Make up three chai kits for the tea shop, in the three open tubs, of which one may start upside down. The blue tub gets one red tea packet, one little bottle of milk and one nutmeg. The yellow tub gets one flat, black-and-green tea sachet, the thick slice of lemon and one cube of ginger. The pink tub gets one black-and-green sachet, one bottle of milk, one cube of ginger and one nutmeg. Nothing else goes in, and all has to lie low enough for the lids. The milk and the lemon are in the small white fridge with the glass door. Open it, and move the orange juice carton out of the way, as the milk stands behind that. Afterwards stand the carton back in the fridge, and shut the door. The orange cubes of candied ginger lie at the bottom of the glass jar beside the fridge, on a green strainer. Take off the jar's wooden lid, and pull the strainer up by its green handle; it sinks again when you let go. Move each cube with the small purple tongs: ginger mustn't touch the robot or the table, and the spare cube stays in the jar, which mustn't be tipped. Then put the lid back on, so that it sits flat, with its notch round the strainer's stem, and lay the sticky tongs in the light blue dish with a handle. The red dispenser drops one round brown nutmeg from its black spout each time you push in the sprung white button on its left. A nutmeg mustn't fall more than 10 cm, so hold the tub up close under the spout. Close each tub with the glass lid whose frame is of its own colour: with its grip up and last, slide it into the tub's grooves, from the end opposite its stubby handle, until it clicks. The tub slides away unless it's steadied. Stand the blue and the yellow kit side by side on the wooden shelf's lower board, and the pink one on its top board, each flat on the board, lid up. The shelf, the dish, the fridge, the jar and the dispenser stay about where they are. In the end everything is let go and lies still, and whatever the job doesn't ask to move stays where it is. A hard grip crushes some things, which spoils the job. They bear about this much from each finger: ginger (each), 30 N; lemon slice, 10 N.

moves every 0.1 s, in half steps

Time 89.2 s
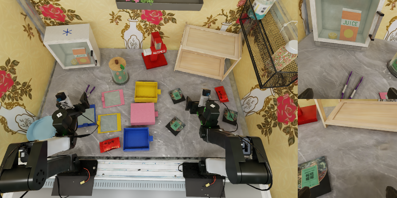C565 R569697346495543590600509501091 L412685344494519598598484510091

R483502496500484498500 L504498522498496504500
R465504490500470496500 L507498544497490508500
R458504485500462496500 L520490570497492512500
R456506481500460496500 L525476584500492514500
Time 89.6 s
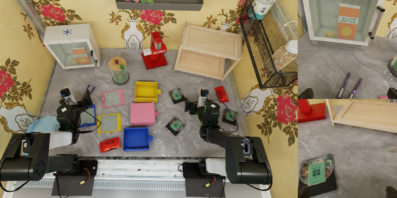C565 R566697345486543589599508512091 L415687351493522597599487511091

R457506479498460496500 L526472586502494514500
R466504482498468498500 L514482557501494512500
R466504482500468498500 L514488555499494512500
R466502482500468498500 L521490560497494512500
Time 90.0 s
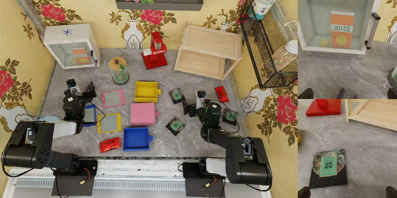C565 R561698343474544586596506526091 L419684361490522597599491512091

R461502478500464498500 L531480581500496514500
R470504481498472498500 L523482562499498512500
R468502481500470498461 L520484556499498510460
R468500481500468498461 L523484560499498510460
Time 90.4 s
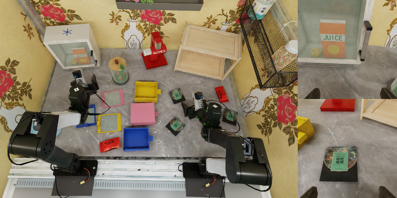C565 R558699341464545582592505538063 L423682371490521597599495512063

R464498482500464498479 L535478577501500510463
R470496485500470498500 L529480561503500510484
R464494486502464498500 L524482552503498508491
R458494483502456498500 L521486548501498508500
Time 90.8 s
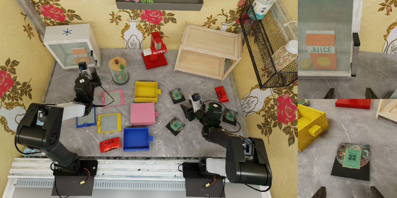C565 R554700338455546576587505549053 L428679379490519598599497511037

R449496477502448498500 L517488540501498506500
R445500472500444498500 L511490525
R442506466498442498500 L503496510
R439508462496440498500 L501500506
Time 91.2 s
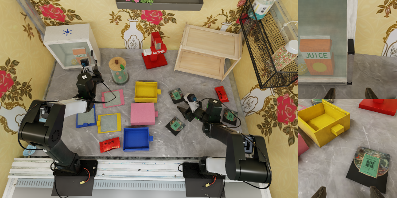C565 R548699336438546563572501570053 L429678384490519598599498511037

R439506460496440498500 L503498508
R441506458496440498500 L503496508
R439506454494440501500 L503496508
R438506452492440501500 L503494506
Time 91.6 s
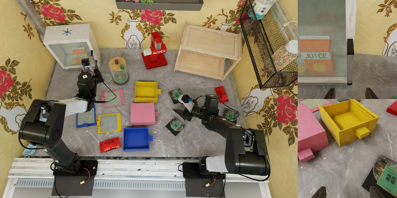C565 R541700334426549546551498586053 L430678384489519598599499511037

R440506450492440501500 L500496502
R442504450492440501500
R446502452492442503500
R451500455490448503500
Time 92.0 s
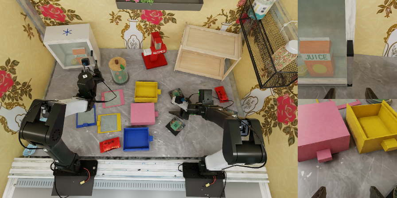C565 R533701331418552525527496596053 L430678385489519598599500511037

R459498458489460505500
R466496462489468505500
R470496465487472508500
R471494471489474507500
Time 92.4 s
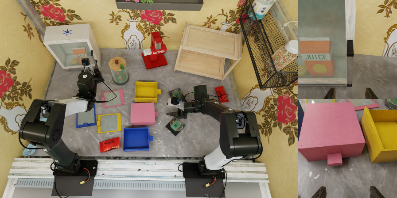C565 R529701329416553512512495599053 L430678385489519598599500511037

R471492475489476507500
R475490475489482507500
R477490474487484508500
R477492474487484508500
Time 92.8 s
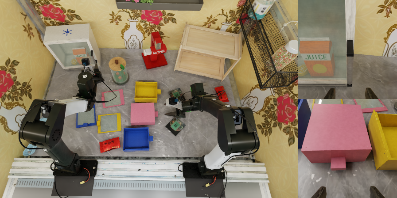C565 R527701329416554506504495600053 L430678385489519598599500511037

R481492478487486508500
R486492479487490508500
R490492479487494509500
R490490479487496509500
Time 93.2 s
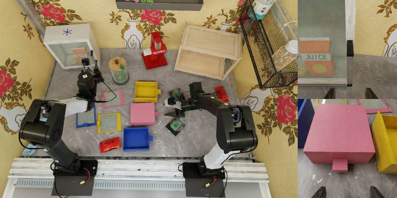C565 R526701328416554503500495600053 L430678385489519598599500511037

R490490481487496509500
R490492481487496509500
R490492483487496508500
R493494489491498505500
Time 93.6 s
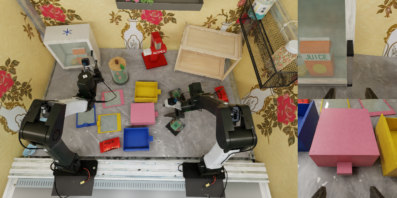C565 R525701327414552499499499600053 L430678385489519598599500511037

R495494492
R500498496
hold
hold
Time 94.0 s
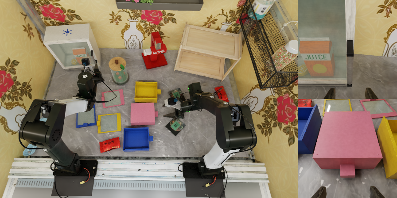C565 R524700326414551498498501600053 L430678385489519598599500511037

hold
hold
R489512509504502500500 L496504519
R480522516506504499500 L492510535
R471534511 L491514549
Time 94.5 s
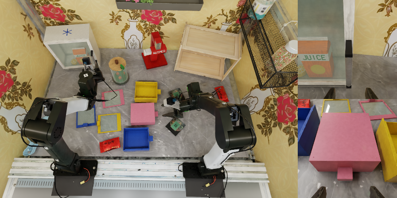C565 R522701327413550499498499600053 L430679387489519597599500511036

R472542503502502498500 L489514549
R478538502 L489508542
R483534506502502498500 L490504535
R486530504 L491500531
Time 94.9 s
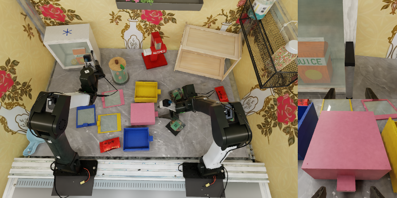C565 R518705326413549498497499600053 L429682393488520597599500512036

R490530501 L491500527
R492528499 L493502525
R492526503500502496500 L492502523
R492526501 L492502523
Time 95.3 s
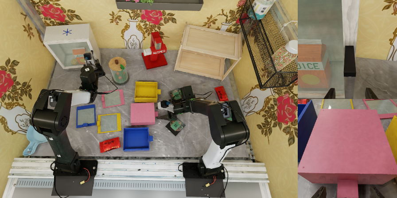C565 R516707326413549497496500600053 L429683397489519597599499512036

R492526501 L490502523
R496520502502504496500 L492502517
R500518502501504494500 L493500511
R504518502501504494500 L493500507
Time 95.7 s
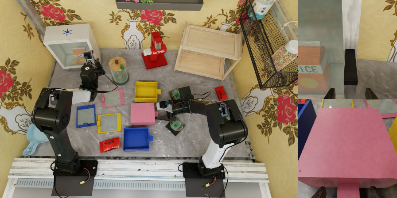C565 R515708325413548497496500600053 L428683398489519598599499512036

R504516502501504494500 L493500507
R504518502501502494500 L493500507
R504518502501502494500 L493498507
R504516502501502494500 L494500505
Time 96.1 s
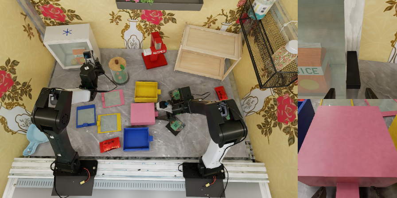C565 R515709326413550497497500600053 L428682399489519598599499512036

R504510500
R502504500
R500500502500500500460 L500502500500500502464
R500498502500500500460 L500500500500498502464
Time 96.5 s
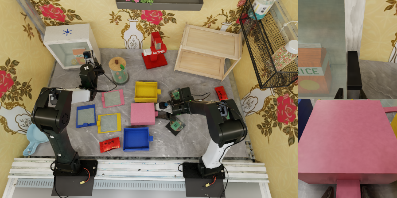C565 R515711325414551498498500600030 L428683399489519598599500511013

R500498502500500500466 L500500500502498500484
R500498500500500500475 L498500500502498500490
R500498500500500500475 L498500500502498500490
R500498500500500500475 L498500500502498500490
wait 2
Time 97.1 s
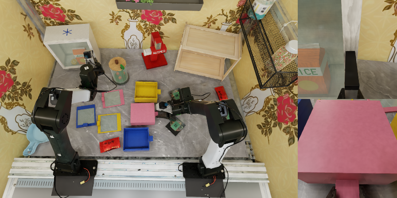C565 R515711326414551498498500600026 L428683399490519598599500510010

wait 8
R499480494496500500490 L498496486502496500490
R497462488492502499490 L499492472504496500490
R496440484490500499490 L494494448504494500490
R492422487494500501490 L490494425504494498490
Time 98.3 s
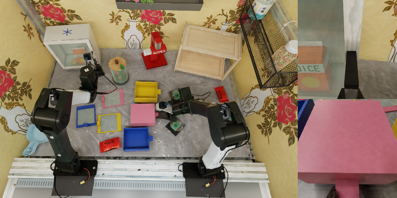C565 R516707323415553496498505600026 L428683396489517598599500512011

R490404499494502505490 L482496409500492498490
R489396507494506505490 L477496404500492498490
R491398505485514506490 L469496405498492498490
R492402497477520507490 L463498405498492498490
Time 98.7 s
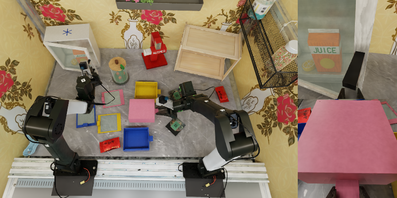C565 R515694324415553498503509600026 L424683382485517597599500515011

R492418487467524508490 L458498410498494498490
R492430485461528508490 L456498414
R491438487459528509490 L451498419
R491444487457530509490 L449498421498498498490
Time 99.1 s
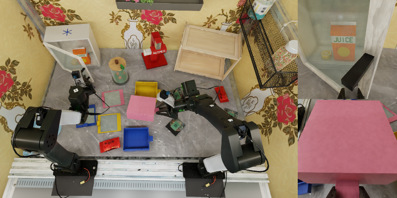C565 R514686321415552499516528595026 L417683369482517597598500518011

R490450485454528507490 L445500426
R492454485454528507490 L442500430
R492458485454528507490 L439500436498500500490
R493458489455528509490 L435498441
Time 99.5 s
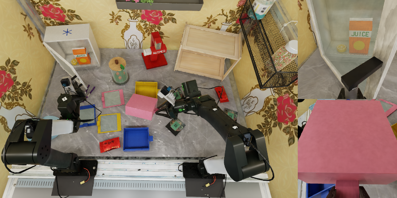C565 R514681319414552499530550581026 L406683359480518596598500520011

R493458489457528509490 L430498447500500500490
R493460489457526509490 L426498452500498500490
R491462489457526509490 L423498458500498500490
R491464489457526509490 L419498463500496500490
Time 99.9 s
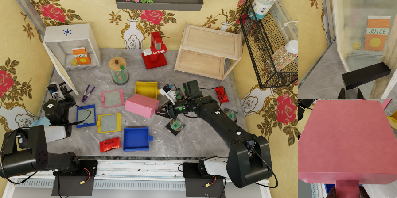C565 R513677317414551500540568562026 L393683352477518596597500523011

R491470495471518507490 L445496476
R492470497471518507490 L450496483500498500490
R492470497471518507490 L451496489500502500490
R492470499479514508490 L459498490
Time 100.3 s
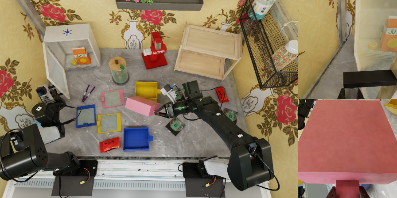C565 R513676316414551499546579542026 L381683349471518594596500529011

R492466501479514508490 L449496494500500500490
R490464503477516509490 L447498496500500500490
R490464503483514508490 L451496497
R489462505479514508490 L452496499500498500490
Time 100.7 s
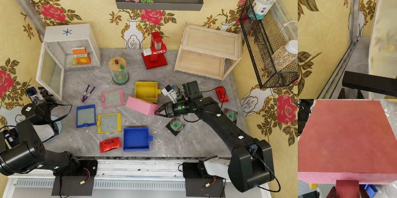C565 R513676315414551498549584524026 L371683348468518593594500533011

R489458505477516509490 L458498499500500500490
R489462509485514508490 L468496498
R487458511483514508490 L484496498
R487456511479516508490 L502498496
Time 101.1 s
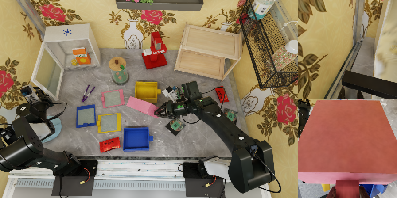C565 R512675314414551497551586504026 L366683349467518593594500533011

R485454514473520509490 L502498496500502500520
R485456514469522507490 L502498496500500500520
R485458514467522508490 L502496496500500500517
R486458516467522508490 L504498498
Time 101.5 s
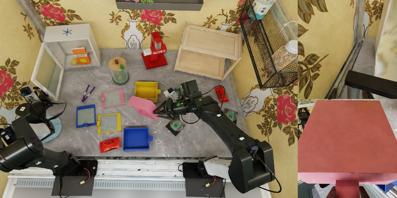C565 R511673314414550496550584480026 L366683348467518592594500534029

R484460518464522506490 L504498498
R484464518462522506490 L504496498
R482468520462522506490 L504498498
R482476520460522504490 L504498498
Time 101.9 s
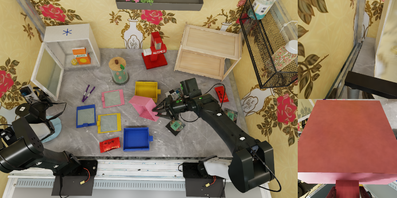C565 R510671315414550495547576455026 L366683348467518593594500534029

R482480520458522505490 L504500498
R482478522460522504490 L504502498
R483478524460522502490 L504504498
R481478524460522502490 L504504498
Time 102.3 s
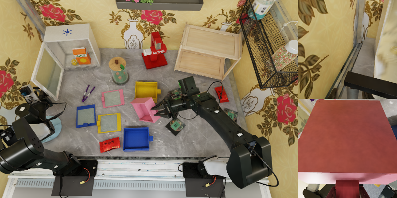C565 R509672316414550493541561432026 L366682348467518593594500534029

R481480526460522502490 L502504500
R483484524458522503490
R483488524458522501490
R481488524458522501490
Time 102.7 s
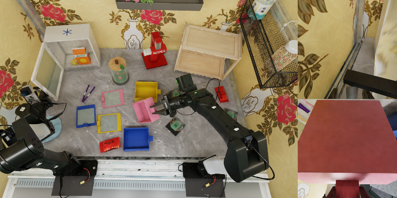C565 R507672318414551491533541415026 L366683348467518593594500533029

R482484520472516503490
R484486522474516503490
R485486524474516503490
R485488524478514502490
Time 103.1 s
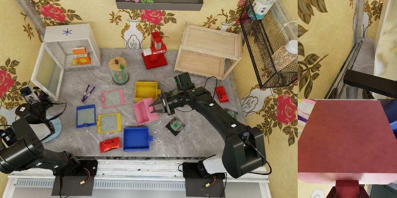C565 R506673319414551490525525406026 L366683348467518593594500533029

R486486520488508503490
R490484515498504504490
R490482515505500506490
R492482515507500505490
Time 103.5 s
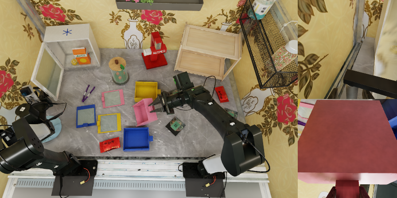C565 R506673320415551490523519404026 L366683348467518593594500533029

R492482515507498505490
R491486511507498505490
R493490507507498505490
R496496502
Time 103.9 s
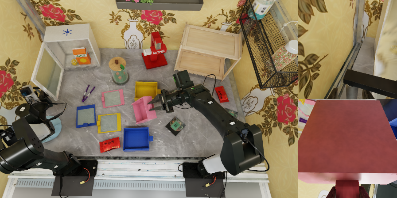C565 R505672322414550491522521405026 L366683348467518593594500533029

R498496500
hold
hold
hold
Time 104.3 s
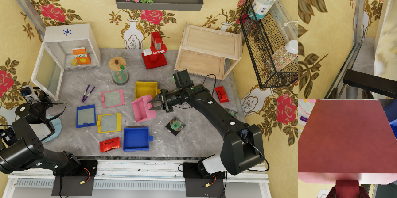C565 R504671322414550491522523405026 L366683348467519593594500533029

hold
hold
hold
hold
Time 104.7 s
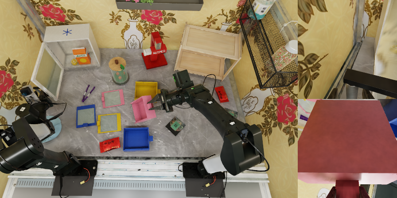C565 R504671322413549491523523405026 L366683348467519593594500533029

hold
hold
hold
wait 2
R497504506486506498507
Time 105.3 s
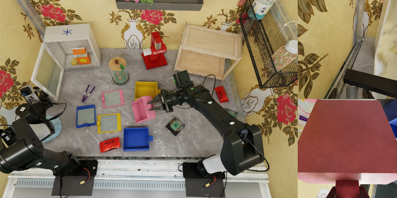C565 R504672322413549491523522405026 L366683348467519593594500533029

R493508511471512495500
R488514517463516494500
R484516522461516492500
R486510520469512493500
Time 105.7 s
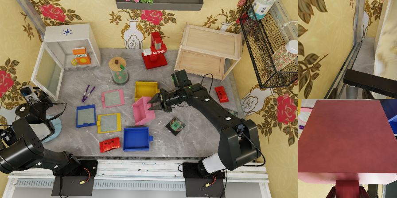C565 R504674323414550489517507402026 L366683348467519593594500533029

R488504515477510496500
R491500509486506498500
R493500507490504497500
R493500507494502499500
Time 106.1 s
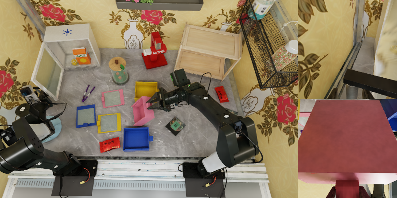C565 R503675324414550489514501401026 L366683348467519593594500533029

R493498507
R493508507
R493520509500500500500
R501536506500498496500
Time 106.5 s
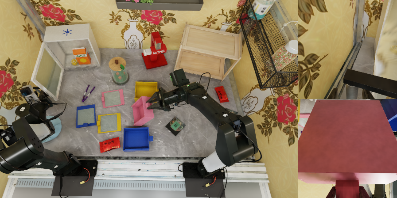C565 R503676325414550489513501401026 L366683348467519593594500533029

R510548499499498492500
R526550497498500484500
R538548500500500480500
R547544505501502474500
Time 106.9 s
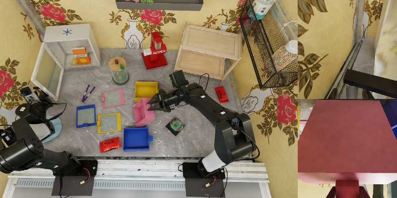C565 R504680325415552488515501401026 L366683348467519593594500533029

R553546508501502472500
R555550510502502468500
R560558512504502463500
R564566513504504459500
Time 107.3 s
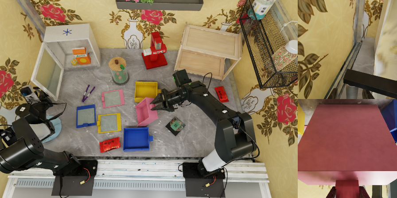C565 R508681325417554487515501401026 L366683348467519593594500533029

R568572515505504455500
R568580517505504451500
R570586516506504447500
R570594516508502445500
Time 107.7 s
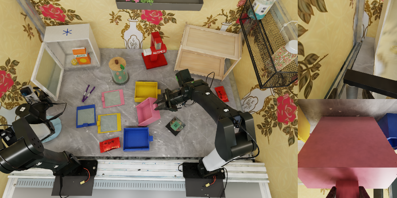C565 R512683326420559489514500401026 L366683348467519593594500533029

R572600516510502443500
R574608516510502441500
R574616518509502437500
R574622514507502437500
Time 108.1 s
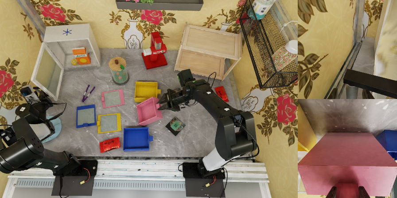C565 R517688328427568492512501401027 L366683348467519593594500533029

R569622508505502439500
R559600502502500449500
R548580501503500457500
R538566500502498464500
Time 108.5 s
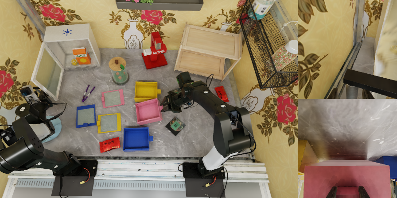C565 R522697329437577493512501401026 L366683348467519593594500533029

R536566498502498464500
R534562498500498468500
R534560494500498468500
R533558492499498470500
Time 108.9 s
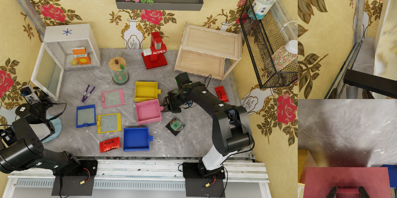C565 R523700330441581494512502401026 L366683348467519593594500533029

R533558492499498470500
R533558490499500470500
R531552491497500472500
R529546489497500474500
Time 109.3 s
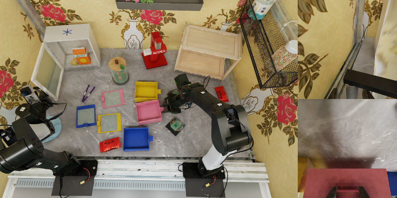C565 R523703330444583495513502401026 L366683348467519593594500533029

R527540489497500476500
R527540489495500476500
R527538489496500478500
R529538489496500478500
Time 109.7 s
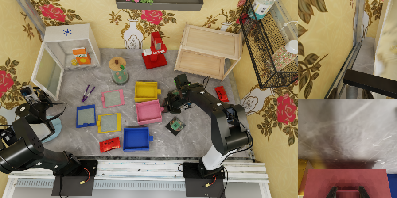C565 R524704330446584495513502401026 L366683348467519593594500533029

R527534489496500480500
R523526489496500482500
R519516492498498486520
R513508494499498490520
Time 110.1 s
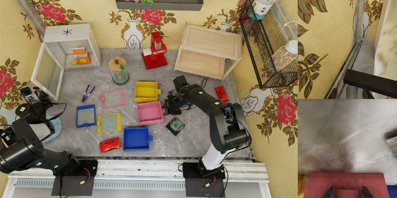C565 R527708329453588494513500401039 L366683348467519593594500533029

R508500495498500496512
R498494498
R494492501
R492492503501500506500
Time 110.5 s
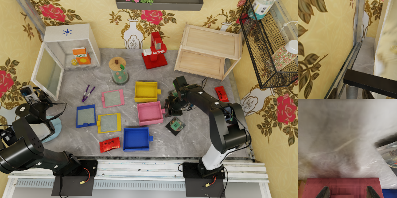C565 R528709328456589493513499401045 L366683348467519593594500533029

R492492503501500506500
R492492503501500506500
R492492505
R494494505
R496494504
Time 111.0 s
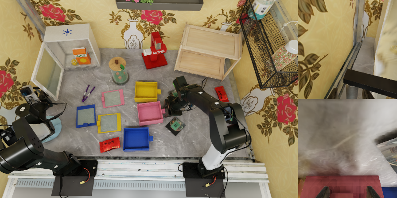C565 R527708328454589492514499401045 L366683348467519593594500533029

R498496504
R499496506
R499496506
R498496504
hold
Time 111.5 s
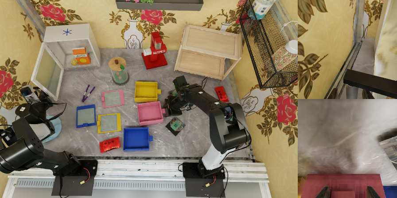C565 R527708328454588493514499401045 L366683348467518593594500533029

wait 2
R513480492498498498500 L510504479498502496500
R525460485496494496500 L519510456493502495500
R532440494502486496540 L531500432495500494540
R537426508511480495540 L537492419498496496540
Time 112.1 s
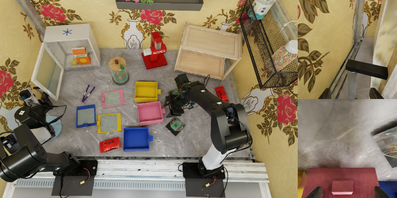C565 R529703329454588491517499401074 L369681342467518593594500534057

R531442511515474494528 L558486441498498498539
R527466505513470491507 L575488468496502496518
R524488499511468489500 L583494485491502493510
R522498498507474489500 L561514487489498491500
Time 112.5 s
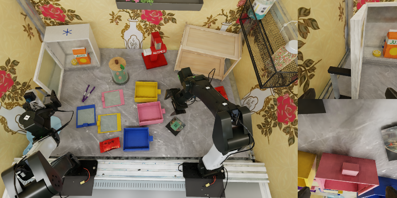C565 R531696332456590493530507405090 L381671339471511595596503529086

R520504502507476487500 L551522490487494487500
R523510506507474487500 L552528498487494487500
R523512510509472487500 L565514505489496489500
R521512506507476487500 L546508501493494493500
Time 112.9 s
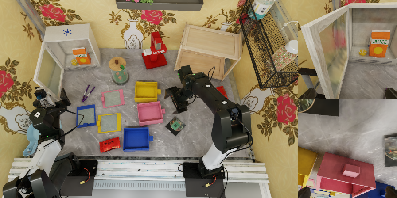C565 R532696333459591492540510409090 L392670340475513596597502525086

R521512506507476487500 L530508519493494493500
R521510508507474487500 L526508539495498494500
R521510512509472487500 L535504561497504494500
R519510510507476489500 L530498549
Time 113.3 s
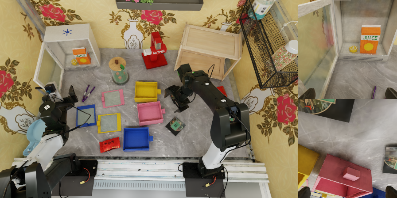C565 R533696335463593492553514416090 L400673347480520596598501520086

R521510508507474487500 L524492552506502497500
R521512510507472487500 L521482562508504497500
R524510513509470487500 L527490578506508497500
R519512510507476487500 L518490556506504497500
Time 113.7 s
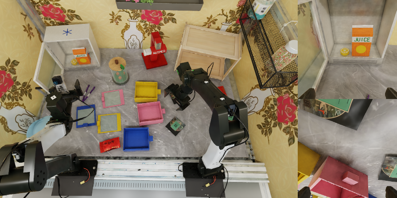C565 R535696337467594493564516425090 L405675358484521596599501516086

R521510508509476487500 L516496555506504497500
R521510510509474487500 L511506561506502497500
R522510514511470487500 L511516579504502498500
R517510512507476489500 L511510559
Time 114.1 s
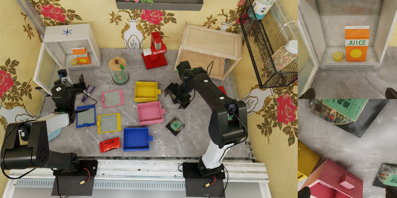C565 R536696339471596494573518434090 L407678369487522597599501513086

R519510512507476489500 L506508556504500498500
R519510512509474487500 L503508560504500498500
R522510514511470487500 L500520576
R519510512509476487500 L500522558
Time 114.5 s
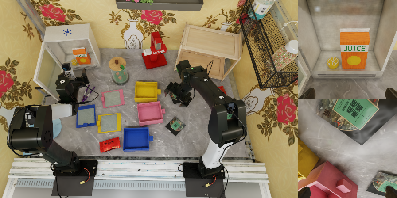C565 R537696341475597495581519444090 L407681380488522597599501512086

R518510514509474487500 L502522556500500496500
R518510516509472487500 L503520562
R518510518511470487500 L505522578
R517510512509476489500 L504522556
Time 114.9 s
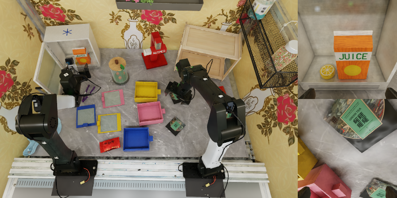C565 R539696343478598497588518456090 L408685391489521597599501511086

R520510516511470487500 L505522546
R521510524515464486500 L503520544
R524508532518456484500 L502516536
R524508536522452483500 L500516518
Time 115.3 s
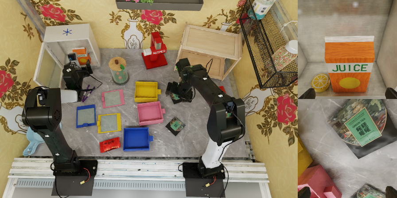C565 R540697344482598499594517470090 L408686398489520597599501511086

R524508538524450483500 L500514500
R525508540524450483500 L500512498
R526508539524450483500 L500512498
R526508539524452483500 L500512498
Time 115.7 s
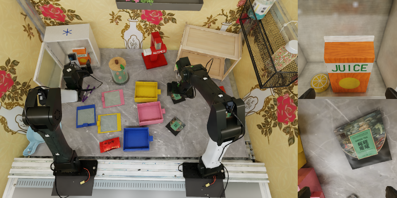C565 R542697348487599506599513498090 L408686398489520597599501511086

R526508537522454483500 L500512498
R524510532520458484500 L498510498
R521510526517466486500 L498510498
R521510522515468488500 L498508498
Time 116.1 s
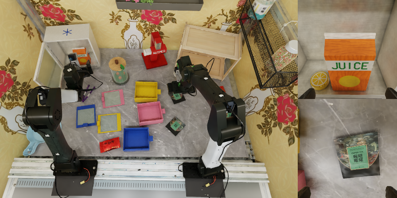C565 R544697352490599513598507519090 L408687398488521597599500512086

R522510520515470488500 L500506500
R522510516513476489500
R518508514511480491500
R516504514511484493500
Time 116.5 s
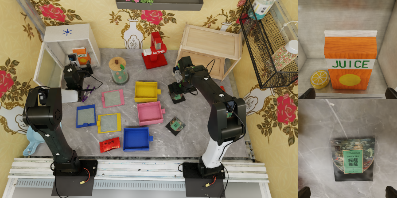C565 R546698354492598515595503531090 L408688398488522597599500512086

R513502511509490493500
R513502507508494495500
R511502505506498495500
R511500505506500495500
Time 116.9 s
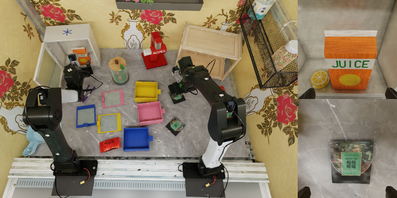C565 R546698354492598516594502534090 L408688398488522597599500512086

R510500503506500495500
R508498503
R506496503
R503490506
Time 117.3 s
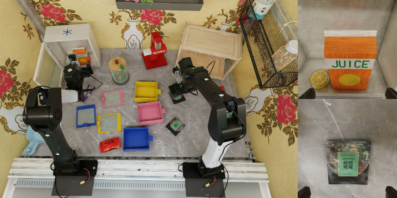C565 R547699355494598517594500535090 L408688398488522597599500512086

R500492504
R500496500
hold
hold
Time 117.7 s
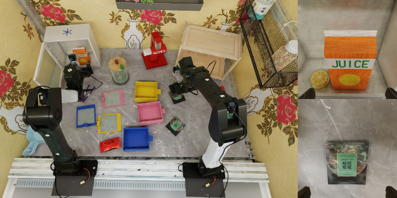C565 R547698355494598519594499534090 L408688398488522597599500512086

hold
R497516506502502502500 L498504516
R496532517504500504500 L494512533
R496548515 L491514547
R496554515 L489514547
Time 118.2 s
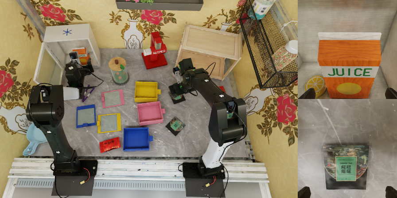C565 R547701356493597521594499534090 L408690403488521597599500512086

R495554511498500500500 L490510535
R497554506 L491508529
R496554504 L490510523
R498552498494500499500 L490510521
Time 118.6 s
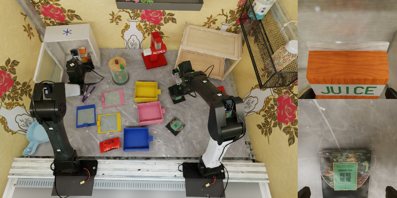C565 R547705356493597522594499534090 L408690409488521597599500512086

R498550498492500499500 L490512517
R496542498494500501500 L491510511
R496542496494500501500 L489508511
R497544494492500499500 L489508511
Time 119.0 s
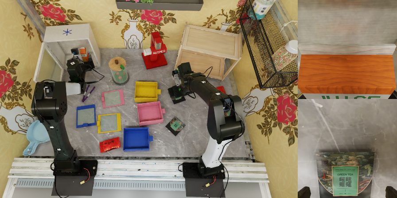C565 R547708356493597522594499534090 L408691411488521597599500512086

R498544496492500499500 L490508515
R498542496492500499500 L489508513
R497538494492500499500 L489508507
R497532494492500501500 L488506501
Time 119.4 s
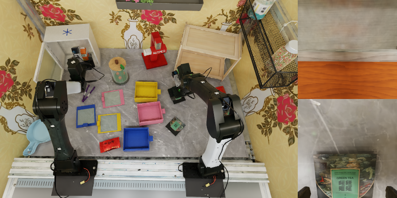C565 R547710357493597522594499534090 L408692413488521597599500512086

R497530494494500501500 L490504499
R497530494492500501500 L490504499
R499530492492500499500 L490502501
R499524494494500499500 L494500501
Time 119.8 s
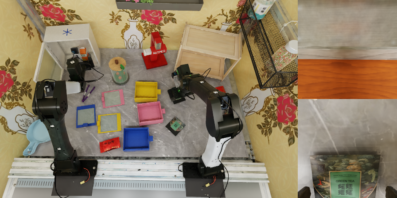C565 R548713356494598520594499534090 L406692413488522597599500513086

R498514496
R498504500
R498500500500500500495 L502500500500500502495
R498500500500500500495 L502500500502500502495
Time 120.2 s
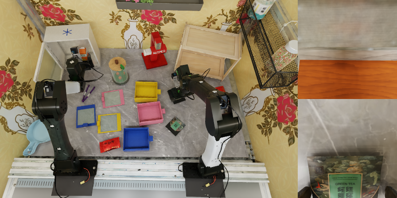C565 R548714356494598519594499534088 L406692413488522597599499512083

R498502498500500500494 L500500500502500502494
R500502500500500500494 L500500500502500502494
R500502500500500500494 L500498500502500502494
R500500500498500500494 L500496500502500502494
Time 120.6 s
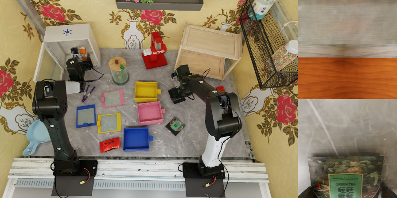C565 R547714356494598519594499534079 L406693413488522597599500512075

R500500498500500500494 L500496500502500500494
R500500498500500500494 L500496500502500500494
R500500500500500500494 L500498500500500500494
R502500500500500500495 L500498500500500500494
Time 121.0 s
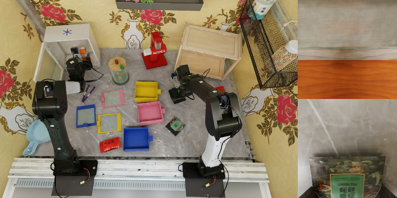C565 R547714356494598519594499534076 L406693413489522597599500512068

R500500500500500500495 L500500500500498500494
R500500498500500500507 L500498500500498500495
L500500500500498500495
L500500500500500500507
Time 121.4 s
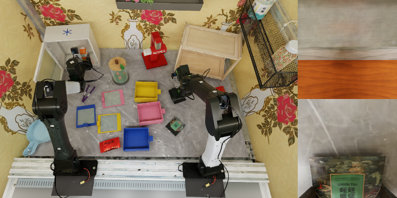C565 R547714356494598519594499534075 L406693413489522597599500512068

hold
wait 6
R505482487494506499500 L500486500
R508462477488510497500 L500474500
R498434480492520497500 L503468490
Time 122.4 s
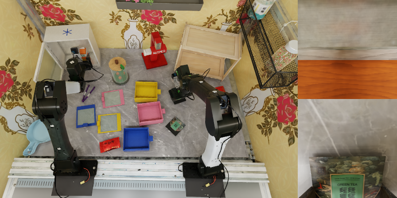C565 R548713354495599516595500532075 L406693413489522597599500512068

R486406485494528499500 L504460479502500500500
R482400500502528500500 L504458477
R462396502508532501500 L506458467
R449404496508536499500 L510458463506500499500
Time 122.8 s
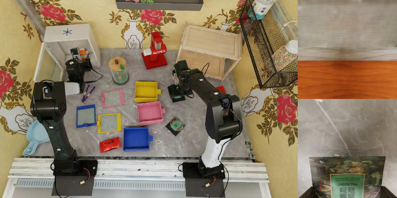C565 R544704353497599515598500520075 L406693409489524596599500512068

R447414492506536499500 L510458463508500499500
R436422501506534499500 L508458463508500501500
R434428507508532501500 L508456465510500501500
R427434512508530501500 L510456463510500501500
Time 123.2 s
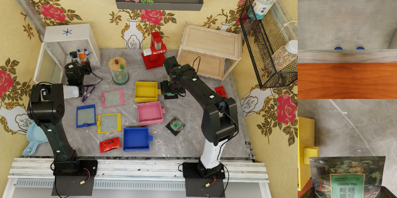C565 R533694353498598518600500507075 L407693404488525596599500512068

R447460508504522500500 L509456473510500501500
R447488508500518496500 L511462471508502499500
R443506508497516494500 L510468467504502500500
R429508516500514496500 L512472460502502500500
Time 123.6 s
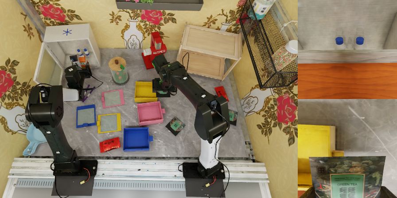C565 R522693355500598518600500500075 L407695398488528595599500512068

R418508519502510498500 L512448460
R416506521502508500500 L512424462508502499500
R420506525504508500500 L512408460508502499500
R448502518504508498500 L509416475510502501500
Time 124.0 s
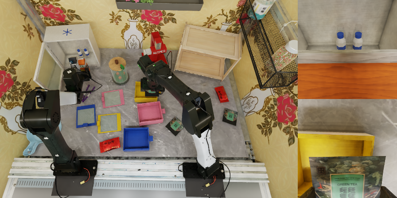C565 R509696357499598519600501499075 L408692393488531594599501512068

R463498512504506498500 L508408483510502501500
R473496511502506498500 L505404491508502499500
R468494518504504498500 L505390491
R472496515 L504390496510502501500
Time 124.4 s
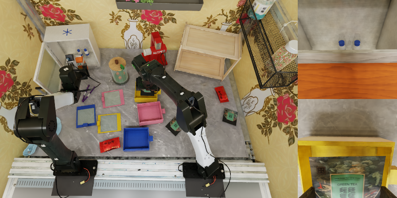C565 R502697360499598519600502497075 L408682390488531594599501512068

R483496506 L504376504512502501500
R496492500 L504374504512502501500
R500488502 L504370502510502501500
R501488506 L504382500512502501500
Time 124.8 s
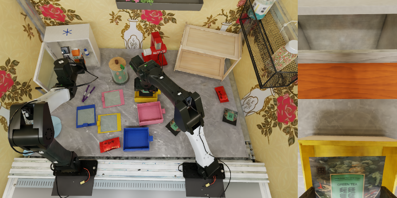C565 R501698359500598518600501497075 L408670391488530595599501512068

R499488506 L504378500512502501500
R499490506 L504378498510502501500
R500496502 L504368498508502501500
L503378494510502501500
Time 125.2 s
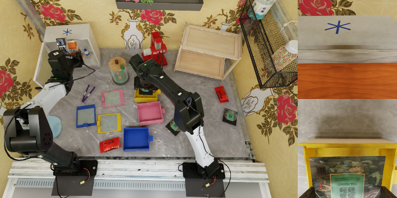C565 R501696360501598520600500496075 L408659393488530595599501512068

R500504498 L503374492512502501500
L503376490512502501500
L503368492510502501500
L503378490512502501500
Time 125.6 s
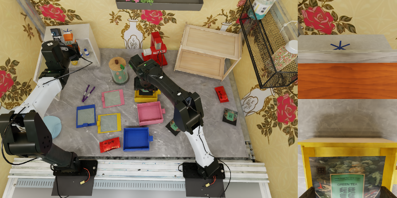C565 R501697360501598520600499496075 L408647394488529595599501512068

L499386512514502500500
L496400533514502500500
L494424557512502501500
L492456569508502501500
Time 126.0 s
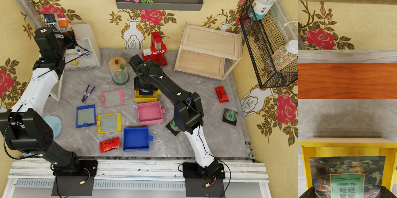C565 R501697360501598520600499496075 L408635401488524596599500512068

L490484570
L488488570
L489474544506502499500
L490460537512502501500
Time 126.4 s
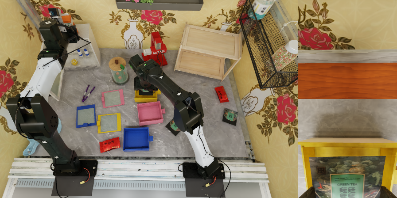C565 R501697360501598520600499496075 L407640412488528595599501512068

L492452533514502500500
L492450541516502500500
L493468527514502500500
L495482511510502501500
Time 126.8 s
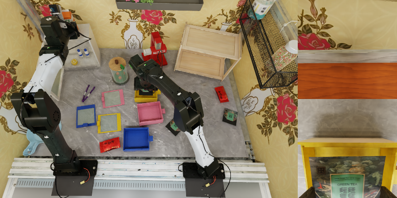C565 R501697360501598520600499496076 L406639418488525596599500512068

L496484502510502501500
L496478500512502501500
L496484500510502501500
L496488500510502501500
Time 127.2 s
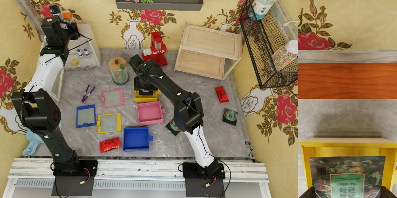C565 R501697360501598520600499496076 L406640418488525596599500512068

L496494500508502499500
L496500500506502499500
L496500498
L496500498
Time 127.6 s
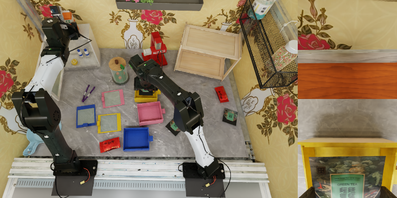C565 R501697360501598520600499496076 L406640418488523597599500512068

L496500498
L496502496
L496500496
L496500496502502500519
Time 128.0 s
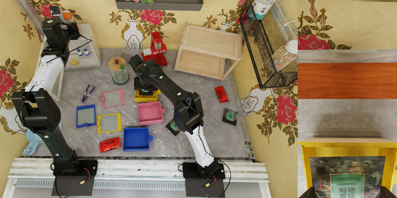C565 R501697360501598520600499496076 L406640418489522597599500512071

L496502496500500500519
L498500496500500500512
hold
L502496498
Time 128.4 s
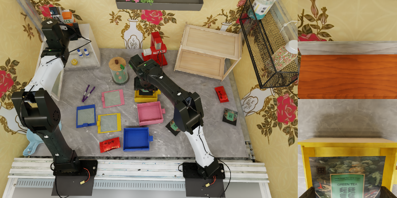C565 R501697360501598520600499496076 L405641418488522597599500512086

L502496498
L502494498
L502494498
L502494498
L502494498
L502496498
L502494498
L502496498
L502496498
L500496498
L500496498
L500496498
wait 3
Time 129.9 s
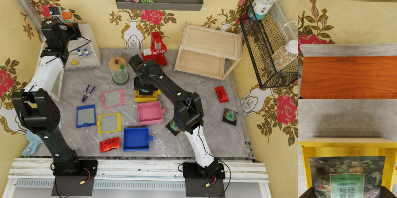C565 R501697360501598520600499496075 L405640418489521597599500512086

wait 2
R499510506496502502500 L504498479
R499522510492504505500 L508492459
R499540510492504503500 L511488436
R504564500490504499500 L514474428
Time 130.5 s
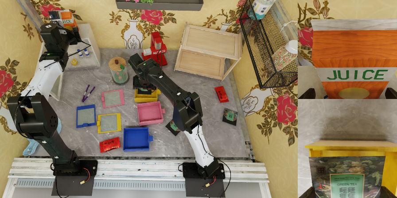C565 R499697361499598520600502497075 L406642410489525596599500512086

R511576495490504497500 L516462426512500501500
R515582492490504497500 L514456430516500500500
R513572494492504497500 L513490440516500500500
R512560497494504497500 L514524448512500501500
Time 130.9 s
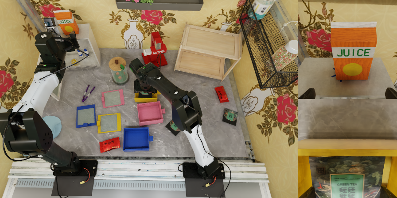C565 R500706360500599517600501496075 L407638397489519598599500511086

R510548499494504497500 L514542462508500499500
R510540497494504497500 L511558477
R512534497494504497500 L510558485506500499500
R513530494494504497500 L510562483506498499500
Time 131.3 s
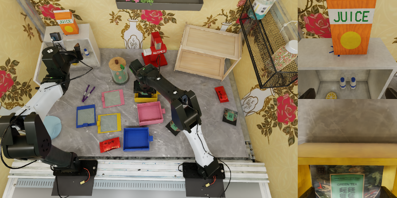C565 R500708361499598517600501496075 L409651391490521597599500510086

R513528494494504497500 L509540489506498499500
R513528492494504497514 L508540497508498499500
R515528492494504497507 L504544504508498499500
R513526492494502497500 L505568506
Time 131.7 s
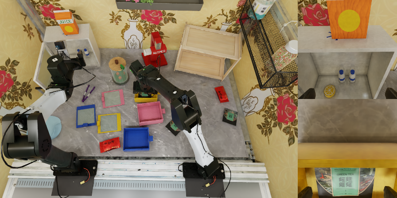C565 R501709360500599516600501495084 L410658389490520598599500510086

R508518497 L503568510
R502508498 L506580513498498498495
L506582513498498498495
L506592515498498498494
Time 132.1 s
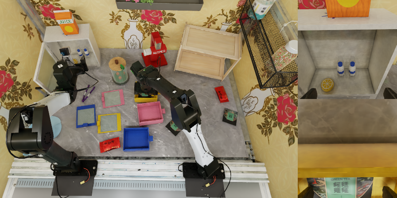C565 R501711360501599515600500495083 L410669389490521597600500510081

L503584512498498498494
L502582522496498498494
L504578534498496498494
L505586544496496498494
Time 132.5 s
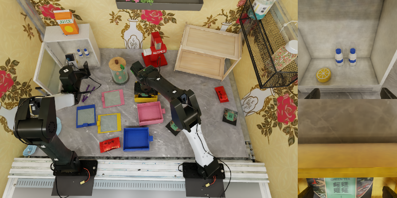C565 R501712360501599514600500495083 L410682391490525596599501510073

L504570540498498498494
L504542552502498498494
L503518562506498499494
L502514570508498499494
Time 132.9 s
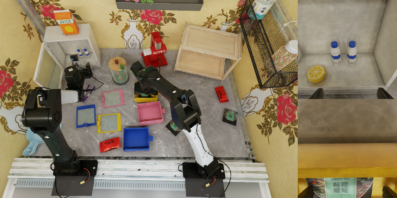C565 R501712360501599514600500495083 L410689398490526596600501510064

L503524560504498498494
L503532546500498498494
L504530532498498498494
L505526528498498498494
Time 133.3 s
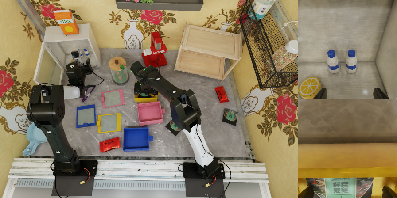C565 R501712360501599514600500495083 L410690404490524597600501510056

L505528528498498498494
L505532530496498498494
L505534528496498498494
L505534526494498499494
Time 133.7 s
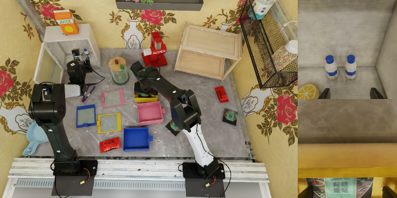C565 R501712360501599514600500495083 L410689407490522597600500510047

L505536526494498499494
L505536524494498499494
L504538518494498499494
L503538512492498499494
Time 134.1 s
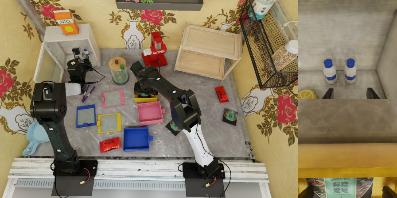C565 R501712360501599514600500495083 L410690409490522597600500510039

L505536508494498499494
L505534508494498499500
L505532509494498499500
L505532509494498499500
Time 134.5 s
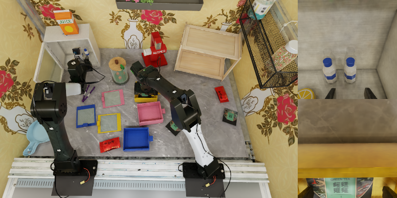C565 R501712360501599514600500495083 L410691409490523597600501510034

L503530506494498499500
L500520502
L498508502
hold
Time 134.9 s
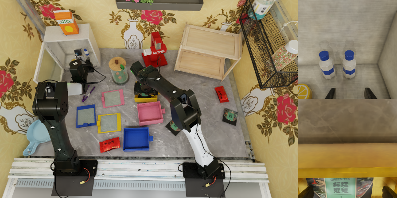C565 R501712360501599514600500495083 L411694410490525596599501510034

L500496502
hold
hold
hold
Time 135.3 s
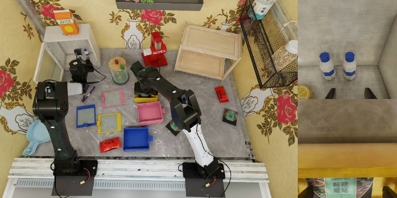C565 R501712360501599514600500495083 L411694410489525596599501511034

R507478491496502496500 L498510516
R512458483491502495500 L492518533498500498500
R505430493498506500500 L489522549
R495410509505512506500 L488524554
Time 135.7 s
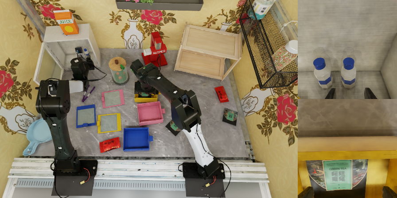C565 R502707359502599512600498494083 L411696416489525596599500511034

R493428509505510508500 L492516537
R512436483503516506508 L491514527498500500500
R535450454494524503508 L488512521
R544454443492526503505 L489510523
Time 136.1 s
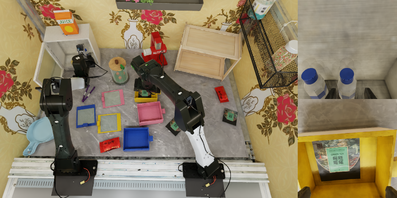C565 R503699357501599513599500488090 L411697421489525596599500511034

R546452445496530504500 L488510521
R550460444497534506500 L488508519
R548470446497534506500 L488508517
R547476449497536506500 L487506511
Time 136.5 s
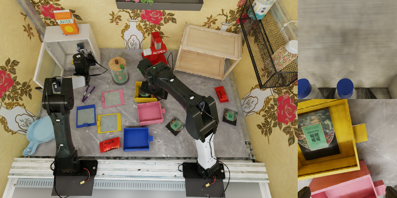C565 R513691345502600509596500473090 L410698425489525596599500511034

R547482449499536508500 L488506503
R547486449497534506500 L488506499
R548492446497536508500 L488504499
R547496449499536508500 L488504499
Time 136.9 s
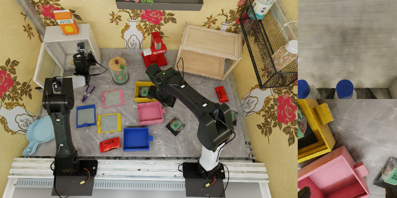C565 R521689335502600506591501458090 L410699425489525596599500511034

R545504449499534506500 L488502501
R543510449499534506500 L488502499
R543516451499534506500 L490502501
R545520451497532506500
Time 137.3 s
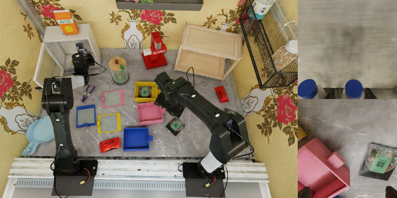C565 R530691324501600503583501444090 L408699425488526596599500512034

R541522455497530506500
R536522462498526504500 L506500501
R529522469498520502500 L504498502
R523518475498516502500
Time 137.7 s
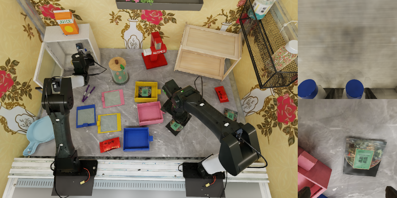C565 R537695316500600501576500435090 L408699425489526596599500512034

R518514482498514502500
R513510491500512502500
R511508491500510502500 L502500500502500500495
R509508493500508502500 L502500500502500500495
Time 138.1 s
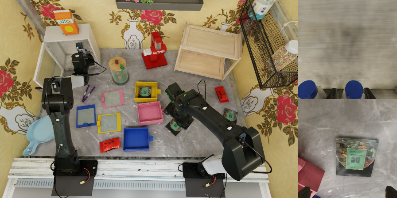C565 R539696313500600500573501432090 L408699425489526596599500511031

R511508491498508500500 L502500500502500500490
R511508491498508500500 L502498500502500500490
R511508491498508500500 L502496500502500500490
R513510489498508500500 L502496500502500500490
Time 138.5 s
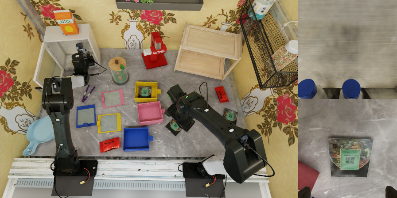C565 R541697311500600500571500430090 L408699425489526596599500511022

R509506493500506500500 L502496500502500500495
R504504498 L502496500502500500495
L502498500502500500495
R500502504 L502500498500500500505
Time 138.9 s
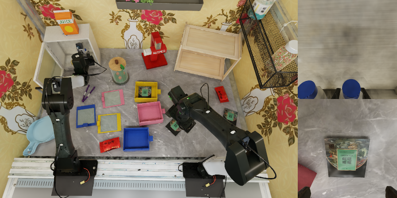C565 R542698310499600500570500429090 L408699425489525596599500511022

R500502502
hold
hold
hold
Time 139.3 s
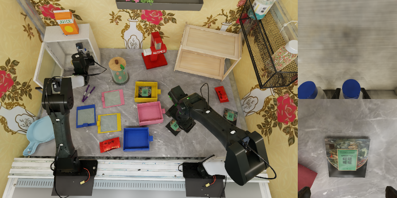C565 R542698310499600500570501429090 L408699425489525596599500511022

hold
hold
hold
hold
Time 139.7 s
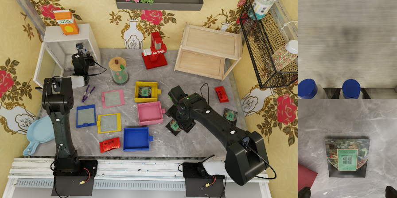C565 R542698310499600500570501428090 L408699425489525596599500511022

hold
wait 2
R497520508502500502500 L498480500502498500507
R492538515504500504500 L498464502504498500500
R491556509 L502464486
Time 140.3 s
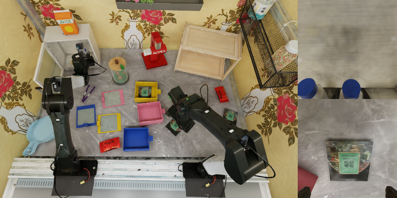C565 R541701311499600501569501428090 L408699425489525596599500511022

R492564503 L507462469
R494560501500498502500 L509462453504500500500
R494556501 L511462451506500501500
R492546503500498502500 L511462453508500501500
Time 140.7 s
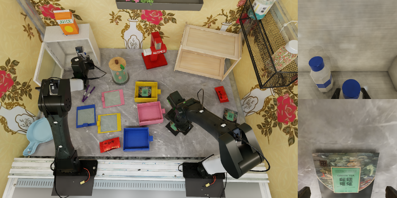C565 R542710310500600499569500428090 L409699417489527596599500511022

R494538499 L511460455510500501500
R492524501 L509460453510500501500
R494512501 L507460453508498501500
R494506501 L507460453508498501500
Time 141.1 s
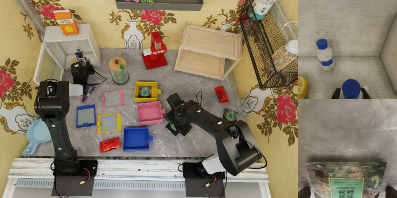C565 R542714311499600500569501428090 L411699408490528596599500511022

R496504498 L505458455510498499500
R496504496 L507464451508500503500
R497504494 L508468449505500508500
R497504494 L522468441500506514500
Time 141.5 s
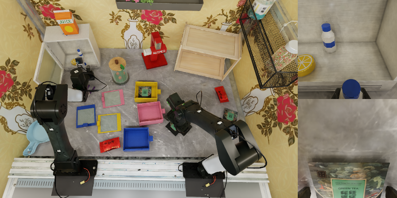C565 R541714311499600500569501428090 L412701398490531595599501510022

R500504496 L533466438498510520500
R500502496 L538464441496512523500
R500502498498498498495 L544470441495514525500
R500502498498500498495 L546476439489516527500
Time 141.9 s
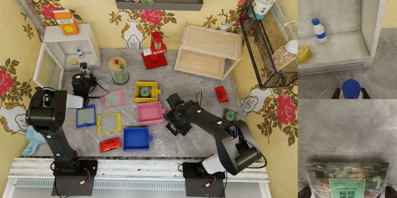C565 R541714310499600500569501428089 L418699389494534594600509503022

R500500498500500498494 L545484437487516528500
R498500500500500500494 L547486434483516528500
R498500500500498500494 L547490432483516528500
R498500502500500500494 L545494433481516528500
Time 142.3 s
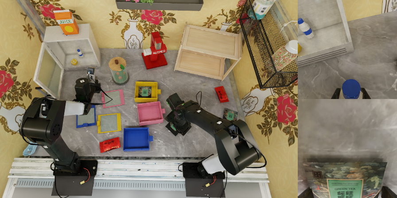C565 R542714310499600499569500428079 L428697377500541591597522491022

R498500502500500500494 L542496429481516528500
R498500502500500500494 L542498427479516530500
R498500502500500500494 L538498427479514530500
R498500502500500500495 L540500427477514531500
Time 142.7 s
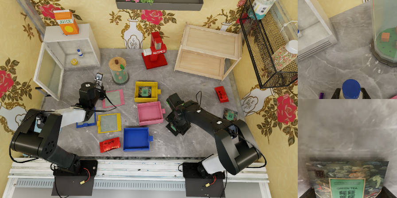C565 R542714310499600499569500428075 L437696366504548588592532478022

R498500502500500500495 L538502425477514531500
R498500502500500500507 L534506426477514531500
L534506422477514531500
L533506420477514531500
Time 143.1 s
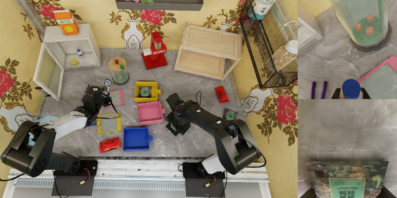C565 R541714310499600499570500428074 L446694355506556583585540466022

L532504422477512531500
L530504422477512531500
L530502422477512533500
L529494430481512530500
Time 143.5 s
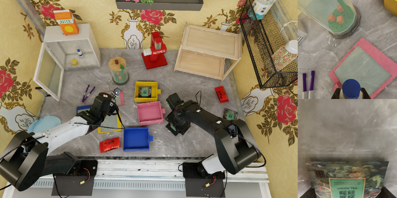C565 R541714310499600499570500428074 L453696344507564576576546454022

L533482434485512528500
L535478436485512528500
L533478436485512526500
L533478434485510526500
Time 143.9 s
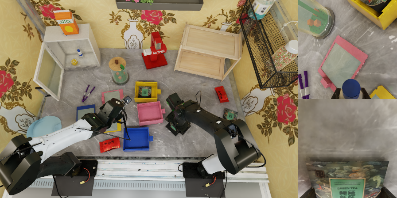C565 R541714310499600499570500428074 L462695333507571570563551441022

L531480432485510526500
L529480434485510526500
L531482434485510526500
L531486434483510528500
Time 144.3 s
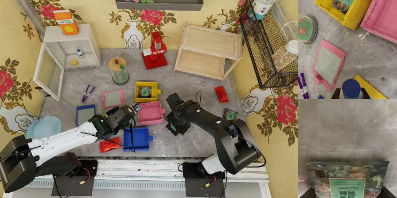C565 R541714310499600499570500428074 L472691322508577563549552430022

L529490434483510530500
L531492436485510528500
L531494436487510528500
L533496438487512528500
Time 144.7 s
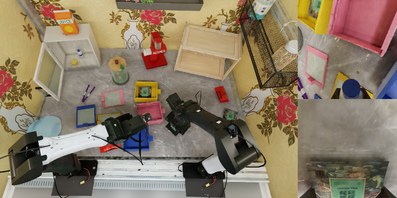C565 R541714310499600499570500428074 L482691311505583556535551421022

L534502442489512525500
L529508451490508523500
L521512457492506521500
L514512466492504519500
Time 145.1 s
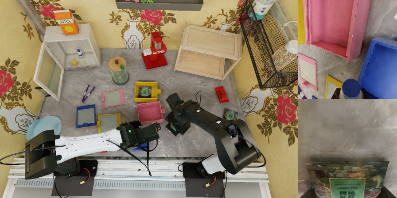C565 R541714310499600499570500428074 L490694303502586551524550416022

L511506473494504515500
L502500482495502511500
L500500484497502508500
L500502486497500508500
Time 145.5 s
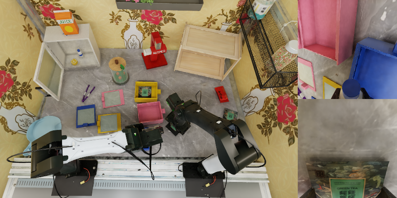C565 R541714310499600499570500428074 L492695300500587550519549415022

L504504485497500508500
L504504485497500508500
L504504485497500508500
L502502486495500509500
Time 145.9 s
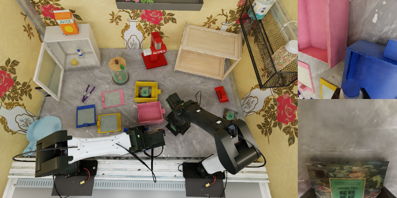C565 R541714310499600499570500428074 L494697298499587549517549414022

L501502488497500508500
L497498490497500508500
L493496493499498506500
L493494495499498506500
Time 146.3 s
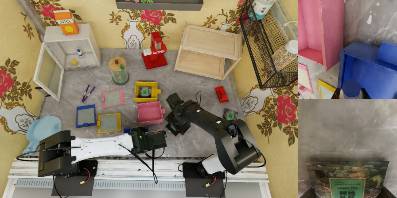C565 R541714310499600499570500428074 L494698297499587549515548414022

L494494497499498506500
L494492497499498506500
L494492497
L494494497
L492498497
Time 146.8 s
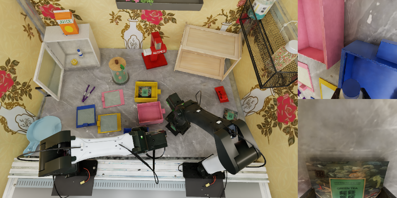C565 R541714310499600499570500428074 L494697297497588548515548414022

L494500499
hold
hold
hold
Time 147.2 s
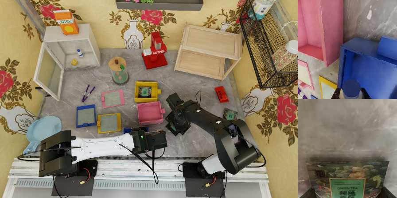C565 R541714310499600499570500428074 L493697297495588548515548413022

hold
R509482489498500498500 L506514501501500494500
R520464480494500497500 L512528501501502492500
R525444475494500497500 L508542501501502494500
R527424473494500497500 L502554500
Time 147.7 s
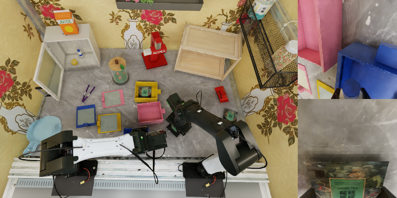C565 R543712308501600497569497428074 L495700297498588548516548414022

R520408484498498500500 L498558498
R517402488500494500500 L496556498500502500500
R498406498500482500500 L496548498
R480410504500472500500 L496542498500502500500
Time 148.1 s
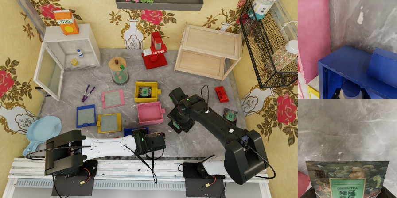C565 R542699310499600499572500430074 L494707297497588548516548414022

R463428512500460500500 L498528498
R451448511498450498500 L498518498
R449468510493446495500 L496512498498502500514
R447474514495446494500 L494512499498500502508
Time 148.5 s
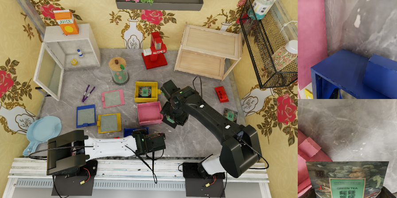C565 R532692315499600500586501448074 L495709297498588548516548414030

R446476518498446498500 L492512499
R444480522500446498500 L492512499
R444490522500444498500 L492508499
R442498524500444498500 L494508499
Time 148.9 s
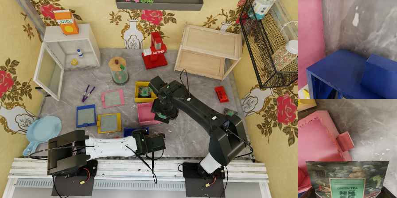C565 R521692320499600500596501472074 L494710297497588548516548414031

R446508522500446498500 L494504499
R452510521502450500500
R464506516502460500500
R468502518502466502500
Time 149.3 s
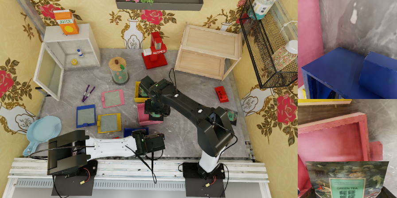C565 R514696322500600498600500492074 L494710296497588548515547413031

R470498517504474502500
R472498517504478502500
R477498513502482502500
R481496512502484502500
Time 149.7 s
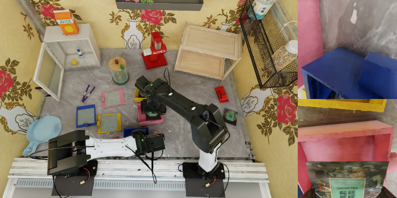C565 R509698324500600498600500503074 L494710296497588548515547413031

R487492511502488502500
R487492509502488502500
R485492510504488502500
R483494510502486502500
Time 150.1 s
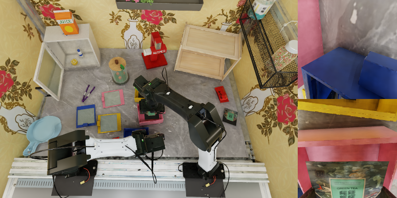C565 R508699326500600498600500508074 L494710296497588548515547413031

R485492508502488502500
R491488507502492502500
R496486504502494502500
R496484504
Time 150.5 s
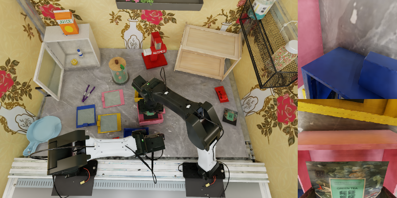C565 R506700326501600498599500510074 L494710296497588548515547413031

R496484504
R498486504
R500488500
R504492498
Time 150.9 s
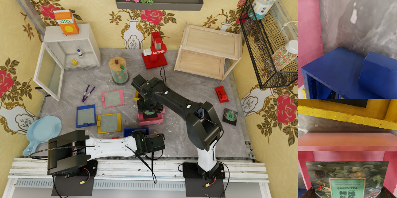C565 R506699327500600499599501512074 L494710296497588548515547413031

R504494498
R502494498
R502494498
R502494500
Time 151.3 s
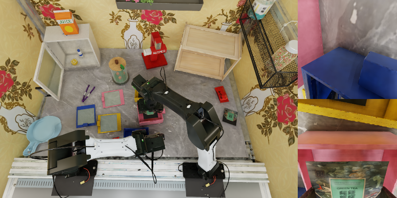C565 R506699327500600498599500512074 L494710296497588548515547413031

R500496500
R500496500
R500496502
R500496502
R500496502
R500496502
R500496500
R500496500
R493510507504502502500 L490478499500500504500
R487526511504504504500 L479456496499500510500
R489540509504504504500 L486428502500498504521
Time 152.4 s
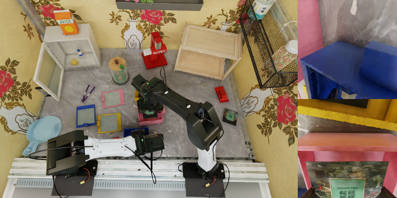C565 R505699327499600500599501512074 L491708296494588547514547413035

R494554505 L499402508504496496521
R500552498 L507416509505498491512
R500550498 L481430510507494489500
R498550498498502498500 L449442514507490491500
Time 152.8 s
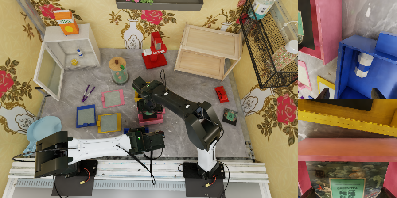C565 R505703328498600501599502512074 L491697296498588548516548413051

R502554496 L434444517509488491500
R501554494495502494500 L427442530510484485500
R505558491493502495500 L428446538514482480500
R505556491493502493500 L438456539514484482500
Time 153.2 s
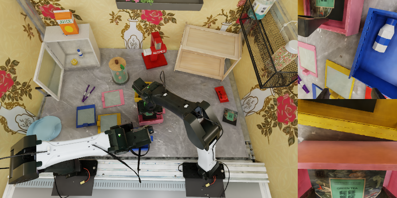C565 R505706328497600502599503512074 L480689298501587550524548416051

R505550491493502495500 L445466550516482480500
R503544494495502494500 L453476564516482478500
R505538493495502494500 L454482572516480478500
R505538491495502494514 L458482577517480476500
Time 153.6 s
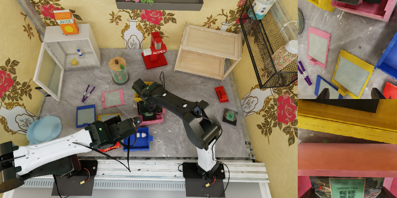C565 R505707328497600502599503512076 L468686307502584555540550423051

R507538491493502493507 L466484578519482474500
R507538489493502493500 L467488582519482474500
R507532491495502494500 L469488582517482472500
R505520493 L471486586519482470500
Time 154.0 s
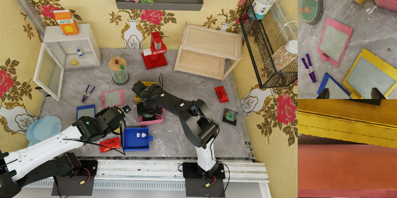C565 R506712327500600499599500511082 L458686318501580560554550433051

R500504500 L473484585519482470500
R498498504 L491482563517490476500
L491480563517490476500
L484480570519488474500
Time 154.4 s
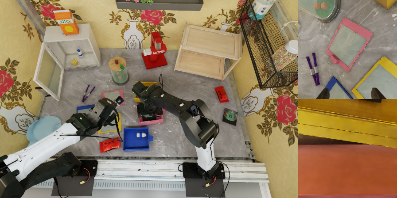C565 R506712327500600499599500511082 L452687327502576564565548441051

L465482582521482472500
L479480567520488478500
L483480566520490478500
L478482573519488476500
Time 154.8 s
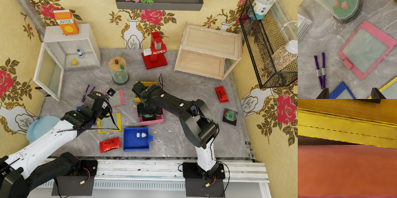C565 R506712327500600499599500511082 L445686336502572569575545451051

L461488585519480476500
L475486567518486480500
L479484569520488480500
L474482573522486477500
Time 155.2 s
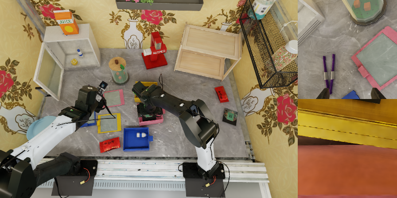C565 R506712327500600500599500511082 L438687344499569572582541461051

L457484585521480475500
L471484568518486480500
L474476571522486477500
L471468580525484475500
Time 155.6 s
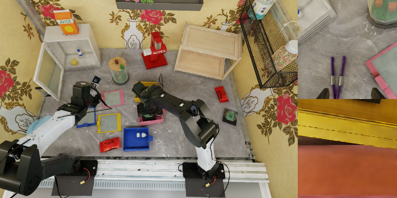C565 R506712327500600500599500511082 L430690351496568573588537470051

L456468593527478473500
L453466600527474471500
L453460604531474470500
L453458604531476470500
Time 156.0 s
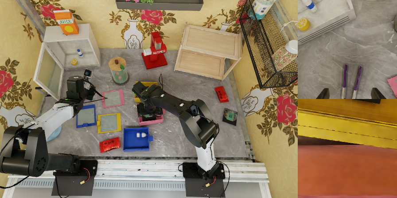C565 R506712327500600500599500511082 L421692362492565575594529485051

L451460604531476472500
L449460604531474472500
L449460602531474472500
L447464600531476474500
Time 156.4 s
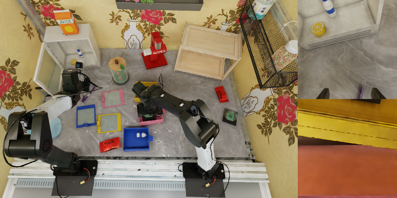C565 R506712327500600500599500511082 L413692372488562578598521498051

L443470599531476474500
L443474599531476474500
L446486591530478477500
L451490580526482481500
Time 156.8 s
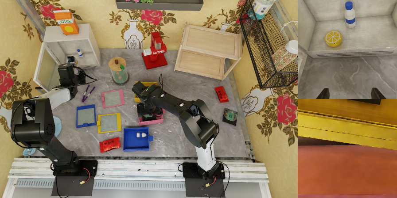C565 R506712327500600500599500511082 L403695384483558580599510513051

L459492569525484485500
L464490560521488488500
L470484556521490490500
L477478545519492492500
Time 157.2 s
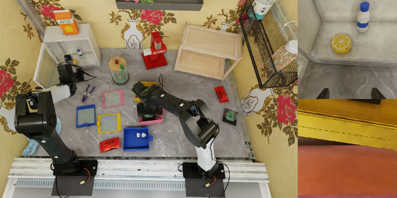C565 R506712327500600500599500511082 L399698389481557580598506519051

L480480540519494494500
L482482538517494494500
L480486538517494494500
L478486537515494494500
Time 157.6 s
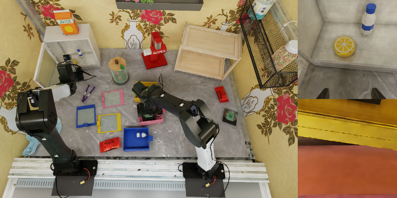C565 R506712327500600500599500511082 L397699391480556580597504522051

L480486536515494494500
L480484536516496496500
L482484536516496496500
L485482532516496496500
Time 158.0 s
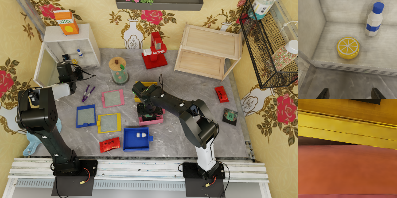C565 R506712327500600500599500511082 L395701393479556580597503524051

L489478529516498496500
L491476527516498496500
L491476527516498498500
L491476525516498498500
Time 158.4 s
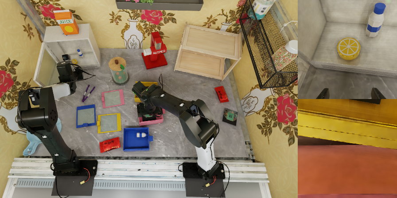C565 R506712327500600500599500511082 L395701393479556580597502524051

L491476525514498498500
L492480521512498499500
L494484515510500499500
L499492508
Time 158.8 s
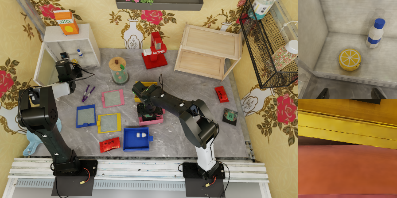C565 R506712327500600500599500511082 L394698396478550584597500525051

hold
hold
L502504498
hold
hold
L500504498
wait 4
R505476491496498496500 L496508515496500500500
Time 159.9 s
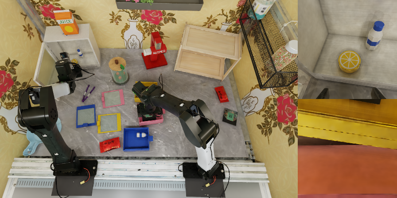C565 R506712327500600499599500511082 L394698397479550584597500525051

R512452485493496495500 L491512531494500499500
R501426490496490498500 L487512548
R489414493502484504500 L486508554
R487424493505484506500 L490506537
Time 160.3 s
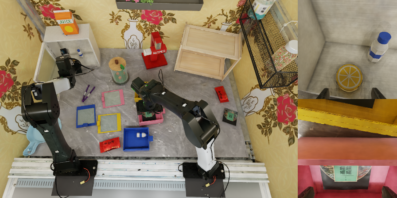C565 R505703327500600499599500514082 L392699405479550584597499525051

R475438477505472509500 L488508540498500500500
R465454460505460509500 L487510544
R454462451505450511500 L490520535
R446464450506446513500 L494530517
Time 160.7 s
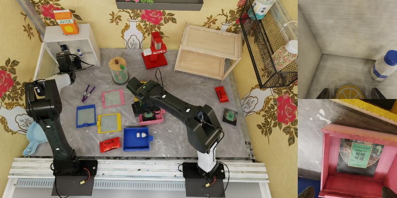C565 R499696323496600503595503532082 L390700412479549584597499525051

R446466450508444515495 L500528498
R444470452508444515495 L500516498
R443472454508444517500 L500506498
R441474454508444517500
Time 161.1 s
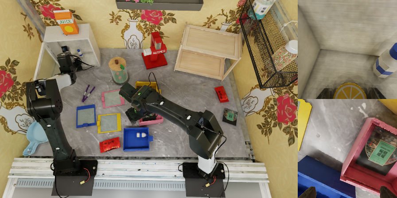C565 R492692316491599504583505556077 L390703411479551584597499525051

R439478456508444519500
R439480456508442521500
R435480455510442521500
R435482455510442521500
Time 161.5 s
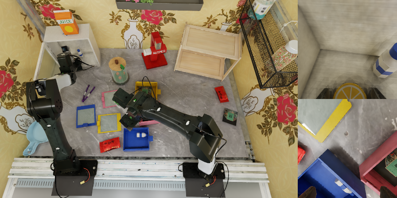C565 R484690309484599504565507576077 L390703412479551584597499525051

R436488453508442521500 L500502500500500500495
R436490453508442521500 L500502498500500500495
R436494453509442523500 L500502498500500500495
R434498451508442521500 L500504498500500500495
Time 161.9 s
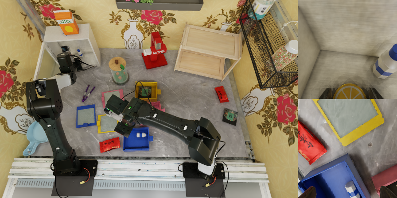C565 R476689303477597503541507591077 L390703412479550584597499525045

R434504449508442521500 L500504498498500500495
R434508451508442521500 L500502498498500500495
R434516451506440521500 L500502498498500500495
R434526449506440519500 L500502498498500500495
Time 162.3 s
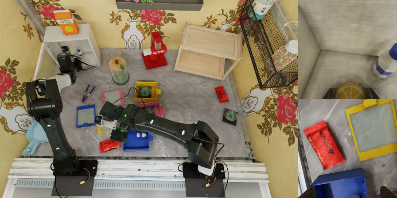C565 R467688296468595501515504599077 L390703412479550584597499525038

R438536449504442516500
R444542450503448512500
R453538459501458510500
R460530464501464510500
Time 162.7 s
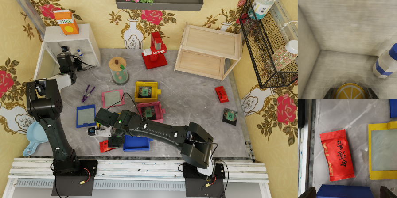C565 R462692291465594497494502600077 L390703412479550584597499525037

R462524470499470510500
R465522472499474510500
R467520473497478508500
R467518475497480508500
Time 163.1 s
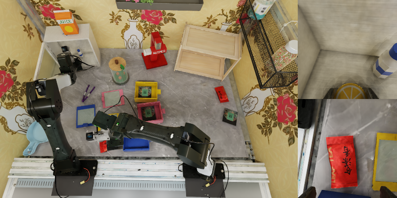C565 R459694288465593494482500598077 L390703412479550584597499525037

R472514479497484508500
R470512479497486508500
R470512479497484510500
R470512479497486508500
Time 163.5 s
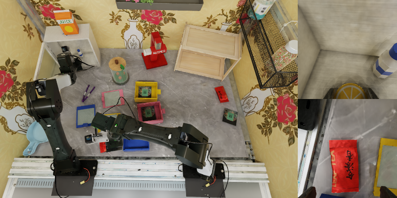C565 R457695287464593493478499597077 L390703412479550584597499525037

R474512481495488509500
R476510485495490507500
R478508486495492507500
R481508488495494507500
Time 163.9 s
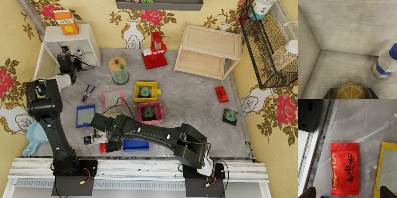C565 R456696286463593492476498597077 L390703412479550584597499525037

R483508488495494507500
R483510488495494507500
R485510488496494504500
R491508491
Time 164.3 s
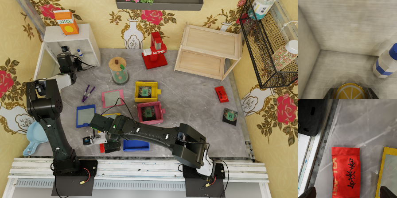C565 R455696285462592490474499597077 L390703412479550584597499525037

R495504494
hold
hold
hold
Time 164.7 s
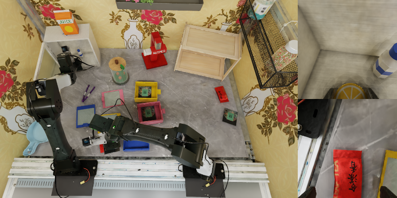C565 R454697284461591489472500596077 L390703412479550584597499525037

hold
R492514503500502502500
R484530504500504504500
R482548502
R488560499
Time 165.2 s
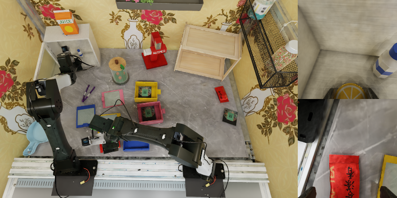C565 R451700285459591490473498596077 L390703412479550584597499525037

R494554497
R498544498500504498500
R500534498
R502532500
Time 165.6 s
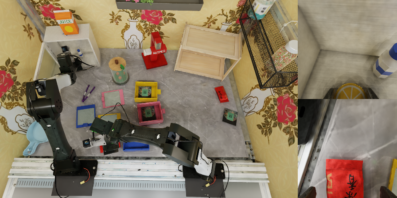C565 R450706285459591490472498596077 L390703412479551584597499525037

R506532497500504496500
R506528499499504494500
R508526499499504494500
R508526499499504494500
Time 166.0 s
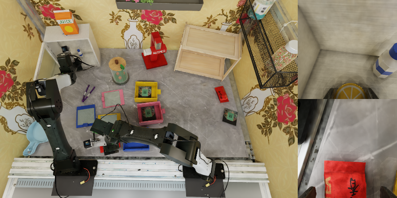C565 R450709285459591489472499596077 L390703412479551584597499525037

R508528499500504496500
R510528499500504496500
R512524499500504496500
R510518499500504496500
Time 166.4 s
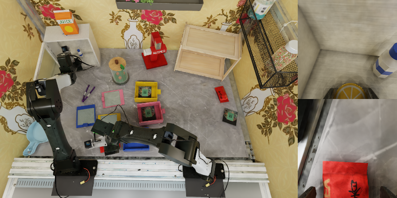C565 R451711284460591489472499596077 L390703411479551584597499525037

R508514499
R508512499500504496500
R508512499499504494500
R508512499499504494500
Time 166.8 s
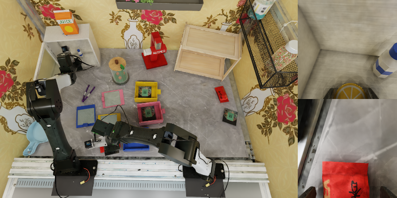C565 R451711284460591489473499596077 L390703411479551584597499525037

R506510499
R506506501
R506502501502502498495
R506502501502500498495
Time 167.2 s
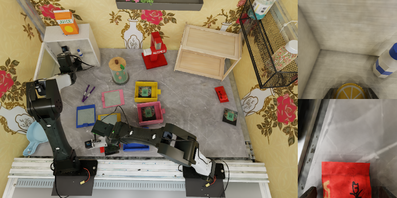C565 R451713284461591490474500597074 L390703411479551584597499525037

R504500502500500498494
R500496502500500500494
R498496500500500502494
R498496502500500502494
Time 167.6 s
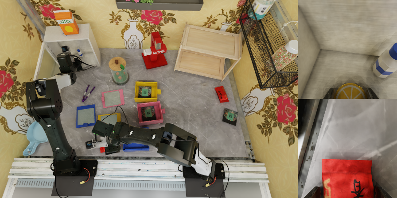C565 R452713284462592490474500597066 L390703411479551584597499525037

R498496502500500502494
R498496502500500502494
R498496502500500502494
R498496502500500502494
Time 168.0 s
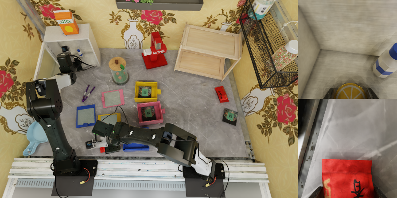C565 R452713284462592490474500597057 L390703411479551584597499525037

R498496500500500502494
R498496500500500502494
R498496500500500502494
R498496500500500502494
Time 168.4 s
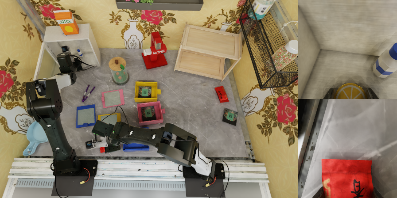C565 R452713284462592490474500597051 L390703411479551584597499525037

R498496502500500502494
R498496500500500500495
R498496500500500500495
R500496500500500500507
R498496500
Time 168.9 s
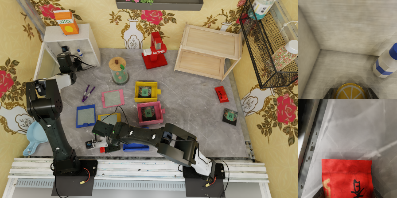C565 R452713284461592490474500597051 L390703411479551584597499525037

R498496500
R500496500
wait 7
R498496502
R498496502
R498496500
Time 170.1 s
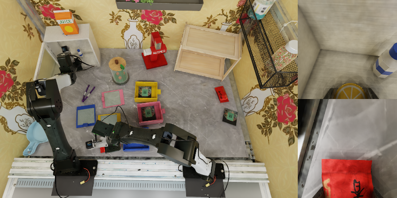C565 R452713284462592490474500597051 L390703411479551584597499525037

R496496500
R496498502
R503482506500500498509 L500486502502500500500
R509466509497500494500 L500472502
R508448513 L501470488504500502500
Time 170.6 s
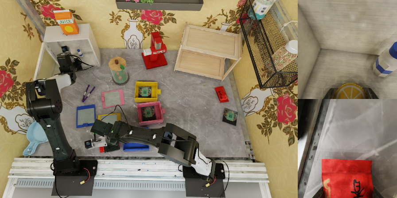C565 R452710284463592489475501597051 L390703411479552583597499525037

R506438513 L503468473
R501426512498500500500 L504468463508500501500
R497416506498500504500 L504466463510500501500
R500436500 L502466482512500503500
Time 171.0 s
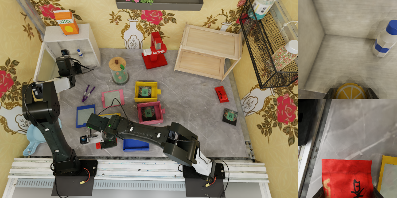C565 R449699287461592490476500597051 L392703403479555581597500525037

R530446499494506503500 L500466482512500503500
R560458499490510501500 L502464480512502503500
R558474498488510499500 L500464484512502503500
R568488498488512497500 L508464483510504503500
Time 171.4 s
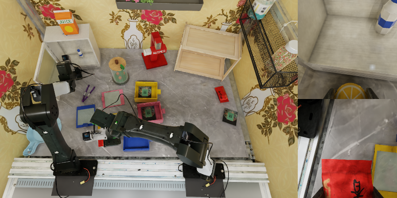C565 R456690288459591491480500598051 L392708395480560578597501525037

R574504494486514498500 L515446492517508504500
R593518490483516494500 L523436487519510504500
R568510495486512498500 L521426504523510504500
R559502502488514501500 L541422508521516506500
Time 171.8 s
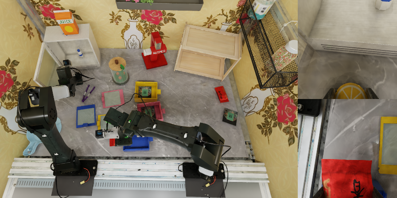C565 R469691288461592489487507599051 L394709388481563575597502522037

R563504501488514503500 L563418509517524506500
R584512497488516499500 L580420499513530507500
R562508497490512499500 L568424511517526504500
R542504497492508501500 L569428506515526504500
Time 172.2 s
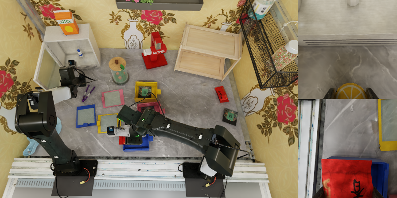C565 R479691289461591489495510599051 L403706384489566574599504511037

R532508496492506501500 L575434502512528503500
R542514493490508499500 L584432493508530503500
R534512496492506499500 L596426495510534503500
R517508494494504501500 L598426493510534503500
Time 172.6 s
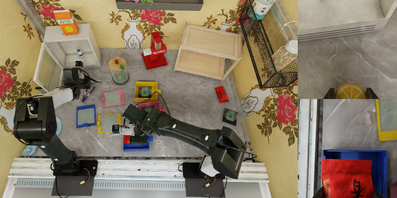C565 R484690289460591489498511599051 L414703378498570571600505498037

R507510491 L594432492508534503500
R507512489 L593436488506534503500
R505512491 L593436488506534501500
R505510491 L595436489506532501500
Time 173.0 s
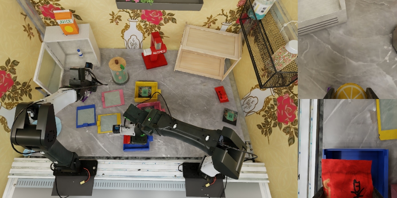C565 R485691289461591488499512599051 L427701372507575565598507481037

R503508494 L596434491508532499500
R502504496 L598430493508534499500
L597422499510534499500
L599416503512534497500
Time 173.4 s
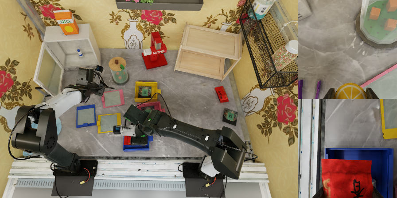C565 R485692288460591487499514599051 L440700365516581556594506465037

L601414503512532497500
L600418499509532495500
L600420499509532495500
L602420499511532493500
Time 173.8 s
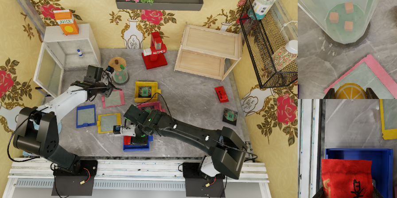C565 R485692288460591487499514599051 L451696360522584549588505453037

L602422499511532493500
L609428504511534493500
L612434510509532491500
L614446514509532491500
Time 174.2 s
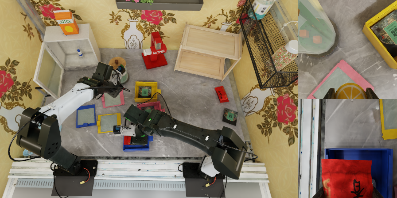C565 R485692288460591487499514599051 L466690356530586542578504438037

L613472520505530493500
L613490524503530494500
L612494530503528494500
L608492534505524491500
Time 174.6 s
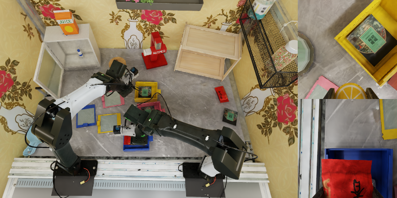C565 R485692288460591487499514599051 L479693356532589532569501428037

L601486537507522489500
L591482538509518487500
L580480535511516487500
L572478532511514489500
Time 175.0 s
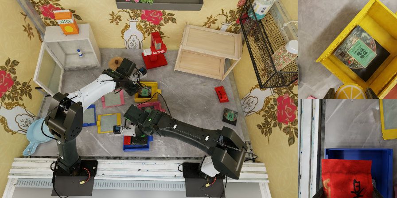C565 R485692288460591487499514599051 L488697358534590527563499423037

L560474530513510489500
L558472530513510487500
L554472530513508487500
L558472532515508486500
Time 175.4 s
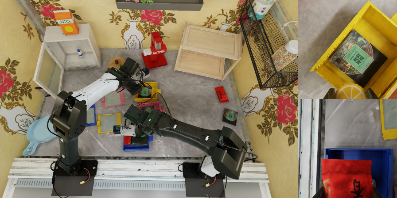C565 R485692288460591487499514599051 L491697359534591525561498421037

L560472532515508486500
L560472530515510486500
L558472532515510486500
L554472530512508485500
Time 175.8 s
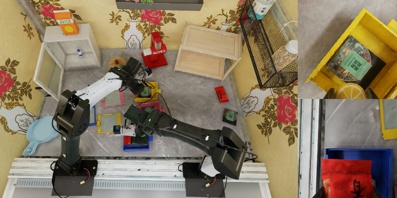C565 R485692288460591487499514599051 L494698360535591524560498420037

L547472527512506485500
L545470525513506487500
L543468525515506486500
L543468525515506486500
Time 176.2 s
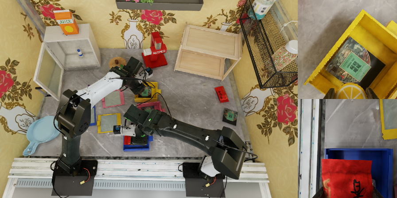C565 R485692288460591487499514599051 L495698360535591523559498419037

L541468526515504486500
L537470524515504486500
L526478521511502489500
L516488514507500493500
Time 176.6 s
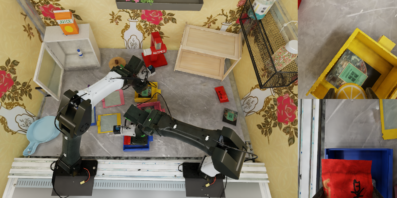C565 R485692288460591487499514599051 L499695362540588527557499418037

L507494509
L503498506
hold
hold
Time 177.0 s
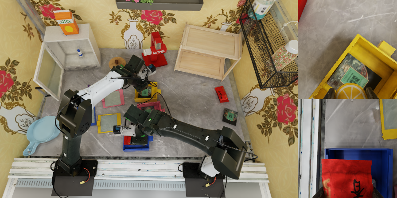C565 R485692288460591487499514599051 L500695363541587528557500418037

hold
hold
R496514502502500502500 L500512502502500498500
R491528507503500506500 L500526504
R491540507 L500542502
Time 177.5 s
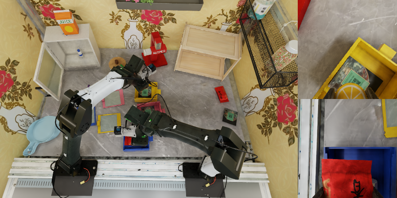C565 R486694288460591487499514599051 L501695365542586530557501418037

R487542508503500506500 L496556496
R485530508 L493552493
R485530508 L493546493
R489534505500498500500 L495536494
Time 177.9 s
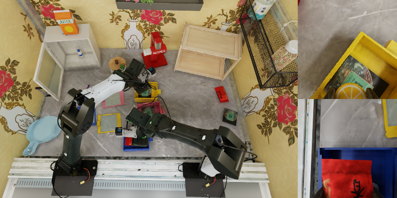C565 R485698288459590488499513599051 L500701364542586530557500418037

R492536505 L495534494
R494536503 L495536492
R494528503 L493530493
R494526503 L493530491494500503500
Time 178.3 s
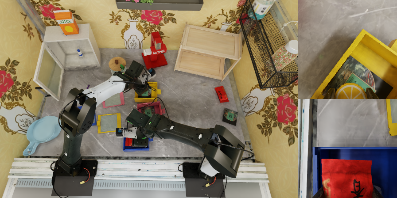C565 R486701288460591487499513599051 L500704364542585530557501418037

R492528503 L493530491
R494532503 L493534489494500503500
R494530503 L493530489
R494524503 L491526489
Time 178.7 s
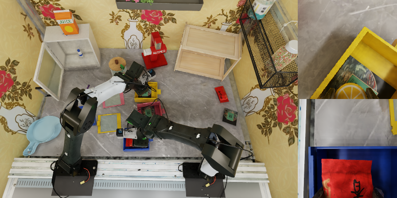C565 R486703288460591487499513599051 L500706364542586530557500418037

R492516503 L493520489
R492514503500500498514 L493518489496500502510
R494514503500500498507 L491518489496500502510
R494516503 L491520489496500502506
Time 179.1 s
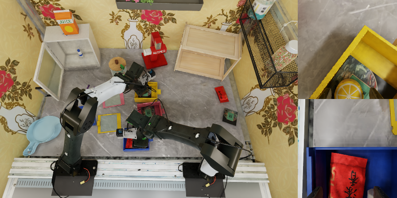C565 R486704288460591487499514599060 L500707364542586529557500418046

R494512503 L493516489
R496506502 L495508494
R496500500
hold
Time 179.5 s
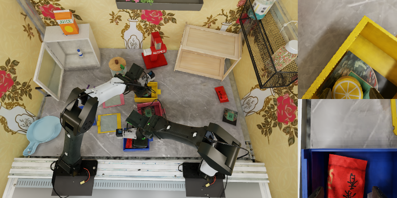C565 R485706288460591487499514599058 L500708363541587528557500418047

hold
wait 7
R508478495498500496500 L496478496496500502500
R515456492495500492500 L491458491494500505500
R506420503500502502500 L495416511506496497500
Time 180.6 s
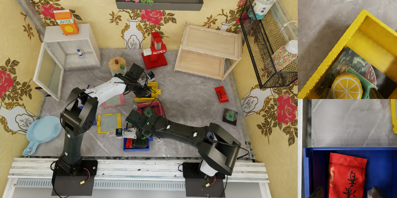C565 R486704288462591486499514599058 L499708362540588526557498418047

R496392517505502511500 L502374534521492488500
R515402530510510519500 L475382525527486485500
R537424540512516519500 L443400514527482485500
R559452544510520517500 L414434502525476487500
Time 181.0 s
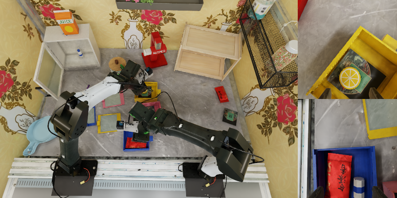C565 R487690294453588494505509599058 L495697361544583534560501420047

R549478525505514511500 L428462508517478492500
R545480527506514513500 L433472509519478494500
R542476532508514517500 L433466509523478491500
R549468539512516521500 L415464499525476491500
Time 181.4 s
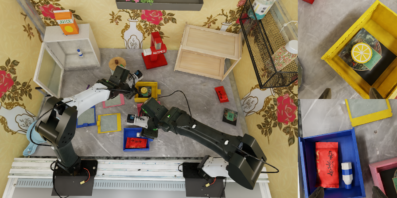C565 R495689299451587501514507599058 L485698358542582539565503424047

R534468530510512519500 L433456511523480491500
R532468531510510521500 L436452519527480489487
R534470534510512521500 L433456515529478489487
R547468539513516523500 L414464504527474489493
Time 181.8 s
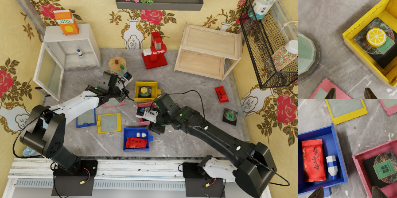C565 R504685307445582512526503596058 L472697355540577549573506431034

R531470529512510521500 L435462511523480491500
R529466529513510523500 L437454531527478489500
R532468535513510523500 L432456540531474489500
R545466541515516525500 L412464538531470489500
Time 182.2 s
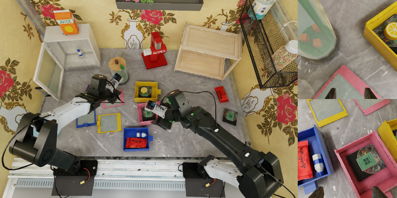C565 R512682313441577523537501593058 L461696356538572559579508440034

R549460547517518526500 L411464552531468489500
R547456547519516526500 L422456573533466488500
R546456549519516526500 L429454584535468486500
R544458549519516526500 L429464586533468488500
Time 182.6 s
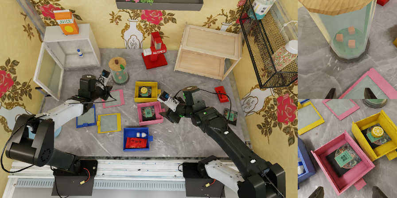C565 R522678322438569537550499586058 L449694364532562572588510453034

R545458547519516526500 L425478585529466489500
R546456549521518526500 L427480583527466489500
R548452551521518526500 L427474583529468489500
R548452551521520526500 L425468587531468489500
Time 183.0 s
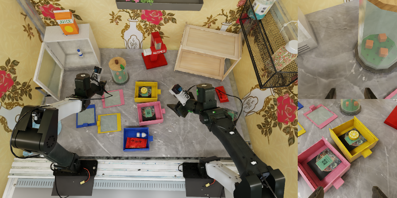C565 R532674331438560550562498578058 L439697373524556579594508466034

R548450551521520526500 L424460591533468490500
R547458547521518522500 L422452593533468490500
R549462545518518520500 L420450591533468490500
R551468545516518518500 L415454588533468490500
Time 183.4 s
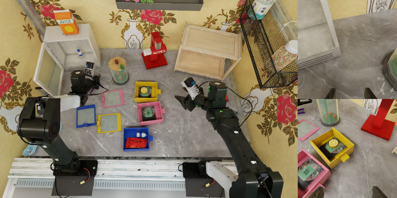C565 R542669340442551563573498569058 L428697384515547587598507479034

R540478536512514517500 L413460584531468491500
R529484527510510515500 L412464580529468491500
R520486520509506511500 L410462578529468491500
R509488513507502509500 L434458560525476493500
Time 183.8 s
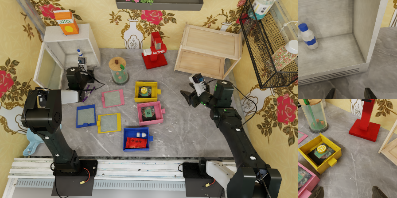C565 R548668344445546570578499562058 L417697394505539592600504492034

R503490506507500507500 L438462555524478495500
R496492500505498506500 L441466551522480496500
R496492498505498506500 L439472553520478496500
R496494498504498504500 L439476547518478496500
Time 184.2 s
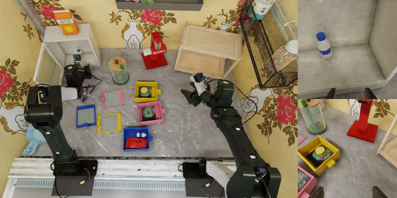C565 R549667345445545570579500562058 L411697400500534594600502499034

R496494498504496504500 L446474540516480496500
R496494498 L459472531516486498500
R498494498 L463472528514486498500
L465474526514488498500
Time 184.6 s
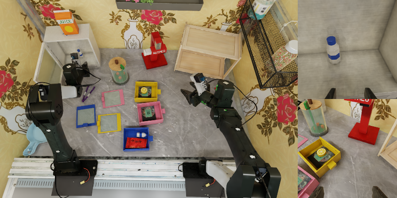C565 R548667345443543570578500563058 L407697403497531595600501503034

L463474528514488498500
L461476526512486499500
L462476524512486499500
L464476524512486499500
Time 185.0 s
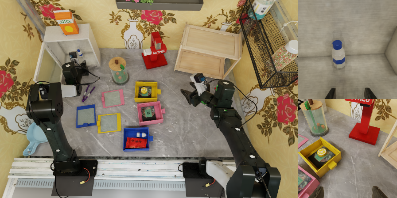C565 R548667345443543570578500563058 L405696406495530595600500506034

L468478522512488499500
L470478517510490501500
L473476515510490501500
L475474513510490501500
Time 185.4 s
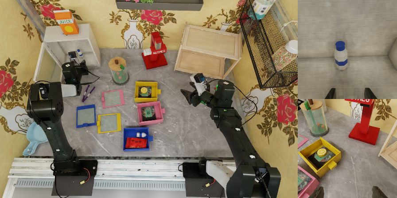C565 R548667345443543570578500563058 L404697406494529595600499507034

L477474515510492501500
L477476515510492501500
L479478512508492501500
L487488506506494499500
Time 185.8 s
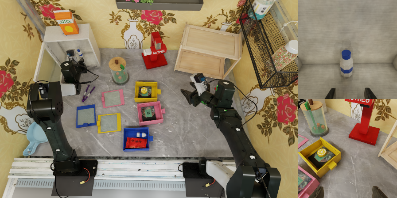C565 R548666345443542570578500563058 L402694408491525596600500510034

L494496501
hold
hold
L500504500
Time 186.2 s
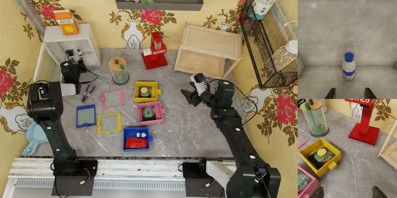C565 R548666345443542570578500563058 L401693408490524596599499511034

L502504500
hold
hold
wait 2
L498510516496500500500
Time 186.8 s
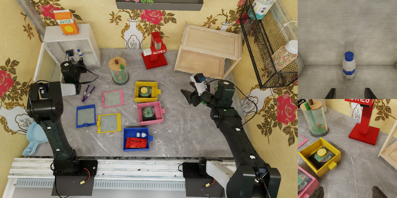C565 R548666345443542570578500563058 L401694408490524596599499511034

L496520535
L495522549
L495526547
L496524537494500501500
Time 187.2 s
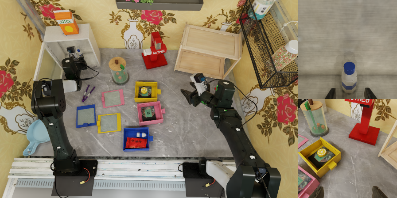C565 R548666345443542570578500563058 L400695416490523597599499511034

L495520529
L497518525
L496516521
L498516516
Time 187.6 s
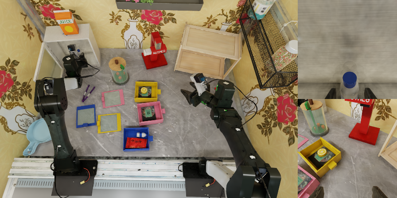C565 R548666345443543570578500563058 L400697421490523597599499511034

L498514514
L498514514
L498514516
L497514512
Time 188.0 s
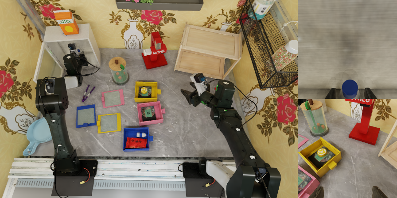C565 R548667345443543570578500563058 L399697423490523597599499511034

L499514506
L500514502
L500512500
L500508500
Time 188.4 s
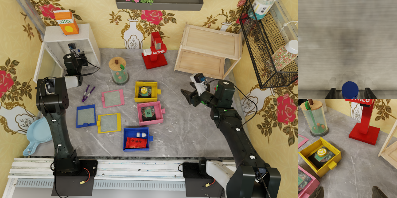C565 R548667345443543570578500563058 L399698424490524597599499511034

L500508500
L500506500
L498506500
L500504500
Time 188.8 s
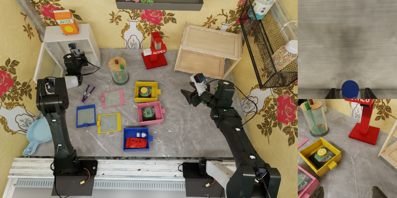C565 R548667345443543570578500563058 L399699424490525596599499511034

L500502500500500500495
L500500500502500500495
L500498500502500500490
L500498500502500500490
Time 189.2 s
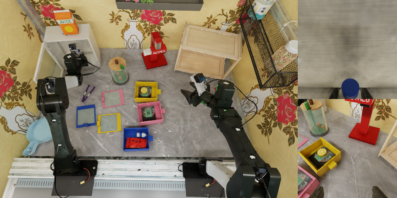C565 R548667345443543570578500563058 L399699424490526596599499511025

L500496500502500500490
L500496500502500500490
L500496500502500500490
L500496500502500500495
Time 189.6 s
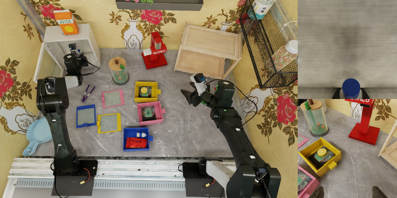C565 R548667345443543570578500563058 L399699424490526596599499511021

L500496500502500500495
L500496500502500500495
L500498500502500500505
hold
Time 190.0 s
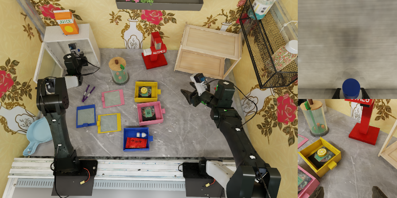C565 R548667345443543570578500563058 L399699424490525596599499511021

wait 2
L500504498
L500504498
L500504498
L500504498
L500504498
L500504498
L500504498
L500504498
L500488498
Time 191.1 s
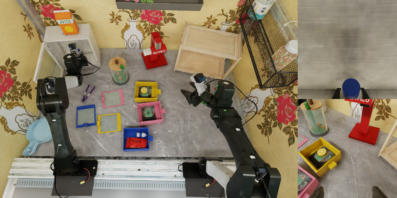C565 R548667345443543570578500563058 L399698424490525596599499511021

L500470500502500502500
L502468484
L504466467
L505462453
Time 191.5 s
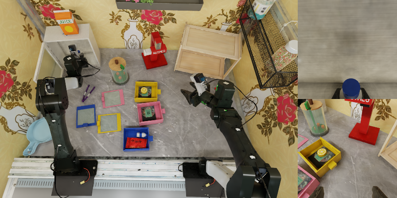C565 R548667345443543570578500563058 L400699421490525596599499511021

L506462449
L506462449
L507460451
L507460451506502501500
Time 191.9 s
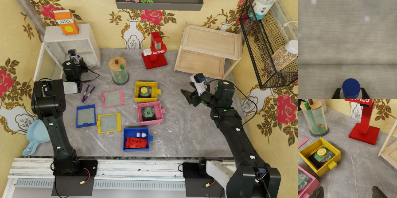C565 R548667345443543570578500563058 L401699413490526596599499511021

L507460451506502501500
L507460451506500501500
L507460451506500501500
L508472447500500500500
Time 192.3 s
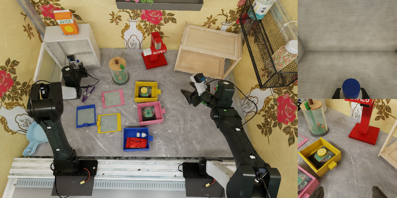C565 R548667345443543570578500563058 L401700403490528596599499511021

L510486443494500497500
L530486440489502493500
L548480442485504492500
L564478445481504490500
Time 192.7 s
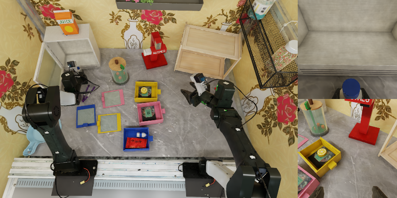C565 R548667345443543570578500563058 L404702392490536593599497511021

L579476449479508488500
L585480450475508489500
L585486446472508487500
L560492457477504490500
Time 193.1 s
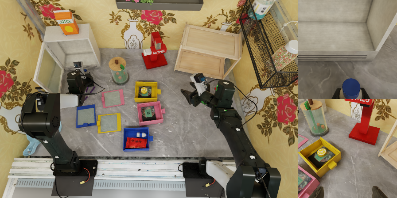C565 R548667345443543570578500563058 L417699385498546589600493506021

L559494453475504491500
L563494451473504491500
L574488441471506489500
L561484453479506492500
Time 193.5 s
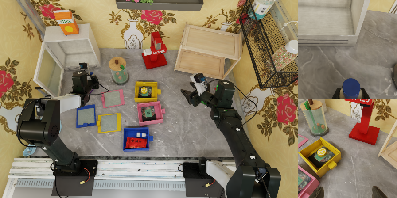C565 R548667345443543570578500563058 L425699380502555583599489505021

L561484453477504492500
L563488451475504491500
L572482446473506489500
L560470461483506492500
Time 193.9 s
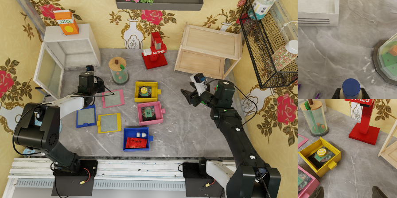C565 R548667345443543570578500563058 L436700371509566575599485502021

L561462465483504490500
L566464460481506490500
L579464453477508489500
L564464461483506490500
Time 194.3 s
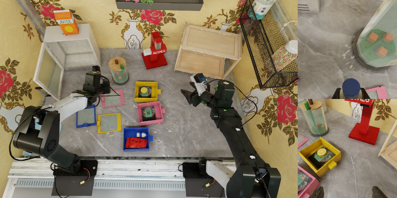C565 R548667345443543570578500563058 L446698366514572567598481500021

L564466459481506490500
L567468452479506488500
L579464447476508487500
L566462457483508488500
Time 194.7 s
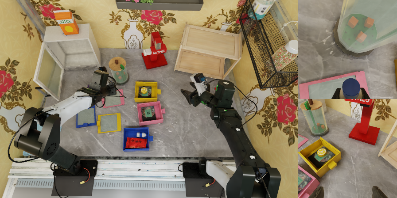C565 R548667345443543570578500563058 L456697361519578559597477500021

L565462455481508488500
L569462450479508488500
L580460445476510487500
L565466455481508488500
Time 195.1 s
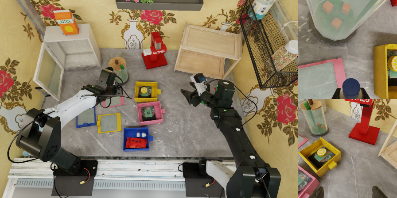C565 R548667345443543570578500563058 L465695357524582552596472499021

L563474449477508489500
L566478444473508489500
L578476441471510489500
L567482448477510490500
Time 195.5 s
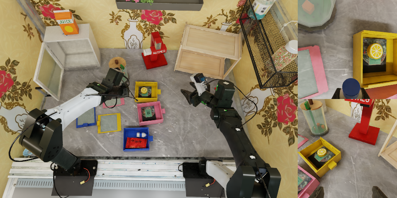C565 R548667345443543570578500563058 L476691351532585543594466497021

L562486445473508491500
L564488443471508491500
L578480441469510489500
L565480447477510490500
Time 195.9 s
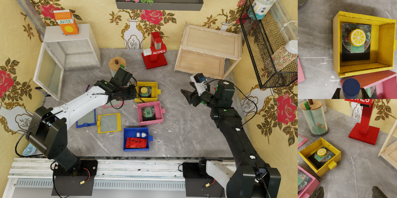C565 R548667345443543570578500563058 L487690345538587532592461497021

L564484445475510491500
L564486445475510489500
L580486445472510487500
L565484451479510488500
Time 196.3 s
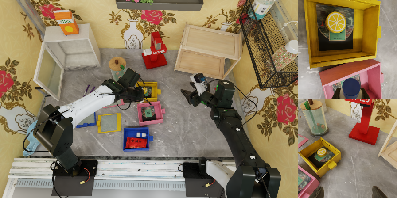C565 R548667345443543570578500563058 L497690340544587523590456497021

L561494451479510492500
L551504454479510494500
L551508456479510496500
L545508455481510496500
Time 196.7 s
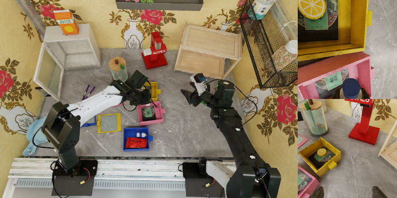C565 R548667345443543570578500563058 L504692337547587515588453498021

L540502459483508496500
L532498466488506497500
L527496473490506497500
L523496473492506497500
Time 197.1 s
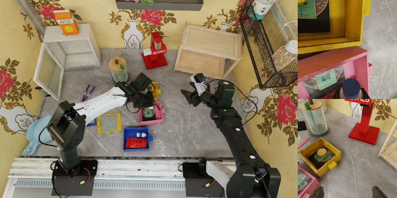C565 R548667345443543570578500563058 L508695333548587509588452499021

L521496474492506497500
L523494475492506497500
L523496475492506497500
L522496477494506499500
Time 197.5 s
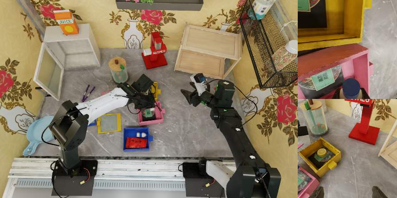C565 R548667345443543570578500563058 L510697331548587506588452499021

L518490482496506498500
L516484484496506498500
L515482486496504496500
L512482485496504498500
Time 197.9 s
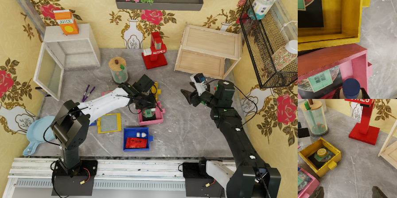C565 R548667345443543570578500563058 L511697331548587506587452499021

L508486483
L508486483
L506488485
L503492488
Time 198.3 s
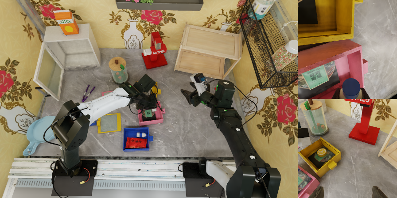C565 R548667345443543570578500563058 L512696330549587504587451498021

L499496492
L498498496
hold
hold
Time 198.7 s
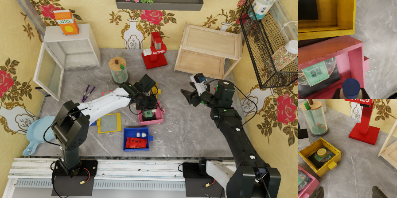C565 R548667345443543570578500563058 L512696329548587503588452499021

hold
L502496502
L502496502
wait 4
L502512504504500496500
L505524508506500495500
L505540506
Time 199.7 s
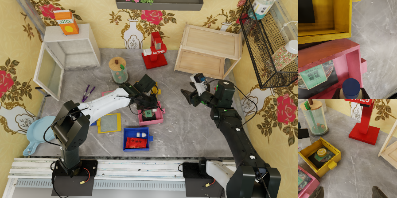C565 R548667345443543570578500563058 L513696330550586505587450498021

L498552500
L498548500
L496550498
L496548498496500502500
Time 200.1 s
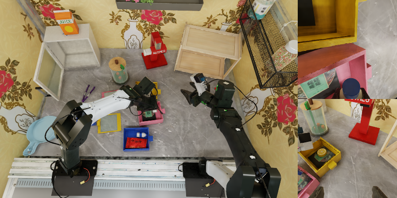C565 R548667345443543570578500563058 L513700330551586506586449497021

L493548495
L493548495
L491540493
L491540493
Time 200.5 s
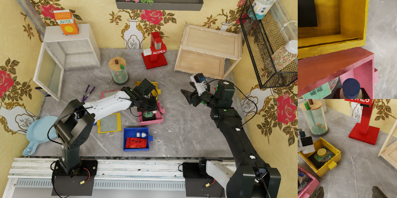C565 R548667345443543570578500563058 L513703330551586506586449497021

L491540493
L491544493494500505500
L491542493494500505500
L491536493494500505500
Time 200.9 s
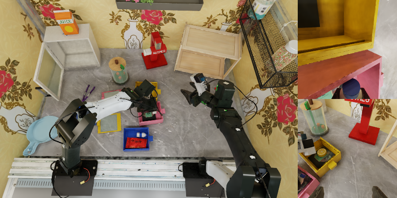C565 R548667345443543570578500563058 L513705330551586505586449497021

L491530493
L491526493496500502514
L491526493496500504509
L491526491496500504505
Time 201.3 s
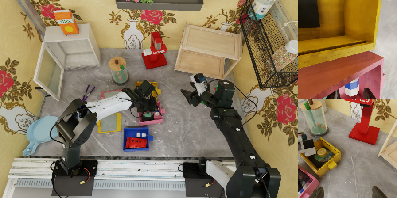C565 R548667345443543570578500563058 L513706330551586505586449497031

L491524493
L493518495
L496510498
hold
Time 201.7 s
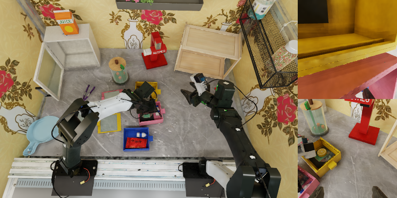C565 R548667345443543570578500563058 L512709329549587504587451498031

hold
hold
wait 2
L491480495496498504500
L485460490495498507500
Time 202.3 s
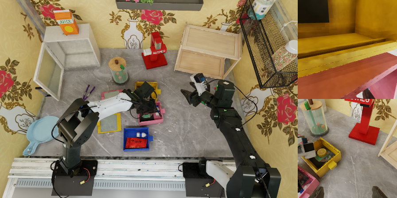C565 R548667345443543570578500563058 L512709329548588503588452499031

L483428494499496506540
L489392505506494503540
L470372483517492504538
L449366459525492507517
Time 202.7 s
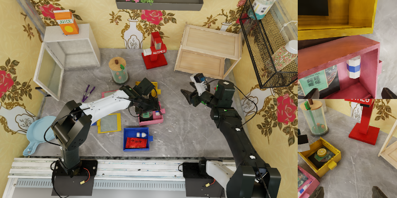C565 R548667345443543570578500563058 L509698327547588505588453499081

L426370446531494511509
L412382449534496514500
L409412492534492514500
L411436528532490517500
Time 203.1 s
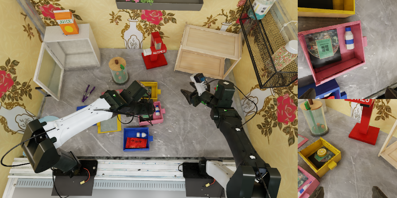C565 R548667345443543570578500563058 L500680320545587519589455493085

L413454550530490517500
L432472544524492515500
L433468548524494513500
L433460550525496511500
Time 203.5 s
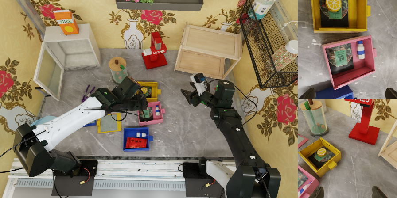C565 R548667345443543570578500563058 L491677326539587529592461493085

L424452563529494511500
L439458549525494509500
L443456547527496511500
L441456553529496511500
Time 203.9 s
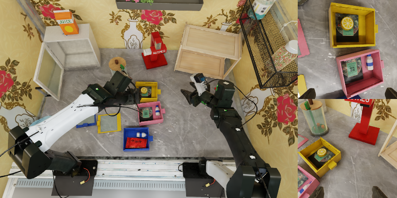C565 R548667345443543570578500563058 L483673334534586538594465493085

L429448566533494510500
L444452555529496507500
L445450552529496509500
L444448555531496509500
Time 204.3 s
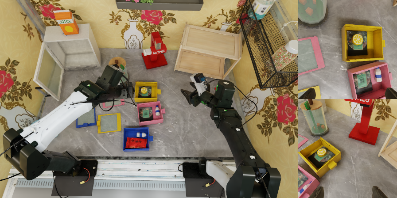C565 R548667345443543570578500563058 L476670341531583546595469493085

L433444566533494510500
L446446554531494507500
L446444554531496509500
L444440557533496508500
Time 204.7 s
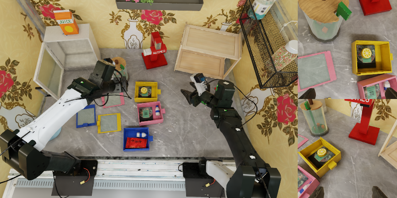C565 R548667345443543570578500563058 L467667349526579555596473493085

L431434566535492510500
L445440552531494509500
L447436552533494508500
L446430558535496508500
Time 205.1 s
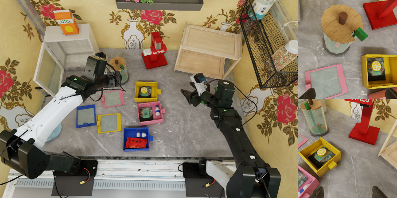C565 R548667345443543570578500563058 L460664357521575563597477494085

L431424568539492510500
L446432554533494508500
L448430554535494508500
L446428558535494508500
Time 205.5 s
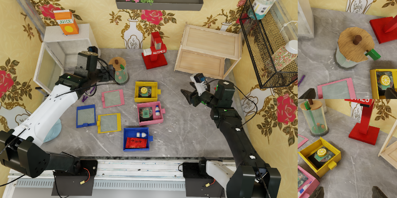C565 R548667345443543570578500563058 L452660364517568571598481495085

L431424570537492510500
L446434556531494509500
L450434558533494510500
L449430562535494510500
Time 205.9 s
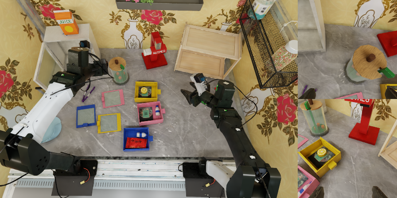C565 R548667345443543570578500563058 L443656371512562578599484497085

L436424574538492512500
L446430558533492510500
L448426560533494510500
L446420560535494510500
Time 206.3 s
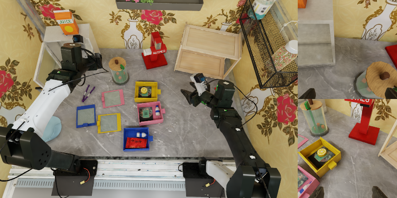C565 R548667345443543570578500563058 L436654378507555583599488499085

L433418572540492512500
L448426554533494508500
L452424554533494510500
L448418556536494512500
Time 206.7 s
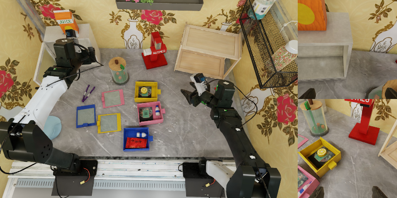C565 R548667345443543570578500563058 L427650387501546589600492503085

L435412566540492512500
L426416562538492512500
L434420554536492512500
L447422546531494511500
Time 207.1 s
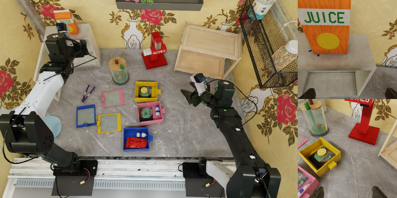C565 R548667345443543570578500563058 L417646395494537593600495508085

L458426537529496509500
L465430532527498509500
L474438521523498508500
L476440519521498506500
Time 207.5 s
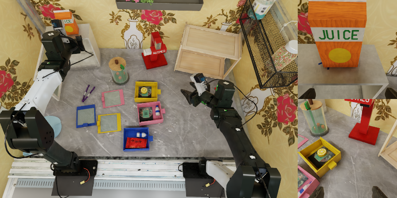C565 R548667345443543570578500563058 L412643399492532595599497510085

L478442517519498506500
L476442517519498506500
L474444517519498506500
L476446517519498506500
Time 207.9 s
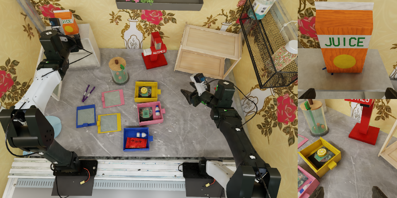C565 R548667345443543570578500563058 L410642400490529595599497511085

L476446517519498506500
L479446514517498506500
L485448510517500506500
L489448507515500506500
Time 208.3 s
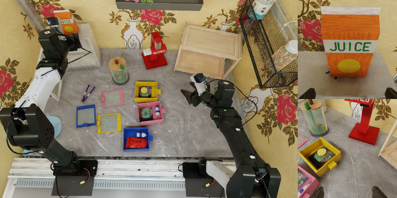C565 R548667345443543570578500563058 L408641401490527596599498511085

L491450505515500504500
L489452505513500505500
L491452505513500505500
L491458505513500505500
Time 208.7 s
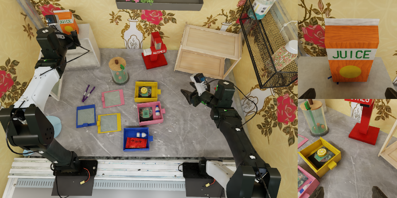C565 R548667345443543570578500563058 L407637402489524596599499511085

L496474502508500503500
L498490500
hold
hold
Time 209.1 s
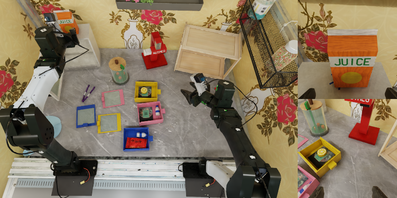C565 R548667345443543570578500563058 L407635402489522597599500511085

hold
L500504518
L500508536
L500516552
L500526554
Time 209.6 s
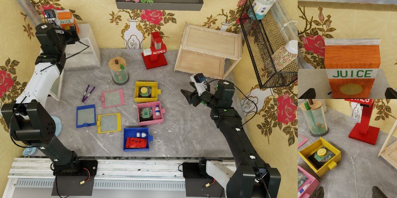C565 R548667345443543570578500563058 L407635408489520597599499511085

L501528542
L502520534
L501516528
L501514526
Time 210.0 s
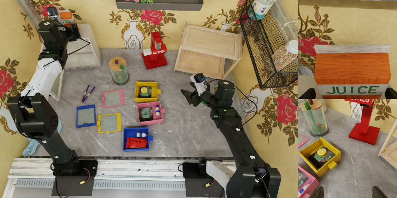C565 R548667345443543570578500563058 L406636414489519598599499511085

L500520522
L502522514494498499500
L500524514494498499500
L500522514494498499500
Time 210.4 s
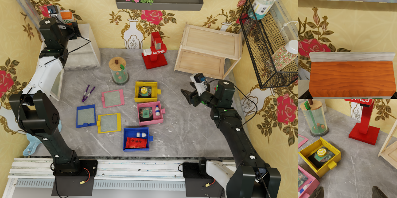C565 R548667345443543570578500563058 L406636416489518598599499511085

L498524518494498499500
L498528516492498499500
L499528510492498499500
L498526504492498499500
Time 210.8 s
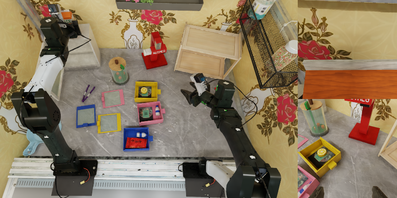C565 R548667345443543570578500563058 L406637419489518598599499511085

L498524502492498499500
L498524502492498499500
L498522500492498499500
L498522500494498499500
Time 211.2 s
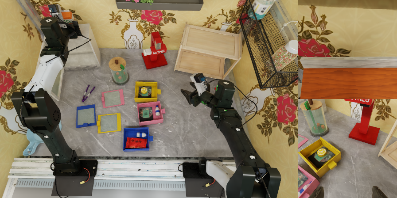C565 R548667345443543570578500563058 L406638419489520597599499511085

L500516500
L500512500
L500508500498500498494
L500506500498500498494
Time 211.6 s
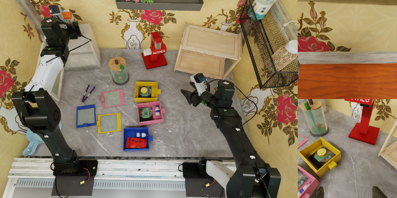C565 R548667345443543570578500563058 L406639419489521597599500511082

L502506500500500500488
L502502500500500500488
L500500500500500500488
L500500500500500500488
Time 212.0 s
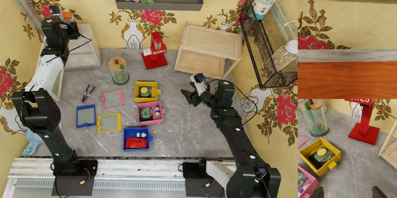C565 R548667345443543570578500563058 L406639419489522597599500511068

L500502500500500500488
L500500500500500500494
L500500500500500500494
L500500500500500500494
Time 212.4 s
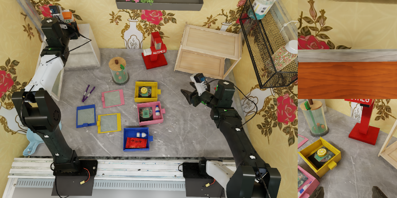C565 R548667345443543570578500563058 L406639419489522597599500511068

L500500500500500500504
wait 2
L500488500
L500476498
L502458486
L501442474504500500500
L502444449506500499500
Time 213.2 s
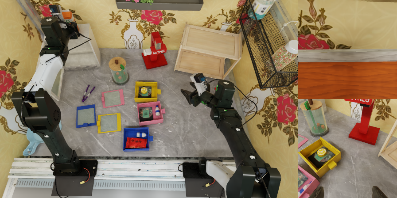C565 R548667345443543570578500563058 L406639418489524597599500511068

L504446427506500499500
L506446407506500501500
L506446407508502501500
L504438411514502500500
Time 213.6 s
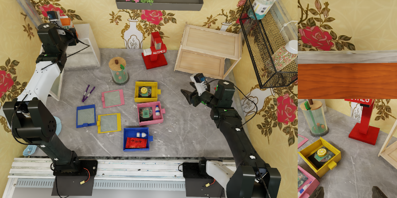C565 R548667345443543570578500563058 L407639406489527596599500511068

L505432415518502500500
L503438421522500502500
L502444429526500501500
L503466453528500501500
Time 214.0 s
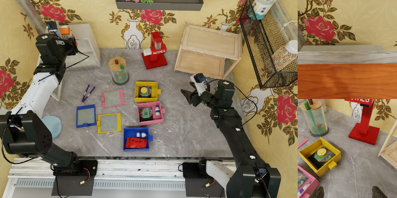C565 R548667345443543570578500563058 L407643395489529595599500511068

L503482473530502501500
L503484488530502501500
L503490494530502501500
L504492498532502500500
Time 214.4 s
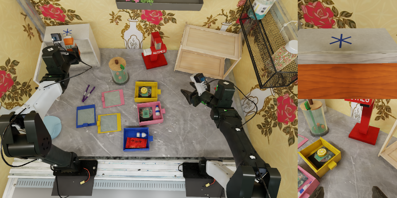C565 R548666345443543570578500563058 L408654392489528595599500511068

L504492502530502501500
L505508506528502501500
L505516508526502501500
L507510505526502501500
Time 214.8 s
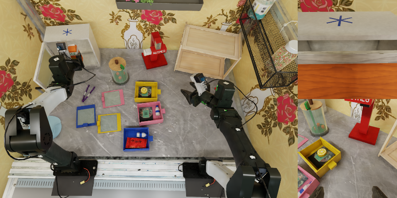C565 R548666345443543570578500563058 L407666391489527596599500511068

L507512505524502501500
L507510507524502501500
L507514507524502501500
L507524507520502500500
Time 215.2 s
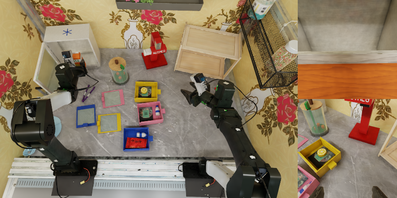C565 R548666345443543570578500563058 L407679391489527596599500511068

L507528509518502500500
L507508511518502500500
L506500517518502500500
L505496524516502500500
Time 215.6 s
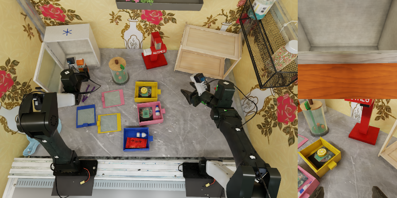C565 R548666345443543570578500563058 L407691391489530595599500511068

L500482540518502500500
L498466555518500500500
L498442569522502500500
L498430573522502502500
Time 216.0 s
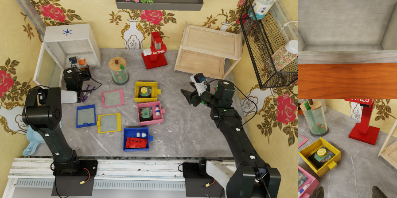C565 R548666345443543570578500563058 L407694397489530595599500511068

L498440569520502500500
L495456563514500500500
L495466561510500501500
L492466559510500499500
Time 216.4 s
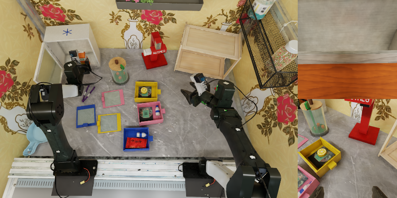C565 R548666345443543570578500563058 L406692406489527596599500511068

L494464557510502501500
L494462551512502501500
L493460545512500501500
L494468533512500501500
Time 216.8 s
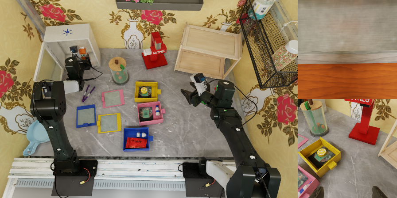C565 R548666345443543570578500563058 L406692413489526596599500511068

L494474523512500501500
L494480515512500501500
L495478513510500501500
L495484513510500499500
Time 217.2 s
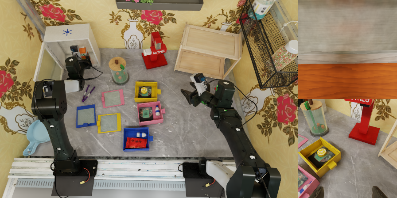C565 R548666345443543570578500563058 L406692414489524596599500511068

L495490511508500499500
L495496511506500499500
L495498509
L497498506
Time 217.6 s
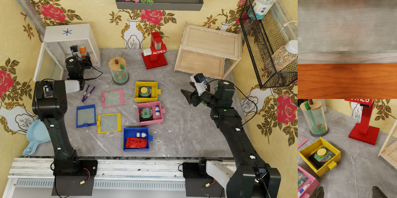C565 R548666345443543570578500563058 L406692414489523597599500511068

L495498507
L497498506
L497498506
L497498506502500500519
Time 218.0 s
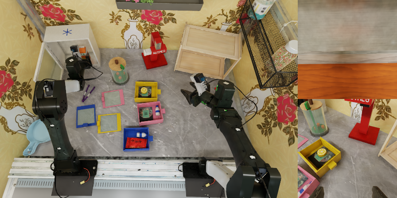C565 R548666345443543570578500563058 L406692415489522597599500511070

L496498504502500500519
L496496502502500500513
L496488502
L498486502
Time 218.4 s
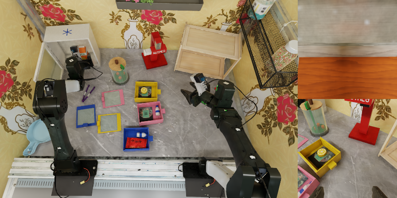C565 R548666345443543570578500563058 L405693415489523597599500512085

L502488502
L502490502
L502492502
L502492500
L502494500
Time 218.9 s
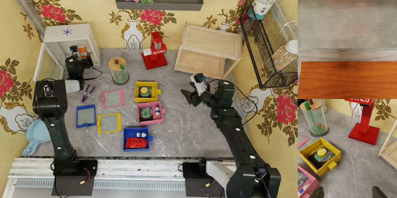C565 R548666345443543570578500563058 L405693415489522597599500512085

L502496500
L502496500
L502496500
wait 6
L506490477502500500500
L509484457506502499500
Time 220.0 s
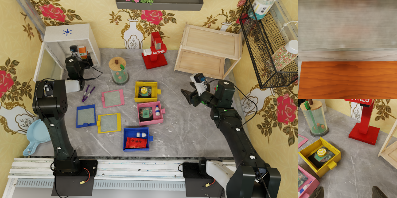C565 R548666345443543570578500563058 L405693414489522597599500511085

L512482430
L515476422
L515472418506500501500
L513472418
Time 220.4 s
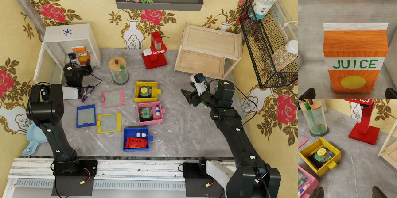C565 R548666345443543570578500563058 L406691401489522597599499511085

L504474413504496502500
L496474412502494500500
L492476412502492500500
L488474413500490500500
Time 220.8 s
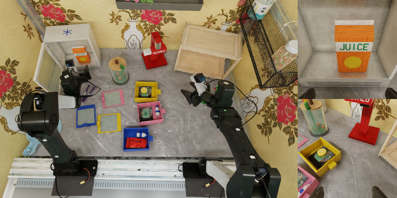C565 R548666345443543570578500563058 L407687388489522597599499512085

L486478411500488502500
L484482407498488502500
L485492435498490500500
L483496434496488500500
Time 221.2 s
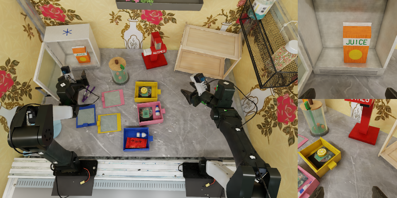C565 R548666345443543570578500563058 L406683376486520597599499514085

L478502428492488501500
L476506406488486501500
L478508432490488501500
L482512432488490501460
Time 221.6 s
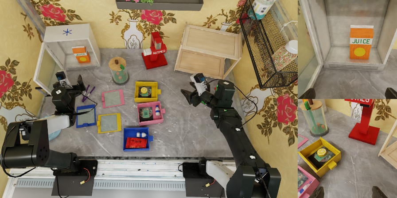C565 R548666345443543570578500563058 L405678366483519597598499518085

L485522423484490500460
L485526403482490500463
L484492395494496501485
L484472391504500502492
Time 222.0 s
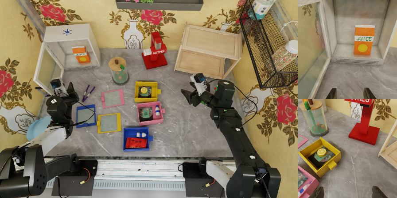C565 R548666345443543570578500563058 L403673351480517596598499521033

L460488408502498502500
L446514434496496502500
L433546455486494504500
L455560471482500502500
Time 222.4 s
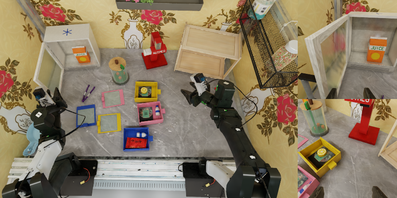C565 R548666345443543570578500563058 L391667340473510596596498528032

L457560479484502502500
L456552487488504503500
L451548489490502503500
L461538490492504505500
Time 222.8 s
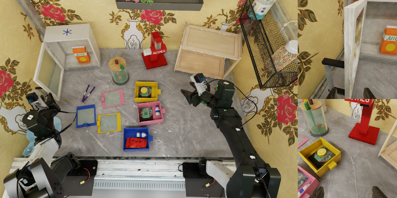C565 R548666345443543570578500563058 L381674337470516594595498531032

L477522492497506506500
L483516494499506506500
L485518496498504504500
L485520496496502502500
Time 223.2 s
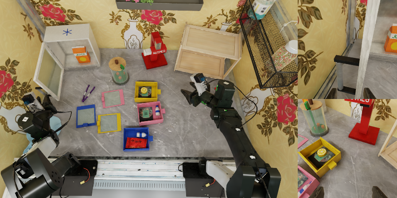C565 R548666345443543570578500563058 L377676337470516594595498531032

L487518495
L487516495496500502500
L487516495
L487516495494498503500
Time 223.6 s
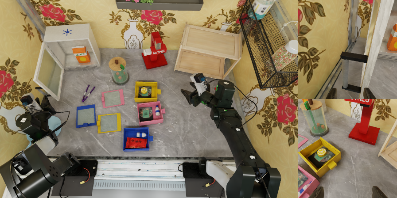C565 R548666345443543570578500563058 L375678336469517594595497532032

L487514495
L492512499
L496512498
L498508500
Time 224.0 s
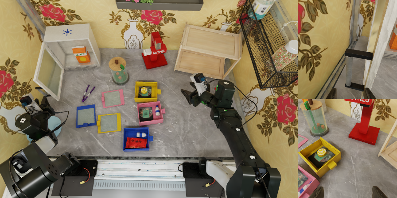C565 R548666345443543570578500563058 L374679336468518593595497532032

L498506500
L498506500
L498506500
L498504500
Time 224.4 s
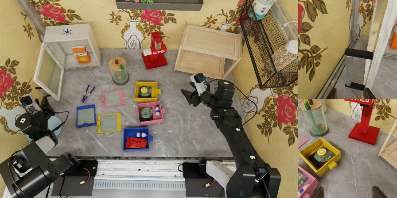C565 R548666345443543570578500563058 L374679336469518593595499532032

hold
hold
hold
L492500519502500502500
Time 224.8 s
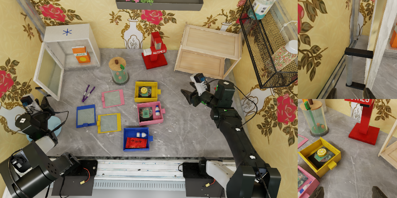C565 R548666345443543570578500563058 L373679336469518593595500532032

L486500536504498502500
L486498534
L490494533506498503500
L491492529506498503500
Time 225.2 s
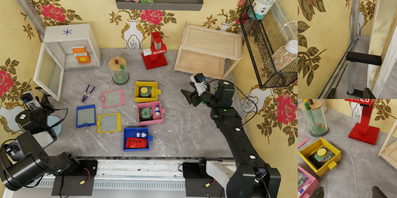C565 R548666345443543570578500563058 L371681340469518593595500531032

L493498529
L495500525502498500500
L496500521
L496502519
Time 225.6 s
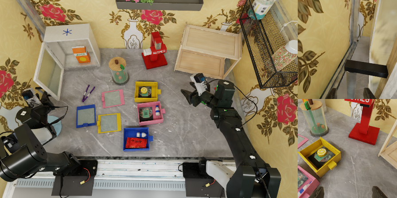C565 R548666345443543570578500563058 L370682344470518594595501531032

L496504519
L496504519
L496502517502498498500
L499500510
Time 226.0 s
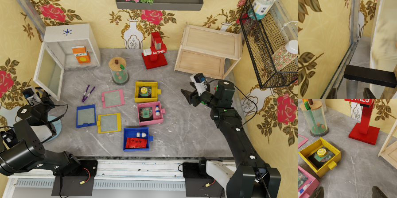C565 R548666345443543570578500563058 L369683347470518594595501531032

L501500506
L502498504
L502500504
L502500504
hold
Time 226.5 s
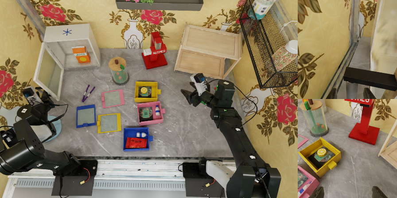C565 R548666345443543570578500563058 L369683347470518594595501531032

hold
hold
L498500500500498498468
L500500500500500498468
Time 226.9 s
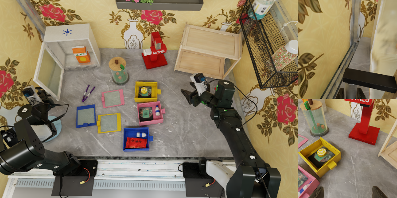C565 R548666345443543570578500563058 L369683347469518593595500531012

L500502500500500498486
L500502500500500498490
L500502500500500498490
L500502500500500498490
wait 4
L518502496500498498490
L536502494500494498490
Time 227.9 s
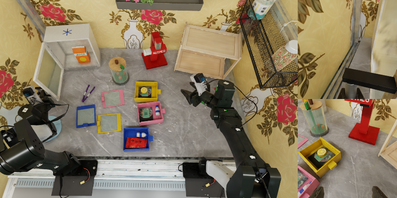C565 R548666345443543570578500563058 L369683347467518593594500533010

L562502495
L586502498500502498490
L595502506500506498490
L596502512500508498490
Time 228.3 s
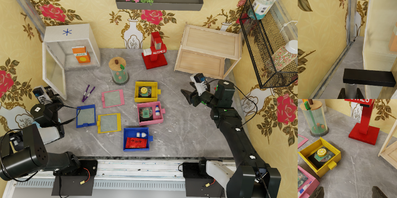C565 R548666345443543570578500563058 L381683348466518592594500535010

L595500522500510498490
L594500528500512498490
L561500521500508498490
L549500523500502498490
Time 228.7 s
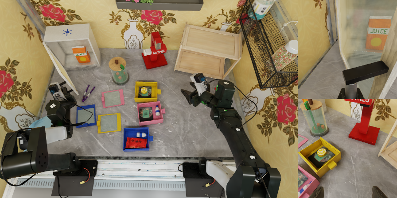C565 R548666345443543570578500563058 L396683352474518595596500526010

L549500527500500498490
L541500524
L544500531500502498490
L546502535500502498490
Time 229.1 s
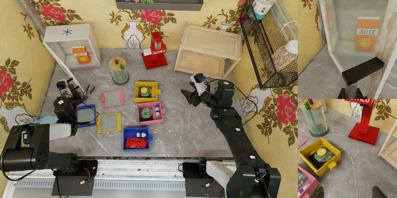C565 R548666345443543570578500563058 L405682357477518596597500523010

L538502530
L538502536500500498490
L541504540498502498490
L532504533
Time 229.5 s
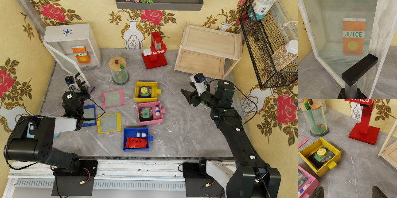C565 R548666345443543570578500563058 L412682363480518596598500520010

L535504540498502498490
L537504546498502498490
L530504539
L531506547498504498490
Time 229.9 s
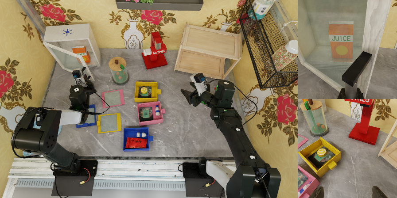C565 R548666345443543570578500563058 L419682372483518597598500517010

L532506551496504498490
L527506543
L526506549496504498490
L526508555496506500490
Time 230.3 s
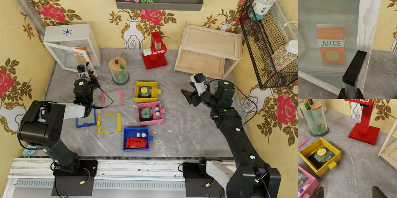C565 R548666345443543570578500563058 L424682380485518597599500515010

L523508546498506500490
L517506546
L511504543
L511504549498504500490
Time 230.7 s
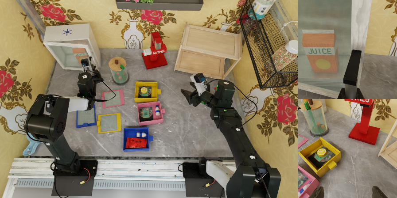C565 R548666345443543570578500563058 L427682388486518597599500514010

L508504535
L505504528500506500490
L505504524
L503502526
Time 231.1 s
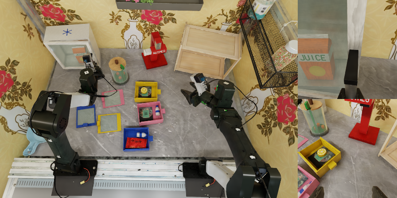C565 R548666345443543570578500563058 L428682393486518597599500514010

L503502524
L502502520
L500500518
L500500518
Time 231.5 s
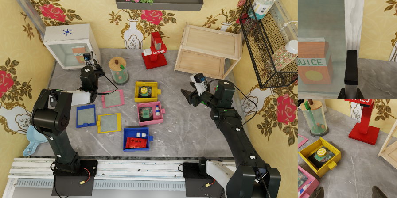C565 R548666345443543570578500563058 L428682396487518597599500513010

L500500520
L500500518
L499500512
L499500506
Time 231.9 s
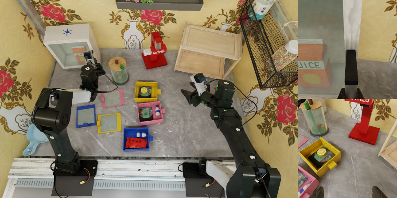C565 R548666345443543570578500563058 L428682398487518597599500513010

L499500506
L499500506
L501500506502506500522
L501500506502506500522
L499500506500504500518
L494502503
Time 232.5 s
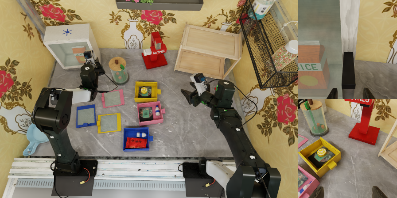C565 R548666345443543570578500563058 L429682399489518598599499511031

L494502501
L498504498
L498504498
L498504498
L500504498
L500504498
L498504498
L498504498
hold
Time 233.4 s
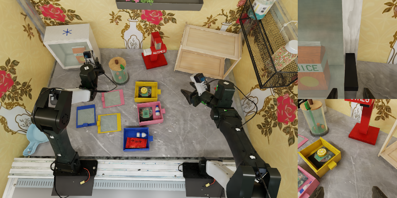C565 R548666345443543570578500563058 L428682399489518598599499511031

hold
hold
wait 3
L506500477
L509498457
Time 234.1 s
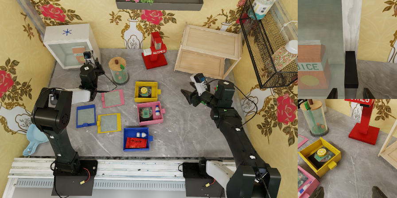C565 R548666345443543570578500563058 L428684398489520597599500511031

L521508435490508503505
L532494426486516504505
L536474444492516503500
L540442463492526503500
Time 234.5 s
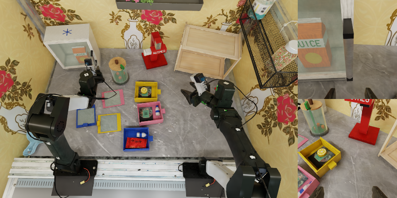C565 R548666345443543570578500563058 L430686388493527596600503507035

L542422475488534503500
L546418479483542506500
L551414484483546506500
L549440487479546508500
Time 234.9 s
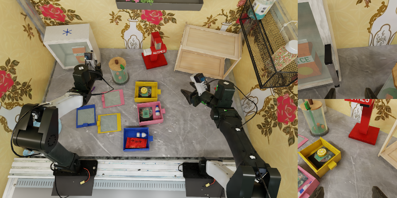C565 R548666345443543570578500563058 L436674386509532594599505489035

L548470481473548509500
L549492474471550509500
L549492472471550509500
L549484472473550509500
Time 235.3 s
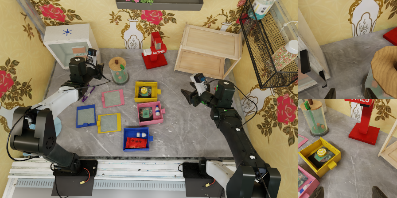C565 R548666345443543570578500563058 L441674385526546585594506467035

L551478472475550507500
L549480472475548507500
L545488473473548507500
L544498475471546507500
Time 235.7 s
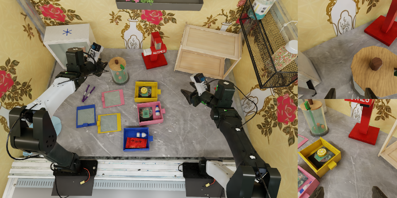C565 R548666345443543570578500563058 L447669384541555573585506447035

L542502475471544507500
L531504474476534505500
L527500475482528502500
L524498477484524502500
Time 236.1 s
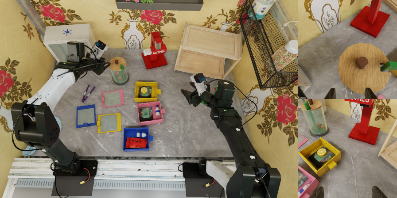C565 R548666345443543570578500563058 L451669383549563560576503435035

L525490485488522501500
L525486491490520499500
L521488488492516499500
L521490488492516499500
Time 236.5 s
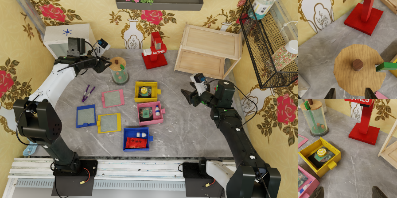C565 R548666345443543570578500563058 L453669383552566554571502429035

L523490487492516499500
L521488490494512497500
L519488488496510496500
L517490486496508496500
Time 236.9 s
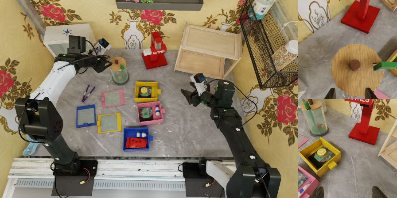C565 R548666345443543570578500563058 L453669383553568551568501427035

L517488488498506496500
L515486490500506496500
L515486492500506496500
L511486495500504496500
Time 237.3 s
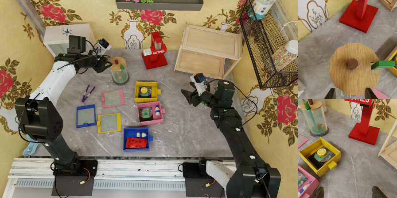C565 R548666345443543570578500563058 L454668382554568550568500426035

L509488495
L508494495
L506498495
L504498498
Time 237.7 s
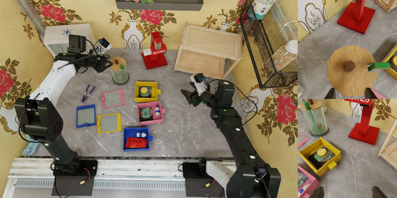C565 R548666345443543570578500563058 L455668382555567549567499425035

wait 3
L509508513
L519518526504498500500
L519520528
L519528530
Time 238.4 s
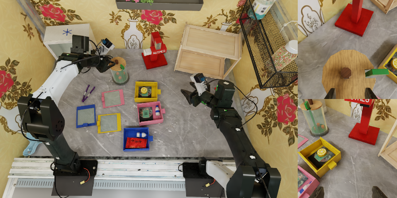C565 R548666345443543570578500563058 L458669383557567548565499424035

L513528529500496500500
L511526529
L509526527
L507520525
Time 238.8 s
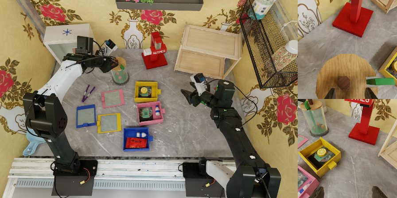C565 R548666345443543570578500563058 L461673385558567547565498424035

L505518524502494502500
L505516524502494502500
L503518524502496502500
L503518524502496504500
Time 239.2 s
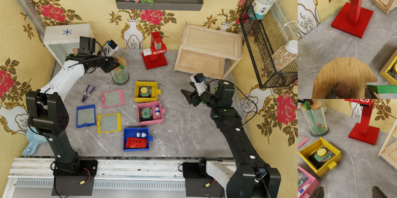C565 R548666345443543570578500563058 L463674386558567547565498424035

L500516522502494504500
L498512518502494504500
L496508517502494502500
L494508517502494502500
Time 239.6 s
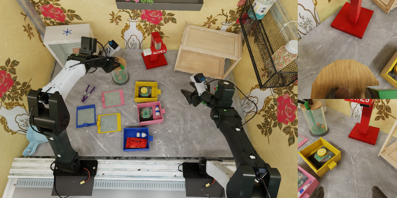C565 R548666345443543570578500563058 L464675387558567547564498423035

L492508515502494502500
L492508515502494502500
L493508513
L495506509
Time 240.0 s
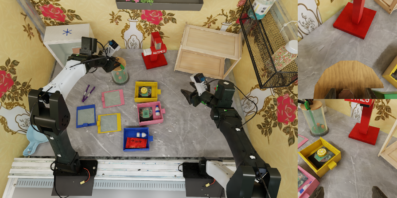C565 R548666345443543570578500563058 L463676388557567548566499425035

L497504506500498502464
L498500502500500502464
L500498500500500500484
L500498498500500500486
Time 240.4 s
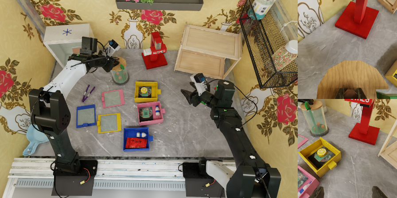C565 R548666345443543570578500563058 L463676389556567549566499425015

L500498498500500500486
L500500498500502500486
hold
hold
L502498496
L502498498
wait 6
L502492496
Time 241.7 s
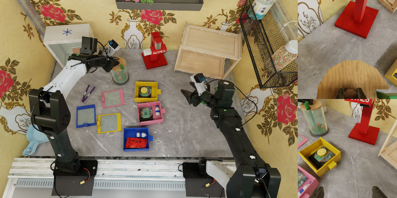C565 R548666345443543570578500563058 L463676389556567549566499425015

L501486494498500500490
L499478494
L500470496
L500466496
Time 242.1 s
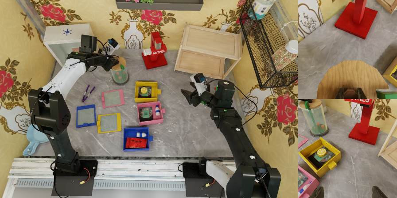C565 R548666345443543570578500563058 L463674388556568548566499425015

L500468496
L497472492496500500490
L497474488
L496454500500496500490
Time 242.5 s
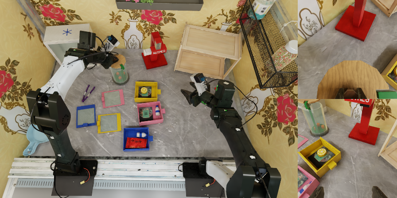C565 R548666345443543570578500563058 L463669388556568548566498425015

L495438511506492497490
L468436500508482497490
L440454485504472498490
L428474472500468500490
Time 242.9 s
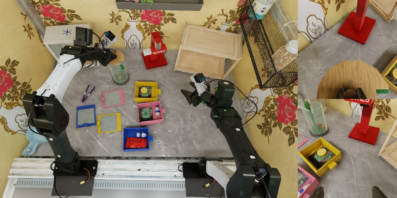C565 R548666345443543570578500563058 L460663387554567551569499428015

L414474469504462500490
L410476470508460499490
L406484466510458499490
L428484482510466499490
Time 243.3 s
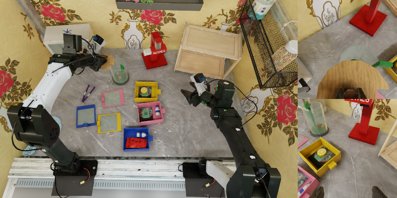C565 R548666345443543570578500563058 L450662381547568557578499438015

L426492490512464499490
L423504492512462499490
L414518485510460499490
L413528492510458499490
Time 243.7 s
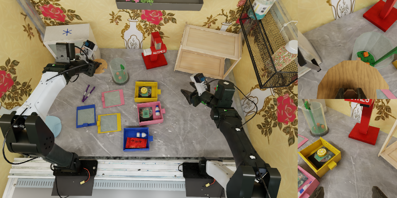C565 R548666345443543570578500563058 L439666376537567564587499451015

L418532501514460498490
L422542503514460498490
L440524507512468499490
L441522509512468499490
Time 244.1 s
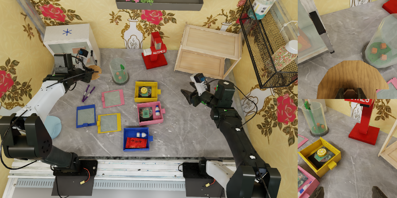C565 R548666345443543570578500563058 L430676375527568568593499464015

L437520511514466500490
L426542506512462499490
L436536503508466499490
L433532511510466501490
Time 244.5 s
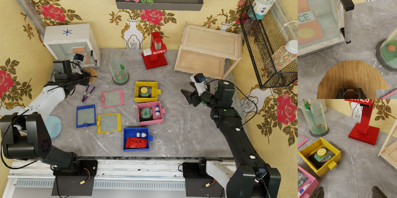C565 R548666345443543570578500563058 L423683374519567572597499476015

L428534520508464501490
L418554519504458500490
L429554514502464500490
L428550518502464500490
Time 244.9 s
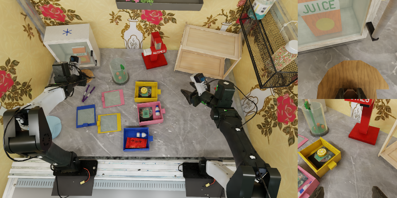C565 R548666345443543570578500563058 L414690377509567574599499489015

L422542527506464499490
L411542536506460499490
L413548534506462501490
L425540534506466501490
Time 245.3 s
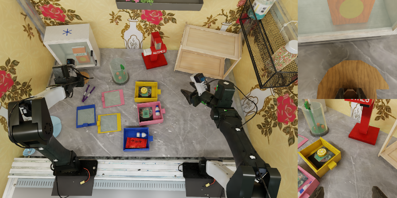C565 R548666345443543570578500563058 L405700380500569572600498502015

L439528533508472503490
L449514528510476503490
L460510521510480503490
L467512514508484503490
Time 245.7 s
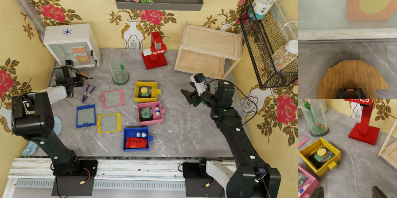C565 R548666345443543570578500563058 L401705382495569572600498508015

L473514509508486501490
L477510507506488501490
L476510503506488501490
L478514500504488502490
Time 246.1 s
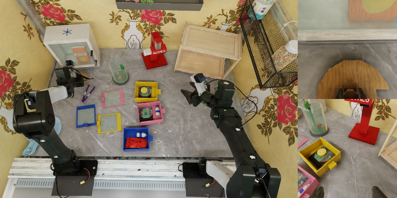C565 R548666345443543570578500563058 L401707384495568573600498509015

L478518498504488502490
L479524494502488502490
L479522492500488502490
L479518490500490502490
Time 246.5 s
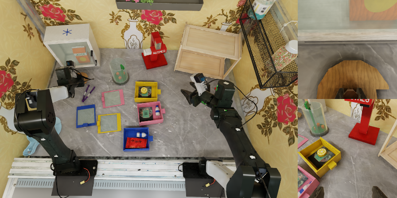C565 R548666345443543570578500563058 L400709384494567574600498509015

L481516490500490502490
L481514490500490502490
L481514490500490502490
L481514490500490502521
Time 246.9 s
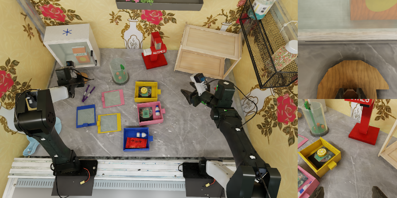C565 R548666345443543570578500563058 L400709384493567574599499510016

L483512490500490500521
L487508493500492500518
L492504497
hold
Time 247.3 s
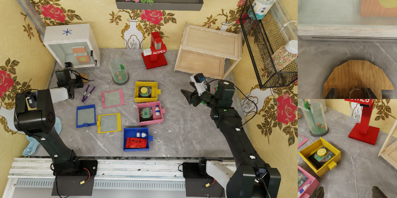C565 R548666345443543570578500563058 L398710383490567574599499514035

hold
L502502498
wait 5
R484498516500508500500 L506478499500506500500
R467496530500514500500 L512456499498510498500
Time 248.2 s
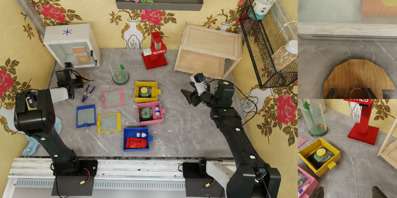C565 R547667345444543571578500562058 L398711383490568573599499514035

R444498538500512500500 L519432492506518499511
R432498544500510500500 L525408491516526500511
R433492546502508500500 L529398491525530503506
R431486548504508500500 L537428468523536504500
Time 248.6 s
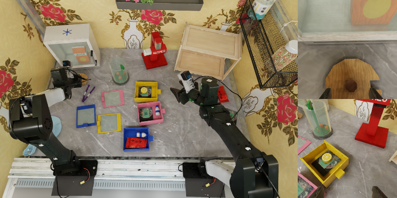C565 R535669349444546569578501563058 L400702380496565576600498507045

R427482546504508502500 L543456451520540502500
R427486546504508502500 L544472443520542502500
R426488544504506502475 L544468445522544502500
R426490544502506502475 L547460449528544503500
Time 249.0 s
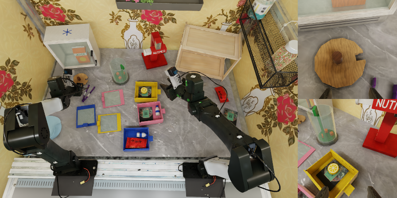C565 R522669353443547568577501564040 L405703368509563577600496491045

R426488544502506502486 L547454453530544503500
R422488543502506502500 L543458451528540503500
R420490543502506500500 L535464450527536503500
R422492541502506500500 L531468450525534503500
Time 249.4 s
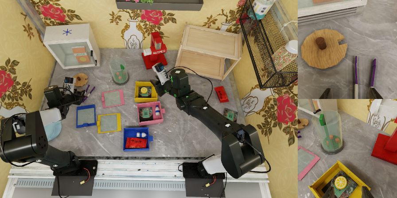C565 R508669358442547567576501565033 L409703358521558579597495477045

R422494541 L526468461523530504500
R422498539500506500500 L525468473521526504500
R424500537 L522466481519522504500
R427502534498504500500 L519468492517518504500
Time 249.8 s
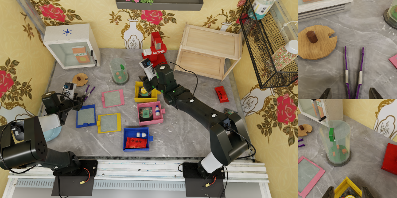C565 R496668363442547566575500566033 L410703352527555579595496470045

R435502529498502500500 L514470498514514502500
R445504526 L512472503514512502500
R454504521 L510474503512510503500
R462506516498502498500 L510476503512510503500
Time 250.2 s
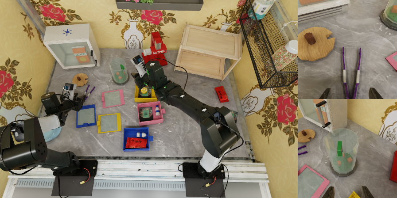C565 R486668366441546566574501567033 L411702352529554579595496468045

R473508511 L509474505510508503500
R477508511 L506478503510508503500
R479510510 L504484504506504501500
R477508511 L502494502
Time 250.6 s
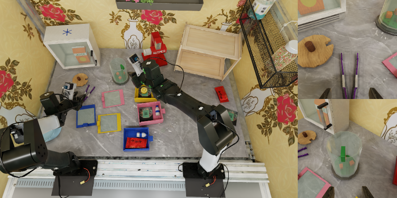C565 R483667368441547565574500567033 L412699352531550581593499464045

R477508511
R477508511
R477508511500502500500
R481508510
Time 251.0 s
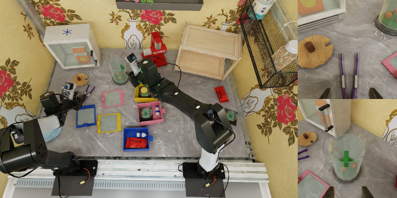C565 R480668369440547565574500567033 L412699352531550581593499464045

R487508508
R489506507
R491504507
R491504505
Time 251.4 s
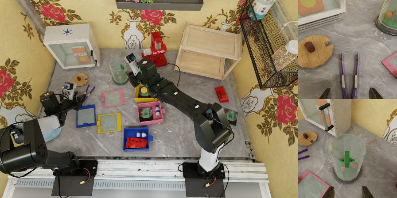C565 R479668369440547565574500567033 L412699352531550581593499464045

R491504505
R492504505
R496502504
hold
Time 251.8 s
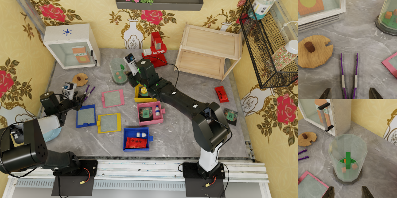C565 R478669369441547566575500567033 L412699352531550581593499464045

hold
hold
hold
R487508513 L504506518504498502500
R477518529 L508514535506498503500
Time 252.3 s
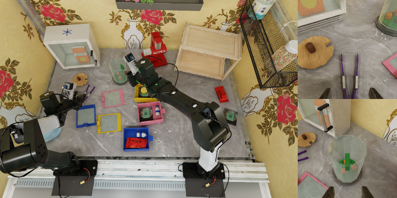C565 R478669371441547566575500566033 L412699353531550581593500464045

R466530540 L513530547506498501500
R464534538 L515536549
R473524527 L507518546506498501500
R480510516 L500508538508498501500
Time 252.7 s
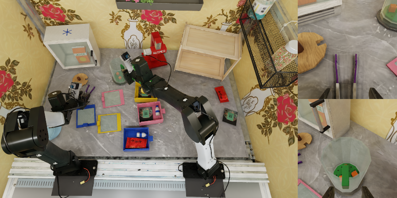C565 R473675376442548565575501566033 L415707356532551580593499463045

R487500509 L497508530506498501500
R489498509 L500518522
R489502509 L504522518
R491506507 L504518516
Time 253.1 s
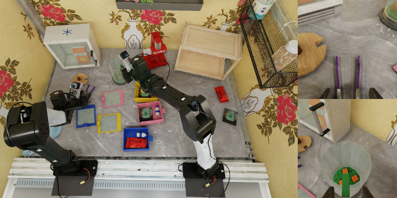C565 R471674378441547566575500566033 L416709359532550580593500463045

R494508503 L502514514
R496506500 L499514512500498500500
R498504498 L499516510
R498502498 L499518508
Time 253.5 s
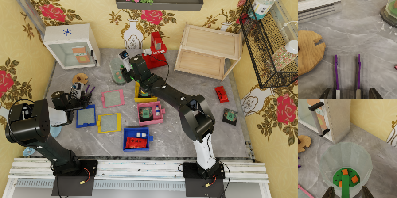C565 R471675379441547566575500566033 L416711359532550580593500463045

R498504498 L499514510
R498504498 L499508510
L499504510
L501504510
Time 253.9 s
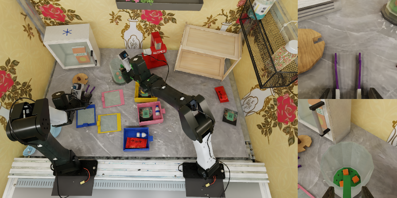C565 R470675378441547566575500566033 L416712359532550580593500463045

L499504508
L501506508
R500500500500500500467 L499504506
R500500500500500500467 L500502504
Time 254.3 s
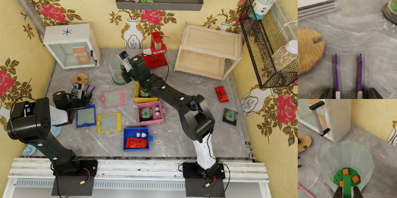C565 R470675378441547566575500566014 L416713360532550580593500464045

R500500500500500500487
R500500500500500498494
R500500500500500498493
R500500500500500498493
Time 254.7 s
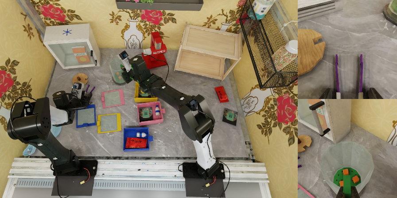C565 R470675378441547566575501566008 L416713360531550581593500464045

L500500500500500500474
L500500500500500500474
L500500500500500500486
hold
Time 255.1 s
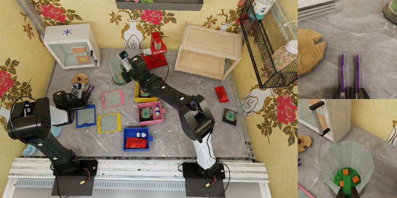C565 R470675379441547566575500566008 L416713360531550581593500464021

hold
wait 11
R504490498498500498493 L502502486488500499500
R506478495494500497493 L503504472478500498500
R506466495496500496493 L511474475476504501504
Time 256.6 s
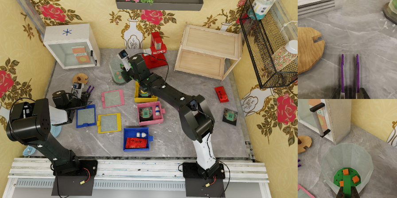C565 R470673379442548565575500566008 L416712359532553579593497464022

R507458493 L518448482478508504500
R507464491 L519438492485510508500
R509460491 L528436495485514510500
R509456491 L533446488477516513500
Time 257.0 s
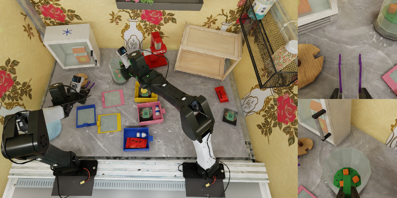C565 R470669379442549565575500566008 L419701361534557575592498460026

R509452491 L541444485473518515500
R509458489 L530456485477516513500
R511456489 L530454481477516513500
R511452489 L532456476473516513500
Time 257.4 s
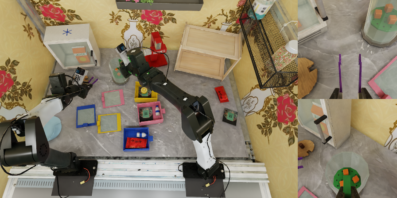C565 R470665379442549565575500566008 L425691363537564567588499453026

R511444489 L538440480473520515500
R511452487 L532444480481518514500
R511450489 L528444479479516514500
R511448489 L529448473475516515500
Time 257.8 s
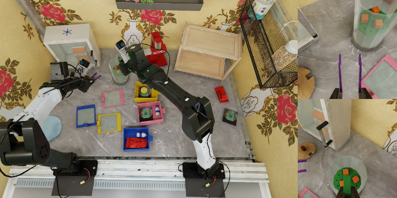C565 R469660379442549565575500566008 L431680364538571559584500445026

R509438489 L536436480474520517500
R509452489 L528456479477516513500
R509458491500500502493 L528474483473516513500
R507464493 L531484487470518515500
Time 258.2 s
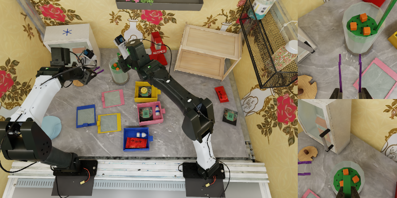C565 R470653379442549565575500566008 L437669367539576552579501439026

R505458493502500502493 L541468504472522517500
R505460493 L532470498477518515500
R506474495 L529488505479516512500
R504484496 L525512511477514513500
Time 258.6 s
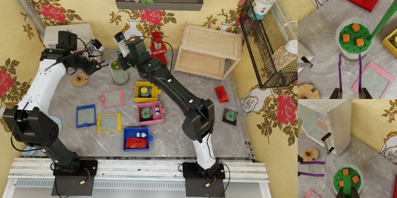C565 R470649379442548565575500566008 L444662373539581544573502432026

R504488498 L527520525479514510500
R504488498 L526520521481512510500
R504488498 L517512506485510508500
R504490498 L510506501489508507500
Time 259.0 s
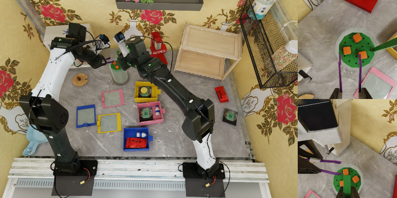C565 R470649379442548565575500566008 L448665380538584538570500429026

R504490498 L506504499491508505500
R504490498 L506506501492506505500
R504490498 L506510501492506505500
R504492498 L506510499492506505500
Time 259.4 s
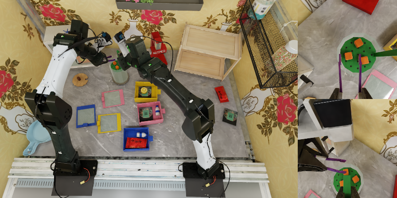C565 R470649379442548565575500566008 L450664383538585536569500428026

R504492498 L504508500494506505500
R504492498 L504506500494506505500
R504492498 L504506498494506505500
R504492498 L502506496494504503500
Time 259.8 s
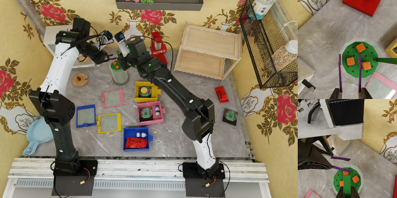C565 R470649379442548565575500566008 L451664385538585536568501427026

R502492498 L499508490494504503500
R502496498 L496508486494504503500
L496508486494504503500
L496508486494504503500
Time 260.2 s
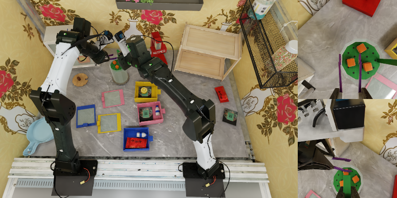C565 R470648379441548566575500566008 L452665385538585536568501427026

L496508486494504503500
L497506488494502503500
L497504492
L498502496
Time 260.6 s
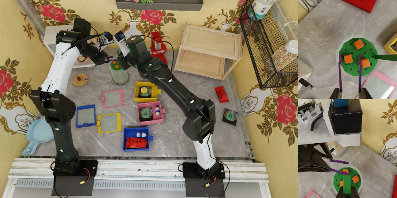C565 R470648379441548566575500566008 L451665384537587533567499426026

hold
hold
hold
hold
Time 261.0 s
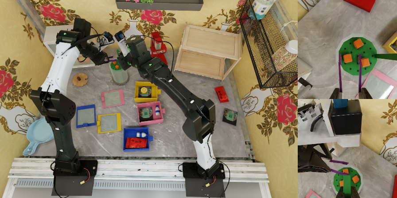C565 R470648379441548566575500566008 L451665384537587533567499426026

L499506506502500500500
L497512510504500500500
L495522507
L494530503500500500500
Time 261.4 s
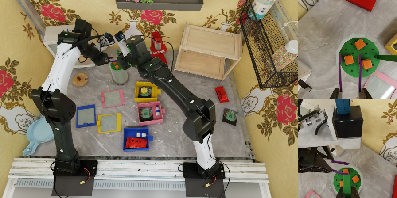C565 R470648379441548566575500566008 L451669384537587532567499425026

L494516501
L494490505506500499500
L494484505508498499500
L494486503506498497500
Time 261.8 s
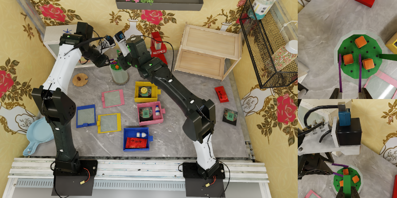C565 R470648379441548566575500566008 L451671384537588531566498425026

L494486503506498497500
L494486501
L496484498
L496486500
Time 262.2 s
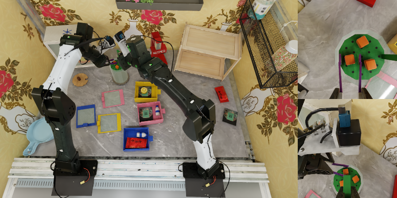C565 R470648379441548566575500566008 L451672384537587531567499425026

L498490502506500497500
L500502502
L502512500
L502510500
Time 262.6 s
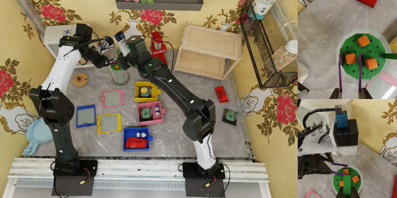C565 R470648379441548566575500566008 L450672384537587533567500426026

L502508502
L502504502
L502502500
hold
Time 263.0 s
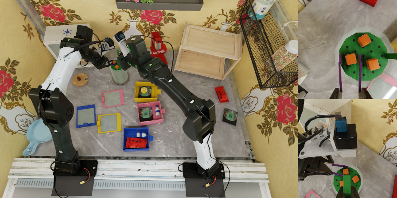C565 R470648379441548566575500566008 L450674384537587533567500426026

hold
hold
hold
L502500498498500500492
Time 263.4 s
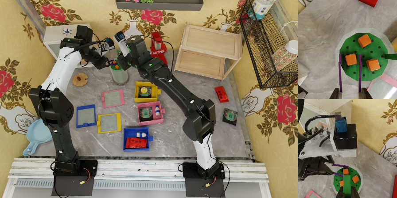C565 R470648379441548566575500566008 L451674384537587533567500426026

L502498498498500500492
L502498498498500500494
hold
hold
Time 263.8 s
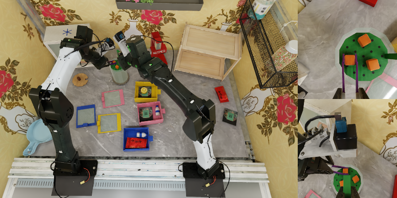C565 R470648379441548566575500566008 L451674384537587533567500425019

hold
hold
hold
L502504502
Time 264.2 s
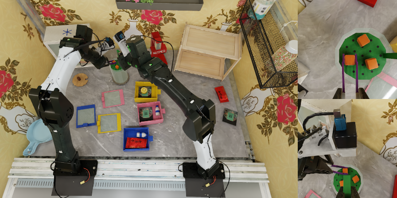C565 R470648378441548566575500566008 L450673384537587533567500425019

L502506502
L500506502
L502506502
L500506502
L500506502
L500506502
L502506502
L502504502
L500504502
L500504502
L500506500
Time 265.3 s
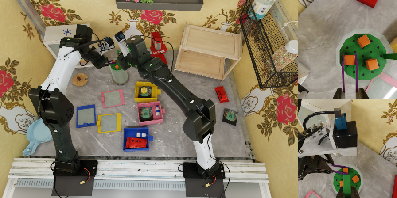C565 R470648378441548566575500566008 L451673384537587533567500425019

L500506498
hold
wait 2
L499490490496500500500
L498478482492500501500
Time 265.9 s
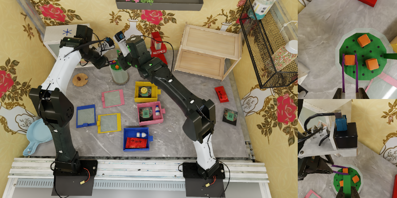C565 R470648378441548566575500566008 L451674384537587533567500426019

L498460484494502501500
L501448488498506500500
L473442477500506500500
L446440464500504500500
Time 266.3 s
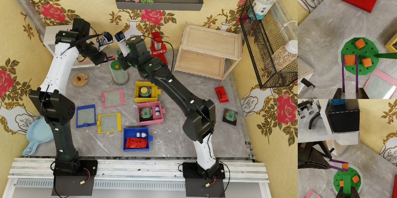C565 R470648378441548566575500567008 L450665384538587533566500425019

L422446452500494500500
L412436449504486500500
L422424446510484499500
L464440432508484499500
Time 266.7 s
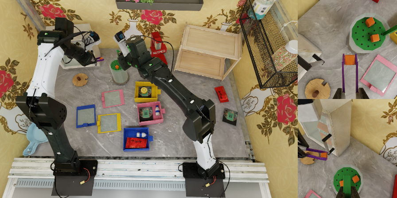C565 R470648378441548566575500567008 L437659377535587535571500430019

L497470418504482500500
L518492409500480500500
L517490440504482502500
L523488453506478501500
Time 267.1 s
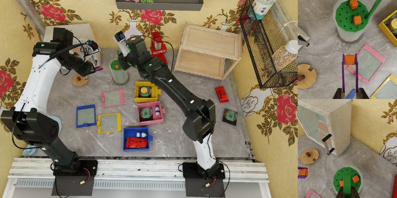C565 R470648378441548566575500567008 L439660363532588534576497435019

L525496453506474501500
L529508436502472502500
L525500449504476502500
L523494453508474501500
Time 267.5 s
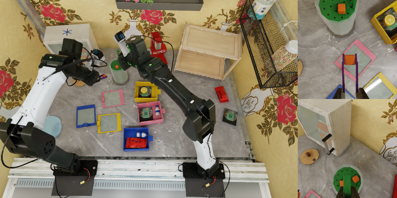C565 R470648378441548566575500567008 L445663353529589534581497441019

L523498451508470501500
L525508437504468502500
L521500451504474502500
L519498456506472501500
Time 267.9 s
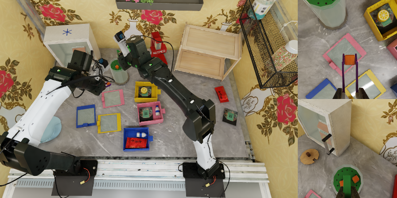C565 R470648378441548566575500567008 L450665344525590535585497448019

L521504451506472501500
L525512437504470502500
L521504449504474500500
L517502454506472499500
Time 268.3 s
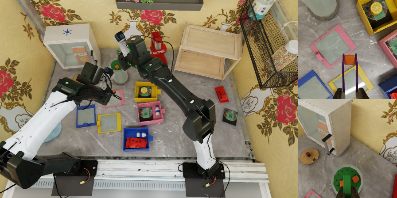C565 R470648378441548566575500567008 L457668333522591536589496455019

L519506452506470499500
L525514437504470502500
L519508450504474500500
L515506454506472499500
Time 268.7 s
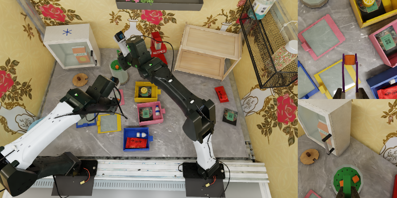C565 R470648378441548566575500567008 L464671323519591536592496462019

L517508452506472501500
L525514439504474502500
L517510452504476502500
L518512464504474500500
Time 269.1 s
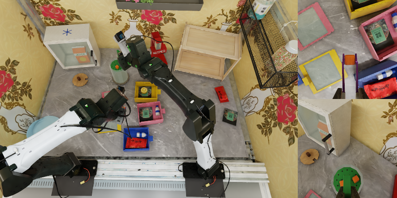C565 R470648378441548566575500567008 L471674314517592536594496467019

L529516471506476499500
L545522467506478501500
L538524476504480502500
L537526506504482502500
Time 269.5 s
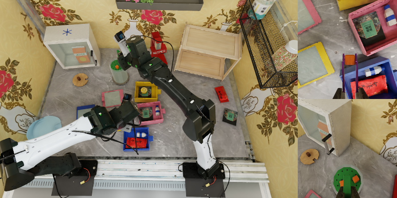C565 R470648378441548566575500567008 L479678307515592535596496471019

L542524536508484501500
L558524550508488501500
L563520559510490501500
L555512560512492499500
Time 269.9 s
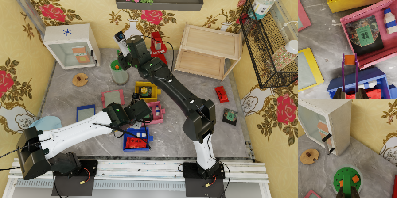C565 R470648378441548566575500567008 L488685312511593534597498475019

L542504556512492499500
L531502547510492499500
L523498544510492499500
L515498541510492501500
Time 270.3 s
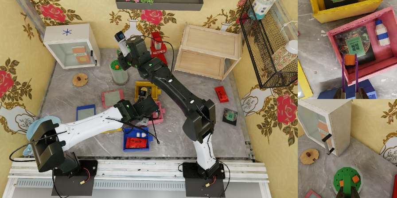C565 R470648378441548566575500567008 L494688316511593535597497475019

L510496535508492501500
L508494533508494501500
L506494532508494501500
L505494530508494501500
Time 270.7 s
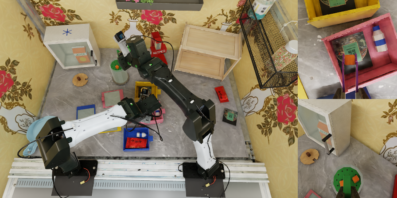C565 R470648378441548566575500567008 L497689319511593535597497476019

L505496528508494503500
L503496526508494503500
L499494524508494503500
L494490521508494501500
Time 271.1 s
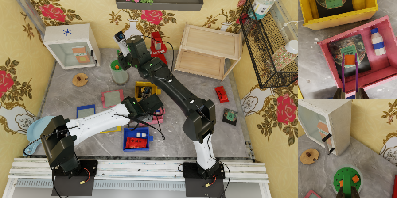C565 R470648378441548566575500567008 L498690320511593535597498476019

L492488521508494501500
L492488519508494501500
L492488519508494501500
L492488519508496501500
L492488517508496501500
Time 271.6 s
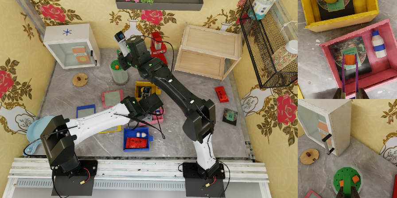C565 R470648378441548566575500567008 L498690321510593536597498477019

L493490513506496501500
L497492506
L500494502
hold
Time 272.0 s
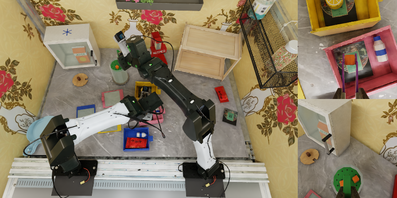C565 R470648378441548566575500567008 L498689323509592539598499478019

hold
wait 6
L504514500502502498500
L508526503503504494500
L508542503504504496500
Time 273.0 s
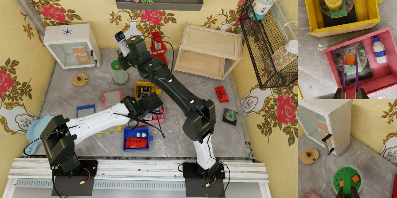C565 R470648378441548566575500567008 L498690323510591539598498479019

L504550500
L504538500
L504538500
L502540498498504500500
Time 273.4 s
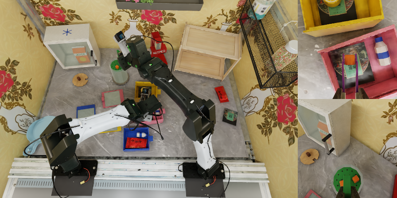C565 R470648378441548566575500567008 L498694323512591540598497479019

L500542496
L498542496
L498538496496504504500
L497540494496504504500
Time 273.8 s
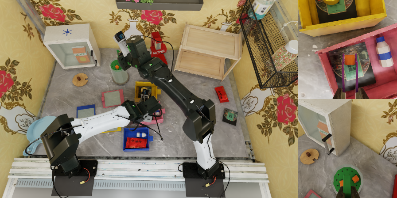C565 R470648378441548566575500567008 L498696323512591541598496479019

L495540494496504504500
L493544493497504506500
L493542493495504507500
L495534494496504504500
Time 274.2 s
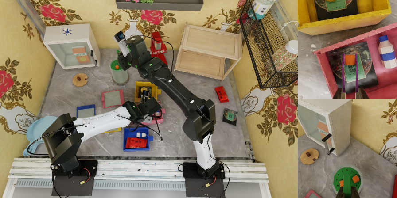C565 R470648378441548566575500567008 L498699323512591540598497479019

L495528494496504504500
L495526494496504504506
L495526492496504504506
L495526492496504504500
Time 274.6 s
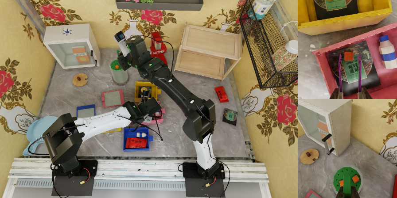C565 R470648378441548566575500567008 L498699323512591540598497479025

L495522494496504504500
L498514496
L502506498
hold
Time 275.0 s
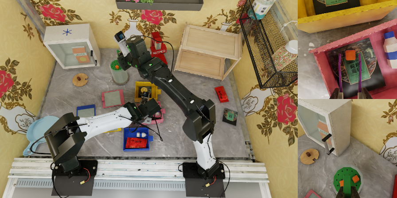C565 R470648378441548566575500567008 L498702323510591539597499477026

hold
hold
hold
L489480493496498504500
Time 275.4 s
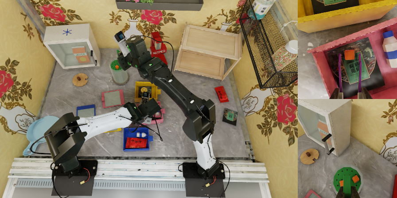C565 R470648378441548566575500567008 L498702323511592539597498477026

L481458488495498509500
L481424488496500504500
L491390495502500498500
L472390485503502494500
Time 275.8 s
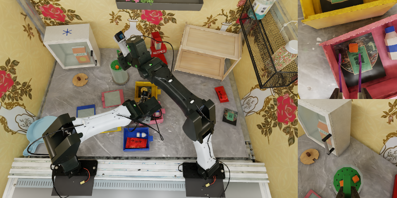C565 R470648378441548566575500567008 L496696321508593537597501477026

L449402471503502494500
L425426458
L432454463
L436462463498506502500
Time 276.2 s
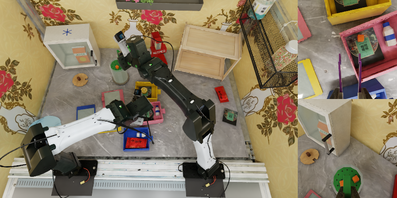C565 R470648378441548566575500567008 L488685316511592538597499475026

L435460461500512502500
L429454456500514500500
L419434477503520494500
L411426500507524487500
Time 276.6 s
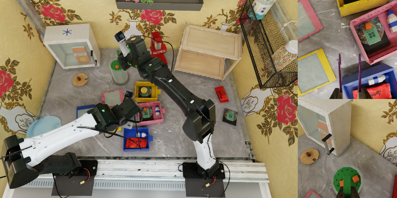C565 R470648378441548566575500567008 L479679311514592537595498470026

L419438531507522487500
L437454545507520491500
L456468555505522493500
L478476539503520494500
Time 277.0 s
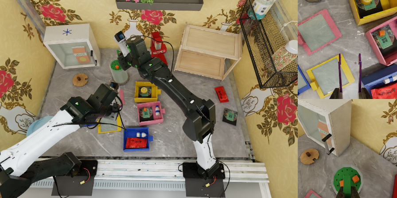C565 R470648378442548566575500567008 L464673320520590538594494465026

L483468548507518491500
L486460558509518487500
L478452577512516485500
L487454562513514487500
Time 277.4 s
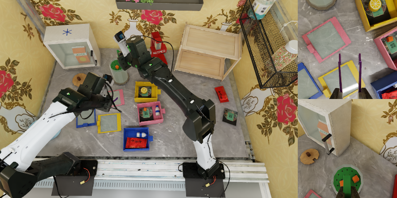C565 R470648378442548566575500567008 L457671328523590537592492463026

L490454559515516486500
L487452562513514487500
L472450578513510487500
L479452565513510489500
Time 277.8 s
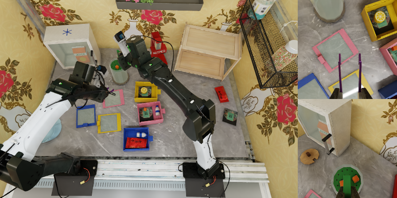C565 R470648378442548566575500567008 L452668338528588539591489460026

L483454562515512488500
L485452564515514488500
L476446577515514486500
L483452564515512488500
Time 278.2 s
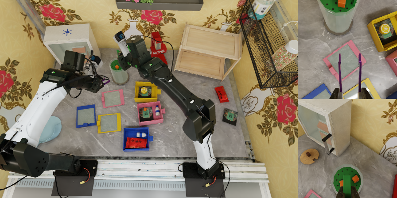C565 R470648378442548565575500567008 L447665349532586541590487458026

L491460563513512489500
L499468566511510489500
L500466587511506489500
L500470570511504491500
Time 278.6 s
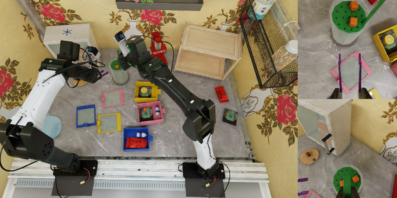C565 R470648378442548565575500567008 L444664360535584542588485456026

L523478560511506491500
L542484548511508493500
L552484551511508493500
L552484549511506493500
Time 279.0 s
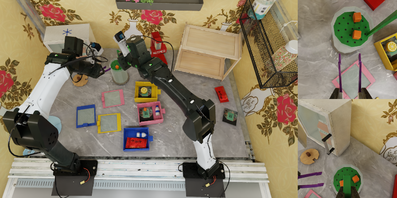C565 R470648378442548565575500567008 L447667367537584541587485454026

L545480541511504491500
L532474533511502491500
L527474527511500491500
L529474525509502493500
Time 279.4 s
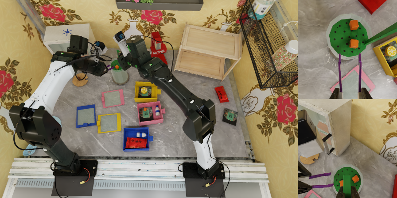C565 R470648378442548565575500567008 L450668370538583541587485452026

L533476525509502493500
L531476525509502493500
L529478523507500493500
L527476523507500493500
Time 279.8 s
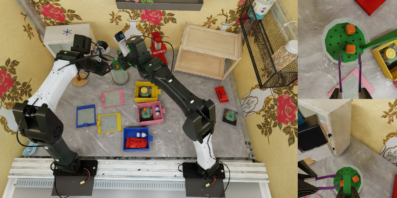C565 R470648378442548565575500567008 L453669372538583541586484451026

L527476523509500493500
L522474518507500493500
L516474516507500493500
L514472515507498493500
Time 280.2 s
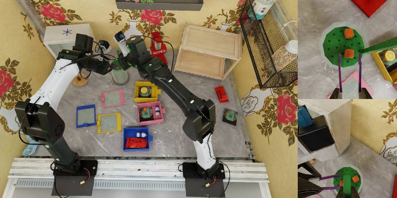C565 R470648378442548565575500567008 L454669373539583541585484450026

L513474513507498493500
L513474511507498493500
L513474511507500493500
L513474511508500495500
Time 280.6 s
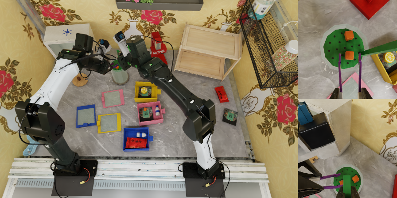C565 R470648378442548565575500567008 L455668374539582542586484451026

L511478507506500495500
L508488503
L504498500
hold
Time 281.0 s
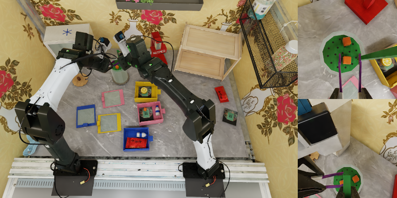C565 R470648378442548565575500567008 L456666375541580544586483451026

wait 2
L500508500
L500516504502500500500
L500526500
L500536496
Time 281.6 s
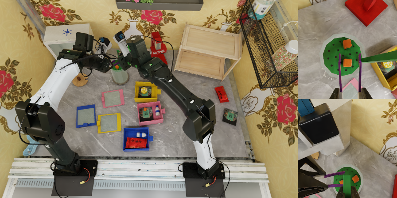C565 R470648378442548565575500567008 L456668376541579545585483451026

L499532492496500500500
L499514494
L500504496
L499504494
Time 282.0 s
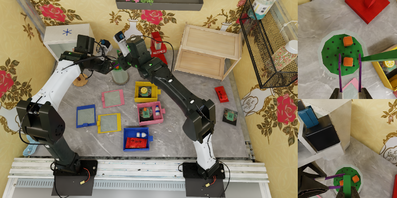C565 R470648378442548565575500567008 L456670375541580544585483451026

L499506494
L499506494
L499506492
L499510494
L500514498
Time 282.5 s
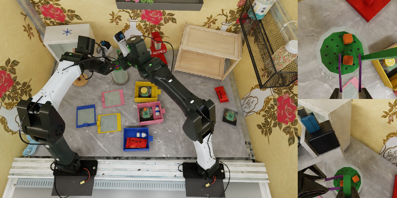C565 R470648378442548565575500567008 L456672375541580543585483451026

L500508500502500500500
L500506502
L500508500
L498508500
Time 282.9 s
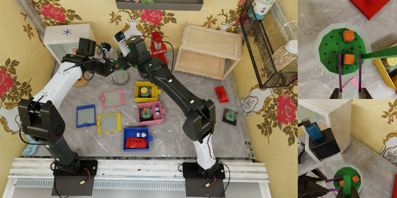C565 R470648378442548565575500567008 L456674375541581543585483451026

L500502500
L500492502
L500488502
L498488500
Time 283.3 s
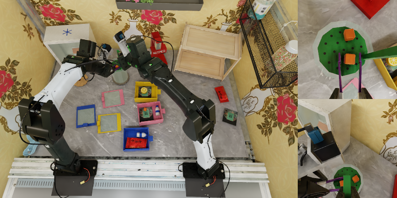C565 R470648378442548565575500567008 L456676375541580543585483451026

L498490500
L500490500
L498490500
L498490500
L500492500
L500496500
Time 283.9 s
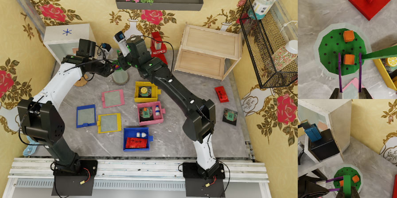C565 R470648378442548565575500567008 L456675375541580544585483451026

hold
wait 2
L500500500500500502492
L498500500500500502492
L498500500500500502494
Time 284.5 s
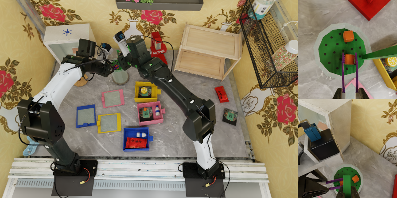C565 R470648378442548565575500567008 L456674375541580544585483451020

hold
hold
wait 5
L498488496498500500500
L497478492496500500500
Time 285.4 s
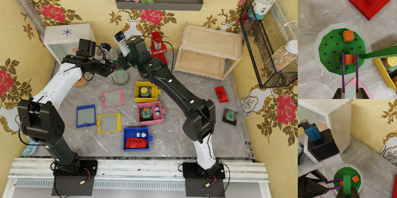C565 R470648378442548565575500567008 L456674374541580543585483451020

L497464494
L498452498
L498452502
L498458502500500500500
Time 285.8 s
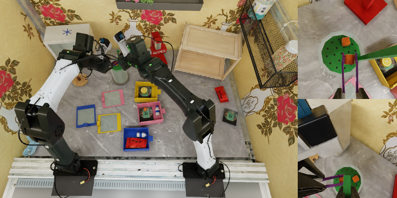C565 R470648378442548565575500567008 L457665375541579545585483451020

L498482500
L496502498
L496512498
L498510500
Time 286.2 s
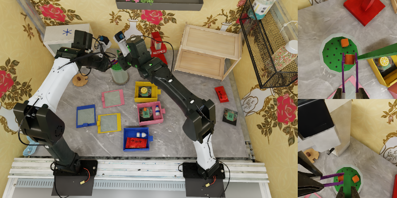C565 R470648378442548565575500567008 L456663374541580544585483451020

L498508502
L498508504
L498508504
L500506504
L500506504
L500508504
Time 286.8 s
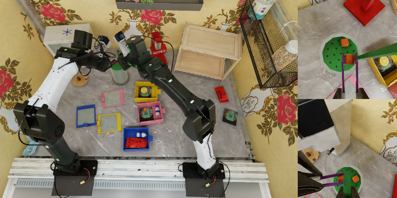C565 R470648378442548565575500567008 L456663374541580544585483451020

L500508502
L502508502
L502504500
hold
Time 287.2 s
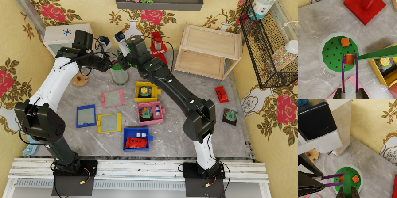C565 R470648378442548565575500567008 L456664375541580543585483451020

hold
hold
R496510502502500504493
R495522507507500505493
R495540507507500505493
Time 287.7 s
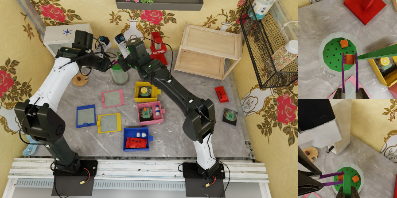C565 R470651379442548565575500566008 L456664375541580543585483451020

R496540504507500505493
R498532502507500505493
R498528502509500505493
R500530502507500505493
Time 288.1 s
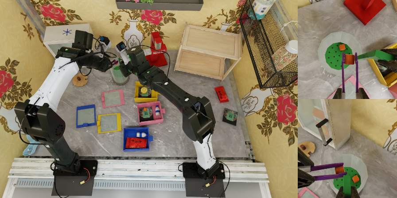C565 R470664379442549565575500566008 L456664375541580543585483451020

R500530502507500505493
R500514502507500505493
R498512500504500504493
R500512500
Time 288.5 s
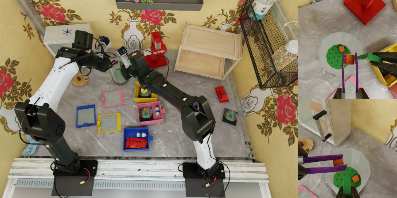C565 R470669379442548565575500566008 L456664375541580543585483451020

R500516500
R500518500
R500514500
R498508500
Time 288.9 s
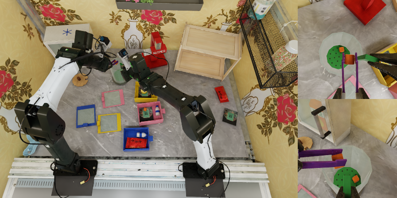C565 R470672378442548566575500566008 L456664375541580543585483451020

R498510502
R500514502500500500493
R500518502
R500520500
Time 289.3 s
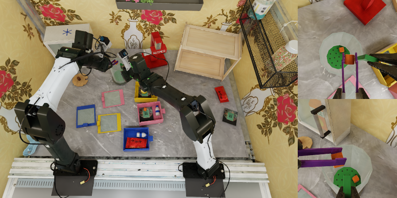C565 R470672378442548566575501566008 L456664375541580543585483451020

R498520500
R498518500
R498514502500500500523
R498514502500500500523
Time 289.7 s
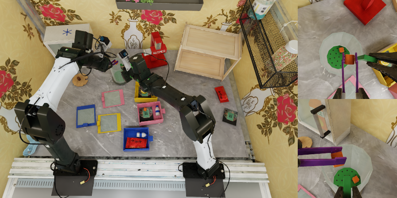C565 R470673378441547566575500566020 L456664375541580543585483451020

R500516502500500498518
R500520500
R502520498
R502520498
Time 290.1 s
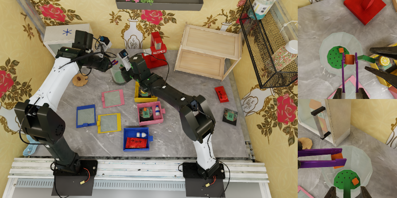C565 R470673379441546566575500566029 L456664375541580543585483451020

R502518500
R500510500
hold
hold
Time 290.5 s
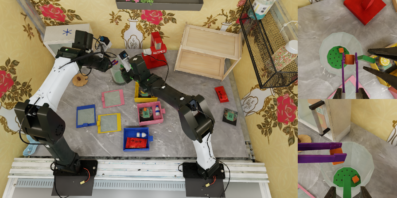C565 R470675379442548566575500566029 L456664375541580543585483451020

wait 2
R512484485
R527472471502498502500
R547460457
R561426451509496507500
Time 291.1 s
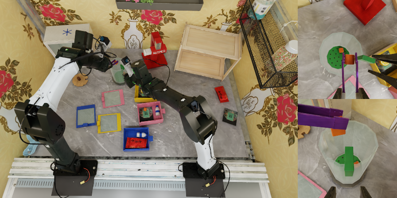C565 R474682374444553563575500567029 L456664374541580543585483451020

R556400460515496512500
R563404469516498514500
R569430470513498513500
R577454465509496509500
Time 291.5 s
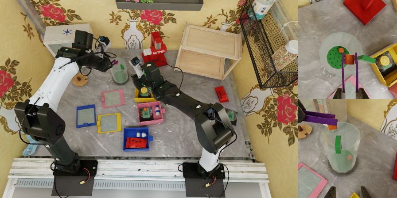C565 R486674367443550565575500566029 L456664374541580543585483451020

R578462463507496507500
R576456463509494507500
R572450464511494509500
R572450462511494509500
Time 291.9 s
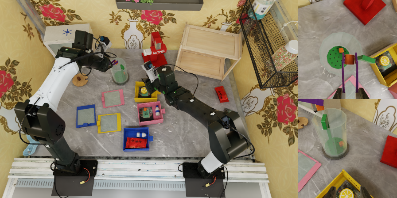C565 R501674362443550565576500565029 L456664374541580543585483451020

R574456462509494507500
R572460460509492507500
R572462458509492507500
R572468456507492505500
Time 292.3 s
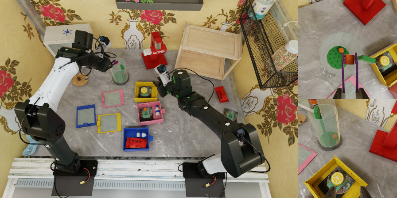C565 R515672357443548567576501565029 L456664374541580543585483451020

R570468456507490505500
R569472454505490506500
R571478450502490504500
R569484448502490504500
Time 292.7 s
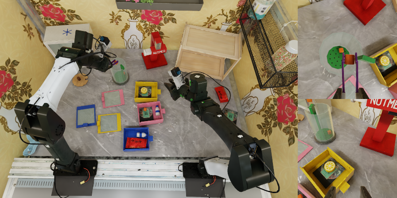C565 R528670353443546568576500564029 L456664374541580543585483451020

R567484452502492504500
R560486459502494504500
R550486464500496504500
R539486468500494504500
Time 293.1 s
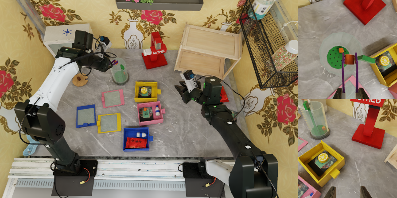C565 R539669349444544570578500563029 L456664374541580543585483451020

R529488471500494504500
R515490474500494502500
R510490477
R510490479500496502500
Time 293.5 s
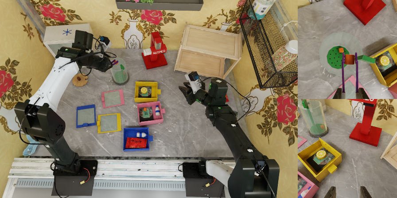C565 R544668348444544570578499563029 L456664374541580543585483451020

R514488480
R514488480
R512488479500498504500
R510488479
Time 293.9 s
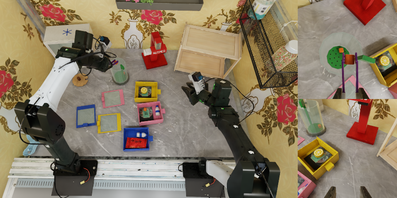C565 R547668347445544571579499562029 L456664374541580543585483451020

R508488479
R502488484
R498490484
R494490485
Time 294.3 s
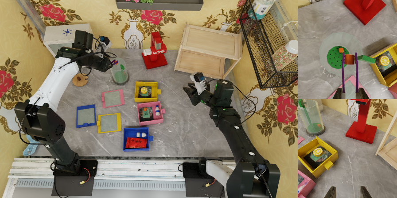C565 R549668347445544571579499561029 L456664374541580543585483451020

R494490485
R494490485
R494490487
R497490488
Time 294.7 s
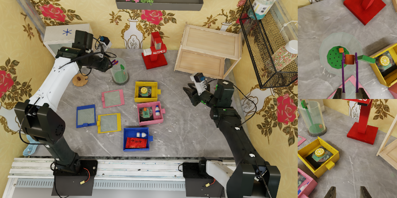C565 R549667346444543571578500562029 L456664374541580543585483451020

R497496492
R500500496
hold
hold
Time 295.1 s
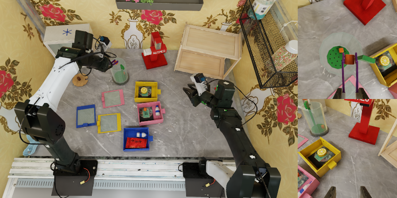C565 R548667345443543570578501563029 L456664374541580543585483451020

hold
hold
L501498470495504507500
L501494439490510515500
L498494442490510515500
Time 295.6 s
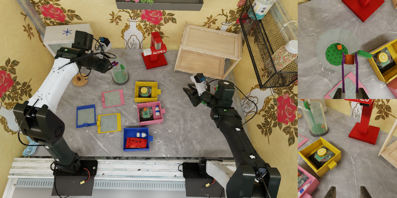C565 R548667345443543570578501563029 L457663371541582541584484449020

L513488434492514519500
L523488433492516523500
L525490437492516523500
L538504447492520523500
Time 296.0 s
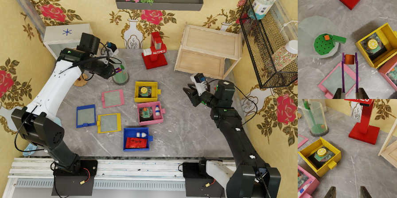C565 R548667345443543570578501563029 L463662361538586534580487441020

L546518463493520525500
L547528473493520525500
L554548480491522527500
L553568488487520528500
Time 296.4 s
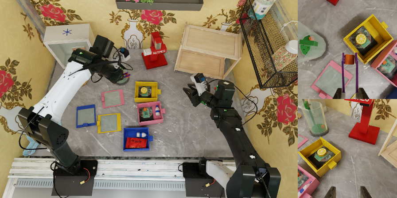C565 R548667345443543570578501563029 L473663355535589528573493432020

L553578492485520530500
L555578490485522530500
L555572488485522530500
L551568486485522530500
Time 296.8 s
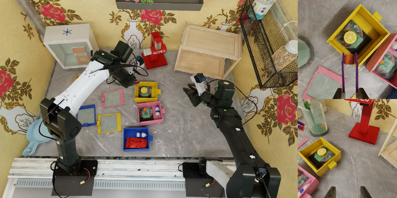C565 R548667345443543570578501563029 L484673353528594518564495423020

L549566491487520530500
L543562491489518527500
L535558492490514523500
L527552493492512521500
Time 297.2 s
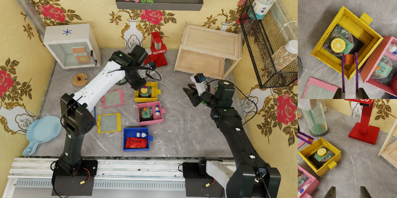C565 R548667345443543570578501563029 L494679352523597512556497417020

L517544494492510519500
L514538498494508517500
L508536499494506515500
L504536498494504515500
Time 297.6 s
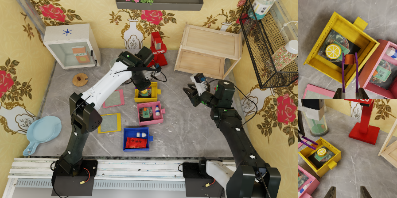C565 R548667345443543570578501563029 L499682352521597510553497415020

L504536498496504515500
L504536498496504515500
L506536497496504515500
L506534499495504513500
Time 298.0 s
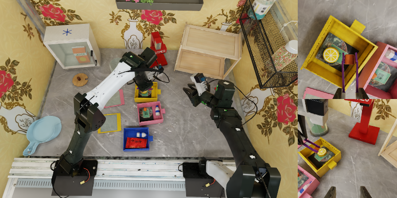C565 R548667345443543570578501563029 L501683352520598510551498414020

L500534498495504513500
L492532497495502513500
L490528497495502513500
L490528497495500513500
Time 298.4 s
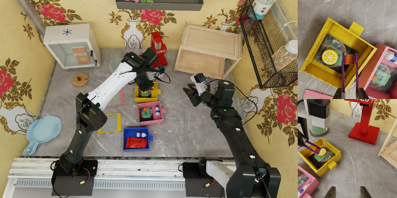C565 R548667345443543570578501563029 L502684352519598509550498414020

L490528499495500513500
L490528499495500513500
L492526499495500511500
L492516497497502506500
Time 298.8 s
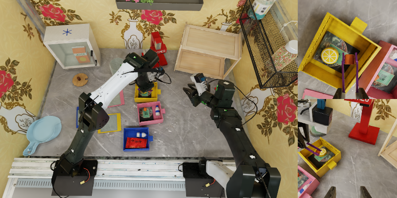C565 R548667345443543570578501563029 L501687352515599507551499414020

L496504498
hold
hold
hold
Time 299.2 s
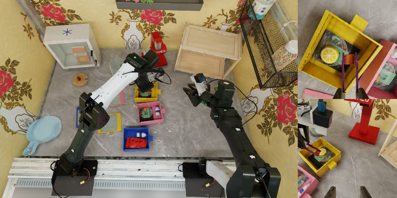C565 R548667345443543570578501563029 L501687352514599507550499413020

hold
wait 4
L502494500
L502494500
L502494500
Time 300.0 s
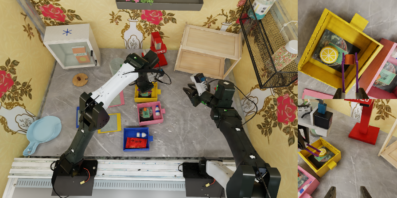C565 R548667345443543570578501563029 L500688352513599506550499413020

L502492500
L502490502
L502490502
L507502507504500496500
L513516511507500493500
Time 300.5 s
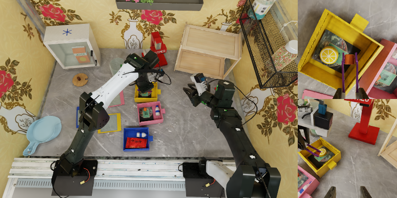C565 R548667345443543570578501563029 L501689352514599507550499413020

L511534509506500495500
L507542505
L509532509
L509526507502500498500
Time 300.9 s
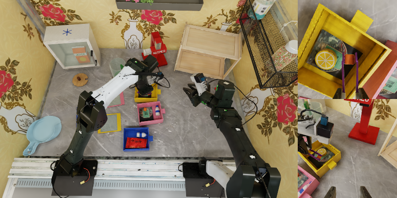C565 R548667345443543570578501563029 L501695352514599507550499413020

L509518507
L504522502
L500528498498500502500
L502518498
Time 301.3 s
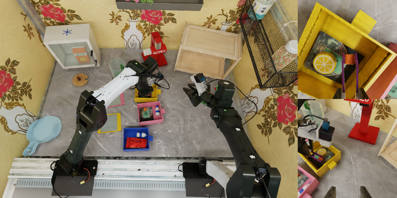C565 R548667345443543570578501563029 L501698352514599507550499413020

L504514500
L502520498
L500526496
L498518498
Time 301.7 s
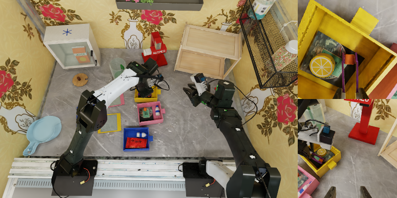C565 R548667345443543570578501563029 L501700352514599507550499413020

L502508502
L500504502
L500504500498498500506
L498504498498498502506
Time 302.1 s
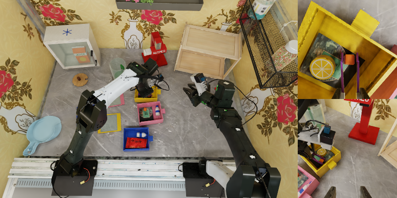C565 R548667345443543570578501563029 L501700352515599508550499413023

L498504498
L498504498
L498504498
hold
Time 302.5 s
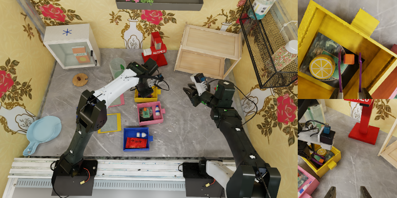C565 R548667345443543570578501563029 L501701352514599507550499413026

hold
hold
hold
hold
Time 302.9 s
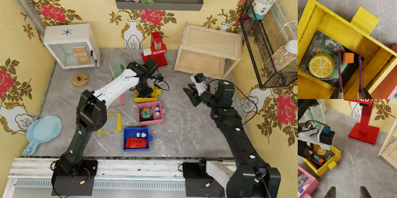C565 R548667345443543570578501563029 L501700352514599507550499413026

hold
L500504502
L500506500
L500506500
L500506500
L500506500
L500506500
L500506498
L500506498
L500506498
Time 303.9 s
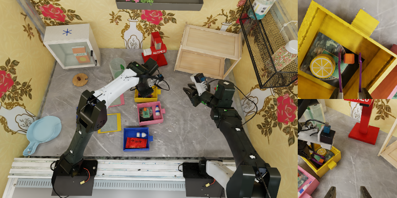C565 R548667345443543570578501563030 L501700352514599507550499413026

L500506500
L500504500
hold
hold
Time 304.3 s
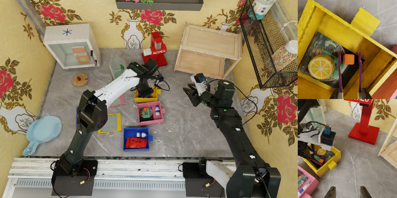C565 R548667345443543570578501563030 L501701352514599507550499413026

hold
hold
R487504489504486500523 L491476491496500502500
R475510479506470497523 L482454482493500507500
R471524473506460499512 L490432497500496500500
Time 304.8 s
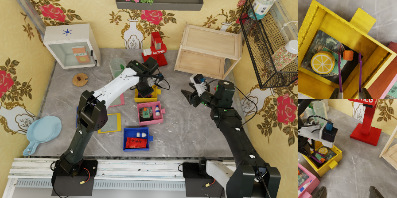C565 R548667344440542568574498567052 L501696352514599507550499413026

R471536471504456500500 L495424513506492495500
R472538469500460502500 L498436518508490495500
R472536467498460502500 L470444505508482495500
R472536465498460502500 L443456490506476497500
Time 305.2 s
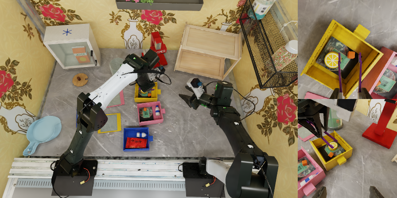C565 R545673341430542557562496579052 L501687353516598511554501416026

R474536465498458502500 L419458479506472499500
R474532467498458504500 L414440487515468492500
R474524469500458504500 L415434495523466487500
R475518471503460506500 L413450492523466487500
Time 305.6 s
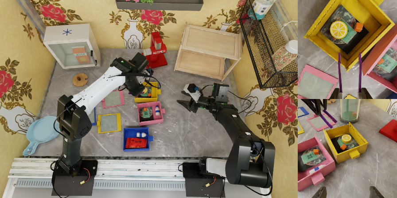C565 R543681338422544543547497588052 L487683347513598514565502424026

R479506474503470506500 L442466502519474490500
R481508474501470506500 L444482500517476492500
R479508474499468506500 L439490497517474492500
R477516472499464508500 L418498483513470494500
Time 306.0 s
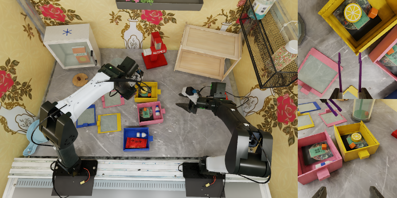C565 R541685336417545533535495594052 L477684343512597519574504432026

R479512472497470508500 L433486493515474494500
R476510468497470508500 L436482499519474492500
R476508468497468508500 L431488494519474492500
R477512470495466509500 L416498483517470494500
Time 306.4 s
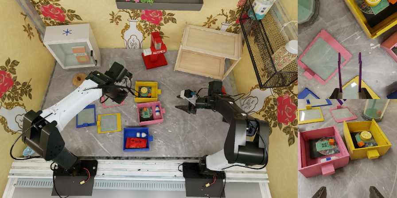C565 R540688334414545525524493597052 L468684340511597524580506441026

R479508470493472509500 L433492491515476494500
R474508469491472511500 L437490493517476494500
R472506469491470511500 L433494491517476494500
R473510473489468511500 L415502481516472496500
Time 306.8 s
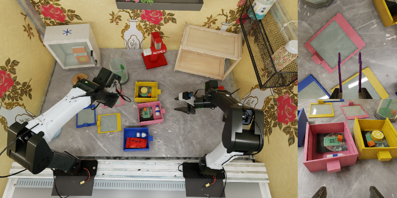C565 R539693333412546511509493599052 L456685335508595529588507453026

R477504472489476511500 L434496489514476496500
R477502472487478511500 L437494491516476496500
R475502473485478512500 L432498487518476496500
R474508479483476510500 L413506477516472496500
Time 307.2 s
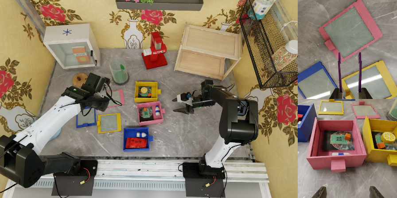C565 R537697332411545501498493600052 L445687332505594533593508464026

R477504478483482510500 L434500487514478496500
R483498474483486510500 L437498491516480496500
R485494475485490508500 L434504487516478496500
R485494477485490508500 L417510477516474496500
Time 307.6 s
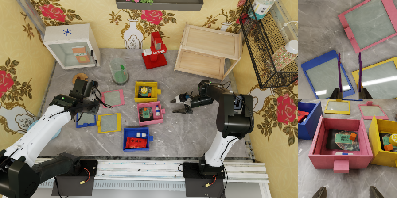C565 R536699332411544495491493599052 L434688328502593537597508476026

R486492479483492506500 L413506475518474496500
R488490481483494506500 L415504479518474496500
R488488481483498506500 L419506479518478496500
R490490481483498506500 L419508481518480498500
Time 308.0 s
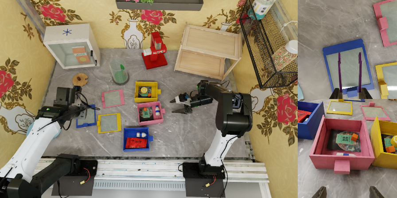C565 R535699331410544493488493599052 L419689323495591542600507495026

R490490481482498504500 L421508481518482498500
R490490483482500504500 L424506482520482498500
R492490487486500504500 L424506482520482498500
R495490491488502503500 L424506482520482498500
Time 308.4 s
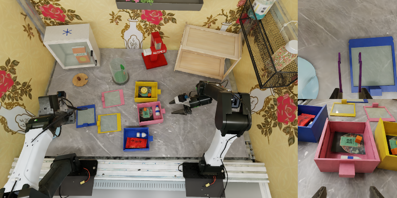C565 R534699329410543489487498599052 L405691318489588546599506512026

R498492496492502505500 L424506484518482500500
R498496498 L449504494516492500500
L449502494516492502500
L443502490516490502500
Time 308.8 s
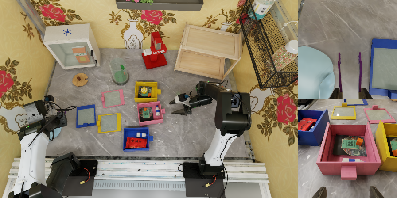C565 R534698329409541489488500599052 L394693315484586548597504525026

L424504484518482502500
L443502490517488504500
L447502492517490504500
L449502492514490502500
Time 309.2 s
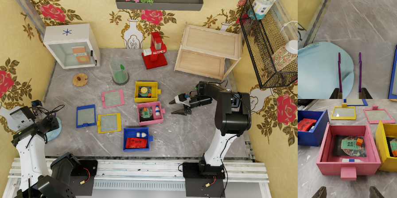C565 R534698329409541489488500599052 L384694311478584549593502538026

L442504486512488503500
L451504489512490503500
L461502494513494505500
L476500501511500505500
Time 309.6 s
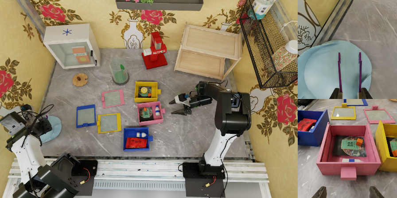C565 R534698329409541489488500599052 L376695308474584548588500547026

L480500502509500505500
L482500502509500505500
L480500498509500505500
L480498498509500505500
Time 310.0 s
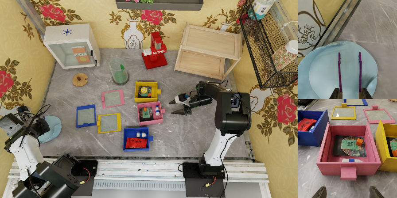C565 R534698329409541489488500599052 L373695307473583548587499550026

L482498498507500505500
L484498500507500505500
L484498500509500505500
L486496502509500505500
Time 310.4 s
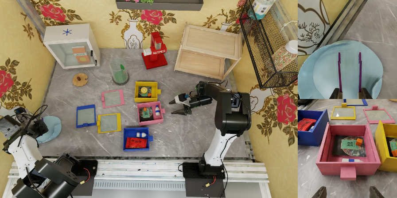C565 R534698329409541489488500599052 L371696305472583547585499553026

L491494505509502505500
L495494507507506505500
L497494506507506505500
L497494506507506505500
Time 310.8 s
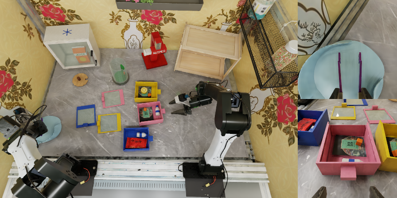C565 R534698329409541489488500599052 L370696305472583548585498553026

L495492507507504507500
L497494506507504505500
L498496504504502504500
hold
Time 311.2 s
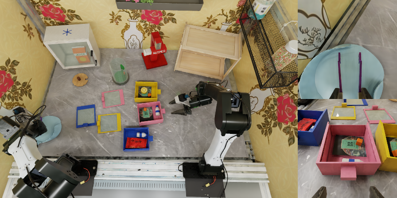C565 R534698329409541489488500599052 L370695306471581550586499551026

hold
hold
hold
R485516508502502498500 L494514505502500504500
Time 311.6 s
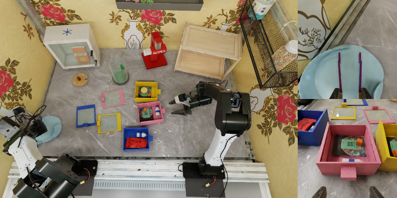C565 R534698329409541489488500599052 L370695306471581551586499551026

R470530515504504500500 L487528509505500509500
R457538509 L491546507503500506500
R454534505502500500500 L493548507
R462526506 L493538507
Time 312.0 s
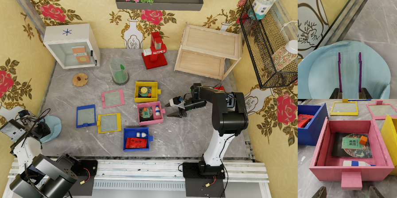C565 R528704328410542488487501599052 L370703306470581551586499551026

R471516509 L493530507502500504500
R479514506 L493524507
R480510504 L495522507
R485504508502500504500 L496516504500500502500
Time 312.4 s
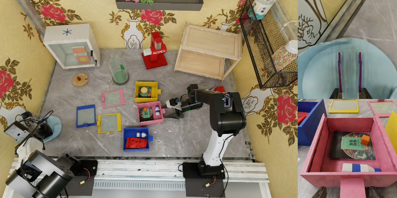C565 R525707327410543488488501599052 L370708306470580551586500551026

R489498509 L498514504
R493494509 L498514504498500498500
R495492509 L502518502
R493490509 L502520500
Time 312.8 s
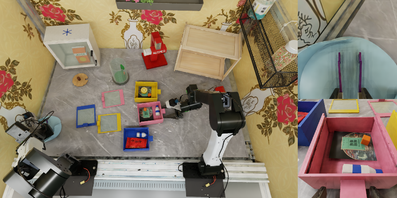C565 R524708327410542488488502599052 L369709306470580551586500551026

R495492509 L504518500
R495494509 L504516500
R499494506 L504512500
R500496504 L504510500498500496514
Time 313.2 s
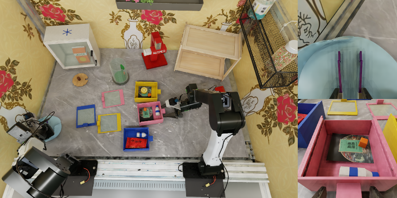C565 R524707328410541489488500599052 L369710306469580552586500551026

L504508500498500496514
L504508500498500496508
L504508500
L504506500
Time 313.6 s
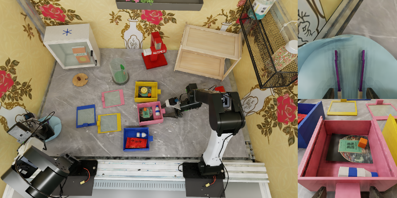C565 R524707328410541489488500599052 L370711306470581551586499551039

hold
hold
hold
R500500500500500500460
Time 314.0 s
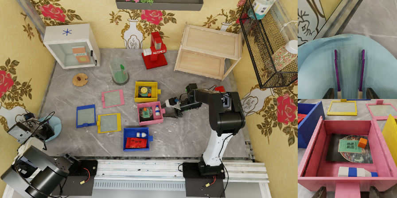C565 R524707328410541489488500599043 L370711306470581551586499551039

R500500498500500500460
R500500498500500500467
R500500498500500500476
R500502498500500500475
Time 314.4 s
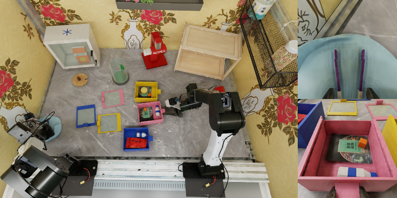C565 R524707328410541489488500599026 L370711306471581551586499551039

R500500498500500500475
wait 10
L505484493496498496500
L513466487493496491500
L499426508502494500500
L482394534511494513500
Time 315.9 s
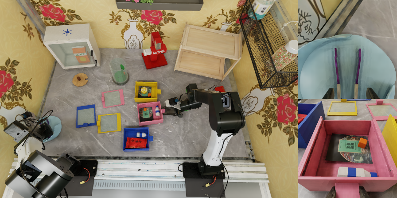C565 R524707328409541489488500599026 L370705307471581551585498552039

L496422557511500513500
L516460569509506507500
L530490573506510501500
L514492555506504503500
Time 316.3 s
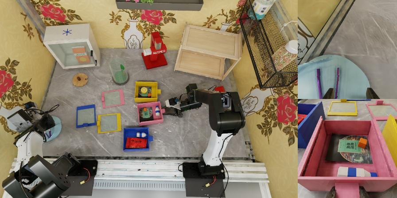C565 R524707328409541489488500599026 L375700316473579555589498546039

L507482562511502509500
L506474574515504510500
L516474591515510510500
L504472572515506510500
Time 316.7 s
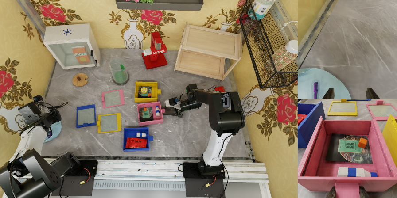C565 R524707328409541489488500599026 L381702326479579558592497539039

L504470574517504510500
L509472578517506510500
L518476593517510510500
L510474571515508508500
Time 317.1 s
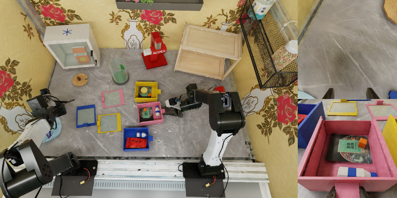C565 R524707328409541489488500599026 L386702336482577561595496532039

L508472574517506508500
L511470581517508508500
L521476594517510508500
L527478600517512508500
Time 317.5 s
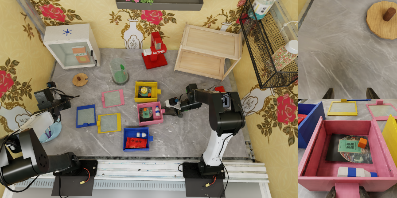C565 R524707328409541489488500599026 L390702346486575565597496526039

L527476598517512508500
L525476598517512508500
L522476594517510508500
L519478584517508508500
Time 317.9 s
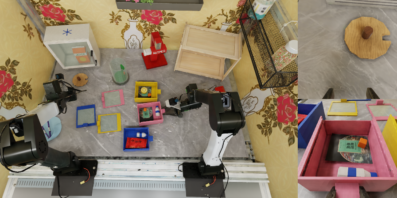C565 R524707328409541489488500599026 L397703359490573568598497517039

L514480571515506506500
L509480559513506507500
L506478554513504505500
L502480540511502505500
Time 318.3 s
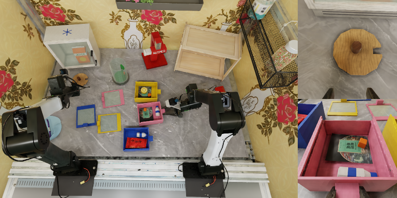C565 R524707328409541489488500599026 L399703366492571570599497514039

L502482536511502505500
L502482532509502505500
L502484534509502505500
L502482536511502505500
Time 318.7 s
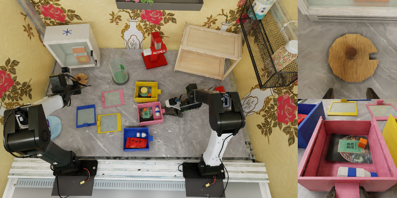C565 R524707328409541489488500599026 L401703369494570571599497512039

L502484534509502505500
L502484534509502505500
L499482530509502505500
L496484523509500505500
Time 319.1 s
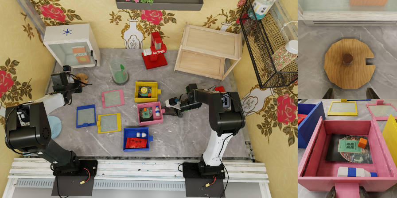C565 R524707328409541489488500599026 L402703371494570571599497510039

L494484519509500505500
L494486517509500505500
L494486517507500505500
L494486515507500505500
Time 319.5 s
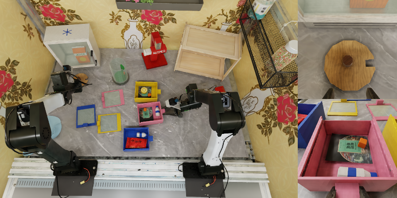C565 R524707328409541489488500599026 L402702372494569572599497511039

L496488515506500503500
L497490510504500504500
L497494506
L498496502
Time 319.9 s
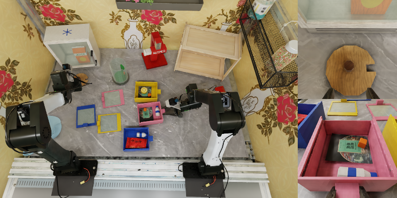C565 R524707328409541489488500599026 L401701374493567574599498511039

hold
hold
hold
L498512516502500500500
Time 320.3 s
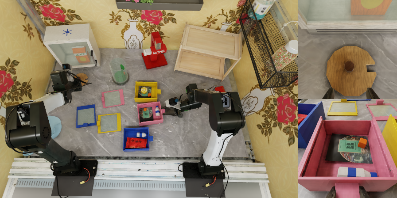C565 R524707328409541489488500599026 L401701374493567574599499511039

L496520533
L496520533502502500500
L495520529
L494516523
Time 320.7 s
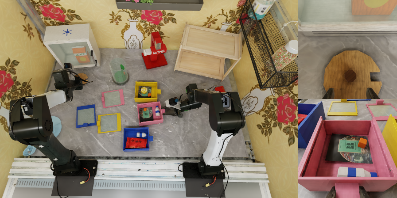C565 R524707328409541489488500599026 L400705378493567574599499510039

L495516525
L496516519
L498514514
L498510514
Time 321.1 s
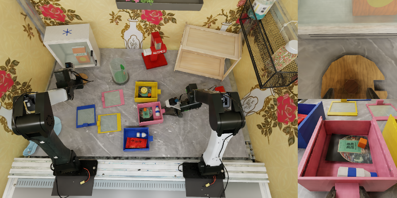C565 R524707328409541489488500599026 L400708381493567574599500510039

L498510514
L500510514
L499512512
L499508508
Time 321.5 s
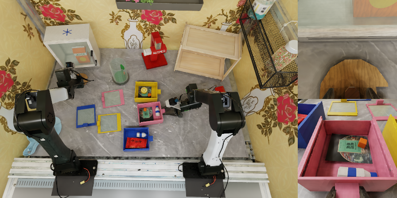C565 R524707328409541489488500599026 L399709383493567574599500510039

L500504504
hold
hold
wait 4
L500502500498500498461
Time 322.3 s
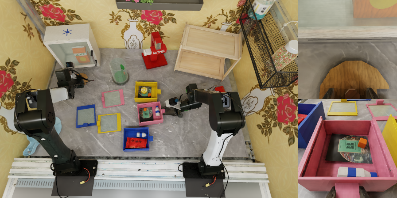C565 R524707328409541489488500599026 L399709384493566575599500510029

L500502500498500498461
L500502500498500498481
L502504496498500498486
L502504496498500498486
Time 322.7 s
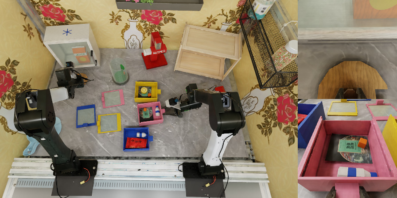C565 R524707328409541489488500599026 L399709384493566575600500510015

L502502498498500498486
L502502498
L502502498
L502504498
L502502498
L502502498
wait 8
L505488491496504500490
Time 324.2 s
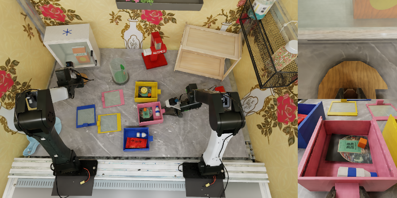C565 R524707328409541489488500599026 L399709384493567574599499510015

L510474485490508499490
L535442474492520499490
L559412465496530500490
L570404462502536504490
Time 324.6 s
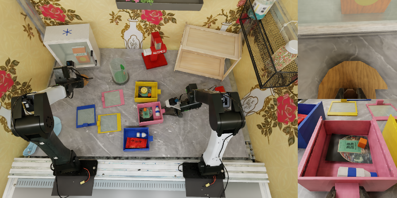C565 R524707328409541489488500599026 L404703380501571570600497503015

L578410461506538503490
L578436455502538504490
L583444451498542504490
L589434450496546504490
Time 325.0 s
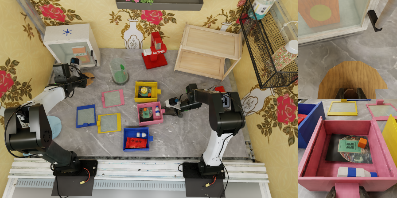C565 R524707328409541489488500599026 L417693374515571569599496484015

L593406464500548504490
L593380482504548504490
L589362502512548503490
L587360506512548503490
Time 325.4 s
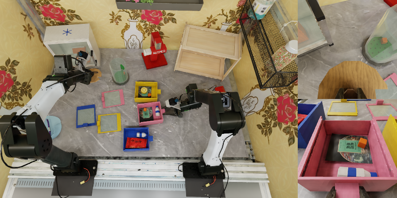C565 R524707328409541489488500599026 L431676373530571564592495462015

L594382514510552503490
L603400523508554503490
L600446533506550503490
L590486534500544504490
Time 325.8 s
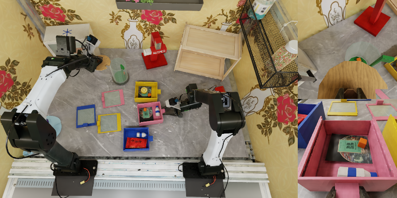C565 R524707328409541489488500599026 L447660379546567559580498440015

L580502535500538504490
L551498525502526504490
L545490529508522503490
L542490530510520501490
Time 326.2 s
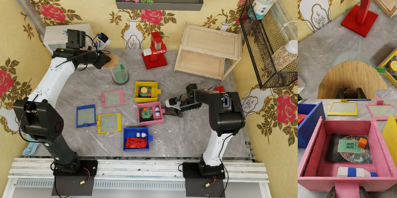C565 R524707328409541489488500599026 L455661383552569551572496430015

L543490540514518500490
L542496536512518501490
L535496528510514501490
L525488523512512501490
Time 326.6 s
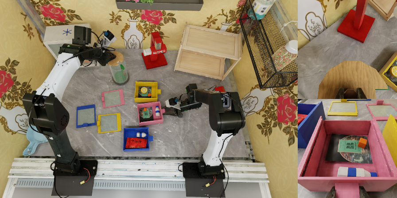C565 R524707328409541489488500599026 L461663388556568548567497426015

L514494515510508501490
L509500507508506501490
L507506507508506501490
L507512507506506501490
L509518505506506501490
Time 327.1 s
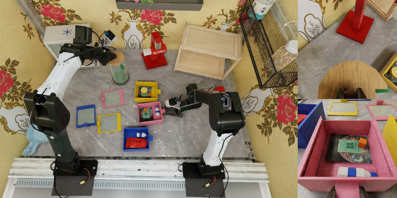C565 R524707328409541489488500599026 L462663388556568548566498425015

L509522507506506501490
L507518507506504501490
L507508509508504501490
L507502511510504501490
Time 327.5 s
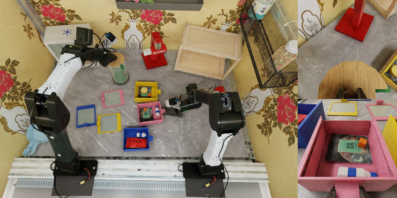C565 R524707328409541489488500599026 L462665388556568547566497425015

L507502509508504501490
L507502509508504501490
L505502508508504499490
L503502506
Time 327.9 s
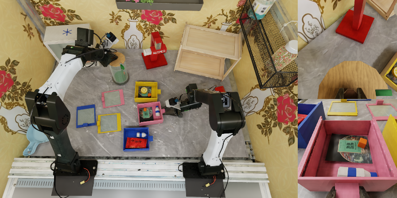C565 R524707328409541489488500599026 L462666389557567548565499424015

hold
L500494502
L500494502
hold
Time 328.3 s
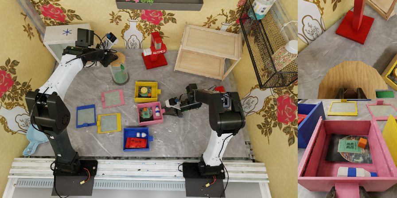C565 R524707328409541489488500599026 L463666389558566548564500423015

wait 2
L494500499
L490502499498502500490
L492502499
L494502499
L492502499
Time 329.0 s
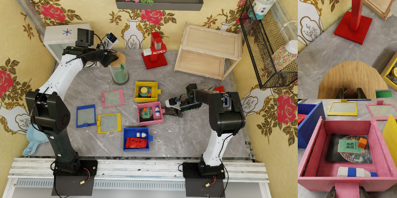C565 R524707328409541489488500599026 L463666389559566547563500422015

L492502501
L492500501
L494498503
L496496502
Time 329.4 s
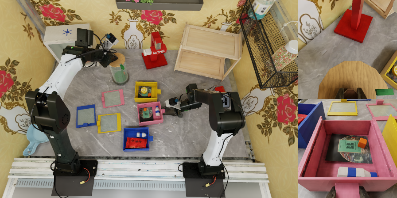C565 R524707328409541489488500599026 L462667389558567547563499422015

hold
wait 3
L500502502
L502504502502498500490
L502510502
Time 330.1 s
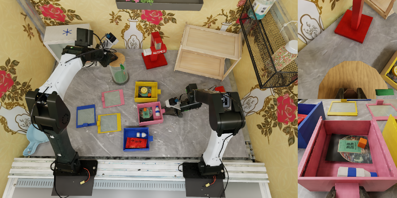C565 R524707328409541489488500599026 L462666389558566547563499422015

L502516502
L502524500
L502528498
L502526500
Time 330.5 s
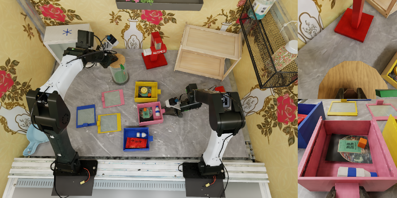C565 R524707328409541489488500599026 L462669389558566547563499422015

L502524500
L502524500
L502524498500498500490
L502520498
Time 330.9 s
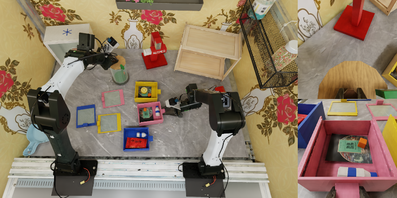C565 R524707328409541489488500599026 L462672389558567547563499422015

L504512498
L502510498
L502510496
L504510496
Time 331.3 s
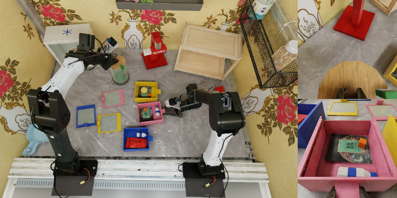C565 R524707328409541489488500599026 L462673389558566547563499422015

L504514498
L502514498
L504510500
L504512500
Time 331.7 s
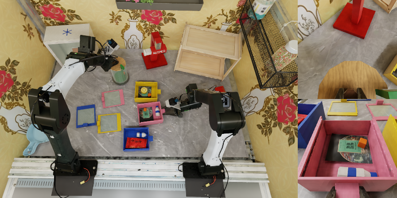C565 R524707328409541489488500599026 L462675389558566547563499422015

L504508500
L504506500
L502506496
L502506496
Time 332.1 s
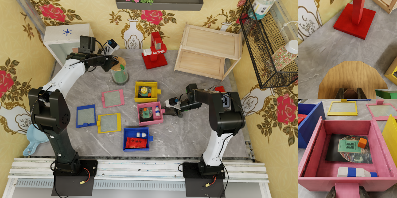C565 R524707328409541489488500599026 L462675389559566547563500422015

L502506496498500500517
L502506496498498500517
L502504496498498500515
hold
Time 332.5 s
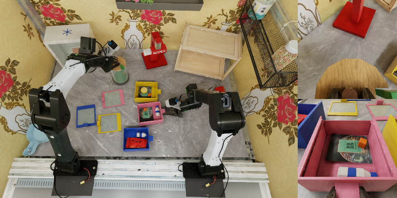C565 R524707328409541489488500599026 L462677389558566547563499423031

L500494500
L498494502
L498494502
L500494500
L500494500
L500494500
L500494500
L500494500
L500494500
L500494500
L500494500
L500496500
L500496500
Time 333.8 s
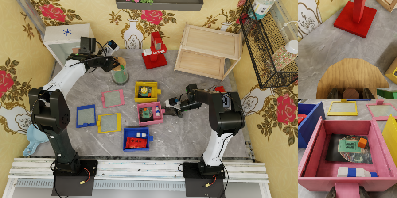C565 R524707328409541489488500599026 L462677389558567547564499423031

L500496500
L500496500
R506482495496500498490 L501478494496502500500
R509462489492502499490 L501460488494502499500
R511448487492502499490 L510434497502504496500
R507440487492502503490 L521420504509506491500
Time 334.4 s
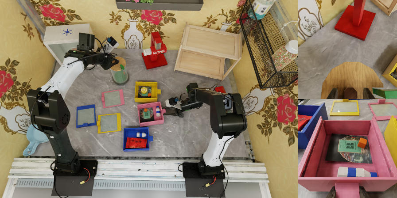C565 R524703327411544488487502599026 L462670389558566548564499423031

R505438491495502507490 L529416509513510487500
R504454496495502507490 L528438503509510487500
R503442508495506507490 L552458496512516481500
R500428520497510506490 L576480492513522472500
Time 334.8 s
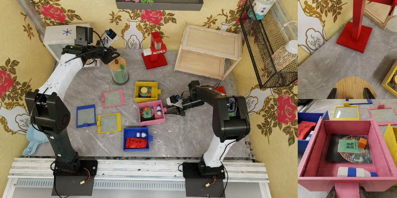C565 R525699326411544487487503599026 L465661391561560551563502422031

R500436520497510508490 L568490493510520477500
R504434540499522508490 L576488494513524472500
R510442555499532508490 L578482497519524470500
R510452551499528508490 L564492497515520474500
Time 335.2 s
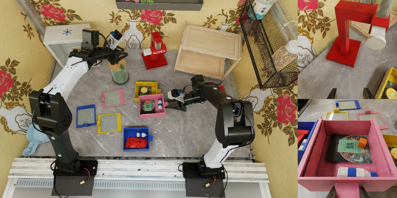C565 R526689332411545497497501600026 L477659390573548548554501416031

R513462559501534510490 L568504495511522477469
R517476566499542510490 L574506494511524477469
R523480576501550510490 L566514495510522481486
R526474588505554508490 L558530498504520483500
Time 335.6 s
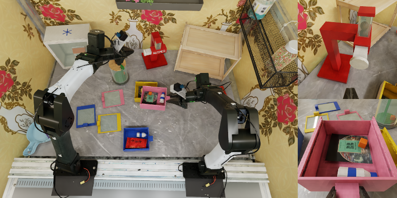C565 R529688340412546514517504598026 L486655388581537545547503412000

R525468598509554509490 L536540502499514490500
R525466600511554509490 L521544504495508492500
R527466600513556509490 L510542503494506497500
R527464598513556507490 L508542503494506497500
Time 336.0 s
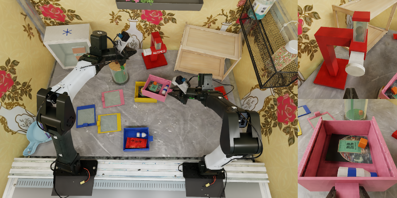C565 R532688351419547535543505590026 L489655389584534543545503411000

R529460599517556506490 L508540501494506499500
R529456599519556506490 L508540501494506499500
R529458597519556506490 L506540501494504501500
R527460596519554506490 L504530500494502501500
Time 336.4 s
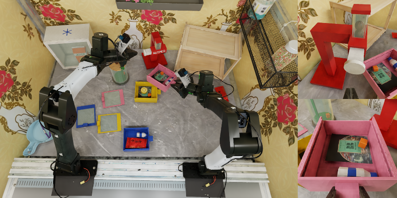C565 R537687363432547556566504575026 L489660389584534541543501410000

R520466588517548504490 L502512500
R515472585515544504490
R510462571515532504490 L502494500
R507444562519522504490 L500494500
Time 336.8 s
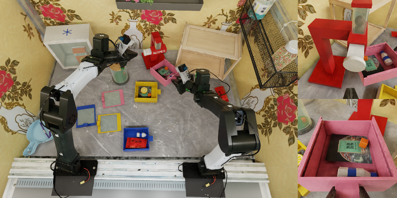C565 R539688369444550566578505562026 L490661389585535540543500410000

R504430554523514504490 L500494500
R501430544523508504490 L500496500
R498442534521504504490 L500496500
R495444529521502504490 L500496500
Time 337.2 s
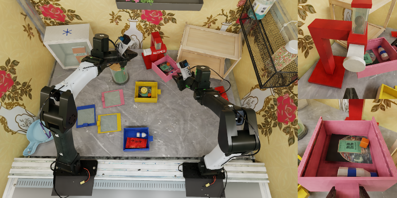C565 R540684373448549570582504558026 L490661389585535540543500410000

R495440527523502504490 L500496500
R495432527523500504490 L500496500
R495426527525500503490 L500496500
R495424527525500503490 L500496500
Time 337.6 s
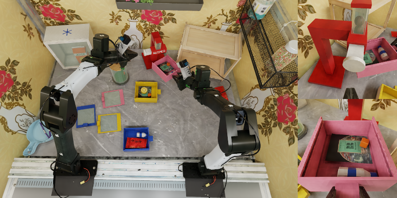C565 R540684373448550570582505557026 L490661389585535540543500410000

R495428527527500505490 L500496500
R495432525527500505490
R495432525527500505490 L498496500
R495434525527500503490
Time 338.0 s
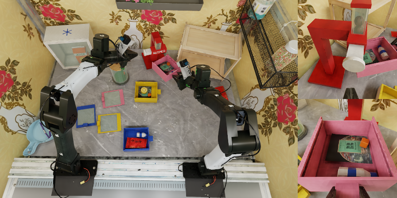C565 R540683373448550570582505557026 L490661389585535540543500410000

R495434525527500503490
R495436525527500503490
R495444525525500503490
R496458519518500502490
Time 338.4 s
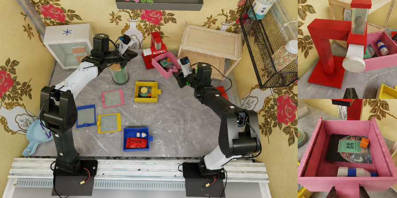C565 R540678375448545572582503557026 L490661389585535540543500410000

R499474512512500501490
R501488506506500501490
R500496504
hold
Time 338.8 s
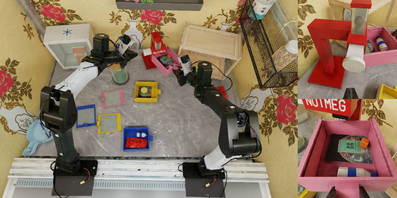C565 R540675376448541575582500557026 L490661389585535540543500410000

hold
R500504498
R500506498
R500506498
R500504498
R500504498
R500504498
R500504500
R500504498 L515498506
R500504498 L529498511500498500500
R500504498 L542498515
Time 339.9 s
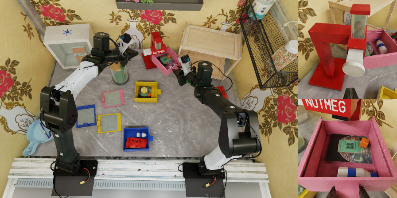C565 R540675377448540575582500557026 L492658389585533541543502410000

R500504500 L548510517
R500504500 L534532516492498501500
R500504498 L524548517490498503500
R500504500 L520552518488498503500
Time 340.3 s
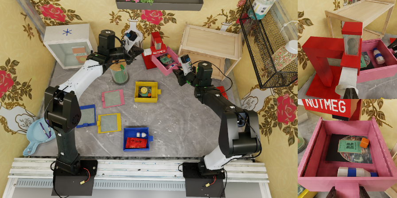C565 R540675377448540575582500557026 L498655389586532541542503409000

R500504500 L524544519490498503500
L524538517492498503500
L526538513492498503500
L523540511492498503500
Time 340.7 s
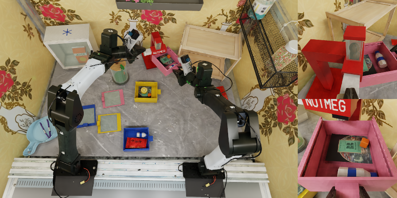C565 R540675376448541575582500557026 L500655391586532541542503410000

L524544513492498503500
L522544516492498503500
L516542514492498503500
L511542513492498503500
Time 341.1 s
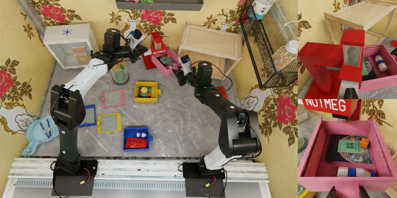C565 R540675376448541575582500557026 L503655391586532541542502409000

L507544509492498503500
L505544509492498503500
L505544509492500503500
L505544509492500503500
L505542509492500503500
L503542506492498505500
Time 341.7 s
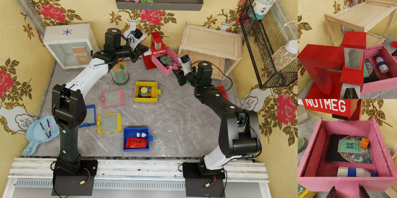C565 R540675376448541575582500557026 L504655392586530541542503409000

L500542502491498505500
L498542500491498505500
L498540500489498505500
L496540500489498505500
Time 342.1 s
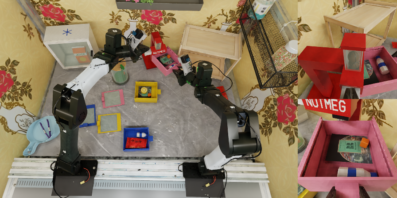C565 R539675376448541575582500557026 L504655393586529541542504409000

L496540500489498505500
L496538498489498505500
L496536498489498505500
L494536499489498505500
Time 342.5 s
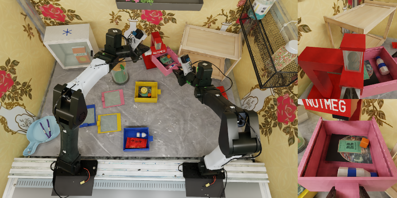C565 R539675376448541575582500557026 L505655393587529541541504409000

L494536499489498505500
L494536499489498505500
L494536499489498505500
L494536499489498505500
L494536499489498505500
L494536499489498505500
L494536499489498505500
L496536498489498505500
L488526497489498505500
L479516496489498507500
L473506495491498505500
L471496491492500505500
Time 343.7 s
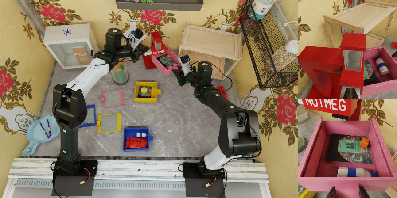C565 R539675376448541575582500557026 L504655393586530541541504409000

L458498489492500505500
L448502484492500505500
L440504485494498505500
L436504485494498505500
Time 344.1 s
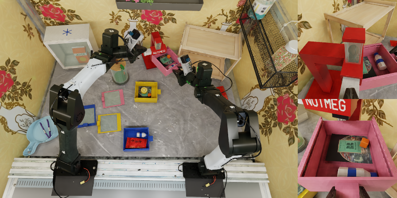C565 R539675377448541575582500557026 L500655391587530540541502409000

L446504488496496504500
L459512492496496504500
L475502493
L492454499518502496500
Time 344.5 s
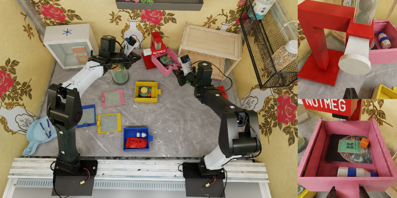C565 R539675377448541575582500557026 L494668389583542538545491411000

L500430504525504493500
L506428503527506491500
L508430503527506491500
L510432503527506491500
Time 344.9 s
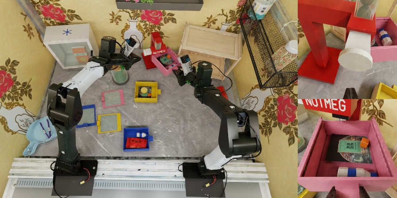C565 R539675377448541575582500557026 L494670389582543537545490411000

L511428505529506491500
L509420507531506491500
L507414507531506491500
L507412507531506491500
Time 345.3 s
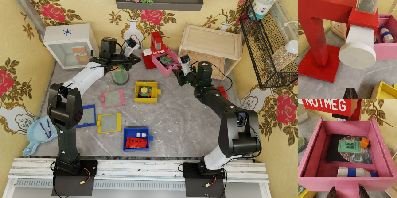C565 R539675377448541575582500557026 L494672389582543537545490411000

L507412507531506491500
L507412507531506491500
L507416507529506491500
L506420503527504491500
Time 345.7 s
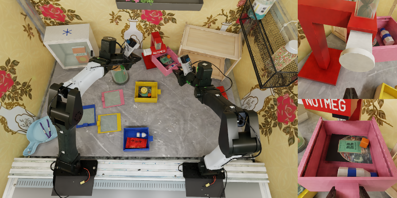C565 R539675377448541575582500557026 L494670390583541538544494411000

L506426501521504492500
L504438498515504492500
L502458498509502495500
L502482496
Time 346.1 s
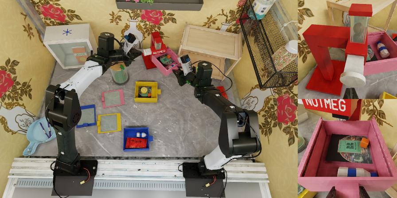C565 R539675377448541575582500557026 L495660390585534541543501410000

L502506498
L500516500
L498516500
L498516500
L498516500
L500516498
L500514498
L498514500
L498514500
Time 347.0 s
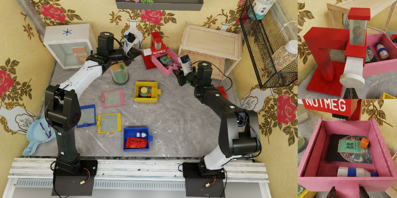C565 R539675377448541575582500557026 L495659390585533541543501410000

L498512500
L500512500
L500510500
L498510500
L498508502
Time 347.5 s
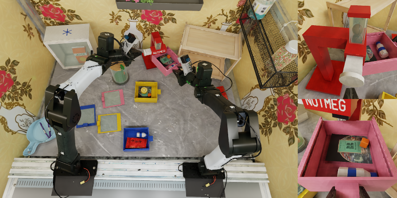C565 R539675377448541575582500557026 L495660390585534540543501410000

L500508502
L500504502
L500504502
L500504502
L500504502
L500504502
L500504502
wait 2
L500504502
hold
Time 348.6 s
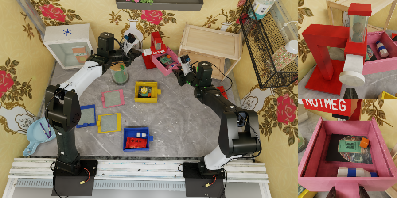C565 R539675377448541575582500557026 L495661390585534540543500410000

hold
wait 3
L504498502
L510500503
L515500504
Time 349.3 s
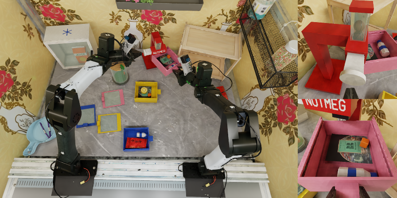C565 R539675377448541575582500557026 L495662390584535540543500410000

L519498506
L517490504
L511480505
L511474507506500497500
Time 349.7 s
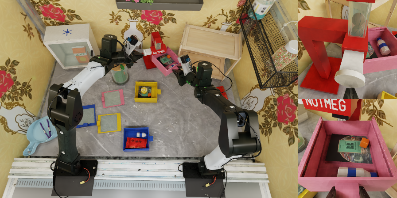C565 R539675377448541575582500557026 L497665390584537540543498410000

L515472508506500497500
L521474510506500497500
L525478507
L527480507
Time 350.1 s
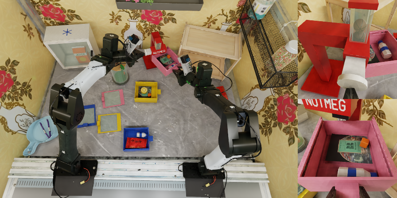C565 R539675377448541575582500557026 L499664392584536540544499410000

L527480507
L521480506
L521480504
L521480504
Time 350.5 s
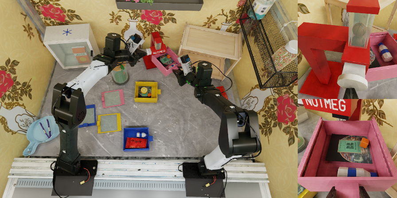C565 R539675377448541575582500557026 L501664392584536540544499410000

L521480504
L518480502
L512480501
L510480501
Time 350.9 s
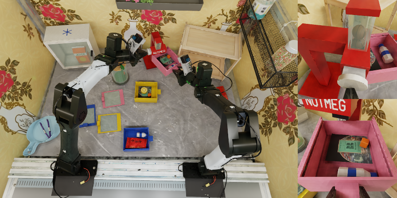C565 R539675377448541575582500557026 L502664393584536540544499410000

L510480501
L510480501506502497500
L508482499506502497500
L506486497
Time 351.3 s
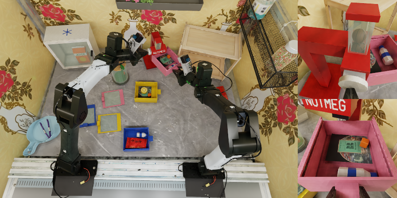C565 R539675377448541575582500557026 L503663393584536541544499410000

L504488498
L506488497
L504488498
L504490500
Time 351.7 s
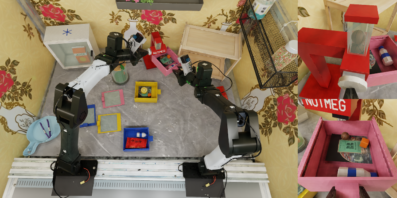C565 R539675377448541575582500557026 L503662393584535541544500410000

L502490500
L502492500
L500494498
L500496498
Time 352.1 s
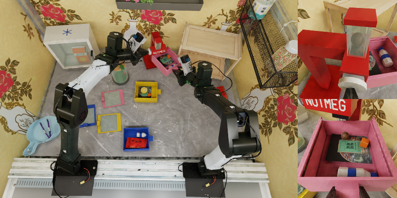C565 R539675377448541575582500557026 L503662393584535541544500410000

hold
hold
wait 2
R500516496502498500490 L479498492500502500500
R497532494504496500490 L460496488500504500500
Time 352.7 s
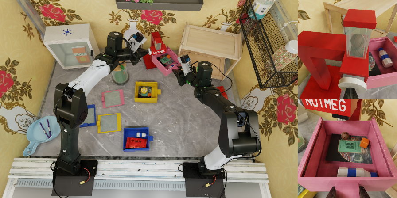C565 R539675377447540575582500557026 L503662393585534541543500410000

R500538464502490500490 L450500483
R500542432498486498490 L443498480
R502534407496482498490 L444498482
R506504423502486498490 L458498485
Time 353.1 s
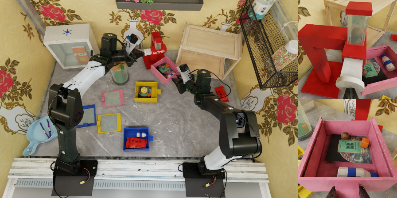C565 R539684369444544570579503561026 L498662391586534539542499409000

R504480423508480499490 L453506477501504506540
R503480417508472499490 L442514470497506510540
R501496403502468498490 L428522468495506513531
R499506400498464498490 L413520461494504517506
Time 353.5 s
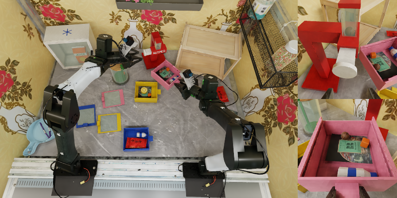C565 R541680358437541566572499569026 L492662387587535536538501408042

R493510400496462498490 L408520448490506519500
R491512398494460499490 L406518436488508521500
R491512418492468501490 L428516448490506517500
R489512415492468501490 L427520444490508519500
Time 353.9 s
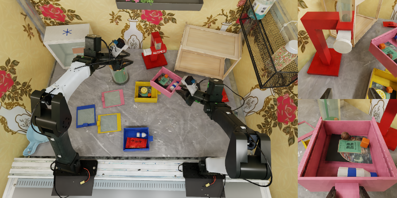C565 R541680348429542556561497579026 L482660381585540534535504406044

R490514407492466501490 L423526438488508519500
R493512396492462501490 L410528432486510522500
R491510386492458503490 L400526429487508524500
R489510381492456503490 L400526429489510523500
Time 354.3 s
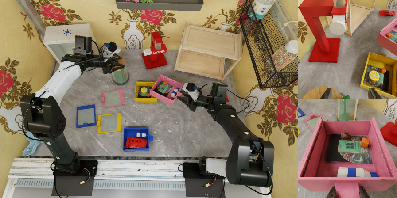C565 R542680338423544546549495587026 L470661375583548531531506405044

R485506387492458505490 L410528430490510521500
R487494399496458504490 L418546429488510519500
R490484411503460506490 L422562430486510518500
R491480418505464506490 L426572432486508516500
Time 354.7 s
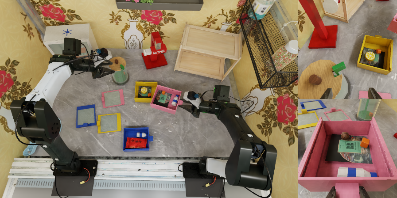C565 R543680329418546534533490594026 L459665369579555528527509404044

R492508426499470508490 L430578433486508516500
R491534435491474511490 L432578433486508516500
R492552445487480513490 L434576435488510515500
R490568449483486514490 L432578435488508515500
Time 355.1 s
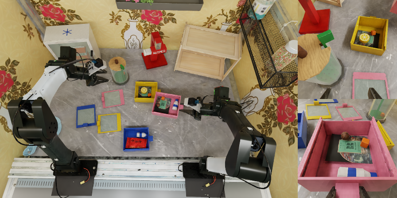C565 R544685325416547527522485596026 L452674364577559524524508403044

R486576449482490516490 L432582433486508518500
R482584450478494517490 L432584433486506518500
R483570456478496519490 L432584433484506518500
R483552460480498518490 L434582433481504514500
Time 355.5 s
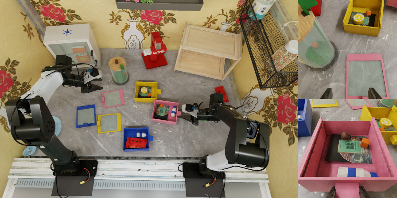C565 R543698322415548521519490598026 L443684358574564521520509402044

R484534462482498518490 L441576436479502512500
R483522460482500518490 L453566443479502510500
R483508460482500516490 L462562446477500509500
R483500460482500516490 L466558447475500507500
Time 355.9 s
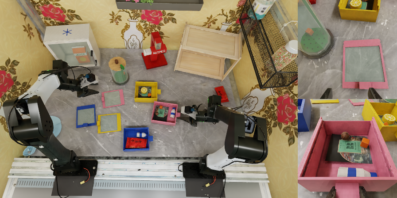C565 R543703322414547521518490598026 L437690354571567521518511402044

R486500461481500514490 L468560445474500505500
R485500459479500514490 L470554449474498505500
R485500459479500514490 L479544452474498503500
R485500457477500515490 L485536457476498503500
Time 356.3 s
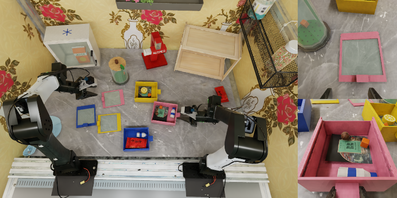C565 R543703321414546521518490598026 L434693353570569520518510402044

R486504463479500514490 L487532459476498501500
R489508473485500512490 L487532459476498501500
R492510483489500509490 L487532459476498501500
R495512489491500507490 L490528461478498500500
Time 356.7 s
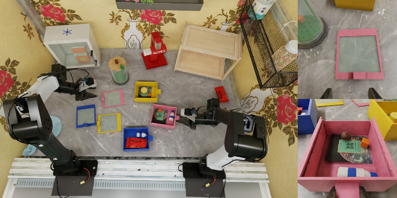C565 R542705318412544518519496598026 L433696351570570518519506402044

R495512492492500505490 L494518468484500500500
R497514492494500503490 L500506480490500501500
R497512490 L501502490
R499510492 L502500496
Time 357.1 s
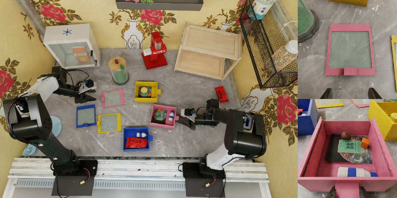C565 R541706318411542518519497598026 L433697348569571514519501402044

R499510492494500499490
R501508492494500499490
R501508492494500499490
R501508492494500499490
R499508492494500499490
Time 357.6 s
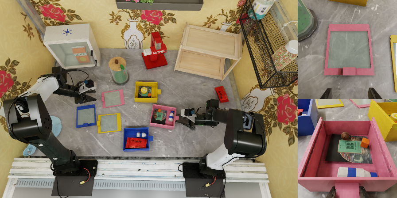C565 R541706318411542518519497598026 L433697348569571513519500402044

R499508492494500499490
R501506492494500499490
R501506494
R501506494
R502504496
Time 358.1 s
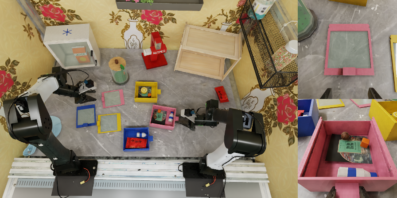C565 R541706317411541517519499598026 L433697348569571513519500402044

R502504498
R502504498
hold
hold
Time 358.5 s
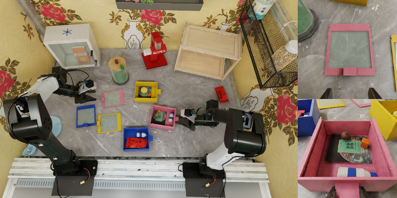C565 R541706317411541517519500598026 L433697348569571514519500402044

hold
L509512509502500500500
L520526518504498500500
L530540517
L534548514
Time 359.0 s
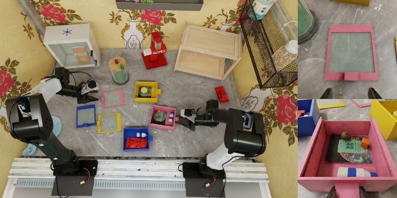C565 R541706317411542517519500598026 L436700349569571515519502402044

L524542513
L515540512500500498500
L511536509
L513536505
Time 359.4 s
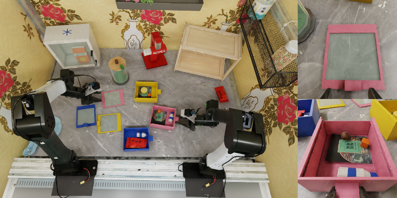C565 R541706317411542517519500598026 L438705349569571515519502402044

L516534500498502498500
L514528500
L508528501
L506528499496502498500
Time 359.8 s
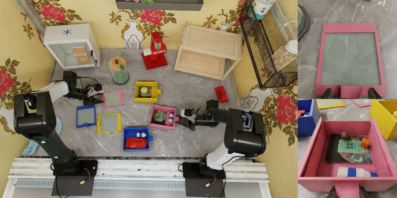C565 R541706317411542517519500598026 L440708349569571514519502402044

L504530500
L504528500
L504520500
L504514500
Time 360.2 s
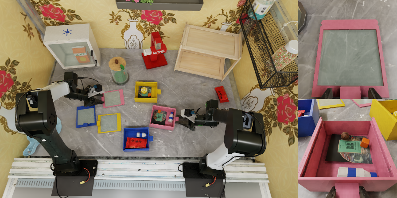C565 R541706317411542517519500598026 L440710349569571514519501402044

L504512498
L504514498
L504514498
L504512498
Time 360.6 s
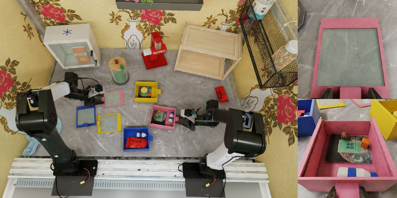C565 R541706317411542517519500598026 L440712349569571513518500402044

L504506498
hold
L502498500500500500460
L502498500500500500460
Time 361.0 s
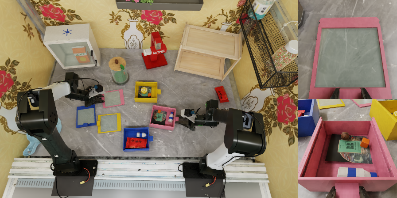C565 R541706317411542517519500598026 L440712349569571513518500402024

L500498500500500500476
L500498500500500500478
L500498500500500500477
L500498500500500500477
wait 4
L501480490494500499490
L500460482490500499490
L504428479492502499490
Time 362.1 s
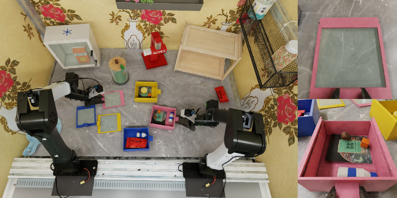C565 R541706317411542517519500598026 L440711347570571510518496402023

L506398485498504500490
L525378487508514501490
L546376483514522500490
L566412462512530501490
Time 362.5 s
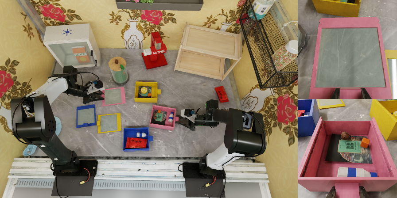C565 R541706317411542517519500598026 L445696345570571507511499401023

L573448450506534499490
L567470450504532500490
L568484458508530499490
L573488466512528499490
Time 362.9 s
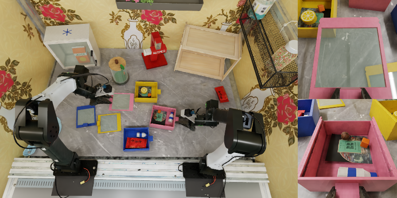C565 R541706317411542517519500598026 L456693338570571496496498400023

L565490473514524498490
L556508478510516497490
L542522483506508497490
L535530486502504500490
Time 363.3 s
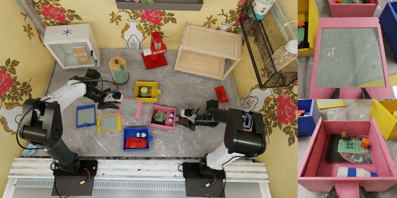C565 R541706317411542517519500598026 L466697331569571487483499401023

L528520495
L530512501
L528508501502498500490
L526506501
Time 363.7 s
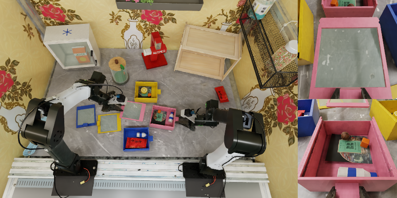C565 R541706317411542517519500598026 L471699329569571486481499402023

L523504504502498500490
L517504504
L515504504
L516504500502500500490
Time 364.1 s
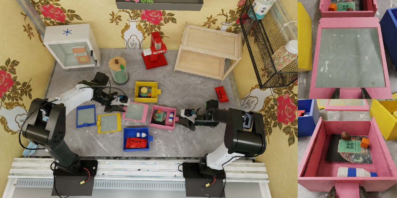C565 R541706317411542517519500598026 L474699329570570486480499402023

L516504500
L516502500
L510502503
L505502506
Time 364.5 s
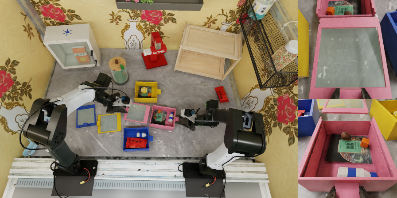C565 R541706317411542517519500598026 L476700328570570485479499402023

L501502508
L501502508
L501502506
L501502506
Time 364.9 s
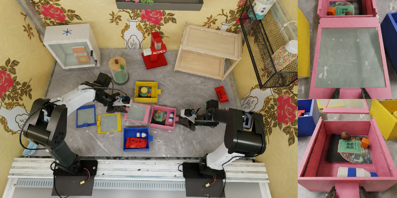C565 R541706317411542517519500598026 L477700328570570485480500402023

L498502504
hold
hold
hold
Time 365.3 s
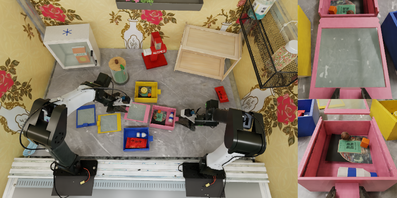C565 R541706317411542517519500598026 L476700328570571486481500402023

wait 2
L504500500
L510502499500498496490
L514502496
L515500494
L514496498
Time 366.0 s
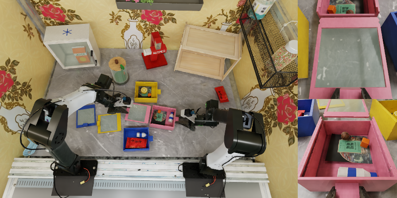C565 R541706317411542517519500598026 L478701328570570486481499402024

L510492501
L506492501
L504494502
L510492499
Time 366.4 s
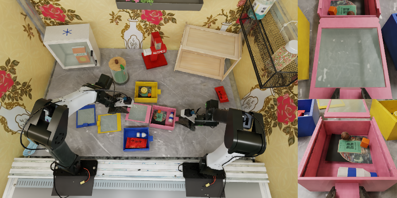C565 R541706317411542517519500598026 L478701328570570487482500402024

L516492498
L518492498
L518494498
L512494501
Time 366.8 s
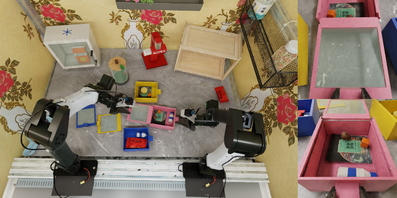C565 R541706317411542517519500598026 L480701327570570486481499402024

L508494501
L504494502
L502496502
L502496502
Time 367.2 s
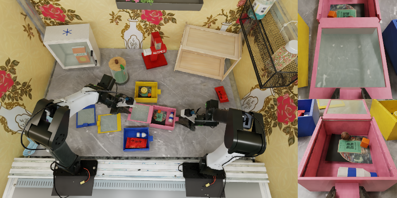C565 R541706317411542517519500598026 L481701327570570486482499402024

L502496500
L502496500
L502496500
L502494500
L502496500
L502496500
L500496500
L500496500
L500500502
L500506504
L500508504
L502510504
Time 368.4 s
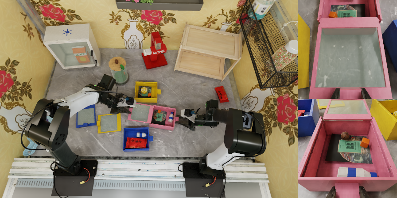C565 R541706317411542517519500598026 L481701327571570487481500402023

L508508503
L516508502500498500490
L526506501
L534508502498496500490
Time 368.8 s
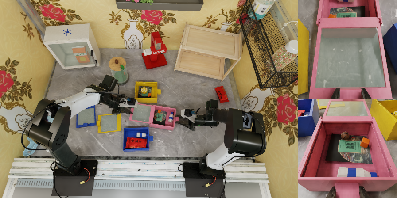C565 R541707317411542517519500598026 L484701327571570487482500402023

L544506501
L554504498
L562504497
L566502499
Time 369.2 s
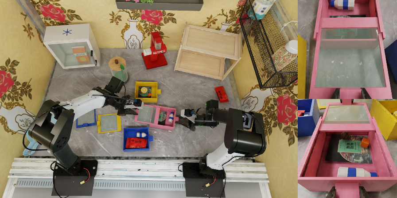C565 R541707317411542517519500598026 L491701325570570488482501402024

L570502498
L572502498
L570502496
L566502497498498498490
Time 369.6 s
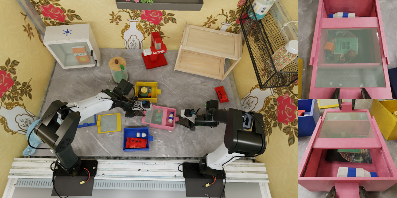C565 R541707316411542517518500598026 L500701323570570488482501402024

L550504498
L546502499
L540502500498500498490
L538500502
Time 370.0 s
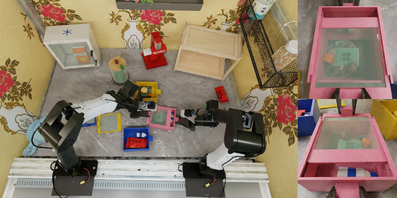C565 R541707316411542517518500598026 L506701322570570488483501402024

L536500500
L534500500500502498490
L534500500
L534498500
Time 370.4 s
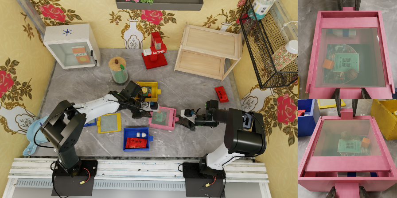C565 R541707316411542517519500598026 L509701322570571488482501402023

L528500501
L524500501
L522500502
L522500502
L517498504
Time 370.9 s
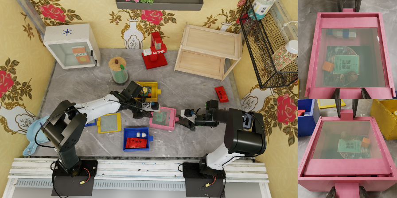C565 R541707316411542517519500598026 L509701322569571488482501402023

L509498507
L501498508
L501498508
L501498508
L501498508
L501498508
L501498508
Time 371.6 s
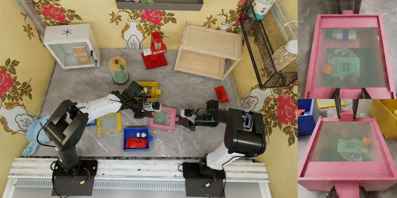C565 R541707316411542517519501598026 L511701322570571487482500402023

L501498506
L501498506
L502498504
L502496502
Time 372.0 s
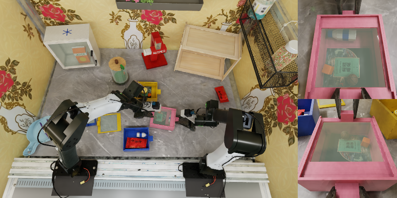C565 R541707316411542517519501598026 L511701322570570487481500402023

L502498502
L502498502
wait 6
L502500500502500504490
L504502498503500510490
L504502500503498512490
L502502502506498513490
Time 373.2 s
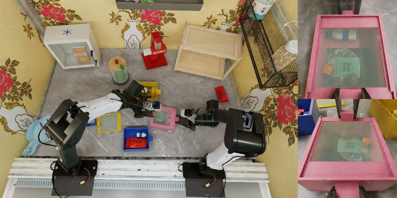C565 R541707317411542517519500598026 L511701322569571486481500402023

L506502499505498511490
L508500495505498509490
L508502495503496510490
L506502495503496510490
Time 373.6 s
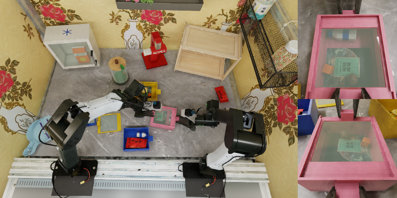C565 R542707317411542518520500598026 L511701323569572487481501402023

L506502495503496510490
L505502493503496508490
L500502498503496508490
L496502500503496508490
L494502501503496508490
L494502501503496508490
L496502498503496508490
L496502500503496508490
L494502501503496508490
L494502501503496508490
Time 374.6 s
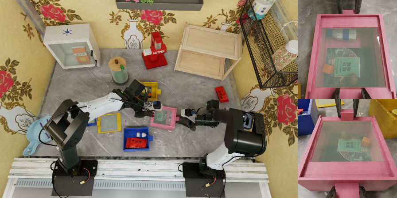C565 R542707317411542518520500598026 L511701323568572487481501402023

L494502501503496506490
L494502501501496506490
L496502500
L496502500
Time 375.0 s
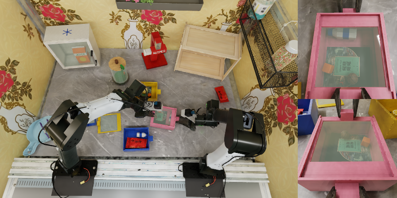C565 R542707317411542518519500598026 L511701322567574488482501402023

L496502500
L496504500
L496504500
L496502500
L496502500500498500522
L496502500500500500522
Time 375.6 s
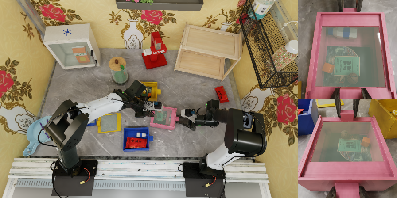C565 R542707317411542518519499598026 L511701323566574490483501401034

L496502500500500500519
L494502499
L494502497
L495502494
L495502494
L497502494
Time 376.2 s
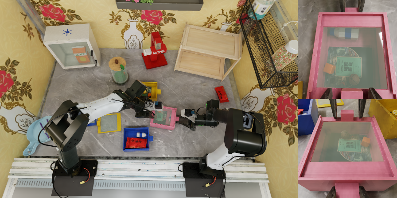C565 R542707317411542518519500598026 L512701323566575490483502401044

L497502494
L497502494
L475486491494504503500
L452472487492506505500
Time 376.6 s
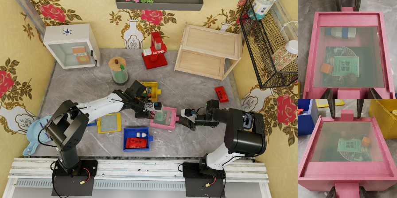C565 R542707317411542518519500598026 L510701322565575488482501402044

L441448496494502501500
L442428504496500496500
L460444502
L472450519497496494500
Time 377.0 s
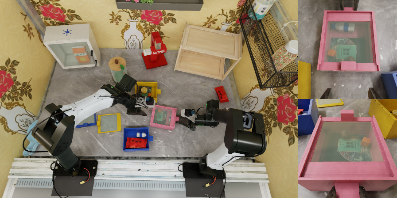C565 R542707317411542518519500598026 L502692324567573488483500401044

L482450538499490490500
L485436560500484486500
L491444549503488488500
L496440555502486486500
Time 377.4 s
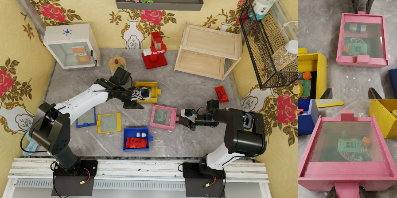C565 R542707317411542518519500598026 L498686331571570493489502401044

L498444559500484484500
L496438575500478482500
L499450564498480484500
R502488496496500500490 L501454566498480484500
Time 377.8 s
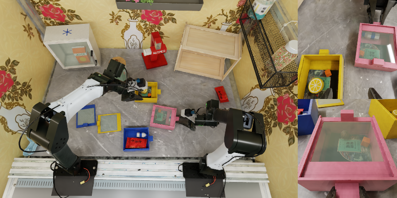C565 R542707317411542518519500598026 L496679340576565501497504400044

R503476492 L502456570496480482500
R505464489492498501490 L499452585498476480500
R505462491492500503490 L500464572498480484500
R508450497492502505490 L500466572498480484460
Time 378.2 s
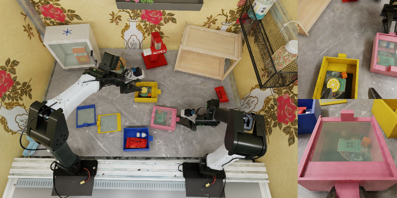C565 R542706316412546515517501599026 L495671350581559509508504400034

R508440501493504509490 L500462576496480482460
R509430505493504511490 L498454591498476480476
R507432509497506512490 L498462577498480484500
R503422512498508516490 L498462577500480484500
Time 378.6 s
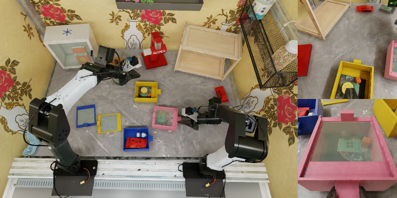C565 R544702315414549512516503599026 L493665360583552518518504402000

R501416510498508516490 L501462580502480482500
R500406514498510518490 L496456593504476479500
R500414514500510518490 L497464581504480481500
R512410521500518518490 L494474587502478482500
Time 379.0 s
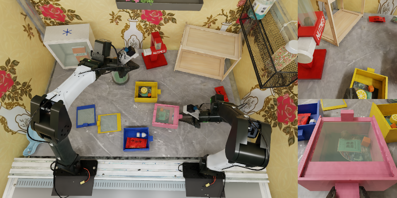C565 R544696316414549513517502599026 L492660370585545526528504404000

R525406527500528518490 L494484595502478480500
R536398536502534518490 L491490604502476478500
R545396545504540518490 L490502596502476482500
R554398548502544518490 L493506581502480484500
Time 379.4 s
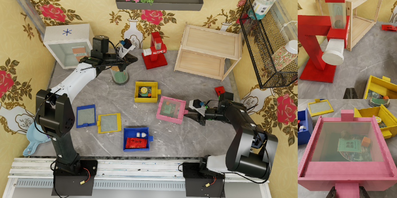C565 R551688321418550527531501595026 L490661382586539534537500407000

R545412541502540518490 L497502565503484488500
R543410544504542518490 L499496548505488491500
R542408548508546515490 L500492536505490493500
R538404552511554513490 L499492530504492496500
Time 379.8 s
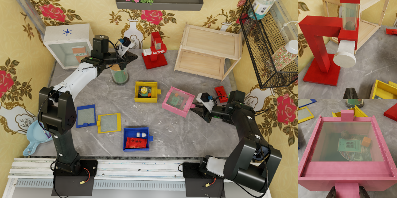C565 R557682325424550540548503588026 L490662385586536537539499408000

R532406551511556513490 L499494528504492498500
R523412548510558515490 L499498526502492498500
R522416552510558515490 L499498526502492498500
R516416555513558513490 L498500522502492498500
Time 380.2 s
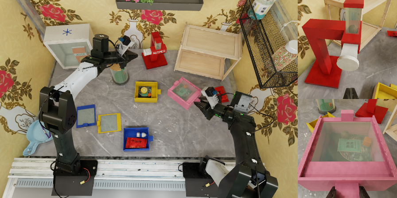C565 R561674331441551562574502568026 L490661387586534538541499409000

R516414555515558510490 L498504516
R520410554519558510490 L497502510
R524404556521560508490 L499502506
R526402555523560508490
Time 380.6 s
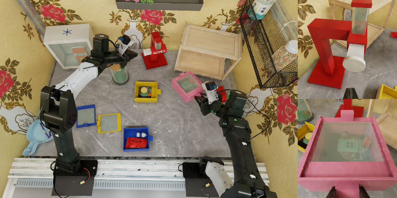C565 R562670335460553574589503546026 L490661389585534540543500410000

R526398555525560505490
R530390557527562505490
R533376561532564502490
R535360563536566502490
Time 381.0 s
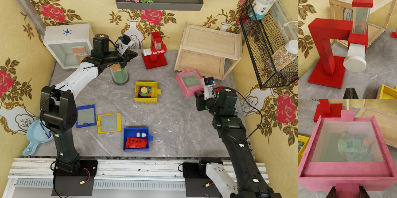C565 R563668340482557580598501522026 L490661389585534541543500410000

R537358562537568504490
R535364559535566506490
R534376553533564506490
R533390541531550507490
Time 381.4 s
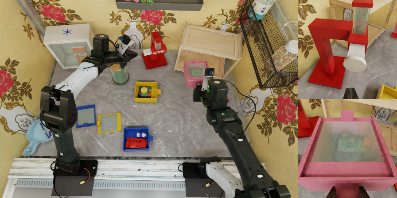C565 R564660346505555583600496497026 L490661389585534541543500410000

R526394535531540509490
R522398532531532509490
R510396533533526510490
R504398534533522510490
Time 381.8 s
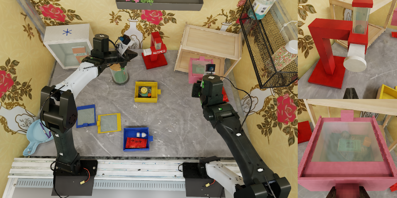C565 R565658348516555582599494484026 L490661389585534541543500410000

R506398534533520510490
R507404529531516511490
R507404529531516511490
R505404528531516511490
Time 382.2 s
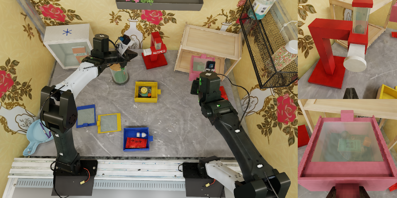C565 R565656350521554582598494479026 L490661389585534541543500410000

R503406528531514511490
R505410524531512511490
R508416521531510511490
R508418519531510511490
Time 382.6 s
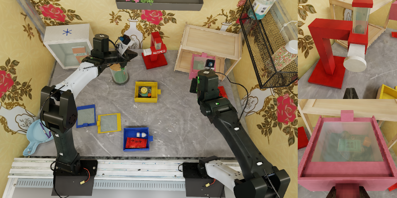C565 R565655350523554581597493477026 L490661389585534541543500410000

R506416519531508511490
R506416521531508511490
R504422520529506511490
R504438516525504507490
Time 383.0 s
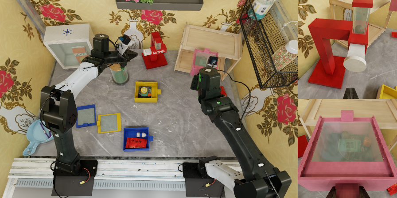C565 R565649352524549584597497474026 L490661389585534541543500410000

R501458510519502506490
R500474504512500503490
R500482502508500503490
R500490500
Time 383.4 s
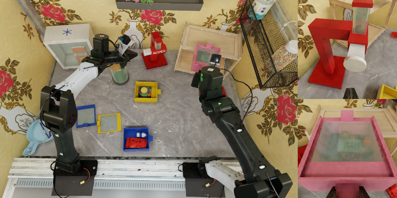C565 R565644353523543587596501474026 L490661389585534541543500410000

hold
R500504500
R500506500
R500506500
R500504500
R500504500
R500506500
R500504500
R500504500
R500504500
R500504500
R498504500
R498504498
R498504498
R502502518500498498490
R504502536502496500490
R508502553
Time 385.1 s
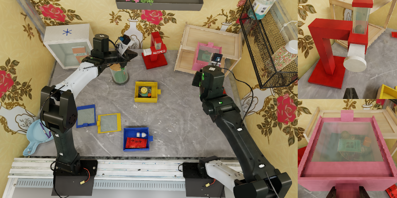C565 R566644354524543587596502473026 L490661389585534541543500410000

R507500568
R507494578504494498490
R509488583506494497490
R512488589506494499490
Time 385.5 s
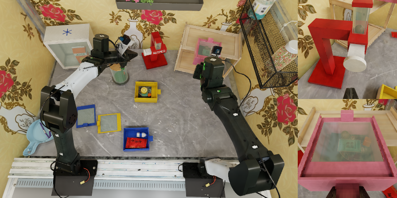C565 R569647364524544586596501473026 L490661389585534541543500410000

R514490589504496500490
R514492589504496500490
R514494589504496500490
R514496587504494498490
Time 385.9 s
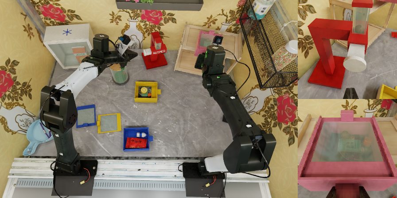C565 R573647379524545586596501472026 L490661389585534540543500410000

R514496589504494498490
R513492585504496498490
R511490579506496499490
R509490565506496499490
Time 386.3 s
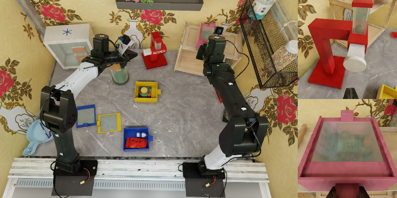C565 R576647391525544587596501472026 L490661389585534540543500410000

R506502550
R505510542
R502512534
R499516526
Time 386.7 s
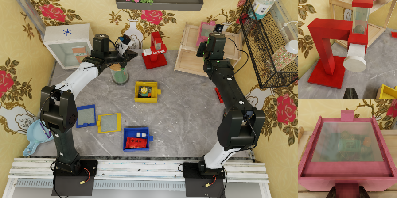C565 R578649396524544586596501472026 L490661389585534540543500410000

R496514519
R496510515
R495516513
R497528510
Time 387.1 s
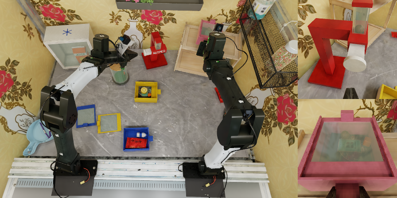C565 R578649397524542588596502473026 L490661389585534540543500410000

R497538506
R497538506496498498490
R497530506
R497522508
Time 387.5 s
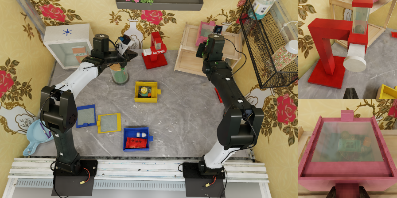C565 R578651397524542587596502473026 L490661389585534540543500410000

R497522508
R497522506
R497522506498498498525
R496518502498498498525
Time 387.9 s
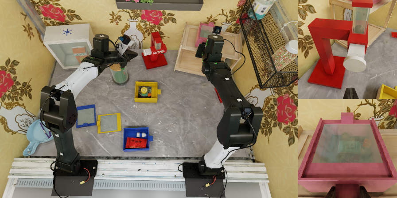C565 R578652397524542588596502473028 L490661389585534540543500410000

R496510502498498500522
R497524494490498501500
R497532492488500499500
R497532492488500499500
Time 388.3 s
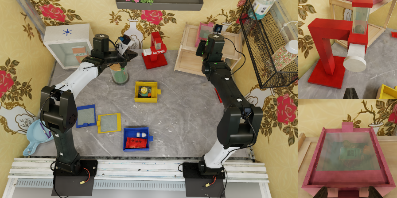C565 R578650399524538590596503473050 L490661389585534540543500410000

R499530492488500499500
R501528492488500501500
R499524494490500501500
R498516496
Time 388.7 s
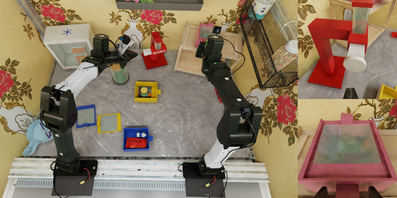C565 R578653398524542588596501473050 L490661389585534540543500410000

R498508500
hold
hold
R500494502
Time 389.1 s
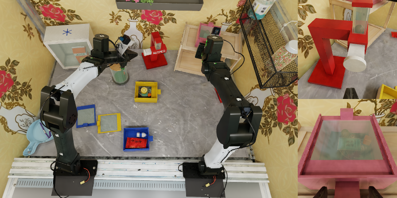C565 R578654397524543587596501473050 L490661389585534540543500410000

R500494502
R500494502
R500494500
R500494502
R500494502
R500494500
R490488481504498500500
R477482460504496500500
R465478435506488499500
R451456423510478501500
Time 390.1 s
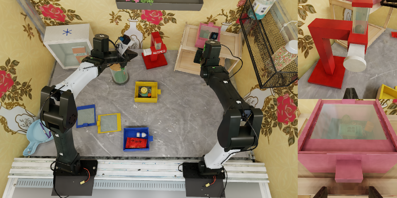C565 R576658391522547586597500475050 L490661389585534540543500410000

R452442431516476500500
R455458435516470500500
R455484435512464499500
R459498442508466497500
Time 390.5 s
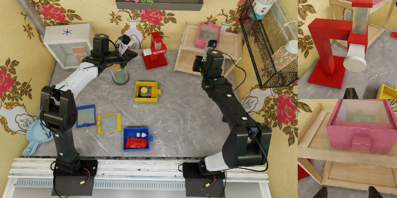C565 R569657380510545589599502488050 L490661389585534540543500410000

R455498441508462497500
R451494439512458497500
R456492445512462499500
R455492443514460498500
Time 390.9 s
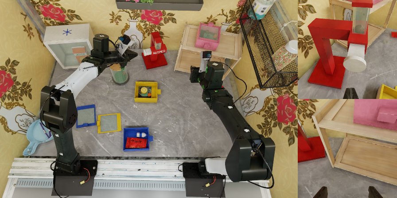C565 R563662371494546589600502506050 L490661389585534540543500410000

R455494441514458498500
R462496444512462497500
R459496440512460497500
R455498439512458499500
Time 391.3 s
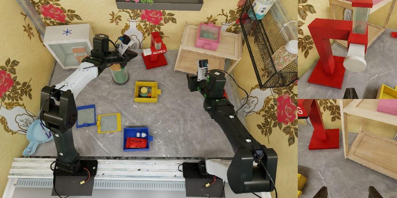C565 R557666362478545586597503523050 L490661389585534540543500410000

R459500442512462499500
R457504438512460499500
R455504435512456499500
R461502440512462499500
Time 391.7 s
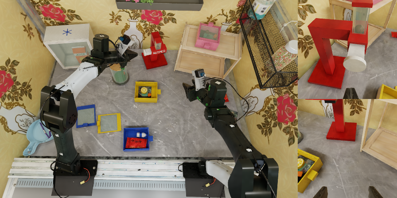C565 R552670352463545581591503540050 L490661389585534540543500410000

R459504436512460499500
R454508433512456499500
R461508440510462499500
R459512436510460499500
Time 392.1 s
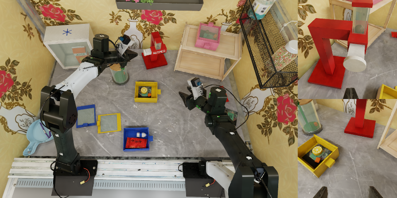C565 R546674343449543574583503556050 L490661389585534540543500410000

R456514430510456499500
R463514436508462499500
R460516432508460499500
R456520426506456499500
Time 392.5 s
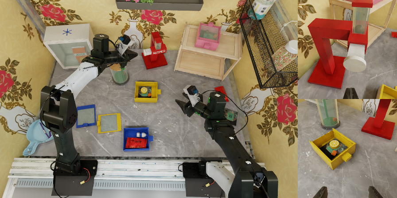C565 R541677335437542565572501569050 L490661389585534540543500410000

R460522430504460500500
R457526424504458500500
R455528418504456500500
R460522428504462500500
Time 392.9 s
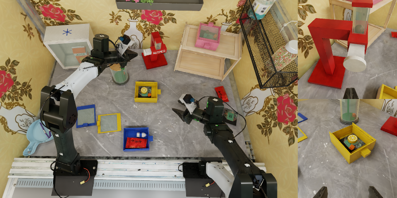C565 R536682326427542554559500581050 L490661389585534540543500410000

R457524424504458502500
R455528418504456502500
R462524428502462502500
R459526422502460502500
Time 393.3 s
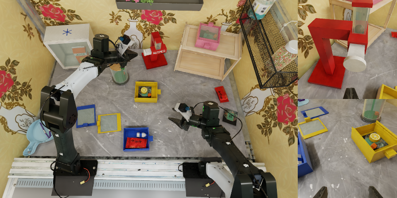C565 R531686318419542542546499589050 L490661389585534540543500410000

R457526420504456502500
R462524430502462502500
R461528424500460502500
R461530424498460504500
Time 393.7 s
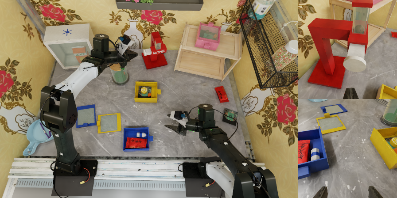C565 R525690308413541527528496596050 L490661389585534540543500410000

R466528429498464504500
R470526433496468502500
R474520443496472502500
R476518444494474503500
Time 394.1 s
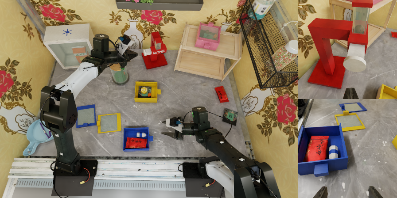C565 R521693302411542515515496599050 L490661389585534540543500410000

R480520448492478503500
R485514453494480505500
R488510463496484504500
R491506469496486504500
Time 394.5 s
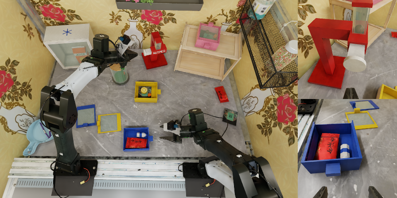C565 R519696297410543507507499600050 L490661389585534540543500410000

R491504469496486504500
R490506467496486504500
R490506465496486504500
R490506465496486504500
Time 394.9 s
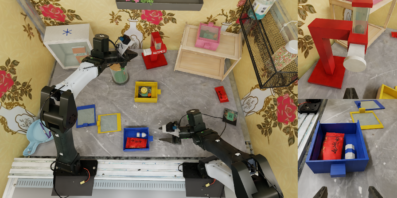C565 R518697295410543504504499600050 L490661389585534540543500410000

R493504471496488504500
R495502476496490504500
R498500478496492504500
R498498480496494504500
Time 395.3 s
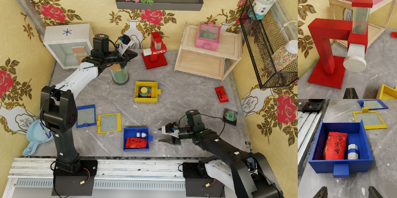C565 R517698294410543502501499600050 L490661389585534540543500410000

R498498480496494504500
R498498480496494504500
R498496482496494504500
R499496488
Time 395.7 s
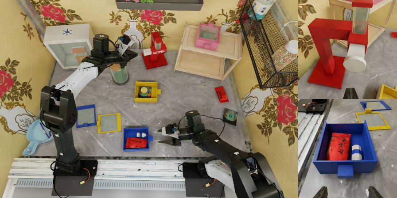C565 R517698292409542499499500600050 L490661389585534540543500410000

R499496492
R500500496
hold
hold
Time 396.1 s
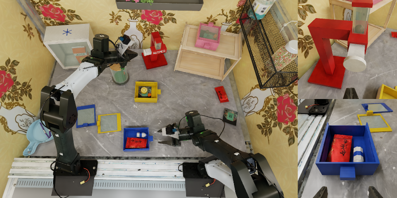C565 R516697291409541498498500600050 L490661389585534540543500410000

hold
R481506514506504501500
R465510526510508503500
R465510532512510503500
R470514534510512501500
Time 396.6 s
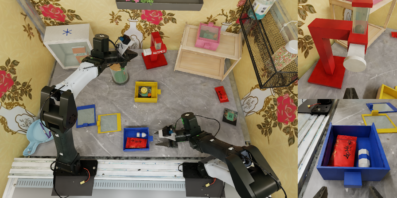C565 R512700290408540496496500600050 L490661389585534540543500410000

R475514531508510501500
R476520519504508500500
R480518516504508498500
R484514518506508499500
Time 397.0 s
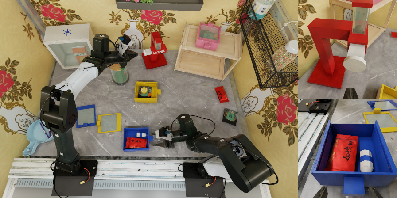C565 R509704289408540495495501600050 L490661389585534540543500410000

R489506523506508499500
R492508521504508500500
R490508517504508498500
R488512515504508498500
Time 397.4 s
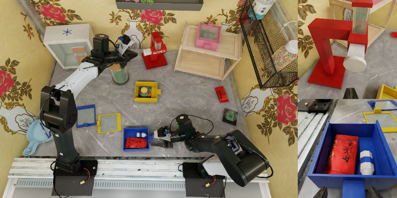C565 R508705289408540494495502600050 L490661389585534540543500410000

R487516513504508498500
R492514517504508498500
R494506519504508498500
R496500521506508499500
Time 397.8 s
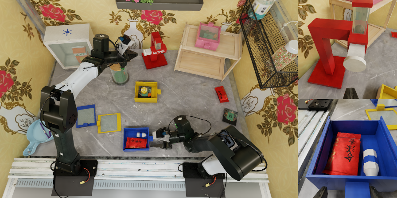C565 R507707288409541494494503600050 L490661389585534540543500410000

R496500521506508499500
R496500521506508499500
R498500520504508498500
R498502516504506498500
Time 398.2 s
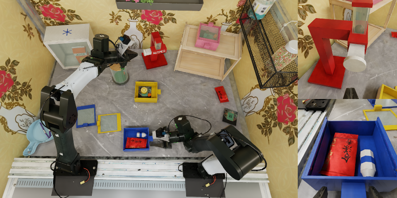C565 R507707290409541496496502600050 L490661389585534540543500410000

R497500512
R497498508
R497498506502502500460
R496496504502500502460
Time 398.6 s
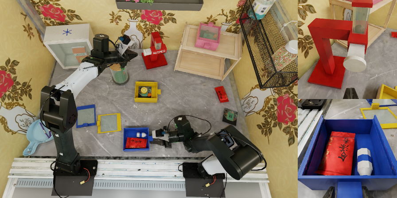C565 R507707291409542498498501600029 L490661389585534540543500410000

R498496504500500502469
R498496502500500502475
R498496502500500502475
R500496500500500502475
R500496500
R500498500
hold
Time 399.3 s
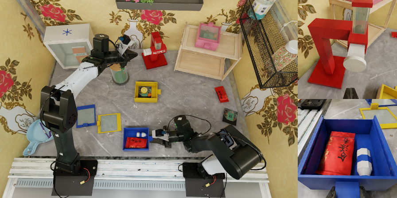C565 R506707291409542498498501600026 L490661389585534540543500410000

hold
hold
hold
R505486489491498495490
R512476479483498490490
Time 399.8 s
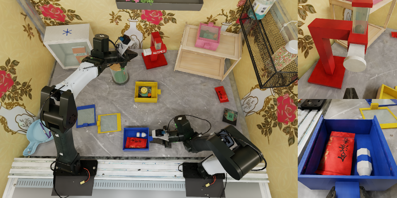C565 R506707291409542498499501600026 L490661389585534540543500410000

R509440493489500495490
R505416509500504500490
R512428535500512500490
R522448554494520497490
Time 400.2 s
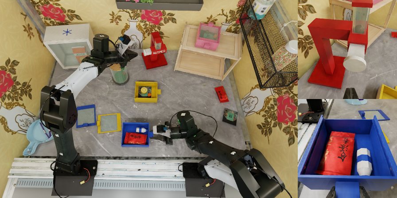C565 R506694293408540501500498600026 L490661389585534540543500410000

R530468567489526495490
R524480550489520495490
R522476554494522497490
R521474564496524496490
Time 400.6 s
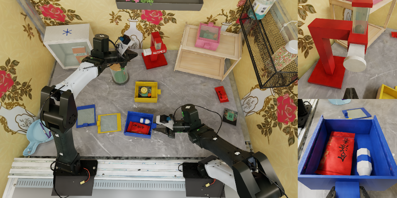C565 R511690304410542512514502599026 L490661389585534540543500410000

R527466582498530498490
R522472568500524498490
R521472566500524498490
R522472570500526498490
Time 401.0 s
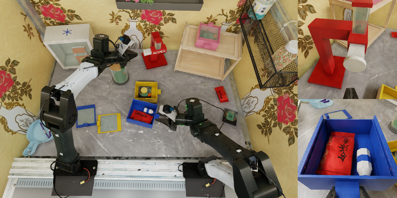C565 R514686315412542524527502596026 L490661389585534540543500410000

R527466583500530500490
R522468572502526500490
R524470574504526500490
R525470580506528499490
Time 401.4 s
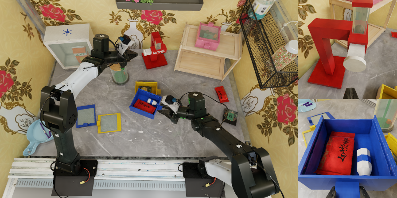C565 R518683325416543534539504592026 L490661389585534540543500410000

R531468595508532501490
R525466584510526501490
R526470586510528501490
R528474589510530501490
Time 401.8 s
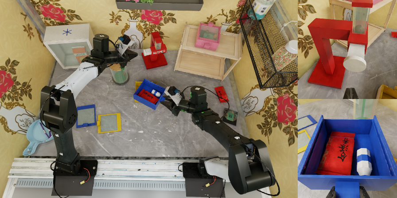C565 R521682336422544545551504586026 L490661389585534540543500410000

R533478601510536501490
R530476585510530501490
R532474587510532501490
R532474593512532501490
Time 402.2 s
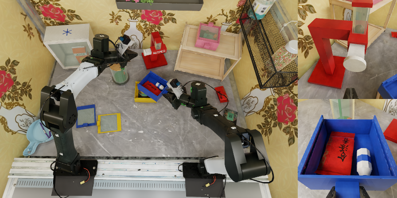C565 R525683347429545554563505578026 L490661389585534540543500410000

R538476606512536499490
R531476583512530499490
R531478583510528499490
R529480583508526499490
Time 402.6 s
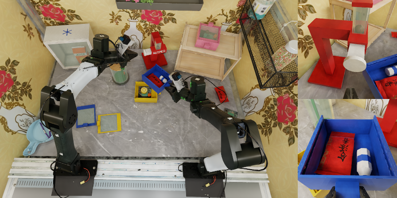C565 R529685358437546563572505569026 L490661389585534540543500410000

R528484589508526499490
R526482572508522499490
R521458558512518499490
R516434555514516500490
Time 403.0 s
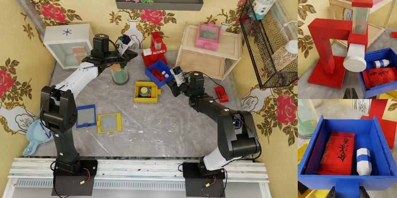C565 R531685366443547567578505563026 L490661389585534540543500410000

R513422547516512500490
R512426535514510498490
R512450519508508499490
R511464511506506497490
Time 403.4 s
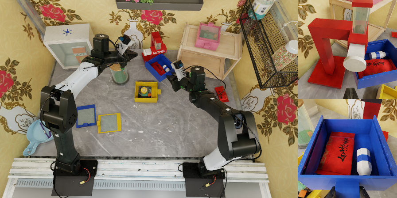C565 R532680370444545570579504561026 L490661389585534540543500410000

R511464509508506499490
R511460513512506499490
R509456513512506499490
R509456513514506498490
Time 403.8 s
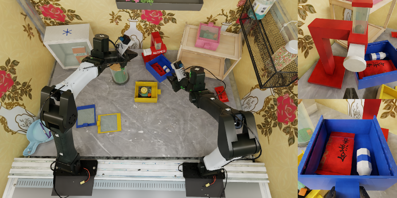C565 R532681370445546570580504560026 L490661389585534540543500410000

R509456513512504499490
R505462509512502501490
R503476508508502499490
R500494502
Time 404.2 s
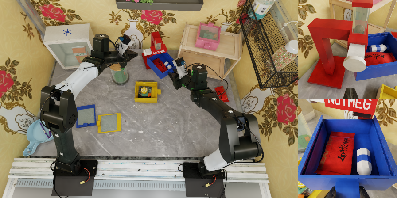C565 R533675371447543573581501559026 L490661389585534540543500410000

hold
hold
R496502498
R496502498
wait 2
L512500501
L525500503
L533500506
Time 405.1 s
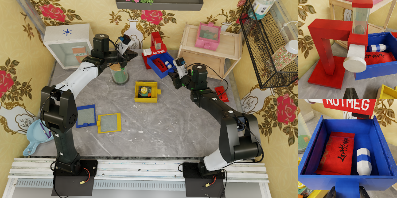C565 R533675372447542574581501558026 L490661389585534540543500410000

L537500510
R500504500 L535502508
R500504500 L529502509
R500504500 L521504510496496502500
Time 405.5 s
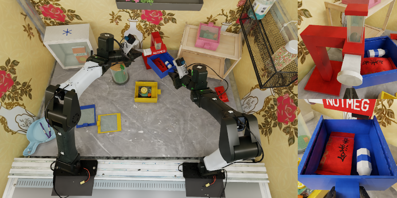C565 R533675372447542574581501558026 L496660390586533539541501409000

R500504500 L517504510
R500504498 L513506509
R500504498 L509508505
R500504500 L511508507
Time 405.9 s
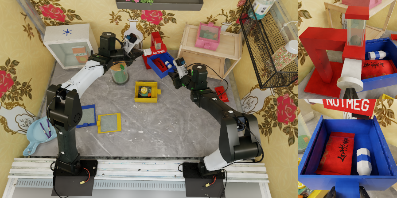C565 R533675372447542574581501558026 L497660390585534539542501409000

R500504500 L517508508
R500504498 L523506510
R500504500 L525506509
R500504500 L527506509
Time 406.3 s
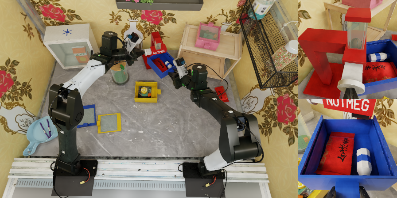C565 R533675372447542574581501558026 L499660391585534539542501409000

R500504500 L527506509
R500504500 L523506506
R502504500 L523506506
R500504500 L523506506
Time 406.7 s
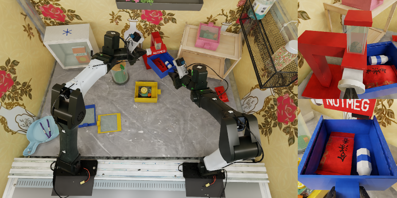C565 R533675372447542574581501558026 L501660392585534540542501409000

L523506506
R500504498 L519506504
R500504500 L514506502
L512506503
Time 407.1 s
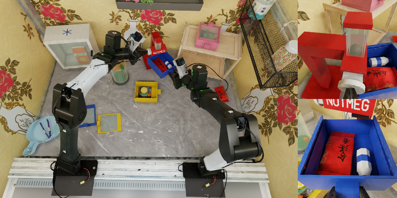C565 R533675372447542574581501558026 L502660392585534540542501409000

L512506503
L510506503
L506506501
L504506500
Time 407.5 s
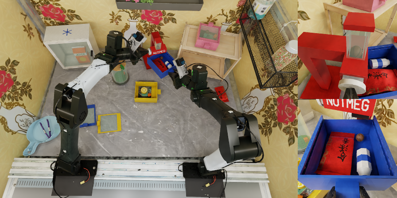C565 R533675372447542574581501558026 L503661393584535541543500410000

L502504500
hold
hold
hold
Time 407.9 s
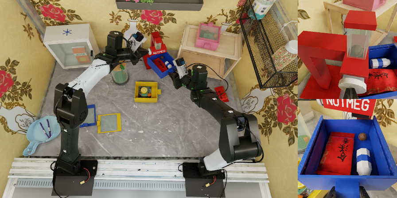C565 R533675372447542574581501558026 L503661393584535541544500410000

hold
hold
hold
hold
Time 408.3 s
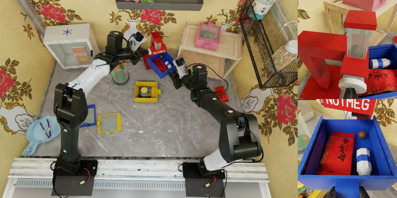C565 R533675372447542574581501558026 L503661393584535541544500410000

hold
hold
hold
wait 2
R491520487500490500490 L481498494502504498500
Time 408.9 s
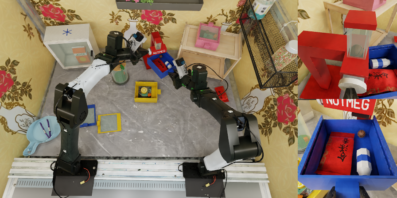C565 R533675372447542574581501558026 L503661393584535541544500410000

R481540476500480500490 L462498488504504498500
R478544448500466500490 L446498484
R479532424498458500490 L434490481
R482508428502460502490 L440464487510502497500
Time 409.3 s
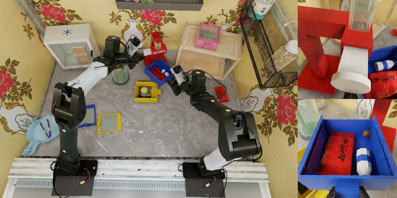C565 R531684366440545566575502566026 L499669391584539538543495410000

R485486421506458501490 L434444487512494497540
R484474409506454503490 L424442486510486499540
R484472413506458503490 L424450486508484501531
R484482407502458502490 L421456475502478504506
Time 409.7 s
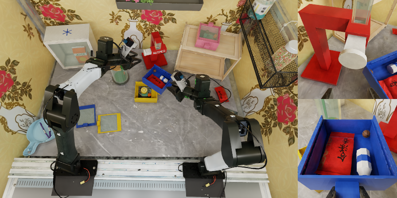C565 R531683355429544555561500579026 L491666388583539540546495411042

R483490403498456502490 L419462459499470506500
R485496401496458502490 L420466447495468507500
R487494397494456503490 L417464445493464507500
R486496391494454503490 L414466447493460507500
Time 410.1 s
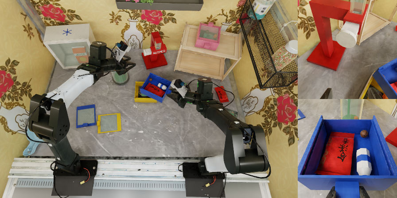C565 R530683345422545544548498588026 L484664380577543546554493416044

R486494393494456505490 L414482449489460507500
R488494393493456507490 L412498447487460508500
R488492391493456507490 L412510447487458508500
R488492391493458507490 L413518445485458508500
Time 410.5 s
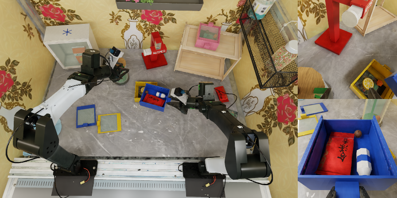C565 R529685333416547528529496595026 L474665369566550555568490427044

R485486399495458509490 L413522443485458508500
R482482407497460510490 L415522443487460508500
R480480414497460510490 L415528439485460510500
R472488429497460512490 L417532437485460510500
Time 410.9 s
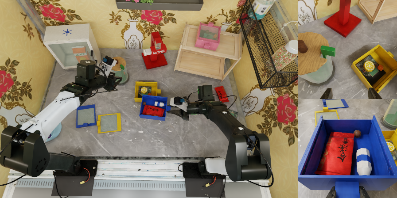C565 R528686323414548515513492599026 L465669359555557560579488439044

R463498440495460513490 L417534437485460510500
R458512444491460513490 L418536433483460510500
R452532451485464512490 L418538433483460510500
R449540459483466512490 L420538432483460510500
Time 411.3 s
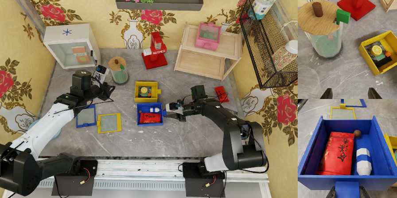C565 R523693319413549500495491599026 L456674349543564563588488453044

R446548466481468512490 L418542431483460510500
R459524474485478514490 L436530451487468508500
R473512477485486514490 L436532449487468509500
R485506477483494514490 L433534443487468509500
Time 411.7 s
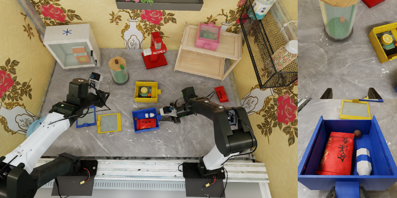C565 R518702317414550490484492598026 L449678341533570564593488466044

R487514473479494512490 L424544430485464510500
R489508469477494513490 L421544424483462510500
R491498469479496510490 L421544424483460512500
R493494469481496506490 L419546424481460512500
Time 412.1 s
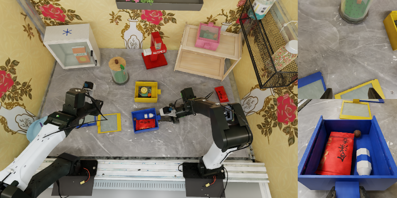C565 R517704318412547489484493598026 L441683331521575563597489480044

R495492470480496504490 L419550422481460512500
R496494468480498504490 L419552420479460512500
R496494468480498504490 L421550422481462514500
R497494470480498504490 L437540441485470512500
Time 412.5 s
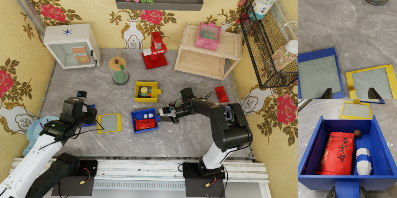C565 R517704317413547488483493598026 L433688321510580559600492495044

R499498472480498504490 L440536446487472511500
R499502476482500504490 L444534452489474509500
R500504482486500504490 L444532452491476509500
R498504486490500503490 L447530456491476509500
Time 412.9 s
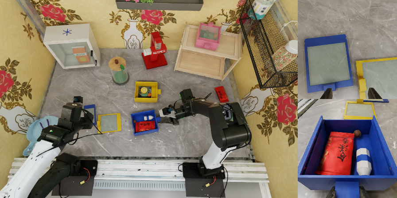C565 R517705315412546485482497598026 L429691315504583556600494503044

R499502490492500505490 L451526461493478509500
R499500492494500505490 L460524468493482507500
R499502492494500503490 L463522472493484507500
R499504492 L463520474495484507500
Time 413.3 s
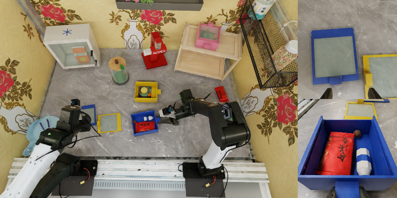C565 R517705315412545485482498598026 L426692313500584554600495507044

R499508492 L463520472495484507500
R501510492 L463522472495484507500
R501512492494500501490 L463522472495484509500
R501510492 L467520475497486508500
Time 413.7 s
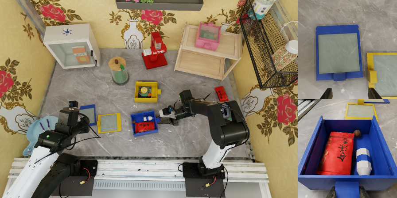C565 R516706315411544484482499598026 L424693311498584554599495510044

R503508494 L472518479497486506500
R503508494 L474516483497488506500
R503506494 L476514487497490506500
R503506494 L476512487497490506500
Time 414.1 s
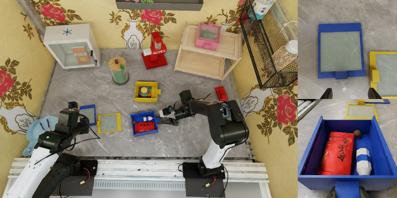C565 R516706315411543484482499598026 L423694310497584554599496512044

R503506494 L476512487497490506500
R503506494 L481510488498492504500
R504506496 L485508492498494504500
R502506498 L494504497
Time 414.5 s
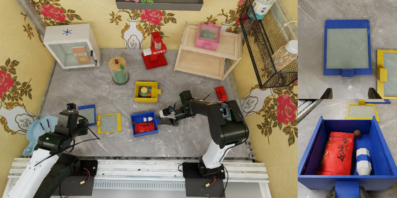C565 R516706314411543484482500598026 L421695308493585553599498515044

R502504498
R502504498
R502504498
R502504500
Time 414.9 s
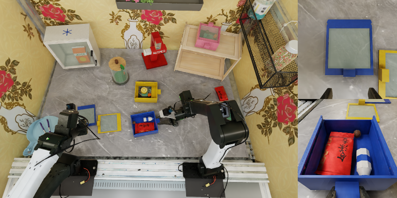C565 R516706314411543484482500598026 L420695308492585552599499516044

R502504500
R502504500
R502504500
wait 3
L504510514506502497500
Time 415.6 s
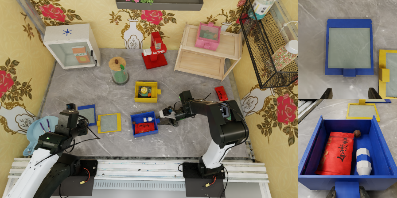C565 R516707314411543483482501598026 L420695308492585552599499516044

L505520528512504497500
L504540532510504497500
L504548532508504497500
L505530528508504497500
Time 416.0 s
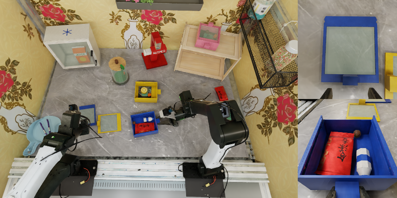C565 R516707314411543483482501598026 L420702310492585552599499517044

L507524523508506497500
L506518519508504497500
L503526512504504498500
L501526508
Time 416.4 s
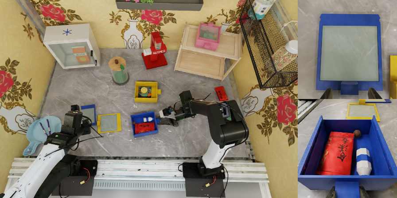C565 R516707314411543483482501598026 L420707311492585552599499517044

L501518508
L503514508504504500500
L505514506
L504516502500506500500
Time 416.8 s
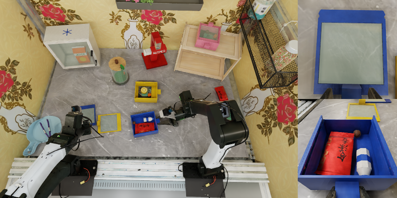C565 R516707314411543483482501598026 L419710312492585552598499518044

L504518502
L504512502
L504508504
L504502504
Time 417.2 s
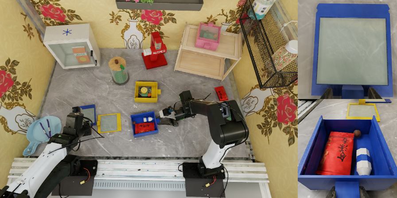C565 R516707314411543483482501598026 L419712311492585552598499517044

L507500505
L504500504
L504502502
L504502502
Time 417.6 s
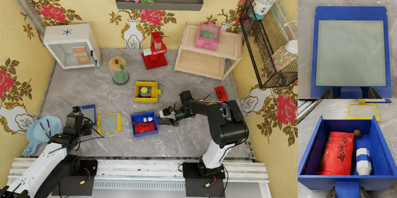C565 R516707314411543483482501598026 L420712312492585553599499516044

hold
hold
L502500500500500498460
L500500500500500500460
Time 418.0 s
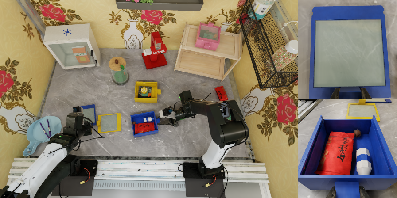C565 R516707314411543483482501598026 L420712312493585553599499515024

L500500498500498500476
L498500498498498500477
L498500498500498500477
L498500498498498500477
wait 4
L495486492494502501490
L491474487490504501490
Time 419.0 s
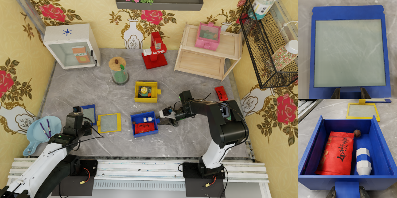C565 R516707314411543483482501598026 L420712312493585552599499515023

L485454490490502501490
L485440494492502501490
L496422504498510500490
L507414507502516502490
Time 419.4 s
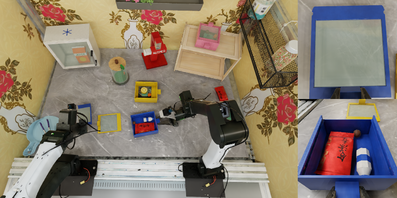C565 R516707314411543483482501598026 L417703311492587548599500517023

L517422506500530502490
L523434504496538504490
L526460497492548505490
L532480494491554505490
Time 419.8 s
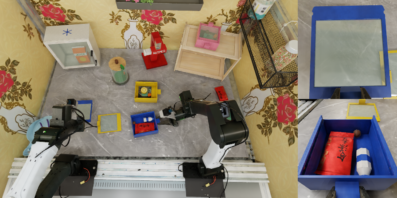C565 R516707314411543483482501598026 L419694311498588548600502501023

L533494490491558505490
L537496492494562503490
L538490498502562500490
L538486502506564497490
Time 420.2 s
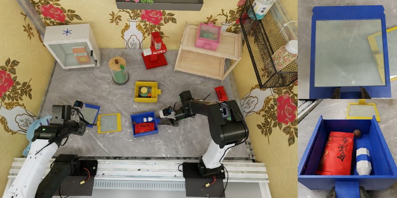C565 R516707314411543483482501598026 L422696308508591541597503476023

L540486502509564495490
L540486500511564493490
L542488497511564491490
L542492495511564491490
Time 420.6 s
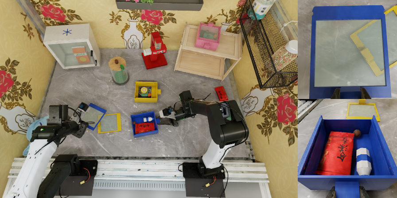C565 R516707314411543483482501598026 L426696307520590539587502451023

L544494493511564491490
L543496491511564491490
L541496489511564491490
L541498487509564489490
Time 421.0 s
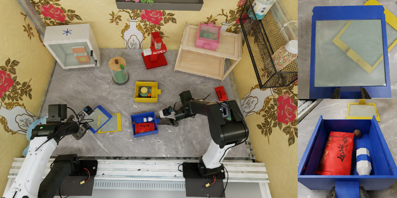C565 R516707314411543483482501598026 L430697306531589533571501430023

L541498487509564489490
L543496487511564489490
L543492487513562487490
L543490489513562487490
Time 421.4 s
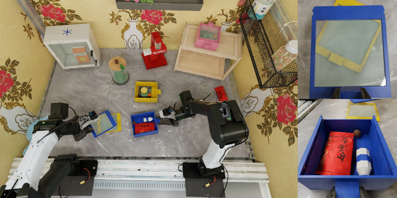C565 R516707314411543483482501598026 L433699303541589522550499413023

L542488493512558485490
L542486499510554485490
L551486506510546485490
L559488510508540485490
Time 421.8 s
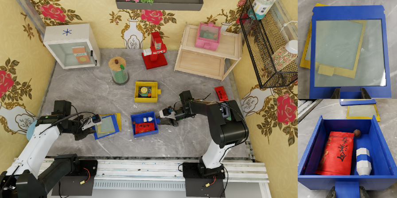C565 R516707314411543483482501598026 L437701302547587512530498405023

L565488509507532487490
L561486509507522487490
L556484512509514487490
L545484511507508487490
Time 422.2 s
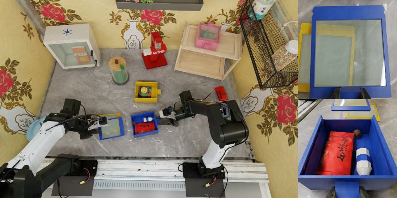C565 R516707314411543483482501598026 L443702302549587508518498402023

L539486510505506487490
L537488506501504488490
L536490502501504490490
L536490502501504490490
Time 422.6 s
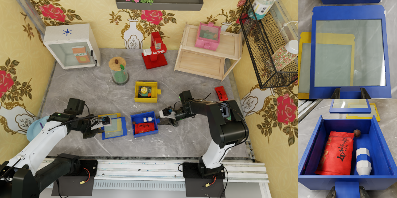C565 R516707314411543483482501598026 L447702303550586507515500401023

L536490502501504490490
L528492501501502490490
L520492502499502492490
L516492500499502492490
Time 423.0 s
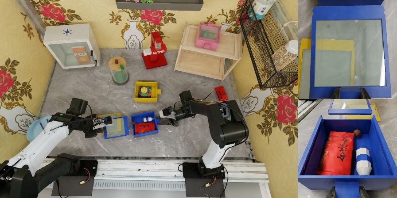C565 R516707314411543483482501598026 L450701303551586508515500401023

L514492498499502492490
L514492498499502492490
L514492498499504492490
L514492498499504492490
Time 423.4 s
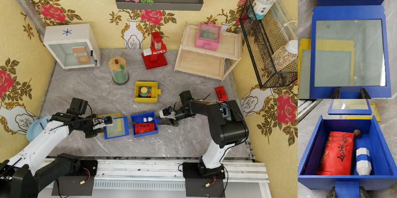C565 R516707314411543483482501598026 L450701303551586507515499401023

L512492499501502494490
L510492501
L506494501
L502496502
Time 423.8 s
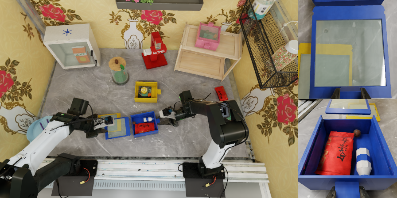C565 R516707314411543483482501598026 L451701303553584506514499401023

L500496502
hold
hold
hold
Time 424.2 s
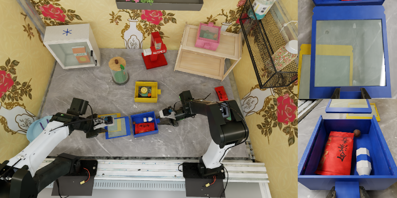C565 R516707314411543483482501598026 L451700303554584507514499401023

hold
L504502498500498500490
L509504495500494498490
L511504495
L511508495
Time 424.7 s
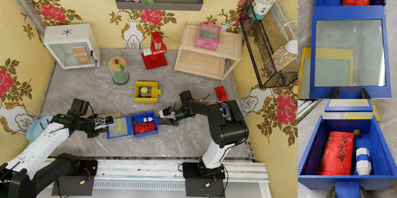C565 R516707314411543483482501598026 L453699303555583509515501401023

L506510495
L500512496
L495512494
L495514494
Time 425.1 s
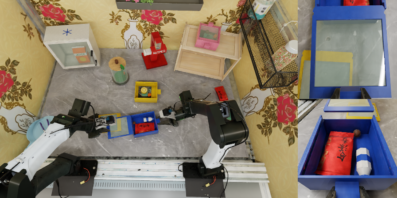C565 R516707314411543483482501598026 L454699303555583509516500401023

L500512496
L506512497
L508510499
L508510501
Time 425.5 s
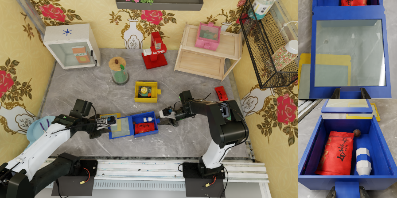C565 R516707314411543483482501598026 L456699302556582508515500401023

L502512502
L498512502
L494512503
L492512503499500506490
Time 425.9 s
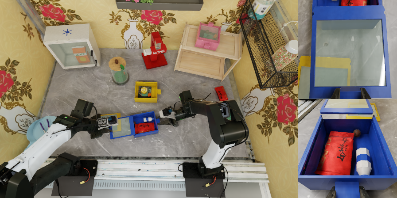C565 R516707314411543483482501598026 L457699302557582508516499401023

L492514503499500506490
L492512501
L492508503
L494504503
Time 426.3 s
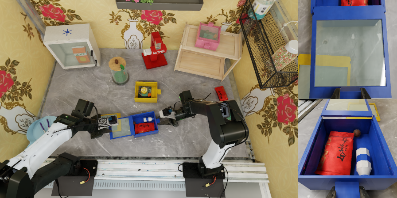C565 R516707314411543483482501598026 L457700303555583508516498401023

L496504500
hold
hold
hold
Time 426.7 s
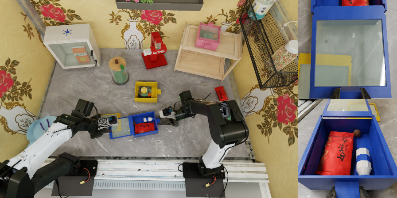C565 R516707314411543483482501598026 L456700303554584508516499401023

L502506500500500500490
L502508500502498500490
L502508502502496500490
L504506504500494500490
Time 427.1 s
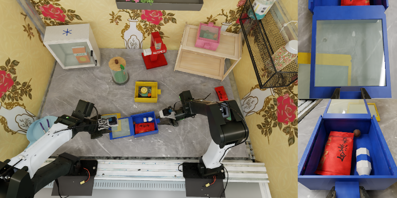C565 R516707314411543483482501598026 L456702303554584509516500401023

L511500509500492498490
L515498508500492500490
L525498511500490500490
L532496517500490500490
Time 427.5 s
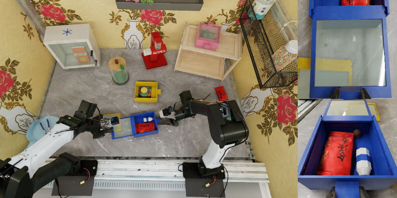C565 R516707314411543483482501598026 L459702303555583510516501401023

L542496519500490498490
L551494521498490498490
L561490521500492500490
L565490521500492500490
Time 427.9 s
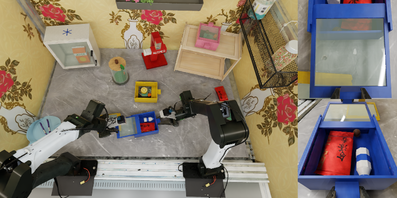C565 R517707314411544484482501598026 L465702304553584509517500401023

L575490522500494496490
R494500499 L585490523501494494490
R492498499 L593486524503496490490
R490498497 L593486522503498488490
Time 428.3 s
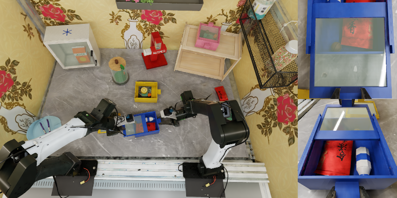C565 R518707314412544484483501599026 L475702306551586509517500401024

R490498497 L572492516501498488490
R490498497 L558492514501498492490
R492498497 L550492513501498494490
R492498499 L541492510
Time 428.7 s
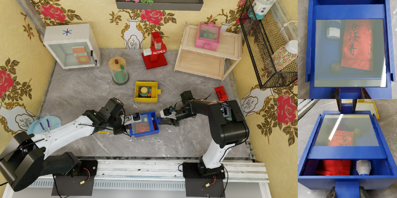C565 R518707314412544484483501599026 L482702307553585509517500401023

R492498499 L537492508
R494498499 L533492506
R496498498 L535492508500500496490
L531490507
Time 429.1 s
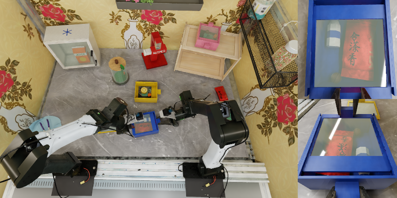C565 R517707314412544484482501598026 L485701308553585509517500401023

L525492505
L519492504
L515492504
L515492504
L508492503
L502492504
L498492504
L500492504
L500492502
L502492502
L502492502
L502492502
L502492502
L502492502
L502492502
L502492502
L502492502
L502492502
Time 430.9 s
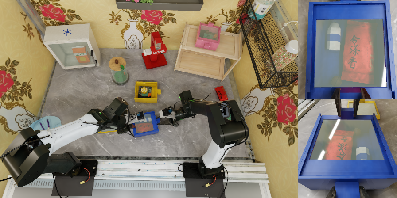C565 R517707314412544484482501598026 L486701308553585509517500401023

L502494502
L502494502
L502494502502500498522
L502494502502500498521
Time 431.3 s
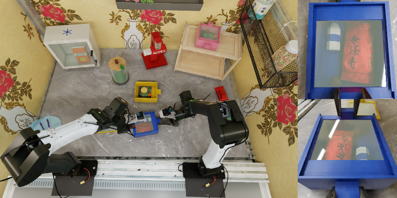C565 R517707314412544484482501598026 L486701308554584508517499401034

L502494502502500498519
hold
L494506503
L494508503
L494506503
L494506503
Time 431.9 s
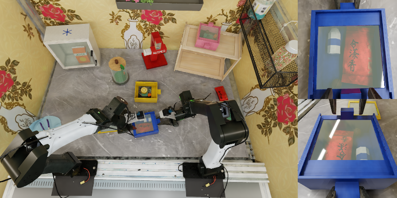C565 R517707314412544483482501598026 L487700308556583508516499401043

L494506501
L496506500
L474494485497502506500
L453482471493506509500
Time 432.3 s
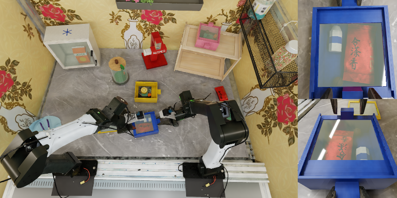C565 R517707314412544483482501598026 L485699308554584509517500401043

L442456466494512505500
L440438466498518498500
L432450471499522492500
L423466474501524488500
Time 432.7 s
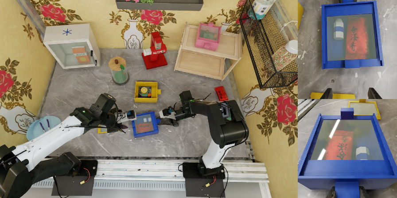C565 R517707314412544483482501598026 L475690308556582511513504401043

L433488473497524488500
L432510469495524491500
L430526468493524491500
L420532473493520489500
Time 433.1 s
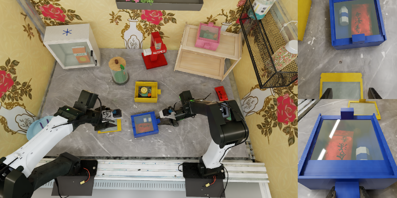C565 R517707314412544483482501598026 L464689309559580511510506401043

L448524470495520489500
R500484498496502500490 L454520469494520487500
R500470496494502499490 L449520473494520485500
R501456492490502499490 L429526480492514485500
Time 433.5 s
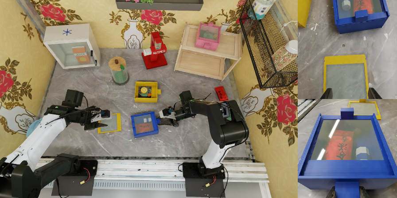C565 R517707313412544483482503598026 L450692311561578511507508401043

R501456494492502499490 L453522475492514487500
R499442512500508500490 L461516476492512483500
R499430528506512501490 L456512483490506481500
R500420540510516503490 L437516495486496479500
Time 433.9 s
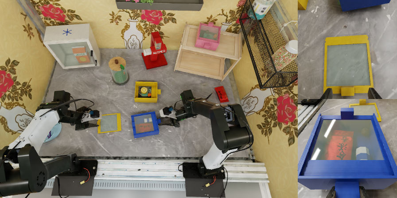C565 R517703312412545483484508598026 L441695311563577510507507400043

R500432536511512505490 L459506494490498481500
R514438535508524503490 L471500495494502481500
R528442533508538503490 L473498493492500481500
R540444532510548503490 L481496492490498481500
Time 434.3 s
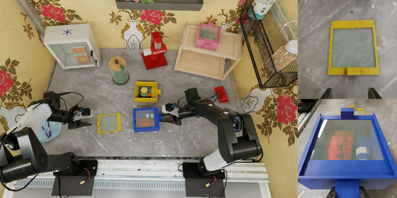C565 R520695315411546495498507600026 L430698314565575510511504401043

R542448536512554503490 L499494488492500483500
R541456542512554503490 L516488482492504485500
R541458546512556503490 L518488482492502485500
R544456549514558502490 L518488484490500485500
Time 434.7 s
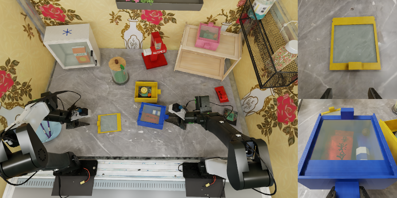C565 R527693315413547517524509597026 L429698314566575510510504401043

R546452553518558502490 L518490484490498485500
R548450555520560502490 L515492486492498487500
R551446557522560502490 L511494491495498491500
R551444561524562499490 L505498493495498494500
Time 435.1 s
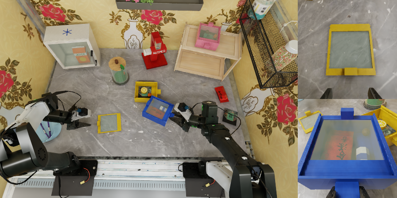C565 R533691317422548540549509586026 L431697312570571508510501401043

R553442563526562499490 L504500496
R552442569528562499490
R552442573530564501490
R553442579532566500490
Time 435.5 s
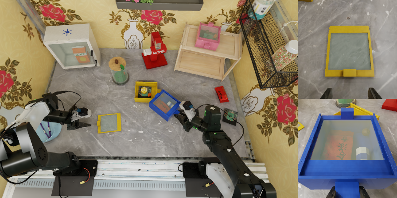C565 R539690320434550557569508572026 L431697312571570508511500401043

R553436583536566500490
R552434589538566502490
R555430595542568501490
R555436597541570504490
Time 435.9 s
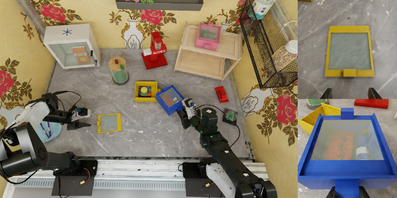C565 R544692326452551572585506553026 L431697312571570508511500401043

R555440597539572504490
R557444594537574504490
R562448592536576502490
R563440594539578504490
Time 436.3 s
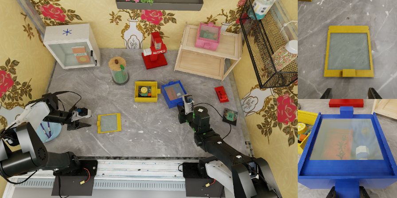C565 R547698334475552582596503528026 L431697312571570507511499401043

R570446591536582502490
R561430596541576504490
R547406601549568507490
R544408586547558507490
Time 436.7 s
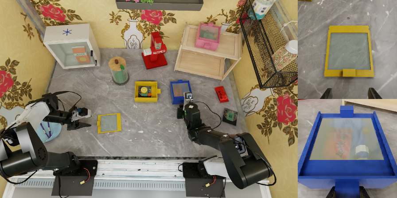C565 R553704341500555584600497502026 L431697312571570508511500401043

R534412575545548507490
R528414567543540505490
R521416566541536506490
R517418563541532506490
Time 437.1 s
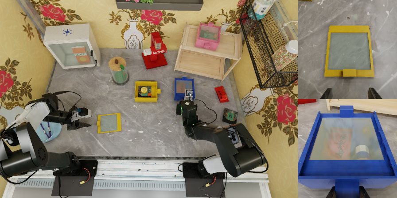C565 R555704346511553584599496490026 L431697312571570508511500401043

R517420559539530506490
R516422557539530506490
R516422555537530506490
R516422551537528506490
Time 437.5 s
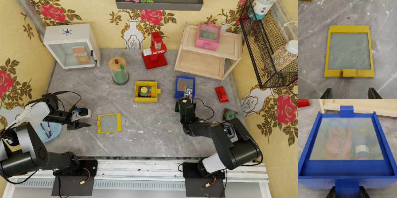C565 R556705349516552584599496483026 L431697312571570508511500401043

R515422545537524504490
R514420539537520504490
R512420537535518504490
R512420537535518504490
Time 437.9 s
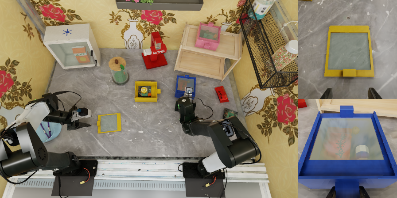C565 R556705350518551584598496481026 L431697312571570508511500401043

R510420537535518504490
R510424535535516504490
R509434529531514505490
R508446521525510505490
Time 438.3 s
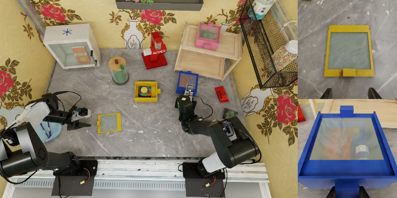C565 R557700353523545587597497476026 L431697312570571508511500401043

R506460515519506504490
R501470510515502504490
R499478506510500503490
R498486504
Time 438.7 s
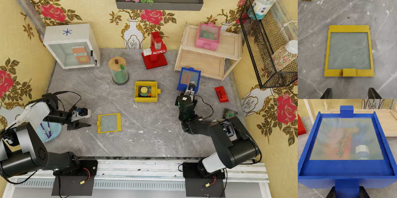C565 R558695354524538589596501473026 L431697312570571508511500401043

R498496500
R498504498
R500508496
R500508496
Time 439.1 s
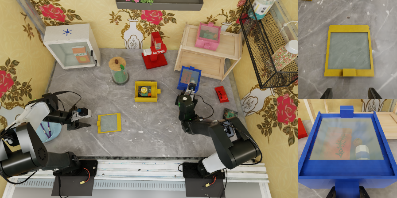C565 R557694355524537590596502473026 L431697312570571508511500401043

R500508496
R500508496
R500506498
R500506498
R500506498
R500506498
R502502516502498500490 L507516511504500502500
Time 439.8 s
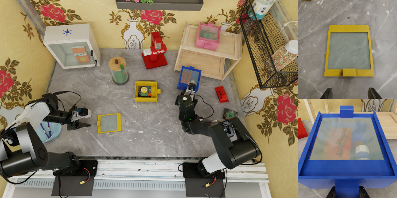C565 R557694355524537590596502474026 L431697312570571508511500401043

R506500534508498499490 L514532521506498501500
R509508549508496497490 L525546521506498501500
R513516561506498497490 L530552521
R512510573506498497490 L532554515502500498500
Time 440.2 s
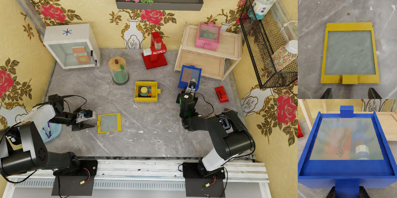C565 R560698360524537590596500474026 L435704312569572508510501401044

R511500581506496499490 L529554511500500496500
R512494587506496501490 L521546510
R514496587 L513538509500498496500
R513502585 L507522511
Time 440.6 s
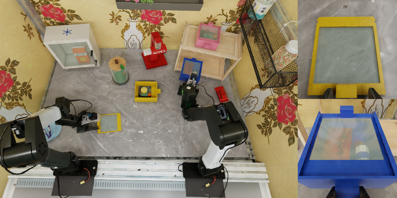C565 R563696373525534591596501473026 L437711312569572507510499401044

R515512583 L507510511
R515518581496498498490 L507504509
R517522579494498499490 L509502505
R516526575492498499490 L508502503
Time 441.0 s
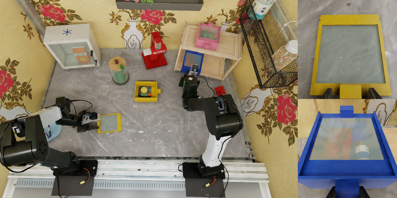C565 R566696386525532591596502473026 L437712313569572508511501401044

R515528565492498499490 L508502501
R514530553490498499490 L508500501
R511532541488498501490 L506498501
R506530536488498501490 L504498502
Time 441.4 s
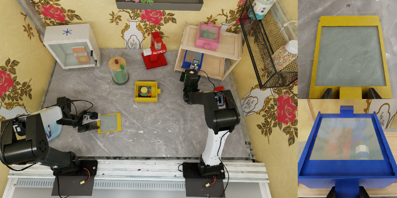C565 R568697393525534591596501473026 L438712313570571507510500401044

R506528532490498501490
R505528528490498501490
R506528521490498503490
R506532519484498504490 L500498500502500500460
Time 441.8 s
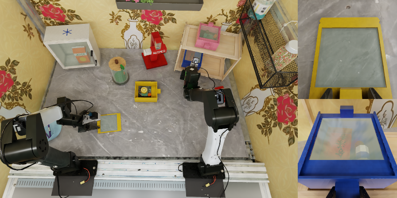C565 R569698397525537590596501473026 L438712313570571507511500401034

R504532518481500506490 L500500500500500500460
R504528516481500506490 L500500500500500500477
R502526514481500506490 L500500500500500500478
R503528508485500506490 L500500500500500500478
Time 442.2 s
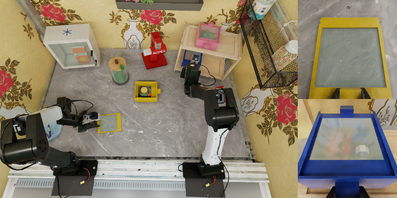C565 R569699399524543587596500474026 L438712313570571507511500401023

R503526506489500505490 L500500500500500500478
R502524504492500505490
R503520506494500505490
R503516508496500502525
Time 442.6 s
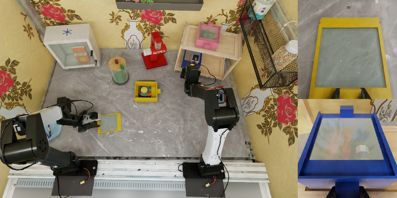C565 R569700398523546586597500474027 L438712313570571507511500401023

R503514508496502502525
R503512506498502502522
R502528496492500501500
R503540490488500501500
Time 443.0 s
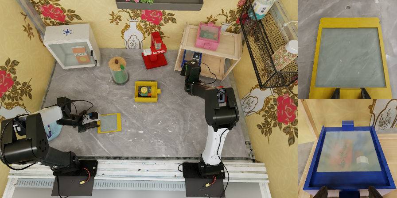C565 R569697401523543587596502473050 L438712313570571507511500401023

R503540488488500499500
R503532488490500499500
R501520490492500499500
R499510492
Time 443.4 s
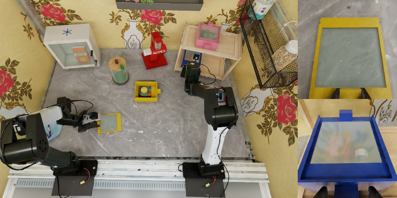C565 R570701400523546586596501473050 L438712313570571507511500401023

R497506494
R497504494
R498502496
R498500496
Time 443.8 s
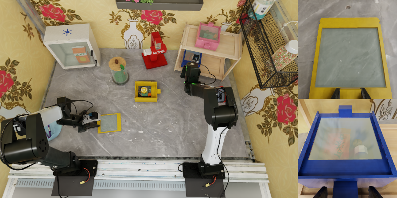C565 R570702400524547585596501473050 L438712313570571507511500401023

hold
R498496500
R498494500
R500494500
R500494500
R500494500
R500494502
R500492502
R500494502
R500494502
R500494502
R500494502
R500494502
R500494502
R500494502
R500494502
R500494502
R500494502
R500494502
R500494502
R500494502
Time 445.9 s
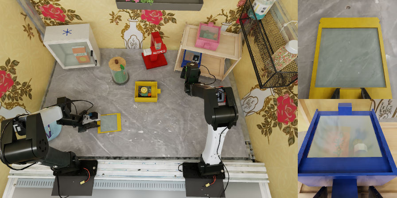C565 R570702399524548585596501473050 L438712313570571507511500401023

R500494502
R500494502
R500494502
R486486481504496502500
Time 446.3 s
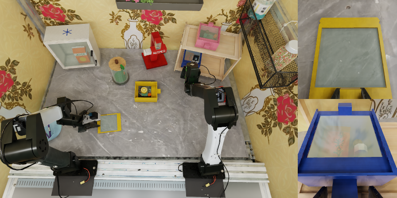C565 R570702399524548585596501473050 L438712313570571507511500401023

R474478463506492501500
R459478438504480502500
R442480432504468500500
R448488445502468500500
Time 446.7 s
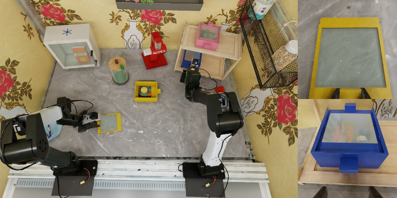C565 R566699389518546587598502479050 L438712313570571507511500401023

R451496459502460500500
R454502469502452500500
R452508465500444498500
R450508465500440498500
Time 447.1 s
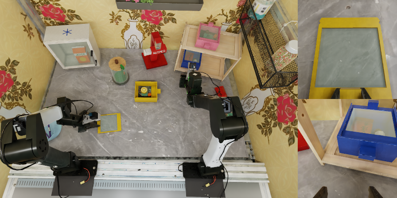C565 R560698384502546589600502496050 L438712313570571507511500401023

R450504465502438498500
R448504464504436500500
R445506460502434500500
R445506458502434500500
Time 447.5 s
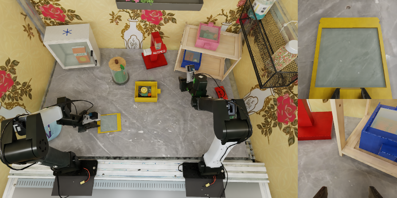C565 R555698380477545586597502525050 L438712313570571507511500401023

R443506456502434500500
R444510452500434500500
R446516446498434500500
R447520443496434500500
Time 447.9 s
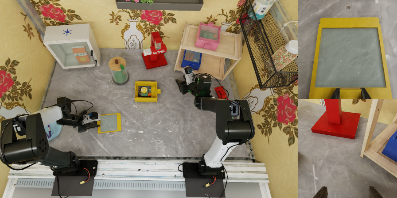C565 R550697376457543579588501548050 L438712313570571507511500401023

R447518443496434500500
R448514445496434502500
R450512447496434502500
R452516445494434503500
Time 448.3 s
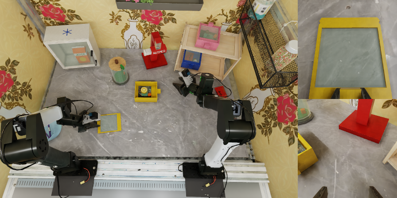C565 R544696370435543563569498572050 L438712313570571507511500401023

R453524441492434503500
R453532435489434505500
R452540431487434506500
R454540429485438506500
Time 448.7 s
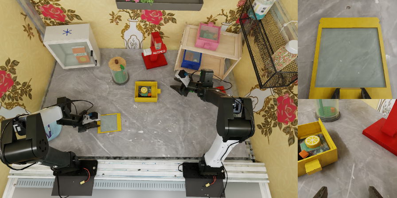C565 R538695366421543544546494589050 L438712313570571507511500401023

R465536437485452508500
R465530439483454510500
R468526445483456510500
R468524451483460510500
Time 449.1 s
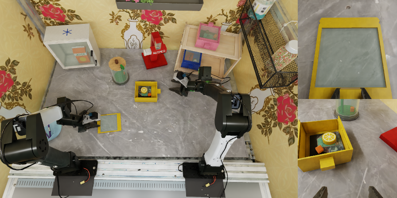C565 R535696364415544529529493596050 L438712313570571507511500401023

R469522453483464510500
R466522451481466510500
R467520457481466512500
R471518459481472512500
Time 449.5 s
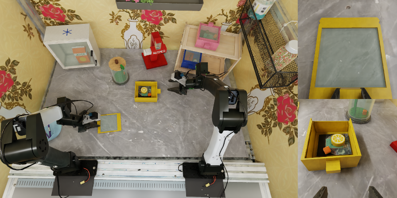C565 R533695363413545518516491598050 L438712313570571507511500401023

R475518458479476512500
R477518458479480512500
R480518464479484512500
R482518466479490512500
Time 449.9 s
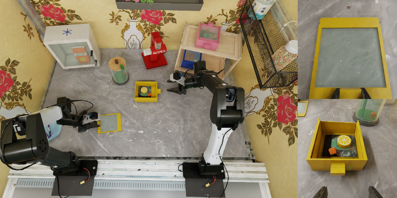C565 R531695362412546511507490599050 L438712313570571507511500401023

R486518467477492513500
R487516471479494512500
R487516473479494512500
R487516475479496512500
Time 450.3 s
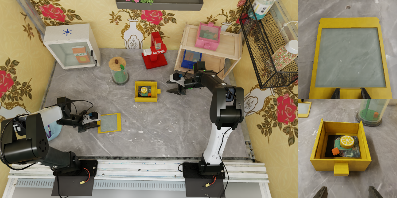C565 R530696360411545508505493600050 L438712313570571507511500401023

R489514477481496510500
R492506483487498508500
R495498491492500505500
R498496496
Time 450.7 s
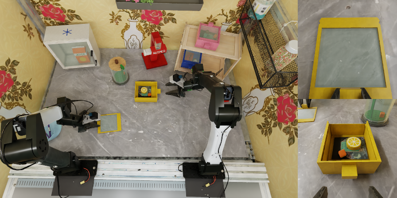C565 R529698358409541504504500600050 L438712313570571507511500401023

hold
hold
hold
hold
R491512511502500500500
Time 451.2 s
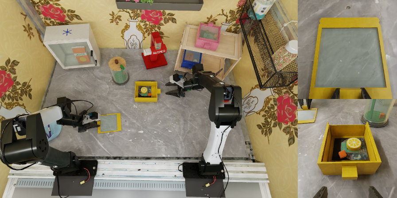C565 R529697358409541504504500600050 L438712313570571507511500401023

R480520520
R468530518504498500500
R465536514
R473530511
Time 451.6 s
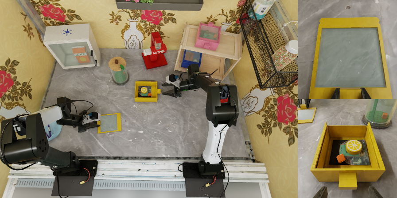C565 R524700359409541502502500600050 L438712313570571507511500401023

R481528508502500498500
R487528508
R489530505
R488528503
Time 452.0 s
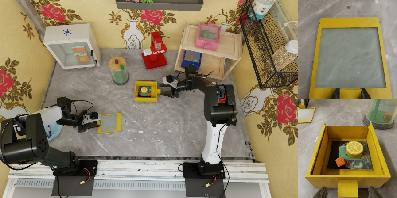C565 R521702359408540502502500600050 L438712313570571507511500401023

R490528503
R490528503500500498500
R490530503
R494526503
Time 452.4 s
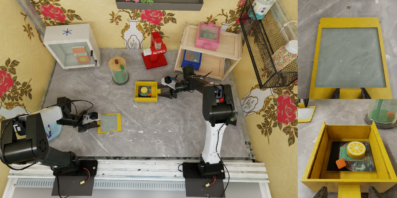C565 R519705359408540501501500600050 L438712313570571507511500401023

R498520504
R502516504
R502514504
R502516504
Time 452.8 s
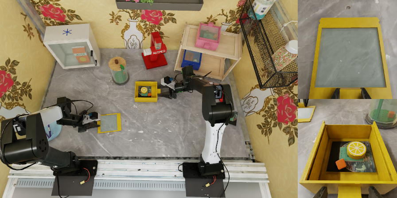C565 R519705359408540501501500600050 L438712313570571507511500401023

R502516504
R504514502
R504512502
R502506502500502496460
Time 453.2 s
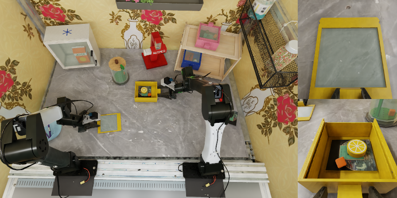C565 R519706359408540501502500600041 L438712313570571507511500401023

R502504504502502496460
R502502502500502498469
R502502502500500498475
R502502502500500498475
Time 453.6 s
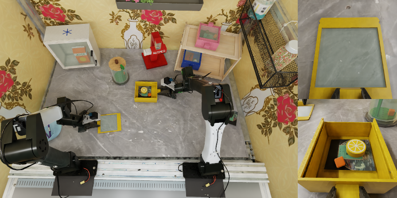C565 R519706359408540502502500600026 L438712313570571507511500401023

R502502502500500498475
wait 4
R502482496496500496490
R503462492494500497490
R503434494500500498490
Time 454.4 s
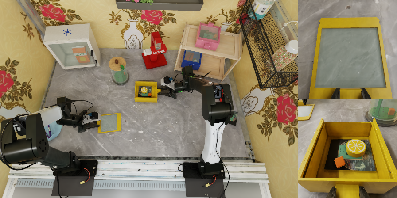C565 R519706359409541501501501600026 L438712313570571507511500401023

R502408496510500501490
R504414467512498503490
R504424441515498506490
R503438421513496511490
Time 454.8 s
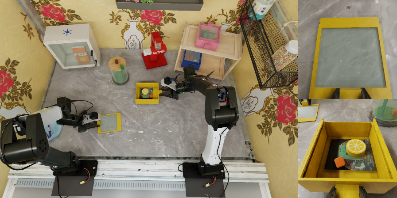C565 R520701352411546501502503600026 L438712313570571507511500401023

R503456417511496511490
R502464425515496512490
R502468429518496514490
R498484450516496514490
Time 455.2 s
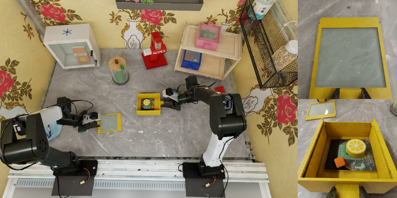C565 R522703338412547498502507600026 L438712313570571507511500401023

R497498470514496515490
R495494491513496513490
R495490492509498511490
R493486493505498511490 L501478492496500498490
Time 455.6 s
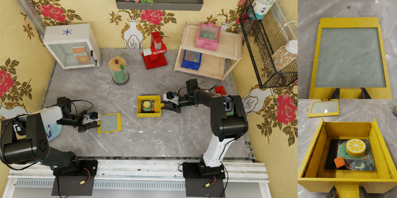C565 R522704336411546500501501600026 L438712313570571507511500401023

R493486493503498510490 L502456484490498499490
R493490495503498510490 L507434505494500499490
R495498494503498510490 L508422535502504500490
R496500496503498510490 L507436542504504502490
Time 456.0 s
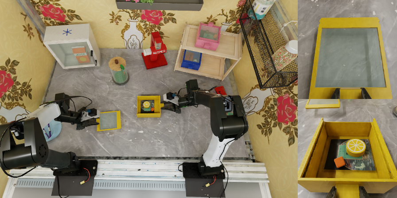C565 R522705336411545500500500600026 L439704316571571506509499400023

R496504496501498510490 L516456551502506500490
R496508496501498508490 L522476556496506498490
R495510494501500506490 L526482574496508498490
R497508494 L519486558
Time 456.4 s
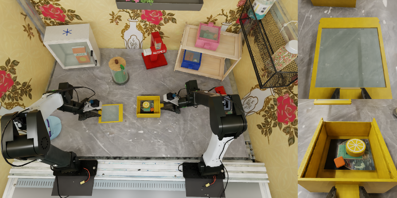C565 R522706335410543500500500600026 L442701325571571503504499400023

R497506494 L524486558500504500490
R500506496 L532488555502504500490
R500504498 L537490562
R500504498 L530490555504502500490
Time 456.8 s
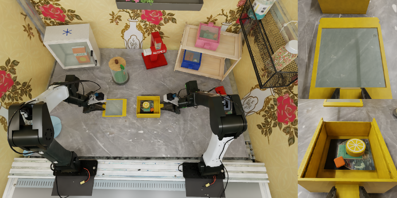C565 R522706335409543500500500600026 L446700332571571500501499400023

R500504498 L528492537504500500490
R500504498 L531494523504500498490
R500504498 L532496513
L527498511504500498490
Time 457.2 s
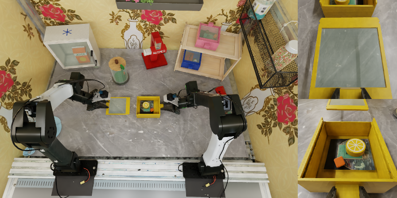C565 R522706335409542500500500600026 L451700335570571499499499400023

L523498510
L521498508504500498490
L523500504
L522500502502502498490
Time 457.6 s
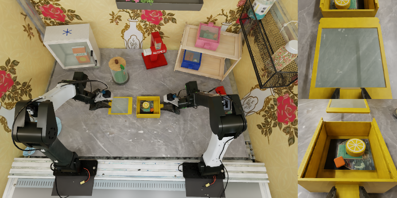C565 R522706335409542501500500600026 L454700335571571499499499400023

L520500502
L515498504
L509498505
L505498506
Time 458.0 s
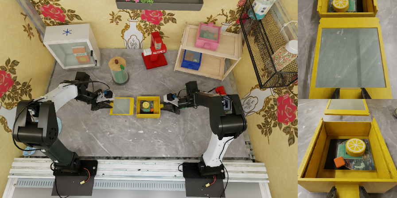C565 R522706335409542501500500600026 L455700335571571498498499400023

L505498506
L504498504
L504498504
L504498504
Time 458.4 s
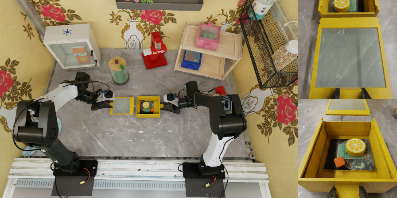C565 R522706335409542501500500600026 L456700335571571499498500400023

L504498502
L502498502
hold
hold
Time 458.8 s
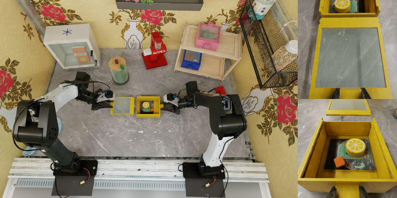C565 R522706335409542500500500600026 L456700336571571499498500400023

L506498499
L510500501500498498490
L514500500
L516498500
L510496501
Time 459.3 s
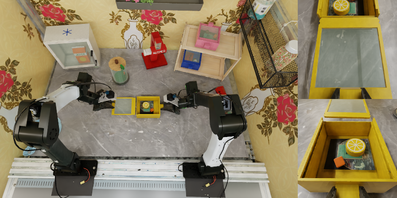C565 R522706335409542500500500600026 L458701335571570498499499400023

L506494503
L500494504
L500492504
L506492503
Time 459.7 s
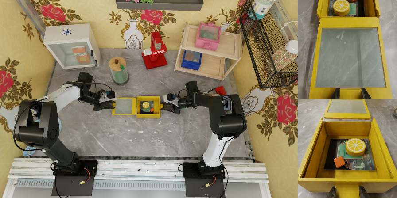C565 R522706335409542500500500600026 L458701335571570498499498400023

L510492503
L514494502
L514492502
L508492503
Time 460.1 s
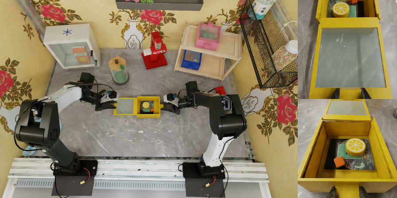C565 R522706335409542500500500600026 L461701335572570498499498400023

L504492504
L500492502
L500492502
L500492502
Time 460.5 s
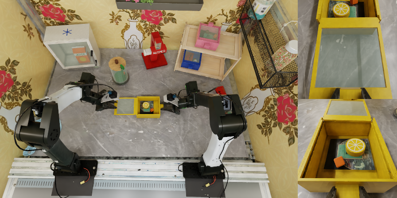C565 R522706335409542500500500600026 L461701335572570498499498400023

L500492502
L500494502
L500496502
hold
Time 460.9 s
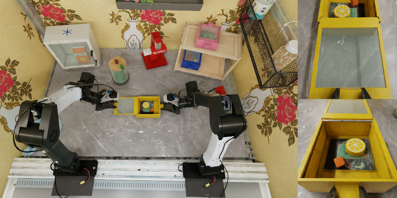C565 R522706335409542500500500600026 L461700335572570499499499400023

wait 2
L498506500
L500510500498500502490
L500510502
L500510504
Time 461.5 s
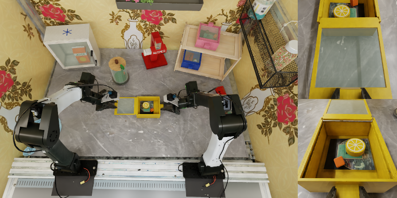C565 R522706335409542500500500600026 L461700335572570499499499400023

L507510505498498502490
L513510507
L523510508498496502490
L529510509498494502490
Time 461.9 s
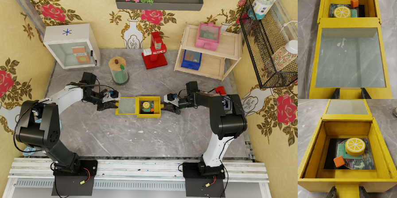C565 R522706335409542501501500600026 L463700335572570499500499400023

L545508509
R496498498 L561506507
R492498499 L577504508
R488498497 L593502504
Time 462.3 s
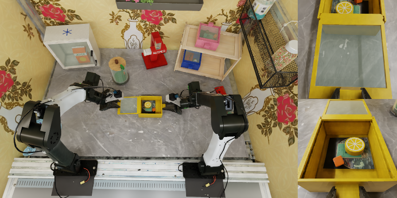C565 R525707336409542503503500600026 L465702336568574502503499400024

R482498498 L607498502499502492490
R477496496500494502490 L621492499498504486490
R471496495500492502490 L636486493500510480490
R469496495500492502490 L648480490501516474490
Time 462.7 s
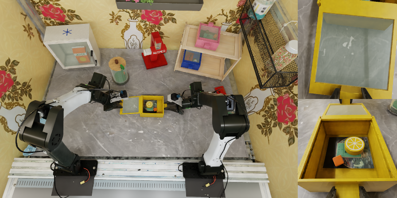C565 R527707336409542504504500600026 L468706337558581505511498401025

R465496496500492502490 L642472488502520468490
R463496496500492502490 L642458488504524461490
R461496496500492502490 L638444489507528455490
R461496496500492502490 L636438489509530451490
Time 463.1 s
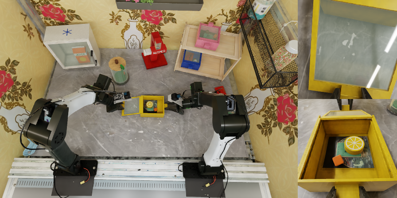C565 R527707336410542504504500600026 L469710337553585505516496401025

R461496496500492502490 L634434491511532451490
R461496496500492502490 L634434491510532449490
R461496496500492502490 L634434491510532449490
R461496496500492502490 L634434491510532449490
R461496496500492502490 L634434491510532449490
R461496496500492502490 L634434491510532449490
R461496496500492502490 L634432491510532449490
R461496496500492502490 L634432491510532449490
R461496496500492502490 L634432491510532449490
R461496496500492502490 L634432491510532449490
R461496496500492502490 L634432491510532449490
R461496496500492502490 L500500500500500500490
R461496496500492502490
R461496496500492502490 L508498497
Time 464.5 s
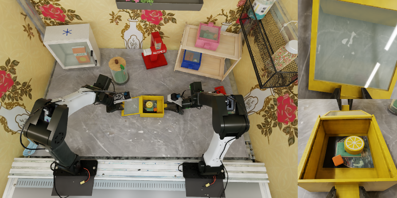C565 R527707336410543504504500600026 L468710336552585504516495401025

R463496496500492504490 L512498499
R465496496500492504490 L514496500
R467496496502492504490 L516498500
R467496496500492504490 L512488497500514498490
R467496496500492504490 L507478493498524500490
R467496496500492504490 L508462503502530502490
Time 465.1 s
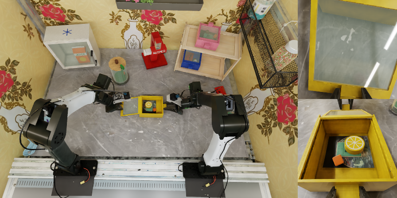C565 R525707335410543503503501600026 L467709336549587502515495401025

R472496497502494504490 L514450515504536498490
R478496500502494502490 L517448526507534493490
R482496500 L520446534511532487490
R488496499 L513456529512526483490
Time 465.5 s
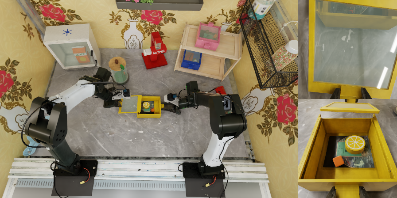C565 R522707335410543500500501600026 L467702339548588499502497400024

R496496500 L490478519507516487490
R509496507 L470502499500508496490
R511496509 L462506498
R509496507 L471506495
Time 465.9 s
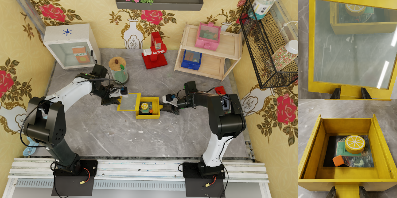C565 R520707334409542498498501600026 L465700340551586498499499400024

R509496505 L477502490
R507496505 L479498490
R507496505 L479494490
R504496504 L477492492
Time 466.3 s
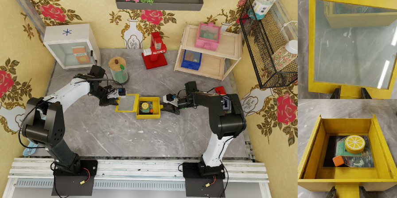C565 R521707334409542499499501600026 L463700339551586498498499400024

R502496504 L479494490
R500496502 L477496490
L483496492
L487498495
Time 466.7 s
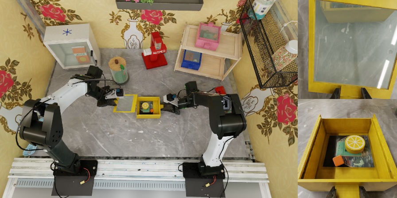C565 R521707335409542499500501600026 L460700338551586498498499400024

L492498497
L492498497
L492498499
L492498499
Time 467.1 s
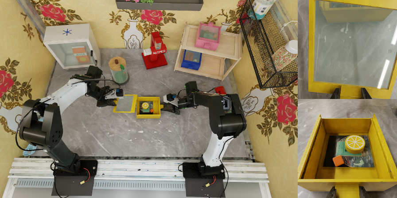C565 R521707335409542499500501600026 L460700338551586498498499400024

L494498499
L496498498
hold
hold
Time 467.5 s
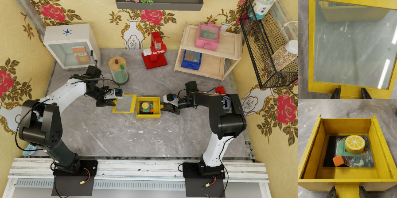C565 R521707335409542499500501600026 L459699338551586498497499400024

hold
hold
L493496493496492515490
L486492485491484527490
L494474483494482537490
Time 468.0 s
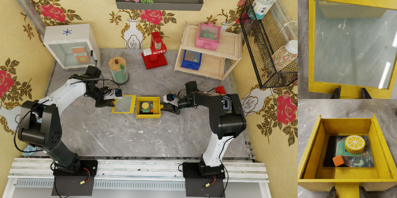C565 R521707335409542499500501600026 L459699337549587497499497400024

L505458487501484542490
L508458499506490536490
L503468506509490529490
L485496508504490522490
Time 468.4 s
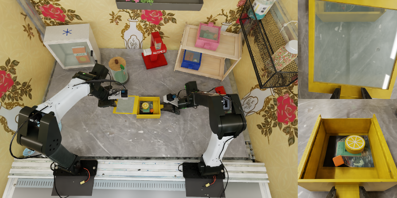C565 R521707335409542499500501600026 L461693334536593499501498400024

L475514509502490516490
L477514513503492512490
L479520508503492510490
L479524508503494510490
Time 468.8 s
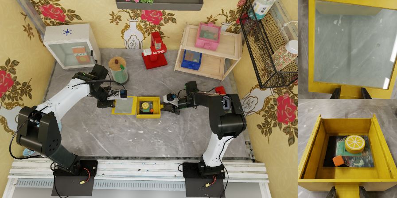C565 R521707335409542499500501600026 L459694333534594498503497400024

L479524510503494510490
L481520512505496508490
L481520514505496508490
L481522510503496508490
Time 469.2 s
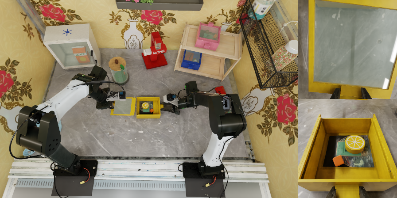C565 R521707335409542499500501600026 L458696333533594498505496400024

L483520510505496508490
L485516512505498508490
L489512511505498508490
L489506513505500508490
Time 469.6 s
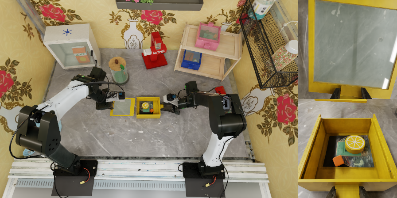C565 R521707335409542499500501600026 L457698332533594498506496400024

L491506513505500508490
L491506513505500508490
L491506511505498506490
L495506509
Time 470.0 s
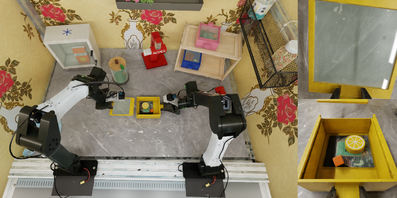C565 R521707335409542499500501600026 L456698333531595500506498400024

L497504506
L498504502
hold
hold
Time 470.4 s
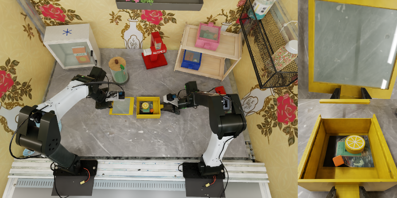C565 R522707335409542499500501600026 L455698334530595501506499400024

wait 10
L497496492497496508490
L491494487494490519490
L499482488498490522490
L507470491502492522490
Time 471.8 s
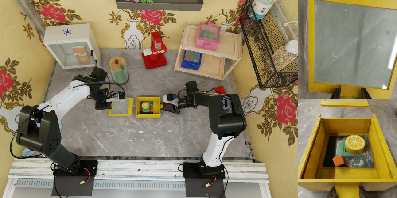C565 R522707335409542499500501600026 L455699333524597500510497401024

L510476499504494516490
L500486504505494509490
L495494507503496508490
L495500507503498506490
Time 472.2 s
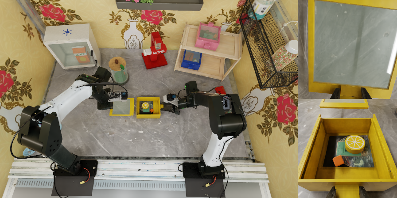C565 R522707335409542499500501600026 L456698333520598501511498401024

L495504507
L497508506
L496506504
L496504502
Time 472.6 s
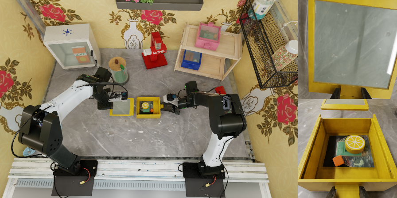C565 R522707335409542499500501600026 L455698333519598500511498401024

L496502500
L496502500
L496502500
L496502500
L496502500
hold
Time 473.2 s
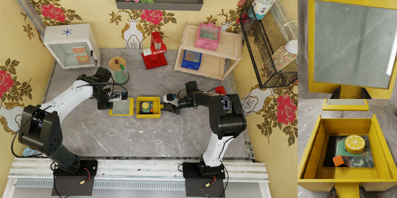C565 R522707335409542499500501600026 L455699333518598501511499401024

hold
hold
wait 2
L510500501
L518500502502498500490
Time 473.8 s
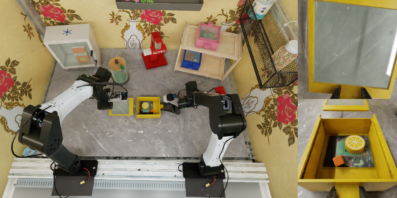C565 R522707335409542499500501600026 L455699333518598501512499401024

L516500502
L520500502
L522500502500502500490
L520500502
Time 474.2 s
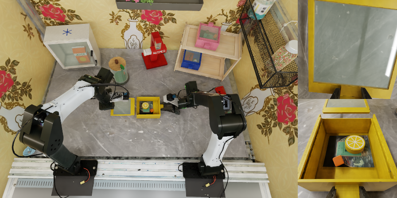C565 R522707335409542499500501600026 L457699333517599501513499401024

L515498504
L511492507
L509488509
L509488509
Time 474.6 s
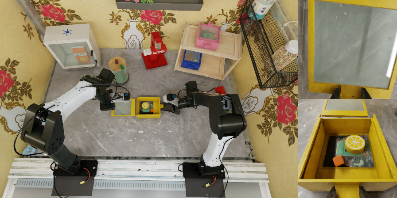C565 R522707335409542499500501600026 L457700333517599500513498401024

L515488508
L519490508
L520496502
L516500500
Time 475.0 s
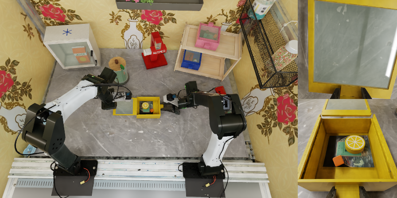C565 R522707335409542499500501600026 L460699334517598502512500401024

L510500501
L506498503
L506496501
L504496502
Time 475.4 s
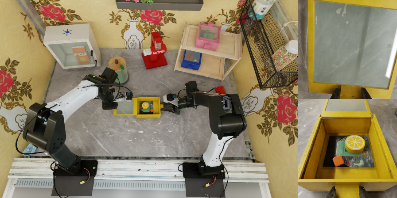C565 R522707335409542499500501600026 L461699334517598501512499401024

L504496502
hold
hold
hold
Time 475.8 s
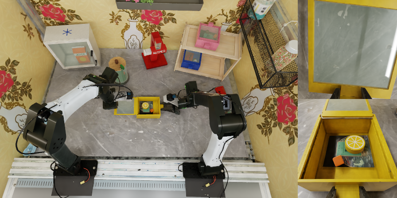C565 R522707335409542499500501600026 L461699334518598502512500401024

hold
L500506500
L500510500502500500490
L500510500
L500512498
L506512497500498500490
L512512499
L522512498
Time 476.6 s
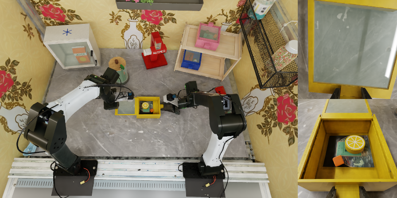C565 R522707335409542500500501600026 L462700334517598502512500401024

L530508499500496500490
L540506502
L548504501
L553504502
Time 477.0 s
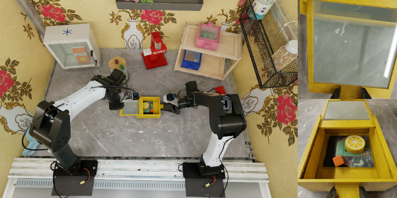C565 R522707335409543499500501600026 L469700334517598502512500401024

L555504502
L557504502
L557502502
L556502500
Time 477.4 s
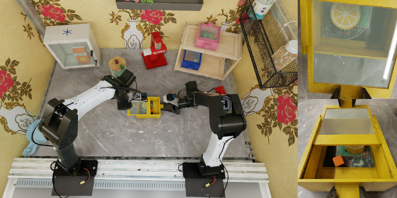C565 R522707335409543499500500600026 L479701334518598502512500401024

L554502500
L548502501498498500490
L544502501
L536502500
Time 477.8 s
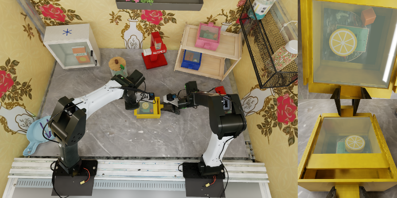C565 R522707335409543499500500600026 L488701334517598502512500401024

L532500500
L528500501500498502490
L530500501
L532502498502500498490
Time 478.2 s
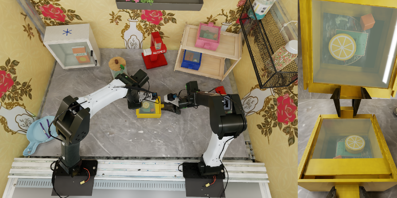C565 R522707335409542500500500600026 L490700335514599502511500401024

L528502497
R496502498 L528502497501498494490
L528502497499498492490
L528502497499498492490
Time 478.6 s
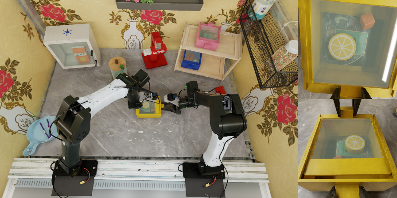C565 R522707335409542500500500600026 L490700335513599502511501401024

L522502498501498492490
L516502498501498492490
L510502499501496492490
L506502499501496492490
L506502499501496492490
L506502499501496492490
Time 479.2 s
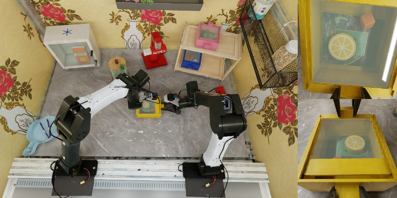C565 R522707335409542500500500600026 L490700335513599502511501401024

L506502499501496492490
L508502499501496492490
L508500501499498492490
L508500501499498494490
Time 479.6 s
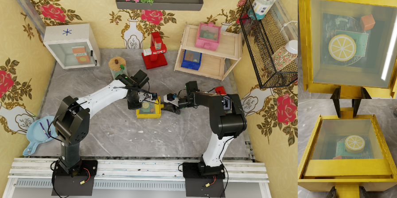C565 R522707335409542500500500600026 L490701335514599503511501401024

L508500501499498494490
L508500501
L508500501
L508498501
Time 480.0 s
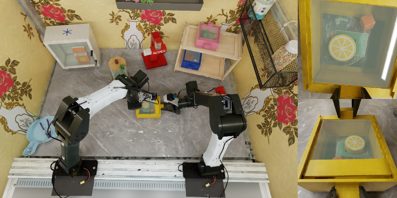C565 R522707335409542500500500600026 L490701335515599503511501401024

L508498501
L508498501
L508498501
L500500500498498500490
L494502501498500502490
L492502499498498504490
L490504499499498506490
L500504496499500506490
L509502495
L510502497
L518502498
L524502497
L526502497
L522502498
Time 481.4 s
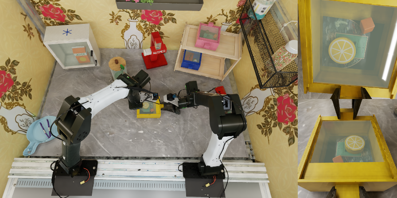C565 R522707335409542500500500600026 L491701335513599502511501401024

L518502498
L518502498
L518502498
L512502499
L506502499
L500502500
L496502500
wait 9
L498502500500500502521
L498502500500500502521
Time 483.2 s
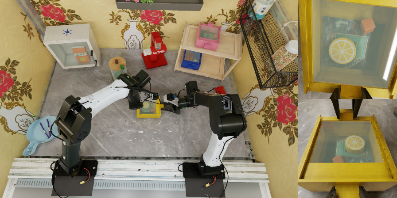C565 R522707335409542500501501600026 L491701335514599503512501401034

L498502500500500502518
L490502497
L485502496496504504500
L485502496496504504500
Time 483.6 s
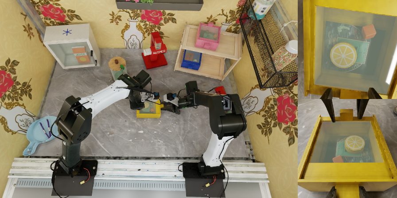C565 R522706335409542500501502600026 L492701335515599504513502401044

L487502495498504504500
L491502495498506504500
L492500497
L494500501
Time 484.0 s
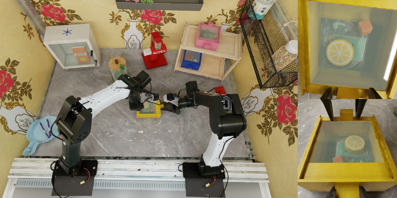C565 R522707335409542500500501600026 L491701334513599502511501401044

L477484496498502502500
L461468492498504502500
L445446496
L438424501502500498500
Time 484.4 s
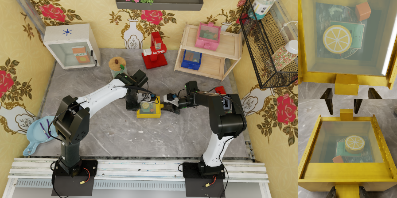C565 R522707335409542500500500600026 L486699333511599500510499400044

L448418506506498495500
L456424505507498493500
L476448501504498496500
L490466499
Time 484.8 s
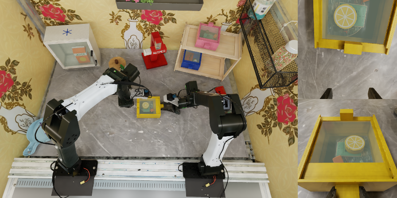C565 R522707335409542500500500600026 L479691334511599501511500401044

R502478496496502500490 L500476500
R503458494492502499490 L504478504504500496500
R507432507496508500490 L505476506505500493500
R509408525504514500490 L507476507505500493500
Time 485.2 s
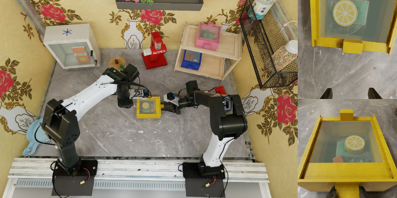C565 R522703334409542499501504600026 L478691333511599500511499401044

R507414531510516501490 L507478507505500493500
R528432531510528501490 L507478507505500493500
R549456529506540499490 L502486504504498496500
R565476523504552500490 L500492502
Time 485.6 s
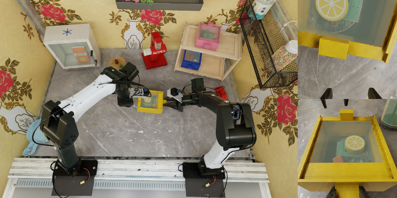C565 R525694336409541511513503599026 L479688334513599502511501401044

R569482527506556497490
R568486535509558495490
R571482542513560494490
R576482546515562494490
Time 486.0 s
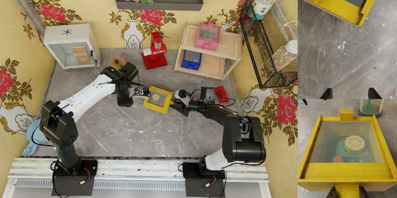C565 R535695335415541532538507592026 L479688334513599502511501401044

R578480548515562494490
R580478549517564494490
R582474549519564492490
R584472549519566492490
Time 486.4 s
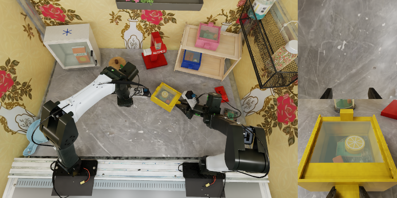C565 R544697337426543552560509579026 L479688334513599502511501401044

R586470549521568492490
R590468550521570492490
R594466548521570492490
R598462550523572491490
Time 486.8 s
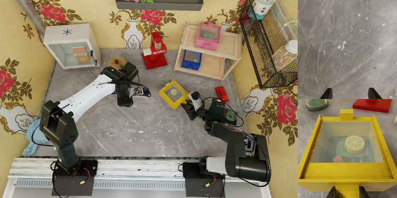C565 R553699338442545568579509561026 L479688334513599502511501401044

R602458549525572489490
R604456545525574489490
R606452545525574489490
R605448543527574489490
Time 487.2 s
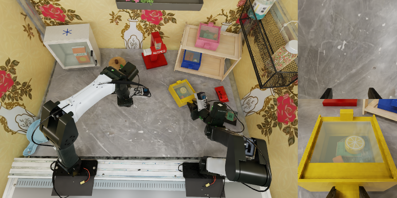C565 R562700340463548580592508538026 L479688334513599502511501401044

R607446540527574489490
R609444538529576489490
R606442534529574489490
R590438532531562489490
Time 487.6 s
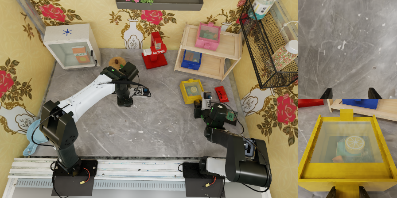C565 R572702342486550586599506512026 L479688334513599502511501401044

R582436531531556491490
R576438528531552491490
R573440526529550491490
R563442523527542489490
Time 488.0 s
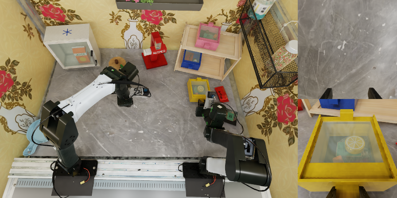C565 R578701343500549587600505497026 L479688334513599502511501401044

R557444524527538489490
R555442526529538489490
R555442526529538491490
R557436528529538491490
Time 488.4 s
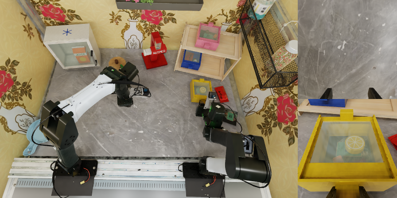C565 R580703343507551586599504489026 L479688334513599502511501401044

R558430530531536489490
R556428532533536488490
R550428533533532488490
R546424531533528488490
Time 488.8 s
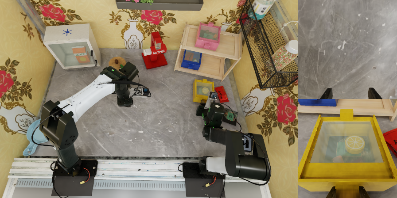C565 R582704343513552585599503483026 L479688334513599502511501401044

R544424529533524490490
R542424530533522490490
R540424530533522490490
R538424530533522488490
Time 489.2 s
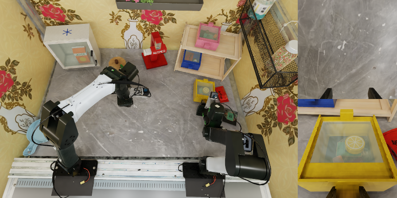C565 R583703343515551585598503481026 L479688334513599502511501401044

R537426528531520489490
R533434525529518491490
R524446517523514491490
R517458512517510494490
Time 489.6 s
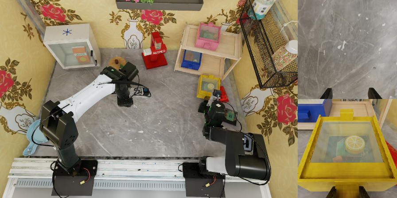C565 R587698346522543587597501475026 L479688334513599502511501401044

R511468509514506496490
R503478506510502497490
R498488504
hold
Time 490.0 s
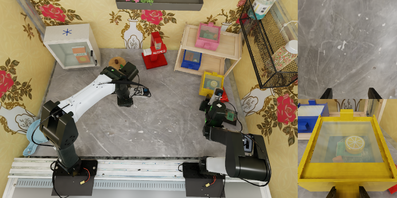C565 R588694347525538589596501472026 L479688334513599502511501401044

R496502500
R496504498
R498504498
R498504498
R498504498
R498506498
R498506498
R498506498
R498506498
R504500518504498500490
R510496535510498499490
R516506553508498497490
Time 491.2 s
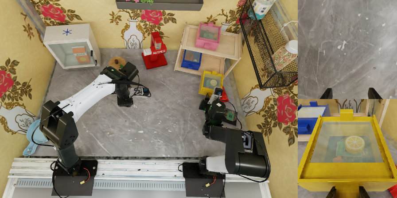C565 R588695349524537590596501473026 L479688334513599502511501401044

R519516560506500497490
R524512570
R527506578
R527500582
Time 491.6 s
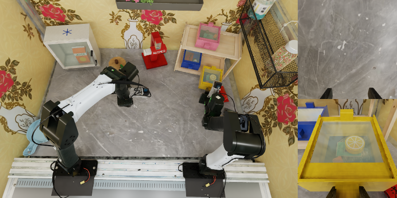C565 R591697361525535590596501473026 L479688334513599502511501401044

R529500583
R529510579
R528522575
R528530571490500501490
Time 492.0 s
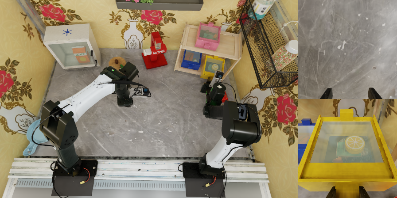C565 R595694375525530592596502473026 L479688334513599502511501401044

R525536566488500501490
R519536544488500501490
R518540534486500502490
R517542528486500502490
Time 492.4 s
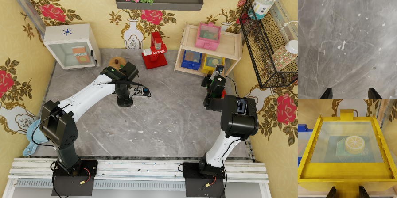C565 R597694384525531592596502474026 L479688334513599502511501401044

R517542530486500502490
R517538526488502501490
R514538519488502501490
R513540513486502504490
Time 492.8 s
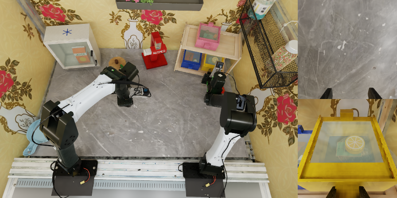C565 R598695389525533591596502474026 L479688334513599502511501401044

R513542511484502504490
R513544511480502504490
R513544509480502504490
R513542505481502506490
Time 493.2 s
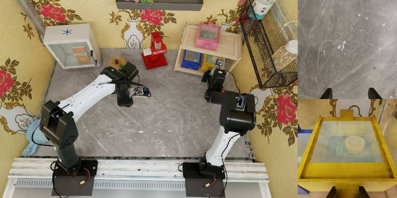C565 R599696392524536590596501473026 L479688334513599502511501401044

R512542503479502506490
R512542499481502506490
R512540497484502504490
R509538495488502503490
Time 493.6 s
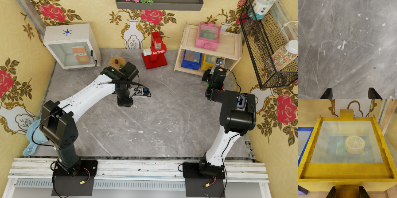C565 R599697393524541588596501473026 L479688334513599502511501401044

R509536495488502503490
R509534495490502503525
R509532495492502503525
R508528495492500503522
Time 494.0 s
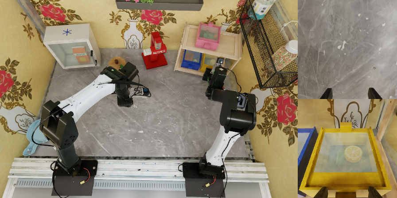C565 R600696393524540588596501473049 L479688334513599502511501401044

R503538490490500503500
R499542488486500504500
R499538488488500503500
R497528488490500503500
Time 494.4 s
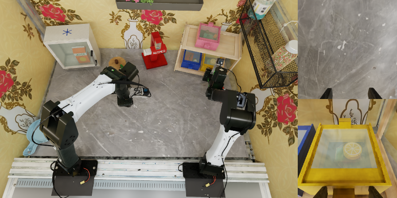C565 R600699393524542588596501473050 L479688334513599502511501401044

R497522490492500501500
R497512492
R499506494
R500504496
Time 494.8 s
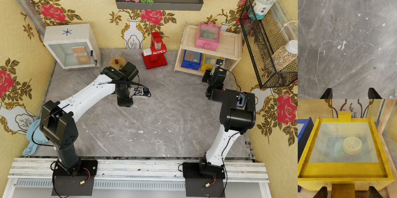C565 R600700392524544587596501473050 L479688334513599502511501401044

R500504496
R500502496
hold
hold
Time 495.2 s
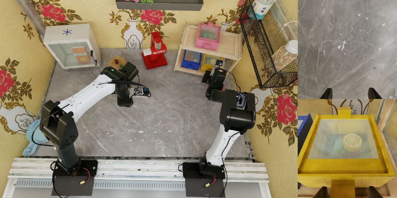C565 R600702392524545586596501473050 L479688334513599502511501401044

R500494502
R500494502
R500494502
R500494502
R500494502
R494490487
R489484473
R486482461
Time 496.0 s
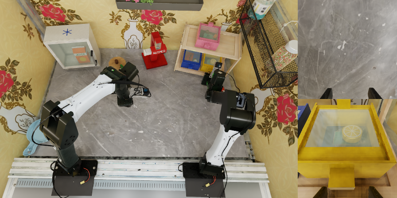C565 R599705388524548584596501473050 L479688334513599502511501401044

R486462467508500499500
R490450479512500499500
R490452485512498499500
R491460491510498499500
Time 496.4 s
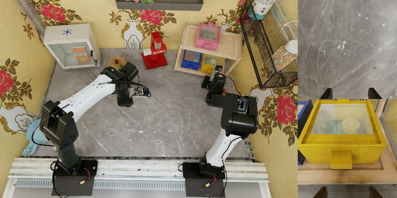C565 R598703383524548584596501473050 L479688334513599502511501401044

R491464491510498499500
R491464491510500499500
R491464491510500499500
R491462491510500499500
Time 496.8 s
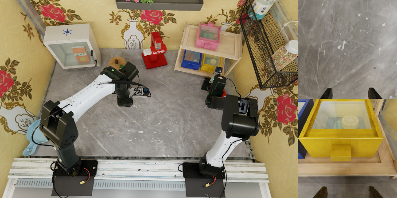C565 R598703380524548584596501473050 L479688334513599502511501401044

R489462495510500499500
R492464501510498499500
R492466505510498499500
R493468507510500499500
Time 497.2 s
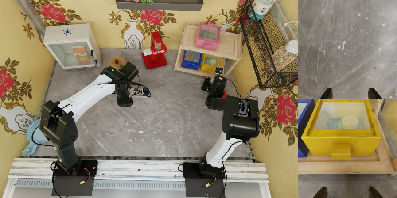C565 R597702379523548585596501473050 L479688334513599502511501401044

R492470505508500499500
R492470505508500499500
R494472505508500499500
R498482504
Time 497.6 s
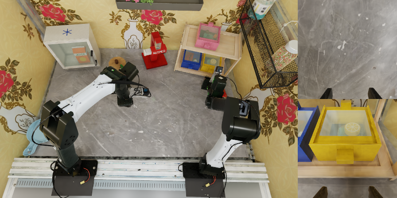C565 R596699380523545586596501474050 L479688334513599502511501401044

R500494502
hold
hold
hold
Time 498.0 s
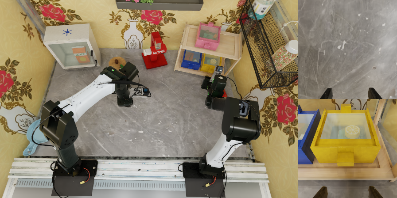C565 R596698380523544587596501473050 L479688334513599502511501401044

hold
hold
hold
hold
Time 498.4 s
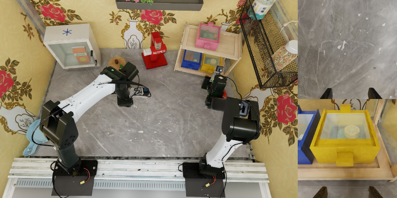C565 R597698380524544587596501473050 L479688334513599502511501401044

hold
hold
hold
hold
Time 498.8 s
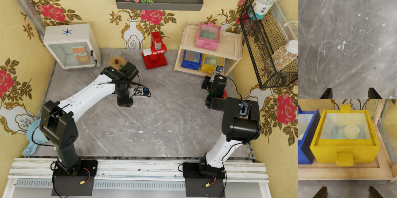C565 R597698380524544587596501473050 L479688334513599502511501401044

hold
hold
hold
hold
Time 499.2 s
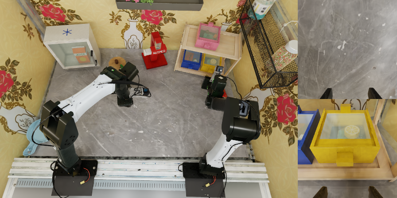C565 R597698380524544587596501473050 L479688334513599502511501401044

done
